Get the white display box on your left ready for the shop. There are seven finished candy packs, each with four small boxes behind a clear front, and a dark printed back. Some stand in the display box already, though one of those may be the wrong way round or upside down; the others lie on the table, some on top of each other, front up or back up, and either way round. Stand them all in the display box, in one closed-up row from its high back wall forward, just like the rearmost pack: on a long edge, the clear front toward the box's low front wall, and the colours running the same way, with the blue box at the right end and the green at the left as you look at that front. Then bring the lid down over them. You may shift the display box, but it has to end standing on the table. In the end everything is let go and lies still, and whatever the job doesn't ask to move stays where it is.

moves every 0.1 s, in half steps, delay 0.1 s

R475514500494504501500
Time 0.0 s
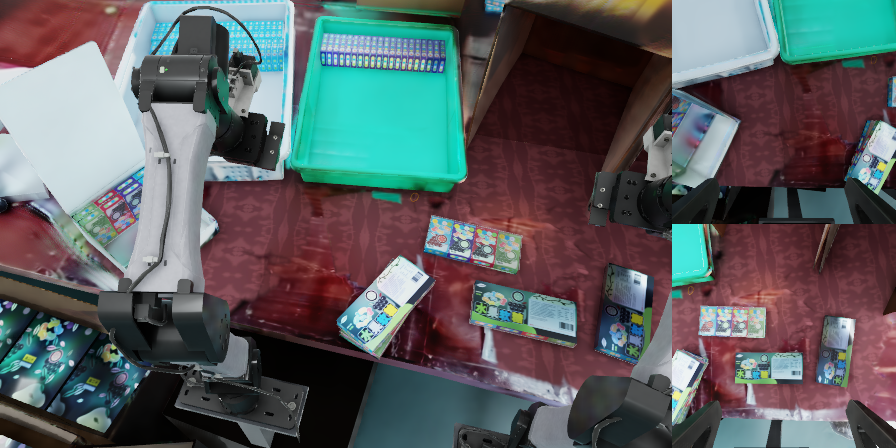C555 R602640351511587547597501475092 L468641380512588545597498478092

R452530499490508502500
R431544496484512504500
R428542493486518501500
R436532489489524499500
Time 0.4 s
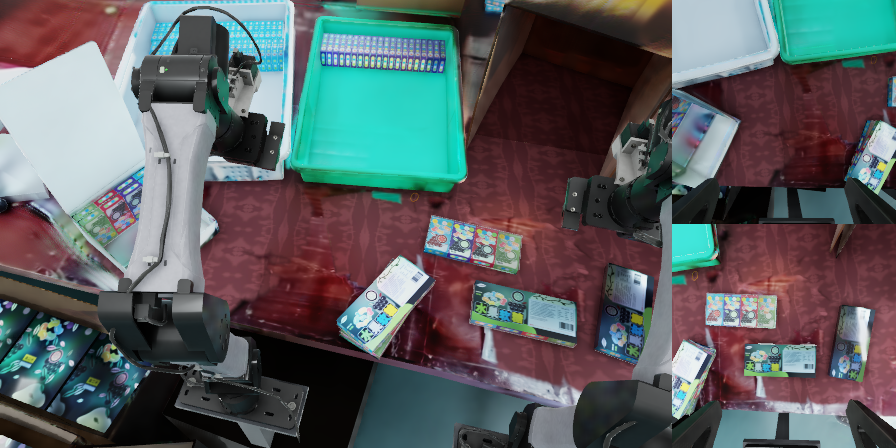C555 R591648352508592539597502476092 L468641380512588545597498478092

R439530488489526499500
R439532488489528499500
R439538488487530497500
R462528489489526497500
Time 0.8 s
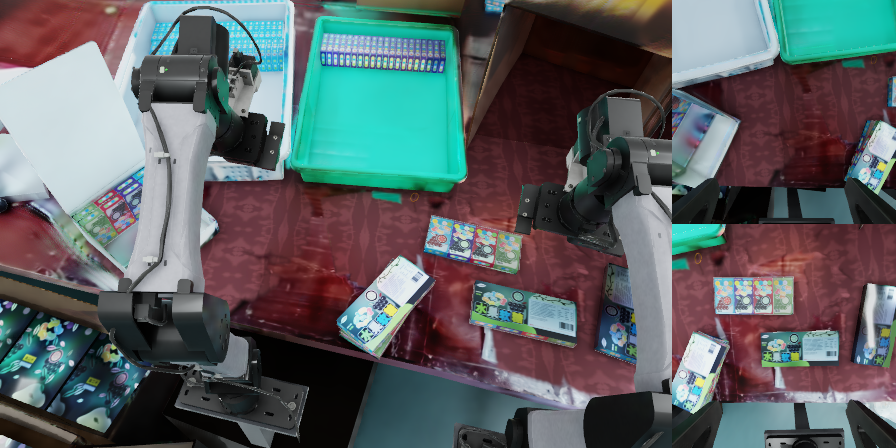C555 R578653351509594532595501470092 L468641380512588545597498478092

R462534489487526497500
R458542488483526496500
R439552486478524495500
R458540488482520494500
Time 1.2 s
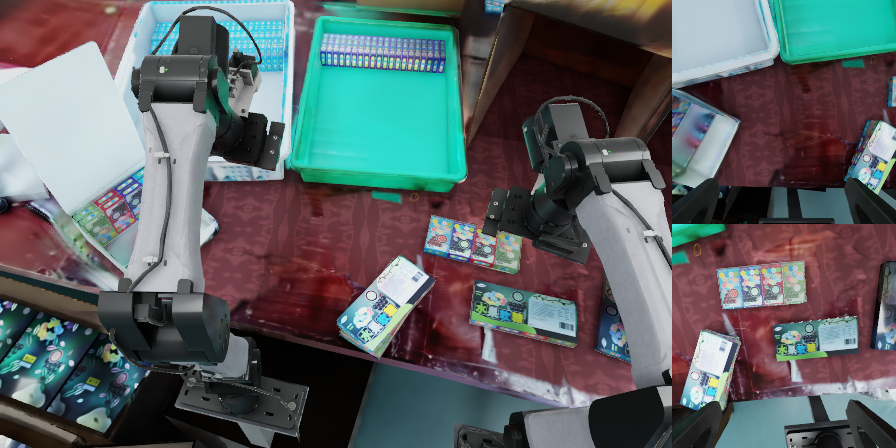C555 R568658352510596526593501463092 L468641380512588545597498478092

R463540484482524494500
R459540483482524494500
R442550481480522493500
R460542481482518492500
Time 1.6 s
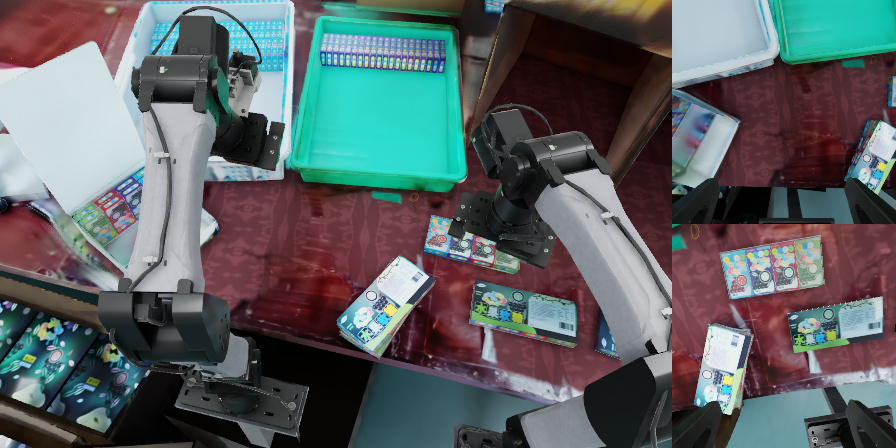C555 R558664352510598519590499457092 L468641380512588545597498478092

R462540480481520490500
R459540483481522490500
R442546483479522491500
R459532485484518492500
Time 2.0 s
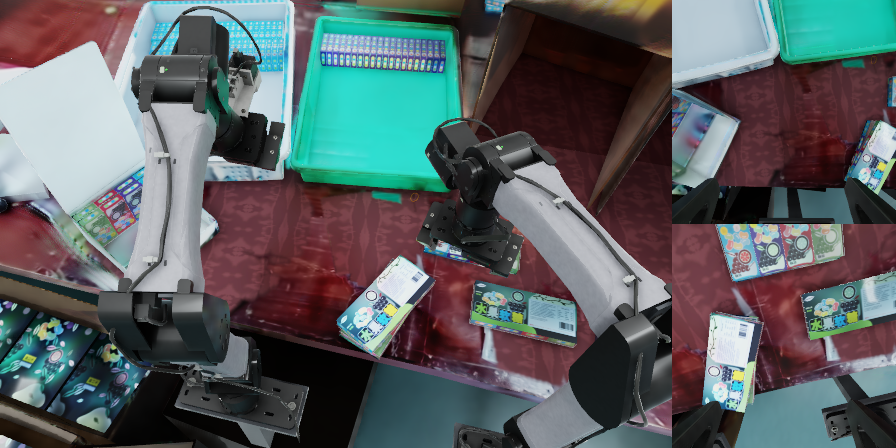C555 R549672351513599509587493451092 L468641380512588545597498478092

R457524486486518493500
R448522488486520495500
R431530488482520494500
R449526484483516496500
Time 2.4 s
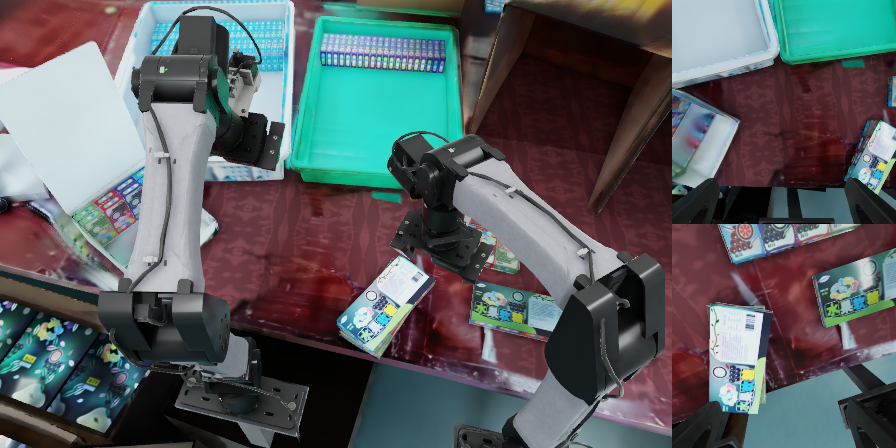C555 R540678351515599503583489446092 L468641380512588545597498478092

R450526481481518497500
R446524480481518497500
R429530480478518495500
R448526474480514493500
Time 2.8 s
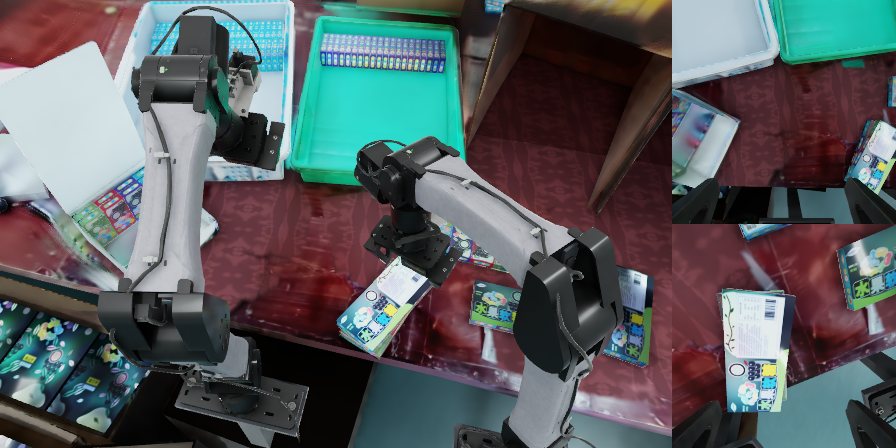C555 R530684352515599497580486441092 L468641380512588545597498478092

R464530472480514493500
R477528473482514492500
R474532478482512492500
R472532478484510494500
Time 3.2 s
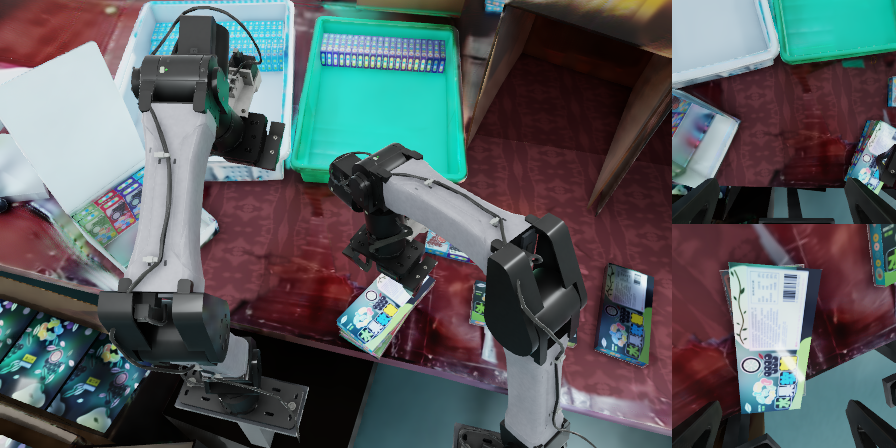C555 R524690351516598490576481438092 L468641380512588545597498478092

R481518480486506495500
R488514484491506496500
R493514487493504498500
R495518489495502497500
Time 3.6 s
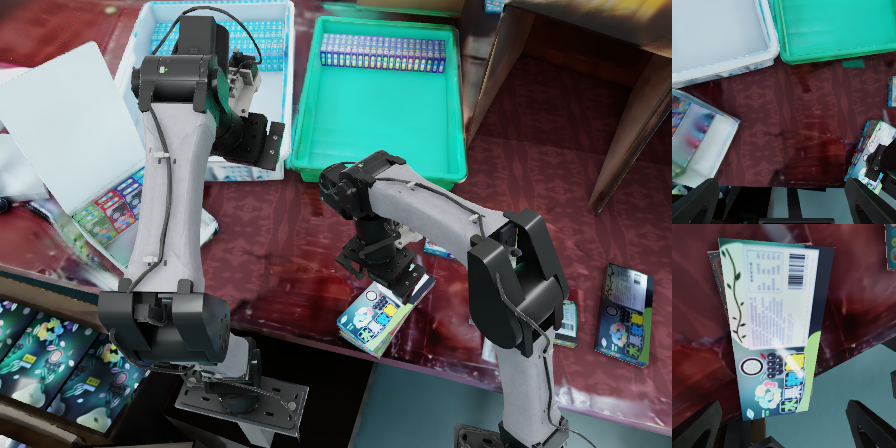C555 R522694350516598487575479437092 L468641380512588545597498478092

R497522486493502496500
R502526481490502494500
R503530479490502492500
R504532476490500492500
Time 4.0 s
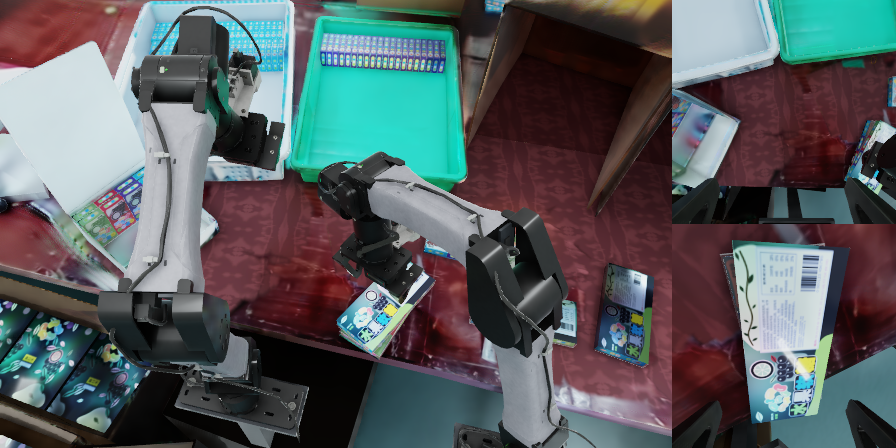C555 R521696351515598488575481436092 L468641380512588545597498478092

R504526476490500492500
R504520476490500492500
R505514478490500492500
R507514478490500492500
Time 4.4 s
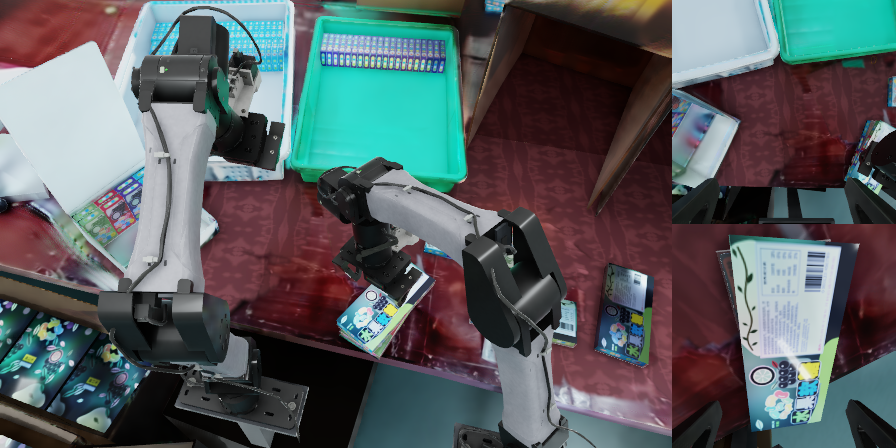C555 R521697351515598489575481436092 L468641380512588545597498478092

R506512476488500493500
R506512476488500493500
R507510478490500492500
R509504479492500494500
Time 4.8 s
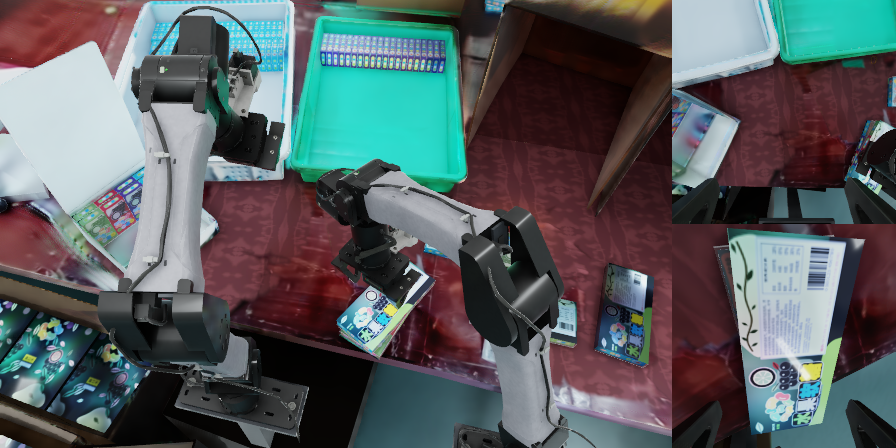C555 R520699351516598487575480437092 L468641380512588545597498478092

R510500483493502496500
R509496487495502495500
R508494492
R505496497
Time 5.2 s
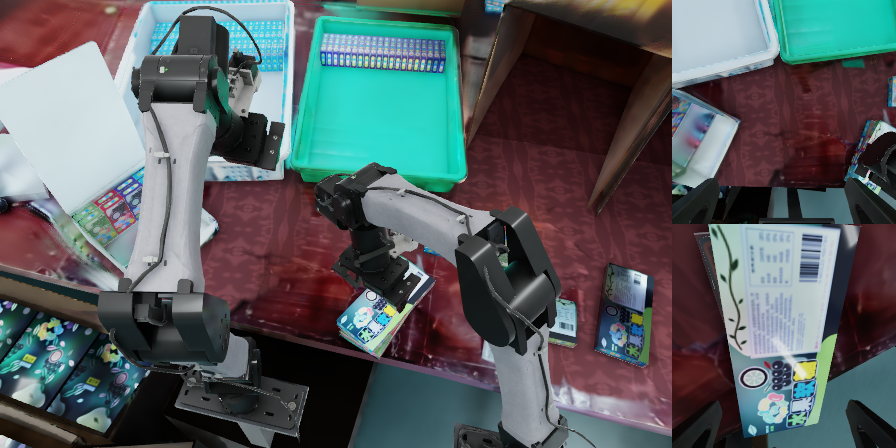C555 R521699349517597484574476437092 L468641380512588545597498478092

R502496500
hold
R499498504
R499498504
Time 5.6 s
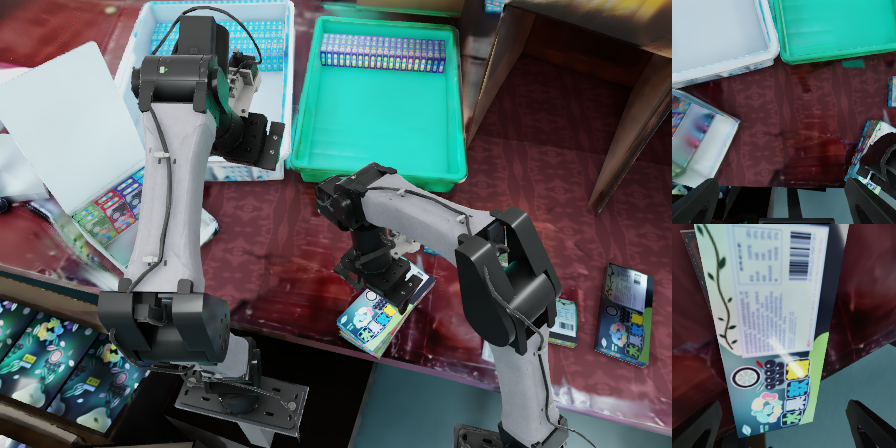C555 R522699348518597483574475437092 L468641380512588545597498478092

R499498504
R499498504
R499498504
R499498504
R499498504
R499498504
R496504507503500505500
R492512510504502507500
R492516510504502507500
R492520510504502507500
R494534508502502508500
R493546506501502506500
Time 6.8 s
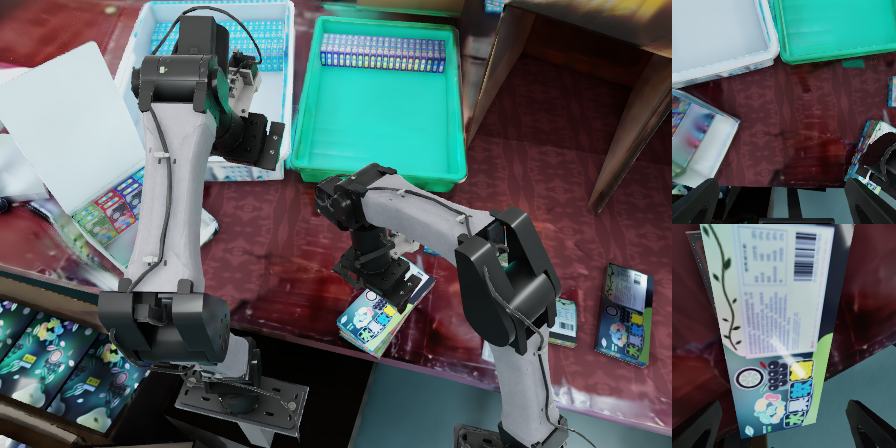C555 R521700348517597484574476437092 L468641380512588545597498478092

R493548506
R491546506
R493534506501500506500
R493522506501500506500
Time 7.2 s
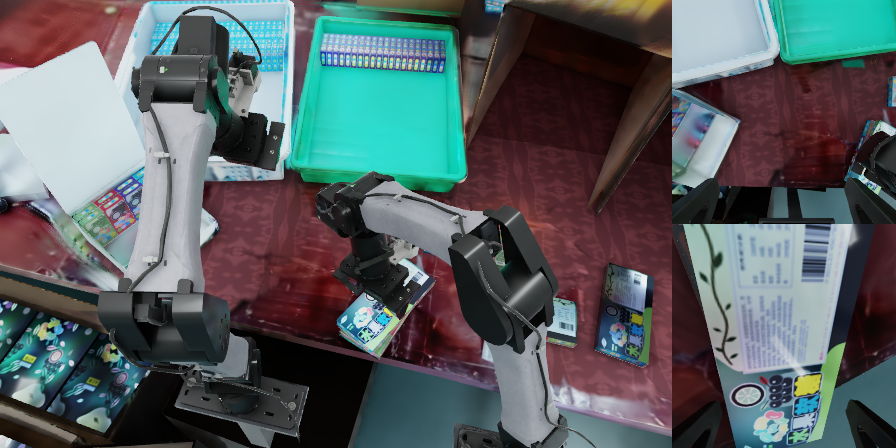C555 R521705348517597484574476437092 L468641380512588545597498478092

R499516502501500506500
R503514497
R507514494
R505508495503500505500
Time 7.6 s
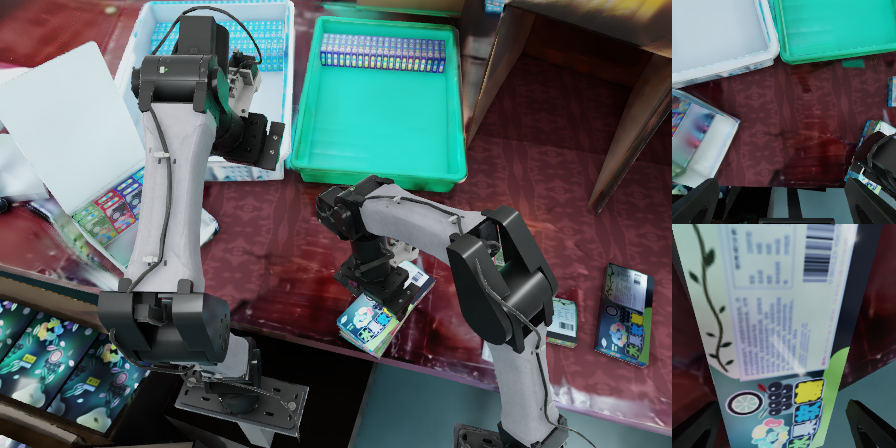C555 R522706347518597482573475437092 L468641380512588545597498478092

R504504499509500512500
R502502501513500518500
R500502502518500524500
R499506504521500528500
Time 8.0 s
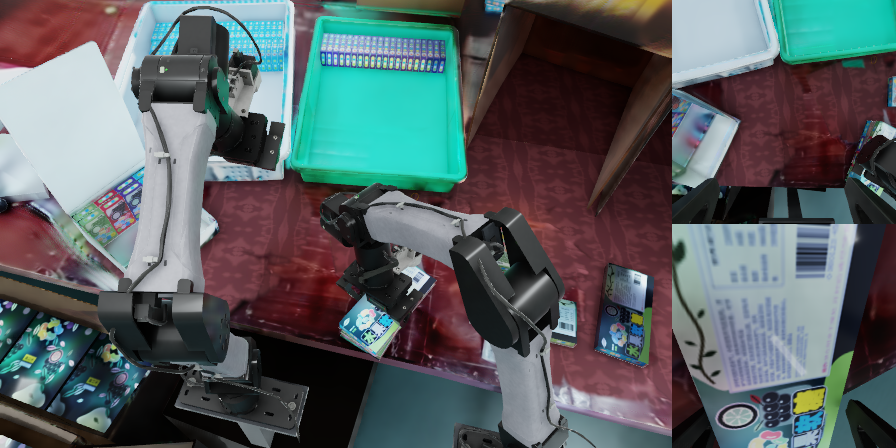C555 R523708346515598485574479436092 L468641380512588545597498478092

R496508509524500529500
R493510514524500531500
R490508517523498527500
R486504520520498524500
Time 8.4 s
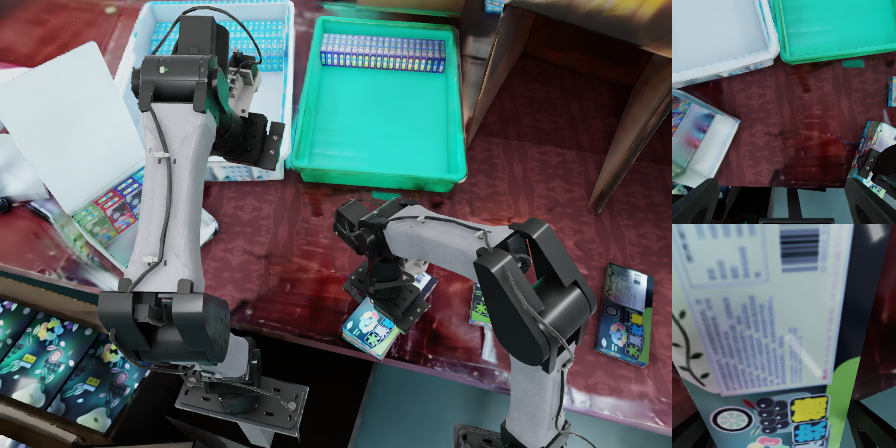C555 R524710345505600493574492434092 L468641380512588545597498478092

R488502519515496519500
R488500519512496516500
R488498519512496514480
R488498519511498512480
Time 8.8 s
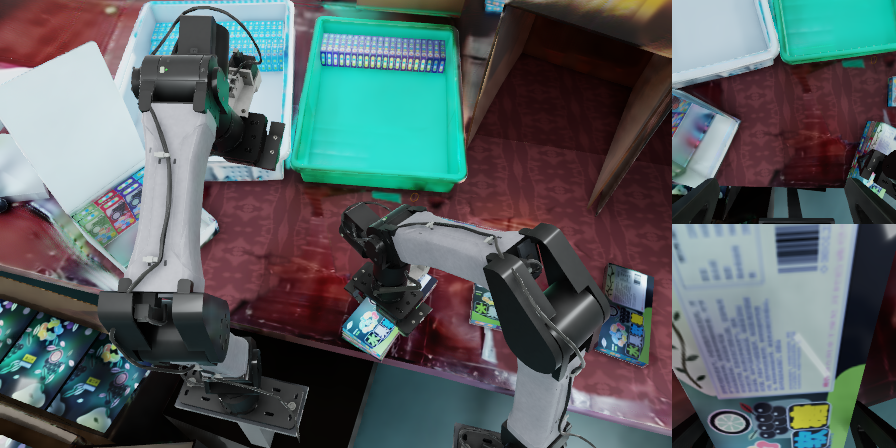C555 R523710345501600496575496434085 L468641380512588545597498478092

R492498516509498510488
R491498515509498510490
R491498515508498508491
R493498512506498507491
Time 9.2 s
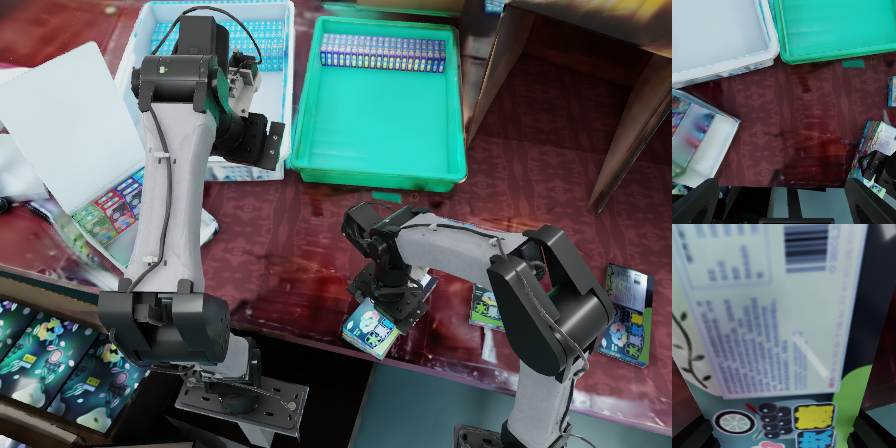C555 R523710345499600497575499434082 L468641380512588545597498478092

R493490512505498503490
R495482512
R494464510
R494444510
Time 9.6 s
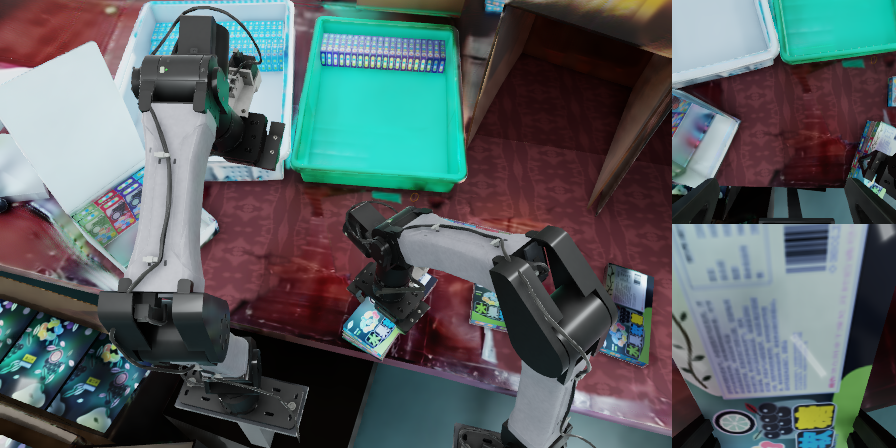C555 R523710345498600498575500434082 L468641380512588545597498478092

R493444512
R494450508
R501462498
R508472490
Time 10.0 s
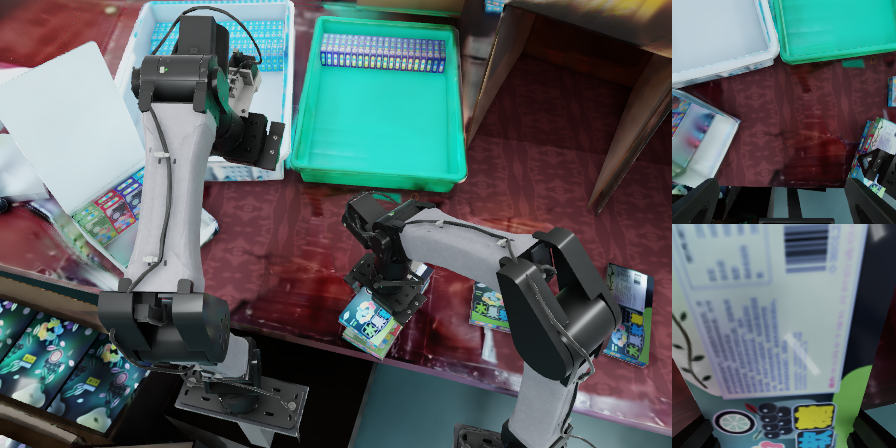C555 R521706348495600502576505435082 L468641380512588545597498478092

R506474490
R506474490
R506476492
R506482490
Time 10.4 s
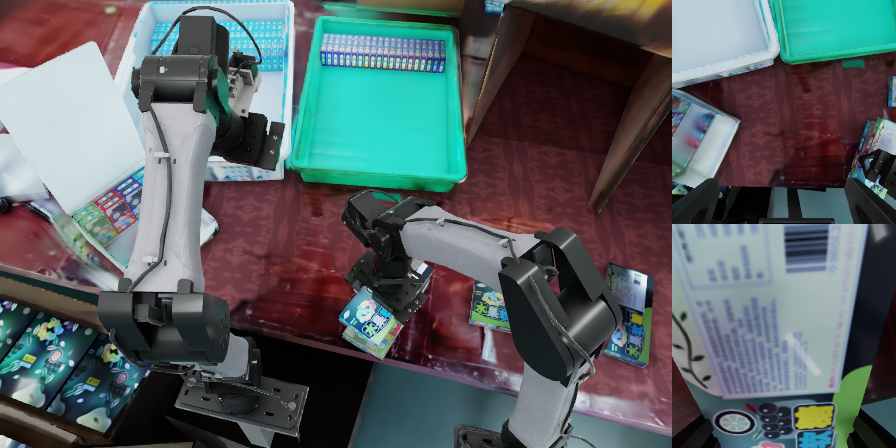C555 R522704348496600501576504435082 L468641380512588545597498478092

R506492490
R504500493
R503502495
hold
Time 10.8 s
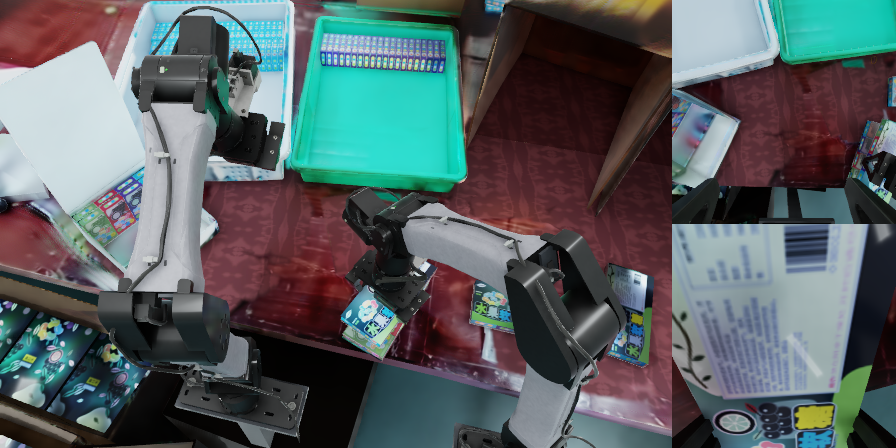C555 R522703347497600500576502435082 L468641380512588545597498478092

hold
hold
hold
hold
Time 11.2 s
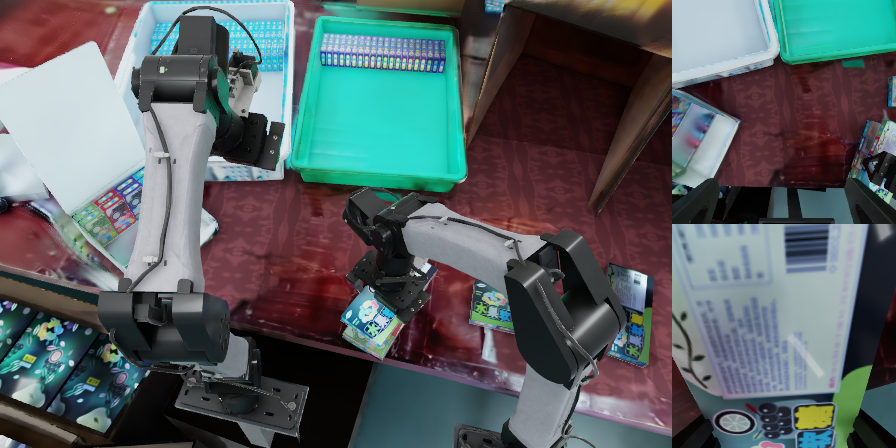C555 R523703347497600500575502434082 L468641380512588545597498478092

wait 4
R499490502500490508490 L507508494499498494500
R499480502499480515490 L514514490497496488500
R494468501500466525490 L523522484496492483500
R490460500497458532490 L530516480498490476500
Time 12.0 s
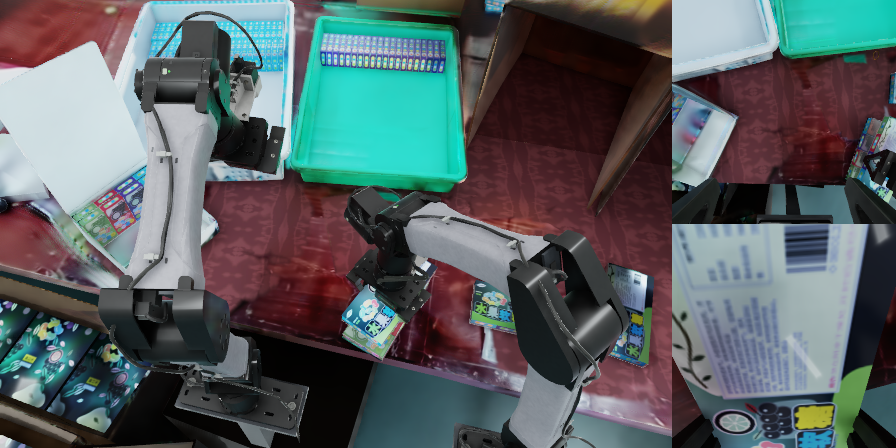C555 R523701348494600501578505438082 L468645379512590541598496480092

R484458500498452535490 L539512476501490471500
R477460497499448537490 L546510476502490467500
R469460499499446539490 L548514476500490465500
R462456503502444543490 L548516478499488463500
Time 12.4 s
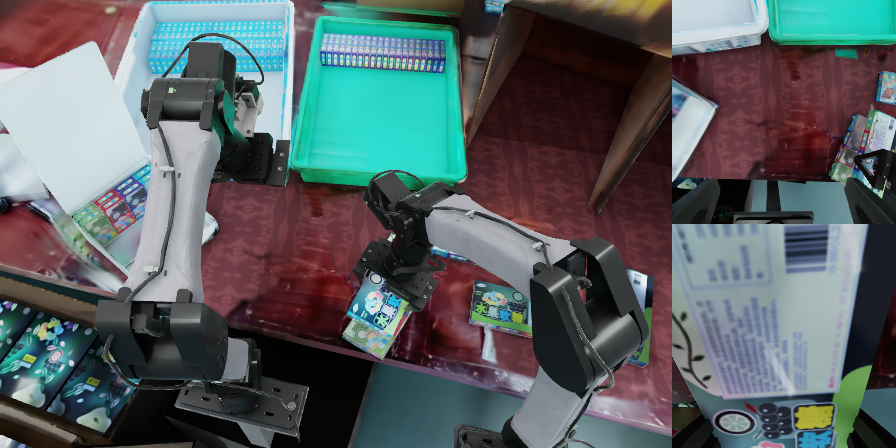C555 R523696349480598498587517453082 L472650375520590538598484486092

R458454506507446544490 L548516478497488464490
R454456507507446546490 L551516479497488464490
R452458508509446545490 L551514479497488464488
R449458510511448547490 L551514479497488464493
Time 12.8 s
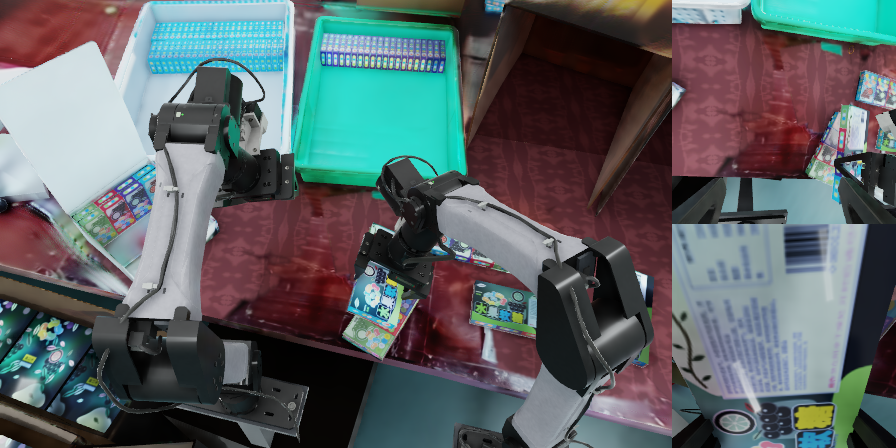C555 R519691351465593495590533473082 L478656371530589535595471494080

R448466513513448546490 L551514479495488464490
R448472515514450548490 L551512479495488462493
R445478520516452550490 L550514484495488462490
R442484525516452550490 L549514488495488462493
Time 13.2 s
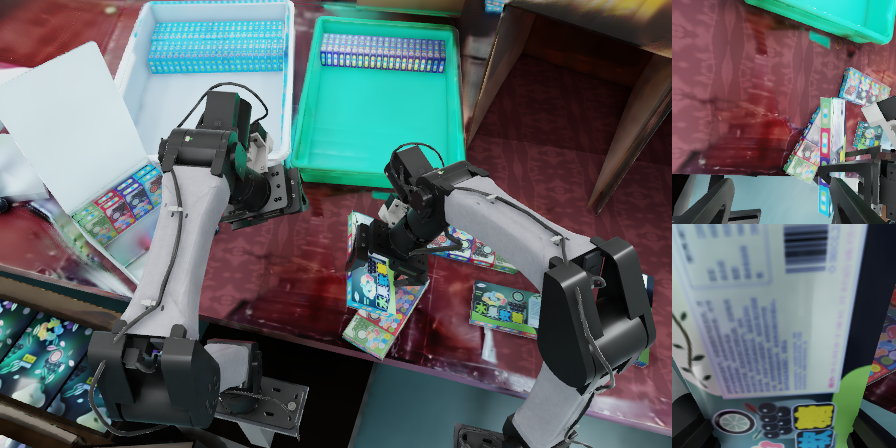C555 R515686353450587492587549493082 L483662367539586533591458503068

R439488527518454549490 L549512496495490464490
R440488531522460548490 L546508501496492468494
R449488527518468541490 L536498505500494473500
R455488526517474537490 L531494507501496477494
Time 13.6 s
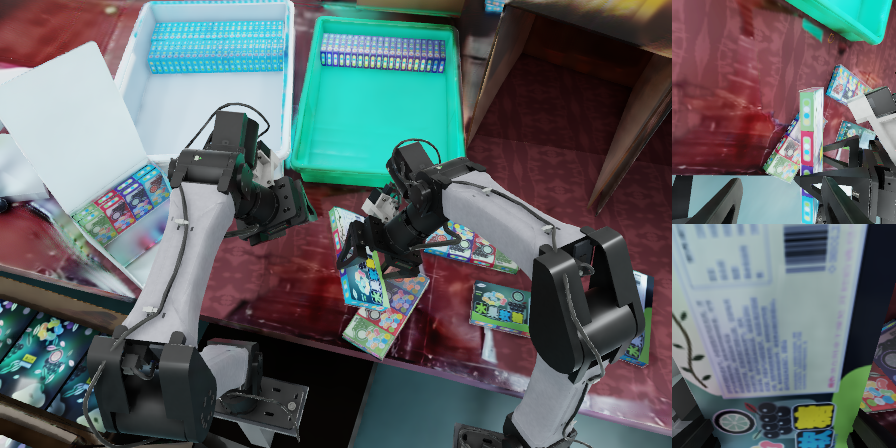C555 R510685355440579488579561510082 L488667366547583530585448511058

R459490525514478534490 L529492507501498479494
R461492524514480532490 L528494505501498479500
R465492523513482528490 L526496504500500482500
R470494522510486524490 L524496504500500484500
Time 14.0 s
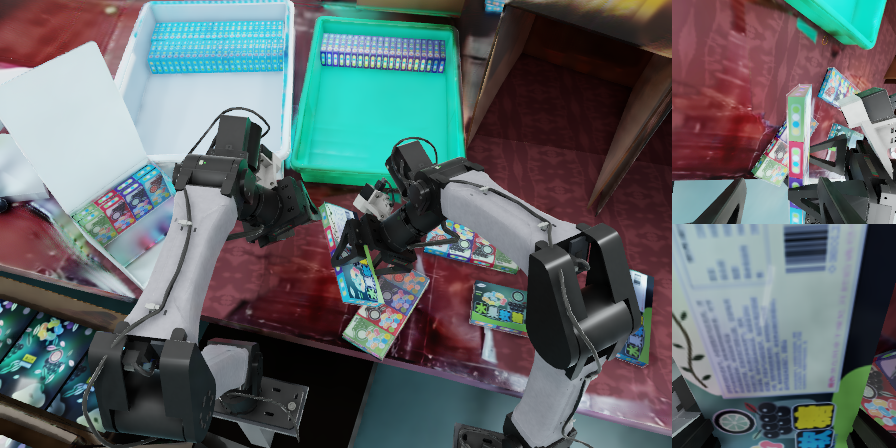C555 R508684355435575487573566517082 L490668367551581530581443514053

R474494521508488523490 L524496506500500484500
R476496518507490521490 L526500506500500484500
R476496518507492519490 L521498503501500485500
R476496518505492519490 L517494502501502487500
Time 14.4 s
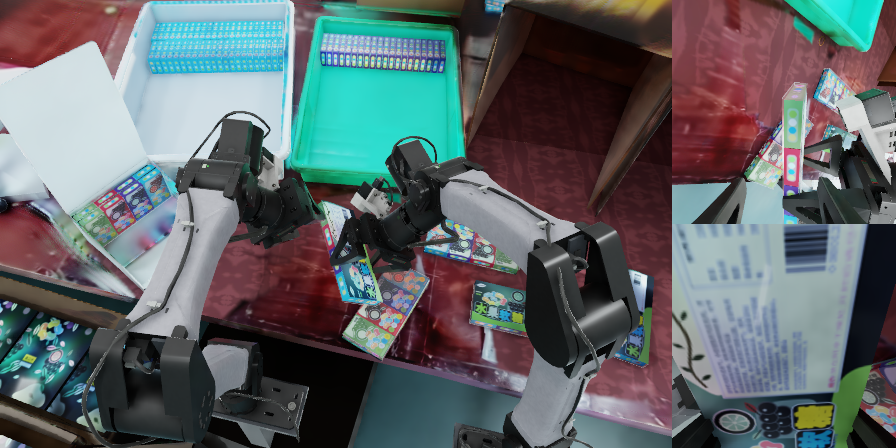C555 R507684356434574487571567520082 L491670367553579530579441516053

R479496515504494516490 L515488502501502489500
R486494510503496512490 L515488501502502491500
R490492502502496508490 L513490501502502491500
R496494499 L513490501502504491500
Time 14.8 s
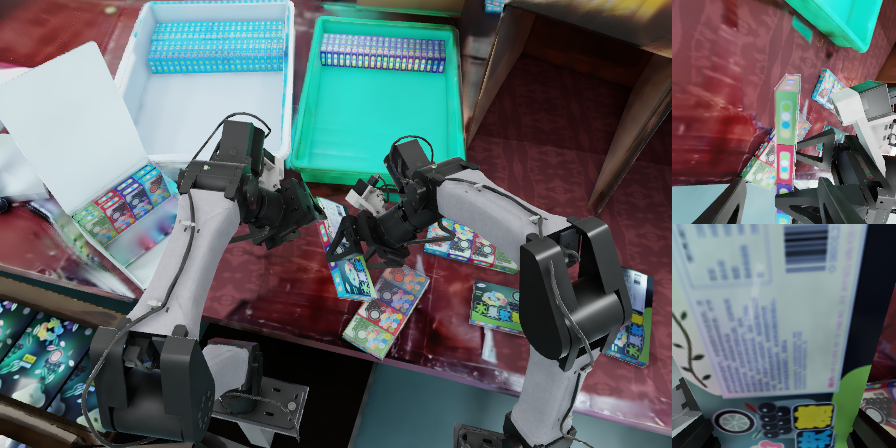C555 R505684358430570487566571523082 L492669367554578531578439516053

L510492500502504493500
L508494498
R502504500 L504496499
R502504500
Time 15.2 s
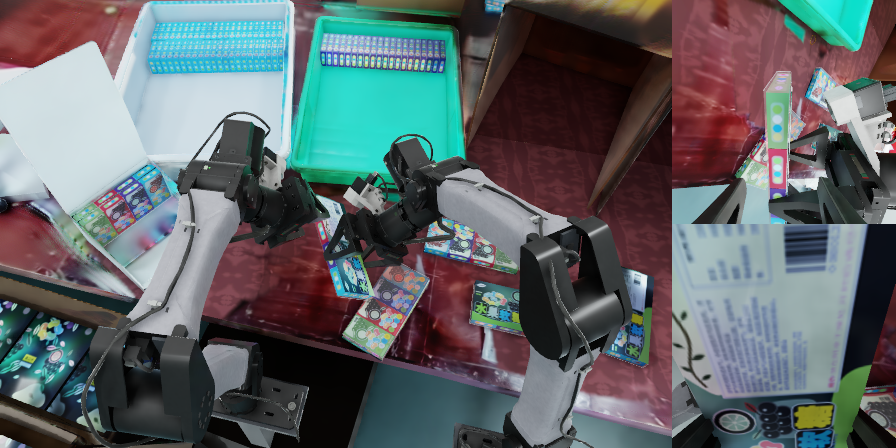C555 R504683358429569486565572524082 L493668368557576530576437515053

hold
hold
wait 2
L503512505
L508522508
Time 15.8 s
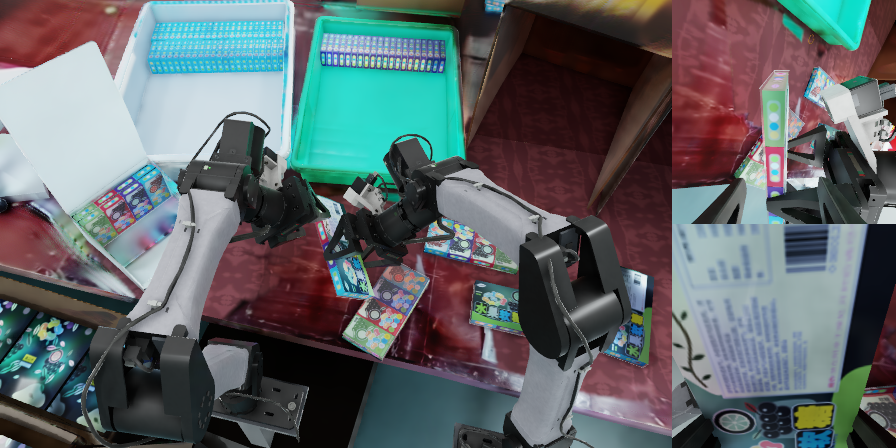C555 R504683358429569486565572524082 L494668368558576530576437514053

L516536515500500498500
L519540520
L518536524
L519532526
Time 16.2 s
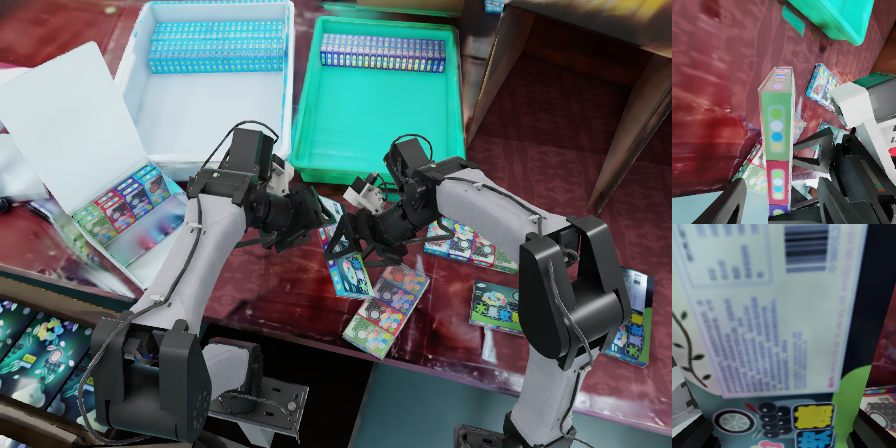C555 R504683358429569486565572524082 L497674368559575528575436514053

L512522524
L507518521
L500514516501496504500
L497514513499496506500
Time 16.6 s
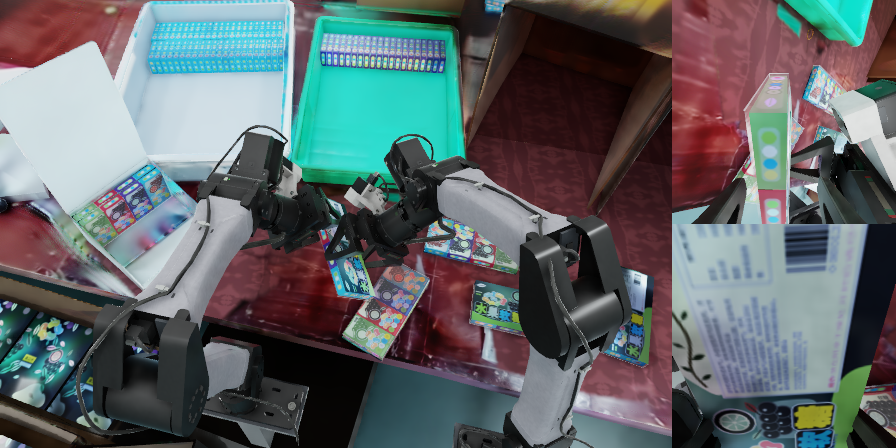C555 R504683358429569486565572523082 L499676370560574530574434513053

L496514509498496507460
L494512508498496507460
L492512508498496507473
L497504505499498502490
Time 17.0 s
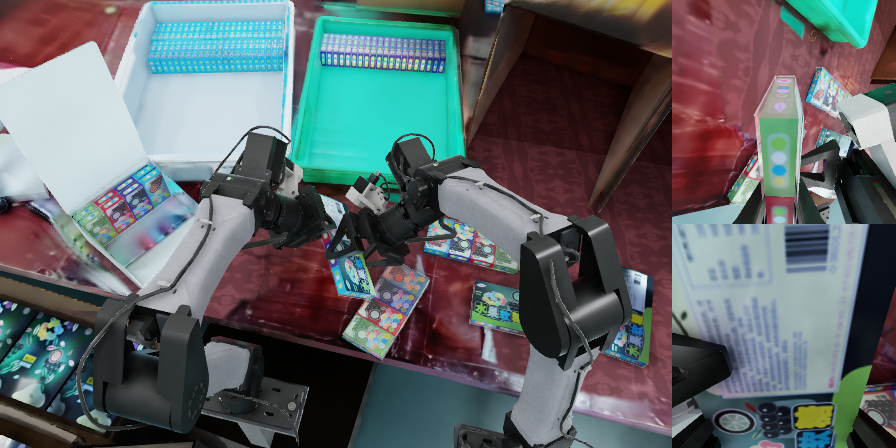C555 R505683359429569486566572523082 L499677370559575529575436513017

L497504505499498502491
L497502505499498502492
L497502505500498502493
L497502505500498502493
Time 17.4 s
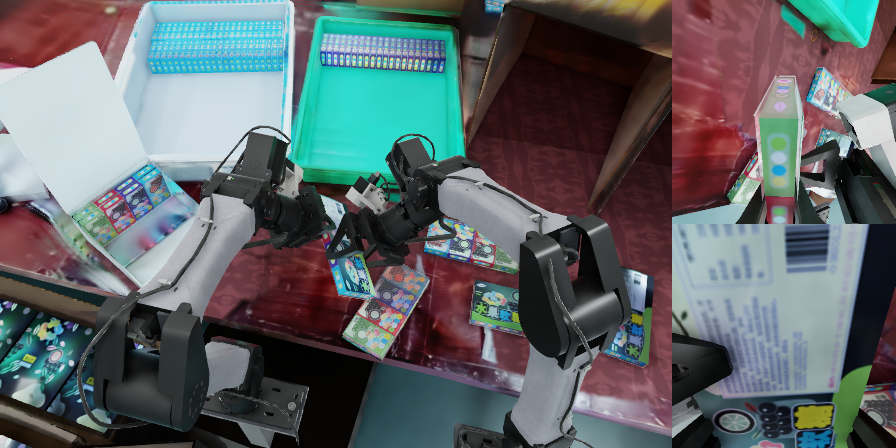C555 R505684359429569486566572522082 L499677371559575529575436514015

R500498498502500500514 L497500503
R500498498502500500512 L497500503
R500498498502500500509 L497500503
L499494502
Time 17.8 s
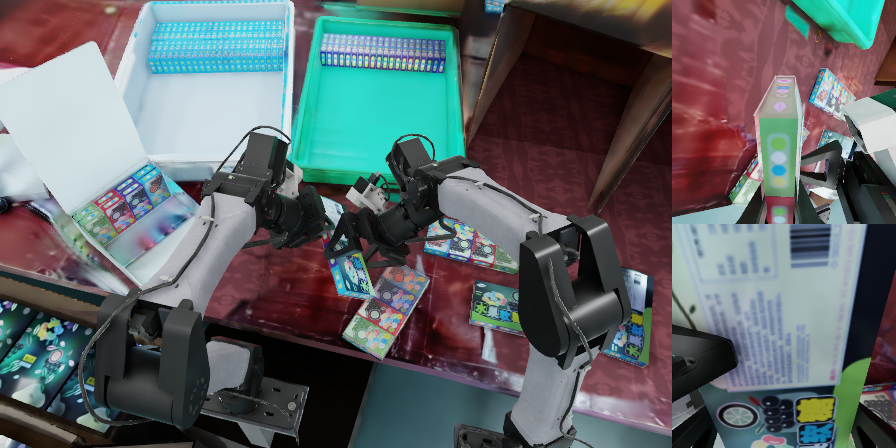C555 R505684359429569486566572522092 L499678371558577529576437515015

L500494500
L502494500
R521480503 L476504496500500498490
R545462506500502500500 L451516492500498498490
R569458506490512492500 L430514492487488499490
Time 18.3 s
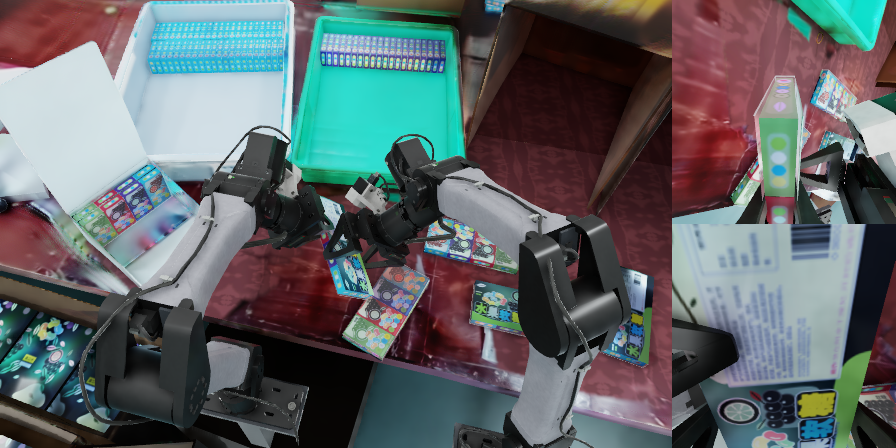C555 R505683359429569486566572523092 L495678373556576532576437516015

R587458501480520486500 L426512485475482500490
R588474489470526480500 L436502483467478498490
R581490476463530476500 L442490490464474496490
R575500471458534473500 L443484495465470498490
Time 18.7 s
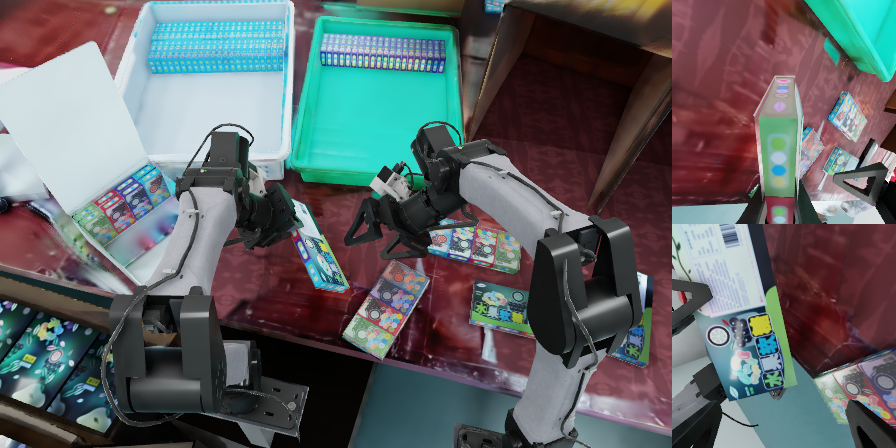C555 R516680361432573488572569509092 L482680374549581532573442535015

R576502473458538471500 L441486494461466499490
R578500475460540471500 L438490492459460500490
R579500477460542471500 L434494490457456502490
R578500475460544471500 L431494488457454502490
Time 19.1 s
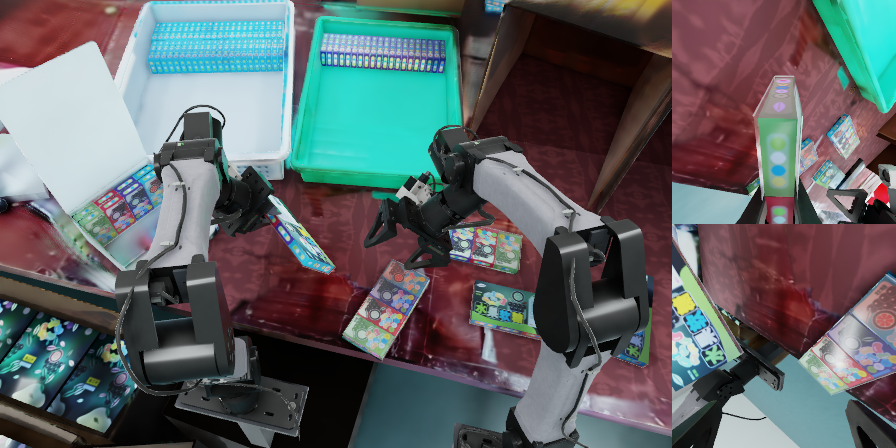C555 R525682360440578487580559485092 L472676378543585530565448555015

R578502475460546471500 L431494488458454504490
R578502473462546470500 L429494489460452504490
R577502471462546470500 L431494486460450504490
R578504466461548468500 L431494486462448503490
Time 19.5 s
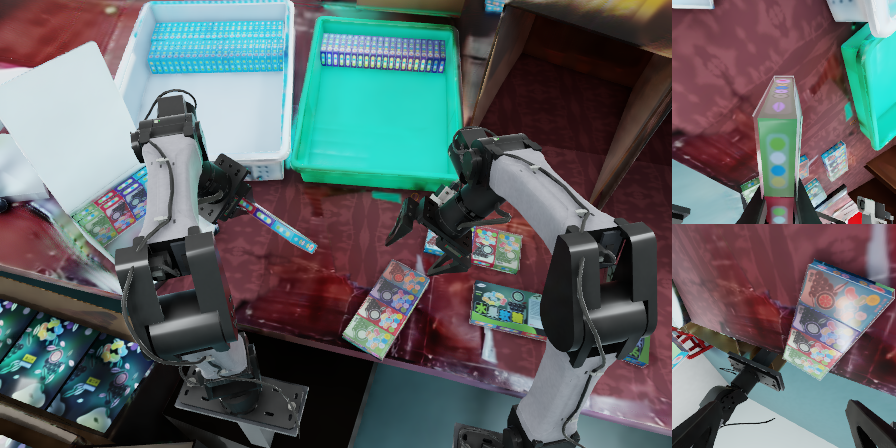C555 R535683359447584487580545462092 L461674381534590528551458575015

R578506464459548469500 L431494486462448503490
R580508464461550468500 L431494486464448505490
R579510462461550468500 L431494486464446505490
R581510460461550468500 L432496484466446504490
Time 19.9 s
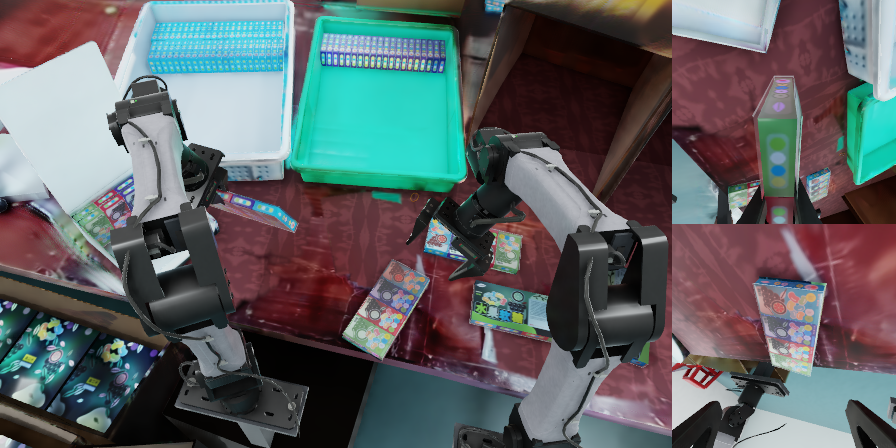C555 R544684359455588488574530440092 L449672384524594525531468589015

R580510456461550468500 L430496484466444504490
R579512452461552468500 L430496484467444506490
R578512450461552468500 L430494484468444506490
R578514448464552470500 L432496484471444507490
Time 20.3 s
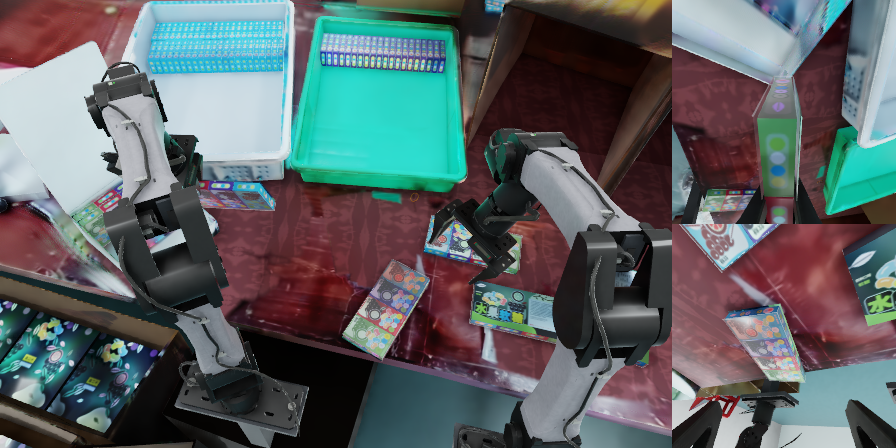C555 R554686359463592488560514422092 L438669387514596523508476597015

R578514448464554470500 L430496482471442507490
R578514448466554469500 L429496480473442507490
R578512448465554467500 L429496480473440507490
R578512448467554467500 L429498480475440508490
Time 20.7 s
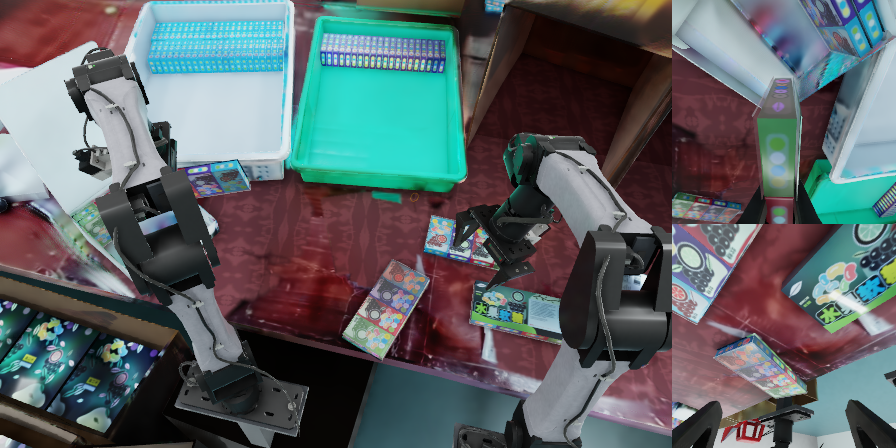C555 R563688358471595488540501408092 L427667390504598520482481597015

R577512446468554469500 L429498480475440508490
R577512444468556469500 L430504476478440510490
R577512444470556468500 L429508472478440510490
R575512445472556468500 L432518465480440509490
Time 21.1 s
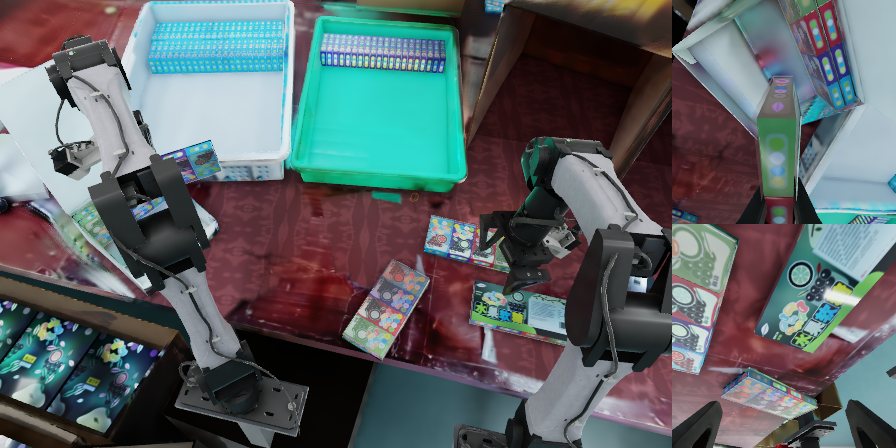C555 R573690356480597487515490402092 L416666392494598517457482589015

R575512446473556467500 L432524465482440511490
R568524450476550471500 L440532463484444510490
R559534455479542474500 L445530468486452512490
R550540459484534477500 L454532472488460511490
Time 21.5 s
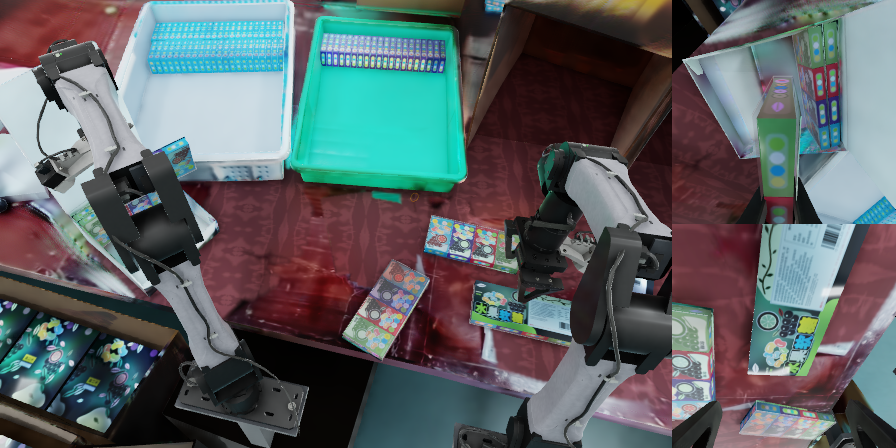C555 R582693353488598483491482402092 L407667390486598511437482575015

R536528469487524482500 L467532473487472507490
R528528472489518488500 L475534473486478503490
R520526474489512490500 L477530475488484503490
R520530470488510493500 L479530474488484503490
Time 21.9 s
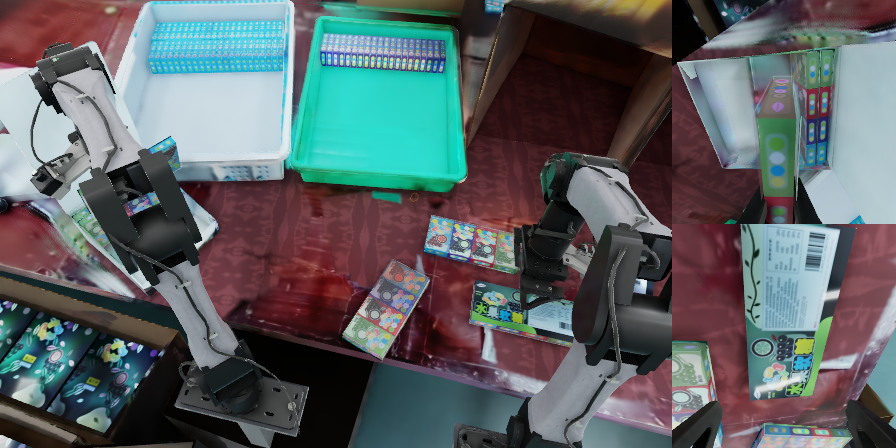C555 R584697353491598484482482403092 L404668390481598510430479568015

R518530471488508493500 L481530474486486503490
R516530471488506495500 L481526474488488503490
R515530469486506495500 L481524474488488503490
R515530469486506495500 L483524473488488501490
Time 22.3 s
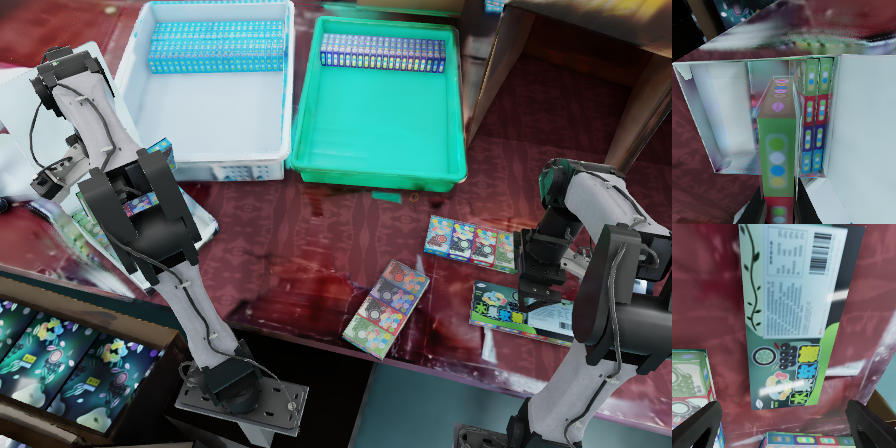C555 R584700353492599485482484403092 L403670390480597510427479565015

R515528469486506495500 L485522473488490501490
R515526469484506496500 L487522474486492501490
R515520468484506496500 L489522474486494501490
R515518468483506496500 L491522473486494501490
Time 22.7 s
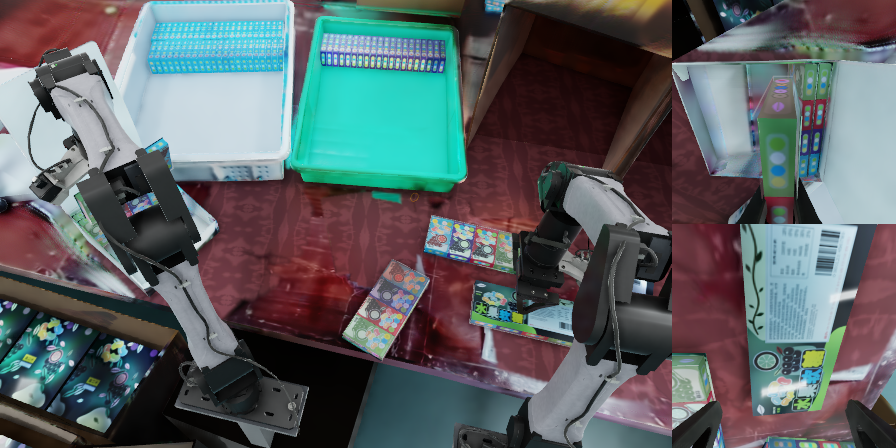C555 R584701353492599486481485403092 L402670389479597510426478563015

R516518465483506496500 L492522475485494499490
R516518463483506496500 L494520475485494499490
R514518464483506496500 L494516477487496499490
R511516469483506496500 L498514482491498498490
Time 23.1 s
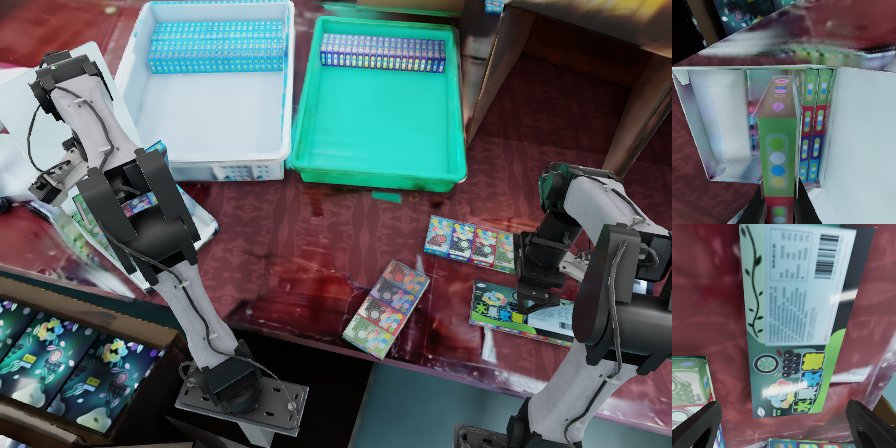C555 R586702352493599485480483403092 L400672388478597507425478563015

R506510476487504497500 L501510485493498498490
R502504481490502500500 L504506491
R500498484494500501500 L505502495
R499498488 L505502495
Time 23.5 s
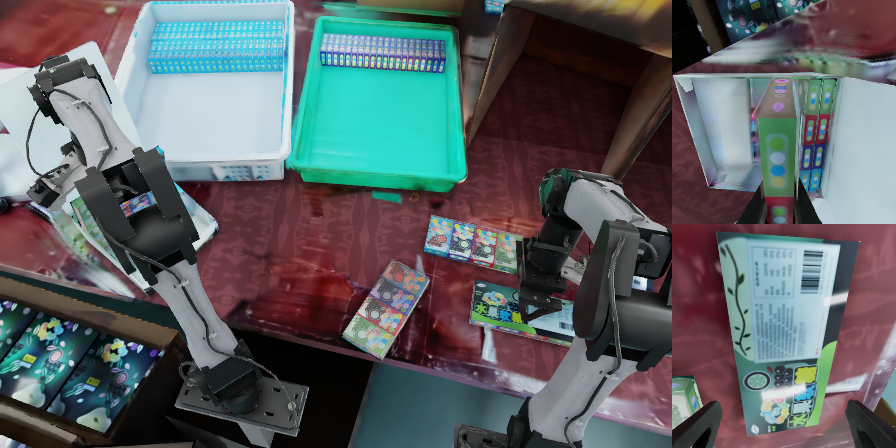C555 R587703350494598481478480405092 L400673387478597505424480562015

R498498490 L505500497
R497498495 L503500497
R497498497
hold
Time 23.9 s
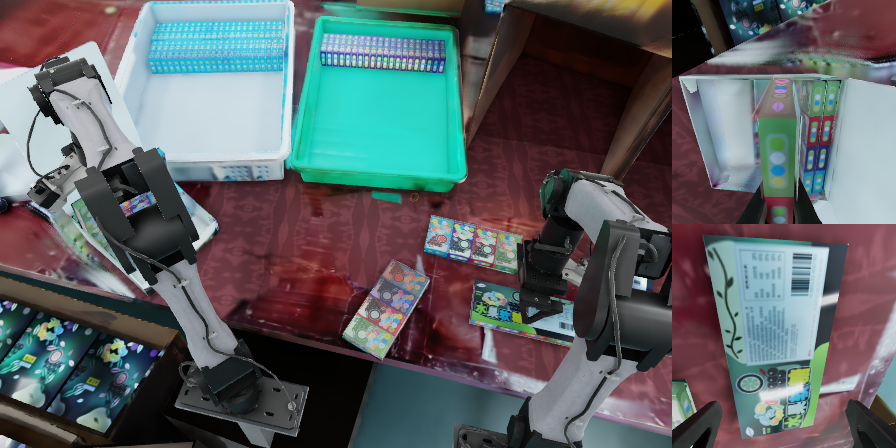C555 R587703349493598479478478405092 L400673386478598503424481562015

hold
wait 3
L501512504498496500490
L502524508495492503490
L502540508495494503490
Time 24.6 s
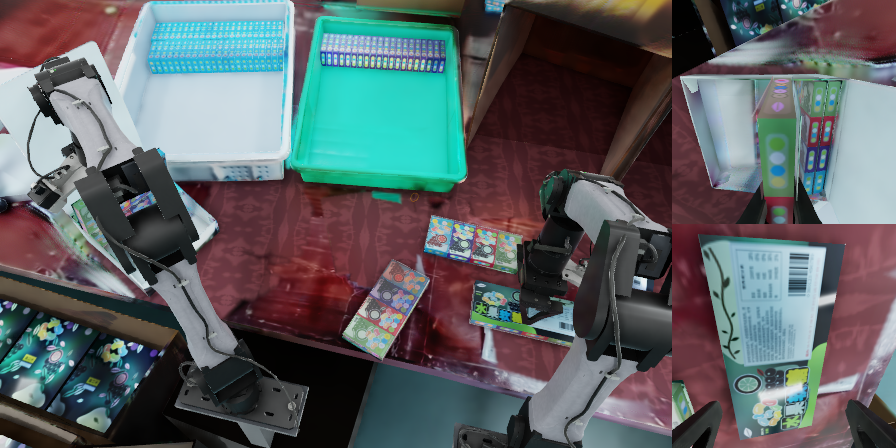C555 R586703349493598479478478405092 L400674386479598502423482561015

L499550506497496503490
R499504506 L499540511
R500512510502502501500 L492522518506500507490
R500518510 L494506526508500508490
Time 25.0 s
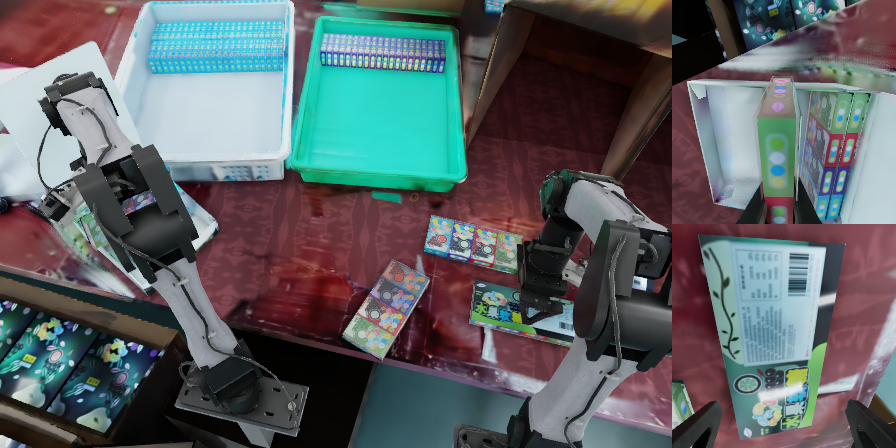C555 R586703349493598479478478405092 L401681384481598497421486560015

R500524510 L497498530508502508490
R501536512 L506496533506502507490
R500548518 L512496540505502505490
R501550520 L512494540505502505490
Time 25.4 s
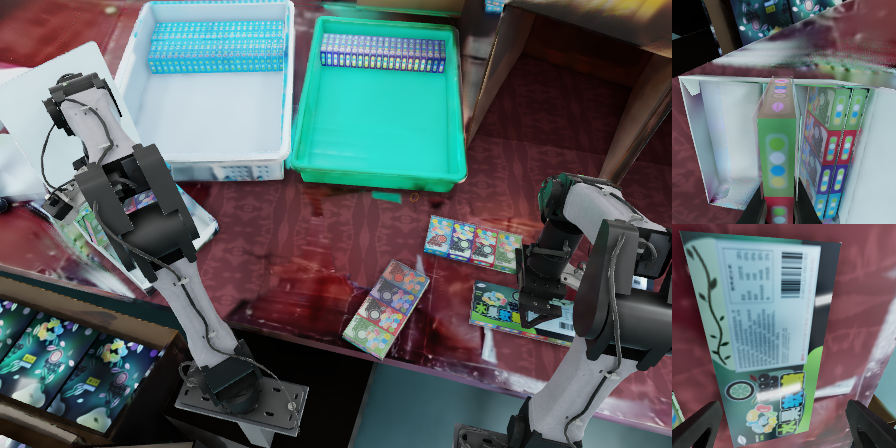C555 R586706347493597477478476406092 L403682386480598498421485560015

R502544524506502501500 L509490537506500507490
R502530524508502500500 L503488528509500504490
R502528524508502500500 L502492524512502499490
R503528520508502500500 L499498521516504496490
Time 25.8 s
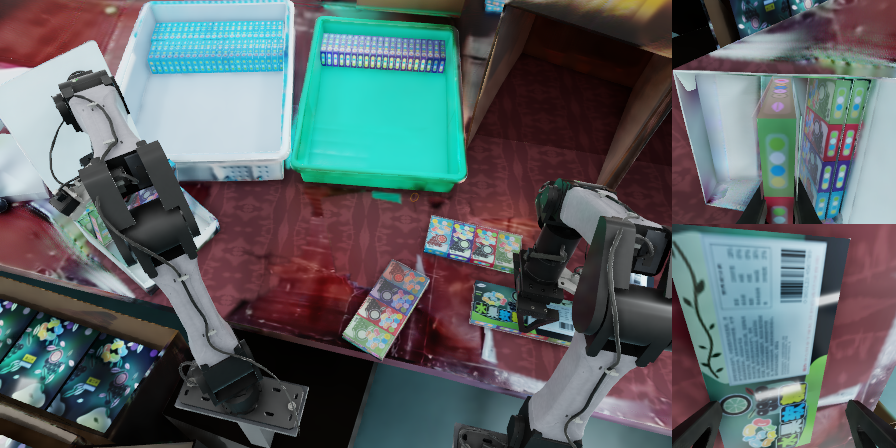C555 R586708347493597476478475406092 L403682388479598497421485560015

R501526514508502500500 L497502519519504493490
R499526511508502500500 L497504521521506493490
R500524508508502500500 L497502521523508492490
R499526506512502499500 L497502519521508495490
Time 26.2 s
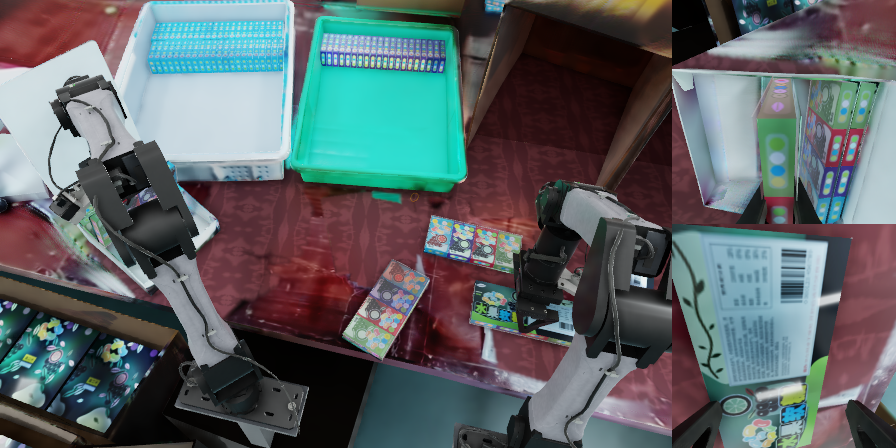C555 R586708347493597478478477405092 L403684388482598499421486559015

R497528505516502498500 L496510516519506495490
R497532505522502497500 L489536515517506496490
R499534504526502496500 L483562516516506496490
R498536507528502495500 L476576520512504497490
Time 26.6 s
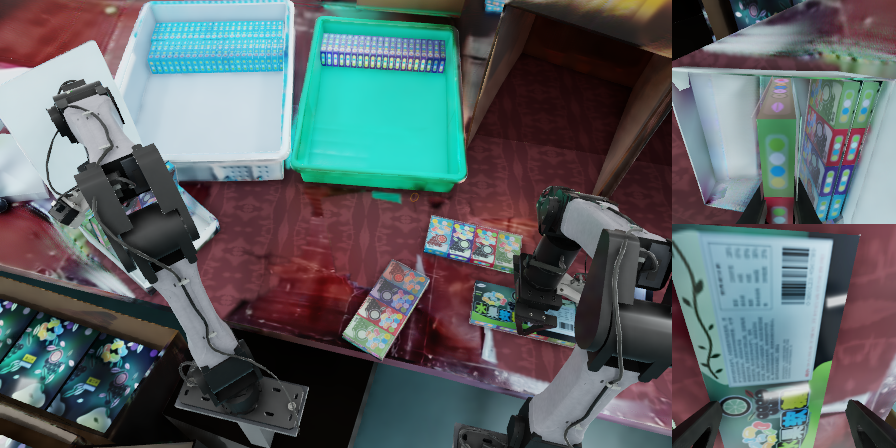C555 R586709347495599488477487403092 L402686387483599504421484559015

R498536507528502495500 L473580523508504500490
R500534508522502497500 L470566528506504501490
R501532512518502498500 L468544530507504502490
R500528510510502500500 L466518531509506504490
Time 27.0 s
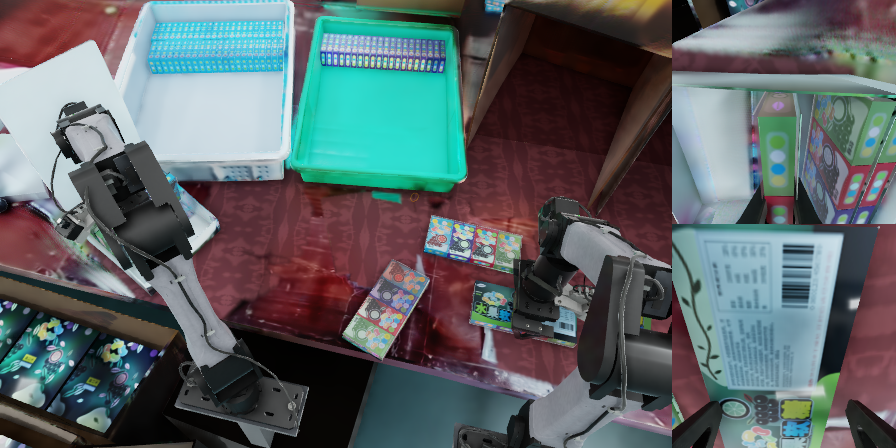C555 R586711346498600500477500403092 L400698389486599504421486559015

R500526510506502501500 L468504530510510506490
R500526510504502501481 L472496528510510506490
R500524510504502501481 L475490525510508506490
R499524504500502502489 L479490524510506506490
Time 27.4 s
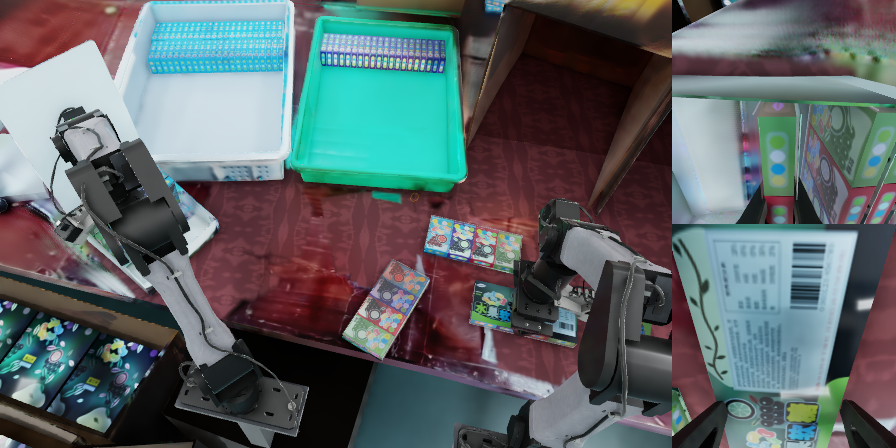C555 R586711348499600504477504403075 L398699389486599505422486561015

R498526500 L481490521510504506490
R498524500 L481490521510504506490
R498524500 L481492521510504506490
R498516500 L482492521509504504490
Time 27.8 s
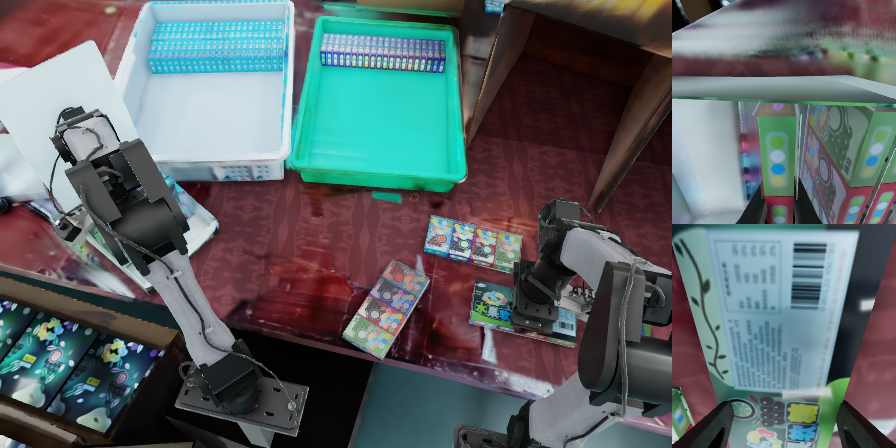C555 R586711348499600504477504403074 L397699390486599505422485561015

R498508500 L487492515507502504490
R498500500 L495494512
R499494502 L501496506
R499488502 L501496506
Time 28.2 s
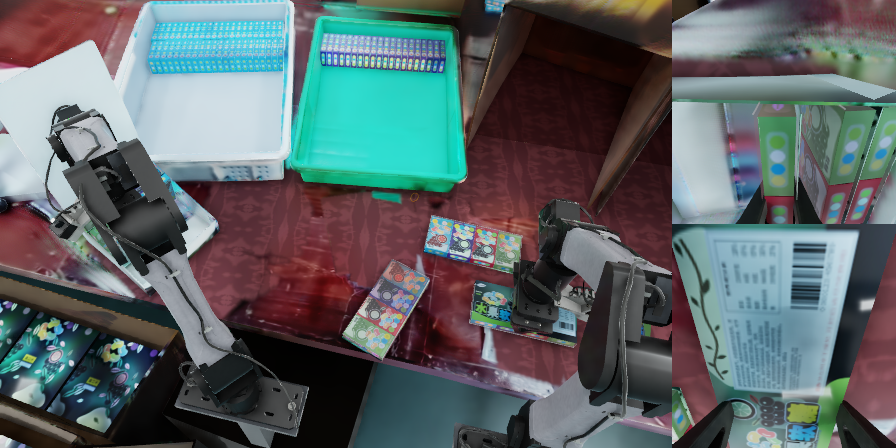C555 R586711348499600504477504403074 L395699391484598508423483562015

R499484502 L501496506
R499478502 L503496503
R499474504 L503496503
R500474508 L503496503
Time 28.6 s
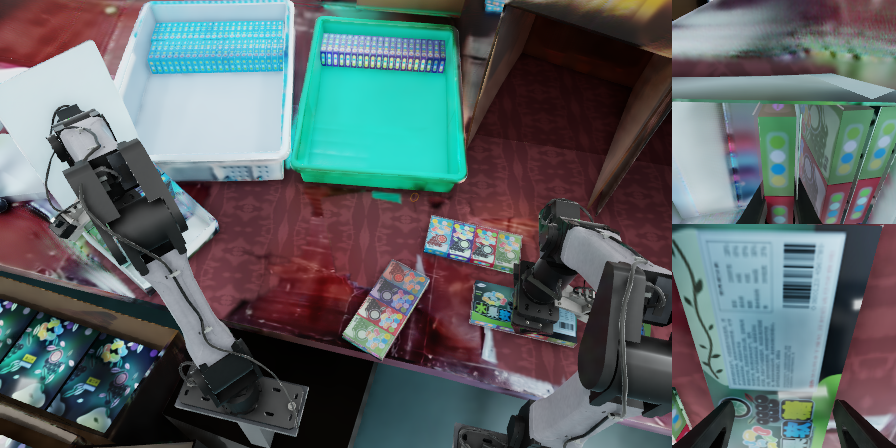C555 R586711346498600501477500403073 L395699391484598508423483562015

R502476516 L503498503
R503476522508502500500 L503498503
R502476526510502500500 L503498503
R503478528512502499500 L502498501
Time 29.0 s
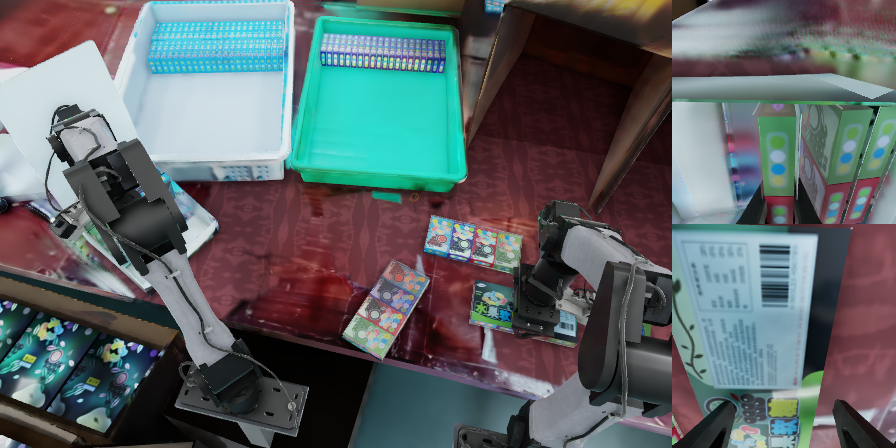C555 R585710344498600498477497403073 L395699391484598508423483562015

R505478530512502499500 L500498502
R505480528512502499500
R503486520510502500500
R500492510
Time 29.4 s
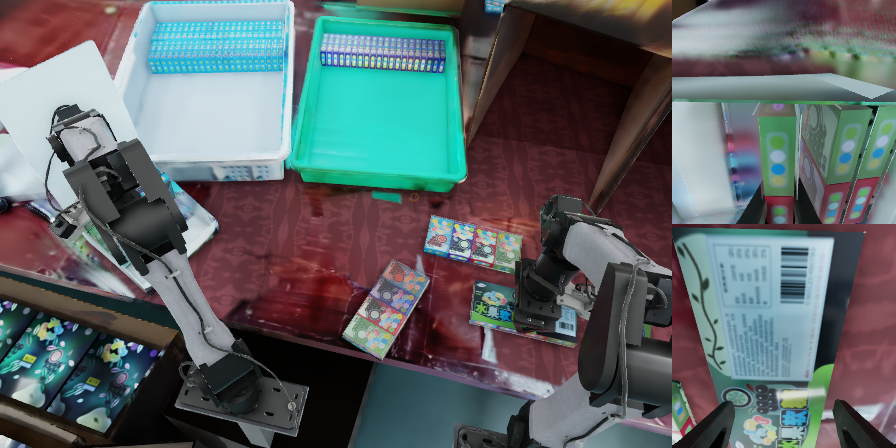C555 R586708347498600501477501403073 L395699391484598508423482562015

R499498506
R499500506
R499502504
R499502504
R499502504
R501502504
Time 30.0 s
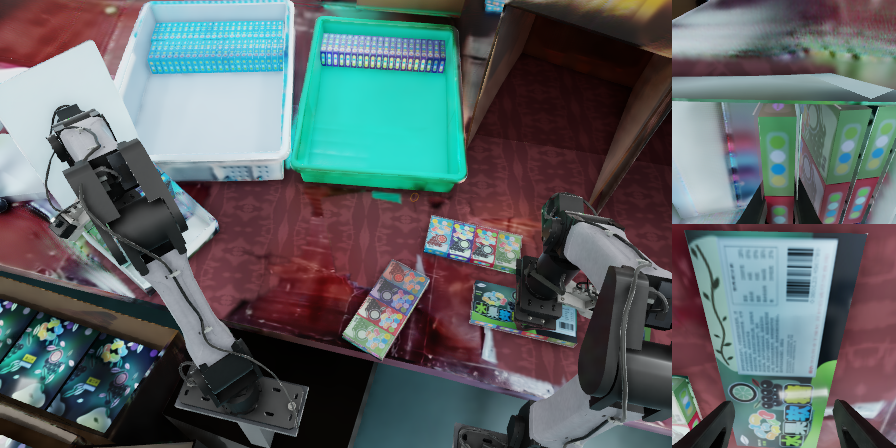C555 R586708347499600502477502403073 L395699391484598508423482562015

R501502504
R501502504
hold
hold
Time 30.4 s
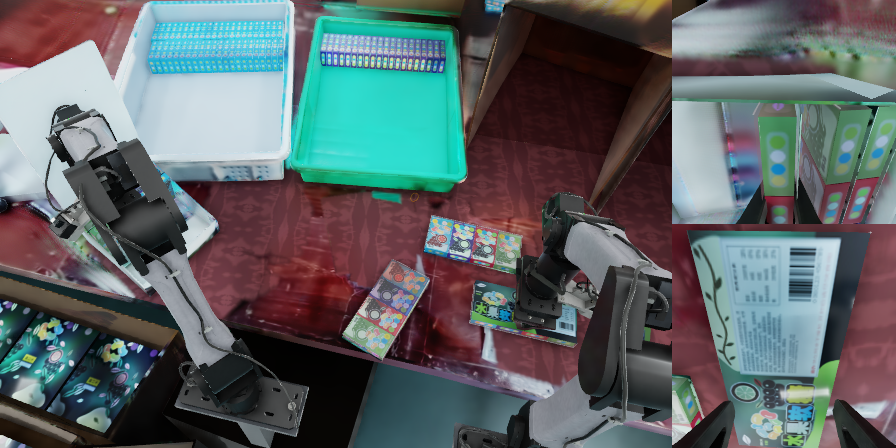C555 R586707348499600503476503403073 L395699391484598508423482562015

hold
hold
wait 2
R499496502490498502509
R499490504481498505509
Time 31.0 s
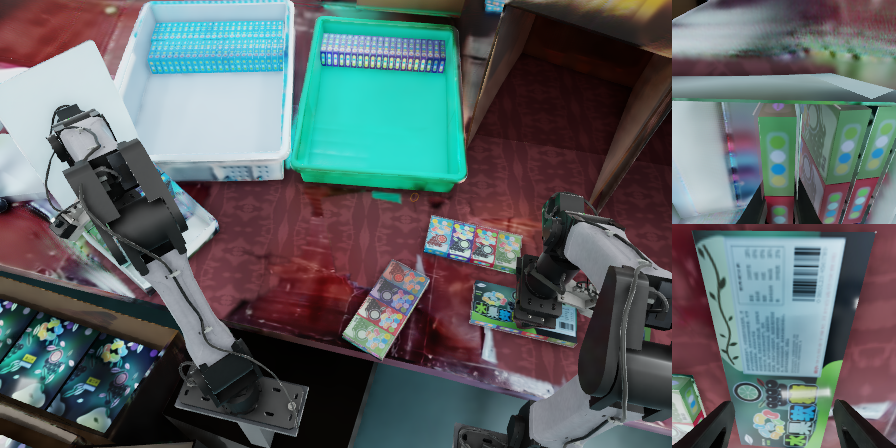C555 R586707348499600504476503403076 L395699392484598508423482561015

R500484510471498507515
R499484502459498508510
R494488485455498511506
R491490473453498511500
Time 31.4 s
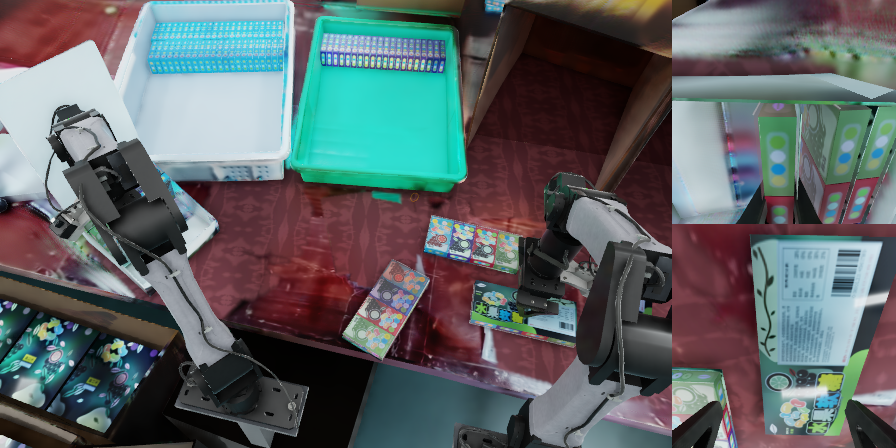C555 R588704355497600496476496403091 L395699392484598508423482561015

R489496464461498510500
R489500462469498508500
R489502462477498506500
R490502467481498505500
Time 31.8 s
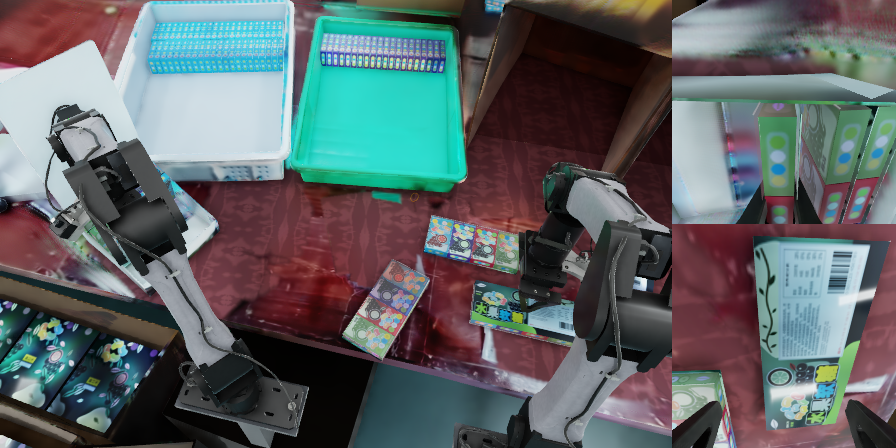C555 R588703354495599487477486404091 L395699392484598508423482561015

R491504471483498504500
R492504477484498504500
R494502485488498503500
R496500491494498501500
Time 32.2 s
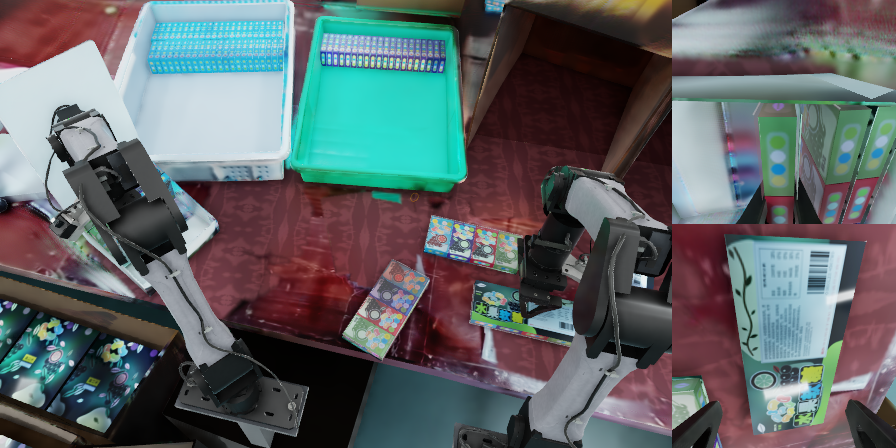C555 R587703351493598481477479405091 L395699392484598508423482561015

R497498497
hold
hold
hold
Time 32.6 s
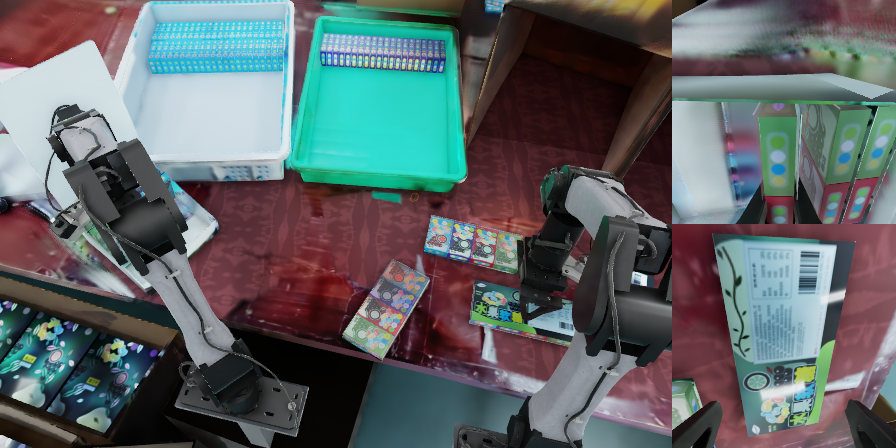C555 R587703351493598479477478405091 L395699392484598508423482561015

hold
R500512502
R500524502
R500540502
R500554502
R500556502
R499548506
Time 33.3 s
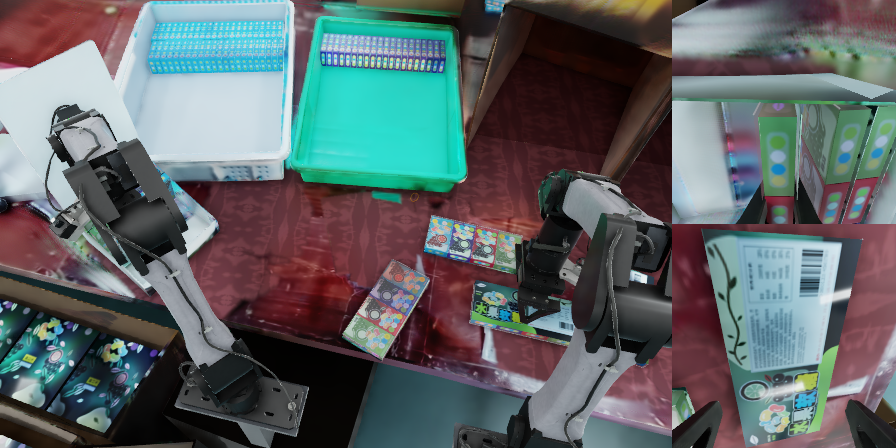C555 R586707350492597477477476406091 L395699392484598508423482561015

R502532508
R501524506
R499518494
R496516483
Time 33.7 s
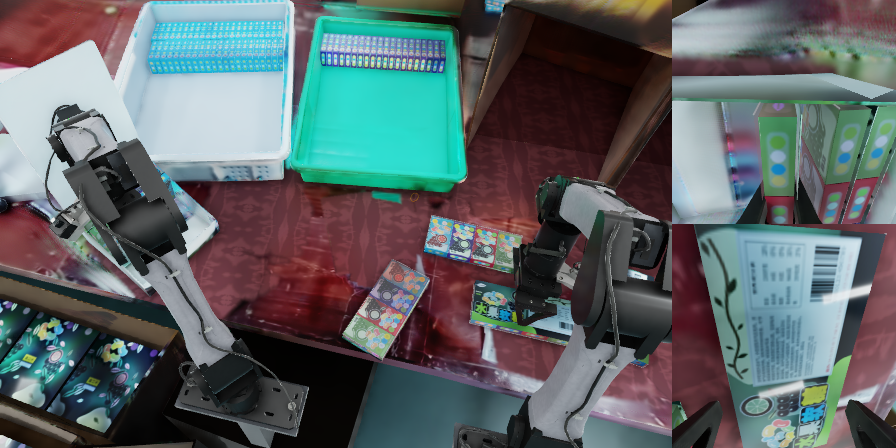C555 R587709350492597478477477405091 L395699392484598508423482561015

R495514479
R496508483506500499500
R498504490516500496500
R499502494521500495500
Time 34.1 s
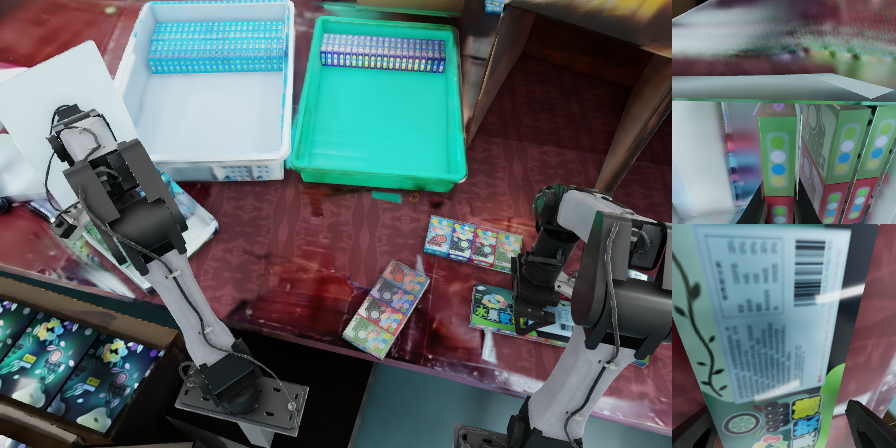C555 R586712347492597476477475406092 L395699392484598508423482561015

R500506498529500493500
R501512506535500491500
R503514514539500490500
R505516519539500490500
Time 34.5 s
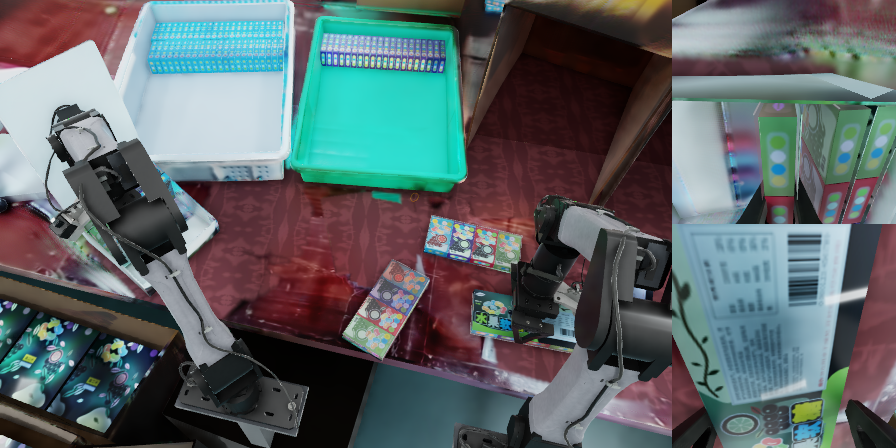C555 R585713343494599486477485404092 L395699392484598508423482561015

R506512525537500491500
R507508529533500492500
R507504529527500493500
R507502527521500495500
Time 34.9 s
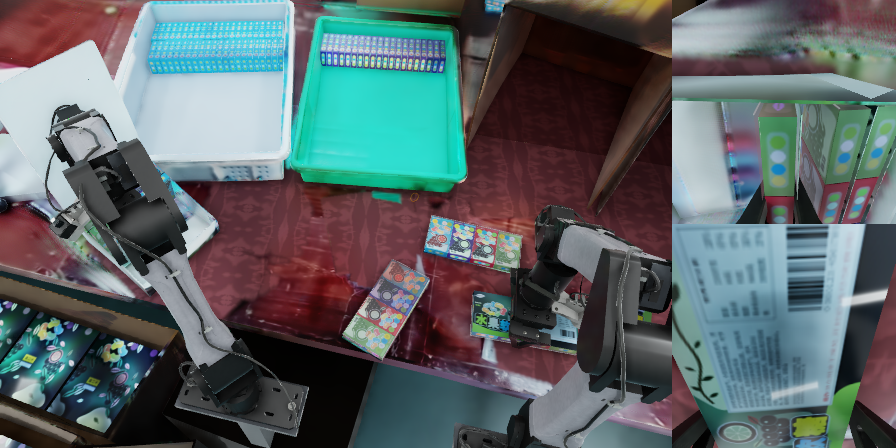C555 R585715344496600495476495403092 L395699392484598508423482561015

R505500521517500496481
R504498517516500496481
R504498517514500497489
R504498516514500497490
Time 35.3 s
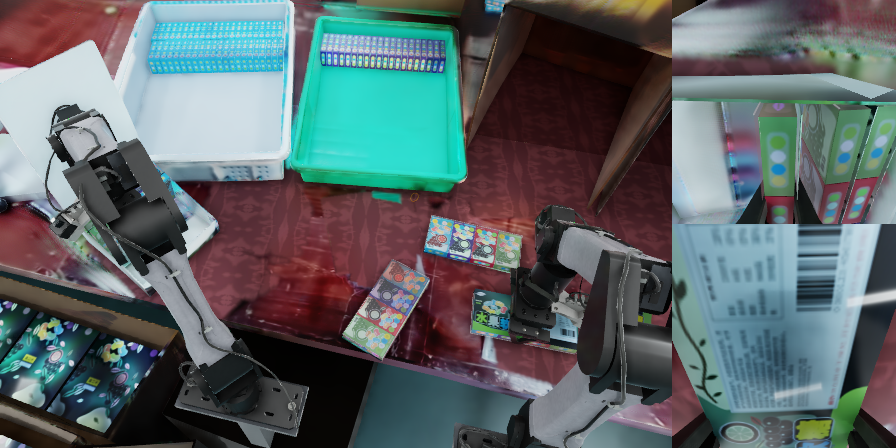C555 R585715345497600497476497403083 L395699392484598508423482561015

R504498516514500497490
R504500516512500497490
R504492516508500498490
R503484514
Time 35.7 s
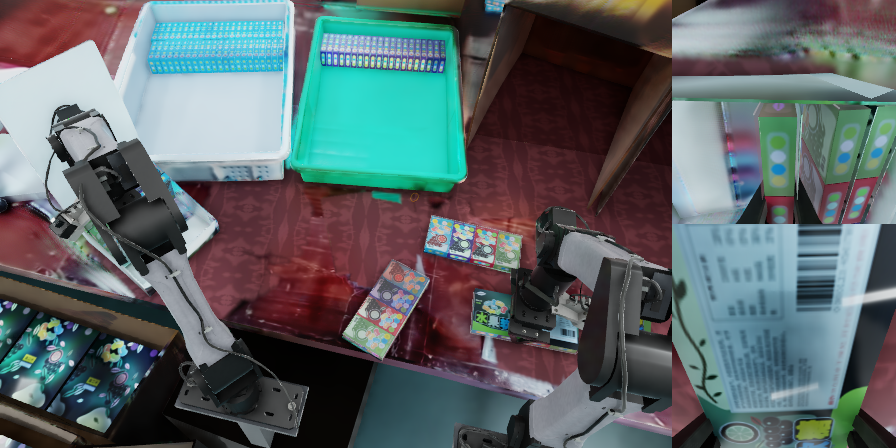C555 R585714345497600500476500403082 L395699392484598508423482561015

R503464512
R503446514
R503448514
R501460504
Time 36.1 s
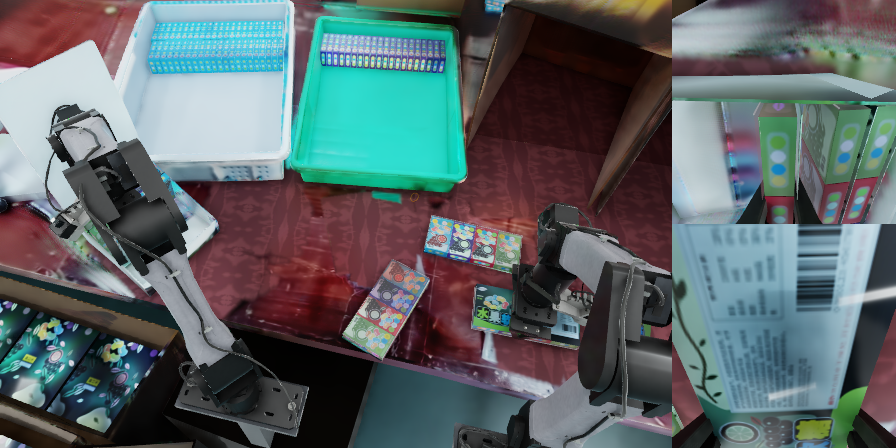C555 R586710348499600506476505403082 L395699392484598508423482561015

R498478490494500501490
R496486484492500502490
R497486488492500502490
R498486492
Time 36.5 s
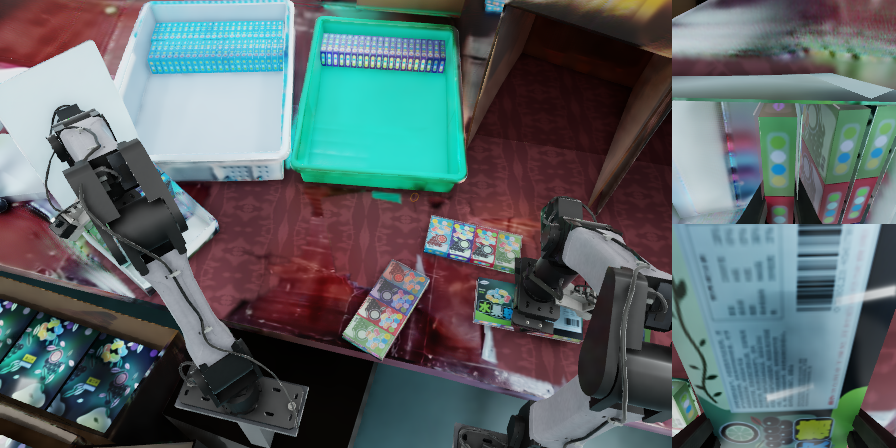C555 R586709347498600505476504403082 L395699392484598508423482561015

R499488494
R499496494
R499500494
hold
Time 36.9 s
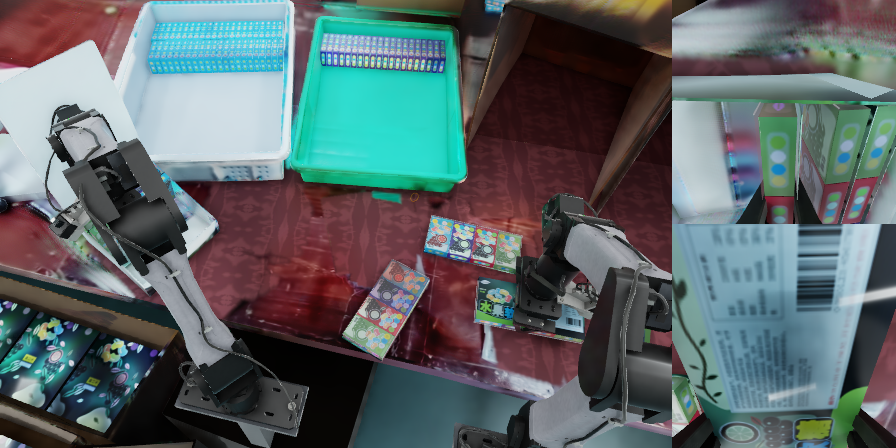C555 R586708347498600503476502403082 L395699392484598508423482561015

hold
hold
hold
R500486502501492504490 L500500500500500498514
R500472502501482506490 L500500500500500498510
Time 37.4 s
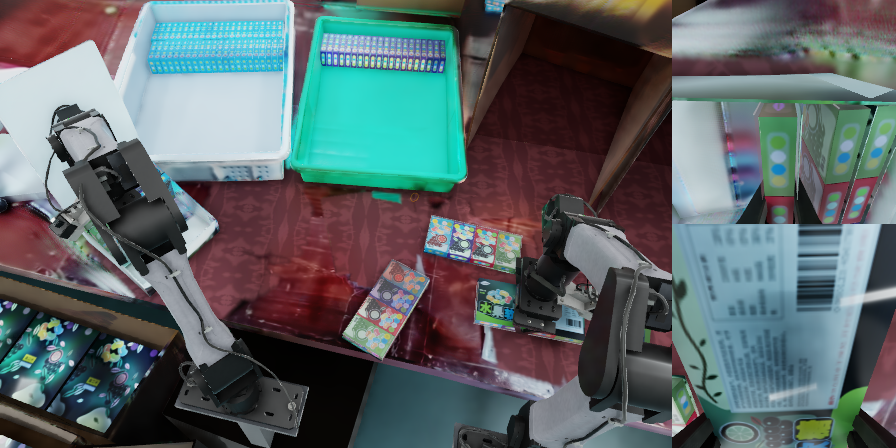C555 R586707347498600502477502403082 L395699392484598508423482561017

R497458503500472508490 L502500500500500500507
R494452499499464511490 L503504495
R486456495497460513490 L502500493
R481460490496456516490 L500498492495500497500
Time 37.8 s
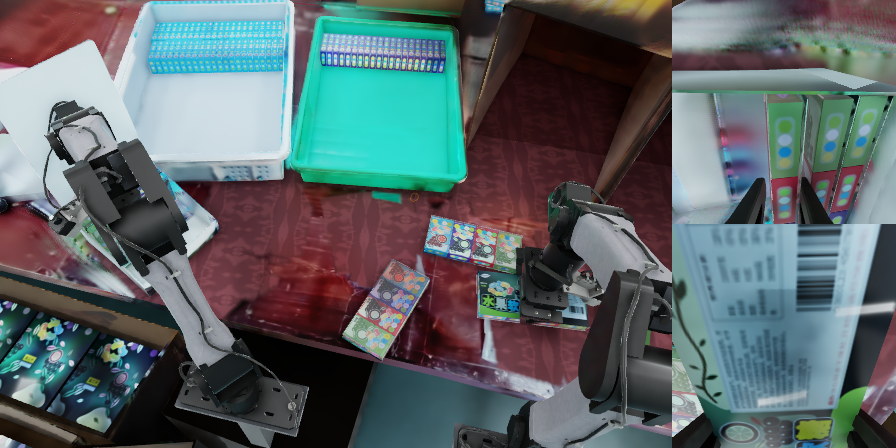C555 R585700349494600504490503401082 L395697393483598511423480561025

R470466489496456516490 L497486497
R463470491498454515490 L496476499
R453478493498454517490 L497468497493500498500
R446480497498454517490 L499470494493500496500
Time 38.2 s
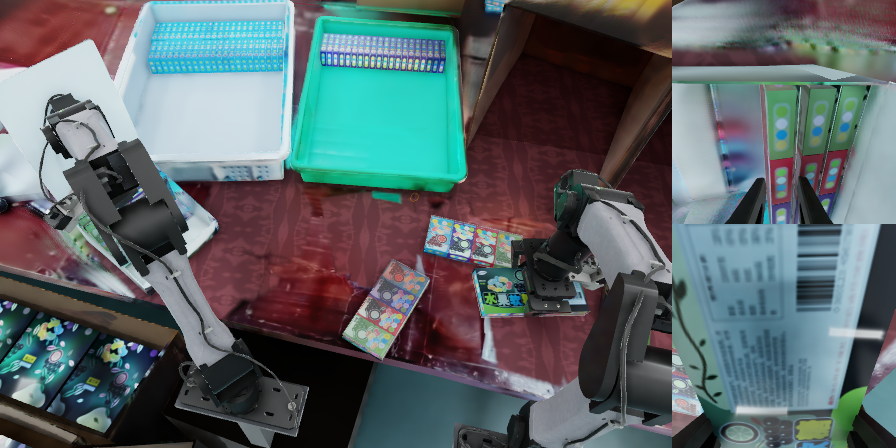C555 R582695349487599502509503400082 L393691396481597514424476560024

R438482501500452518490 L511476479488500493500
R437484503500454518490 L519480469485500491500
R437490503500454518490 L529478468483512488500
R437492503500456518490 L535468473485522487500
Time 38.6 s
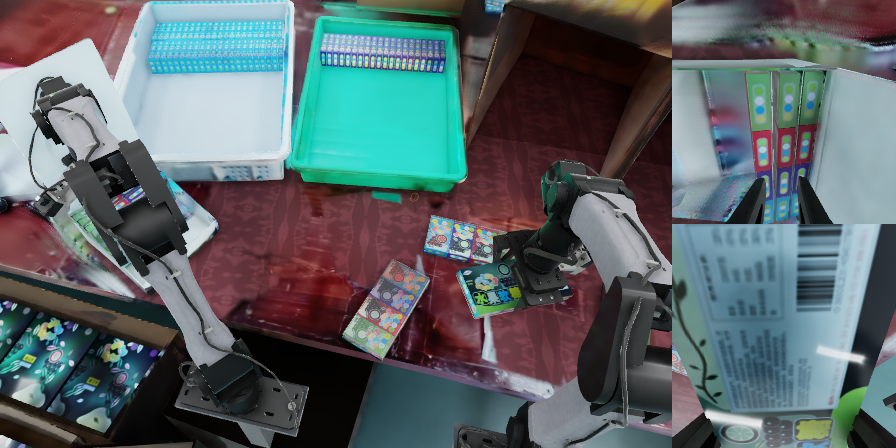C555 R573690350480598501529507405082 L393685396481597514424477561024

R435494504500456518490 L547458474486538485500
R435496504500456518490 L561460471487548482500
R435496506500456518490 L579470462487556481500
R437496505501456520490 L589476460489558482500
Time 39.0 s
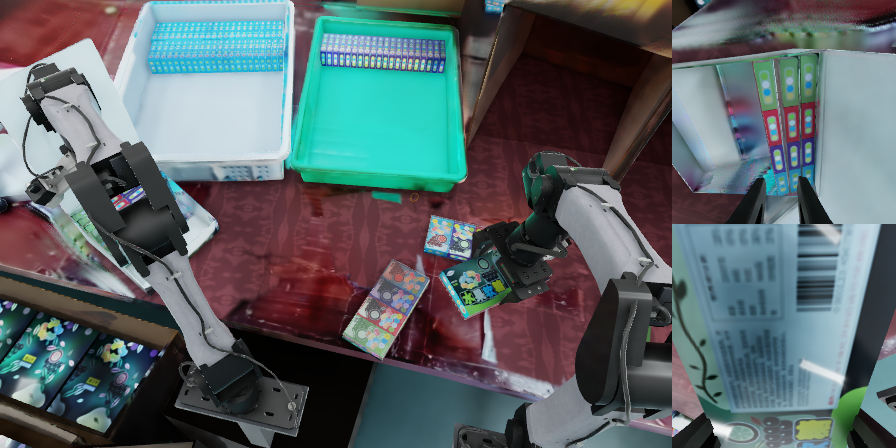C555 R564687351473596500547513413082 L398677394487598516435480573024

R436496508503456520490 L599484459491562482500
R435496506503456520490 L606500455489562480500
R434498506505456519490 L608510453489562480500
R434498508505458521490 L606514453491562480500
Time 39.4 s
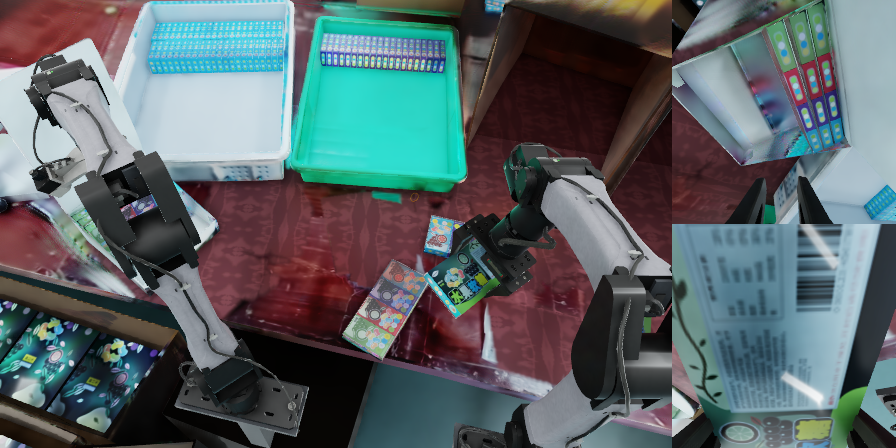C555 R556685353467594498562521425082 L410672391496598519457481588024

R434500508507458521490 L604510456493562481500
R434502510508458523490 L603506456498562482500
R433502510510458522490 L603506456498562484505
R431504513510458522490 L603506456500560484505
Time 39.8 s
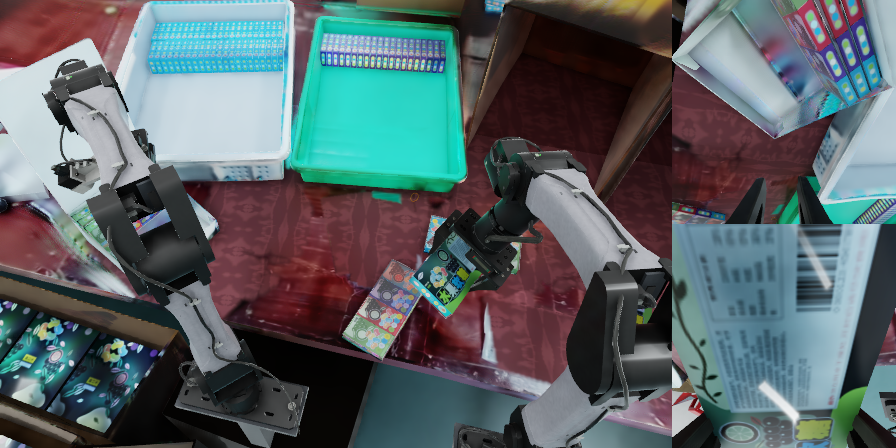C555 R548683353460592496573529438082 L424669386506597522483479596026

R430504515512458524490 L603506458500560484506
R428504518514460523490 L601506459502560483500
R429506520516460525490 L601506457502560483505
R426506524519460526490 L601506457504558484500
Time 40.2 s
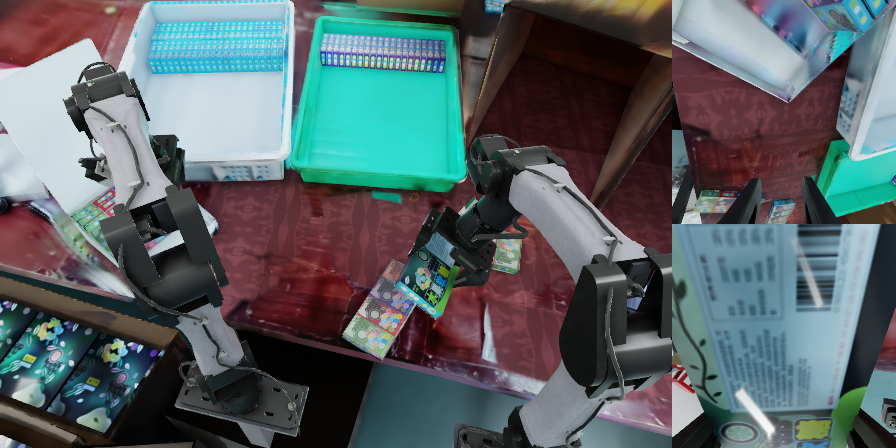C555 R539682353454588491581537454082 L437667383515596525509473596033

R425506531523460527490 L601506457506558484505
R424506533523460527490 L601504457507558486500
R423506531525462527490 L599504457509556485505
R421504532526462529490 L599504457509556485500
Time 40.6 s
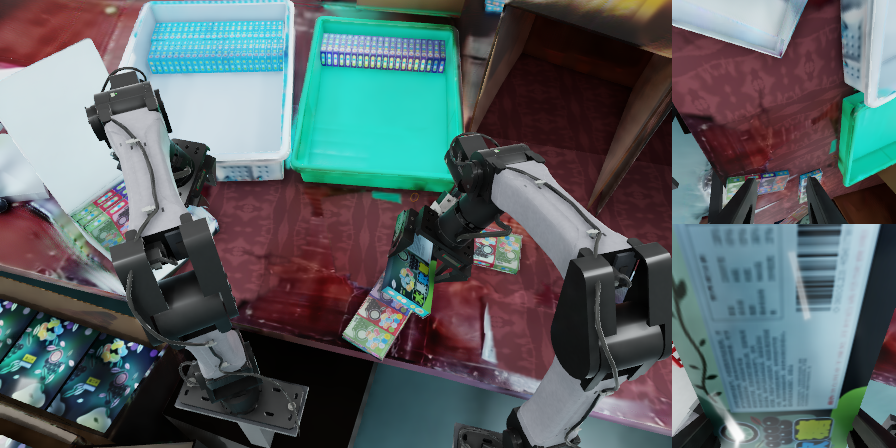C555 R531682355448585489583547471082 L451664379525593528534464587038

R423504531528462528490 L597506458511556487505
R422504534528462530490 L595504460513554486500
R420504534528462530490 L594504463514554488500
R419504532528462532490 L592502465516552490500
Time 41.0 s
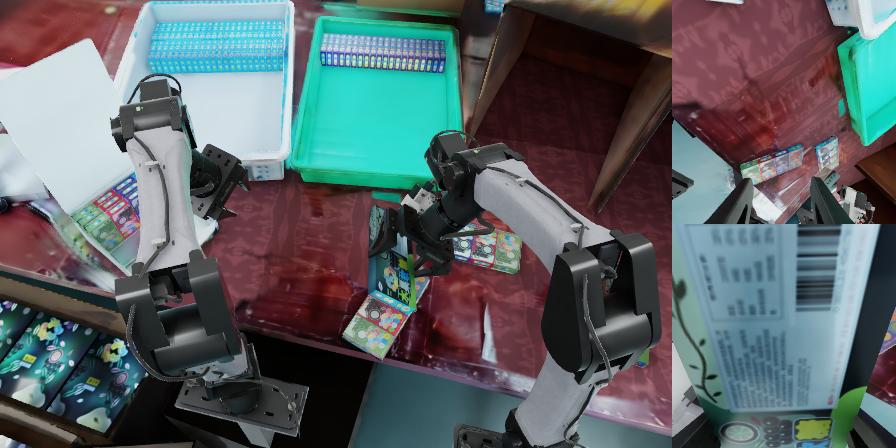C555 R522682356443581488582556490082 L465662373535589529554455571043

R419502530530464532490 L591502469518552489506
R421502530530464532490 L590502472522550490506
R425500531530468530490 L584504481525548492506
R431502531528472528490 L578506489525544492500
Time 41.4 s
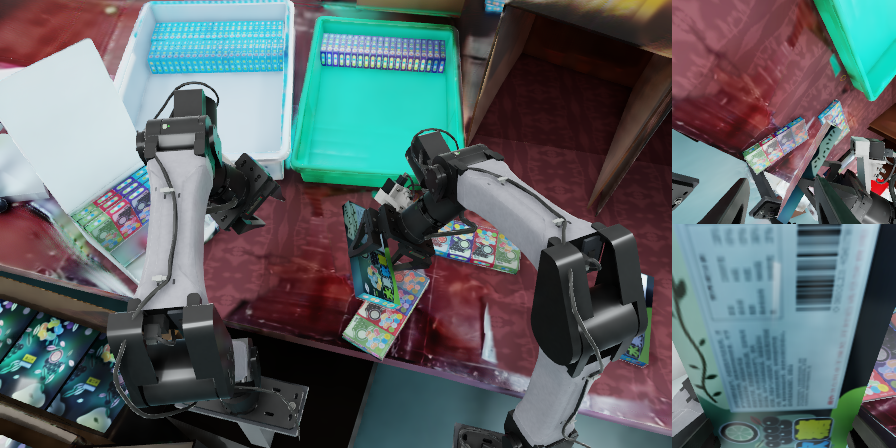C555 R514681357437577487576564508082 L479660367545585529569447549049

R445502526522478523490 L557510498519534493500
R450502525520480522490 L545518507517528494500
R454502524517482520490 L538526513517524494500
R456504523515482519490 L536528514515524494500
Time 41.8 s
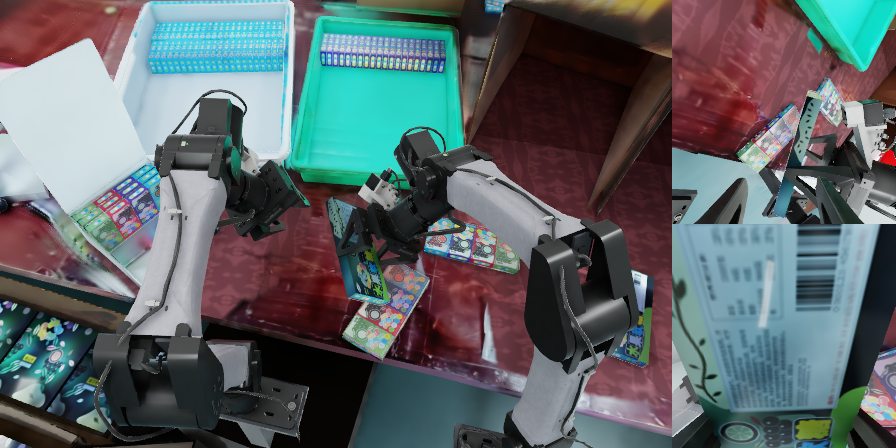C555 R509681359434574488572567518082 L487661366550581530574442533051

R460504522513484518490 L532524513513522495500
R464506519512488516490 L527520516513518495500
R469506516510490516490 L524522515511516495500
R471506515508492515490 L522522513511516495500
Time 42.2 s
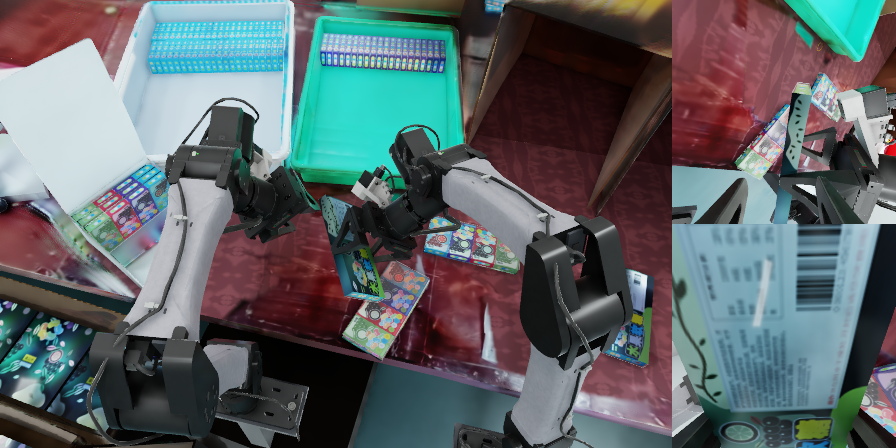C555 R507681360433573487570568522082 L490664367553579531576439525051

R475508514507492513490 L522522513509516496500
R474508513507492513490 L521524511509516496500
R478508512507494511490 L519520510507514496500
R484504510506496509490 L514516507505512497500
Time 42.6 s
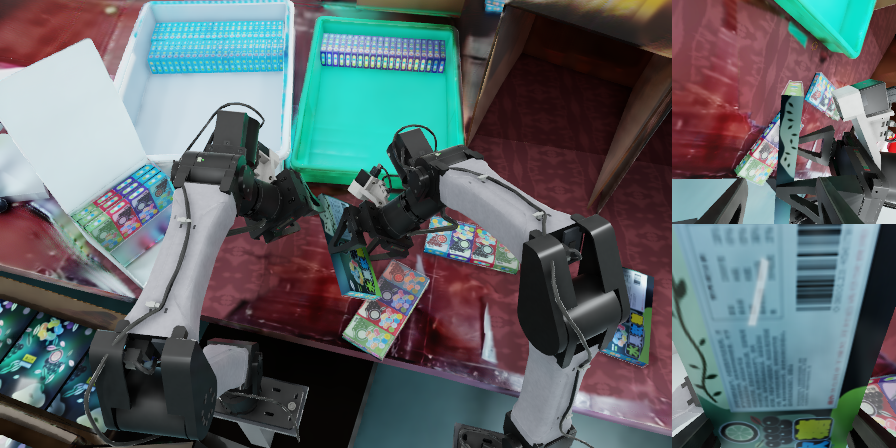C555 R505681361431571487567570524082 L491666368555577531576438519051

R491502506503498505490 L512512505503508497500
R499504502 L511512503501508498500
R501506498 L511514501500508498500
R503506497 L511514501500506498500
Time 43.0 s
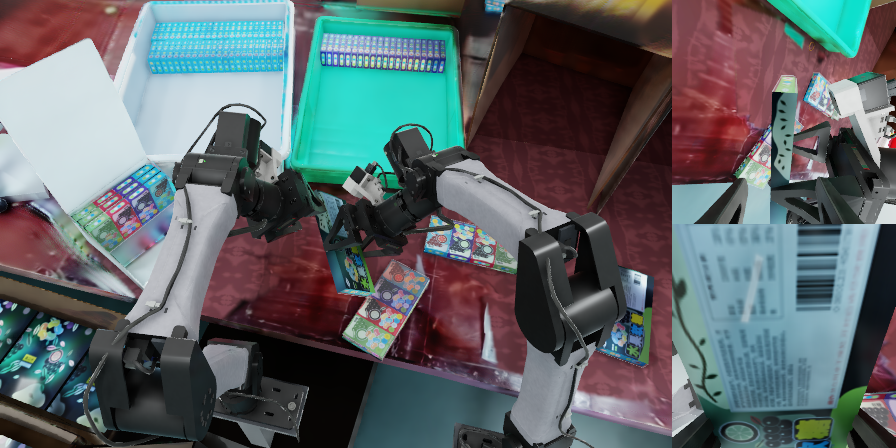C555 R504681362429569488565571527082 L492665368556577532576438516051

R503506497 L509512502500506498500
R503506495 L505510503
R503506495 L503506503
R503506497 L500506502
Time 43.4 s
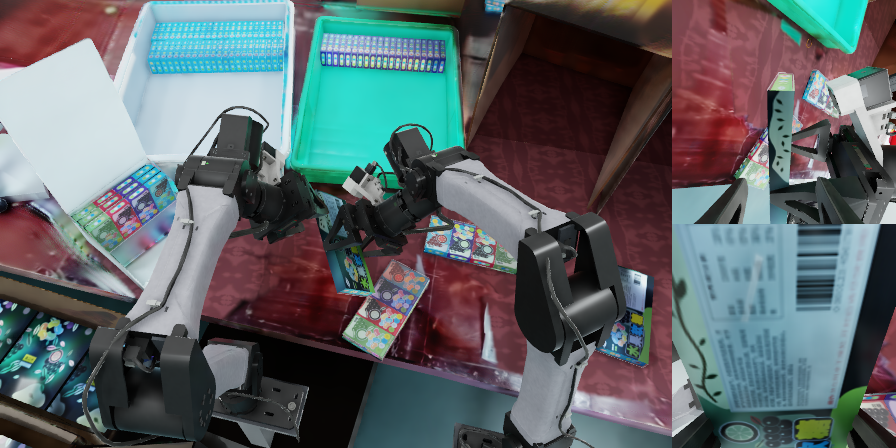C555 R504681362429569488565571527082 L493666369557576531576437514051

R503504497 L500506500
R501502498
R501502498
hold
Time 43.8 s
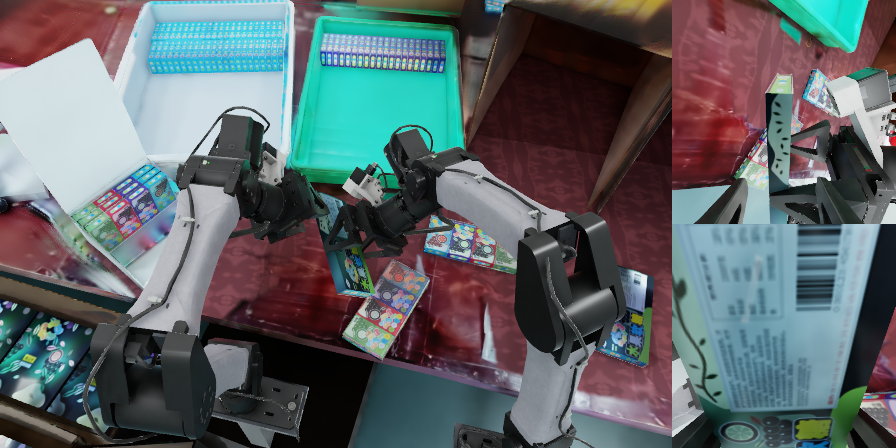C555 R504682361429569488565571527082 L493667369557576531576437514051

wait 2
L505512505
L511522512500502498500
L521534518
L526536522
L528530522
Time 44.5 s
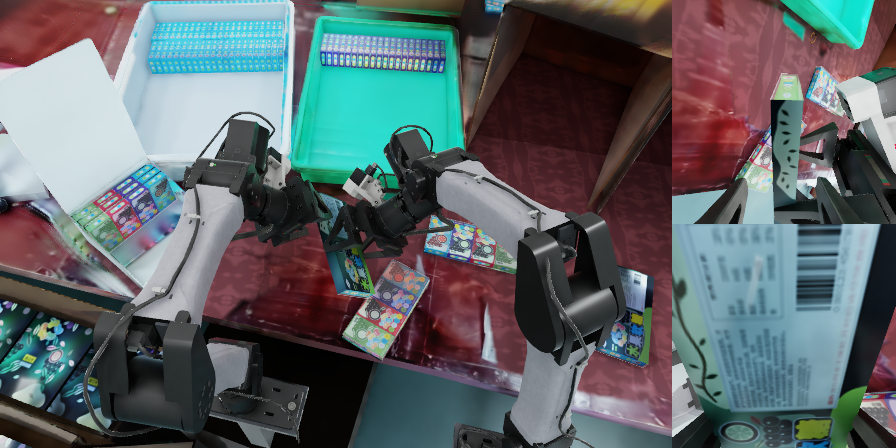C555 R504682361429569488565571527082 L496673369558576527576437513051

L525522525
L516514525504496499500
L514512517
L509508510
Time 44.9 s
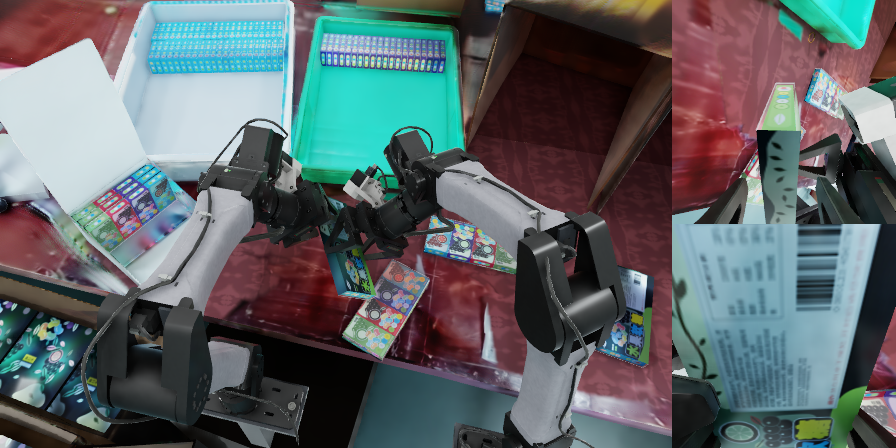C555 R504682361429570487565571526082 L499676372559575529576436512051

R499498502 L505506503
R499496502 L504504501500498500460
R499496502 L504504499498498500460
R499496504 L500502500499496502475
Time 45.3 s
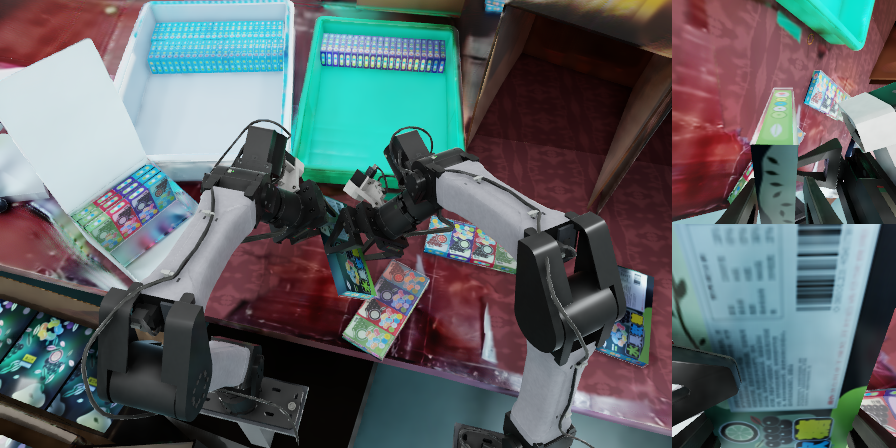C555 R504682361429570487566571526082 L499677373559575529576436512018

R499496502 L500498502500496500490
R499496502 L500498502500496500491
R499496502 L500498502500496500491
R499496502500500502514
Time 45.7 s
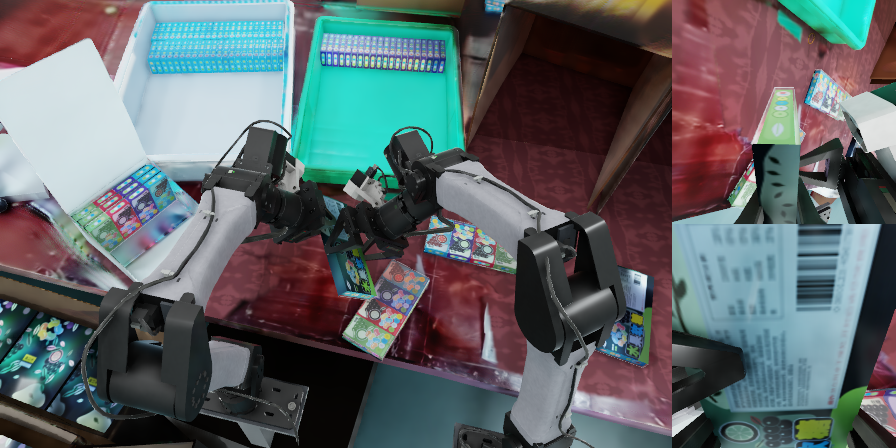C555 R504682361429570487566571526082 L499677373559575529576436512017

R499496502500500502511
R499496502500500502508
L495496505
L495496505
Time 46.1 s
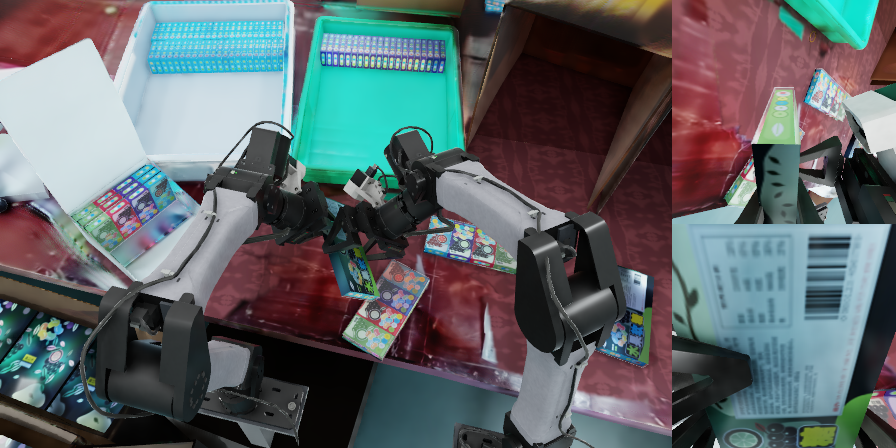C555 R504682361429569487565571526092 L500677372559576528575436514017

L495496503
R520480505500500498500 L470508497502500501490
R541462508 L445520493500498502490
R552462504492506485500 L426518493488488503490
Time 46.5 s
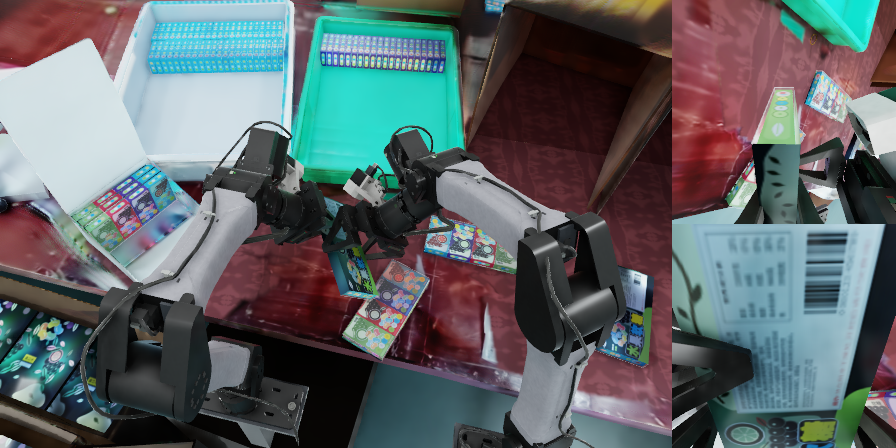C555 R504680362429569488565571527092 L496678373557576531575436516017

R560478491485512473500 L428510491476482502490
R553504474477518458500 L437496489467478500490
R550526467473522449500 L440486492461472499490
R546532470474528445500 L441480496461468499490
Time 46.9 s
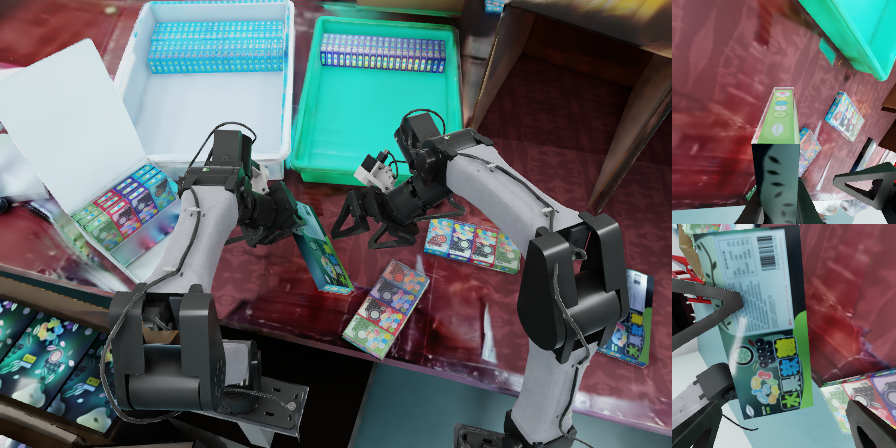C555 R510676363435575489573566518092 L484679375550580532573441533017

R542534469475530442500 L438484492459464500490
R540536470477532440500 L436488489457458502490
R545536473477534440500 L433490488455456503490
R548538476479536439500 L433490488455454503490
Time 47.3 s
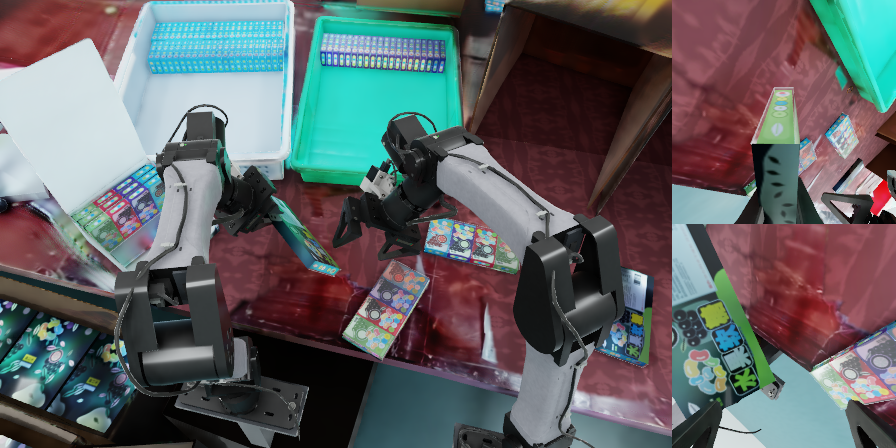C555 R511679360450586489586551503092 L473676378543585530565447555016

R550542475480538437500 L431490488455452503490
R550546475482538436500 L431492488457450502490
R552544475482538436500 L433490486458450504490
R554542476486540435500 L433490486460448504490
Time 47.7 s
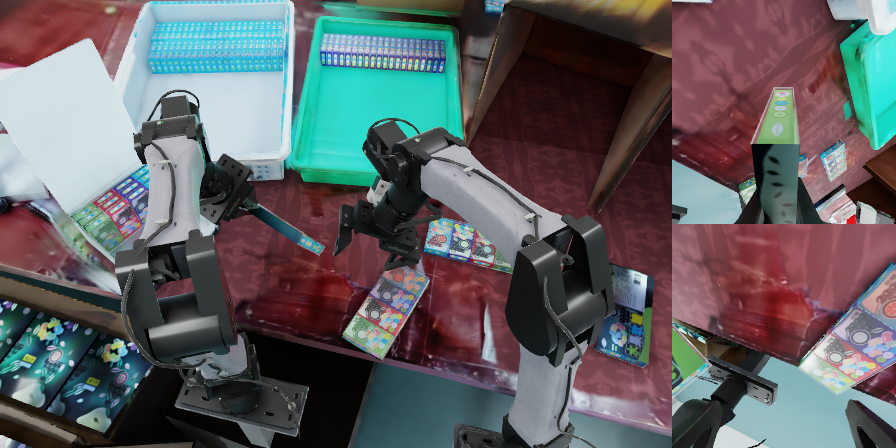C555 R512683357467594489594531486092 L462674381534590528550458575016

R556538478488540435500 L433490486460448504490
R556538476490540434500 L432492484462446503490
R558534475492540434500 L430492484462446505490
R560534477496540433500 L432492482464444505490
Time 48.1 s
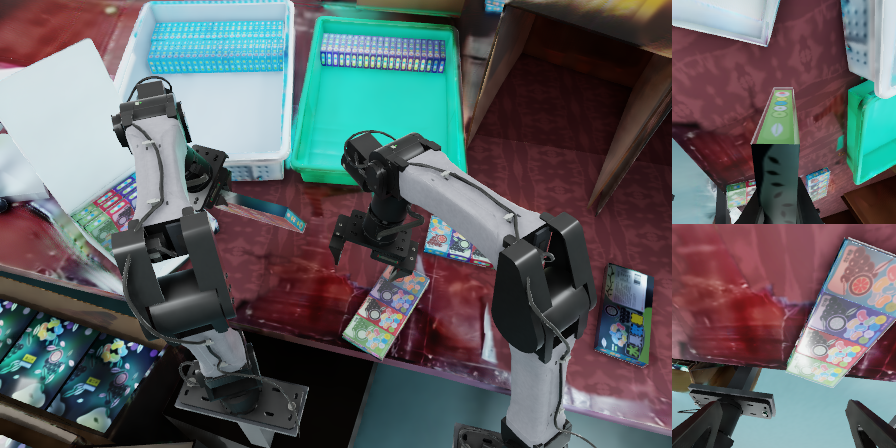C555 R514687355486598488595510469092 L451672383524594525530468590016

R562532476498540433500 L432490484465444507490
R563546478500536434500 L432492482467444506490
R561562479501534438500 L430492482467442506490
R560576483500524449500 L430492482468442506490
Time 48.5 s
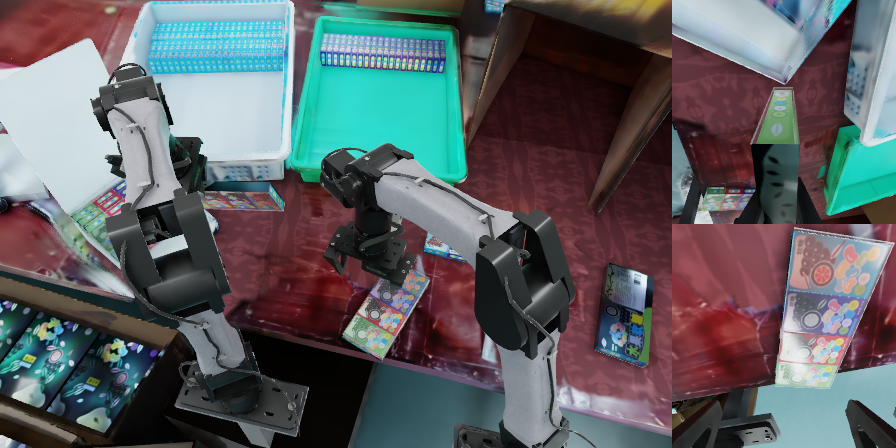C555 R515693353504599489588491453092 L440670386514597522506477597016

R558588484498516459500 L430492482470442505490
R551568491500508467500 L431492480471442507490
R541542498502504475500 L431494480473440507490
R535522502503500479500 L433494477473440509490
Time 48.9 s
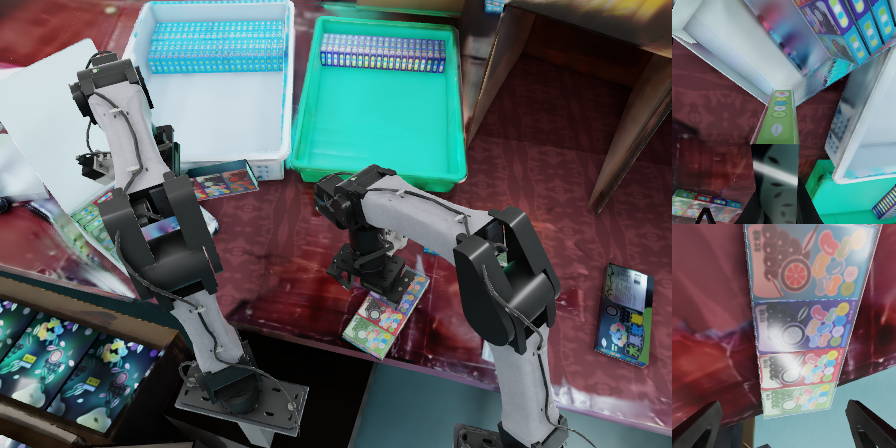C555 R518702351512598486583483447092 L428667388503598519480482596016

R538516497503500479500 L431496478475440508490
R542514494501498477500 L432502474478440510490
R541514492498498476500 L431506472478440510490
R537510493499498480500 L434516467480438511490
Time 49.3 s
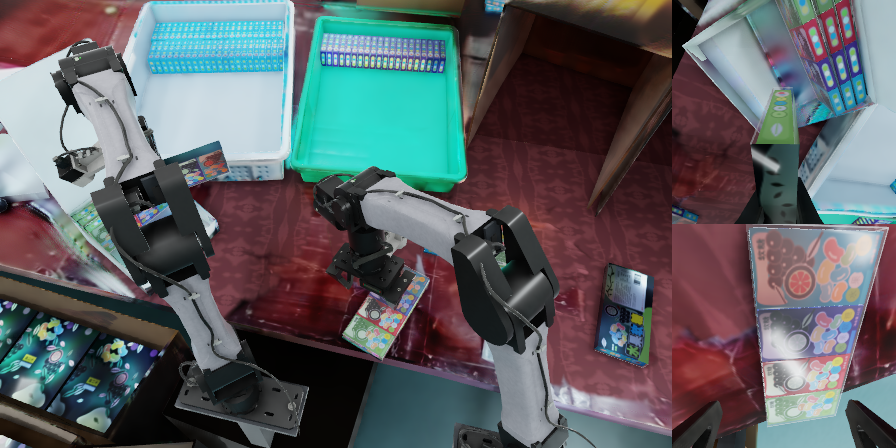C555 R519703351514598488583482447092 L418666389493599516455483588016

R531508492498498482500 L437518468482442511490
R524504490497498486500 L453518468483456508490
R517500492496500491500 L458520471485462508490
R510498491497500495500 L461522475488466509490
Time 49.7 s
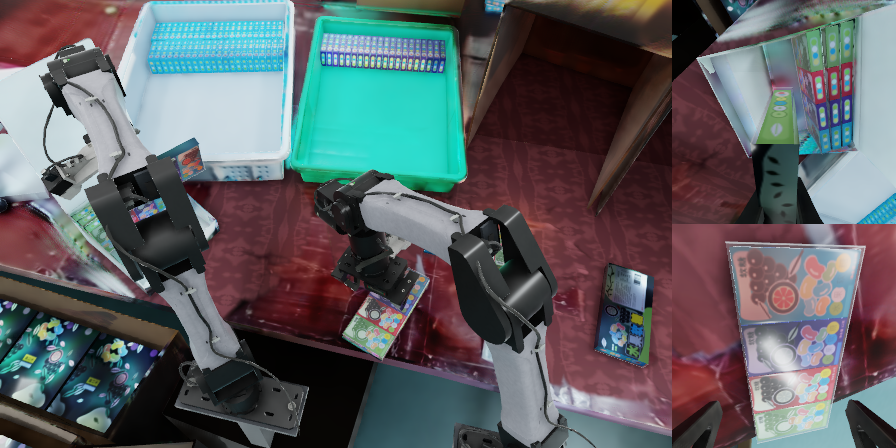C555 R522704351520597489582477447092 L411668387486599510437484576016

R506498492 L463524476490470509490
R503500495 L467528475487474507490
L475524475486480503490
L478522477488482503490
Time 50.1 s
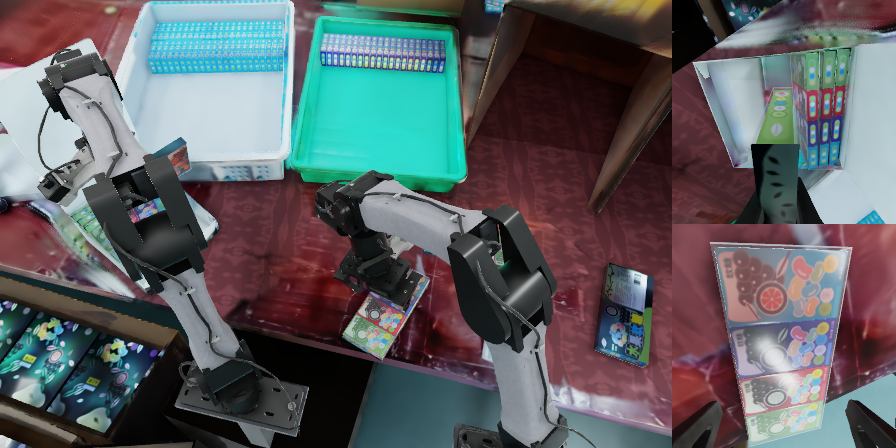C555 R523704350522597488581475447092 L407669387481598509429480568016

L477524475488482503490
L477528473486482503490
L477528473486482503490
L479524474486484503490
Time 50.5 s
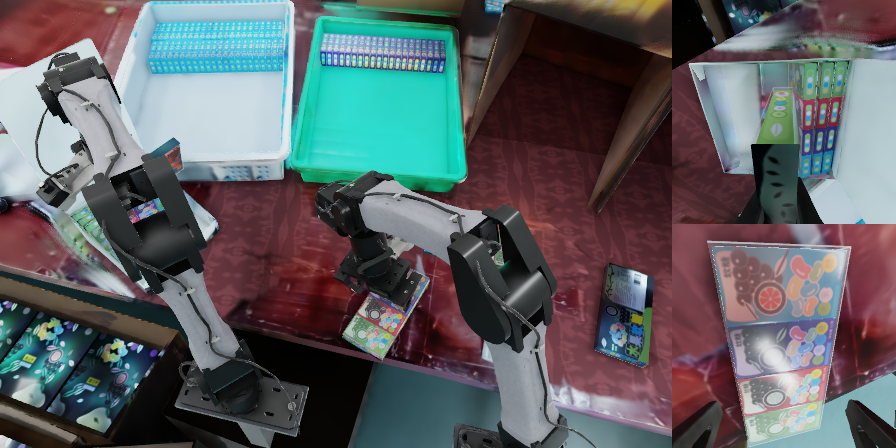C555 R523704350522597487581475448092 L405671386479597508425479563016

L484520475486488501490
L488518476486492501490
L490518476485494499490
L492518475485496499490
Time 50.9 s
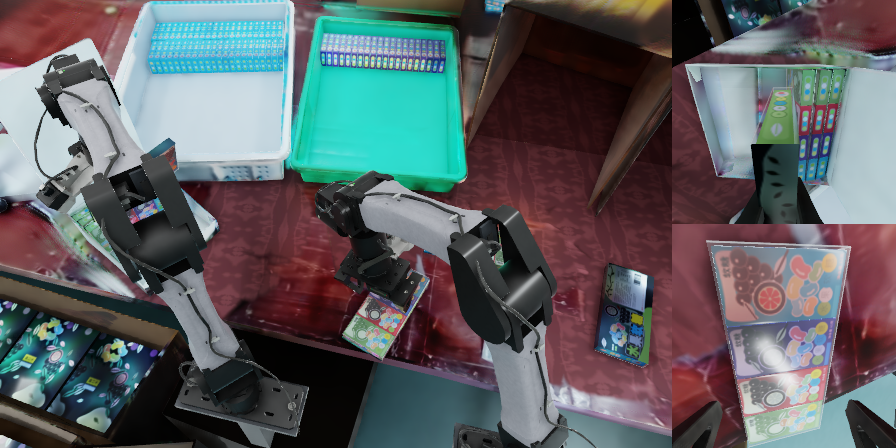C555 R523704350522597487581475448092 L404671386478597508424477560016

L492518475485496499490
L495516479487496499490
L498514484489498499490
L503508487493498498490
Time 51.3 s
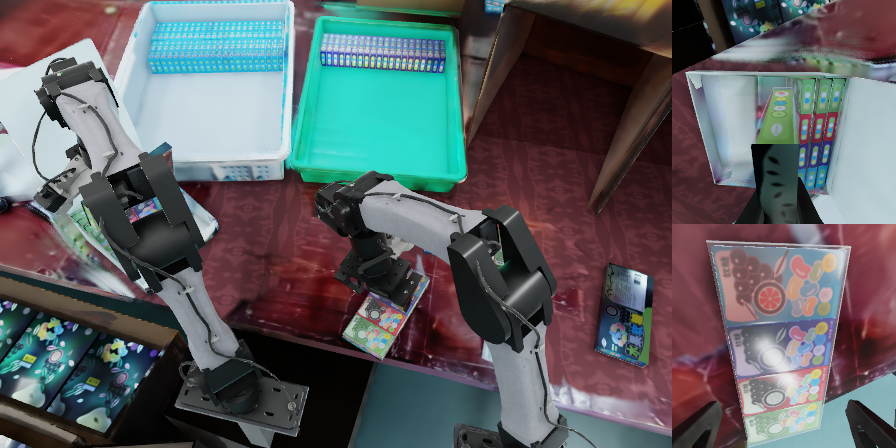C555 R523704350522597487581475448092 L403673385477597505423479560016

L505504488495500497490
L506502490
L504500493
L503498497
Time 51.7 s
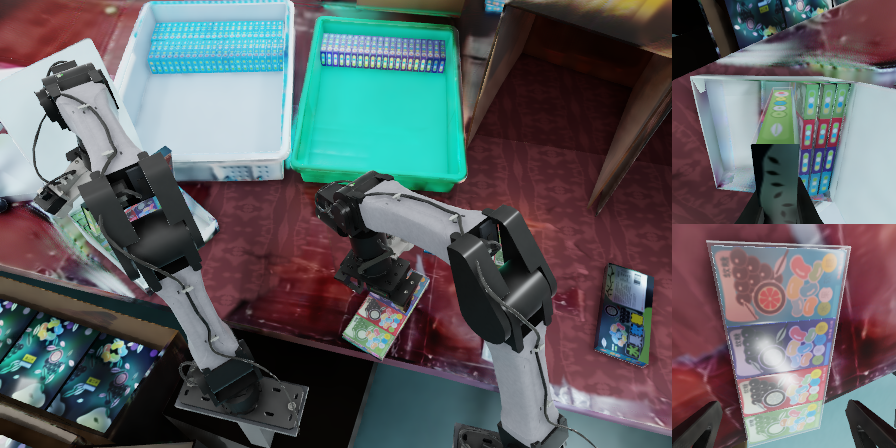C555 R523704350522597487581475448092 L403673384477597503422480560016

hold
hold
hold
hold
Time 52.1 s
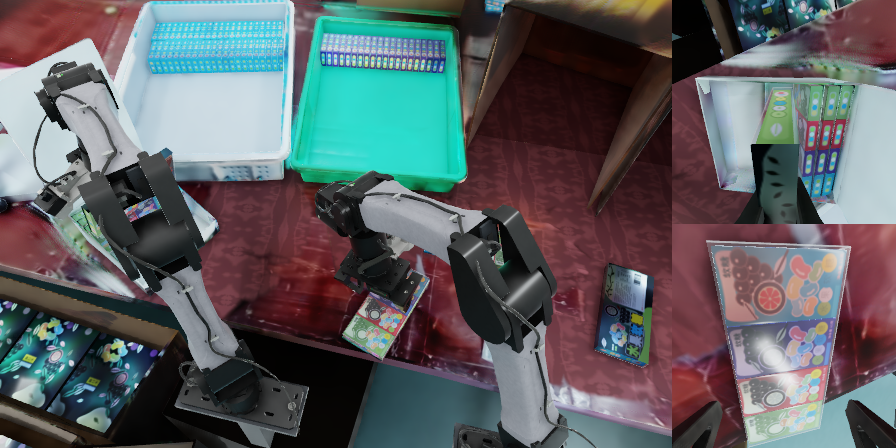C555 R523704350522597487581475448092 L403673383478598502422481560016

hold
L500498502
L500498502
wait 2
L497504495500500502490
L495512487
L493522489
L493528496
L491526506506502507490
L491530513508502508490
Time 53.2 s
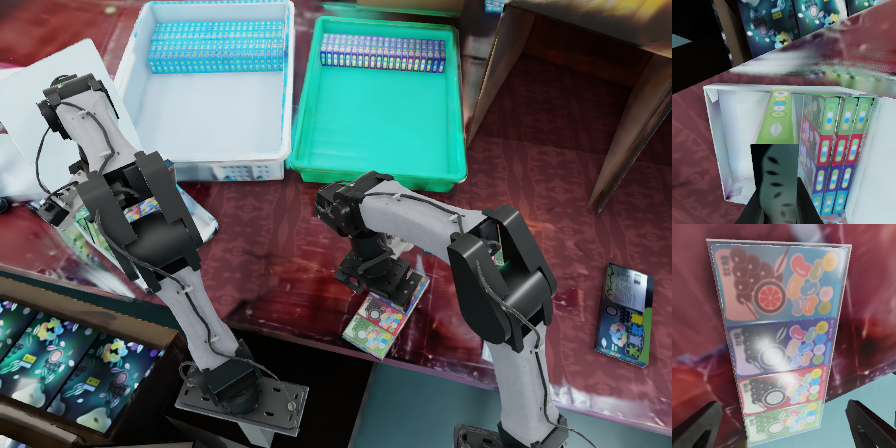C555 R523704350521597487581475448092 L403680380481598498421486560016

L491520513508502508490
L491510513508502508490
R499508502499498504500 L492496518511502510490
R497516503499496511500 L498492519508502508490
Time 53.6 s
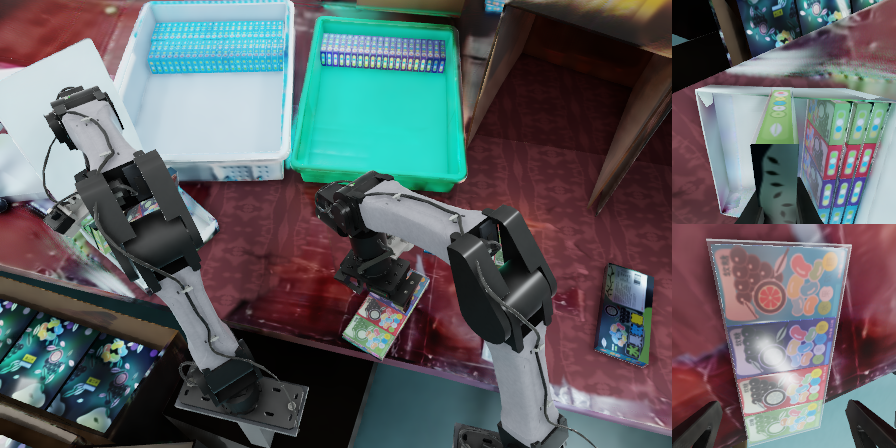C555 R523704350521597487581475448092 L403684381480598498421485560016

R495530505500496510500 L509490527508502506490
R492538510502496510500 L517488535506502507490
R491532515504496509500 L517488537506500507490
R492530516506498507500 L515488537506500507490
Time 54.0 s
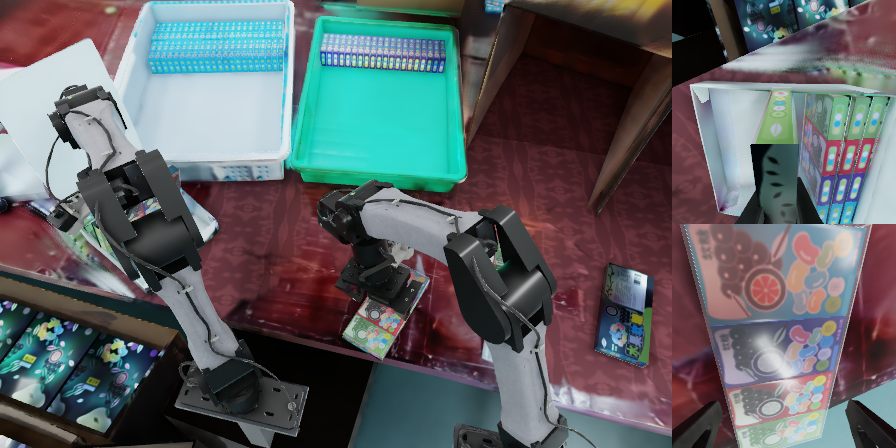C555 R523709348520597485583476449092 L405683383479598499422484560016

R494520516503498505500 L506494525509500502490
R497512513 L503500522512500499490
R506508507 L498506519516502496490
R515506501 L498510519519502493490
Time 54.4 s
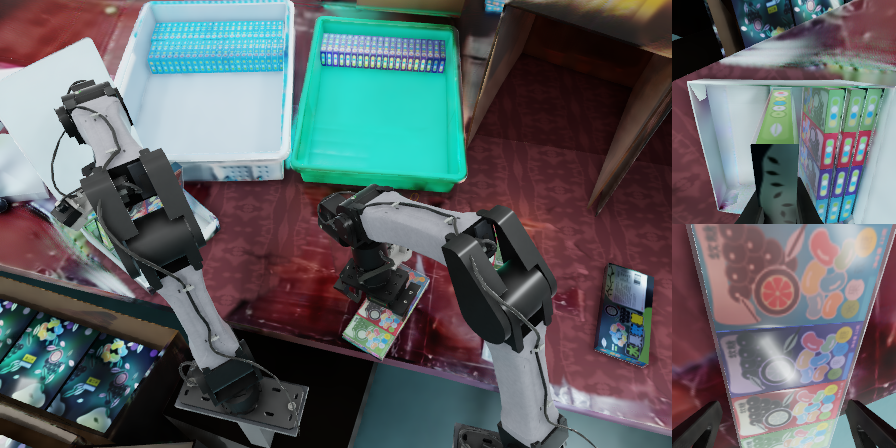C555 R522711349518597486583477449092 L405683383478598499422483560016

R520504499 L500514516520504491490
R519496503 L500508516522506490490
R514494507509498510500 L500510516521506493490
R514496507512498514500 L499516513517506494490
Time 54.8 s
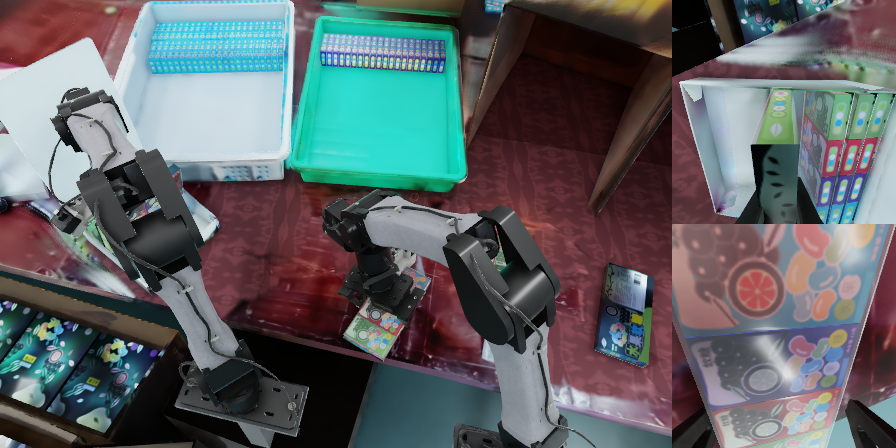C555 R525712347518597485583477449092 L404685383482598503421483559016

R508500508515500521500 L493540514516506496490
R503504514518500524500 L487562515514504497490
R497506519521500528500 L480574519510504498490
R491508523522498530500 L475580523506502499490
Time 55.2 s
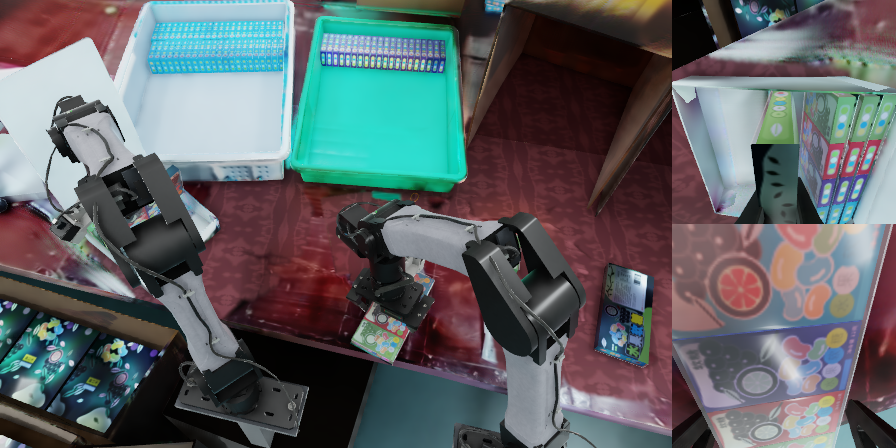C555 R527714345510599490584486448092 L403689383483598508421482559016

R488506526519498528500 L473572525
R486504526518498524500 L470564528
R486500526514498517500 L468556528504504501490
R486498526511498512500 L466550529504506501490
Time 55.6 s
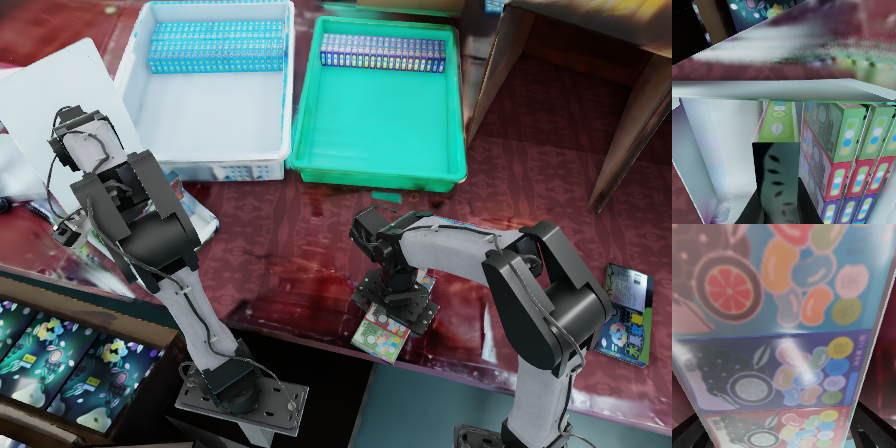C555 R527715345501600496585497447092 L401694384485599508422483560016

R488496526511498510481 L469540526505504503490
R491496523508498508481 L473530523505502505490
R493496522508498506488 L476522520505502505490
R495496520508498506490 L478516520507502504490
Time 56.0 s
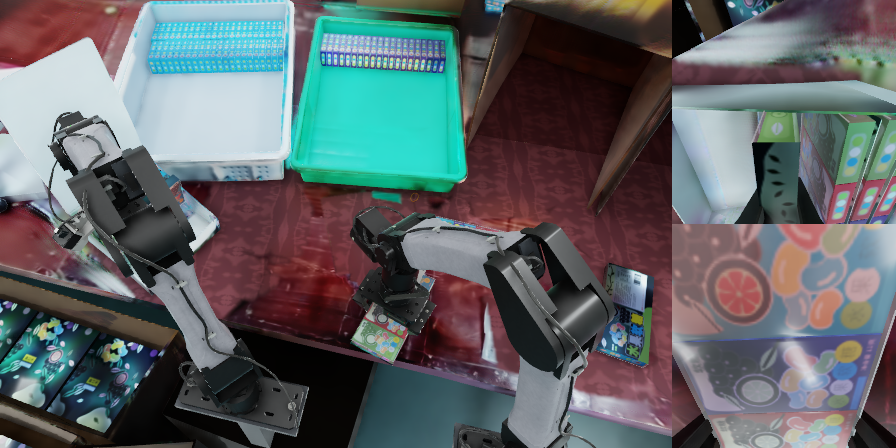C555 R527715345500600497585498447082 L400698385486599507423485561016

R494496518507498504491 L480512517507500504490
R493496514505498505492 L482508517507500504490
R493488512505500503490 L483506514507500504490
R494482510 L485502514507500504490
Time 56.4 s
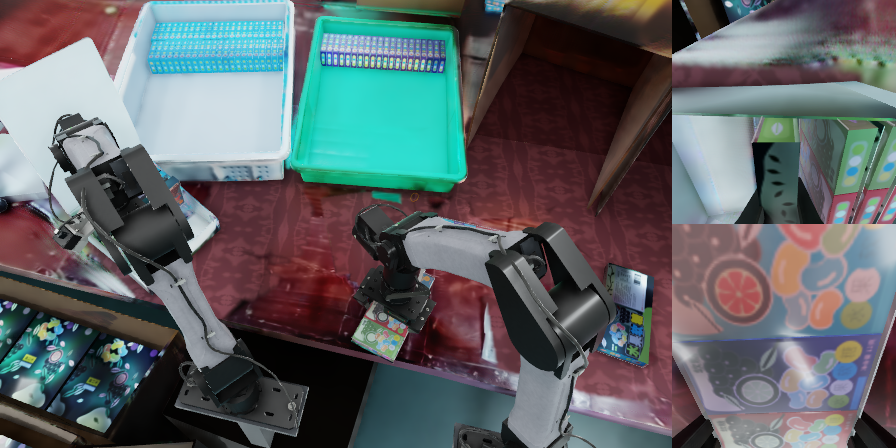C555 R527715346498600497585500448082 L399699386486599508423485562016

R494474510 L488500511507500504490
R494468508 L492498510505500503490
R494462508 L496498509
R496458507 L499496506
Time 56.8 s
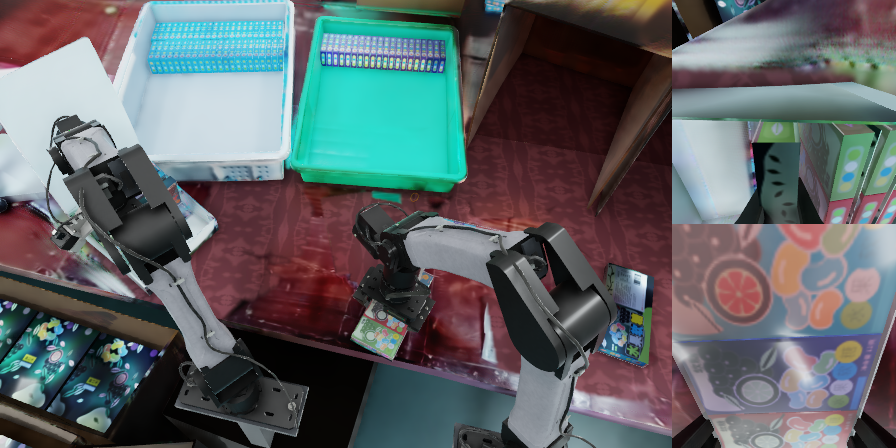C555 R526714347497600499586502448081 L397700387485598509423483562016

R495456505 L501496506
R500456500 L501496506
R503460495 L503496503
R506466492 L503496503
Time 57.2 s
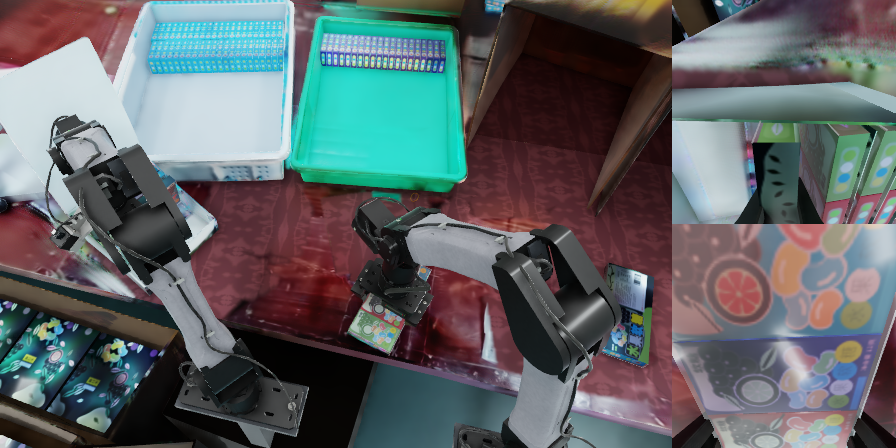C555 R525711349495600502586505448081 L397700387484598510423482561016

R506472490495502497490 L505496503
R506474490495502497490 L505496503
R506474490 L504496501
R506474490 L504496501
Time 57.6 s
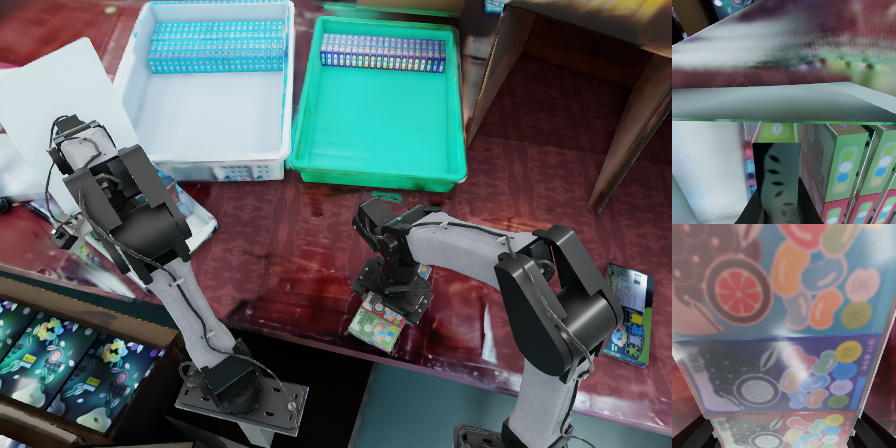C555 R525710349495600501585505448081 L397700387484598510423482561016

R506478490 L504496501
R508486490495500495490 L504496501
R507496488495502495490 L502496501
R506502490
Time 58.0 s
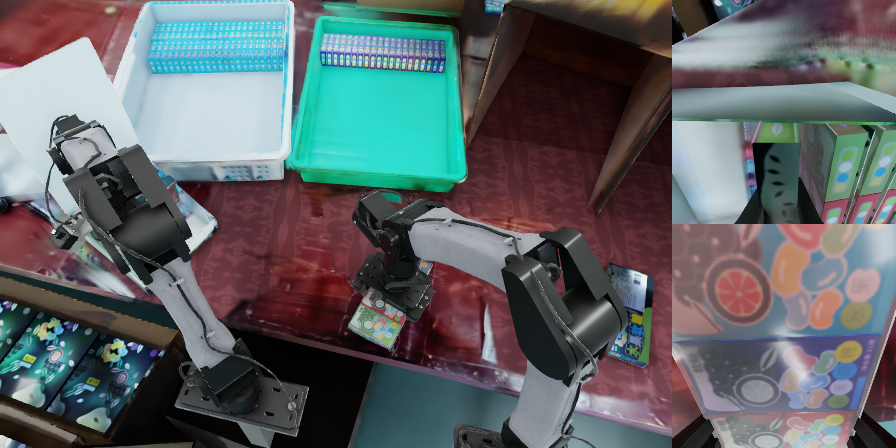C555 R525707349496600501586504448081 L397700387484598510423482561016

R503504495
hold
hold
hold
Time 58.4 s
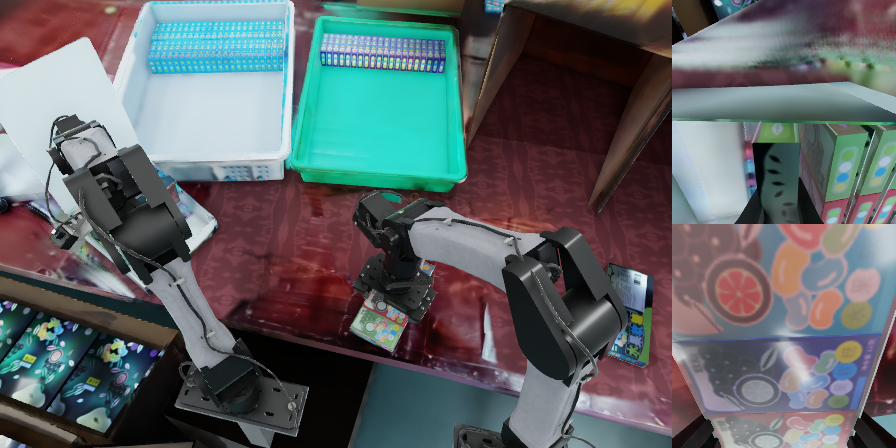C555 R526707348497600500585503448081 L397700387484598510423482561016

hold
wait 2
R500492500499492506490 L499498502
R498480500499486513490 L495498503500502500490
R496468499498476519490 L495498503
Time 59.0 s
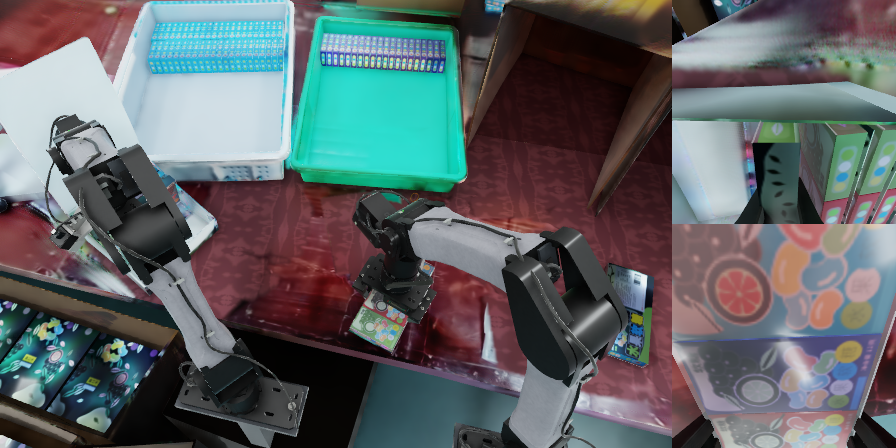C555 R526707348496600499586503449081 L397699387484598510423482561016

R496456499498470525490 L495500505
R492450500499464529490 L496500507500504500514
R487448499499462531490 L498502507500504500508
R480448503502460533490 L497504505500504500506
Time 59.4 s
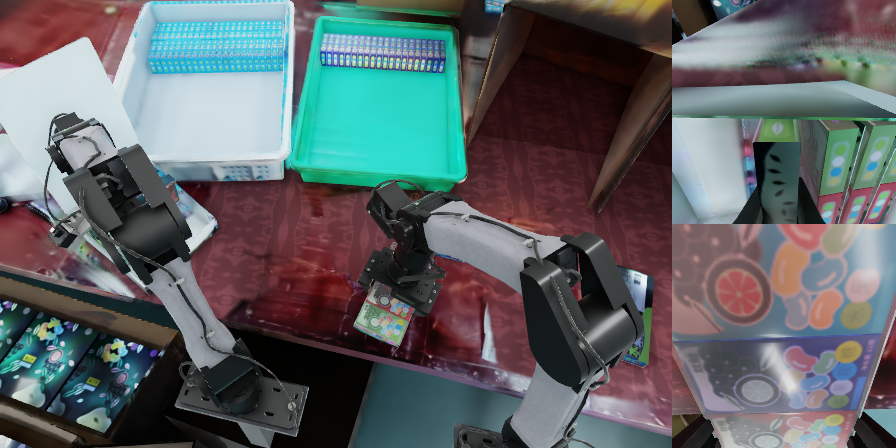C555 R526701349485599498590513458081 L396698388483598511424480561026

R476448502502458533490 L503514497
R470450505504458534490 L501506498
R468450506505460536490 L500500498
R465450507507460537490 L496488499
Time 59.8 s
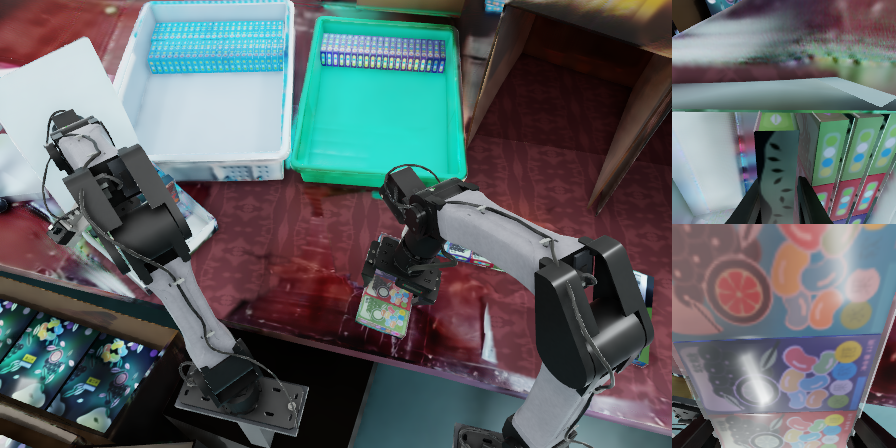C555 R524696350472596495593525472081 L396697389483598512424480561025

R461450510507460537490 L494478501
R458452512510460539490 L494468501
R456456515510462539490 L493466498
R456466515510462539490 L498464492495502497500
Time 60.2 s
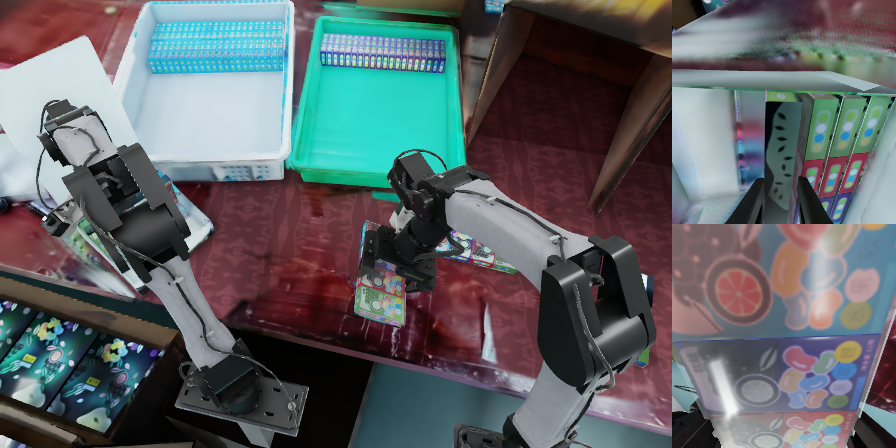C555 R519689352459591494591540487081 L394691391482597514424478561025

R454472515510462539490 L501464487493502496500
R451480518510464539490 L519470475487512489500
R447484519510464539490 L534472469482524484500
R446488524512466540490 L551474463481538482500
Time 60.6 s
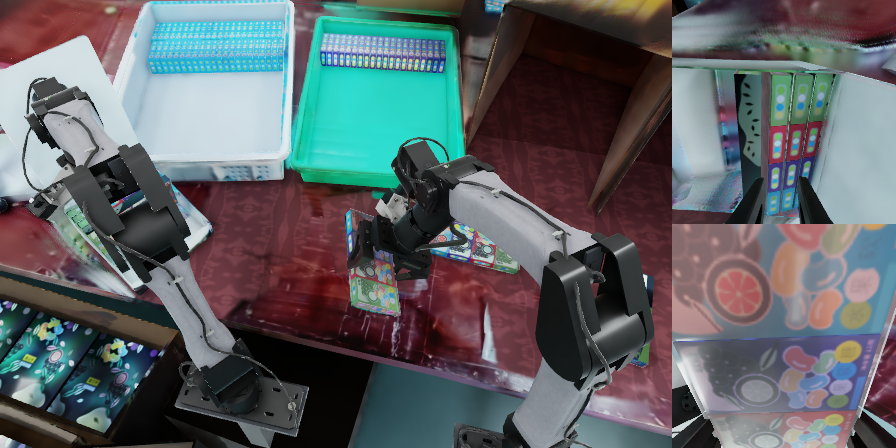C555 R515685354447584490585553501081 L393682395480596519427473563025

R445486528514466542490 L564474459481546480500
R448486529516470541490 L583484453480554478500
R447486534520472540490 L595480450485558479500
R448486533520476538490 L604476448489560482500
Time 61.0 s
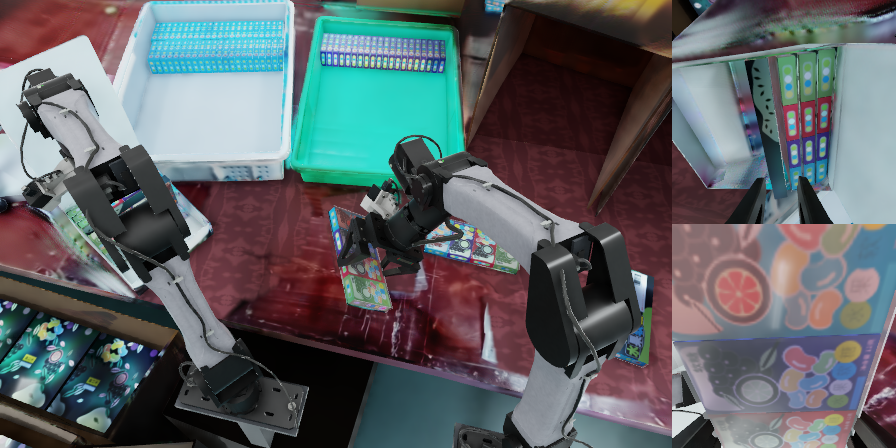C555 R510684355438577486576563512081 L399679392490598517441481578025

R453488534519478536490 L614474445494560483500
R462490530515482529490 L620480444496562483500
R469492526514486523490 L616488445496562483500
R477492522511490520490 L614494445496560483500
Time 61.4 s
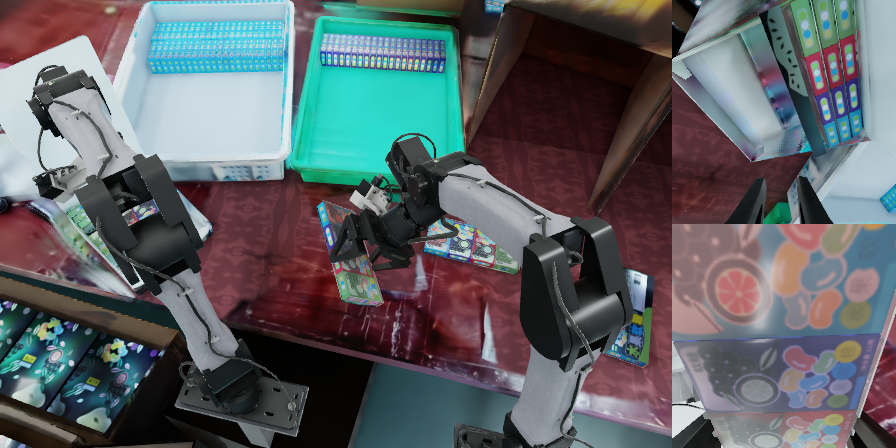C555 R507683357433573485570569519081 L412674389499598521464480591025

R479494522511492518490 L612494446498560484500
R481496521510492516490 L612492446500560484505
R481496521510494516490 L612490444501560485505
R484496518507494513490 L610488444502560485506
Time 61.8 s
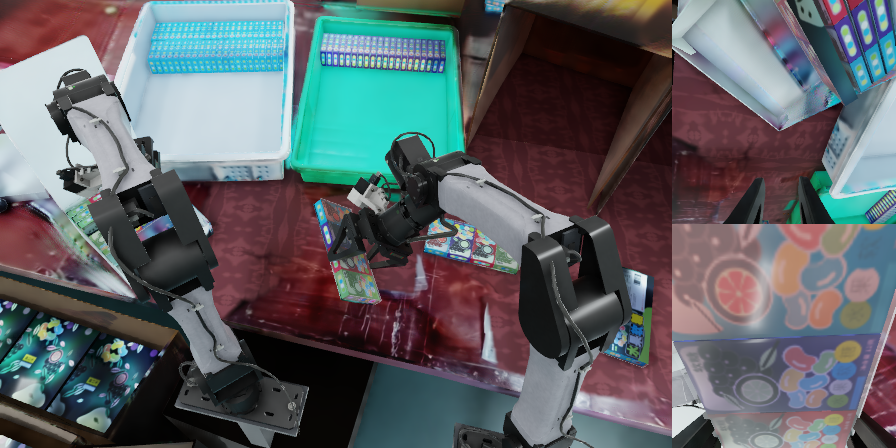C555 R505683358431571485567571522081 L426671385509597523490477597029

R489496513506496509490 L612490444502560485500
R493496506503498505490 L610492444505558486505
L609494442507558486500
L609494442507558486500
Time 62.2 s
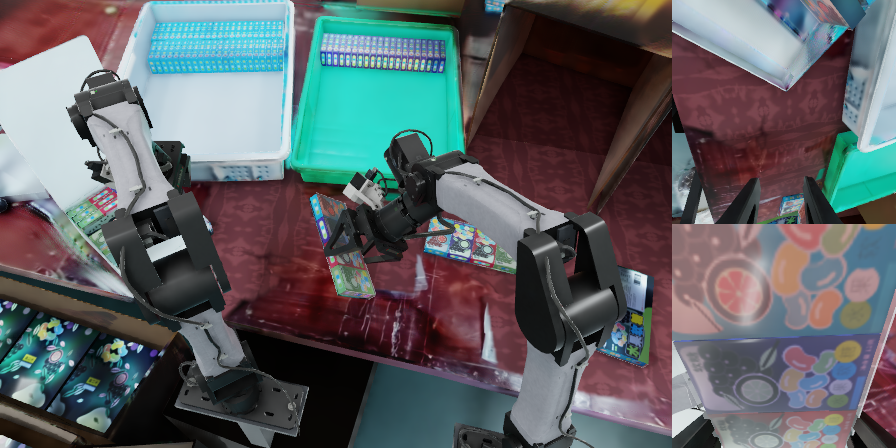C555 R504682360428568486564573525081 L440669381518595526517471594034

L608492445509558485500
R501502498 L606492445511556487506
R501502498 L605494443511556487506
R501502498 L604492444514554488506
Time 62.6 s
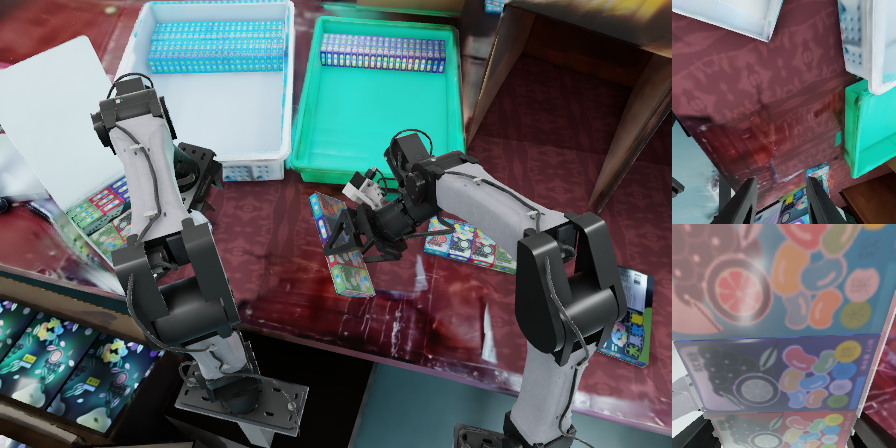C555 R504682360428568486563573525081 L454666378528592528540462583040

R501502498 L602492446514554488500
R501502498 L600494447516552488505
R501502498 L599494449518552489500
R501502498 L595496452520550491505
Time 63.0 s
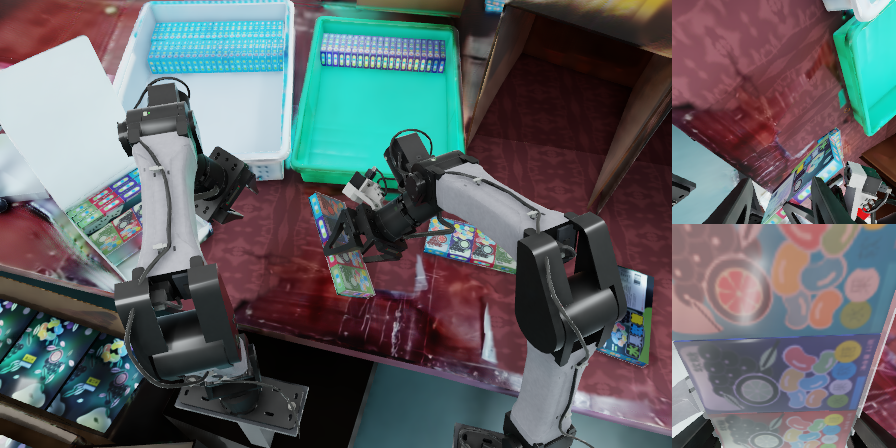C555 R504682360428568486563573525081 L469663372538588528559453566045

R501502498 L594492456522550490500
R501502498 L586496466527546491505
R501502498 L578500473527542491500
L557506480521532493500
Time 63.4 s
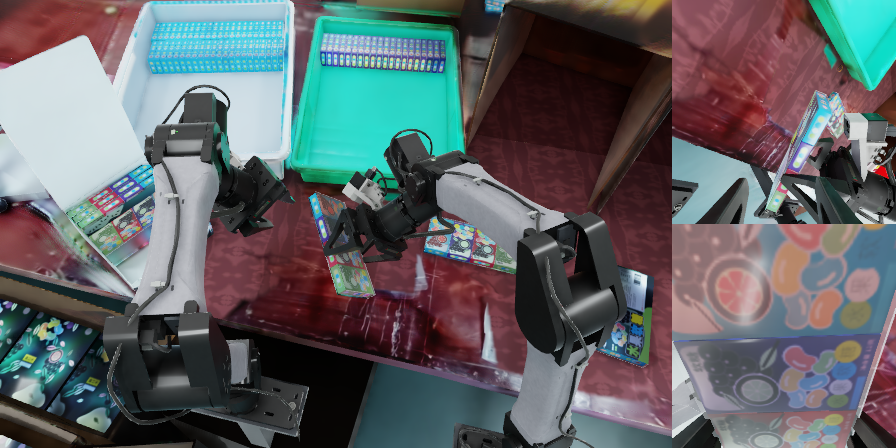C555 R504682360428568486563573525081 L482661367547583529571445544051

L545512491519528493500
L539518499517524496500
R501502498 L537524499517524496500
R501502498 L531518499516522496500
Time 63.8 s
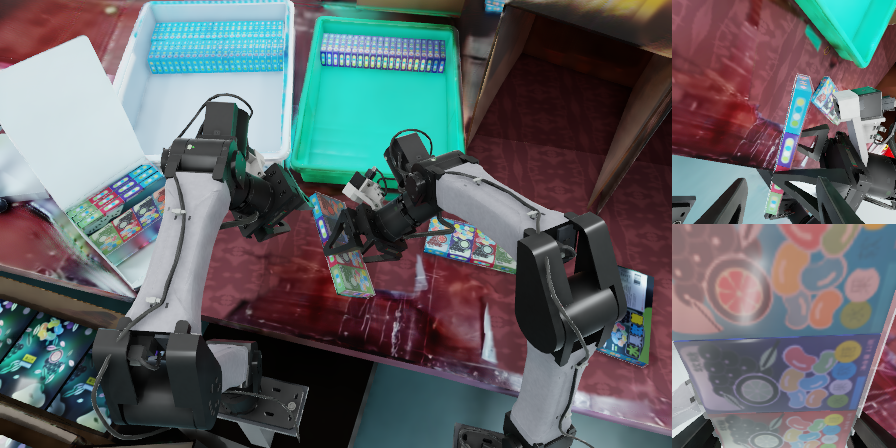C555 R504682360428568486563573525081 L489663367552581529575441531051

L522514499516518496500
R501502498 L520514499513516495500
L520518497511516495500
L520520497511516495500
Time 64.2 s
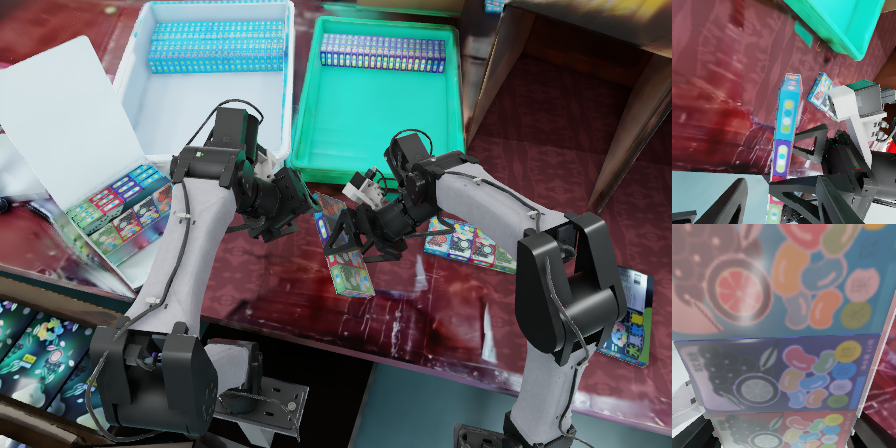C555 R504682360428568486564573525081 L491665368554579530576439523051

L520518497512516497500
L516514496509512496500
L513508493507510496500
L508506492505508497500
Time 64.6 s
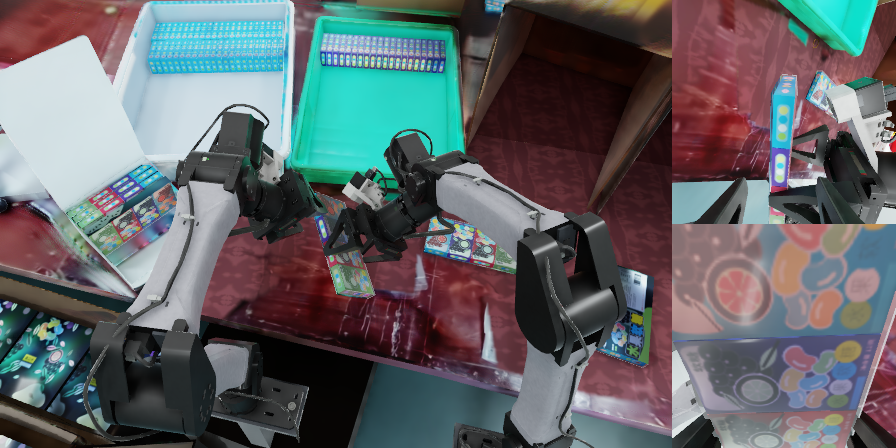C555 R504682360428568486564573525081 L492667369555578531577438519051

L508508490503508497500
L507508488503506497500
L507508488503506497500
L505506488501506498500
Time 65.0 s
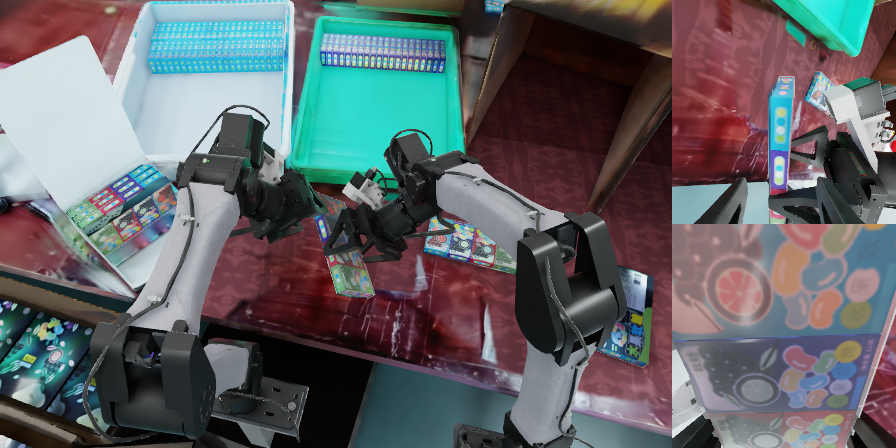C555 R504682360428568486564573525081 L493667368556577531577438517051

L505502495
hold
hold
hold
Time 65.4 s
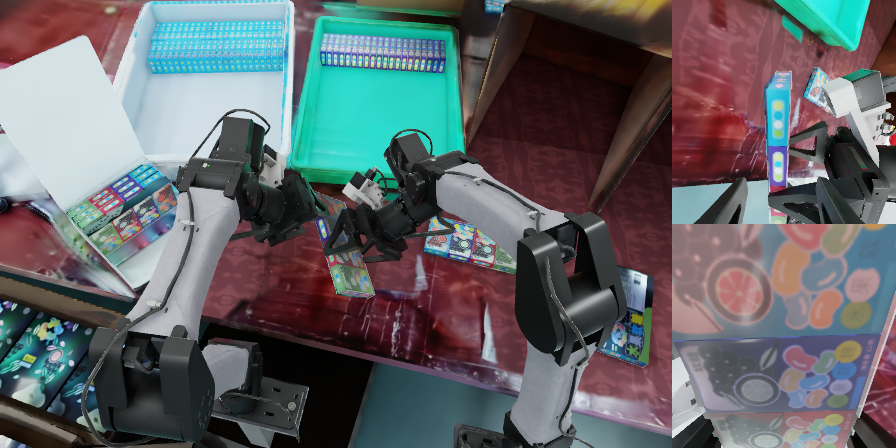C555 R504682360428568486564573525081 L493667368557576530576437515051

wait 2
L503512505
L509524510500502498500
L516534517
L522540521
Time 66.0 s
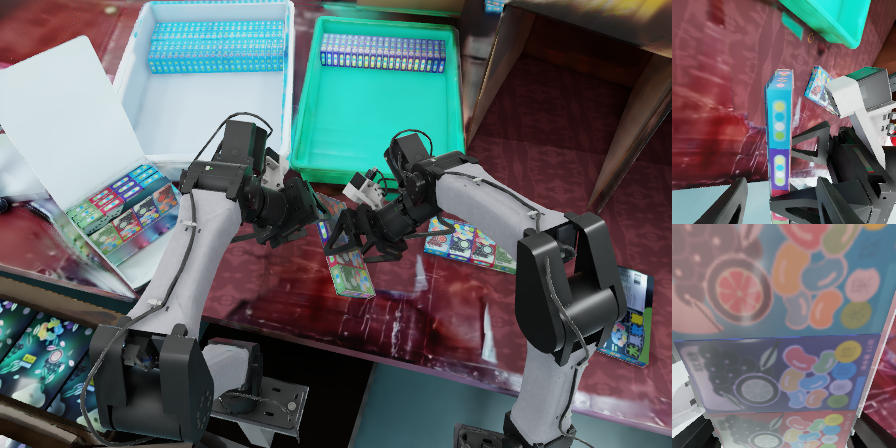C555 R504682360428568486564573525081 L494670368558576529576437513051

L525536525
L521532526
L513522526500494498500
L509518520498494500500
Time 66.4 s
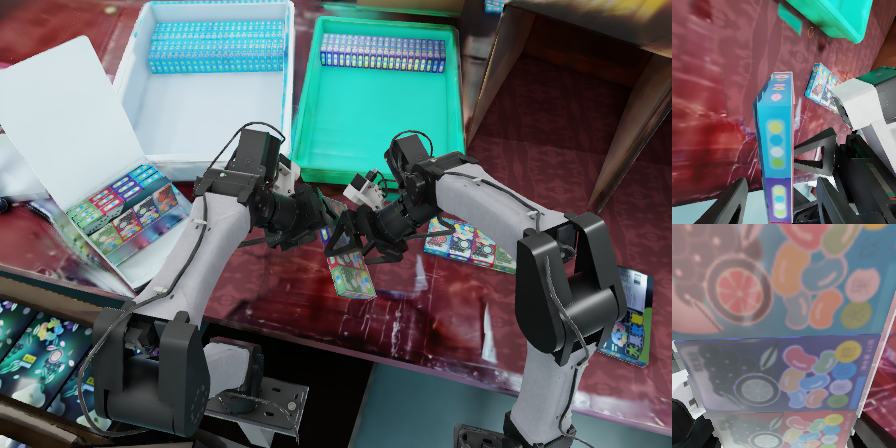C555 R504683359429569485565572524081 L498675370560575529576436511051

R499496502 L505514513496494501500
R497496503 L502512510496494501500
R497496503 L499512506494496501460
R497496503 L499512504494496501460
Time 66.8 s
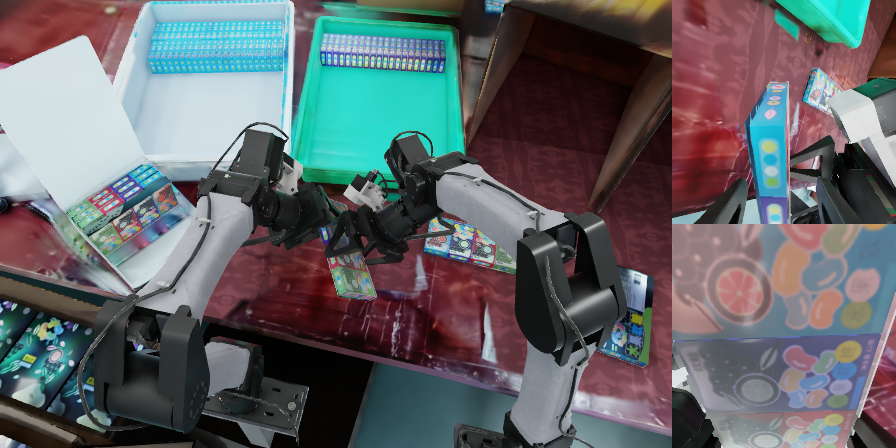C555 R504683359429569485565572524081 L499675371560574530575435511033

R497496503 L497510505495496503474
R497496503 L500504502496496501490
R497496503 L500504502496496501491
R497496503 L500504502496496501492
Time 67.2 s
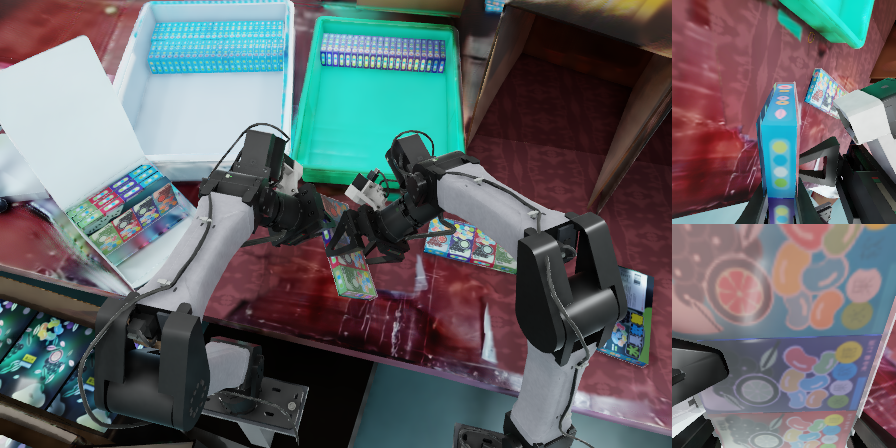C555 R505683360429569486565572523081 L499676371559575530576436511016

R497496503 L500504502496496501492
R496496501 L498504500
R496496501501498504514 L498504499
R494496501501498504512 L496504499
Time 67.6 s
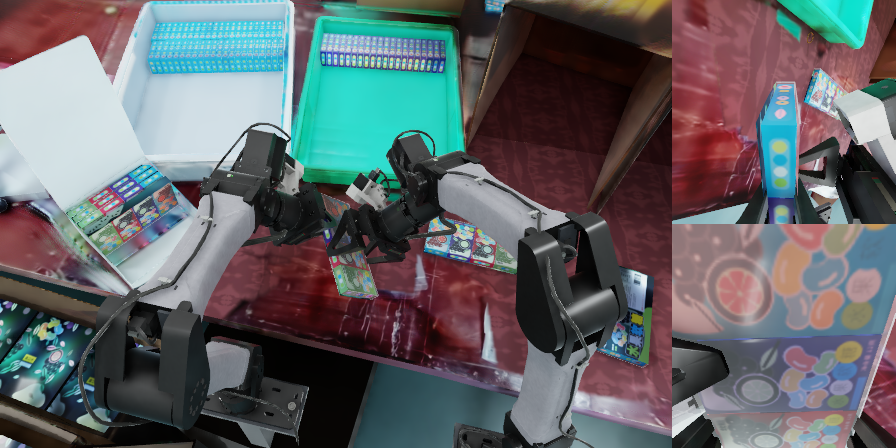C555 R505683360429569486565572523083 L499676372559575530576436512015

R494496499501498504509 L498502499
L496498499
L496498499
L496498499
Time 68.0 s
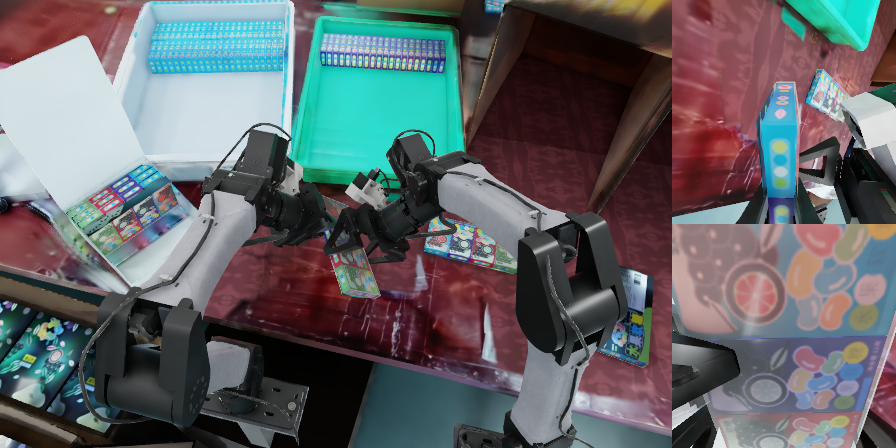C555 R505683360428568486565573524092 L499677372559575529575436515015

R519480503 L472508495
R541462508502498500500 L449518492503504503490
R565462515511492493500 L425516498507510513490
R587470520518488483500 L418506504511520518490
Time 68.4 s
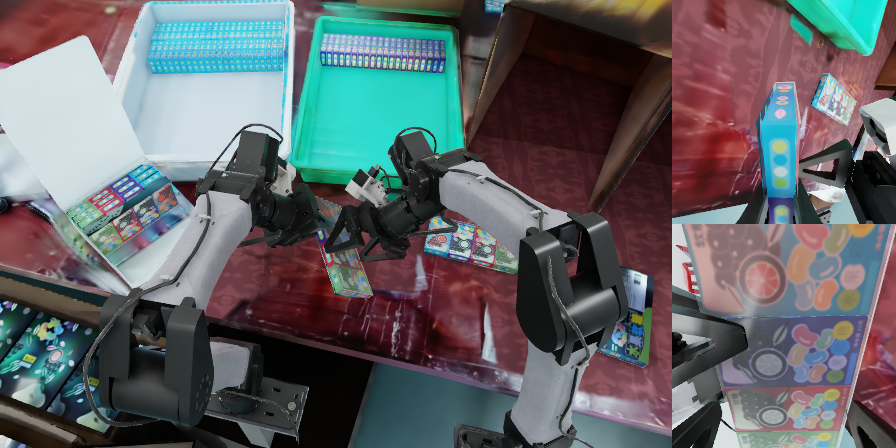C555 R507679363427567488562573528092 L492679372555578531577439517015

R584490508516488480500 L441496504510526516490
R582510500518484471500 L442482516513530519490
R582524500520480464500 L440472523516534523490
R577524504520482464500 L442472523515530521490
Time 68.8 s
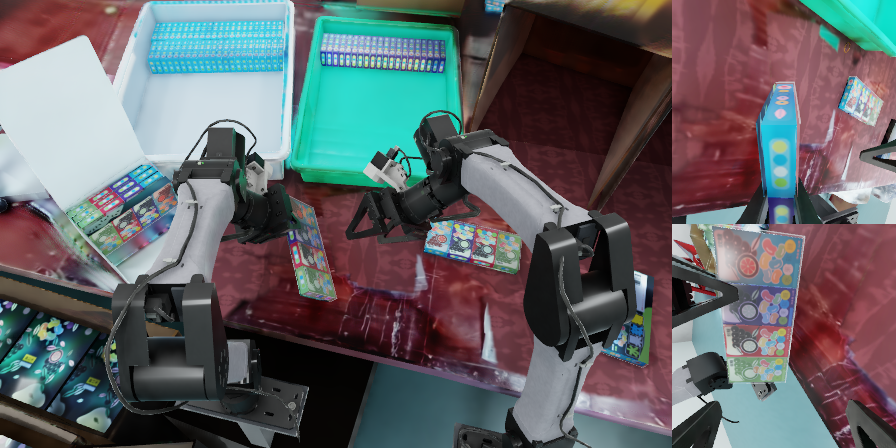C555 R515677366430571491563567539092 L481679375549582529584447508015

R584526508524482463500 L433476523514530525490
R589530511523480459500 L429480520511530528490
R584530508520482462500 L433482519509528527490
R587528510521480460500 L429482522509528529490
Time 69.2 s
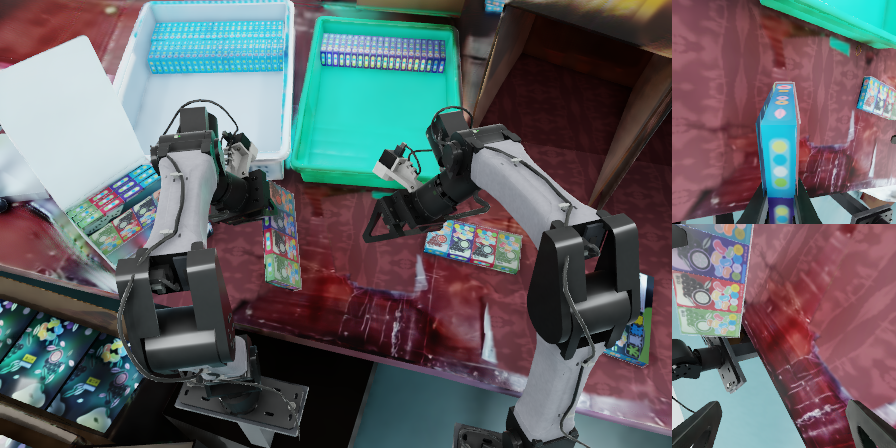C555 R523679369438578496565554553092 L470676381542586530590457495015

R591530511521478458500 L425482521508530531490
R586526508517480461500 L432484517505528528490
R589526509519478458500 L427484520505528530490
R593528510518478456500 L424484519503530530490
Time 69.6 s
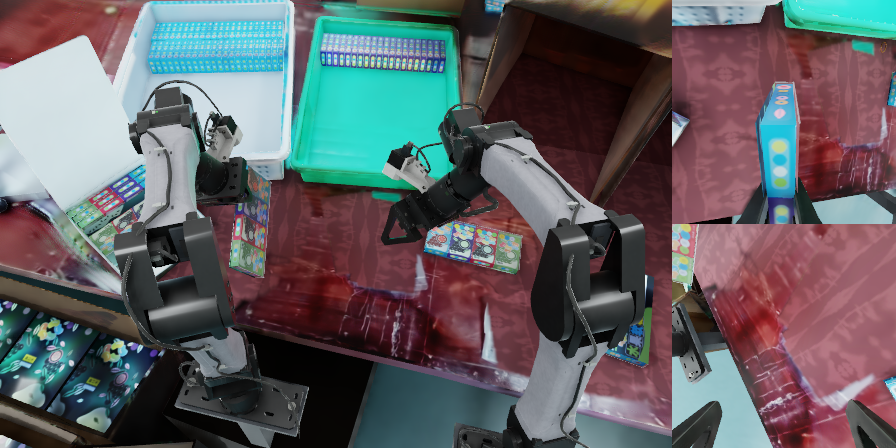C555 R531681372447585501564539566092 L460674385533590529594471483015

R586526508515480459500 L430486517502526526490
R591526509514478457500 L424484519501528529490
R595526510516476455500 L422486517501530531490
R588524507512478458500 L430486515500528527490
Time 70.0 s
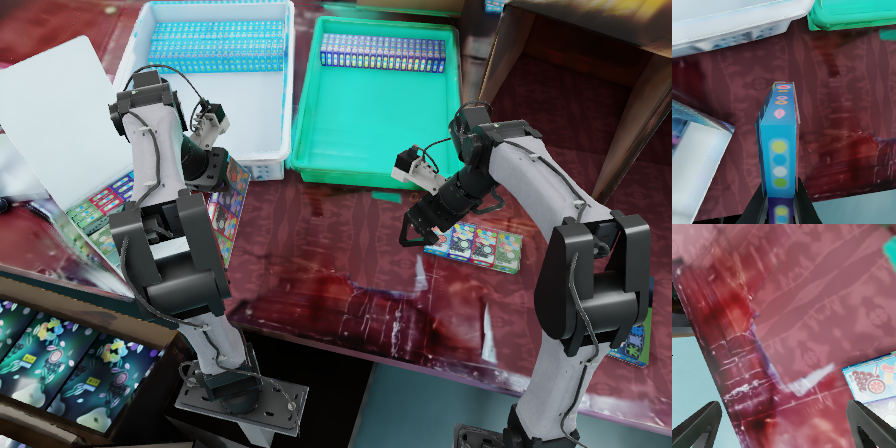C555 R539684375458590505561524576092 L449671391524593528594485471015

R593524510514478457500 L423486515499528529490
R596526513514476455500 L422486517497530530490
R589526511512478458500 L428486516496526528490
R596528512513476453500 L420494511495528530490
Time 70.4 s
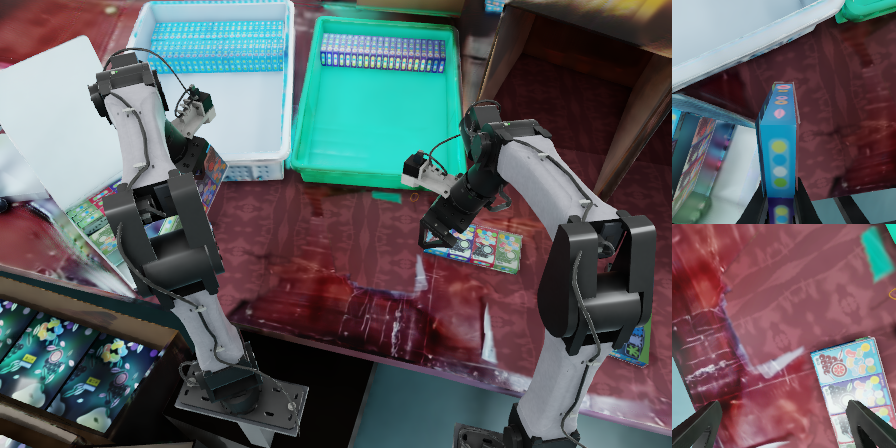C555 R548686377468594509554510584092 L437669396514595528592499460015

R601532516515474451500 L415500505493530531490
R589530511510478456500 L428502501494526526490
R597532509509476452500 L427516495492526527490
R604534512510474448500 L429524489493528529490
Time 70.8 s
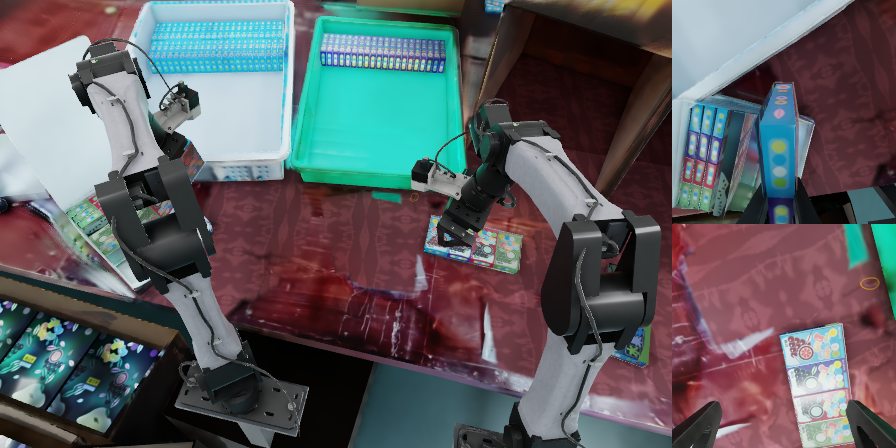C555 R555687381479597516544495590092 L427669397505597525586509449015

R605546509508474449500 L429528489495526528490
R599552509505478452500 L436530489496522524490
R586550506504482456500 L447532493497518519490
R571540503502488465500 L462524495498514515490
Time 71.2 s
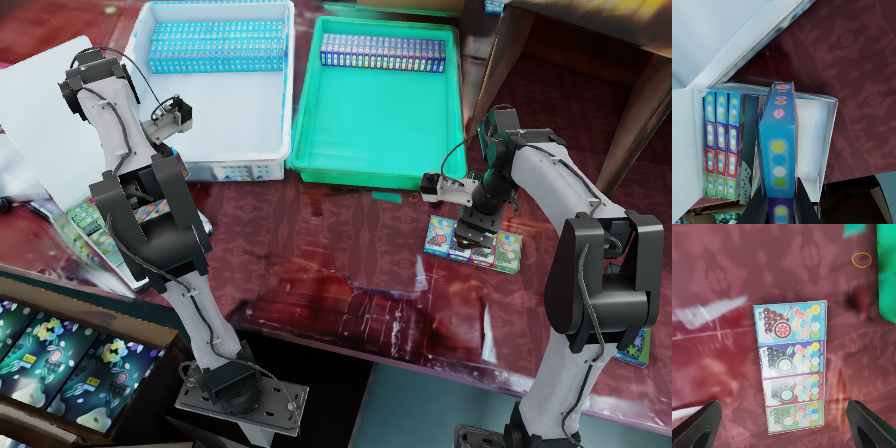C555 R564692384492597521531483594092 L419673395497597523579516440015

R557542496497494472500 L471516499499508511490
R550540494496498476500 L480512501500506508490
R547544489493502479500 L482508500499502504490
R544546487491502480500 L483510498
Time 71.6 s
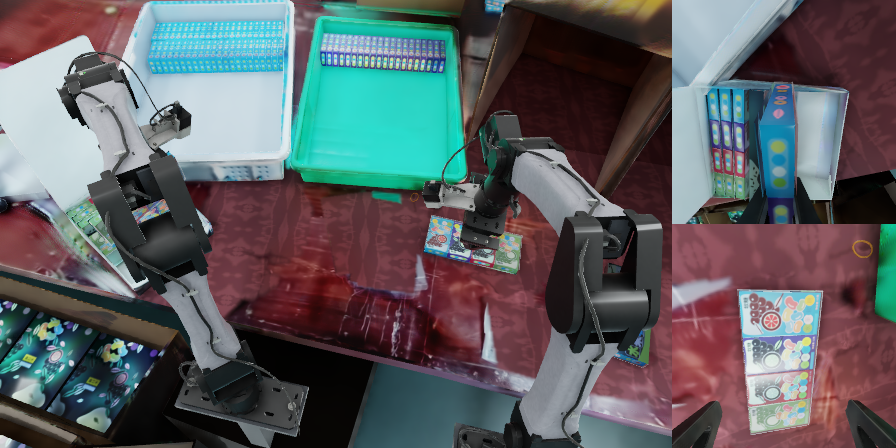C555 R566695385495597524525479594092 L418674395495597523576519438015

R544544487491504480500 L485508498
R544546485491504480500 L487508497
R543550483489504480500 L492508500
R541548482487506481500 L496508501
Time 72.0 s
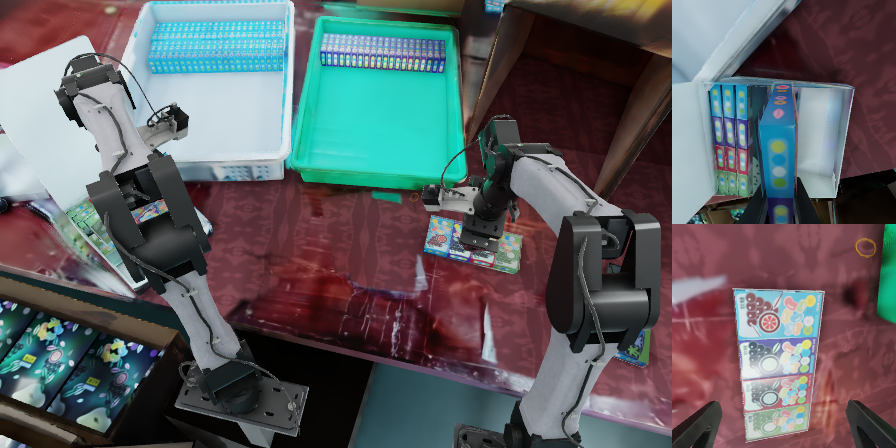C555 R566697386495597525524477594092 L416674395494597523576519438015

R541542484487506482500 L500506500
R541536482487506482500
R540534480487506482500
R542534479487506482500
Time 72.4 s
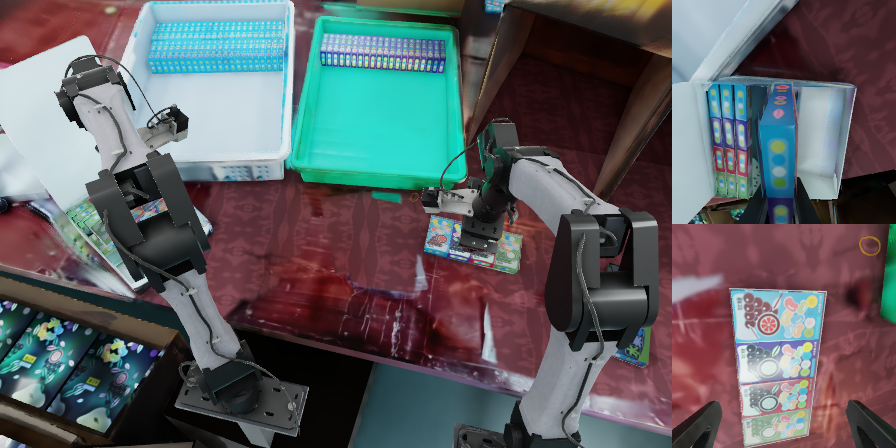C555 R567698386495597525524477594092 L416675395494597522576519437015

R542534477487506481500
R536530481487504482500
R528516487493502487500
R517506492496502491500
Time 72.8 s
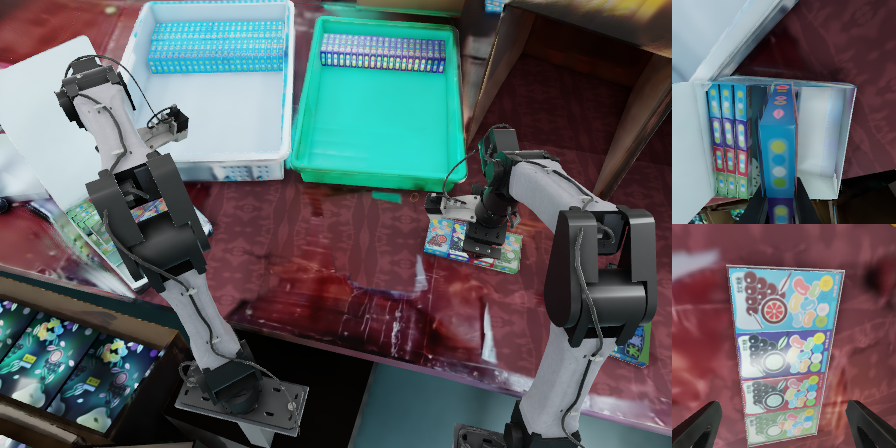C555 R570703384501598521525479595092 L416675395494597522576519437015

R509500494
R503500495
hold
R497498497
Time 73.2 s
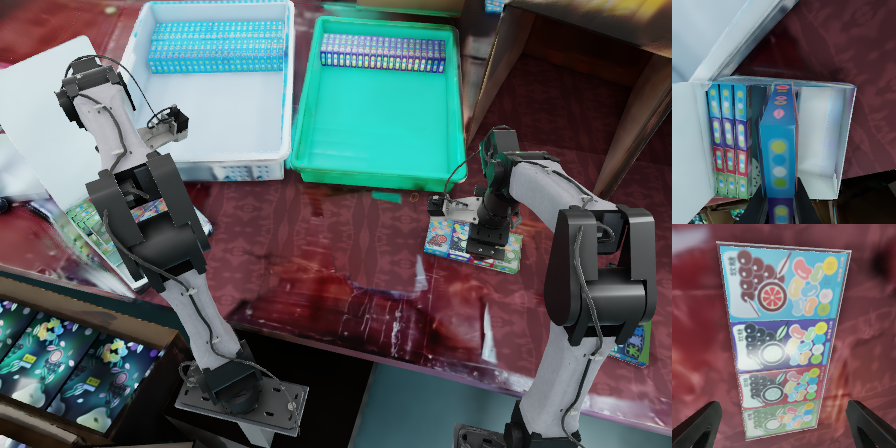C555 R572703384504598521525479595092 L416675395494597522576519437015

R497498497
R497498497
R497498497
R497498497
R497500497
R497498497
hold
L504498501503504497490
L507498502505506495490
L505508503505506495490
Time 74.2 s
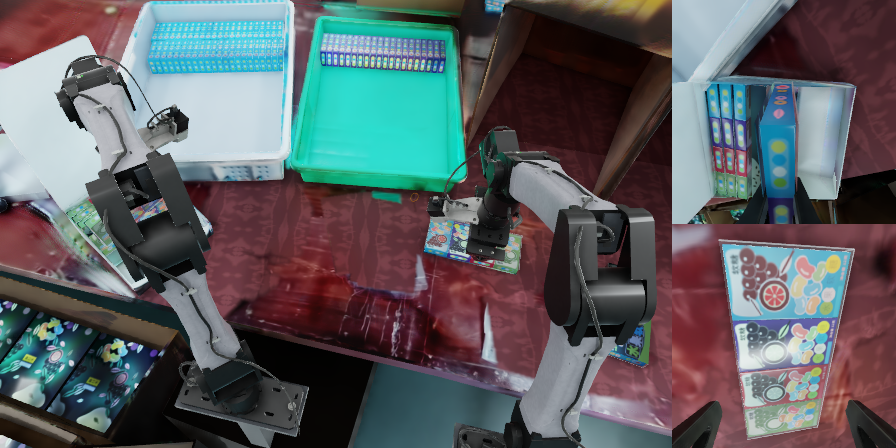C555 R572703384504598520525480595092 L416676395494597522576518437015

L505516505507506494490
L506528509507506494490
L505534511509504496490
R500506498501502496500 L502522516512504497490
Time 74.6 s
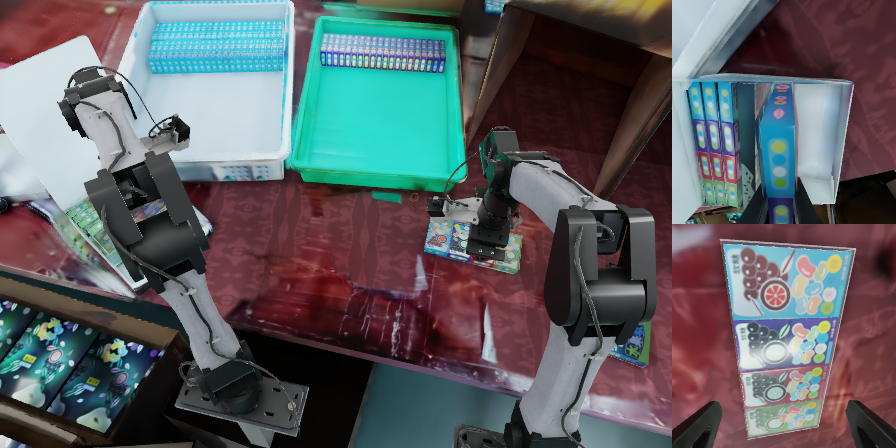C555 R572703384504598520525480595092 L416681393496598520575516436015

R499512496502502491500 L502510518512504499490
R501518498502504493500 L498492515512504499490
R499518504505502495500 L496486509512504499490
R497524513508502498500 L487484499512504499490
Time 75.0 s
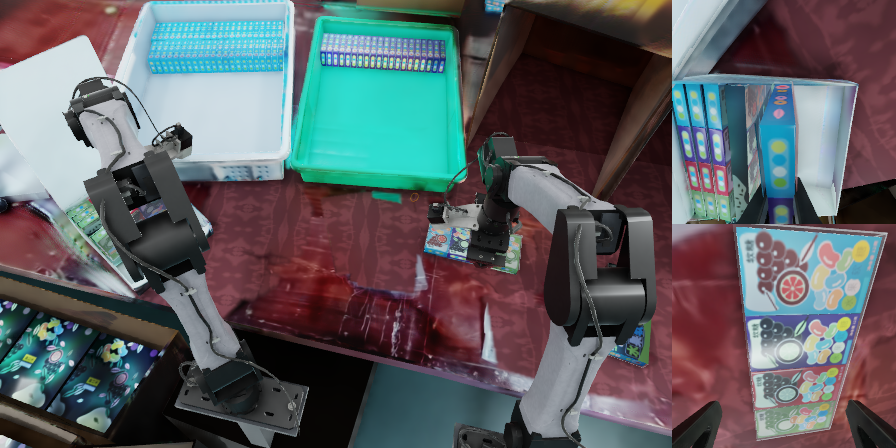C555 R573706380506598516525483595092 L416684393497598520575516436015

R494534518510502498500 L481482488510502500490
R495534520510502498500 L478482485508502500490
R495532522510500498500 L482480486509502502490
R494522526508500498500 L489484490503502505490
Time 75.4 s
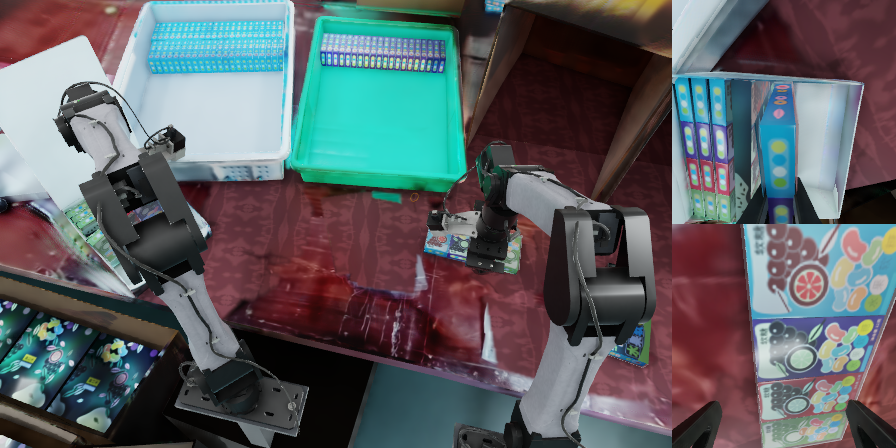C555 R573709380507598517525482595092 L413684392499597522576516436015

R494516524508500500500 L495488495500502508490
R497510532508500498500 L498494500495500512490
R499504539508500498500 L499498504493500512490
R503504547506500499500 L499504506488498517490
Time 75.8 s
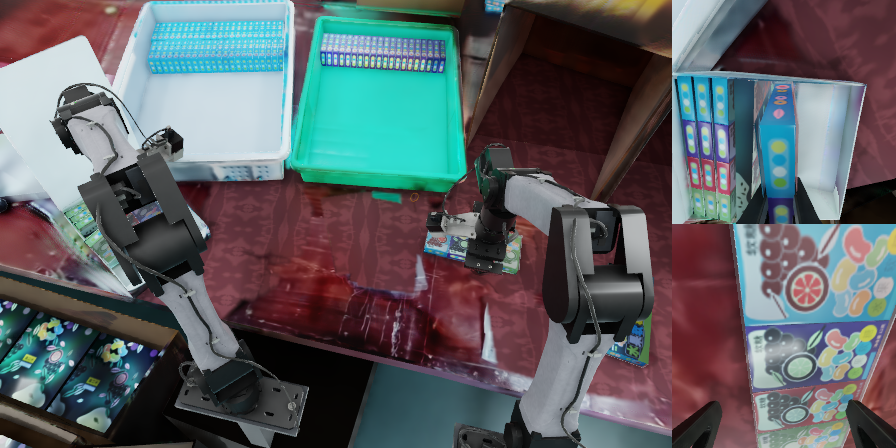C555 R573711380507598517525482595092 L413684392497598522575516436015

R506498556508500500500 L498510509486496518490
R505494554504500501500 L499518513487494515490
R504498542497500503500 L497528513488494511490
R503506528487500505500 L494540518494496508490
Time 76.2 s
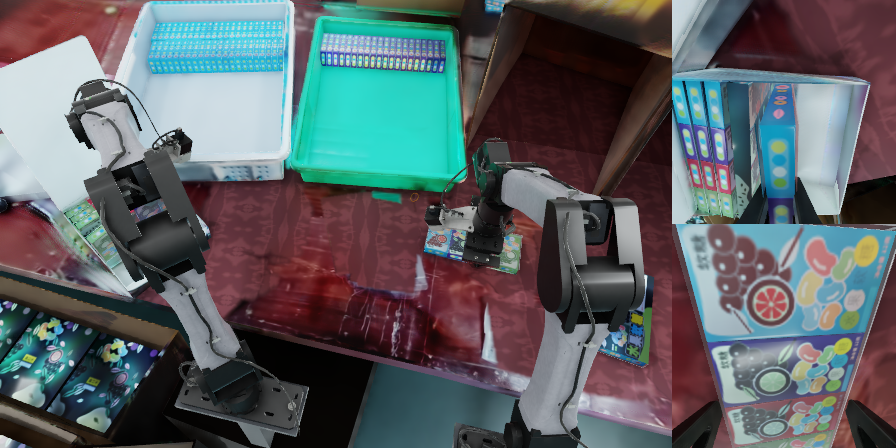C555 R573711387507598518526481595092 L414686393491598516574517435015

R504512516479500505500 L493550522497496505490
R504516507473500509500 L490554525
R500516502470500512500 L488552528
R497514495474498513500 L485538531
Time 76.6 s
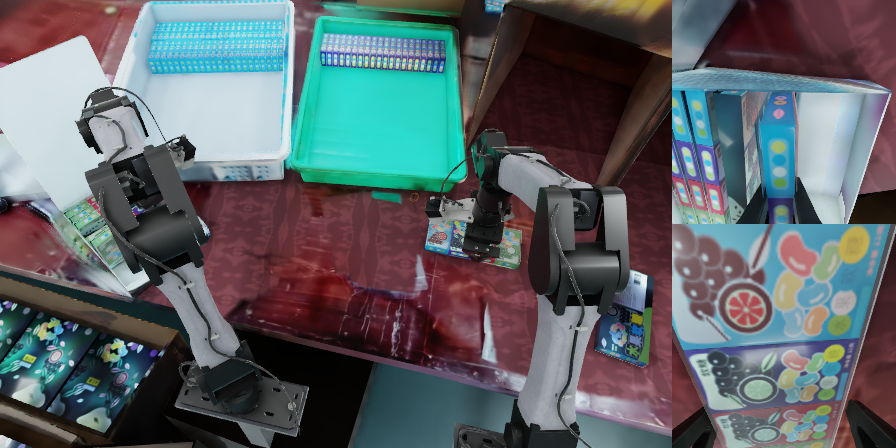C555 R574713389506600507527491596092 L413694395490599514575517435015

R493510489478498512500 L485526531
R491506488484498510500 L488516526501502504490
R490504494490496509500 L491512523503506503490
R491504498494498508480 L491508523503506503490
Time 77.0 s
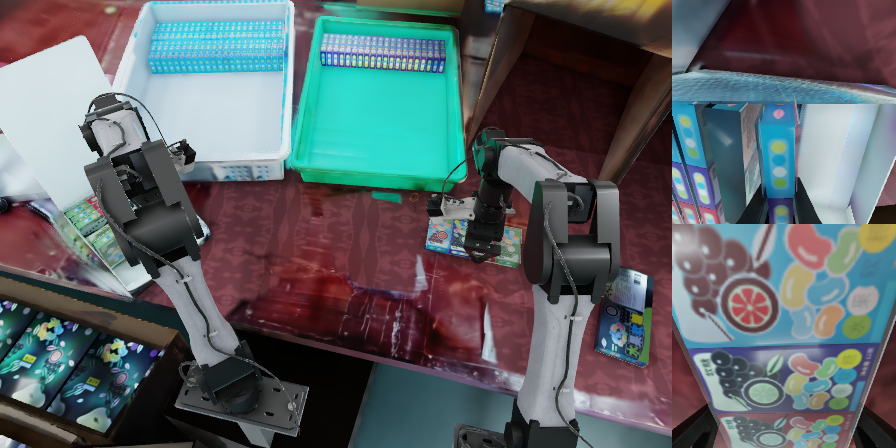C555 R574714388505600500528499596092 L412697396490599513575516435015

R492504502496498507480 L493506520503506503490
R492504502496498507489 L493504520503504503490
R494504501498498507491 L495502522505504503490
R494506501498498507491 L495502520505504503490
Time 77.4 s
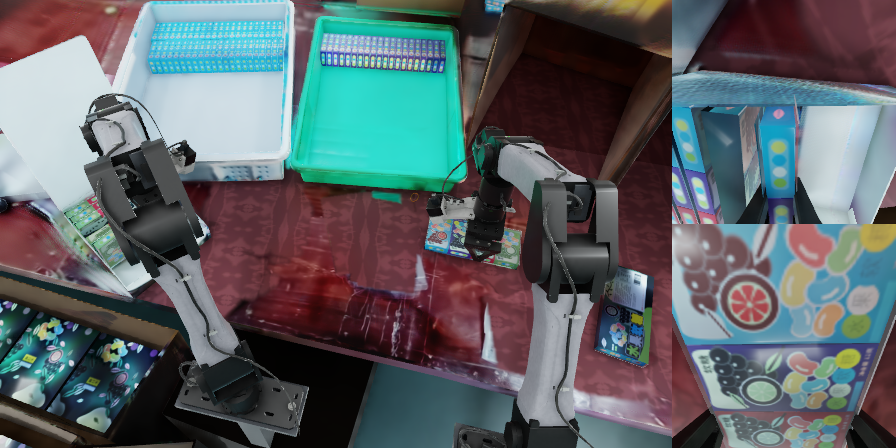C555 R574714388504600498527501596082 L412697396490599512574516435015

R494506501499498506491 L495502520505504503490
R495498503 L495500520503504503490
R494490501 L494500518
R495482503 L494498516
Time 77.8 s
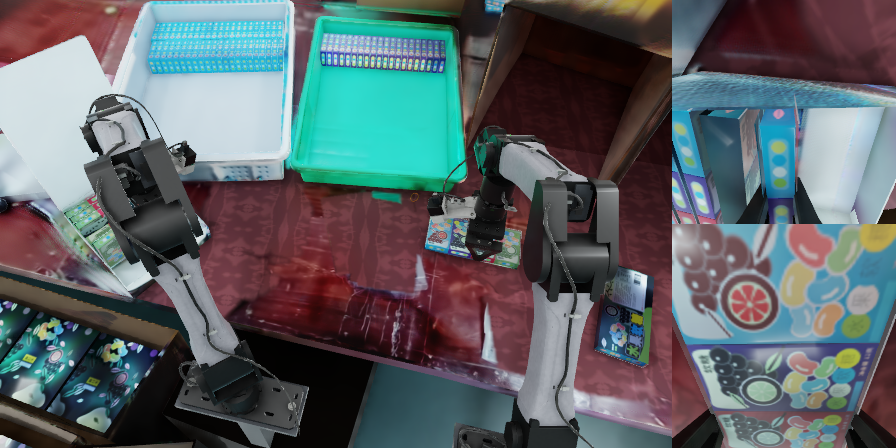C555 R574713388502600497527502596081 L411698397490599512574516434015

R494478501 L497494513
R498474500 L497494511
R502472500 L499492511
R504468501 L500492508
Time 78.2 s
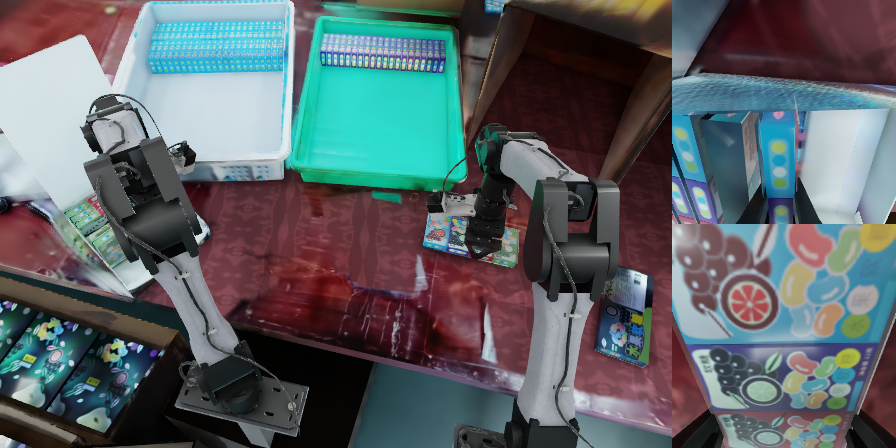C555 R573712388499600497526503596081 L411699397489599513573517434015

R504466501502500493490 L499492506
R506470501502500493490 L500494502
R506474499502500493490 L502496500
R506476501502500493490 L501498496
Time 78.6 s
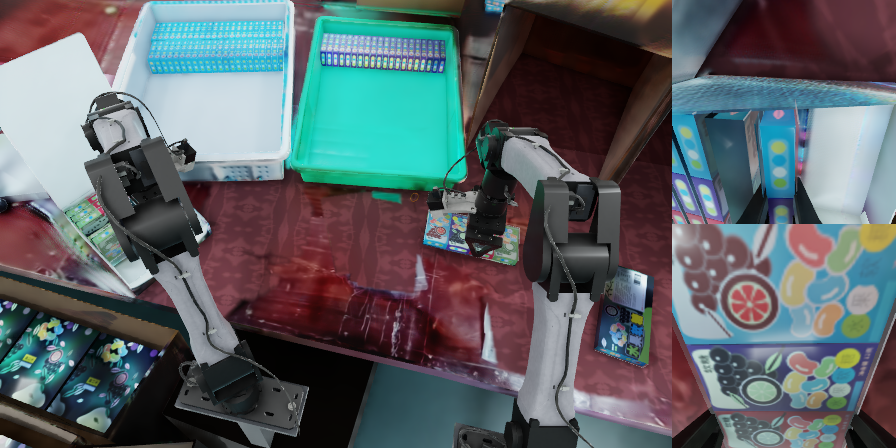C555 R573710388499600496526504596081 L410698399488598514572518433015

R507478502502500493490 L501498496
R505478503504500493490 L501498496
R505480503505500495490 L501498496
R506484501503502495490 L501498496
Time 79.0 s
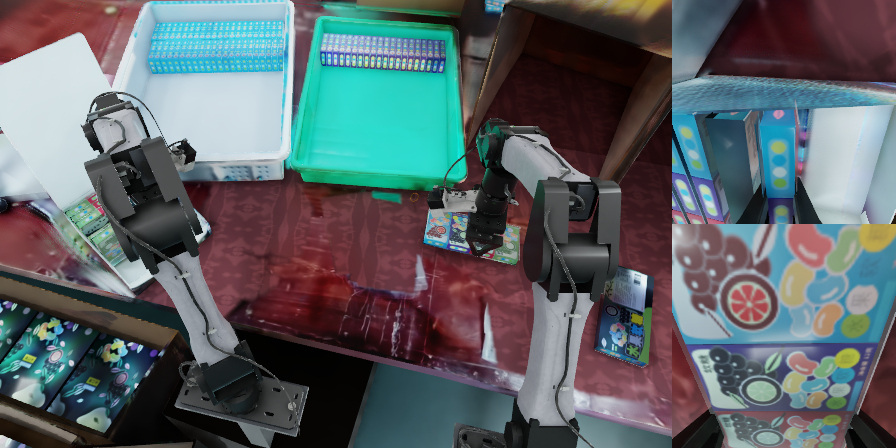C555 R573710388499600496526504596081 L410698399488598514572518433015

R509484502503502495490 L501498496
R507484502503502495490 L501498496
R507484504505502495490 L501498496
R505486505505502495490 L501498496
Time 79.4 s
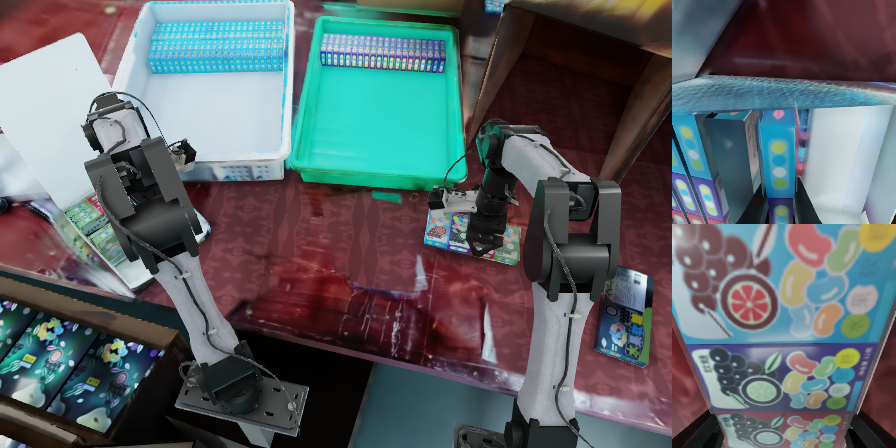C555 R573709388499600495526505596081 L410698399488598514572518433015

R505488503 L501498498
R503488503 L501498498
R501490504 L501498498
R500496502
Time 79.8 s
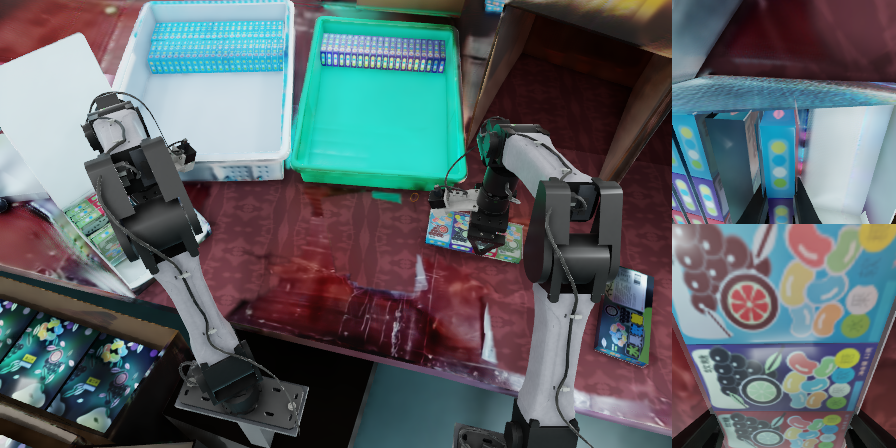C555 R574708388501600497526503596081 L410698399488598514572518433015

hold
hold
hold
R498484500499506506490 L498498500
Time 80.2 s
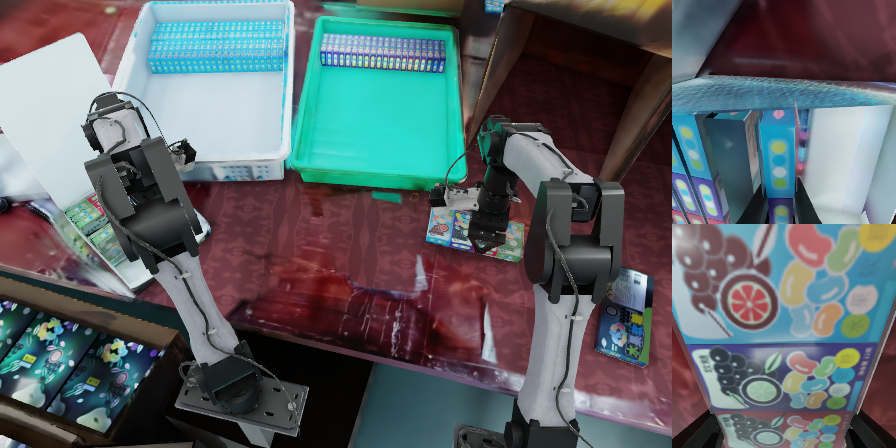C555 R574707388501600497527502596081 L410698399488598514572518433015

R498466499500514510490 L497498503500498500490
R489448497500522516490 L495498503
R478436493501528522490 L495500505
R457438484499532529490 L495502505500498500514
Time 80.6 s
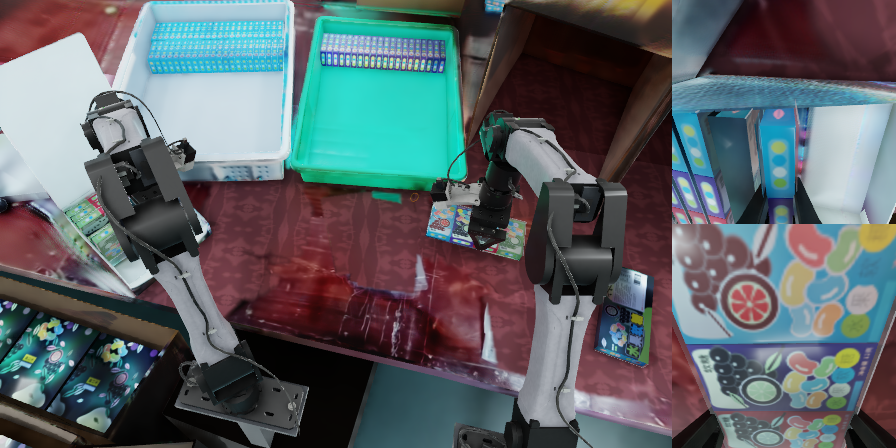C555 R574702389499600499534502594081 L410697399488598514572518433015

R443446477497534532490 L495504505502498500510
R427458471494534534490 L495504505500498500507
R416464469492534535490 L495508505
R407470465491534537490 L497500505
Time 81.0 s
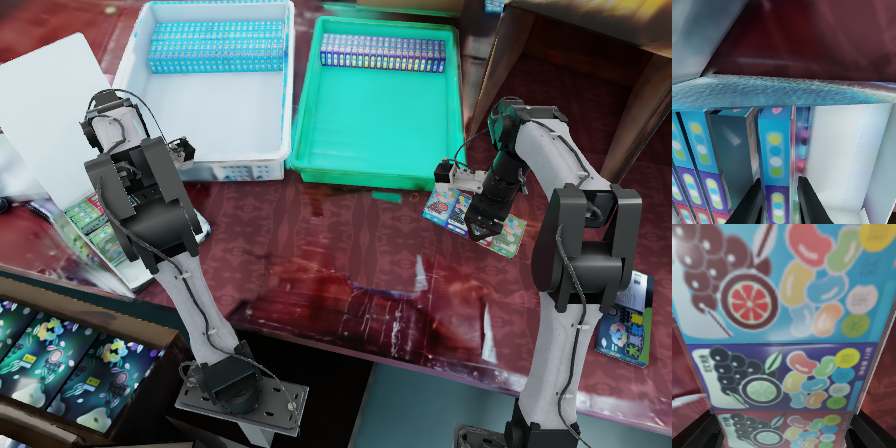C555 R569694387488599502550504587081 L410697399488598514573519434024

R399476459489532538490 L495496503
R399480457485532539490 L493486506
R402480460486532536490 L493478506
R401482465486532536490 L493476504
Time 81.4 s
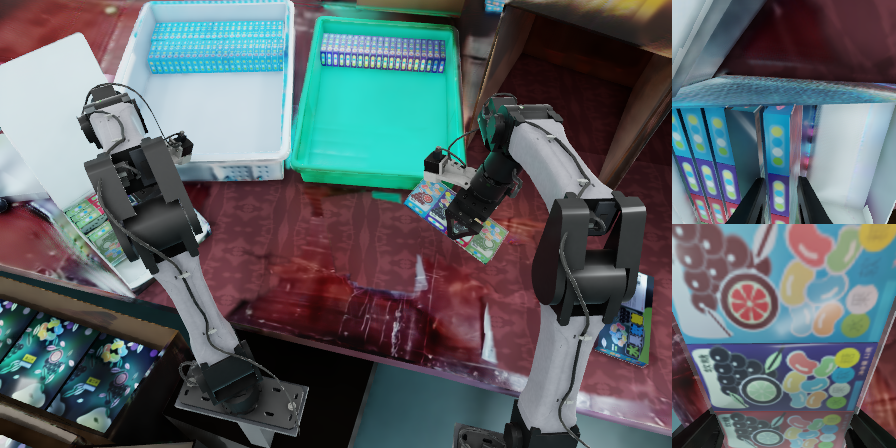C555 R557689382476597502561513578081 L408692402485597518572523435024

R401482465484532537490 L498480492490500494500
R400484471487532538490 L507486478485500491500
R399484475489532538490 L509488471483500490500
R400488477489532538490 L526476465483494482500
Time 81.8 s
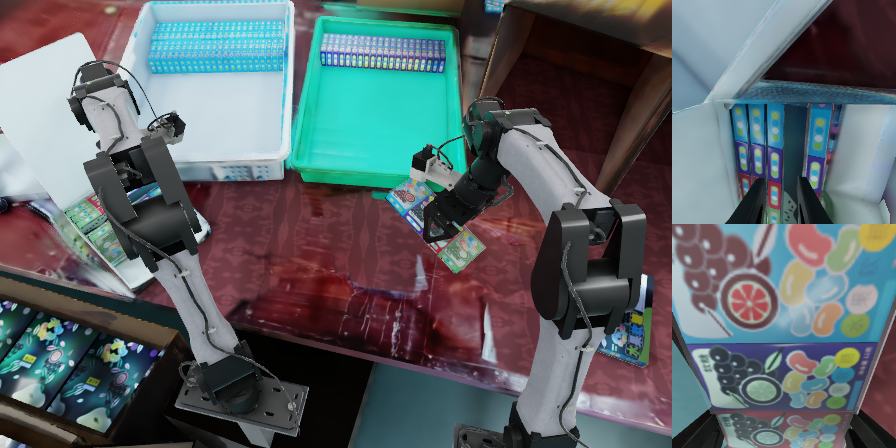C555 R546686375466594500571526566081 L407684406483596522572527436024

R397486482489532540490 L540464463485488473500
R402488487491530539490 L565468453485484463500
R409490491491526537490 L589482443485482456500
R419492495492522533490 L598496439485482454500
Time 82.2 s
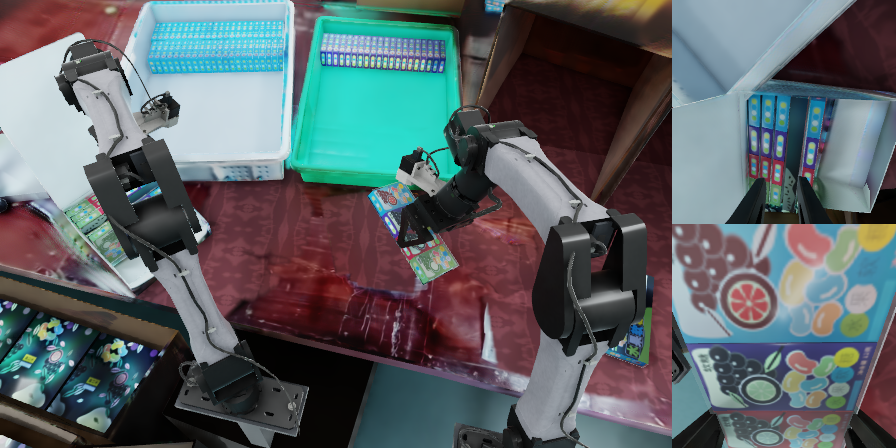C555 R535684370455590500576538552080 L410675404489597521578522441024

R421492497494520532490 L606492435487482456500
R422492492494518532490 L615486433492482459500
R421492490494518532490 L621484431492482459500
R420488493494516532490 L622486433492482459504
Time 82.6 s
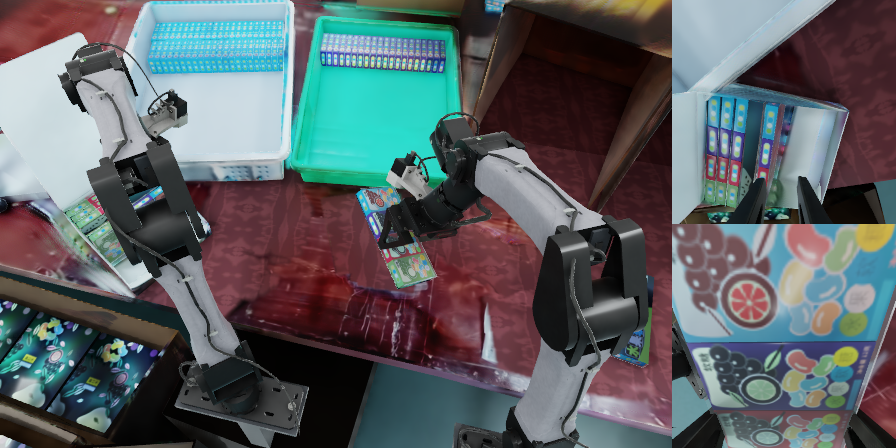C555 R527684368449586501578547541080 L422673398502598520585509448024

R420488495494516532490 L618488436489482457500
R420488495494516532490 L615492433489482457500
R422488492494514532490 L615490433488480458506
R422488492494514532490 L617488430488480458506
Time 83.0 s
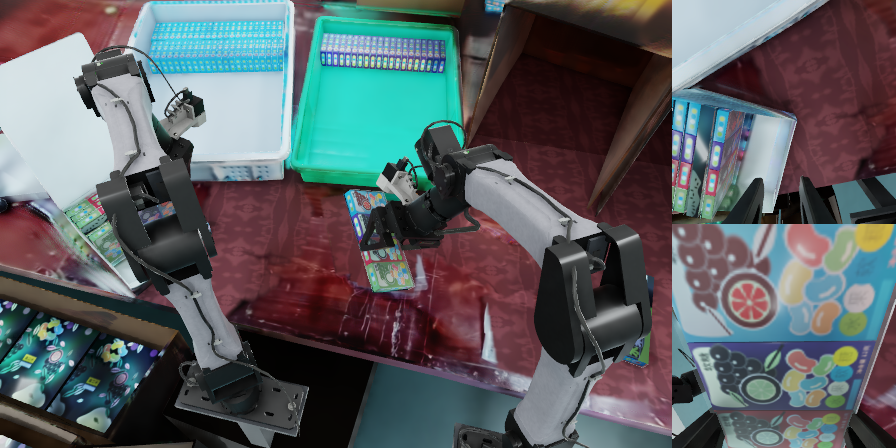C555 R519684365442582502578555530080 L435670393513597521590497456030

R424486494494512532490 L615486433488480458500
R429484495494512532490 L615488433485482456505
R431484496496510532490 L613490433485480456505
R433484496495508530490 L611490433483482457500
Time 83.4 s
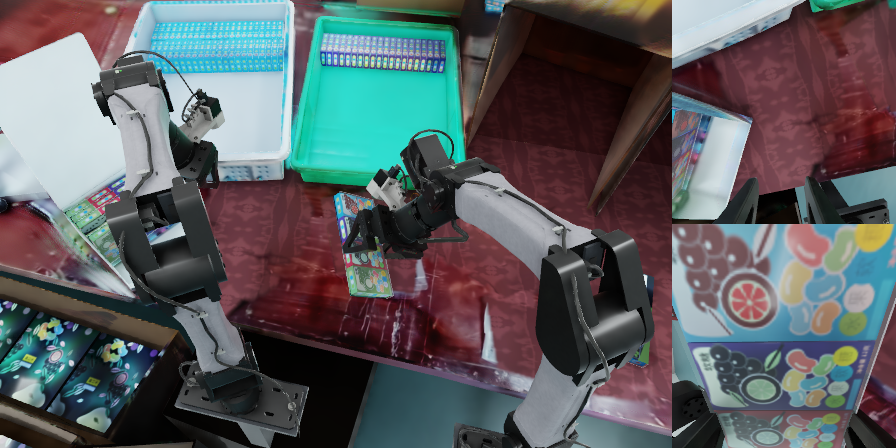C555 R512684363437577503576562520080 L449667387525594522592484464037

R437482497497506530490 L611490432483482457505
R442482498498504527490 L611488432483482457505
R446482497500502527490 L609488432481480457500
R454482499502500524490 L609488432481480457506
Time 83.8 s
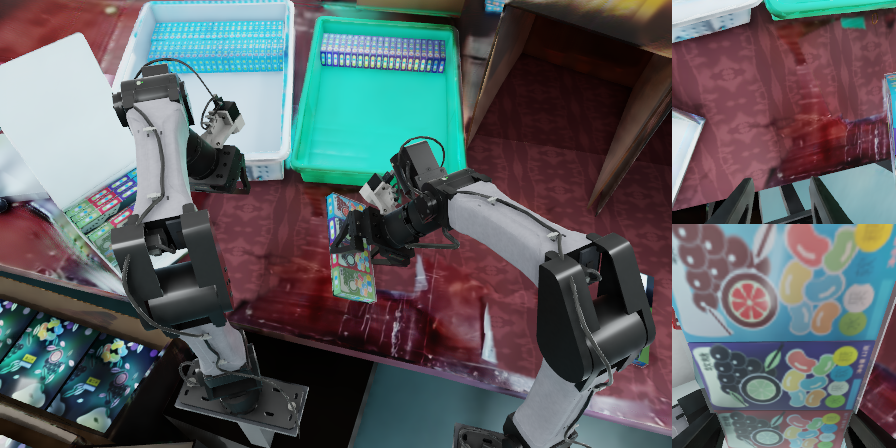C555 R507684361433574504574567512080 L464664380537590523591470471042

R461484501505496521490 L606488435479480458506
R470484503507494519490 L602488438479482458500
R472486503506492517490 L573492455484486467500
R473488500506492517490 L568502465484486469505
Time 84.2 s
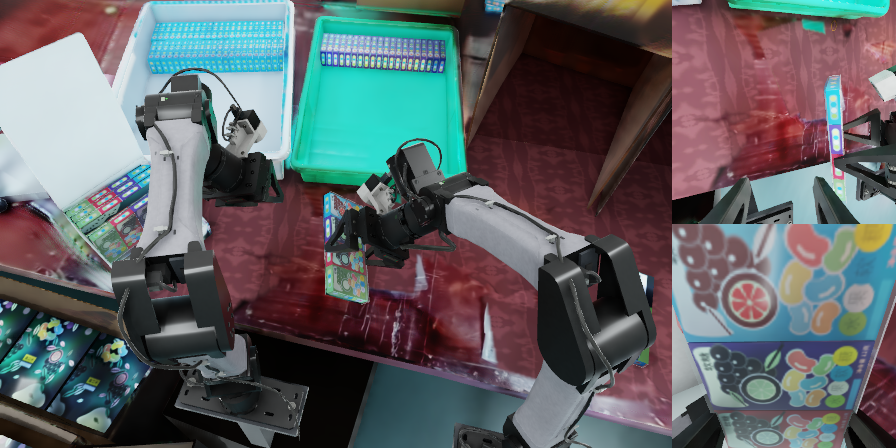C555 R505683361431572504572568510080 L477661373548585521588456480047

R473488500506492515490 L563510472487488470505
R475490500507492513490 L566514474487490470500
R480490503507494511490 L556508478489492472500
R489494505506496507490 L544510487492492475500
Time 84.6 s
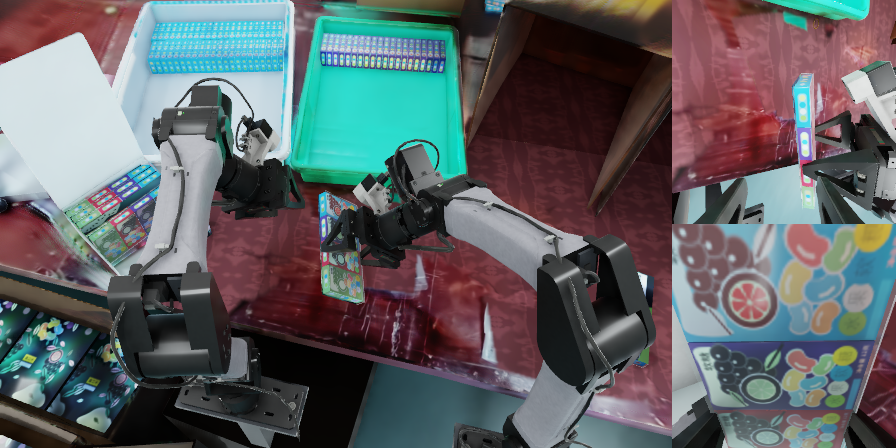C555 R502682361427569503568572513080 L485663370554582520584447488051

R497498505 L537516491493494479500
L533518492493496481500
L531516492496498483500
R502504501 L529514493496498484500
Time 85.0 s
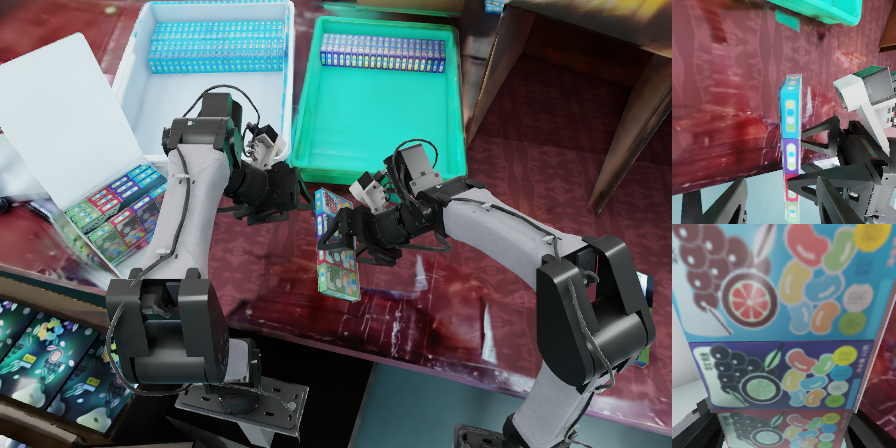C555 R501681361426567504567573515080 L488665371558579520582443493051

R502504501 L527514491496500484500
R502504501 L526514489496500484500
R502504501 L522512488497502486500
R502504501 L519508487497502488500
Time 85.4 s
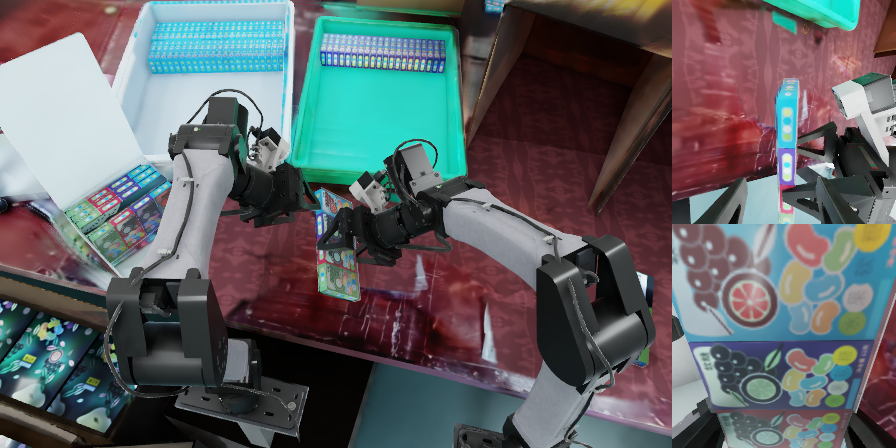C555 R501681361426567504567573515080 L490667372559578521580440496051

R502504501 L515504486498504490500
R502504500 L513506485498504490500
R502504500 L512506483498504490500
R502504500 L512506483498504490500
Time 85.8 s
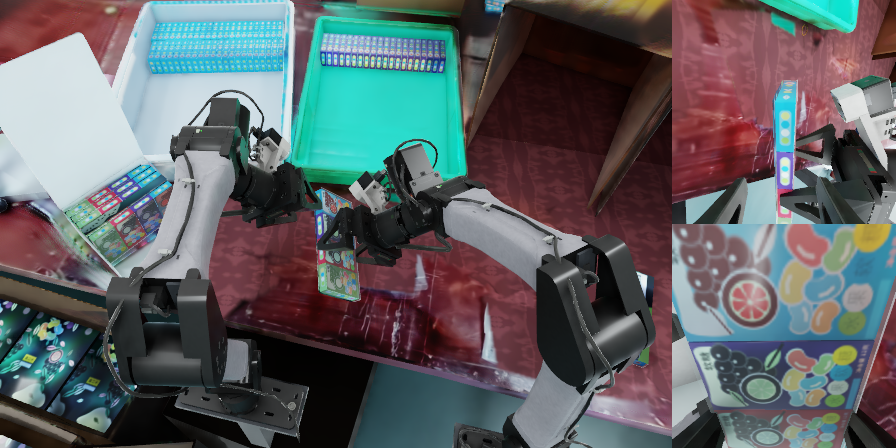C555 R501681361426567504567573515080 L490667372560577521579439496051

L511504485498504492500
L508500492499504496500
L505500497
hold
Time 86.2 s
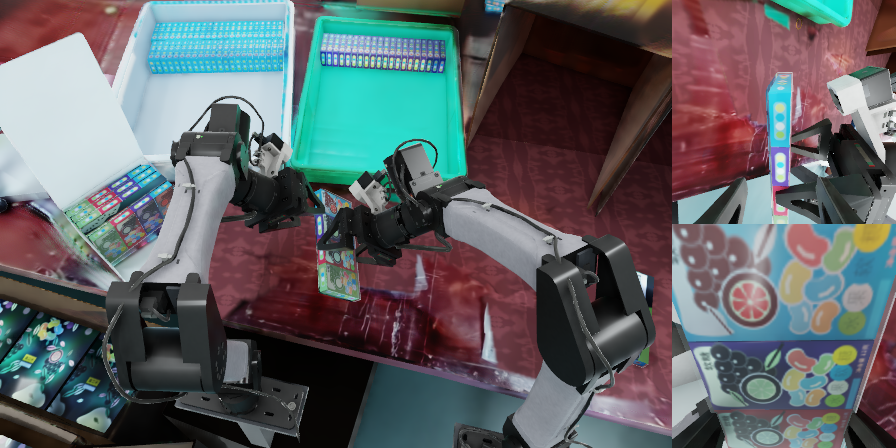C555 R501681361426567504567573515080 L492667370563575520577437495051

hold
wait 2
L505514505
L513526509500502500500
L520538514
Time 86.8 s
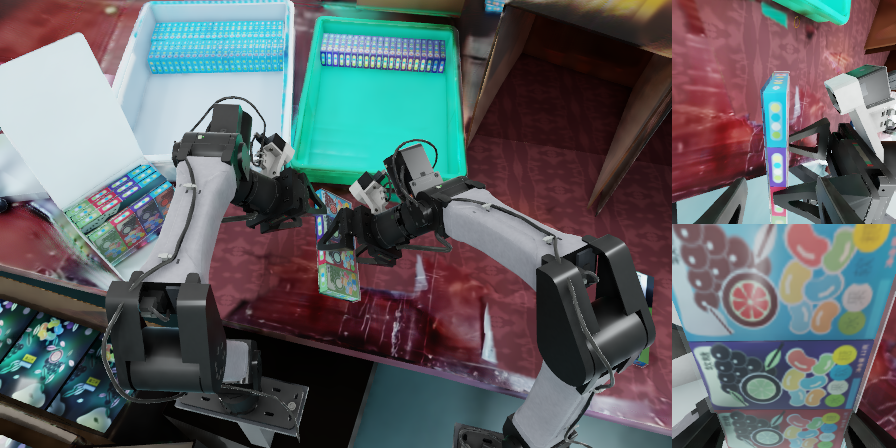C555 R501681361426567504567573515080 L493668370564575519577436494051

L524542521498498499500
L525538525
L523536527498494500500
L516528525498492500500
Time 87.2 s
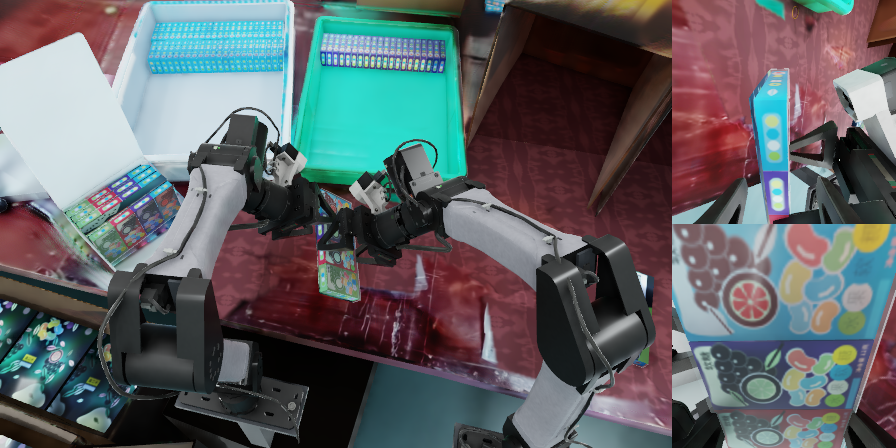C555 R502682361426567504567573515080 L497674371565574517576435492051

L511524518499494502500
R499496502 L503520514497494503500
R499496502 L500516508495494503500
R499496502 L497516505495496505460
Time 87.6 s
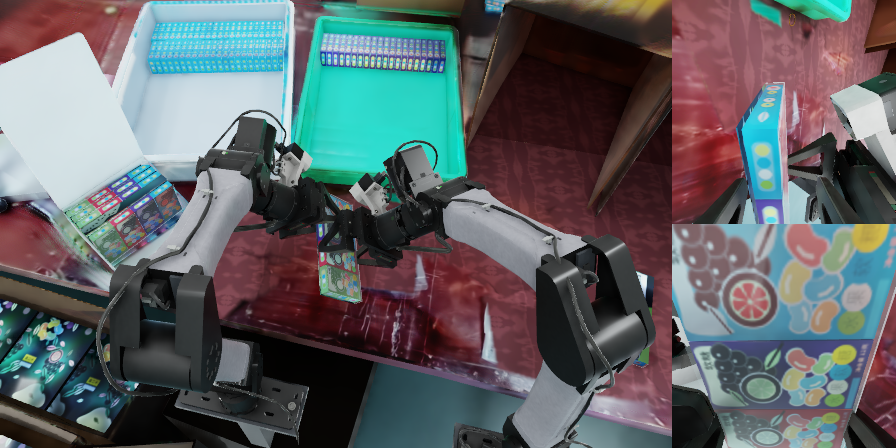C555 R502682361427568504567572515080 L499675372566573519575434492051

R499496504 L495516505495496505460
R499496502 L495514505495496505474
R496496501 L503506503496498499490
R496496501 L503504503496498499491
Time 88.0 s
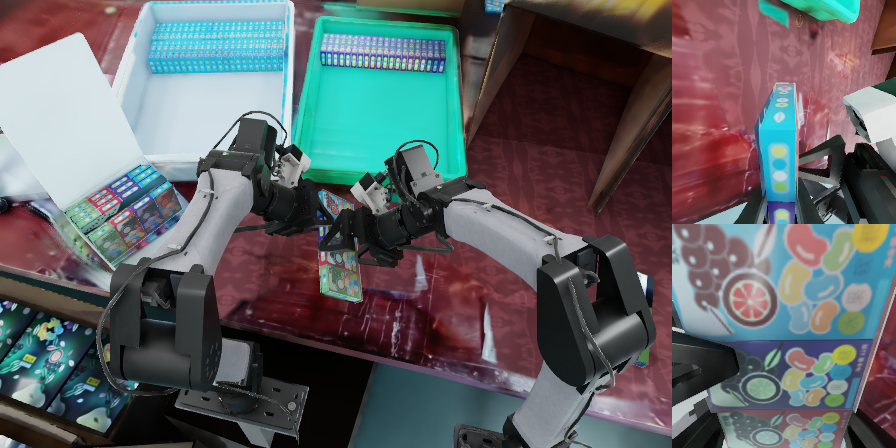C555 R502682361427568504568572515080 L498676373564575520577436493016

R496496501 L502504501496498499492
R496496501 L502504501496498499492
R494496501500500502514
R494494501501498504513
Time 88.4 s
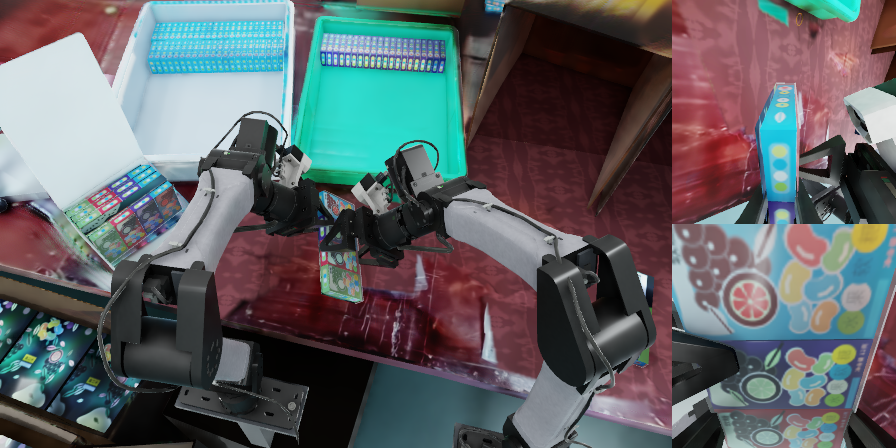C555 R503682361427568504568572514082 L498677373564575519577436494016

R494494501501498504510
R496496499 L497494503
R496496501 L497494503
R496496499 L497494503
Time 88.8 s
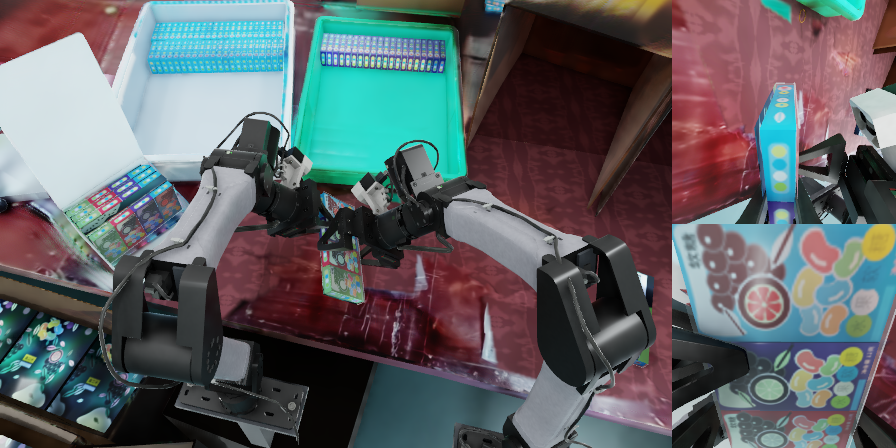C555 R502682361427568504568572514092 L499677373564575518577436496015

R518478500 L472504503504502501490
R543462498 L450514504
R571460495498502499500 L428514509509506510490
R598470488494506491500 L423512507506512517490
R612480479492506485500 L429504503507520521490
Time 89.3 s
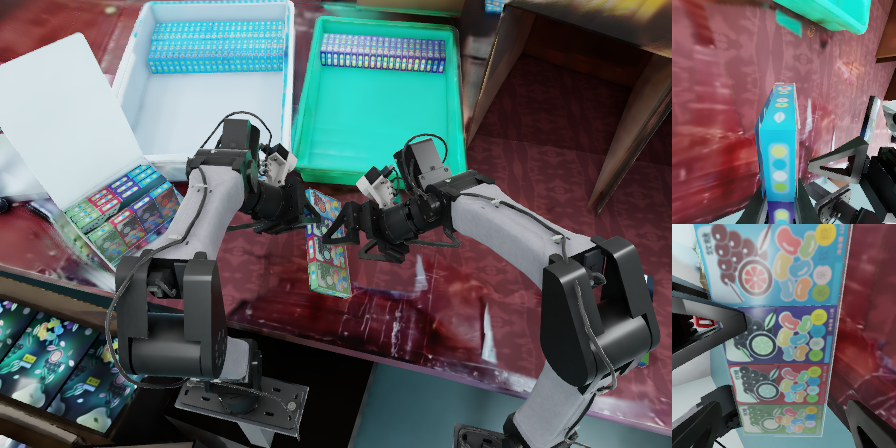C555 R508678363425566505566573515092 L490679375562576521578438495015

R584490473491504488500 L449494502507518519490
R581500468490502486500 L447492503508518523490
R586506466488504484500 L441494502507518527490
R602510464487506482500 L426492508505518530490
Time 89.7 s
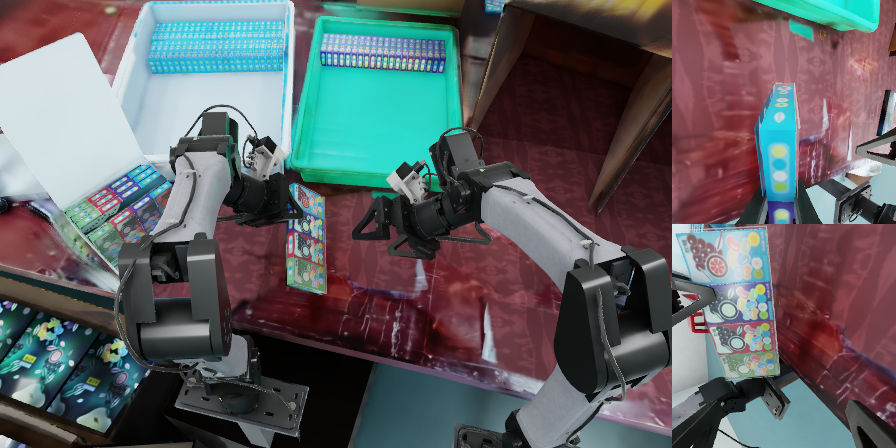C555 R519677363428569506569571512092 L483677379558579522582444486015

R593510467487506482500 L435494504505516528490
R591514461487504482500 L436496499503518528490
R592518457485504481500 L434496498501518531490
R604520456484506477500 L423494505502518533490
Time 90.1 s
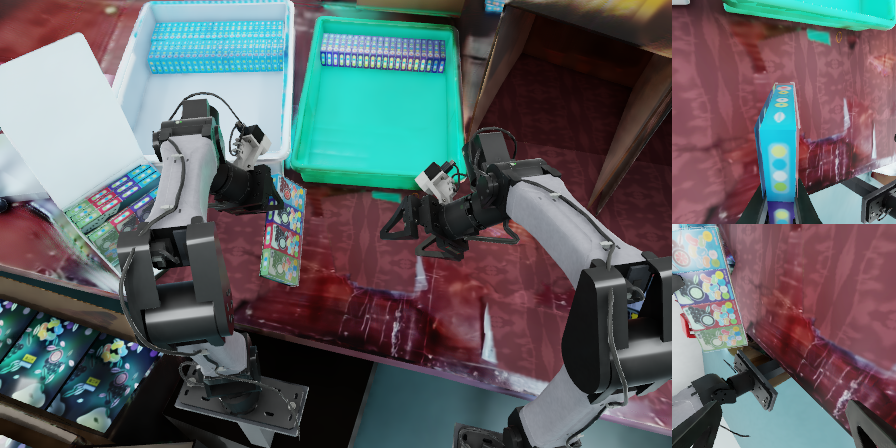C555 R531677363431572508572569508092 L474676382550583524586455478015

R593520459485506479500 L435496502500516527490
R594520454484506477500 L435496497498518527490
R595520452484506477500 L433496496497520530490
R610522452482508476500 L424492500498520533490
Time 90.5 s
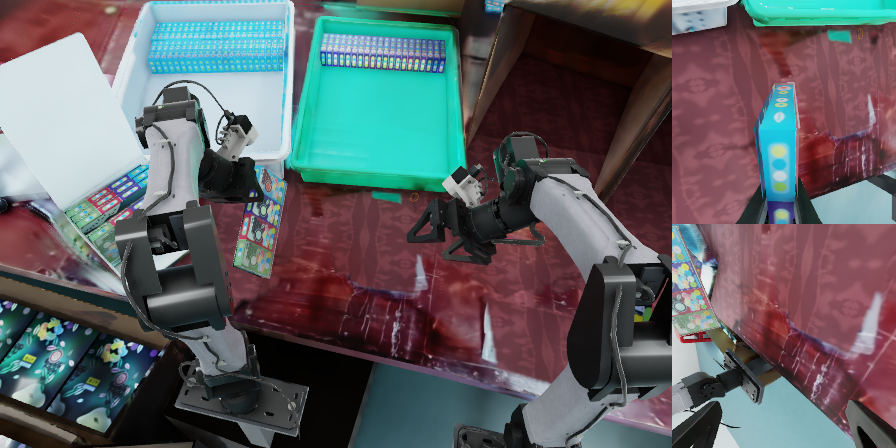C555 R543679362434575510575566503092 L465674386542587525589466470015

R593518452484506477500 L435494497496516528490
R588518449482504478500 L435496495496518528490
R590518449482502478500 L431496494495518528490
R601520448480504478500 L421494499496520532490
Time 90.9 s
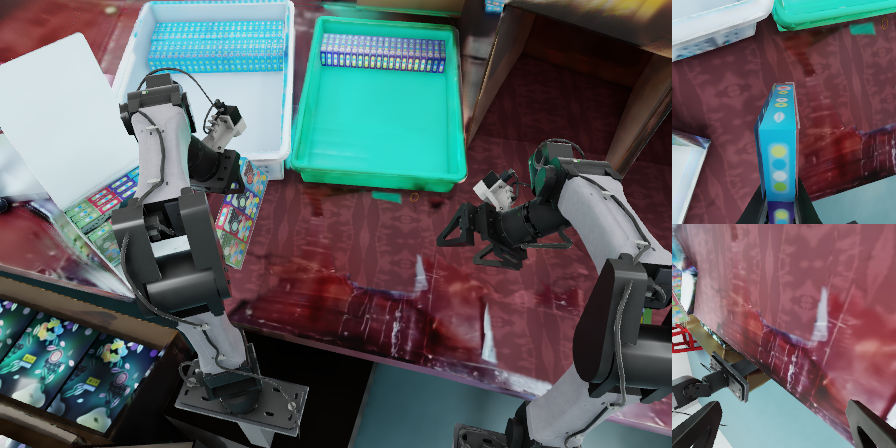C555 R556681361440579512579561499092 L456672389533591525590477463015

R589518451481504480500 L433496496495516528490
R587520450479504481500 L435496495495518528490
R586524448475504481500 L431496494493518529490
R598526447472506480500 L421492499494520532490
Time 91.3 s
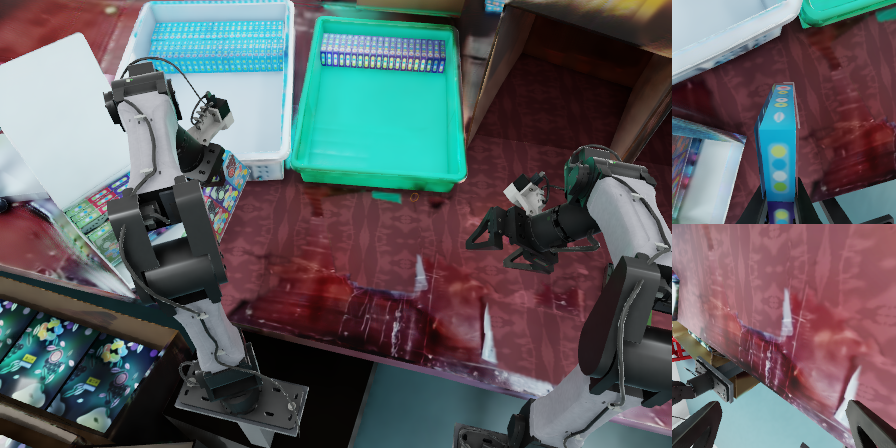C555 R569681360446582516583556495092 L447671393525593526589489456015

R584528448473504484500 L433496494493516529490
R579528445471502484500 L434500490491516529490
R581526443471502484500 L431504488489518530490
R593526442471506484500 L421506490489518531490
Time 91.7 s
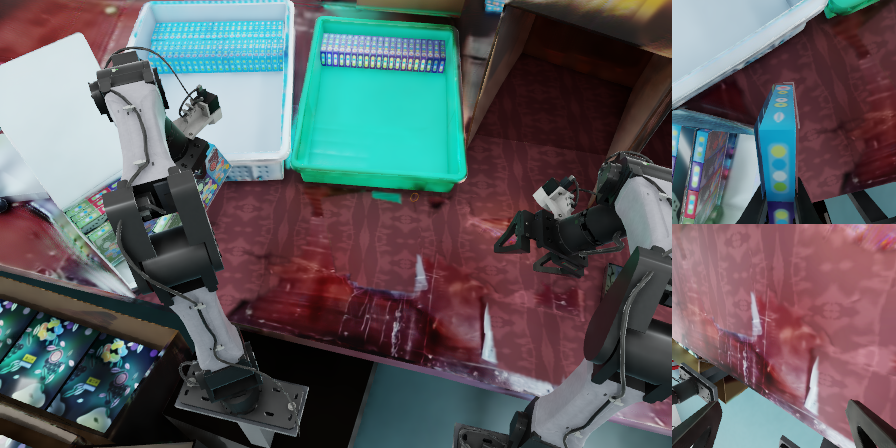C555 R582684360452586517586550490092 L439669395516595527586500450015

R576524442472504486500 L431506488490516527490
R574524441470504489500 L436512483490516527490
R576524440470504489500 L438516482490516527490
R586526440470506489500 L432520484491516529490
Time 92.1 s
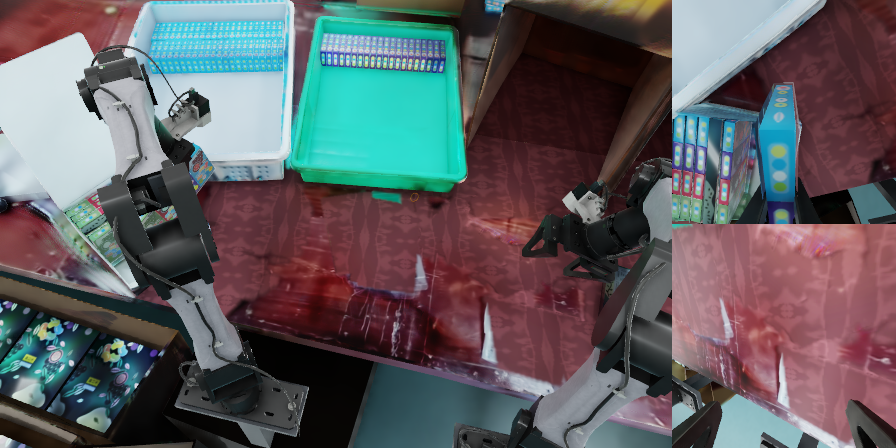C555 R594685359459589518589544485092 L431670395508596525582508444015

R573524439471506491500 L439522486492512527490
R570524440471504491500 L443526485492512525490
R570522440471504493500 L446532482491512523490
R582524439471506491500 L445536478491512523490
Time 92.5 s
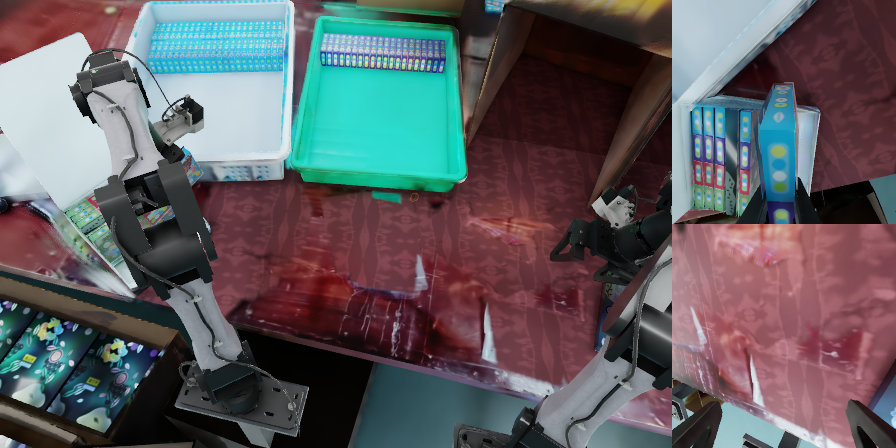C555 R607687358465592519590538480092 L426672395502597525578515439015

R567522438472506495500 L452530481493508520490
R563524437472506495500 L463518484492506518490
R566524441472506495500 L472506486494504516490
R580524439471508493500 L476504487495502512490
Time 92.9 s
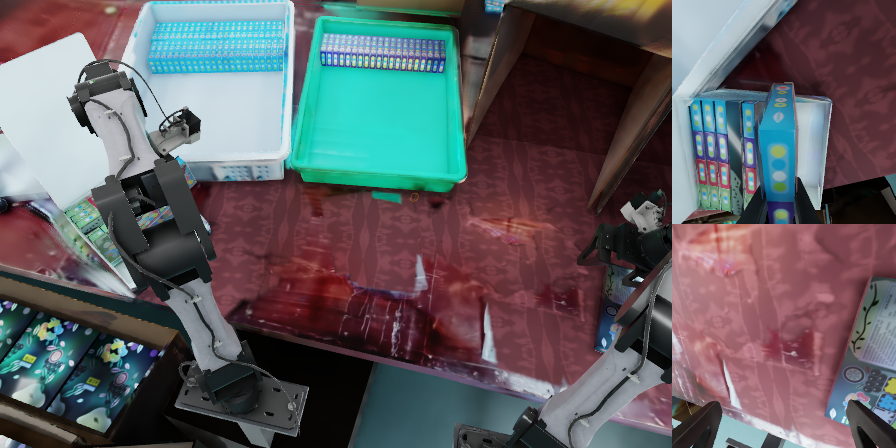C555 R620689356472594519591533474092 L422676394498597525575518437015

R566524441472506496500 L480504484494502510490
R555532439472506496500 L480504484494500510490
R545540441473504498500 L484504483494500508490
R546542445475504498500 L489502488495500505490
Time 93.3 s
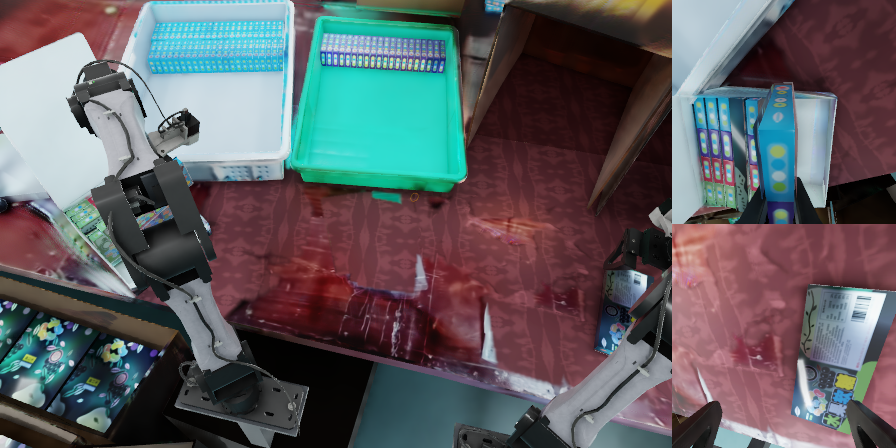C555 R630692354476596518591528469092 L420676393495597523574519436015

R547542449477504497500 L494500493
R534530455479502497500 L499500496
R521532458481502498500
R511534460482500500500
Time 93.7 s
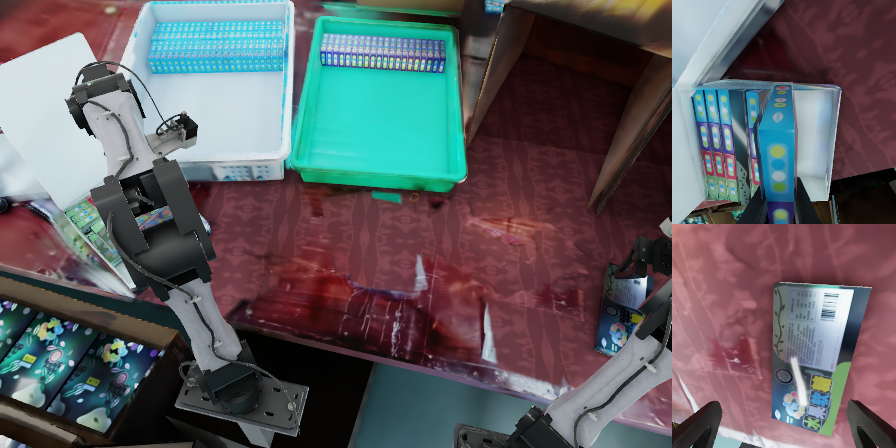C555 R636695353478596516591526467092 L419676393494597522574520435015

R506540459482500500500
R502546456480500503500
R498550451479500505500
R496552450477502508500
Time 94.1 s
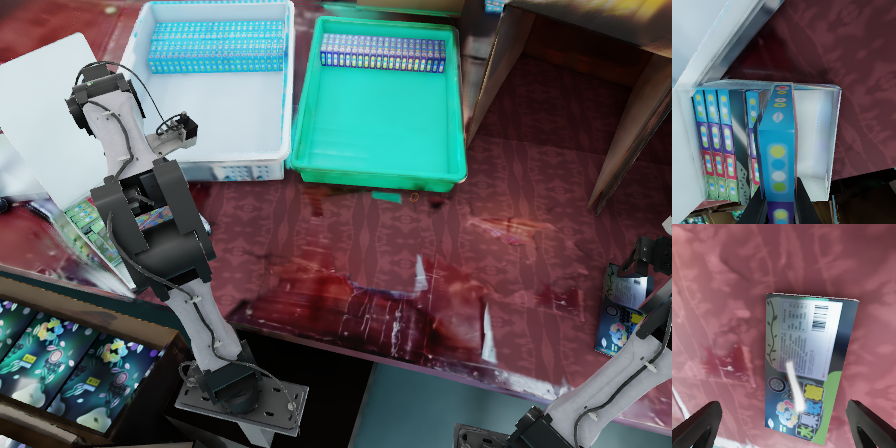C555 R638696354481596519591524467092 L419676393494597522574520435015

R493552448477502508500
R493550448477502508500
R491542449477502508500
R491538449477502508500
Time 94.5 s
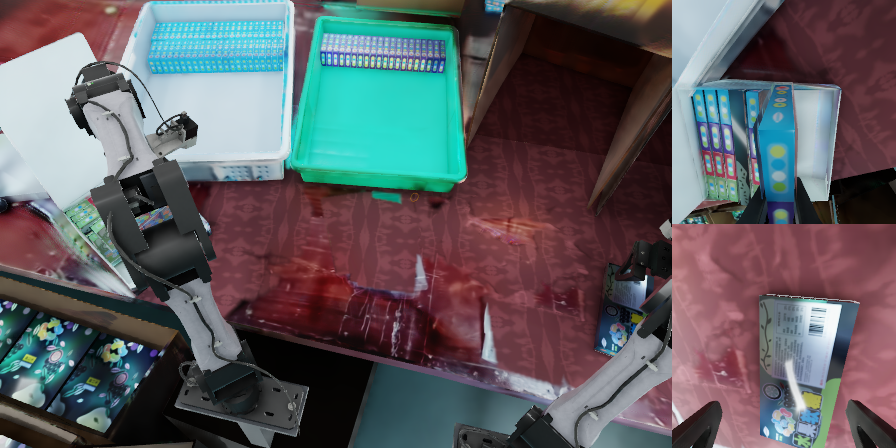C555 R638699354481596519591524467092 L419676393494597522574519435015

R489534447477502508500
R489534447475500508500
R489534445475500508500
R489532445475502508500
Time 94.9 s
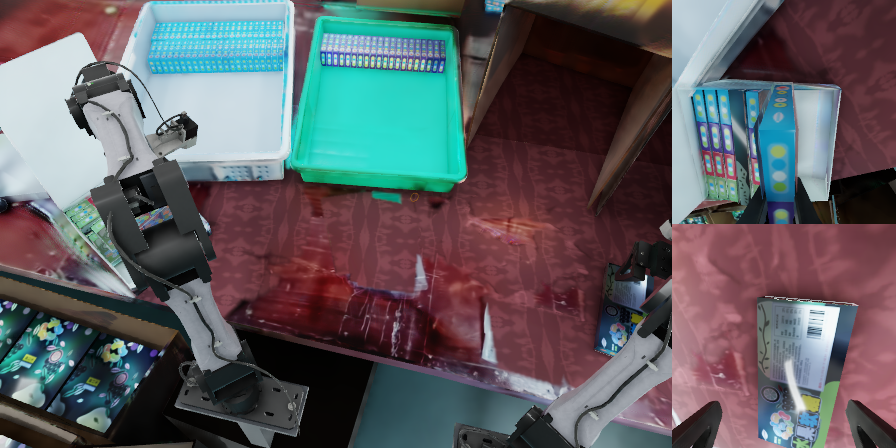C555 R639700354481597518591524467092 L419676393494597522574519435015

R486528452477502508500
R487516464483500506500
R486506477489498505500
R488500486493500506500
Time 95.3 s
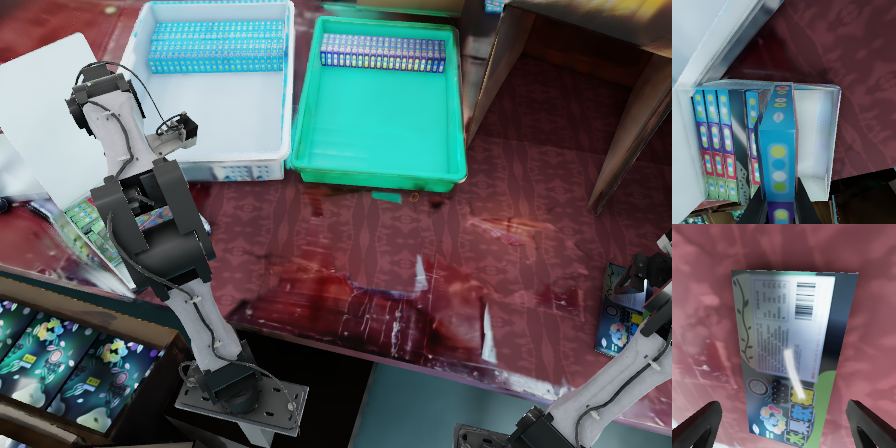C555 R638704349480597510591522465092 L419676393494597522574519435015

R492498492
R495498497
hold
R501498504
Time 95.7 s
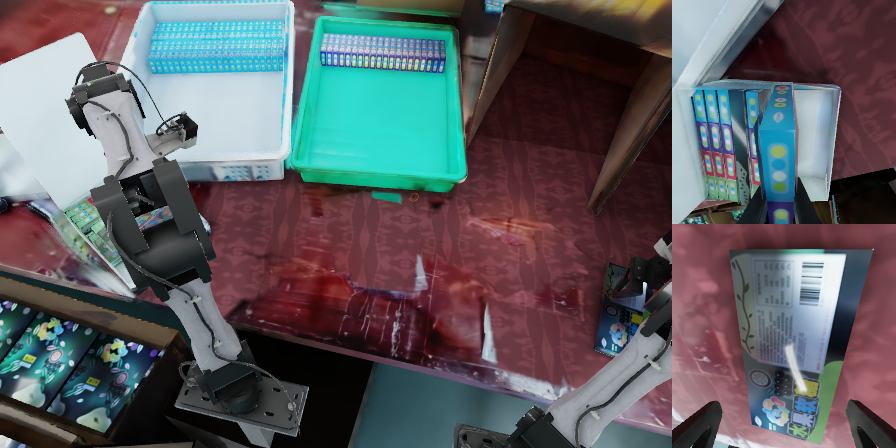C555 R637704347478597508590523464092 L419676393494597522574519435015

R501498504
R503498503
R503498503
R503498503
R501498506
R501498506
R501498506
R503496505
R501496506
R501496506 L499512496501500498490
R501496506 L499526494503500495490
R501496504 L497538497503502495490
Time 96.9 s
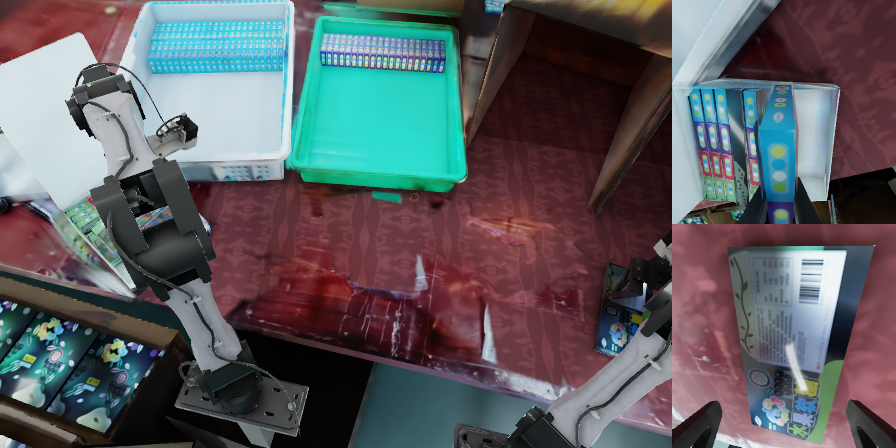C555 R637704347478597508590524464092 L420679391495598520575517435015

R501496504 L496538509508502498490
R506504499 L499524521512504499490
R511512495 L500512525513504501490
R509516496 L497498521513504501490
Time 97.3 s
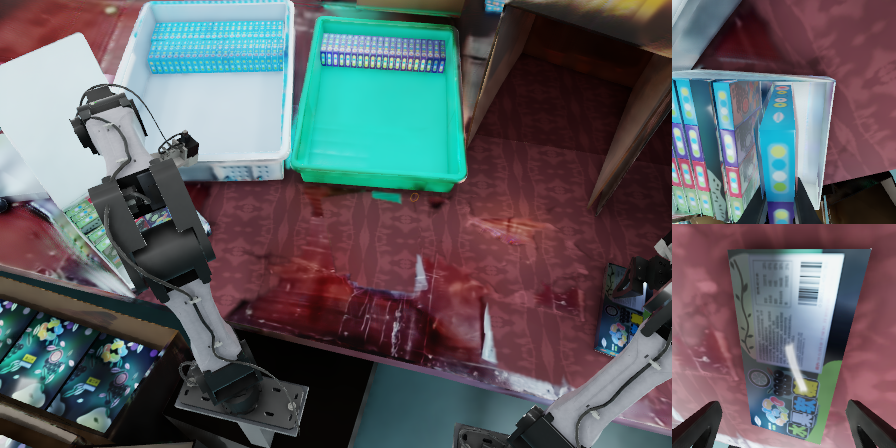C555 R637704347478597508590524464092 L419685389496598518575515436015

R510520498 L493492514512504499490
R506530501 L488490501510504500490
R505542503 L484488492510504498490
R505546503 L483490490508506500490
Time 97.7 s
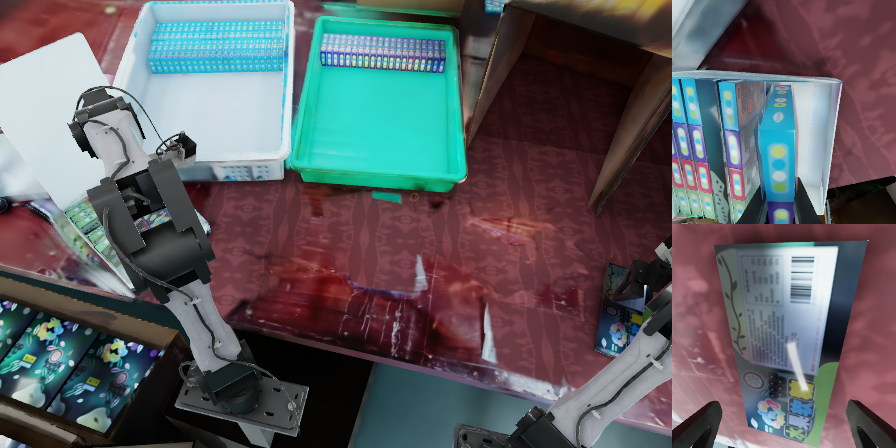C555 R638706347477597508590524463092 L418685389497598521575516436015

R502548500 L481492488504504501490
R500534500 L484500494499504506490
R500524500 L489506499494502510490
R488516503 L493510504491500513490
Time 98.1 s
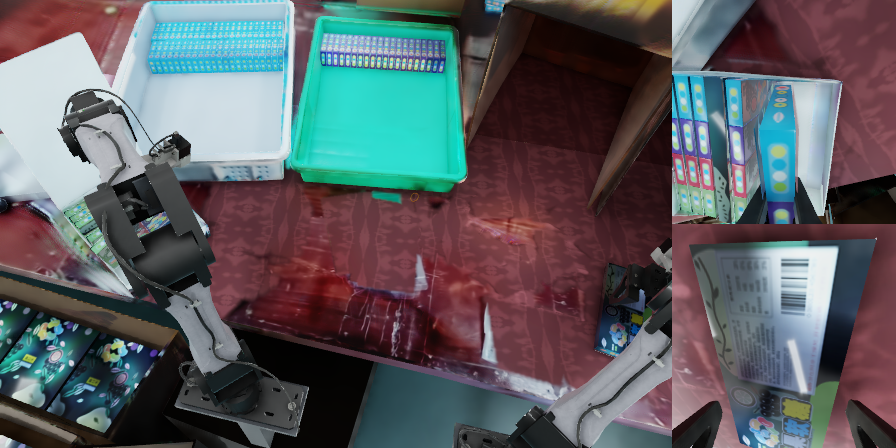C555 R638710347477597508590524463092 L417684388498597523575517436015

R476514504 L493514506487500515490
R472512505 L492520508484498518490
R473504509 L490526511482496519490
R481498515501500489500 L491534513483494514490
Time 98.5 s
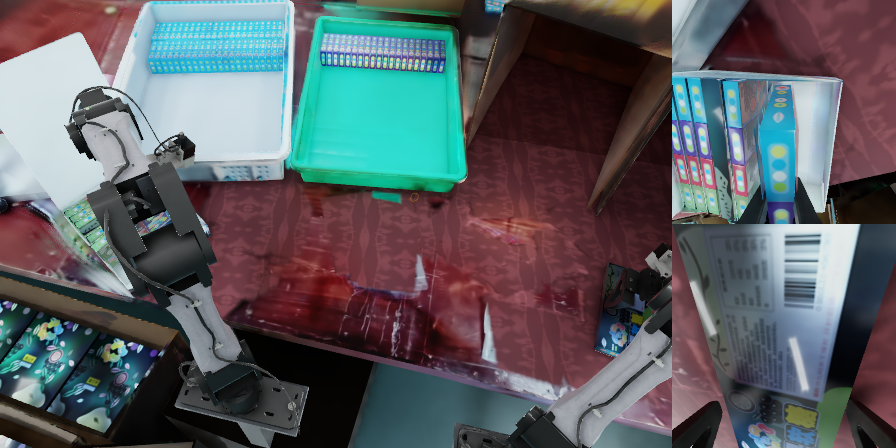C555 R636712346476597506589525463092 L418685389493598520573518435015

R481500515500500484500 L489542515486494512490
R484504512496500476500 L486550520490494511490
R491508506495500470500 L487558524494496508490
R499510502491500465500 L484562527493498506490
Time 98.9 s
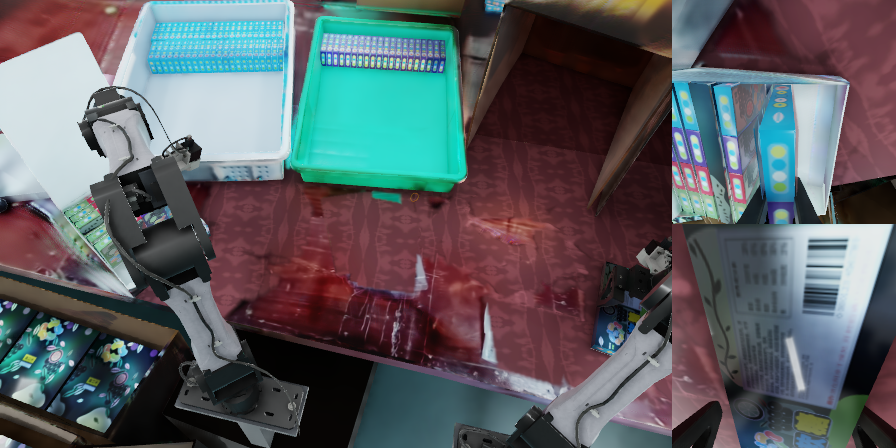C555 R633713348481598504591519463092 L417689390490598516574518435015

R502512501491500463500 L480562530495498505490
R506510501492502467500 L479548532497498505490
R508508500495502472500 L479536530
R510504500499502480500 L483528525499502504490
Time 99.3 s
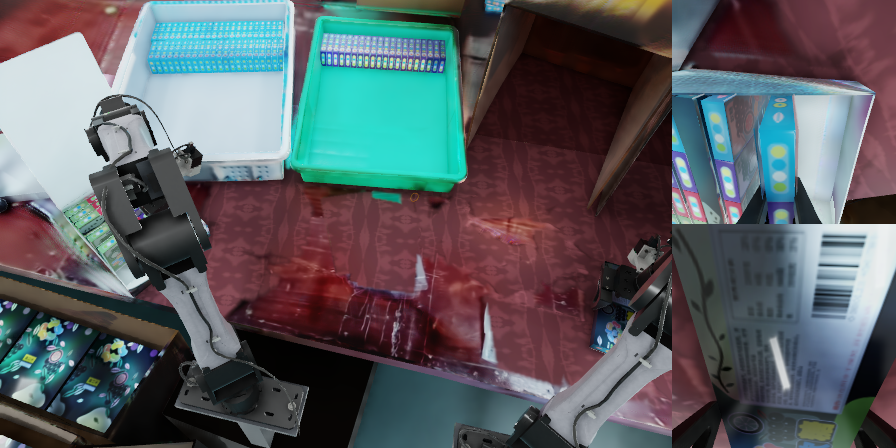C555 R633714348493600499593506463092 L416695392489598514574517435015

R508502498500502484500 L487522522499506504490
R508502500501502485480 L489516521501506504490
R508502500501500487480 L490514519501506504490
R506500499501500489488 L490514519
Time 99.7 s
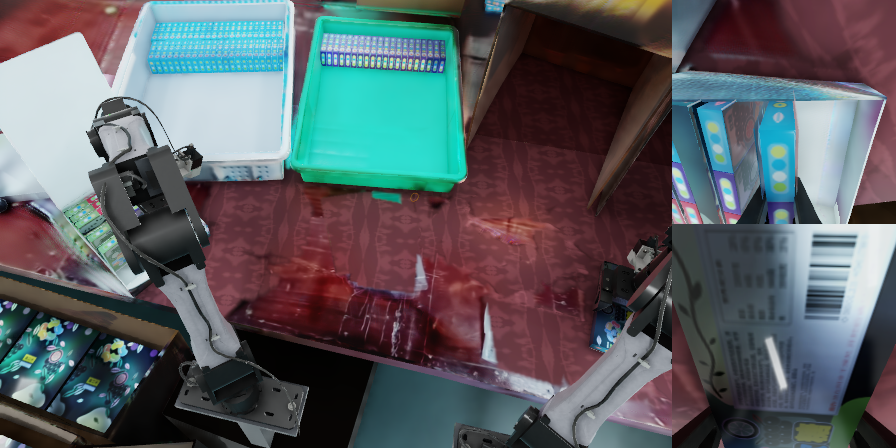C555 R633715348496600499593504463082 L415696393489598514573517434015

R504500501501500489491 L492514518
R504500501500500492492 L492514516
R504502501499500494492 L494512516
L495506512
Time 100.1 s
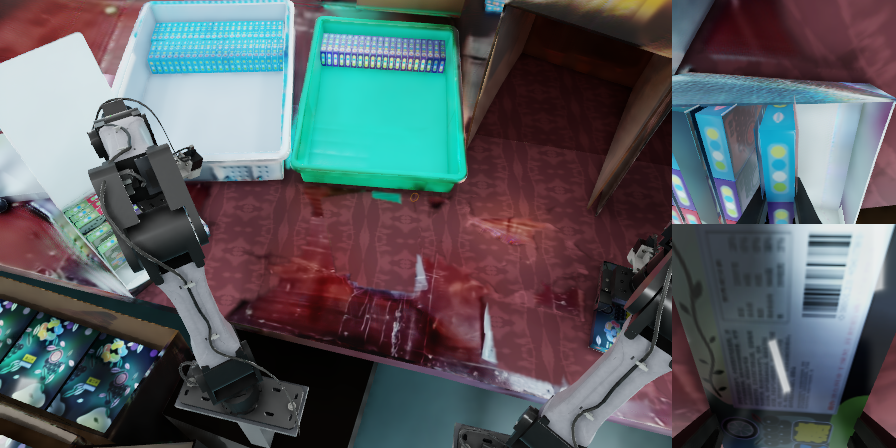C555 R633714348499600499593501463081 L414698394488598513573518433015

R502494500 L498498509
R502486500 L499496506
R502478500 L499494506
R502472500 L499496504
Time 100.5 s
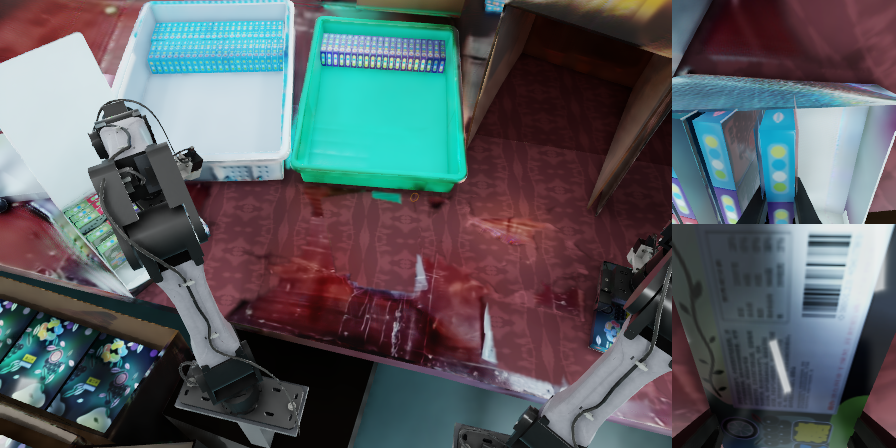C555 R633714348499600499593500463081 L414699394488598513572518433015

R504468501 L499496504
R504462501
R504456501
R504450501
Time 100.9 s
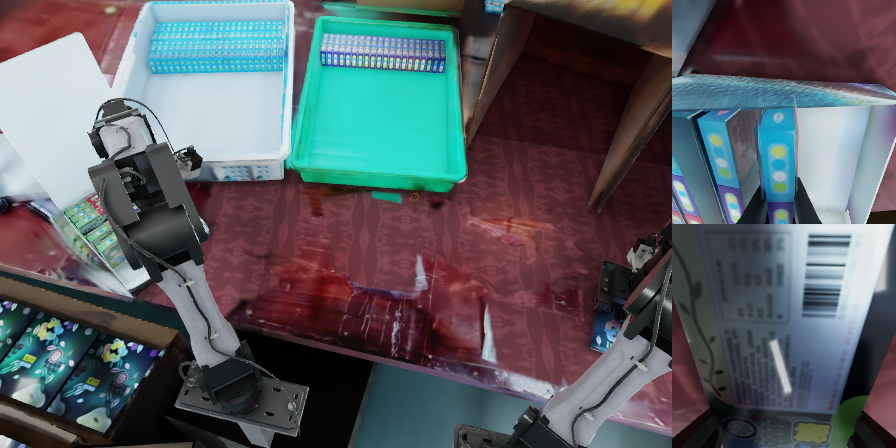C555 R633714347500600498593499463081 L414698395487598514572519433015

R502450501
R503452503
R501458504
R501460504
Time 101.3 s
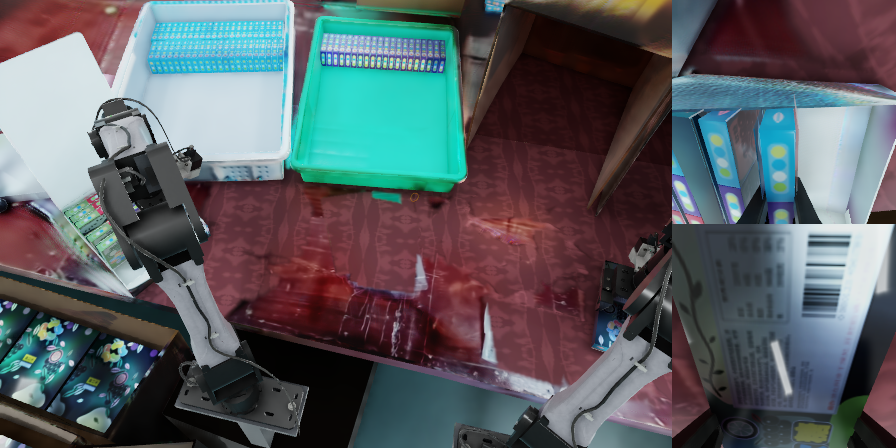C555 R634713347500600498593499463082 L414698395487598514572519433015

R501460504
R501460506
R501466504
R498480500
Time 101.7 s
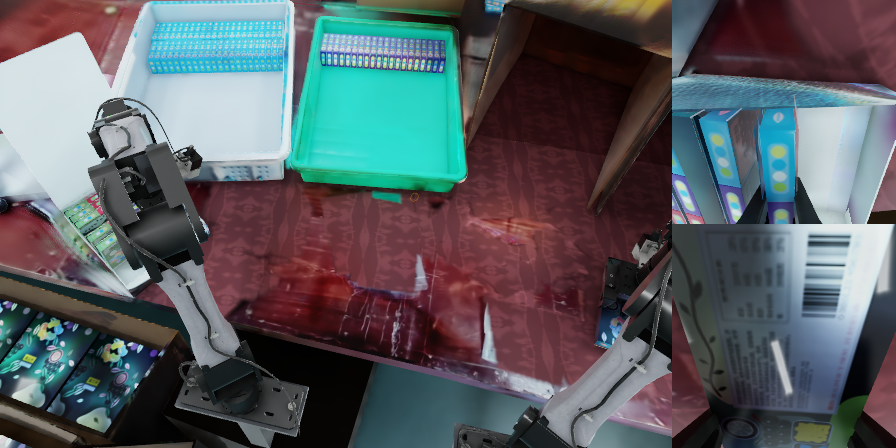C555 R635708348502600499593498463082 L413698395487598514572519433015

R493496496
R493504496
R498504499
hold
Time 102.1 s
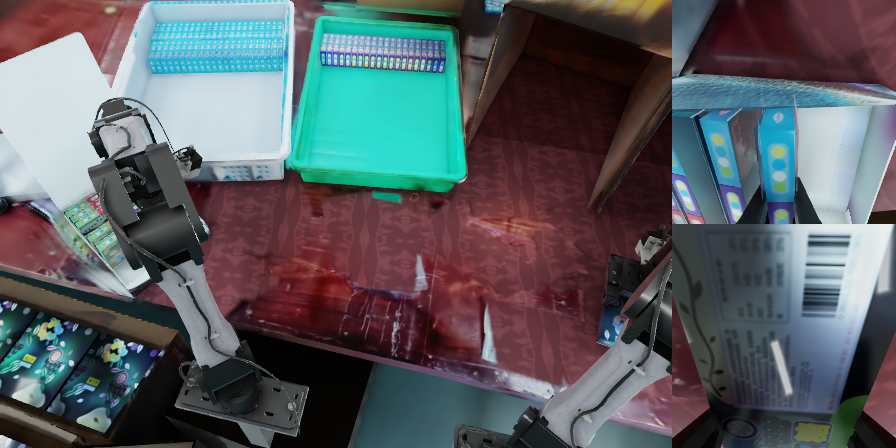C555 R634707347501600498593499463082 L413698395487598514572519433015

R500504502
R500504502
R500504502
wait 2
R500502502
R500502502
R500502502
R495478503499494506490 L498500500
R491452504499490511490 L495500503
R464442505498486517490 L493500506
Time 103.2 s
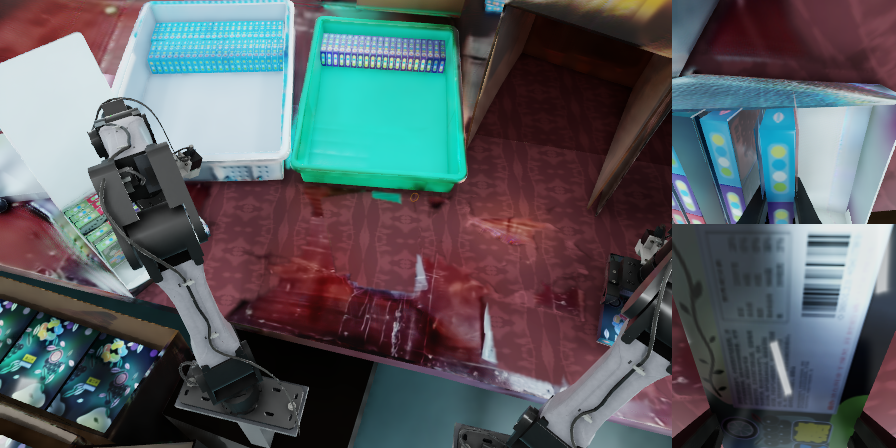C555 R634704349500600499593500463082 L413698395487598514572519433015

R434450500495482522490 L495500505
R425472490491482523490 L497502505
R410472493493480522490 L497502503500500500514
R407464498497480519490 L497502503500500500510
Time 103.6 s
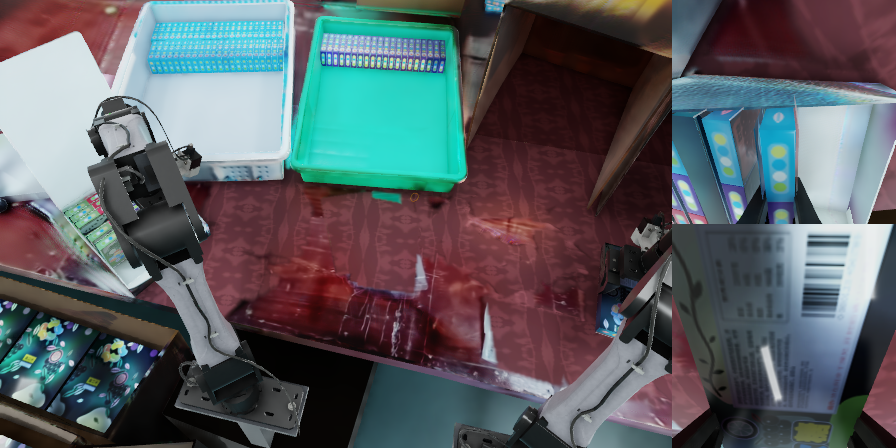C555 R627700350491600497594508468082 L413698395488598513572518433017

R419464497499484515490 L497502503500498500507
R412466495498484517490 L501508496
R405470492497484521490 L501510496
R415480488495486520490 L501510494
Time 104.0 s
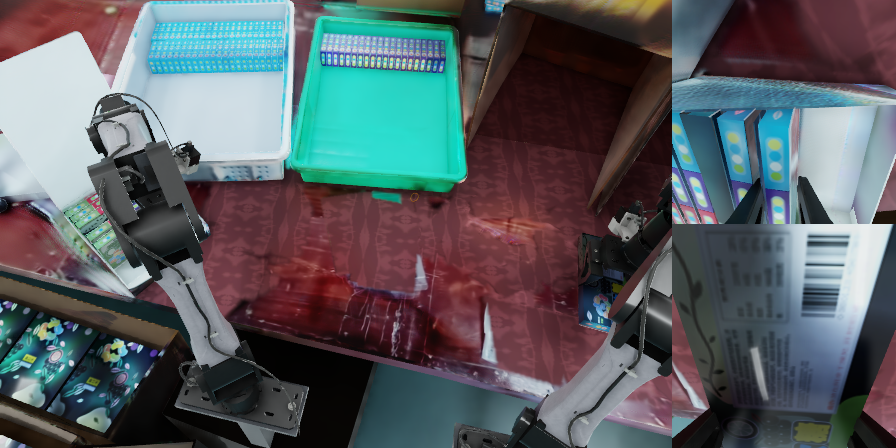C555 R617695352486599498596513476082 L413697397487598515572520433025

R406478488493486522490 L501502496
R402476485493488522490 L500494498
R411480483493490520490 L500490498
R405478484493490522490 L496480501
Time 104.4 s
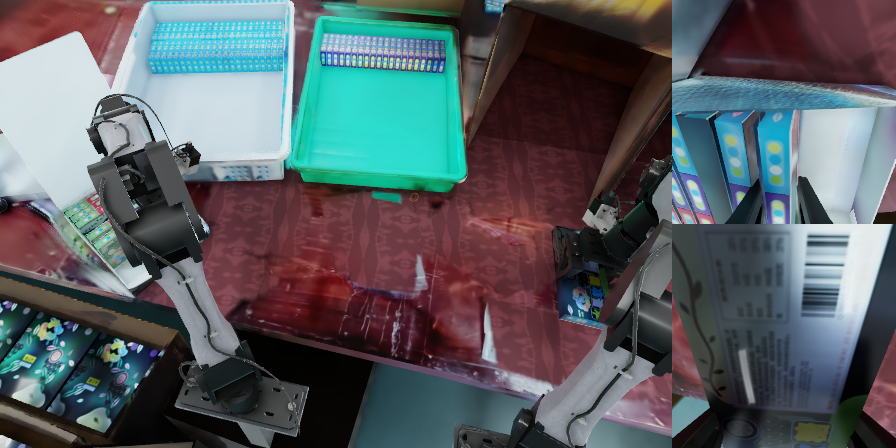C555 R605692355479598498597520484082 L413697397487598514572519433024

R401478481494490524490 L494472501
R411482481493492522490 L495470503
R405480480493490522490 L493466504
R401478481493490522490 L491462504
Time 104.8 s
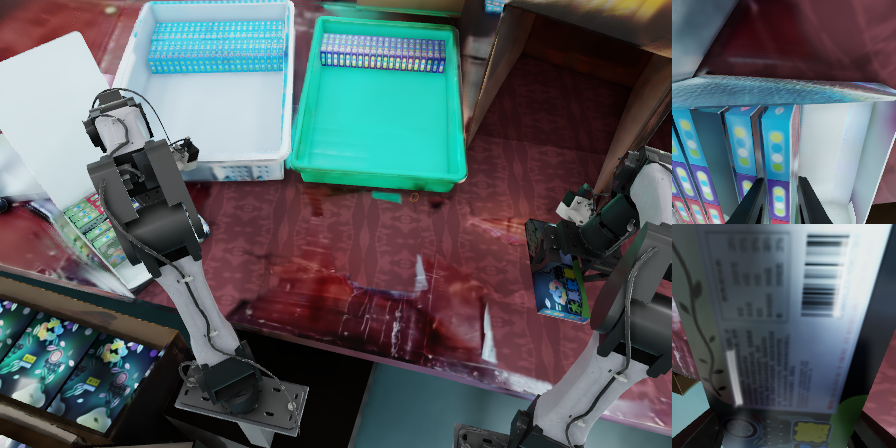C555 R594689356472596497596527490082 L412694398487598514572519433024

R413482480491492521490 L494468499
R406482480491490523490 L499470488495500497500
R405482480492490525490 L503472479490500494500
R415484480493492522490 L505476478490500494500
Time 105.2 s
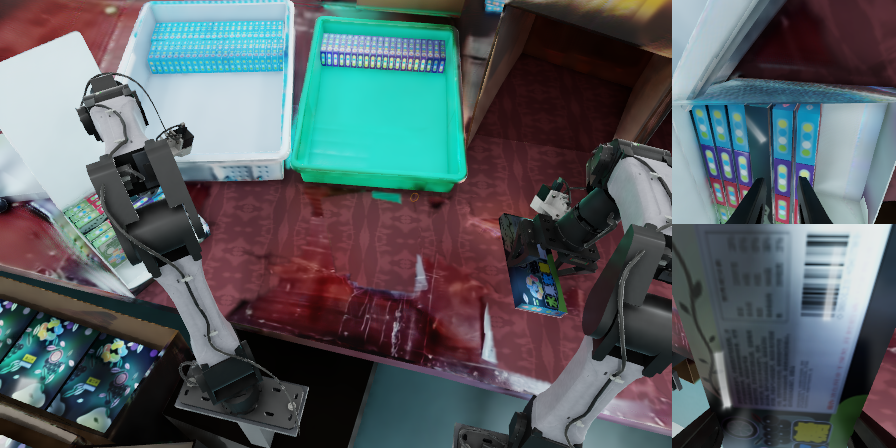C555 R583687357465594495594534496081 L410688401485597518572523434024

R409482481495492522490 L517464475493494487500
R405484482496492524490 L532456470493488481500
R415486480493492522490 L534456471495486479500
R413490482495492522490 L557460463497480472500
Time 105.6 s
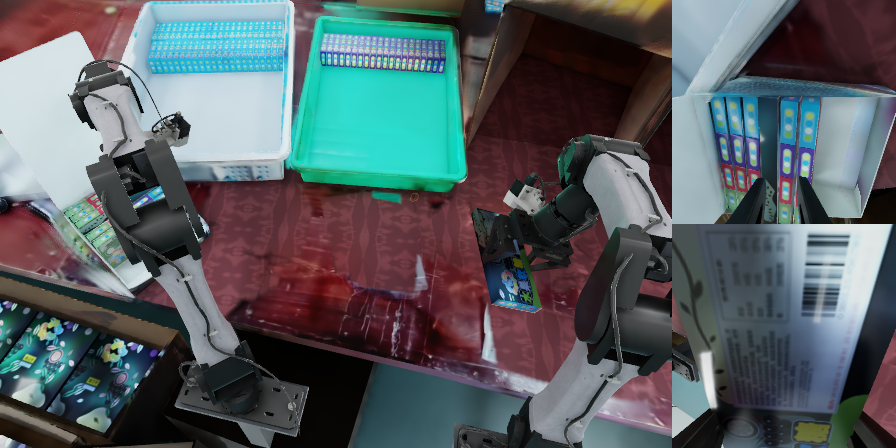C555 R570685358458591494591542503081 L411681401487597518574522437024

R414492484495492522490 L577464452498476466500
R416494486495494522490 L585462450500476465500
R416492492499492521490 L595456444502474467500
R417494496501494520490 L606458439504474466500
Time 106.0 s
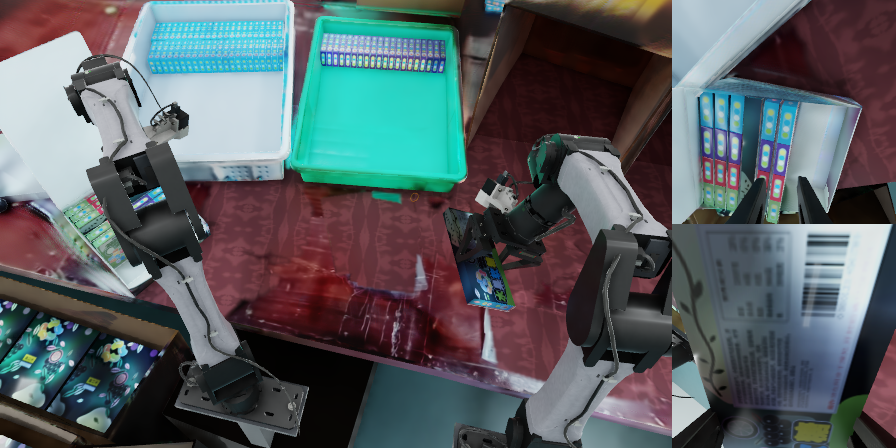C555 R559683357452587490587549507081 L418678398496598518584513447024

R418496500501494522490 L612468437501474463500
R416498500503494522490 L613470439501474463504
R416498502503494522490 L611472440499472461500
R416500502503494522490 L609474440499474461500
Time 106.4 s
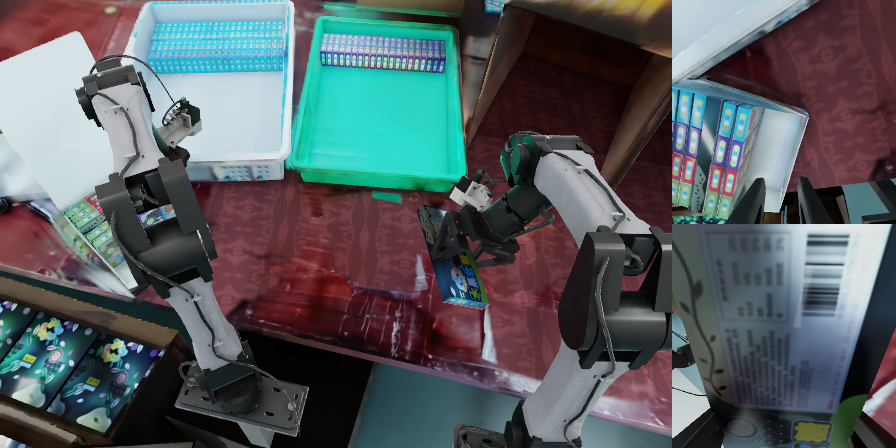C555 R548683358446584489583555511081 L432674392507597521591503458027

R415500505504492524490 L608472438497472462506
R415500505502492524490 L610474438497472462506
R415502505501492522490 L608474438497472462500
R415506506501494522490 L608474438494472460505
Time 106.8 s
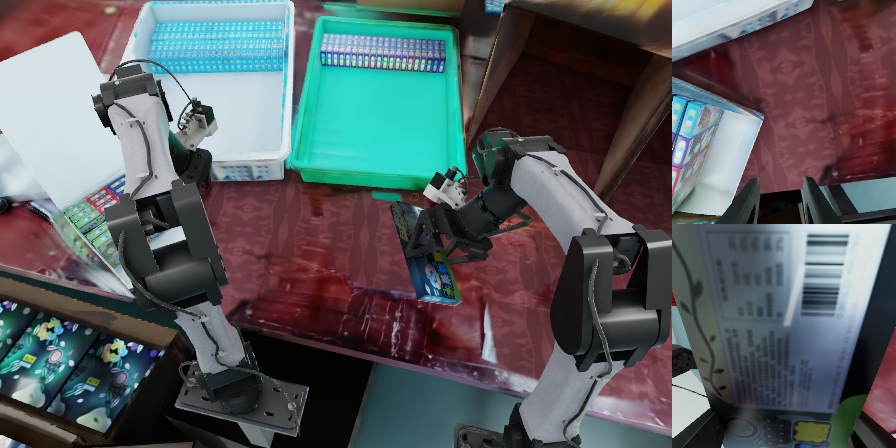C555 R536681359440580489578561518081 L446671386518595524595490469033

R414508509501494522490 L606474439494472460505
R414510511499494523490 L605476439492474461500
R416514510499494523490 L604476437492474461505
R417514512499494523490 L604474437492472459505
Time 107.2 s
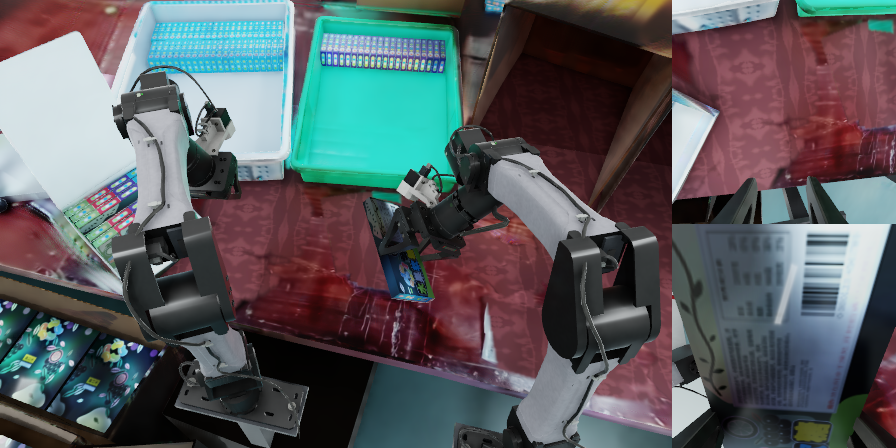C555 R525680359435575488572566522081 L459667381528592526595476481039

R419510514502494524490 L600476438490472459500
R423508513501494522490 L599476441490474459506
R427508512503494522490 L597476443488474460506
R431506511503494520490 L596478446489474462500
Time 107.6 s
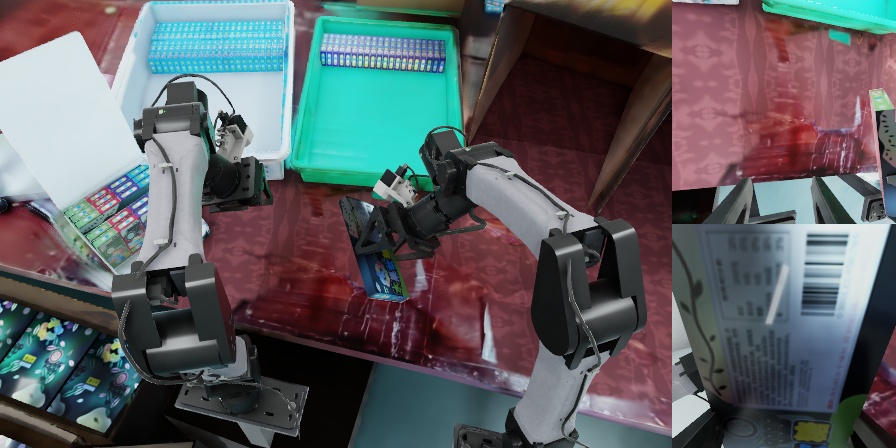C555 R515681360430571487567570525081 L473664373539588527592461493047

R447506511502496516490 L567482463492480469500
R451508510502496516490 L560490475495480470505
R453506511502496516490 L554500485495480472505
R453506511502494516490 L558504484495484472500
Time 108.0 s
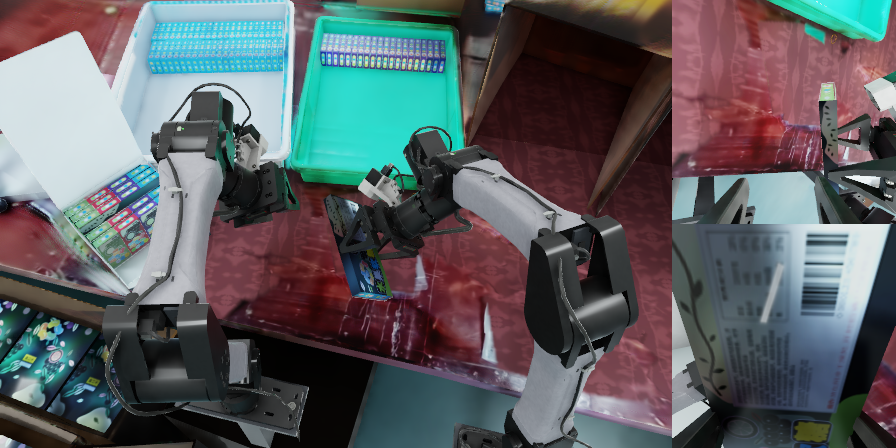C555 R509681361428568487563573527081 L483664369547584527587451505051

R457508509501494514490 L550496488500486475500
R467506508501496512490 L538498497501488477500
R473502509503496512490 L531502501503490481500
R477500508502496510490 L525504502502494483500
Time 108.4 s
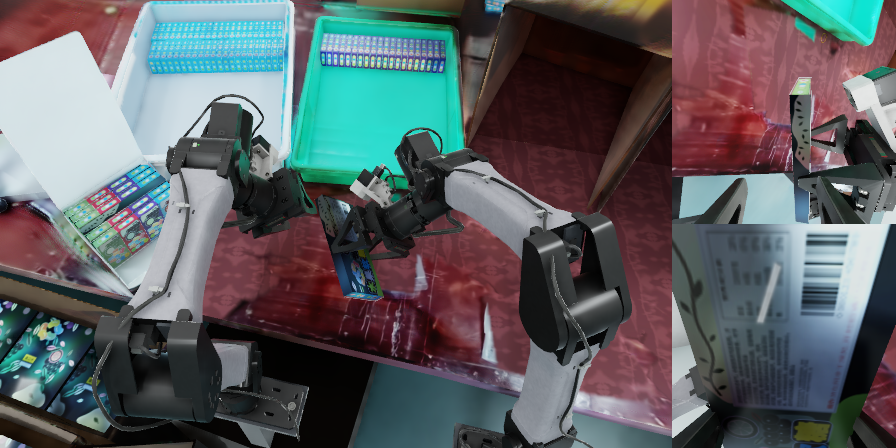C555 R507681361426566487562574527081 L488666368551581528582444512051

R479502507502496510490 L525504500504496484500
R479502507502496510490 L523500501505498486500
R479502507502496510490 L525502500505498486500
R483502504502496508490 L522502499505498486500
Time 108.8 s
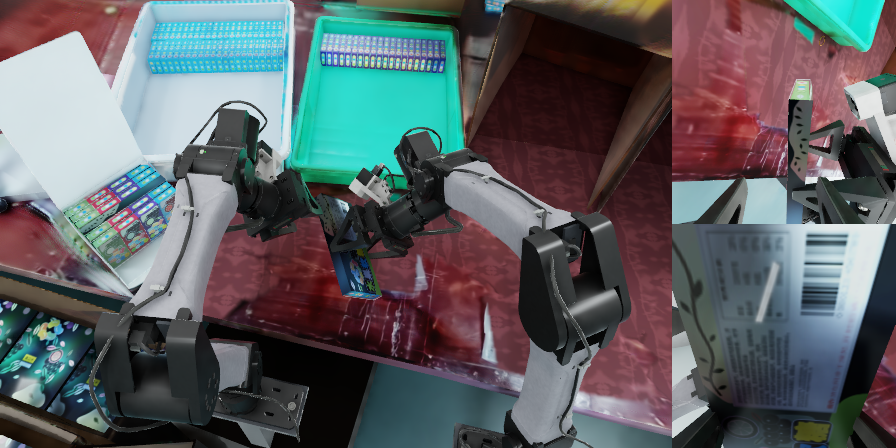C555 R505681361425565486560575528081 L490668369553580528579441516051

R488502503 L518498498505500488500
R495498503 L513494495508502490500
L511490495508504492500
L511490493508504492500
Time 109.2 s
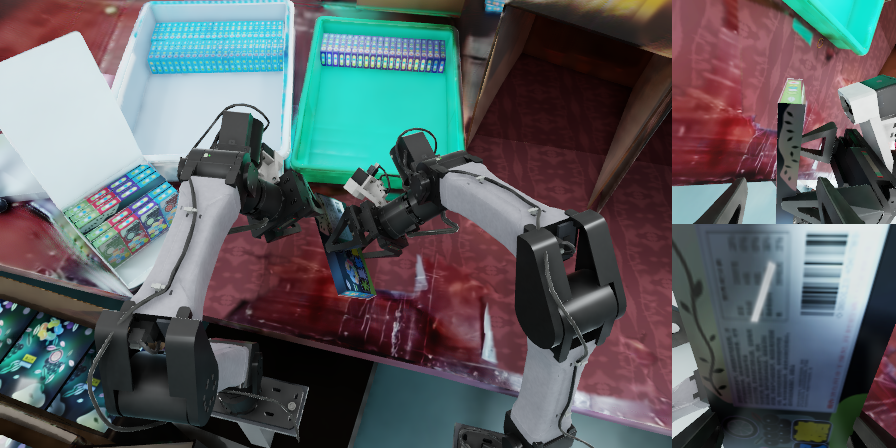C555 R504682362424563486558576529081 L491669370554579529578440518051

L510492491507504494500
L510492491507504494500
L508492492505504495500
L505496495
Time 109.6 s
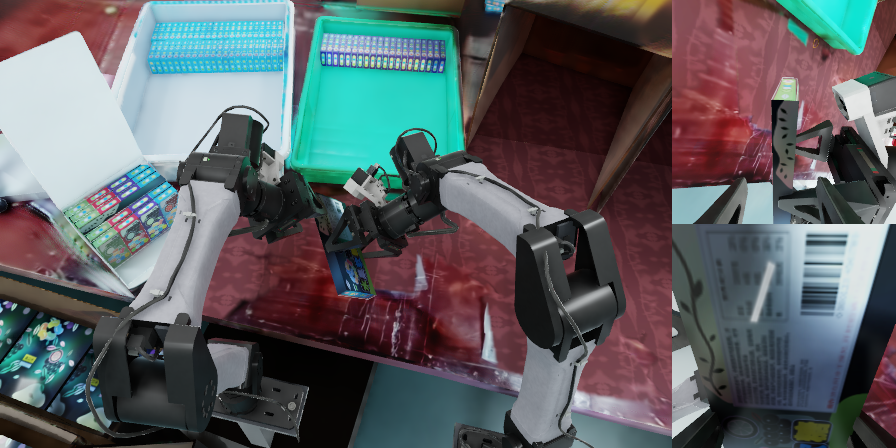C555 R504682362424563486558576529081 L492668369556577530577438516051

hold
hold
hold
hold
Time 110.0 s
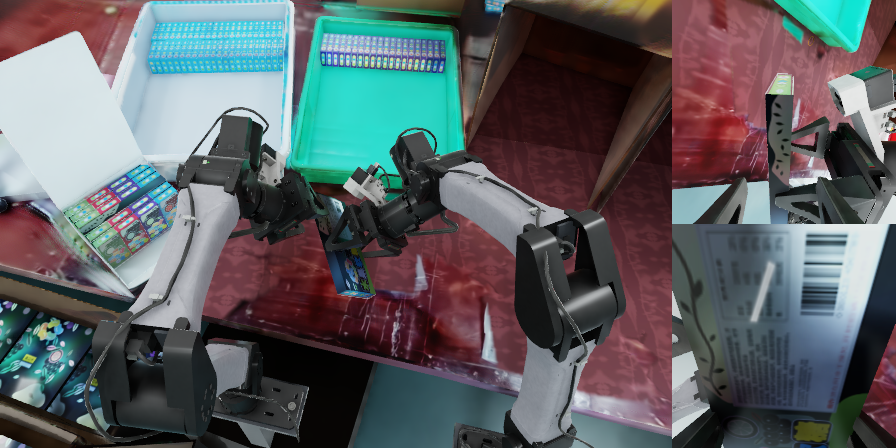C555 R504681362424563486558576529081 L493668369558576530576437515051

hold
L505510505
L511522512
L518536516500502500500
L522542523
L523540527
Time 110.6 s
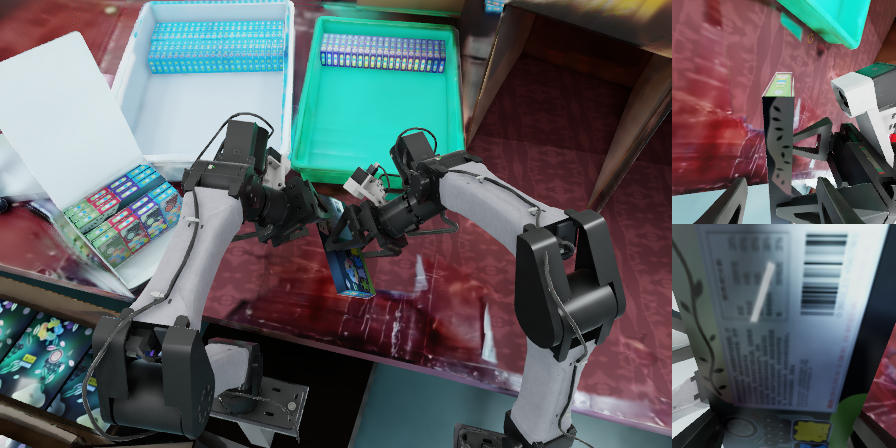C555 R504681362424563486558576529081 L495671369559575529576436513051

L521538528
L514528525
L506522523501494504500
L500518518499494504500
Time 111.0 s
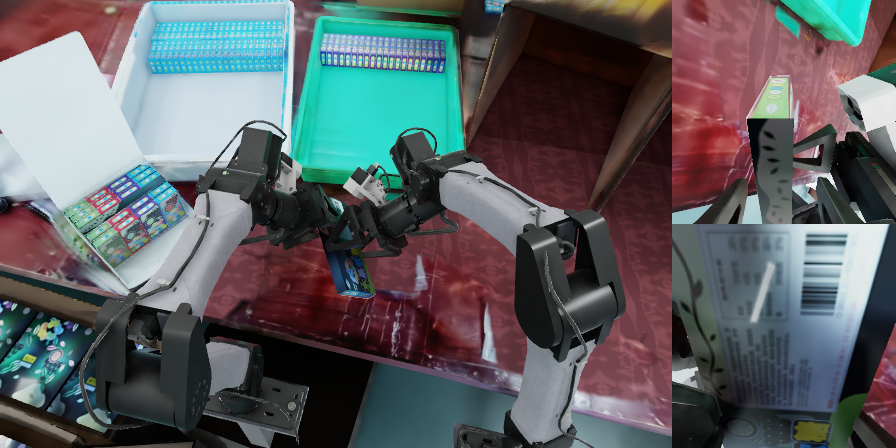C555 R504681362424563486558576529081 L499675371561574529575435511051

L497518513497494505500
L497516511498494507460
L496516509498496507460
L494514510498496507474
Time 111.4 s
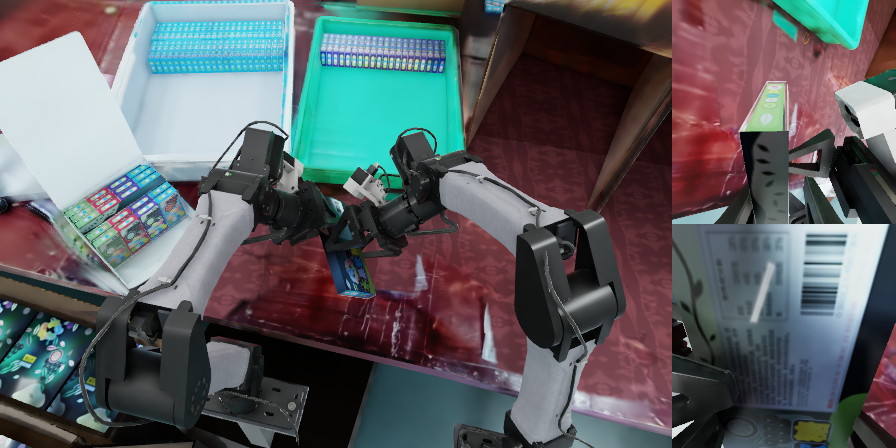C555 R504681362424563486558576529081 L499676372559575530575435512018

L498510507497498503490
L498508507497498503491
R499500496 L498506507497496503492
R499498496 L497506505499496502493
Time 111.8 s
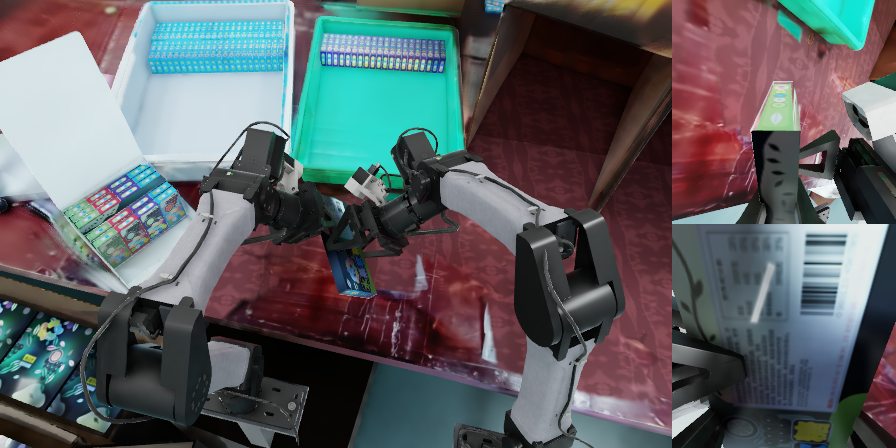C555 R504682363424563486558576528081 L499677372560575529575435512015

R497496495 L497504505499496504493
R497496495500500500514 L497502503
R497496495500500500512 L497502503
R497496495500498500509 L497500503
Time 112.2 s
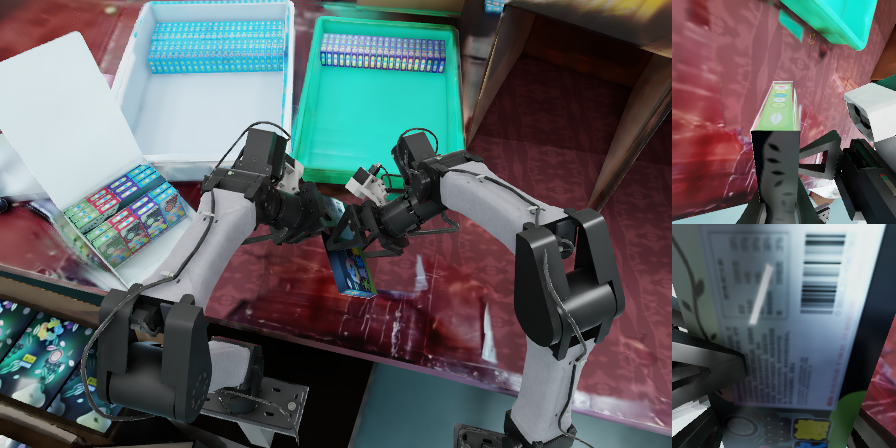C555 R504682362424564486559576529092 L499678373558576529576437514015

R499496496 L499494502
R500494498 L498492500
R500494498 L500492500
R519478502 L474502496
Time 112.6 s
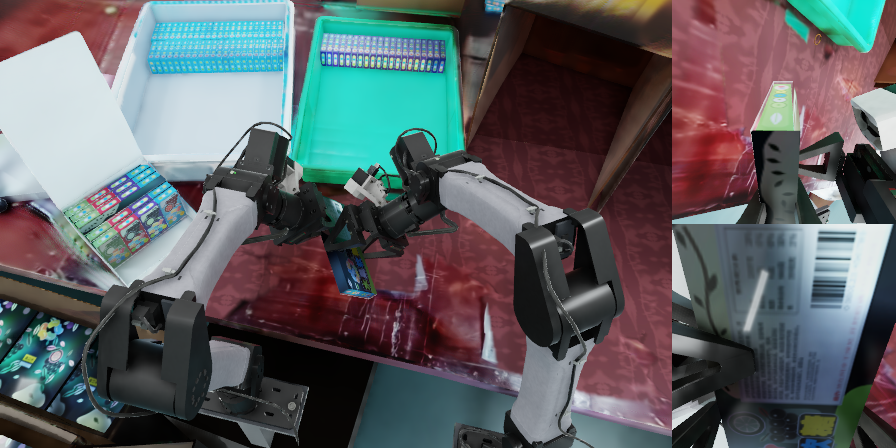C555 R504682362424564486559576529092 L499678373558576529576437515015

R541462506 L448512490500498500490
R567452504501500496500 L434512490492492500490
R589452501501502489500 L437512480484488500490
R599462494500504484500 L457508469477490497490
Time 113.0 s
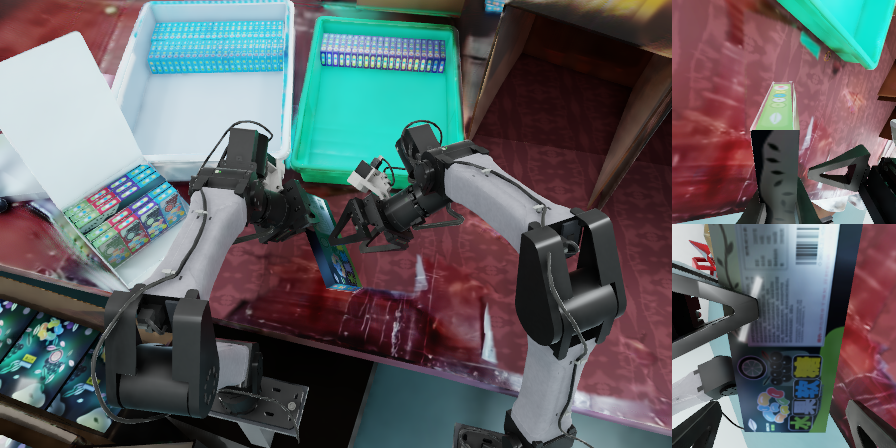C555 R509677364424564486558575531092 L489679375553578533576439522015

R605468484500502475500 L467500473474488496490
R609478481503500468500 L469492481474484496490
R616484478501500463500 L466488486474480496490
R592494479500500467500 L477492483478486495490
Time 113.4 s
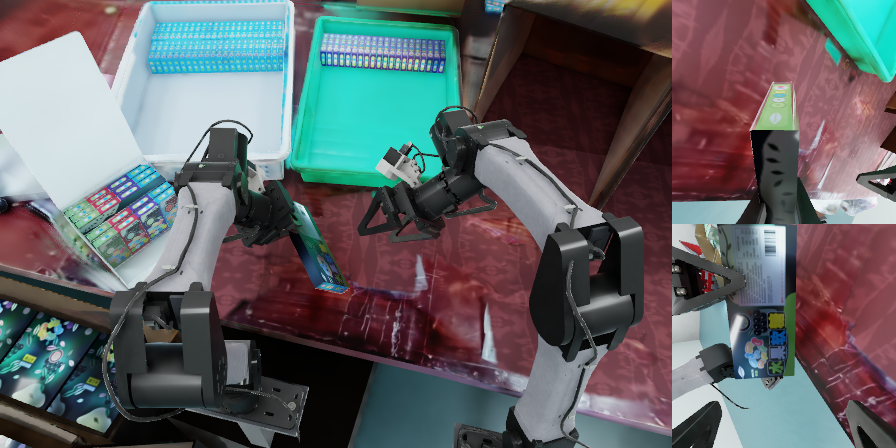C555 R521671364429570489564570533092 L483679374549581531574442534015

R595494477500500467500 L473496482474480496490
R601492475500500465500 L467496481470476497490
R600490480500502465500 L464494486471472499490
R604486481502502465500 L455492486469466499490
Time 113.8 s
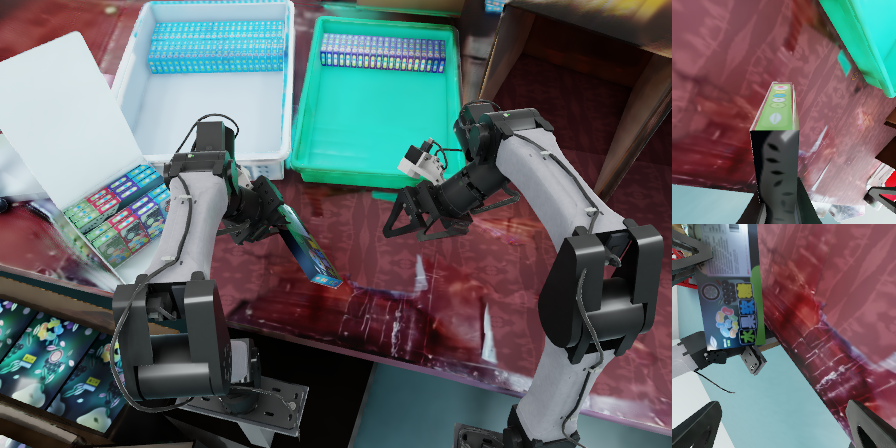C555 R532669362438578490571562534092 L477678374545584529570446547015

R603488477500500465500 L451494483465462500490
R581494476497500472500 L442494481463456501490
R561500479497502478500 L440494482461454501490
R540504480494500483500 L439494480463452501490
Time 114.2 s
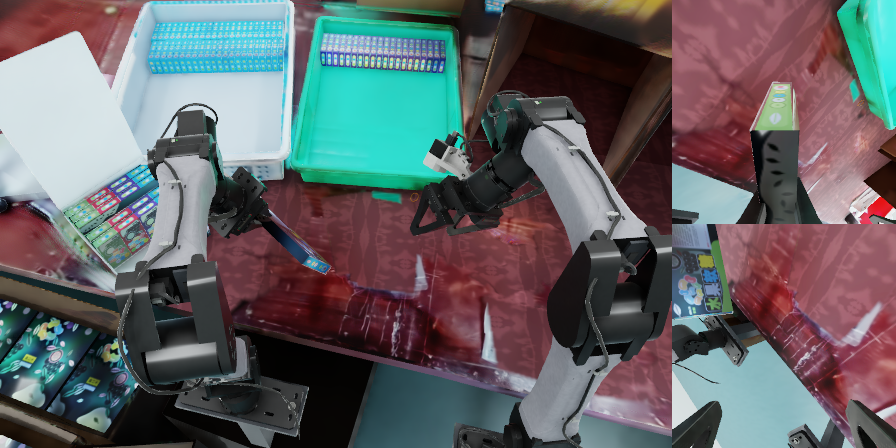C555 R541667362445583492576554536092 L468676376537589528561454565015

R533504482494502485500 L441494477461450501490
R529504485495502487500 L440494476463448501490
R528504487495502489500 L440494476464448503490
R524502490498502490500 L440494476466448502490
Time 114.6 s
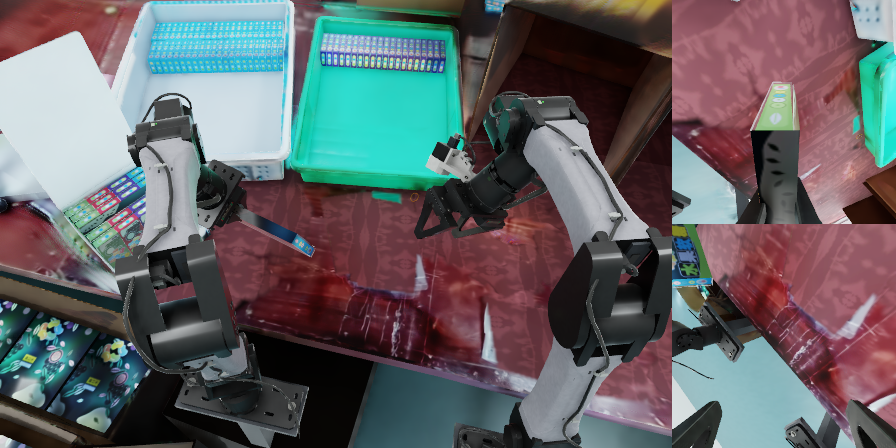C555 R543667360448585490578552535092 L458675377527593525543465583015

R519500493499502494500 L440494476467446502490
R509500496 L440494476468446504490
R503502497 L440494476470444503490
L440496476470444503490
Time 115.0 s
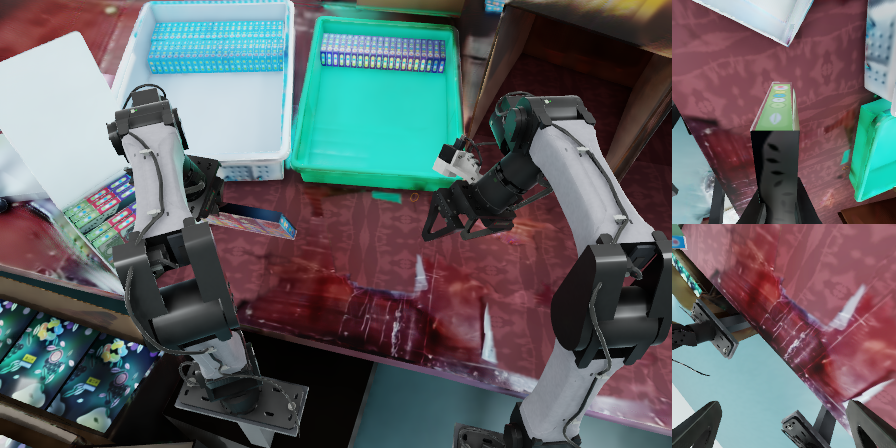C555 R545667360450586491580550535092 L447673378517596522522474594015

L440496474472444505490
L440496474472442505490
L440494474475442506490
L440494474477442506490
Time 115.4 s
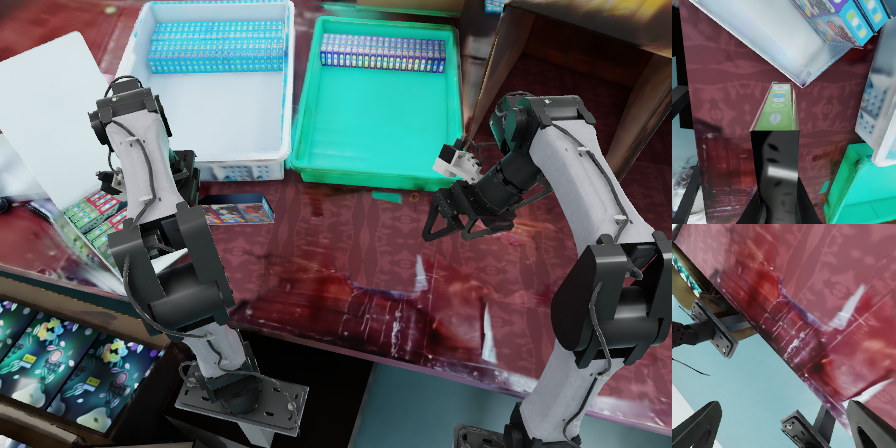C555 R545667360450586491580550535092 L437671379506598519497481598015

L440496474479442505490
L439498472479442507490
L439500472481442507490
L441506469482440509490
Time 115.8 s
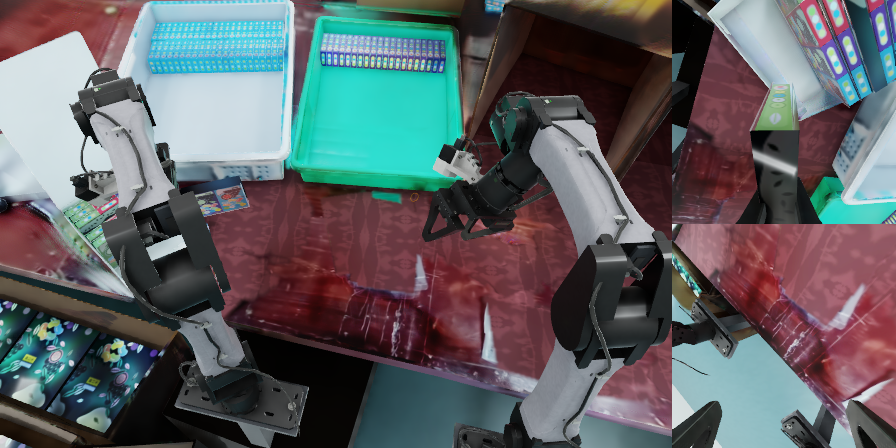C555 R545667360450586491580550535092 L427670379496599516471484594015

L441510469483440508490
L443518469486440510490
L445520470488444511490
L457516476492456510490
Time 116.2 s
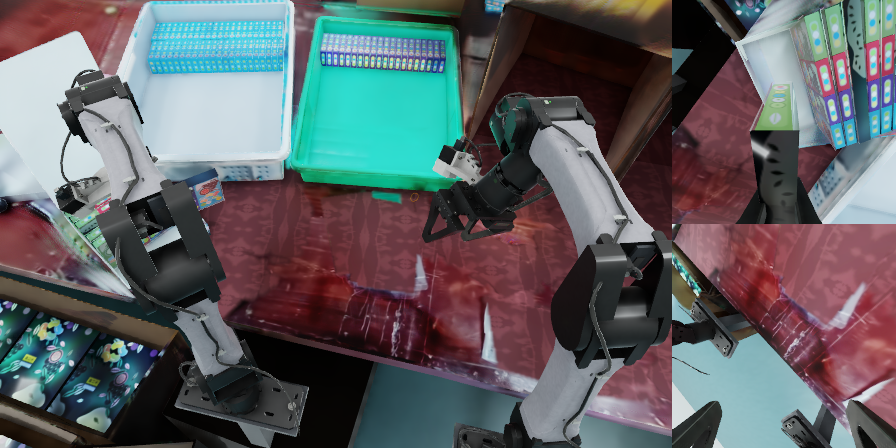C555 R545667359450586490580550534092 L419671377488599509448486584015

L461520477492464508490
L468526477491468506490
L471530474491470504490
L475532473491474504490
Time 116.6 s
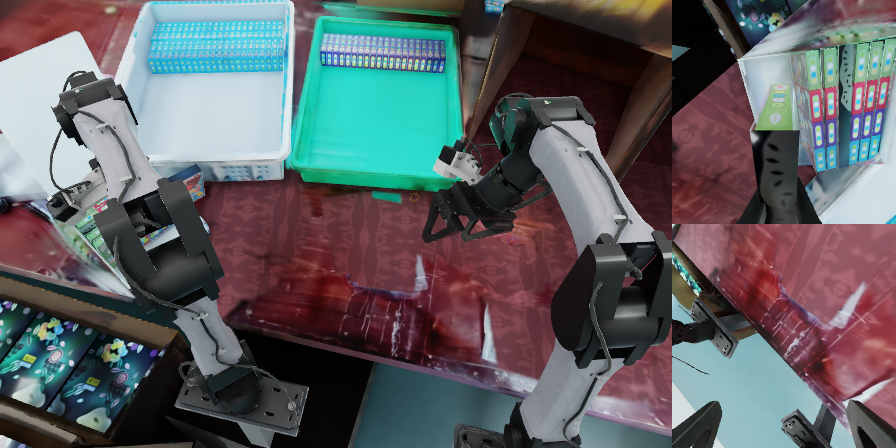C555 R545667359450586490580550534092 L414672377481598508437481575015

L484528475490480502490
L484526475490482502490
L484526475492482502490
L481528474490480502490
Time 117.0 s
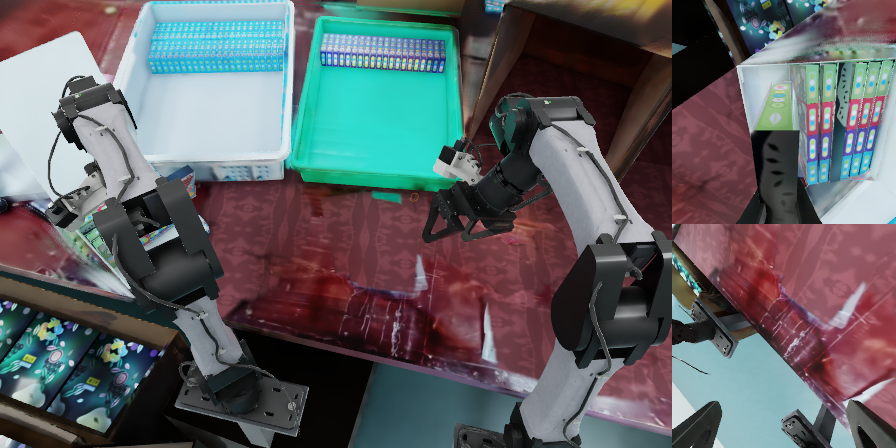C555 R545667359450586490580550534092 L411673376478597507432479570015

L483528473490480502490
L486522477490486500490
L492522475489490499490
L494520477489492497490
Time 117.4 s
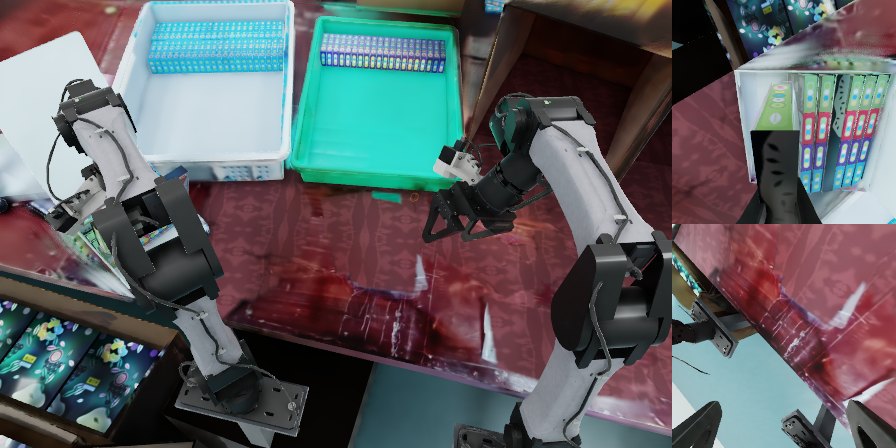C555 R545667359450586490580550534092 L410674376476597507428477566015

L496520476489494497490
L498520476489494497490
L498520476489496497490
L499518478489496497490
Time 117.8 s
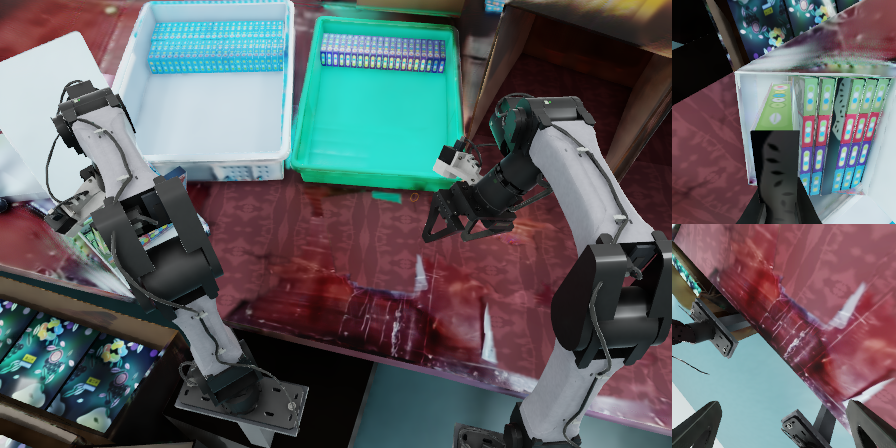C555 R545667359450586490580550534092 L409675375476597505427478565015

L500512484493498498490
L502506491
L504502493
L503498495
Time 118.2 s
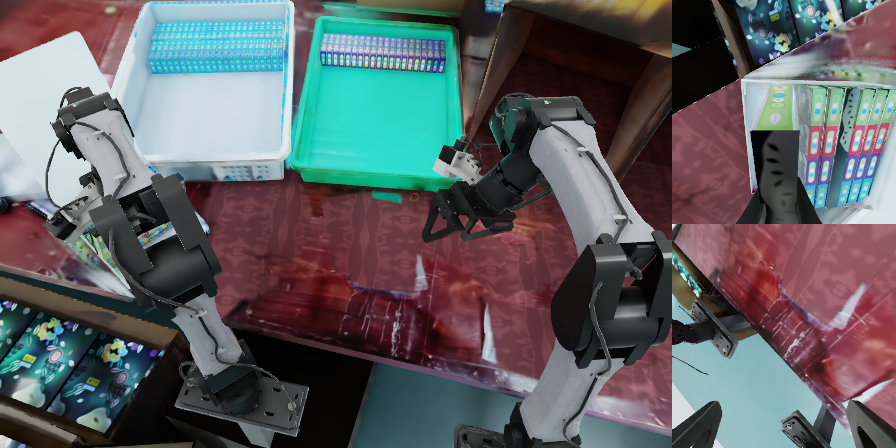C555 R545667360450586490580550534092 L409677374476597502426480564015

L503498497
L503498497
L503498497
L501498498
L501498498
L501498498
L501498498
L501498498
L501498498
L502516500498502500490
L502536501497502503490
L499548504
L492546516504502507490
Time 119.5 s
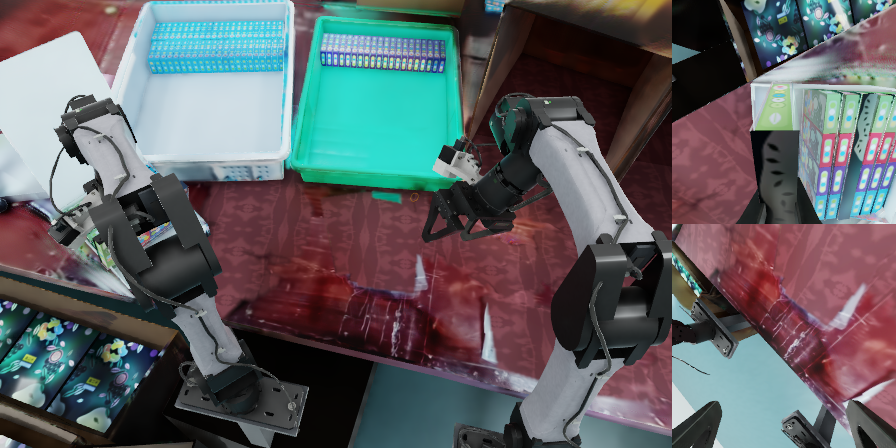C555 R545667360450586490580550534092 L410683370479598497426486565015

L485528524508502508490
L486518528510502508490
L491506531510502508490
L497502532508502506490
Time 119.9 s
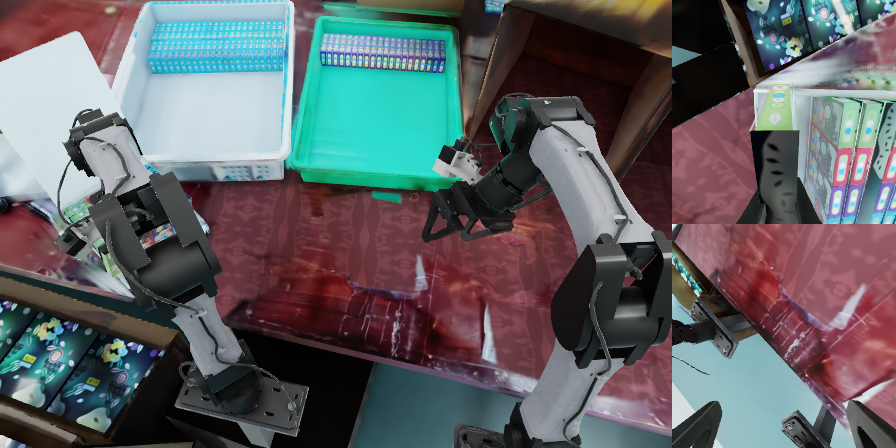C555 R545667360450586490580550534092 L410686371478597498426484565015

L505498538508502506490
L515496544505502505490
L515496546505502505490
L511496543505500505490
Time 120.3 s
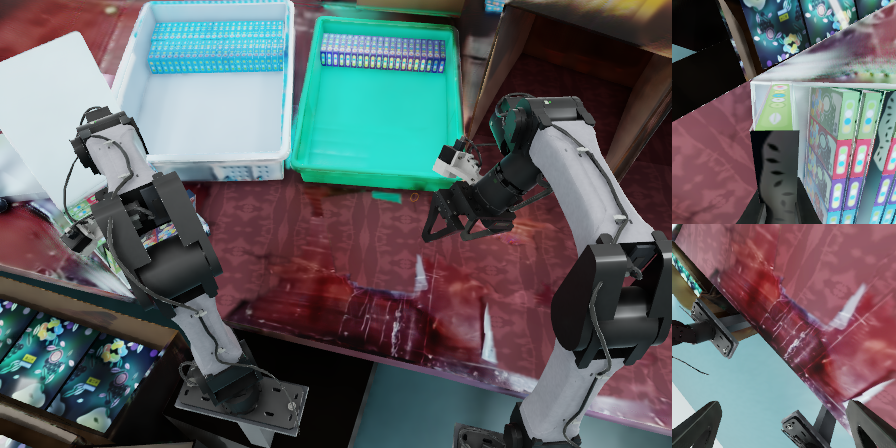C555 R545667360450586490580550534092 L412687373477597499427484566015

L498498533509500502490
L497502530512500497490
L495506528517502494490
L495510528520504491490
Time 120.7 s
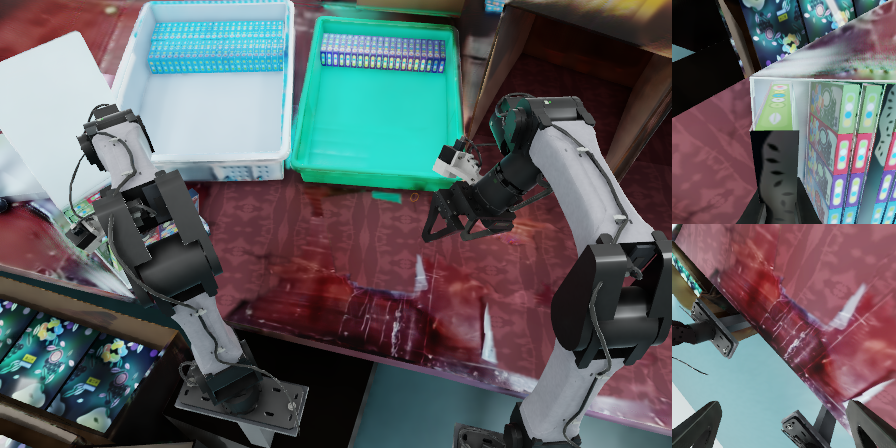C555 R545667360450586490580550534092 L412687374476597498427483566015

L492516527523506486490
L492518527523508486490
L494518526522508488490
L496526524520508491490
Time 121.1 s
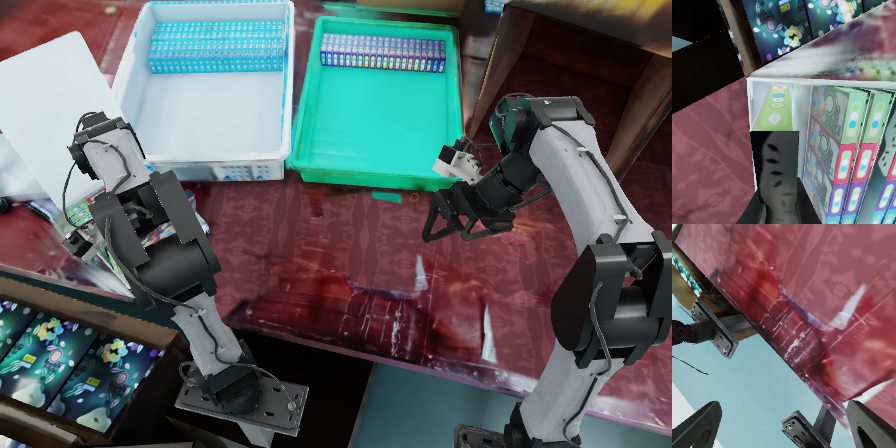C555 R545667360450586490580550534092 L411689373481598503425484564015

L490540525517508494490
L484552527515506494490
L483548525511506495490
L480544528507504496490
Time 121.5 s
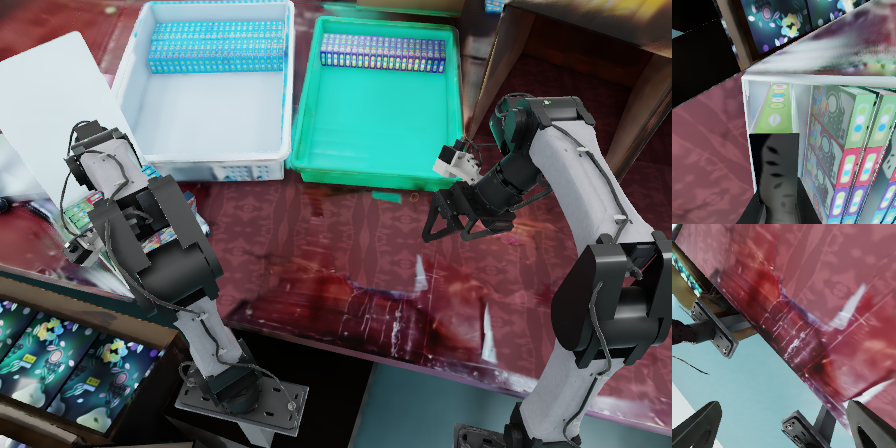C555 R545667360450586490580550534092 L410692373483598508425482564015

L476542529504504499490
L474540529
L473534531
L469530532505502503490
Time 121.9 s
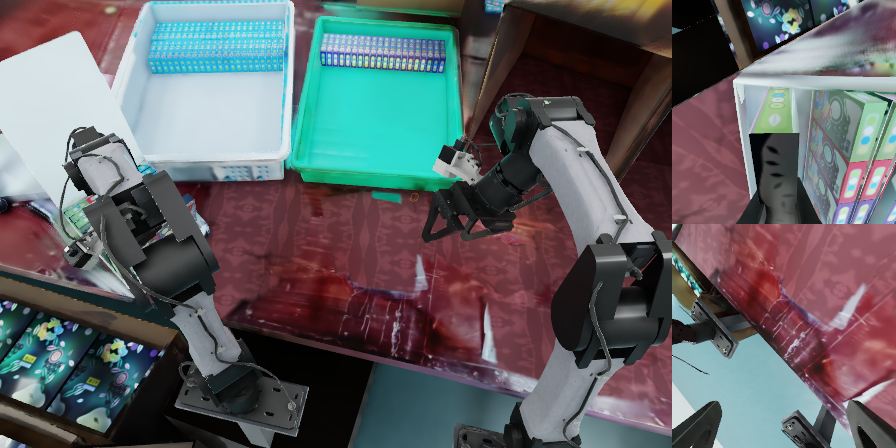C555 R545667360450586490580550534092 L409695374485599508426484565015

L469524532507502502490
L465522535507504504490
L464518538507506504490
L464514538508506506490
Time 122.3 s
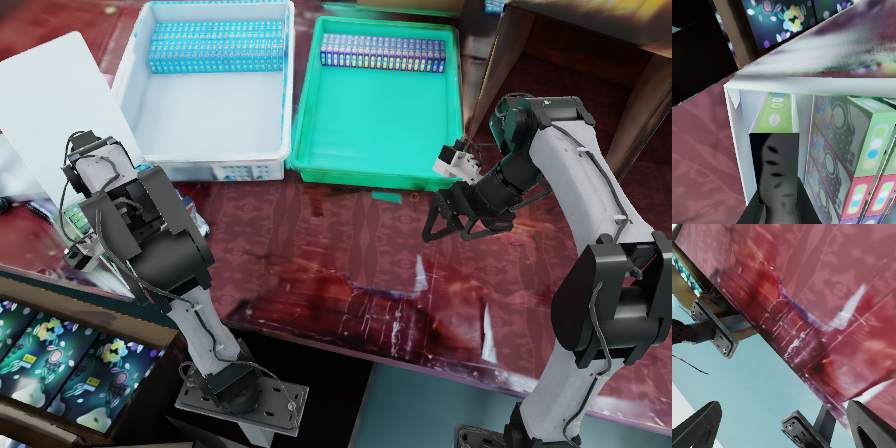C555 R545667360450586490580550534092 L408698375488599508426486566015

L466510537508506508490
L467506535508504508490
L469504534508504508490
L471502532508502508490
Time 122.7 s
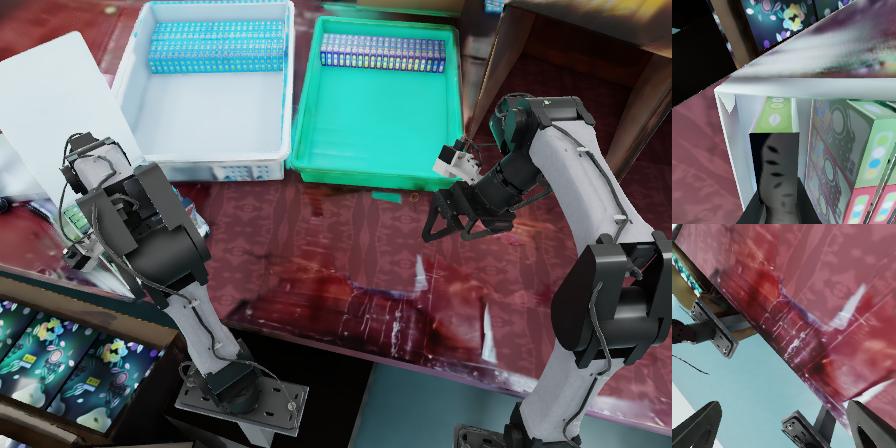C555 R545667360450586490580550534092 L408699375489599507427487567015

L471500532509502510490
L473498531511502510490
L476496529511500510490
L486496520508500506490
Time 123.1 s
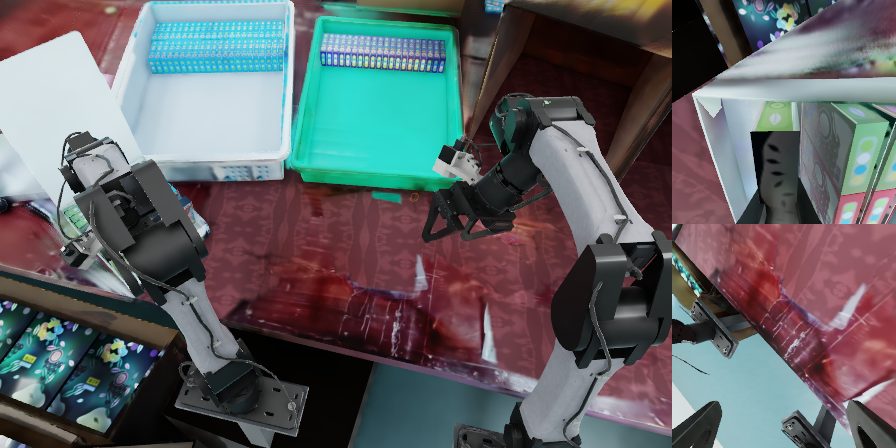C555 R545667360450586490580550534092 L405700378486599509428484567015

L495496512
L494496510
L494496510
L496496509
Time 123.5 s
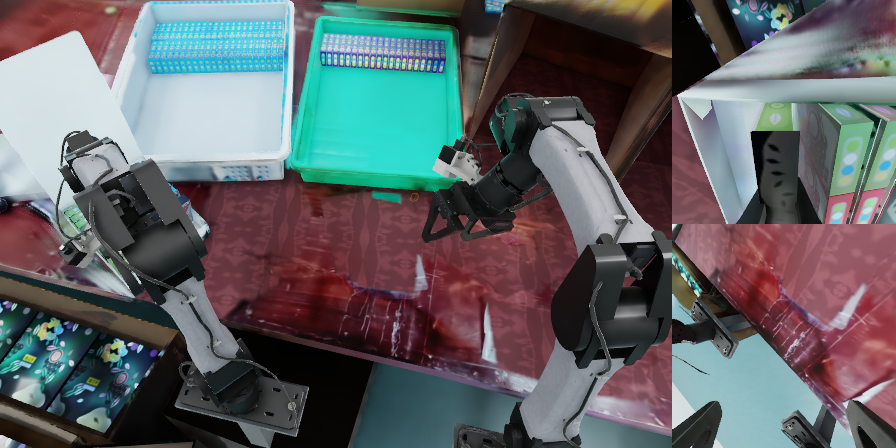C555 R545667360450586490580550534092 L405700378485598510428483567015

L498496507
L498496507
L499496504
L501496504
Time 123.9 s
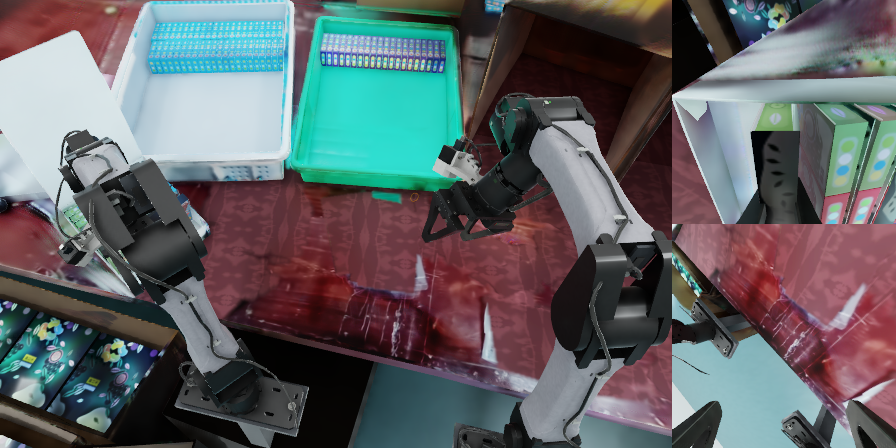C555 R545667360450586490580550534092 L404700379485598510428482567015

L501496504
L500496502
L502496501
L502498501
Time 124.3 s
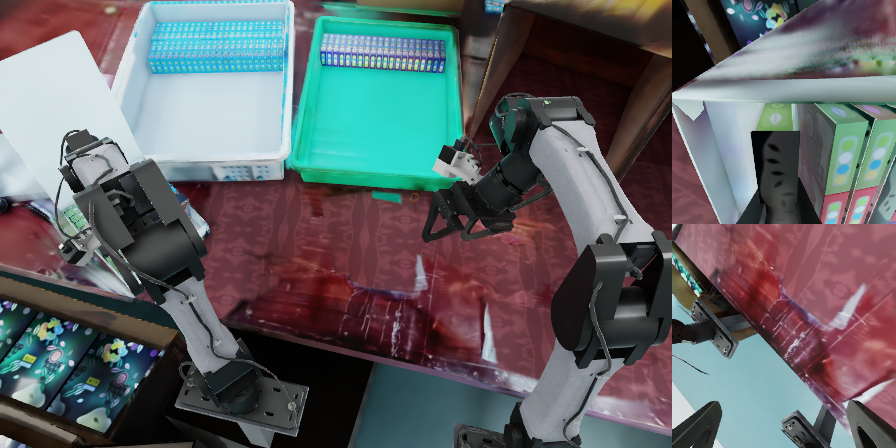C555 R545667360450586490580550534092 L404700379484598511428481567015

L504498499
L504498499
L504498499
L504498499
L504498499
L504498499500500498514
L504498499500500498510
L504498499500500498507
L510506491495500495500
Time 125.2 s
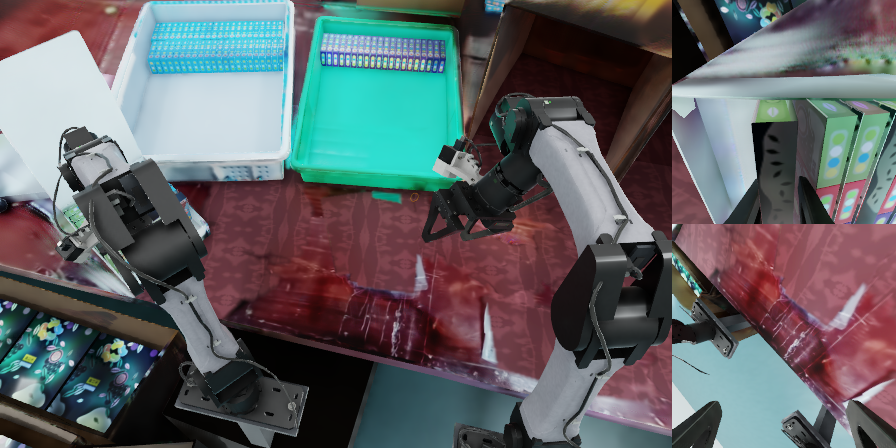C555 R545667360450586490580550534092 L403698380483598513429479567025

L510506489495500495500
L510506489495500495500
L510506489495500495500
L510506489495500495500
L508506492
L506498492
L505492495
L501480498
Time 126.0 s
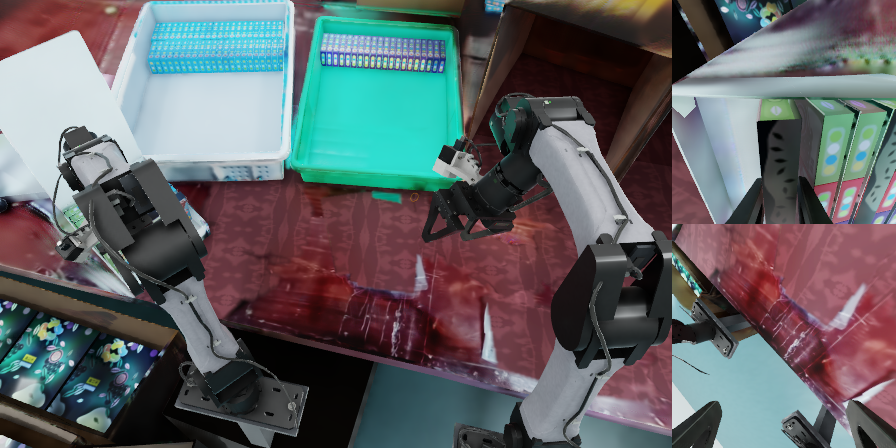C555 R545667360450586490580550534092 L403697380483598513428479566024

L498474500
L496468501
L495466503
L499468496
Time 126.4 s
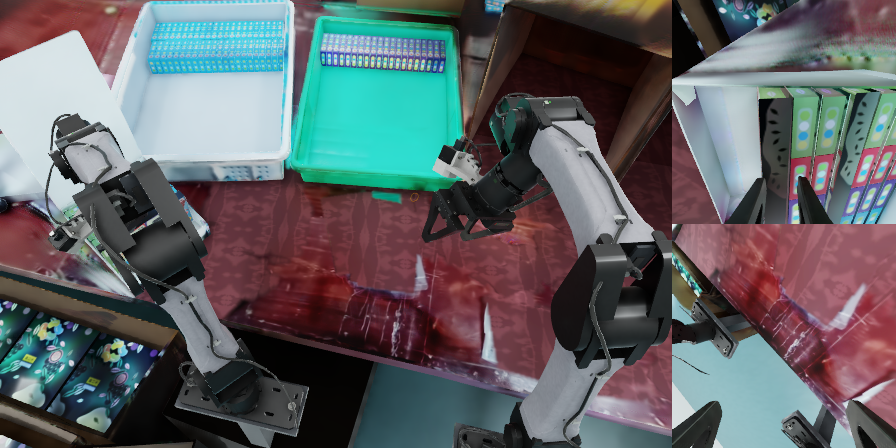C555 R545667360450586490580550534092 L401690383482597515429477566024

L505472488492500494500
L534494479500500502486
L561514473509500510486
L578536466517500518488
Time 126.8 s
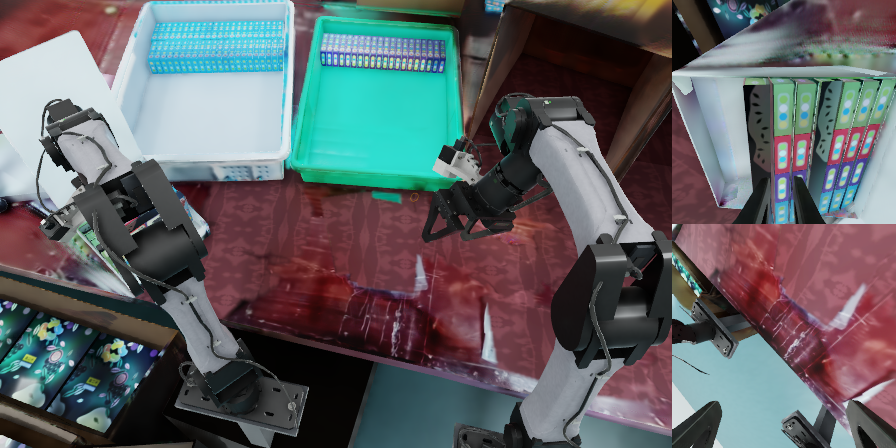C555 R545667360450586490580550534092 L404689381482597514428477566011

L572532484528500528495
L533520500528496528500
L497538513520492524500
L474556521515492519500
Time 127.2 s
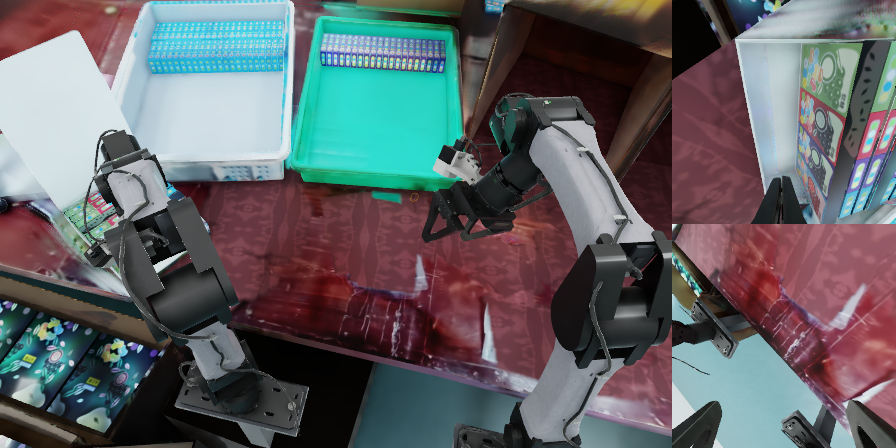C555 R545667360450586490580550534092 L418694377477594524432467565002

L473562515510494516500
L465570519505496513500
L457570527503496512500
L449554535503496512500
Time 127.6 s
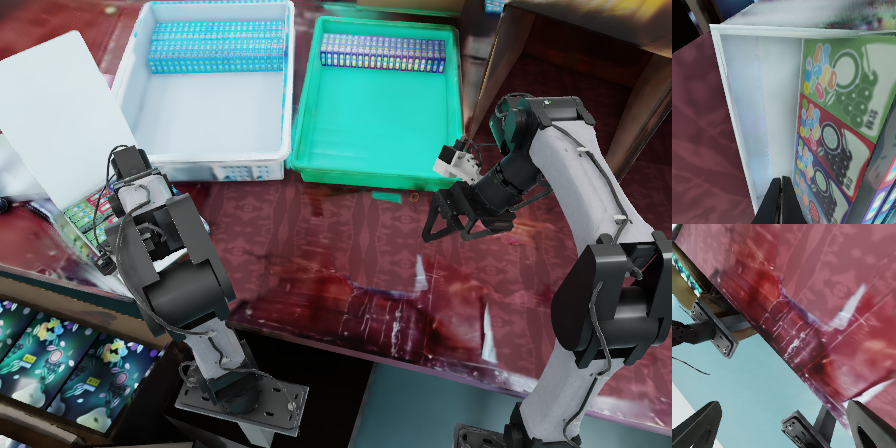C555 R545667360450586490580550534092 L415704380474593526432463563002

L444538532502496510500
L442514531503496512500
L439496538505498511500
L454490530503502512500
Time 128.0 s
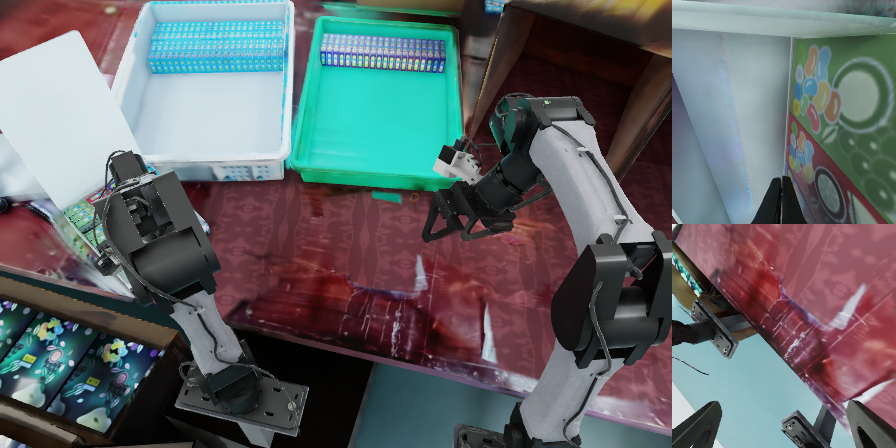C555 R545667360450586490580550534092 L410709385474593525430464562002

L467494516502502510500
L470490513505500511500
L470490513505500511500
L490484494505500511500
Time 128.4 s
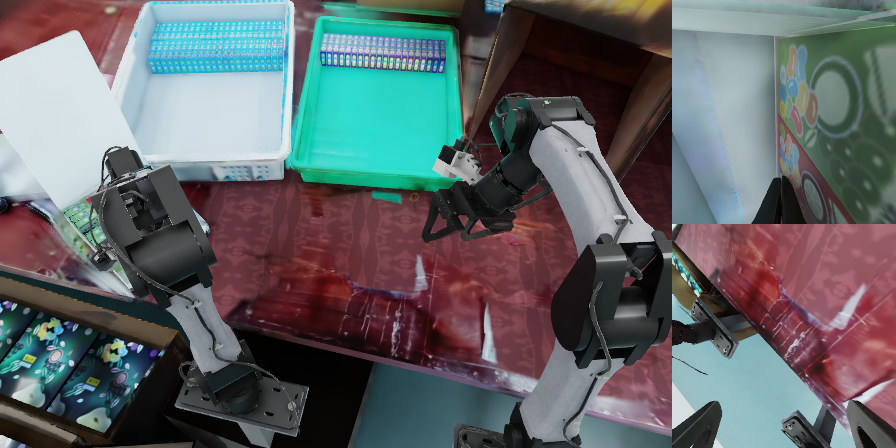C555 R545667360450586490580550534092 L409709385474594524431465563002

L513478476505500511500
L519452469505500511500
L524428465504500509500
L521402468499498506500
L522394466492498502500
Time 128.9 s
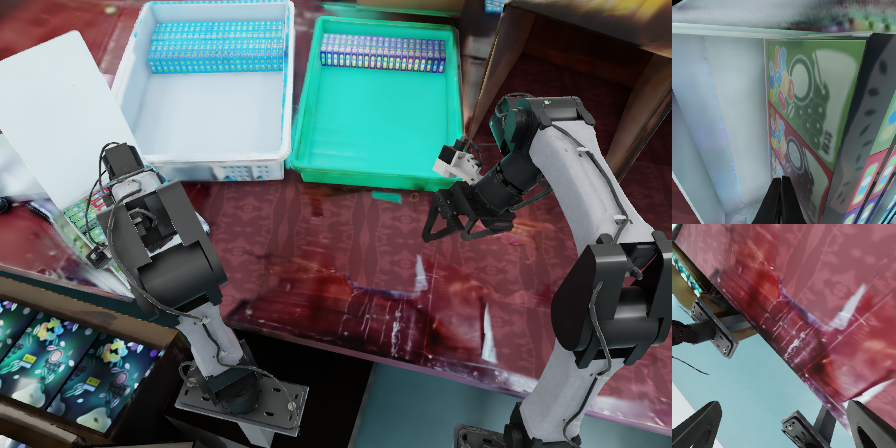C555 R545667360450586490580550534092 L411699383470591530433458561002

L493400465499500496500
L468416461508502490500
L446432449516508480500
L438432456522514474500
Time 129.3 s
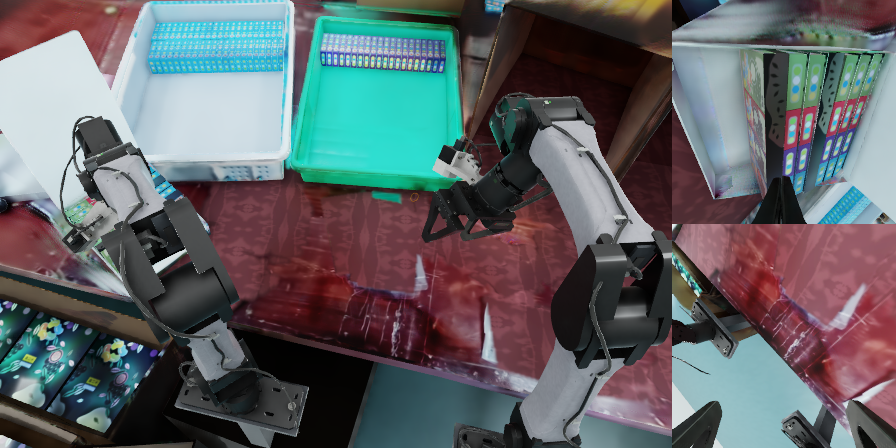C555 R545667360450586490580550534092 L403683380470589535430455555002

L439422472530522472515
L445422485534528471515
L451434492535532467525
L455436494538532464517
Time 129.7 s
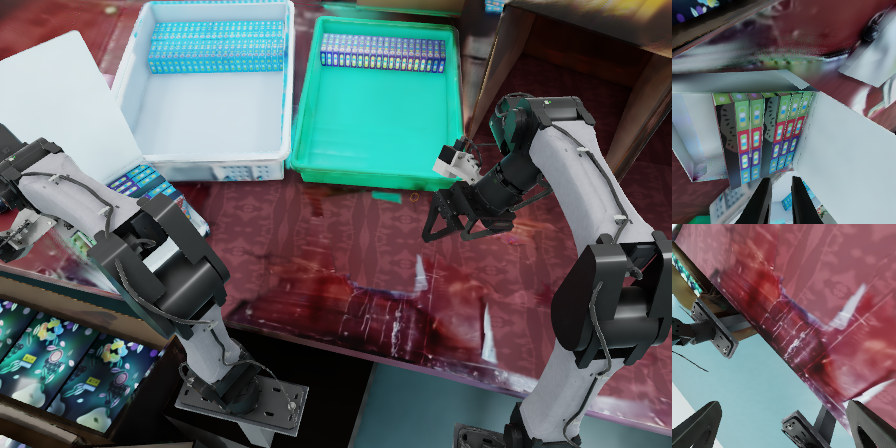C555 R545667360450586490580550534092 L386667375478584550427451548024

L458436514540530463525
L460436530543530465517
L478450545539528466525
L494468543534524469517
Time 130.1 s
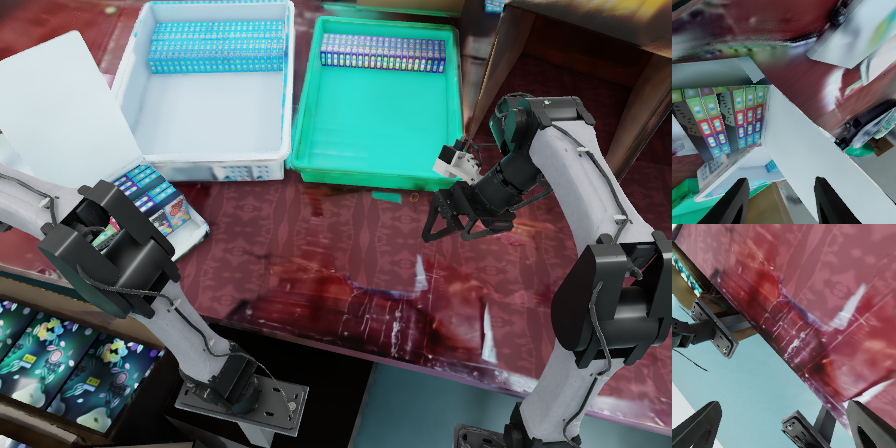C555 R545667360450586490580550534092 L371655377491574567426450545056

L507480537526518471509
L510484531520514474500
L511490520516510480500
L510496516514508482505
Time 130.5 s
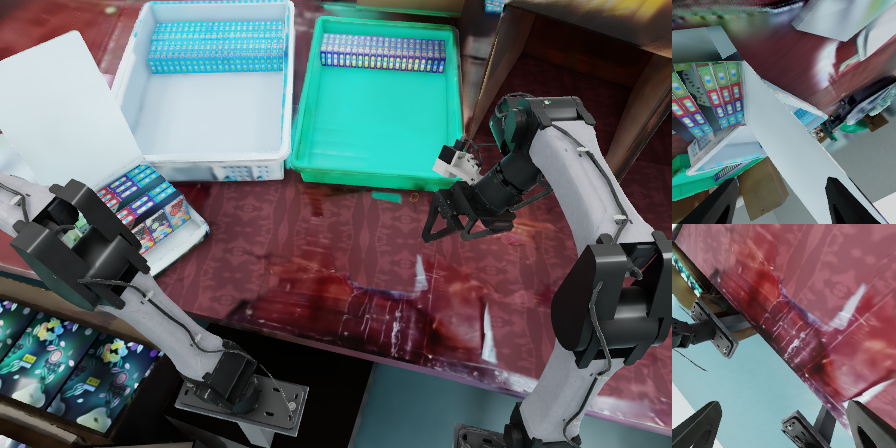C555 R545667360450586490580550534092 L368651382500567574425450545065

L510500514512508483505
L502500516510506483500
L500500516511506485500
L501502514510506483500
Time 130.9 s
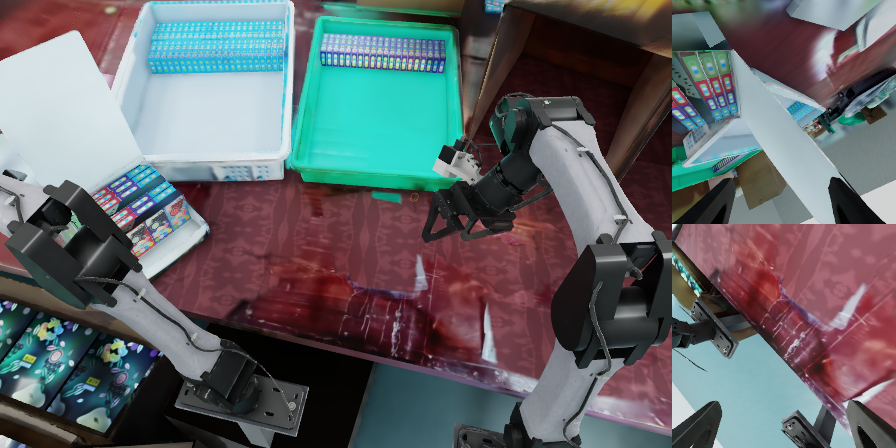C555 R545667360450586490580550534092 L367650384503564576425451544069

L503502514510506483500
L503502514510504483500
L509506510508504484500
L512506505506504484500
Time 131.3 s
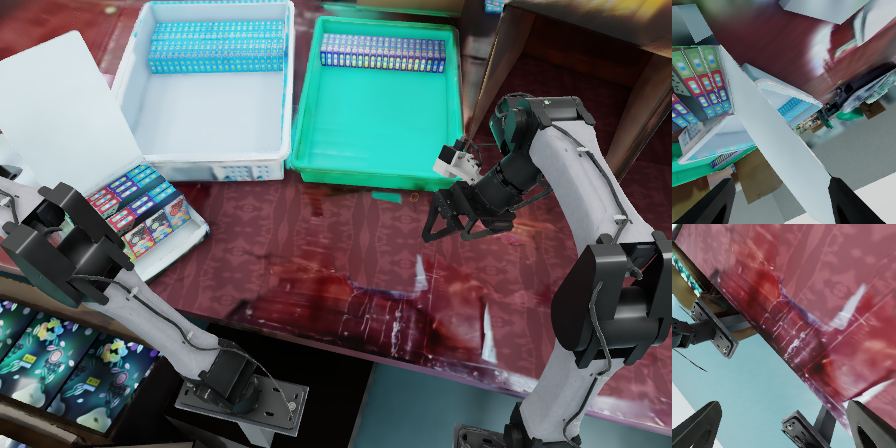C555 R545667360450586490580550534092 L366649386505562578425450544069

L511506503505502486500
L511508503505502486500
L511510503505502486500
L511510503505502486500
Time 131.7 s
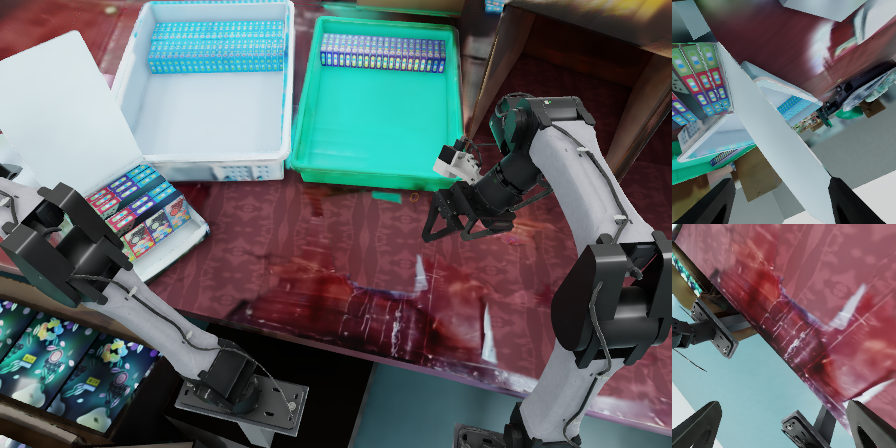C555 R545667360450586490580550534092 L366649386505561579425451544069

L509512502503502487500
L506514501501502489500
L504514499500500492500
L502510500
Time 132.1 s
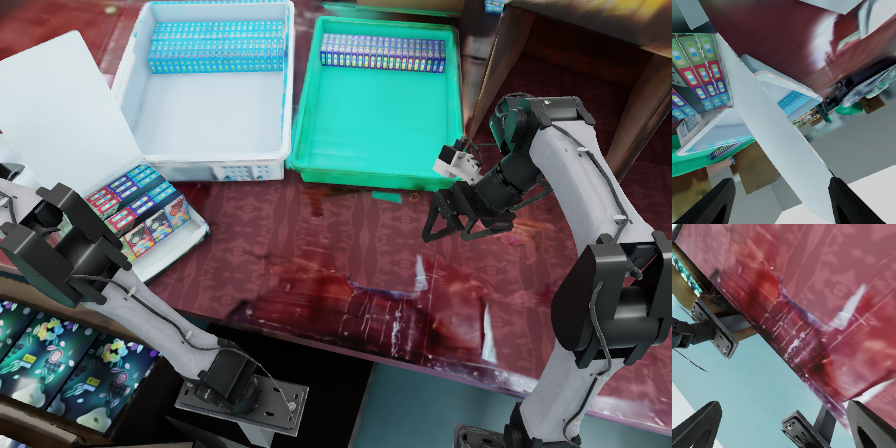C555 R545667360450586490580550534092 L367650387508560580423453543069

L502504500
hold
L500496500
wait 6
L502496500
L499506513500498498500
L496514526499496494500
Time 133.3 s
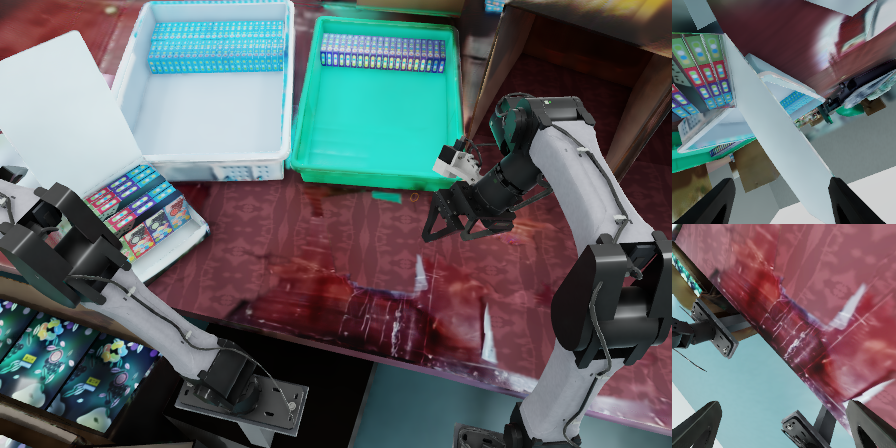C555 R545667360450586490580550534092 L367651387510560579421456543069

L493526547498492492500
L489536563500490490500
L486544569498490490500
L480540563499488494500
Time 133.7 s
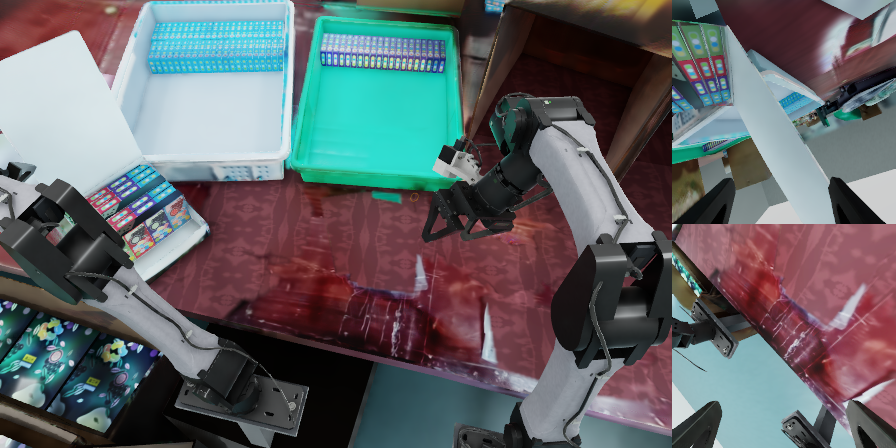C555 R545667360450586490580550534092 L369655393512559580417463541069

L473536548498488499500
L472538538496490499500
L474526527497492503478
L479522522497494505478
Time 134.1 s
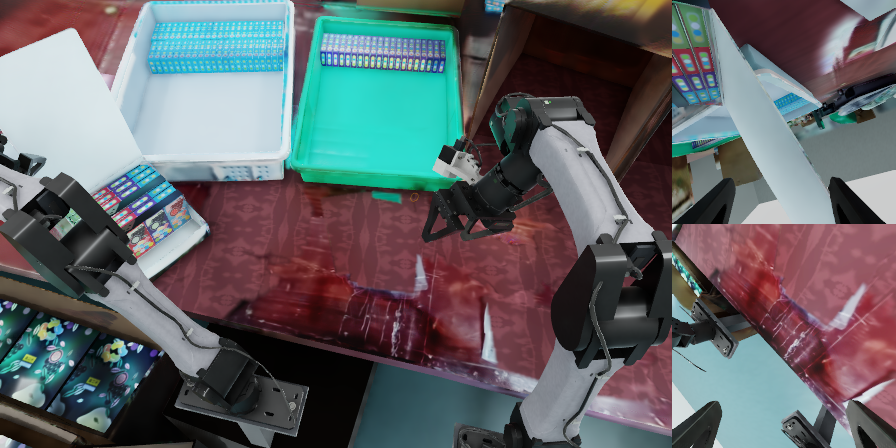C555 R545667360450586490580550534092 L367658398511559580413466537060

L482518517497496505488
L483516514496498507500
L485516514496500507500
L484514512496500507500
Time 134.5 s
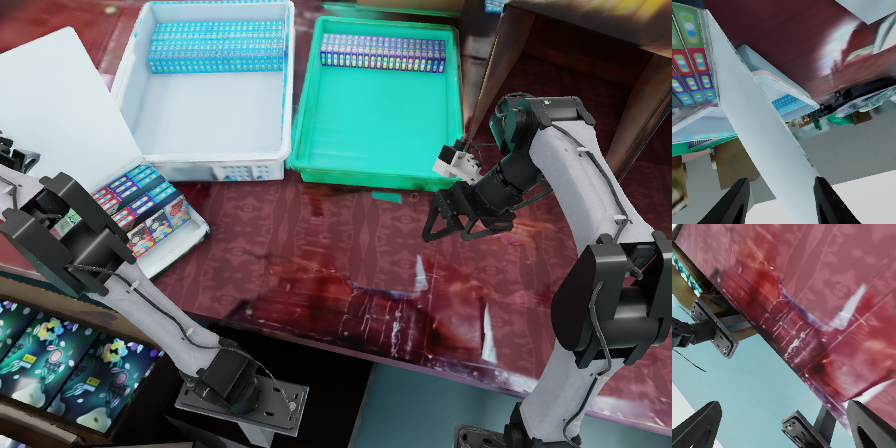C555 R545667360450586490580550534092 L367659398511559580413467536048

L491506506498502509486
L498492499502502510486
L511480485505506513489
L522474474508510517500
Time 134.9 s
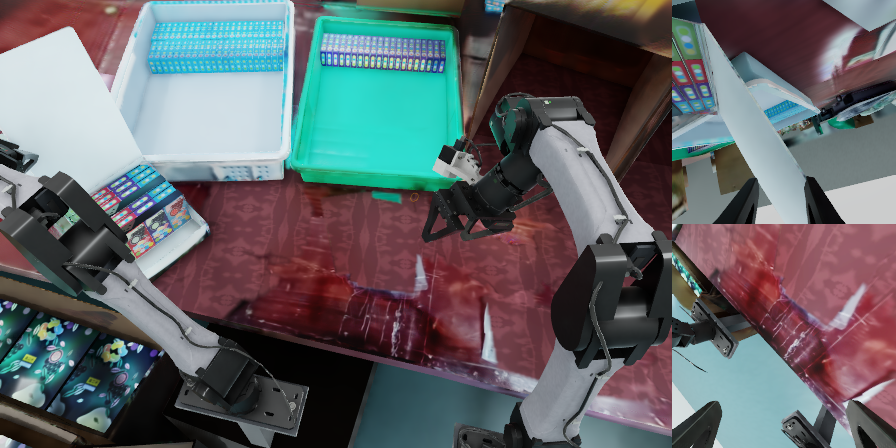C555 R545667360450586490580550534092 L366662399511560579413467537033

L541462457512518522493
L551438448518522531495
L555430439524526539494
L560436436527530541500
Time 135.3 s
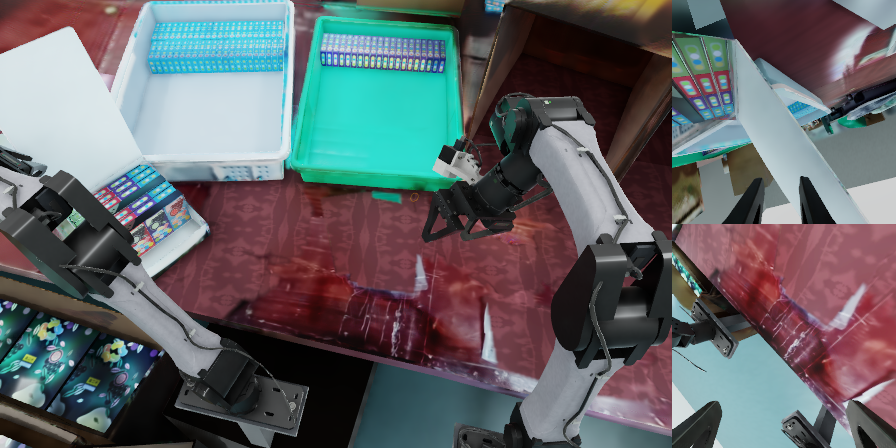C555 R545667360450586490580550534092 L372663393513560579418461543026

L563452437527534543495
L564462441527536545500
L566474441528538547500
L568478440529538551500
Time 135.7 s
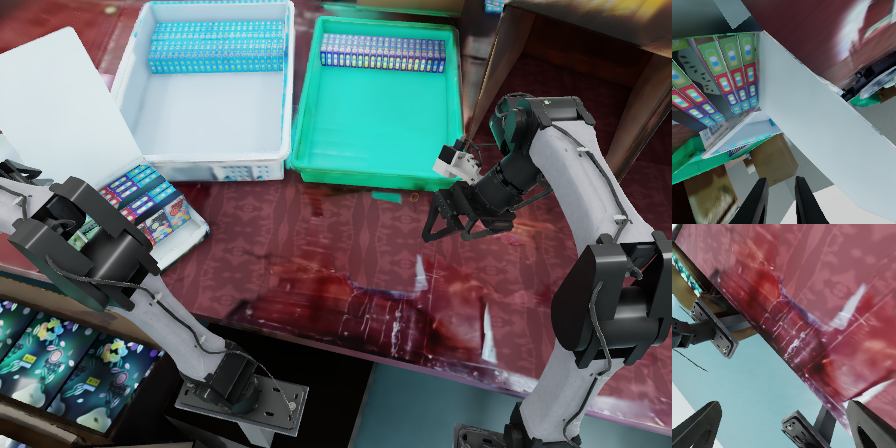C555 R545667360450586490580550534092 L380662383515557581432447550021

L568484442531538552495
L568490442532538554495
L564502449532538554500
L561514454532536554500
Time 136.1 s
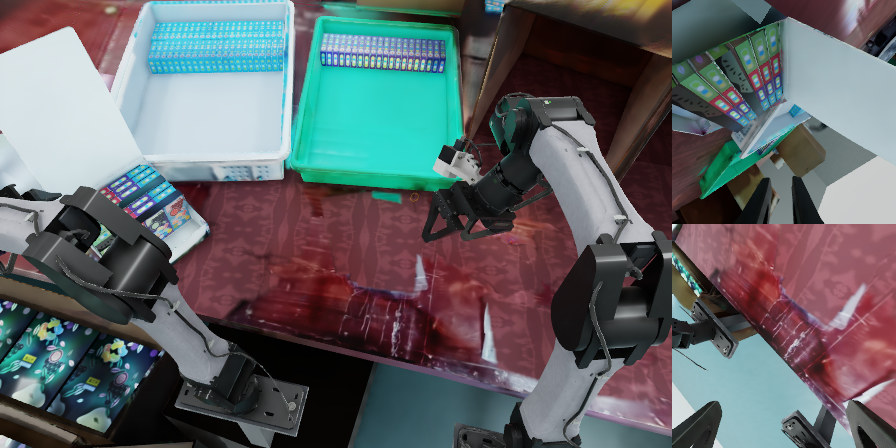C555 R545667360450586490580550534092 L389666374518553583452431554017

L556524459533536552500
L549528465533534552500
L540532470535532551500
L537536474535530549500
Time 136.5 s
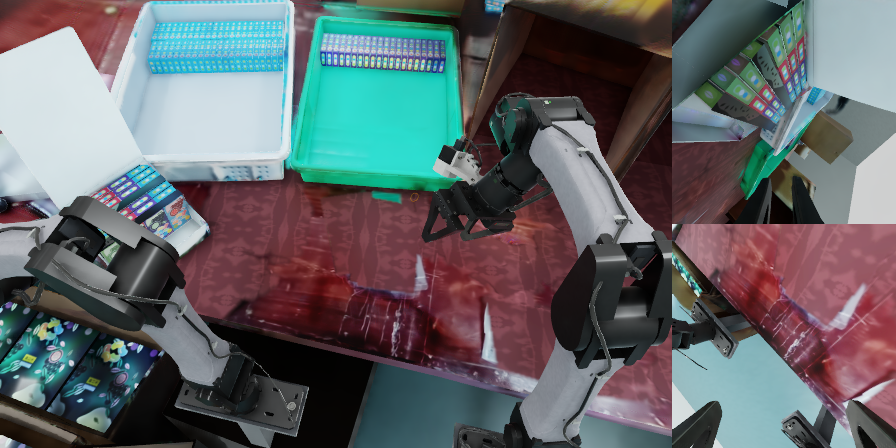C555 R545667360450586490580550534092 L397676368522548585474419553017

L530540480534526545505
L525546486532524539505
L518550491531520534500
L515548492529516528500
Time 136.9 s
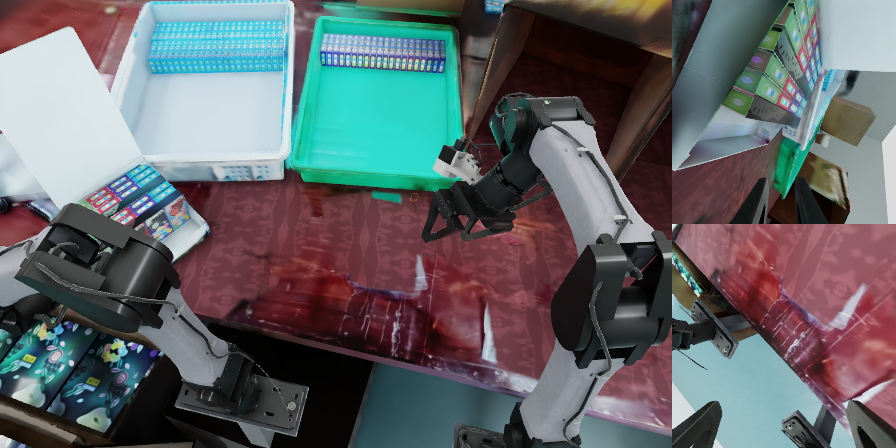C555 R545667360450586490580550534092 L401686365525544586496412546021

L509536496527512524500
L504528499526510522500
L502518501523508517500
L502514501522506513500
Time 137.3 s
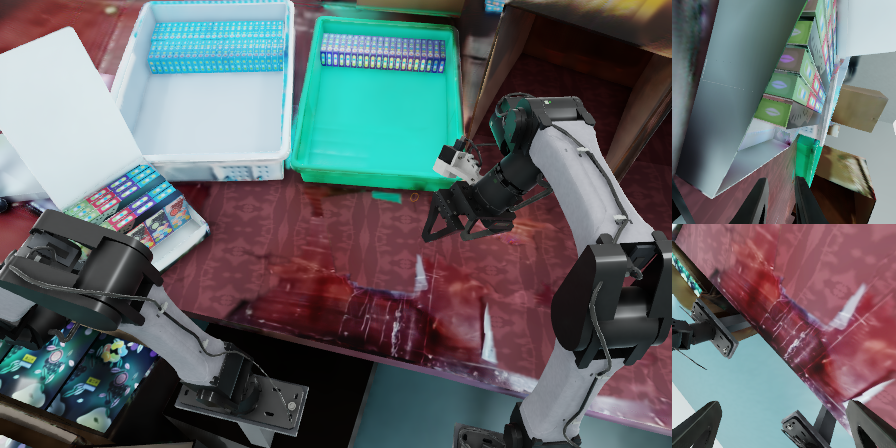C555 R545667360450586490580550534092 L402694364527541587508409540021

L504502501518502508500
L506492499515500502500
L504484493515498501513
L503480487512498497513
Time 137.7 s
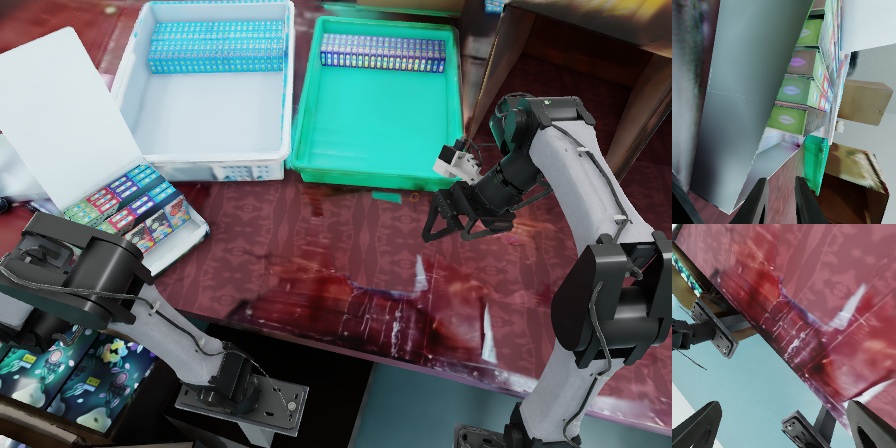C555 R545667360450586490580550534092 L401697364527540587514409538027

L499472469511496495515
L497464453511496493509
L497462462511498493505
L503462462510500491500
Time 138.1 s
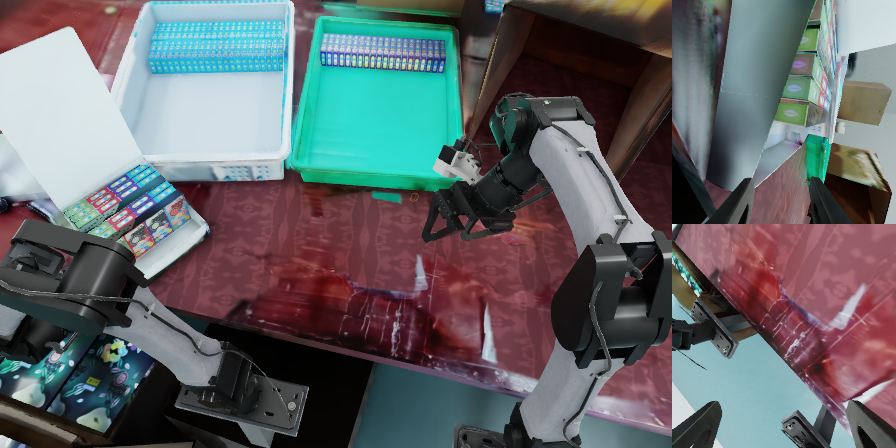C555 R545667360450586490580550534092 L398695359524539589516408536042

L512466466508502490500
L512466464505500488500
L510468465505500488500
L513472478503500489500
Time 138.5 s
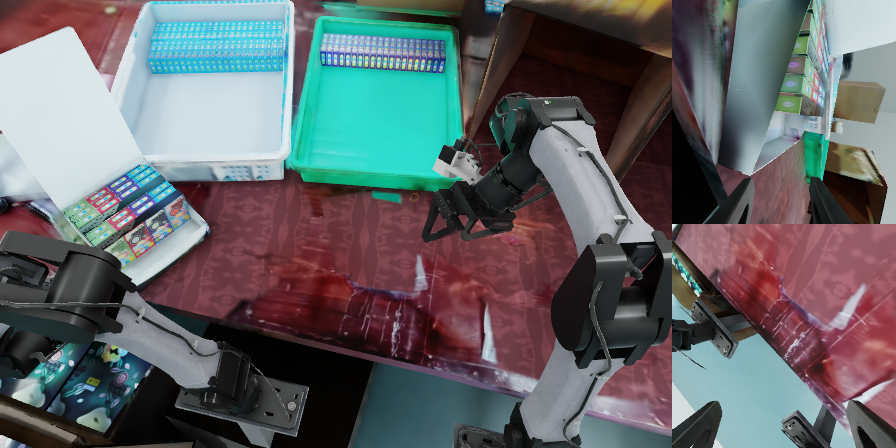C555 R545667360450586490580550534092 L397693354524537590516407534042

L514474482503502489500
L514474482503500489500
L509474479503500489500
L508476475503498487500
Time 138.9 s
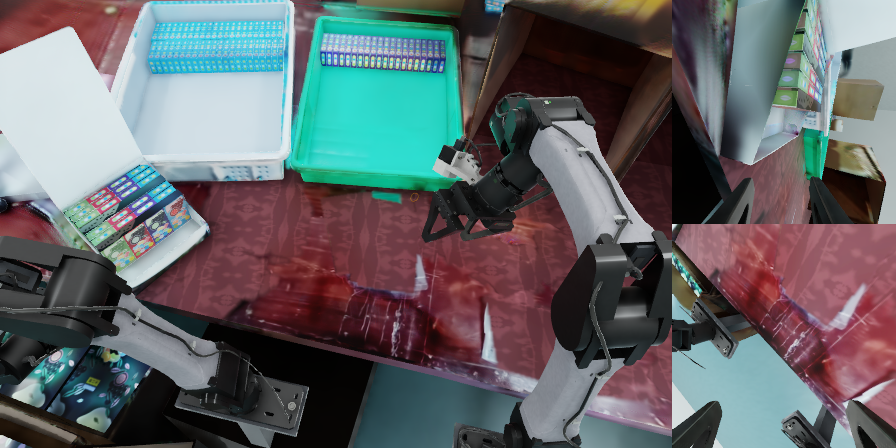C555 R545667360450586490580550534092 L397692352525537590517407534042

L511476477503500487500
L512476481503500487500
L514476488503500487500
L515478492503500487500
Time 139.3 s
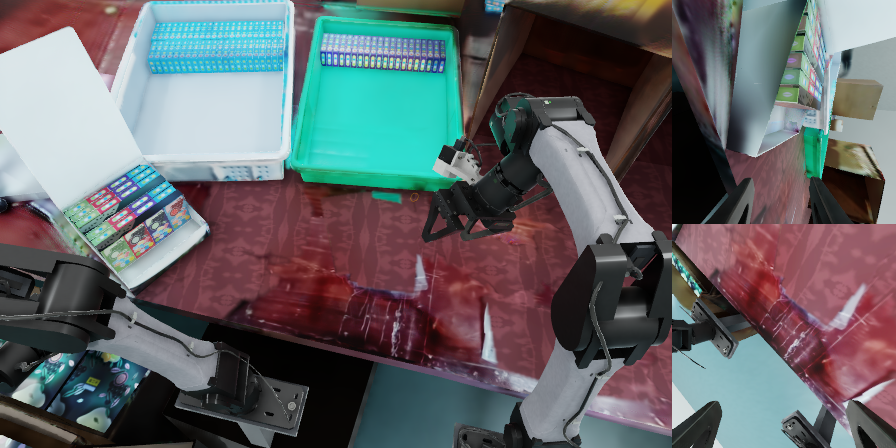C555 R545667360450586490580550534092 L396691350525537589517407534042

L515480494503498487500
L513480495503498487500
L511480495503498489500
L511482495503498489500
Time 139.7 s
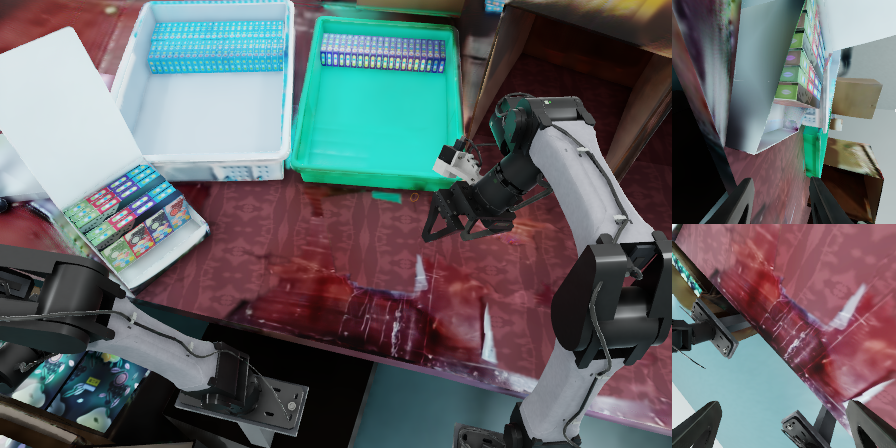C555 R545667360450586490580550534092 L397691349526537589516407533042

L510484498501498489500
L508486500502498491500
L504490501501498494500
L502492501
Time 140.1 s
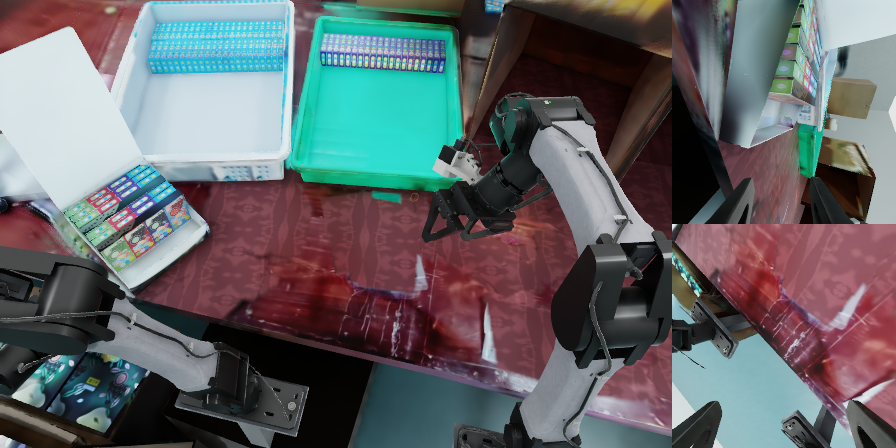C555 R545667360450586490580550534092 L398689349527535590512406533042

L500496500
L498496500
L498496500
L498496500
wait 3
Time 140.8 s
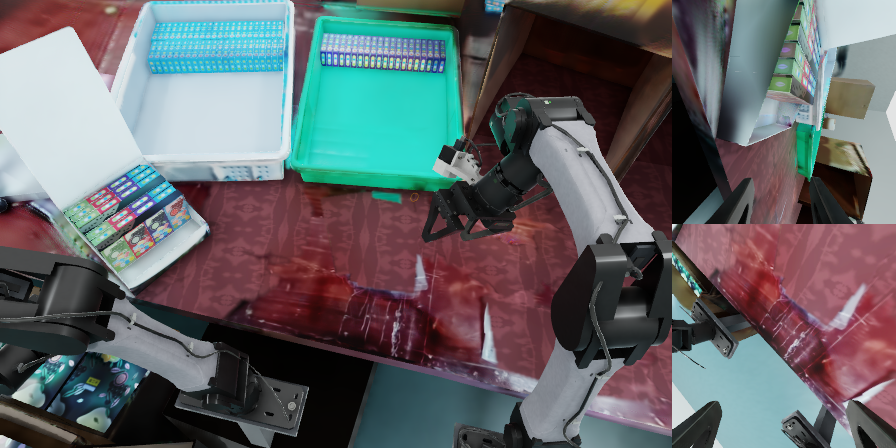C555 R545667360450586490580550534092 L398689349527535590511406533042

hold
hold
hold
L487486514499496494500
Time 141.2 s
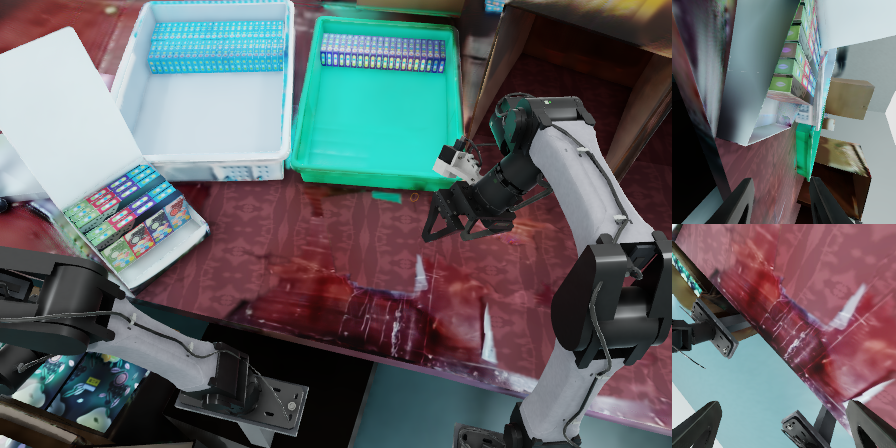C555 R545667360450586490580550534092 L398689349527535590511406533042

L475472525496494484500
L459456541493490473510
L451444553491486463510
L450438564490484451514
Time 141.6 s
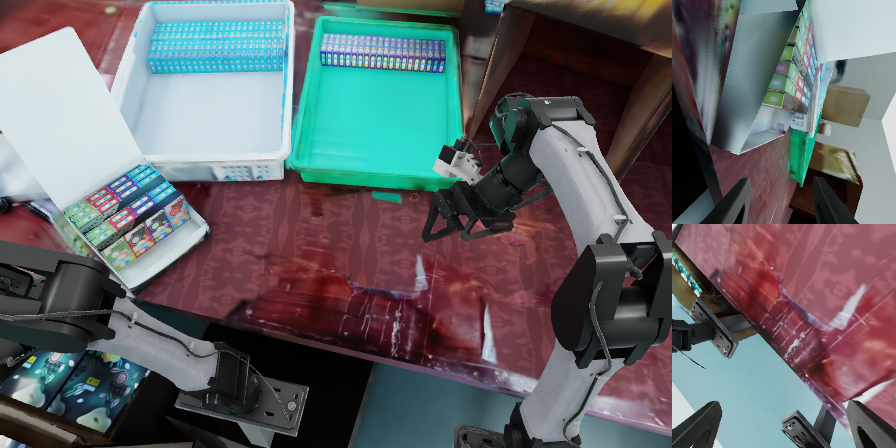C555 R545667360450586490580550534092 L392684353525536590502407537051

L448438566488480443509
L447440569487478439515
L447448571486478435510
L447460571486478435515
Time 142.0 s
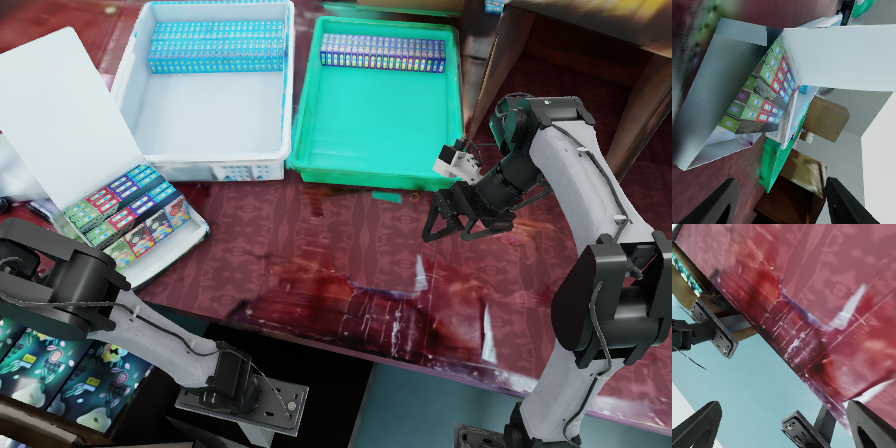C555 R545667360450586490580550534092 L383671362524536590480411542069

L445472571486478435510
L456492556489484447505
L453498559490484451510
L446496565489484453510
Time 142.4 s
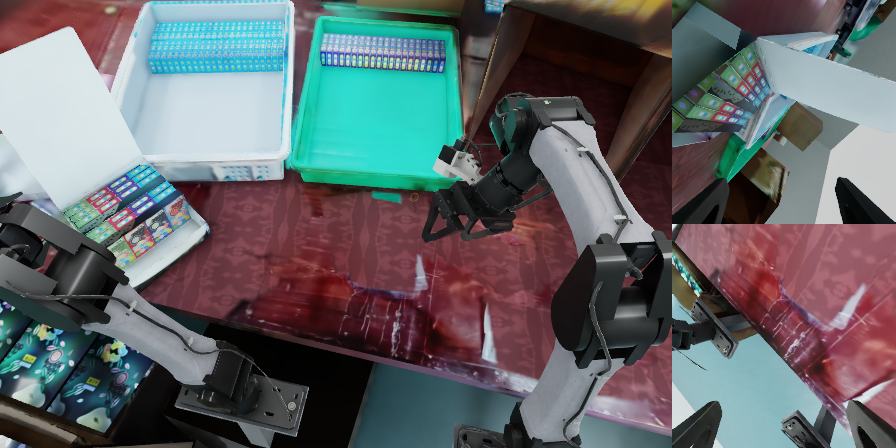C555 R545667360450586490580550534092 L377664370525536590454423544083

L453500559490486461505
L451496568493488463500
L447496571492486459500
L448502564493488465500
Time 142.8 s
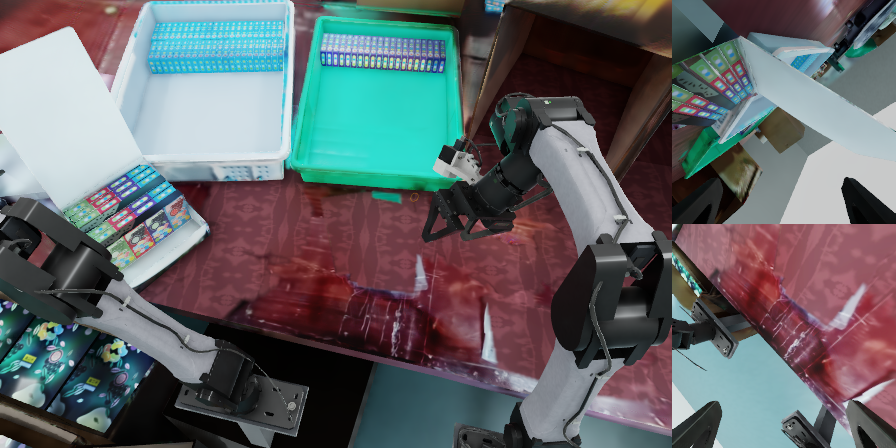C555 R545667360450586490580550534092 L371659379525536590437435544088

L454506573491488465500
L458510582491488463500
L457512583492488467500
L470526586494492477500
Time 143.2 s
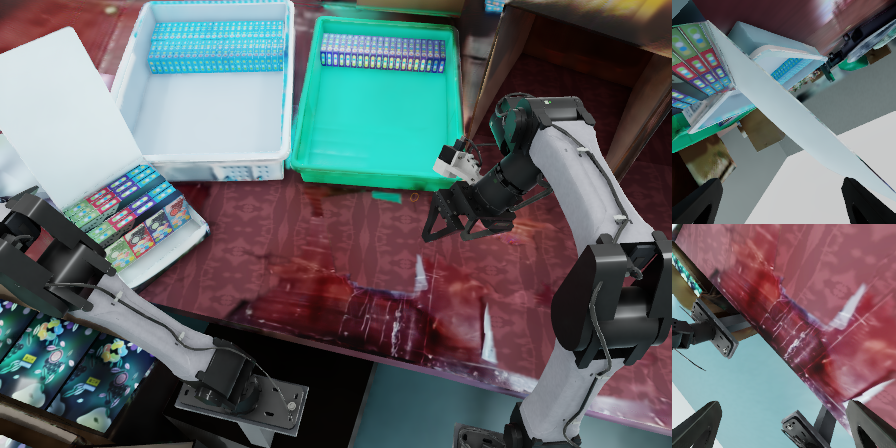C555 R545667360450586490580550534092 L367655388526535590425449542088

L478538578496494484500
L480542571496494491500
L480546563497496495500
L479538548
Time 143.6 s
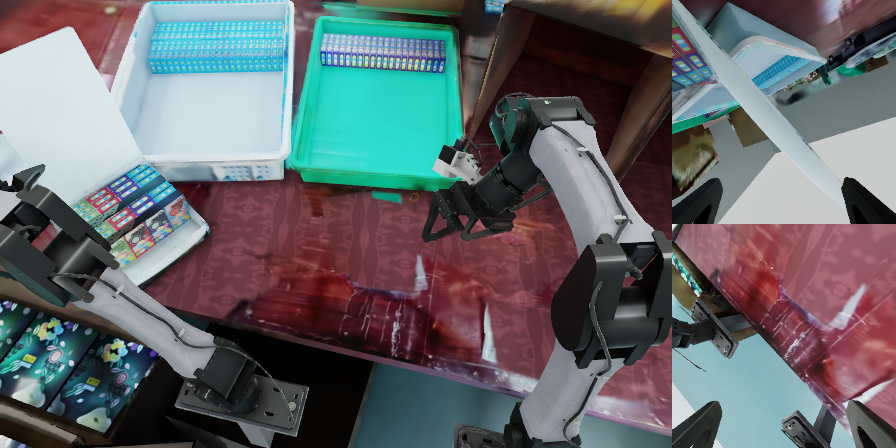C555 R545667360450586490580550534092 L367657397528534590419458541088

L479536542498496507500
L482542537498498507500
L487542540498498509500
L492534541499500511500
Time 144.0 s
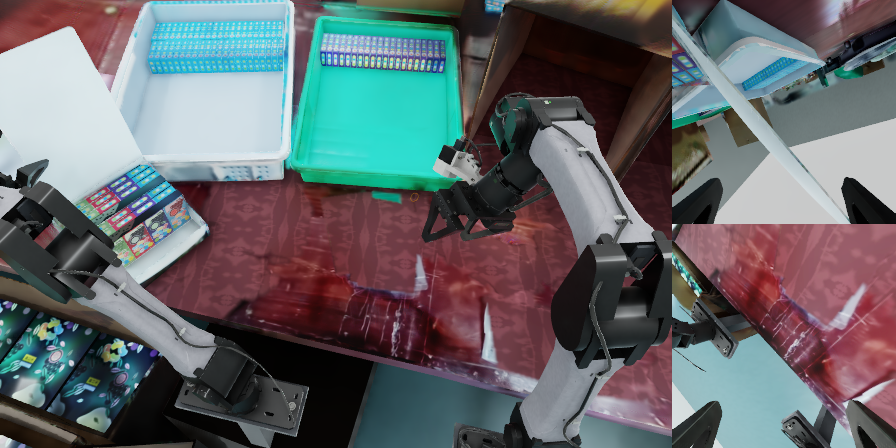C555 R545667360450586490580550534092 L366659400527533590417460539088

L495532540499500511500
L493522537499500513500
L492520533499500515500
L490516527499500515500
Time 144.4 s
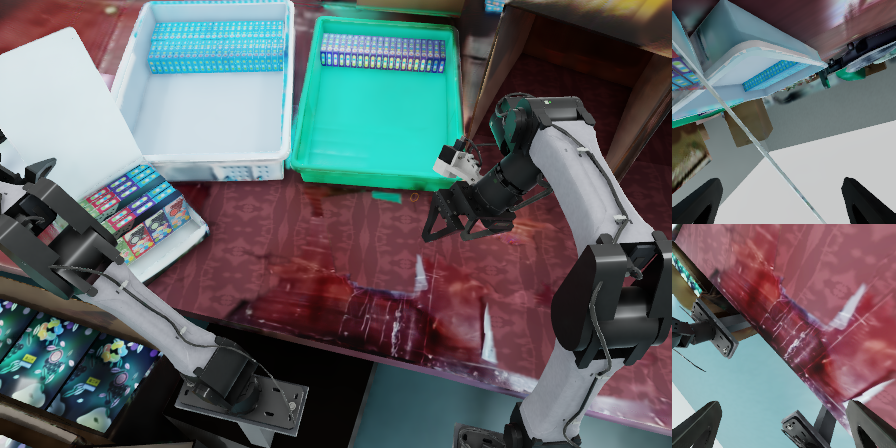C555 R545667360450586490580550534092 L367661404528533590417462540088

L489516523499500515500
L491516521499498513500
L490516519499498513500
L490516519499500515500
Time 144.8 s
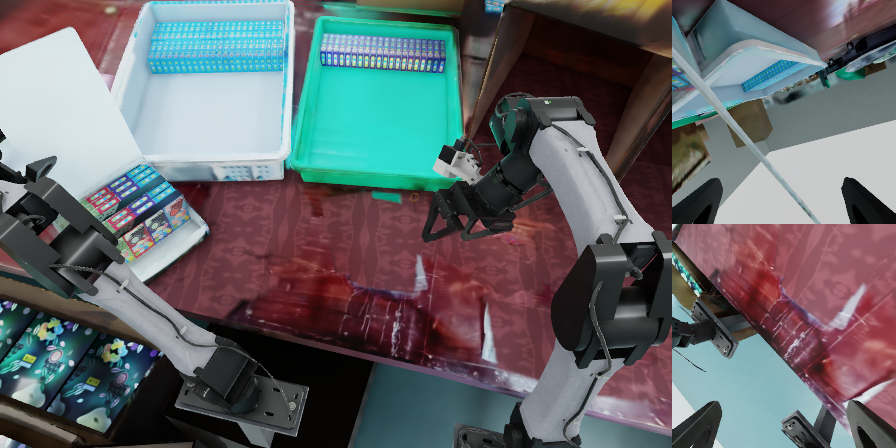C555 R545667360450586490580550534092 L367662404528533590416462540088

L490510519500500516500
L492506516499500515500
L493506512501500512500
L493504506502500508500
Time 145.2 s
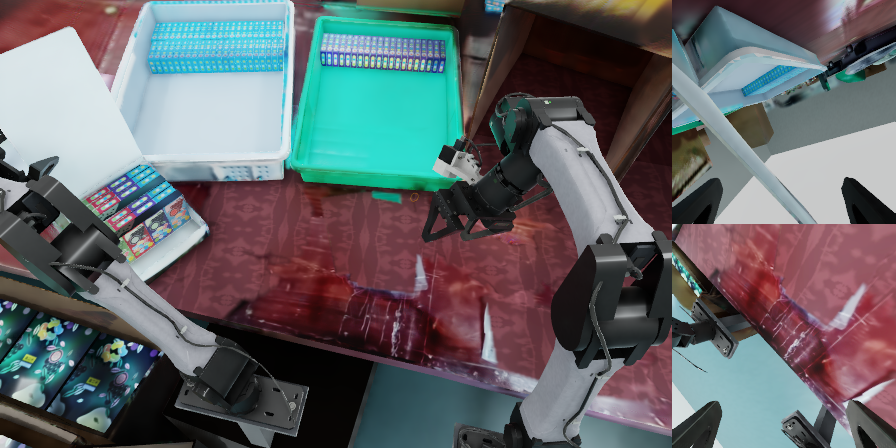C555 R545667360450586490580550534092 L366663406526535590418458540088

L494504501
L496502499
hold
hold
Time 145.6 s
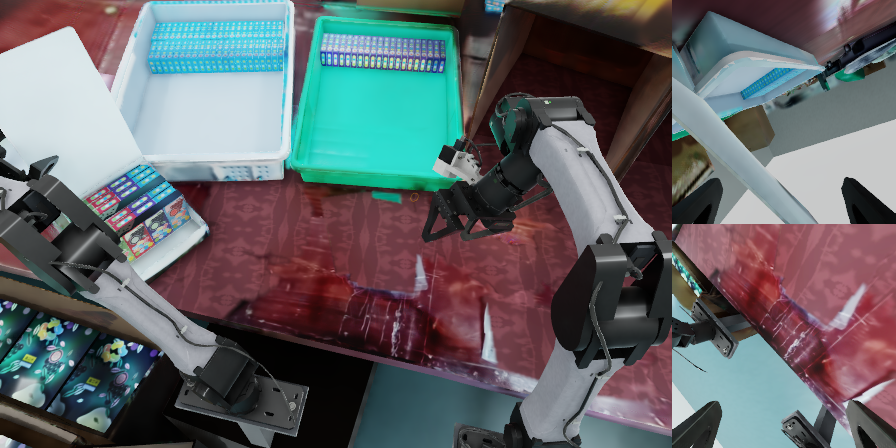C555 R545667360450586491580550534092 L366663407526535590420456540088

hold
hold
hold
L504496493500500500474
L509490487501502504474
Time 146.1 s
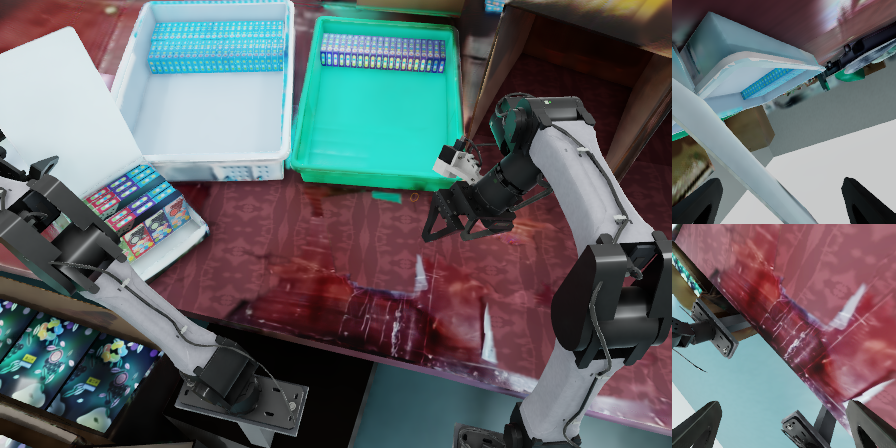C555 R545667360450586491580550534092 L366663407526535590419457540076

L520480474502504508477
L532464463504506516491
L546452445507508521484
L556450433509510527489
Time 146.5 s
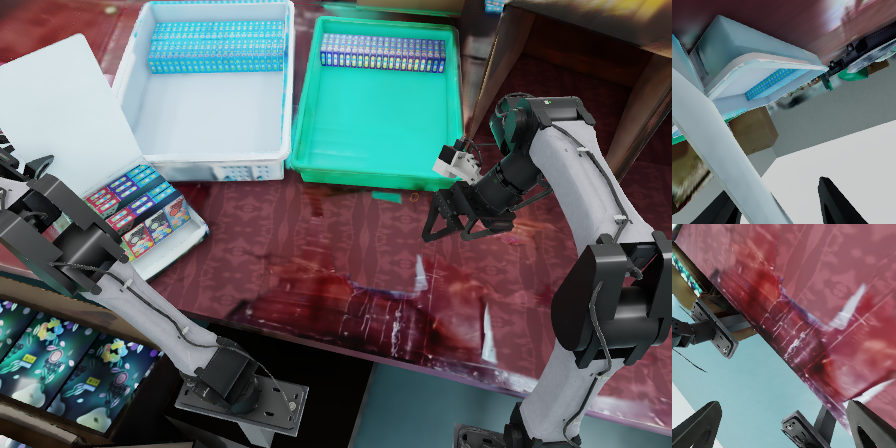C555 R545667360450586491580550534092 L369662403526536590422452542049

L544460446507508521494
L548468445510512524491
L555480439510514524491
L548490445509512518495
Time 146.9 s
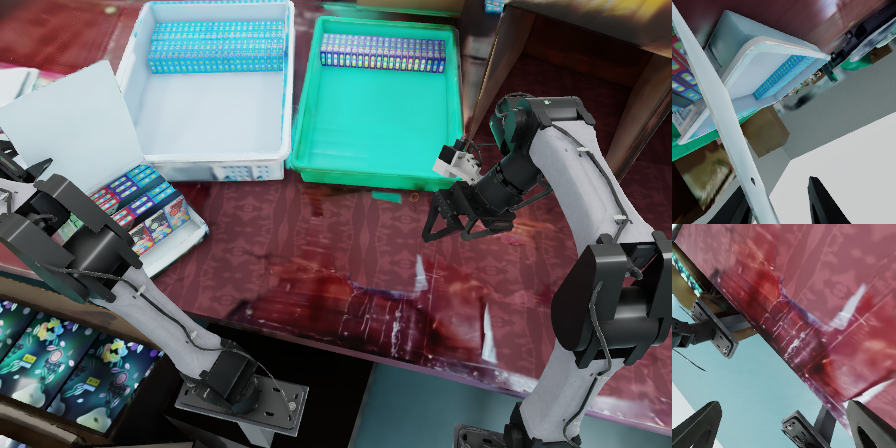C555 R545667360450586491580550534092 L376659395524538589431442543035

L554488442512512522492
L559490440515514527492
L555490447514514523500
L554494443515516527494
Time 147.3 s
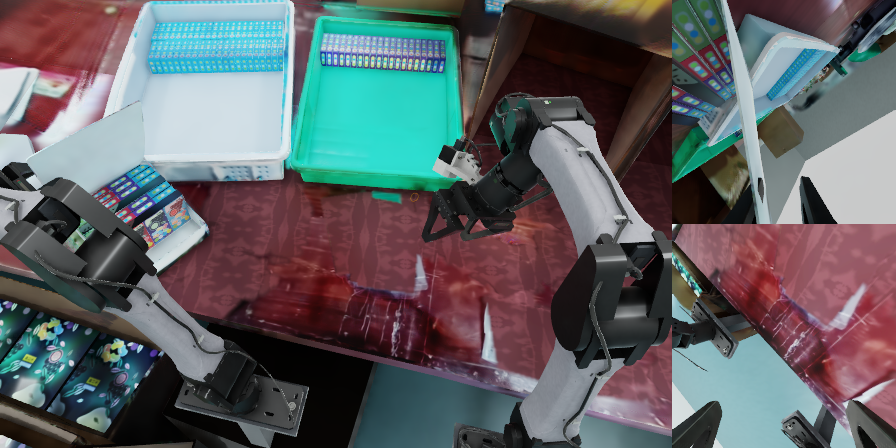C555 R545667360450586491580550534092 L383660385524539589441433545028

L556502443518518531494
L557506447516516525500
L555514449517516529494
L552522452519518535494
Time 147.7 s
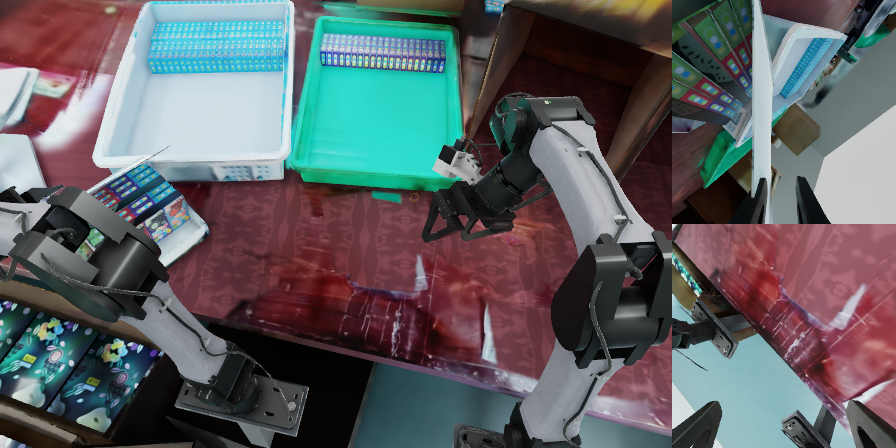C555 R545667360450586491580550534092 L390664377525539589455423546020

L547520457518516531500
L542530461520516532500
L538538464521518536500
L534532471520516532500
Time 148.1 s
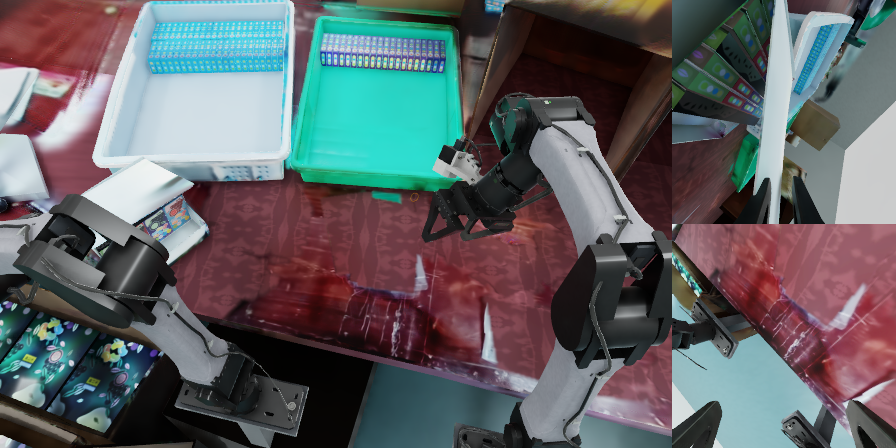C555 R545667360450586491580550534092 L397673371526539588472416546017

L529538474521516534504
L525546477522516538500
L518536483520512530500
L509540487519510528500
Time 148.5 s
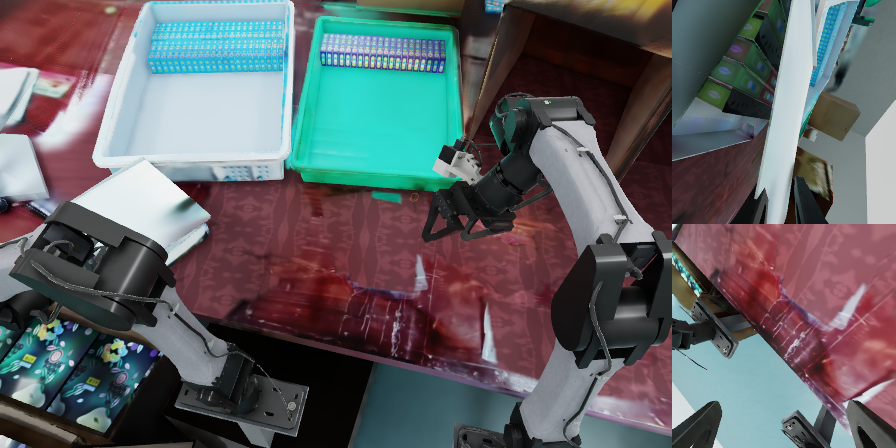C555 R545667360450586491580550534092 L402682366527539588489410543020

L502546491518510531500
L502556493516510525500
L501558494515508521500
L495548497514506517500
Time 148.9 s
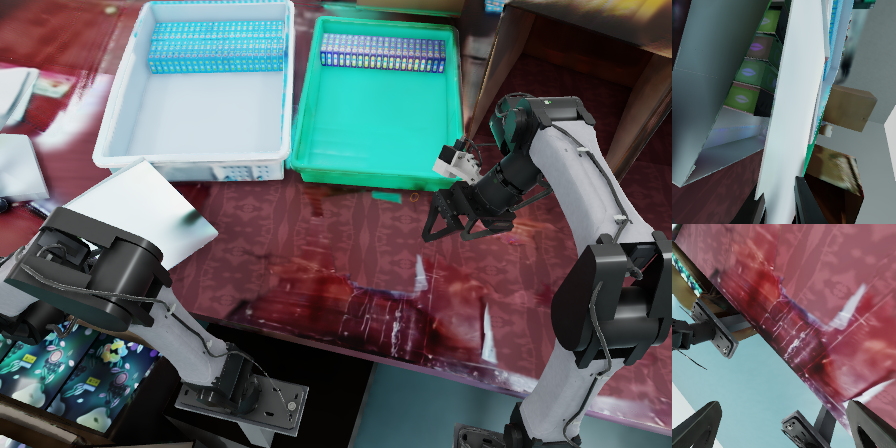C555 R545667360450586491580550534092 L403690365527539588505408539020

L496540499514504513500
L494524499512502507500
L496518499507502502500
L494516491504500499515
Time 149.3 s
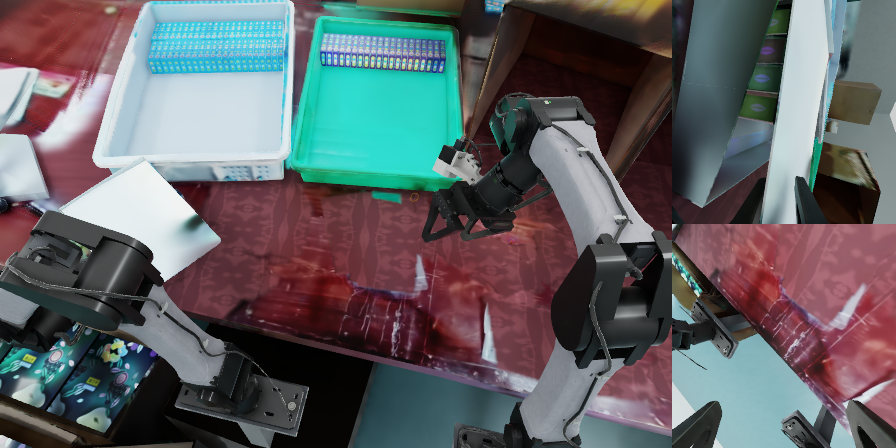C555 R545667360450586491580550534092 L403692365526536590513407533021

L494514485501500498515
L489504466501498494516
L486492452500500492508
L490488459500500490500
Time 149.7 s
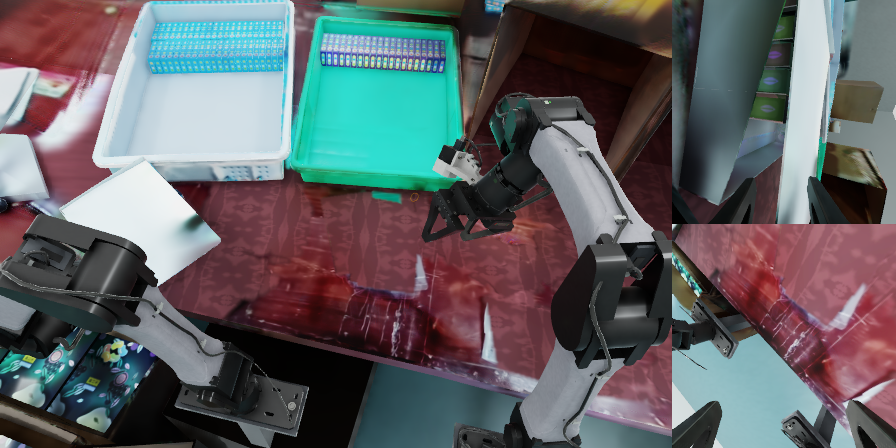C555 R545667360450586491580550534092 L400693361524536590516407533043

L499486461499502488500
L510486465499504486500
L505486464500502484500
L504486466500502484500
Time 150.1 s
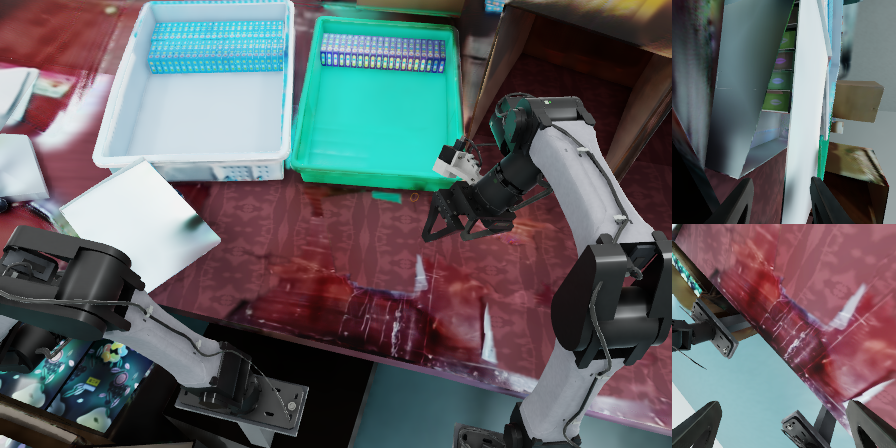C555 R545667360450586491580550534092 L398692356523537590518407533043

L509488477500502484500
L510488481500502484500
L510488481500500482500
L505488478500500482500
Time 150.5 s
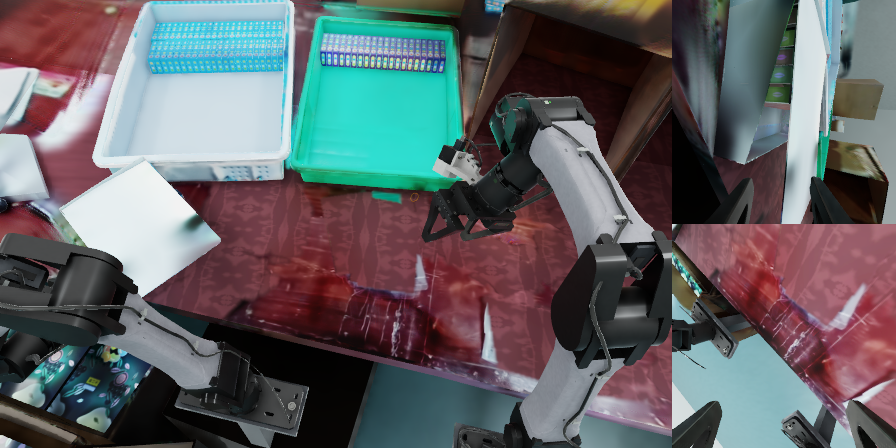C555 R545667360450586491580550534092 L398690353524537590519407533043

L503488479500500482500
L503488479502500481500
L506490484502500481500
L507492488502500481500
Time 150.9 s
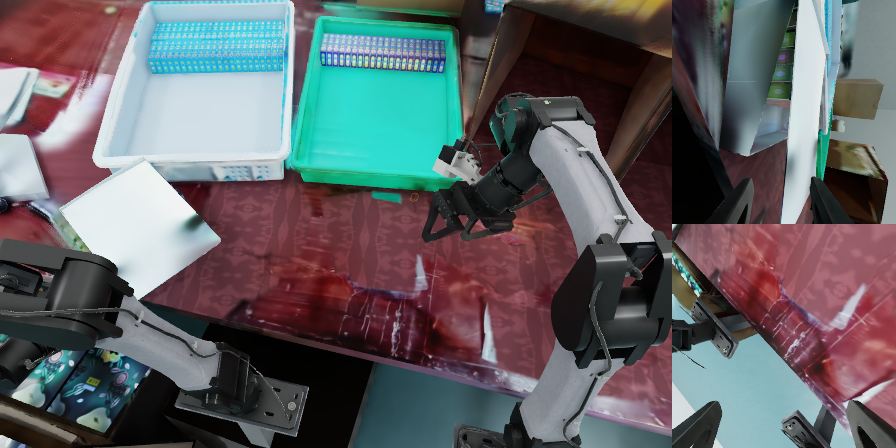C555 R545667360450586491580550534092 L397690350524537590519408533043

L509492494502500481500
L507492494502500481500
L507494494500498482500
L507494494500498482500
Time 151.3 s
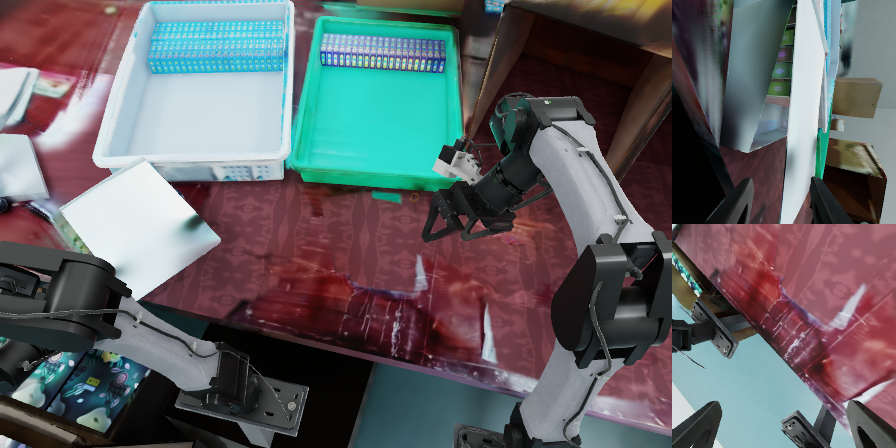C555 R545667360450586491580550534092 L397689350524536590519407533043

L507494496500498484500
L508494498501500485500
L508494500501500489500
L506494501501500494500
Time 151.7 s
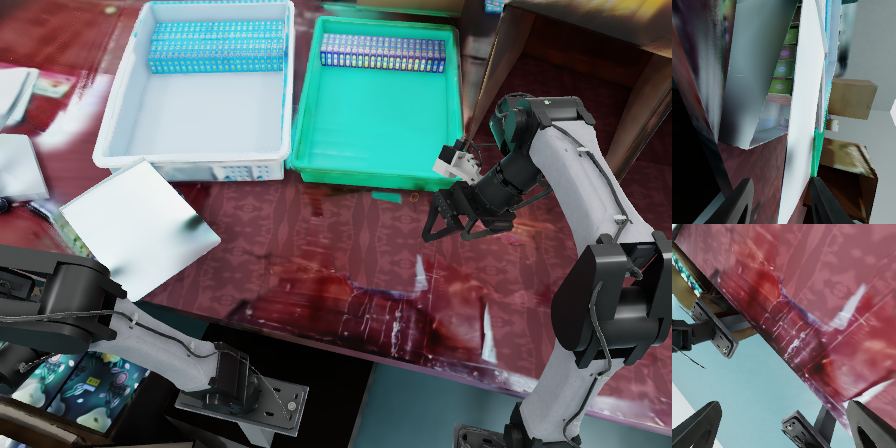C555 R545667360450586491580550534092 L398689349526535590513406533043

L504496501
hold
hold
hold
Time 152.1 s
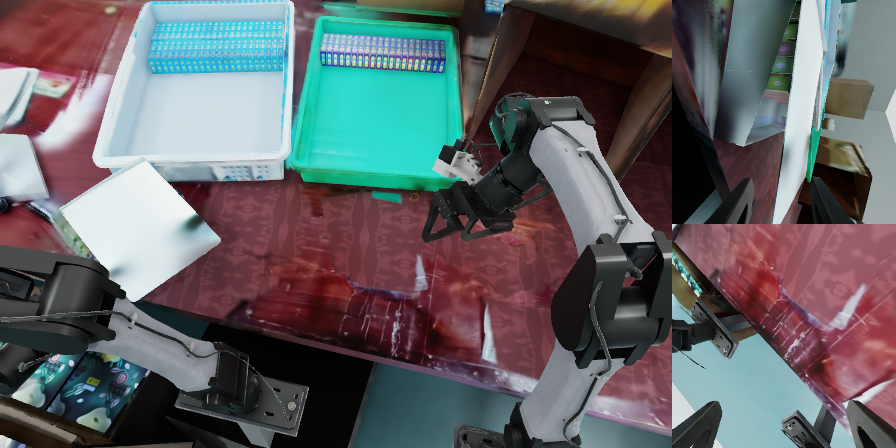C555 R545667360450586491580550534092 L398689349527534590512406533043

hold
hold
hold
hold
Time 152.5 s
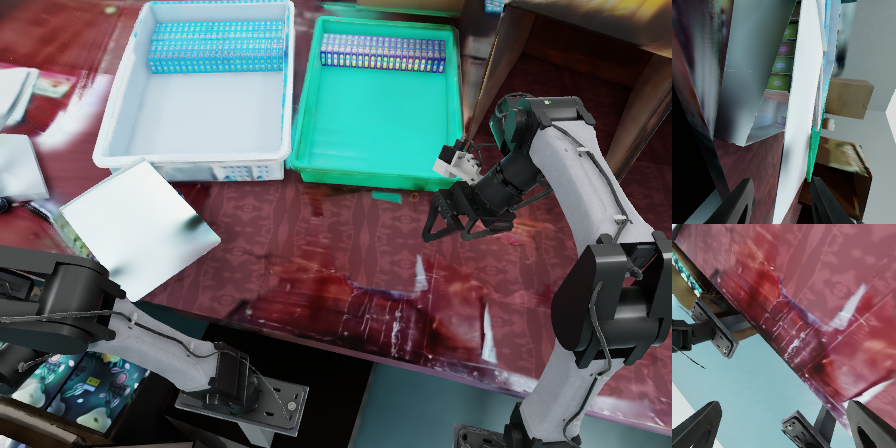C555 R545667360450586491580550534092 L398689349527534590512406533043

hold
hold
hold
hold
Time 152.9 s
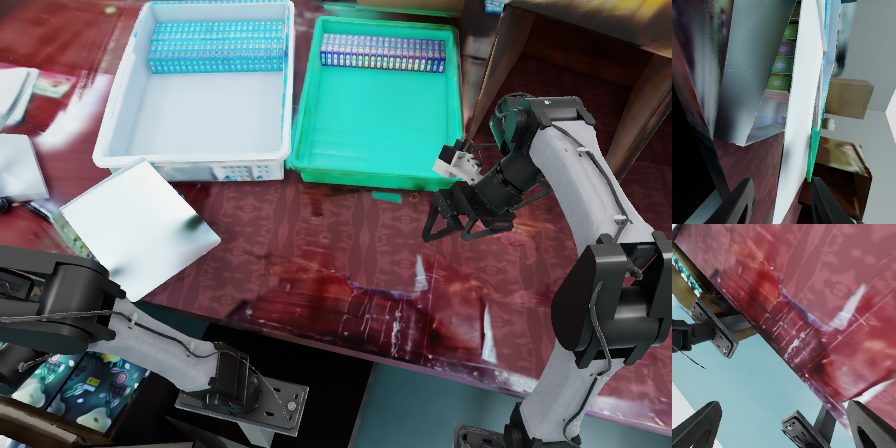C555 R545667360450586491580550534092 L398689349527534590512406533043

hold
hold
hold
hold
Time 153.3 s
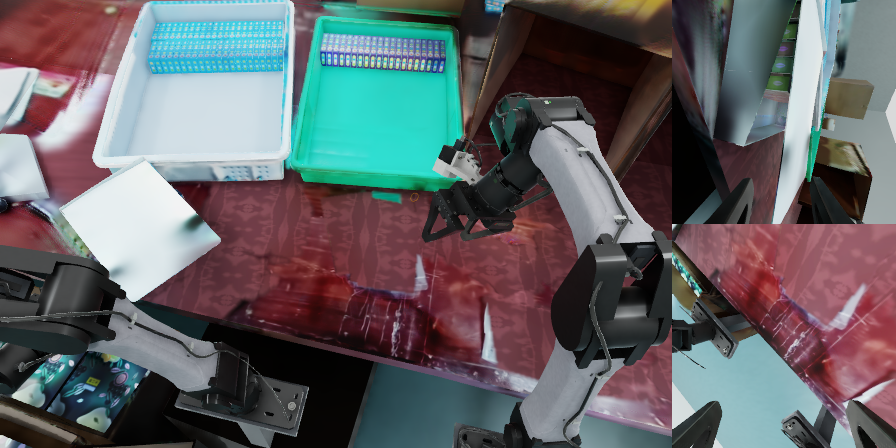C555 R545667360450586491580550534092 L398689349527534590512406533043

done
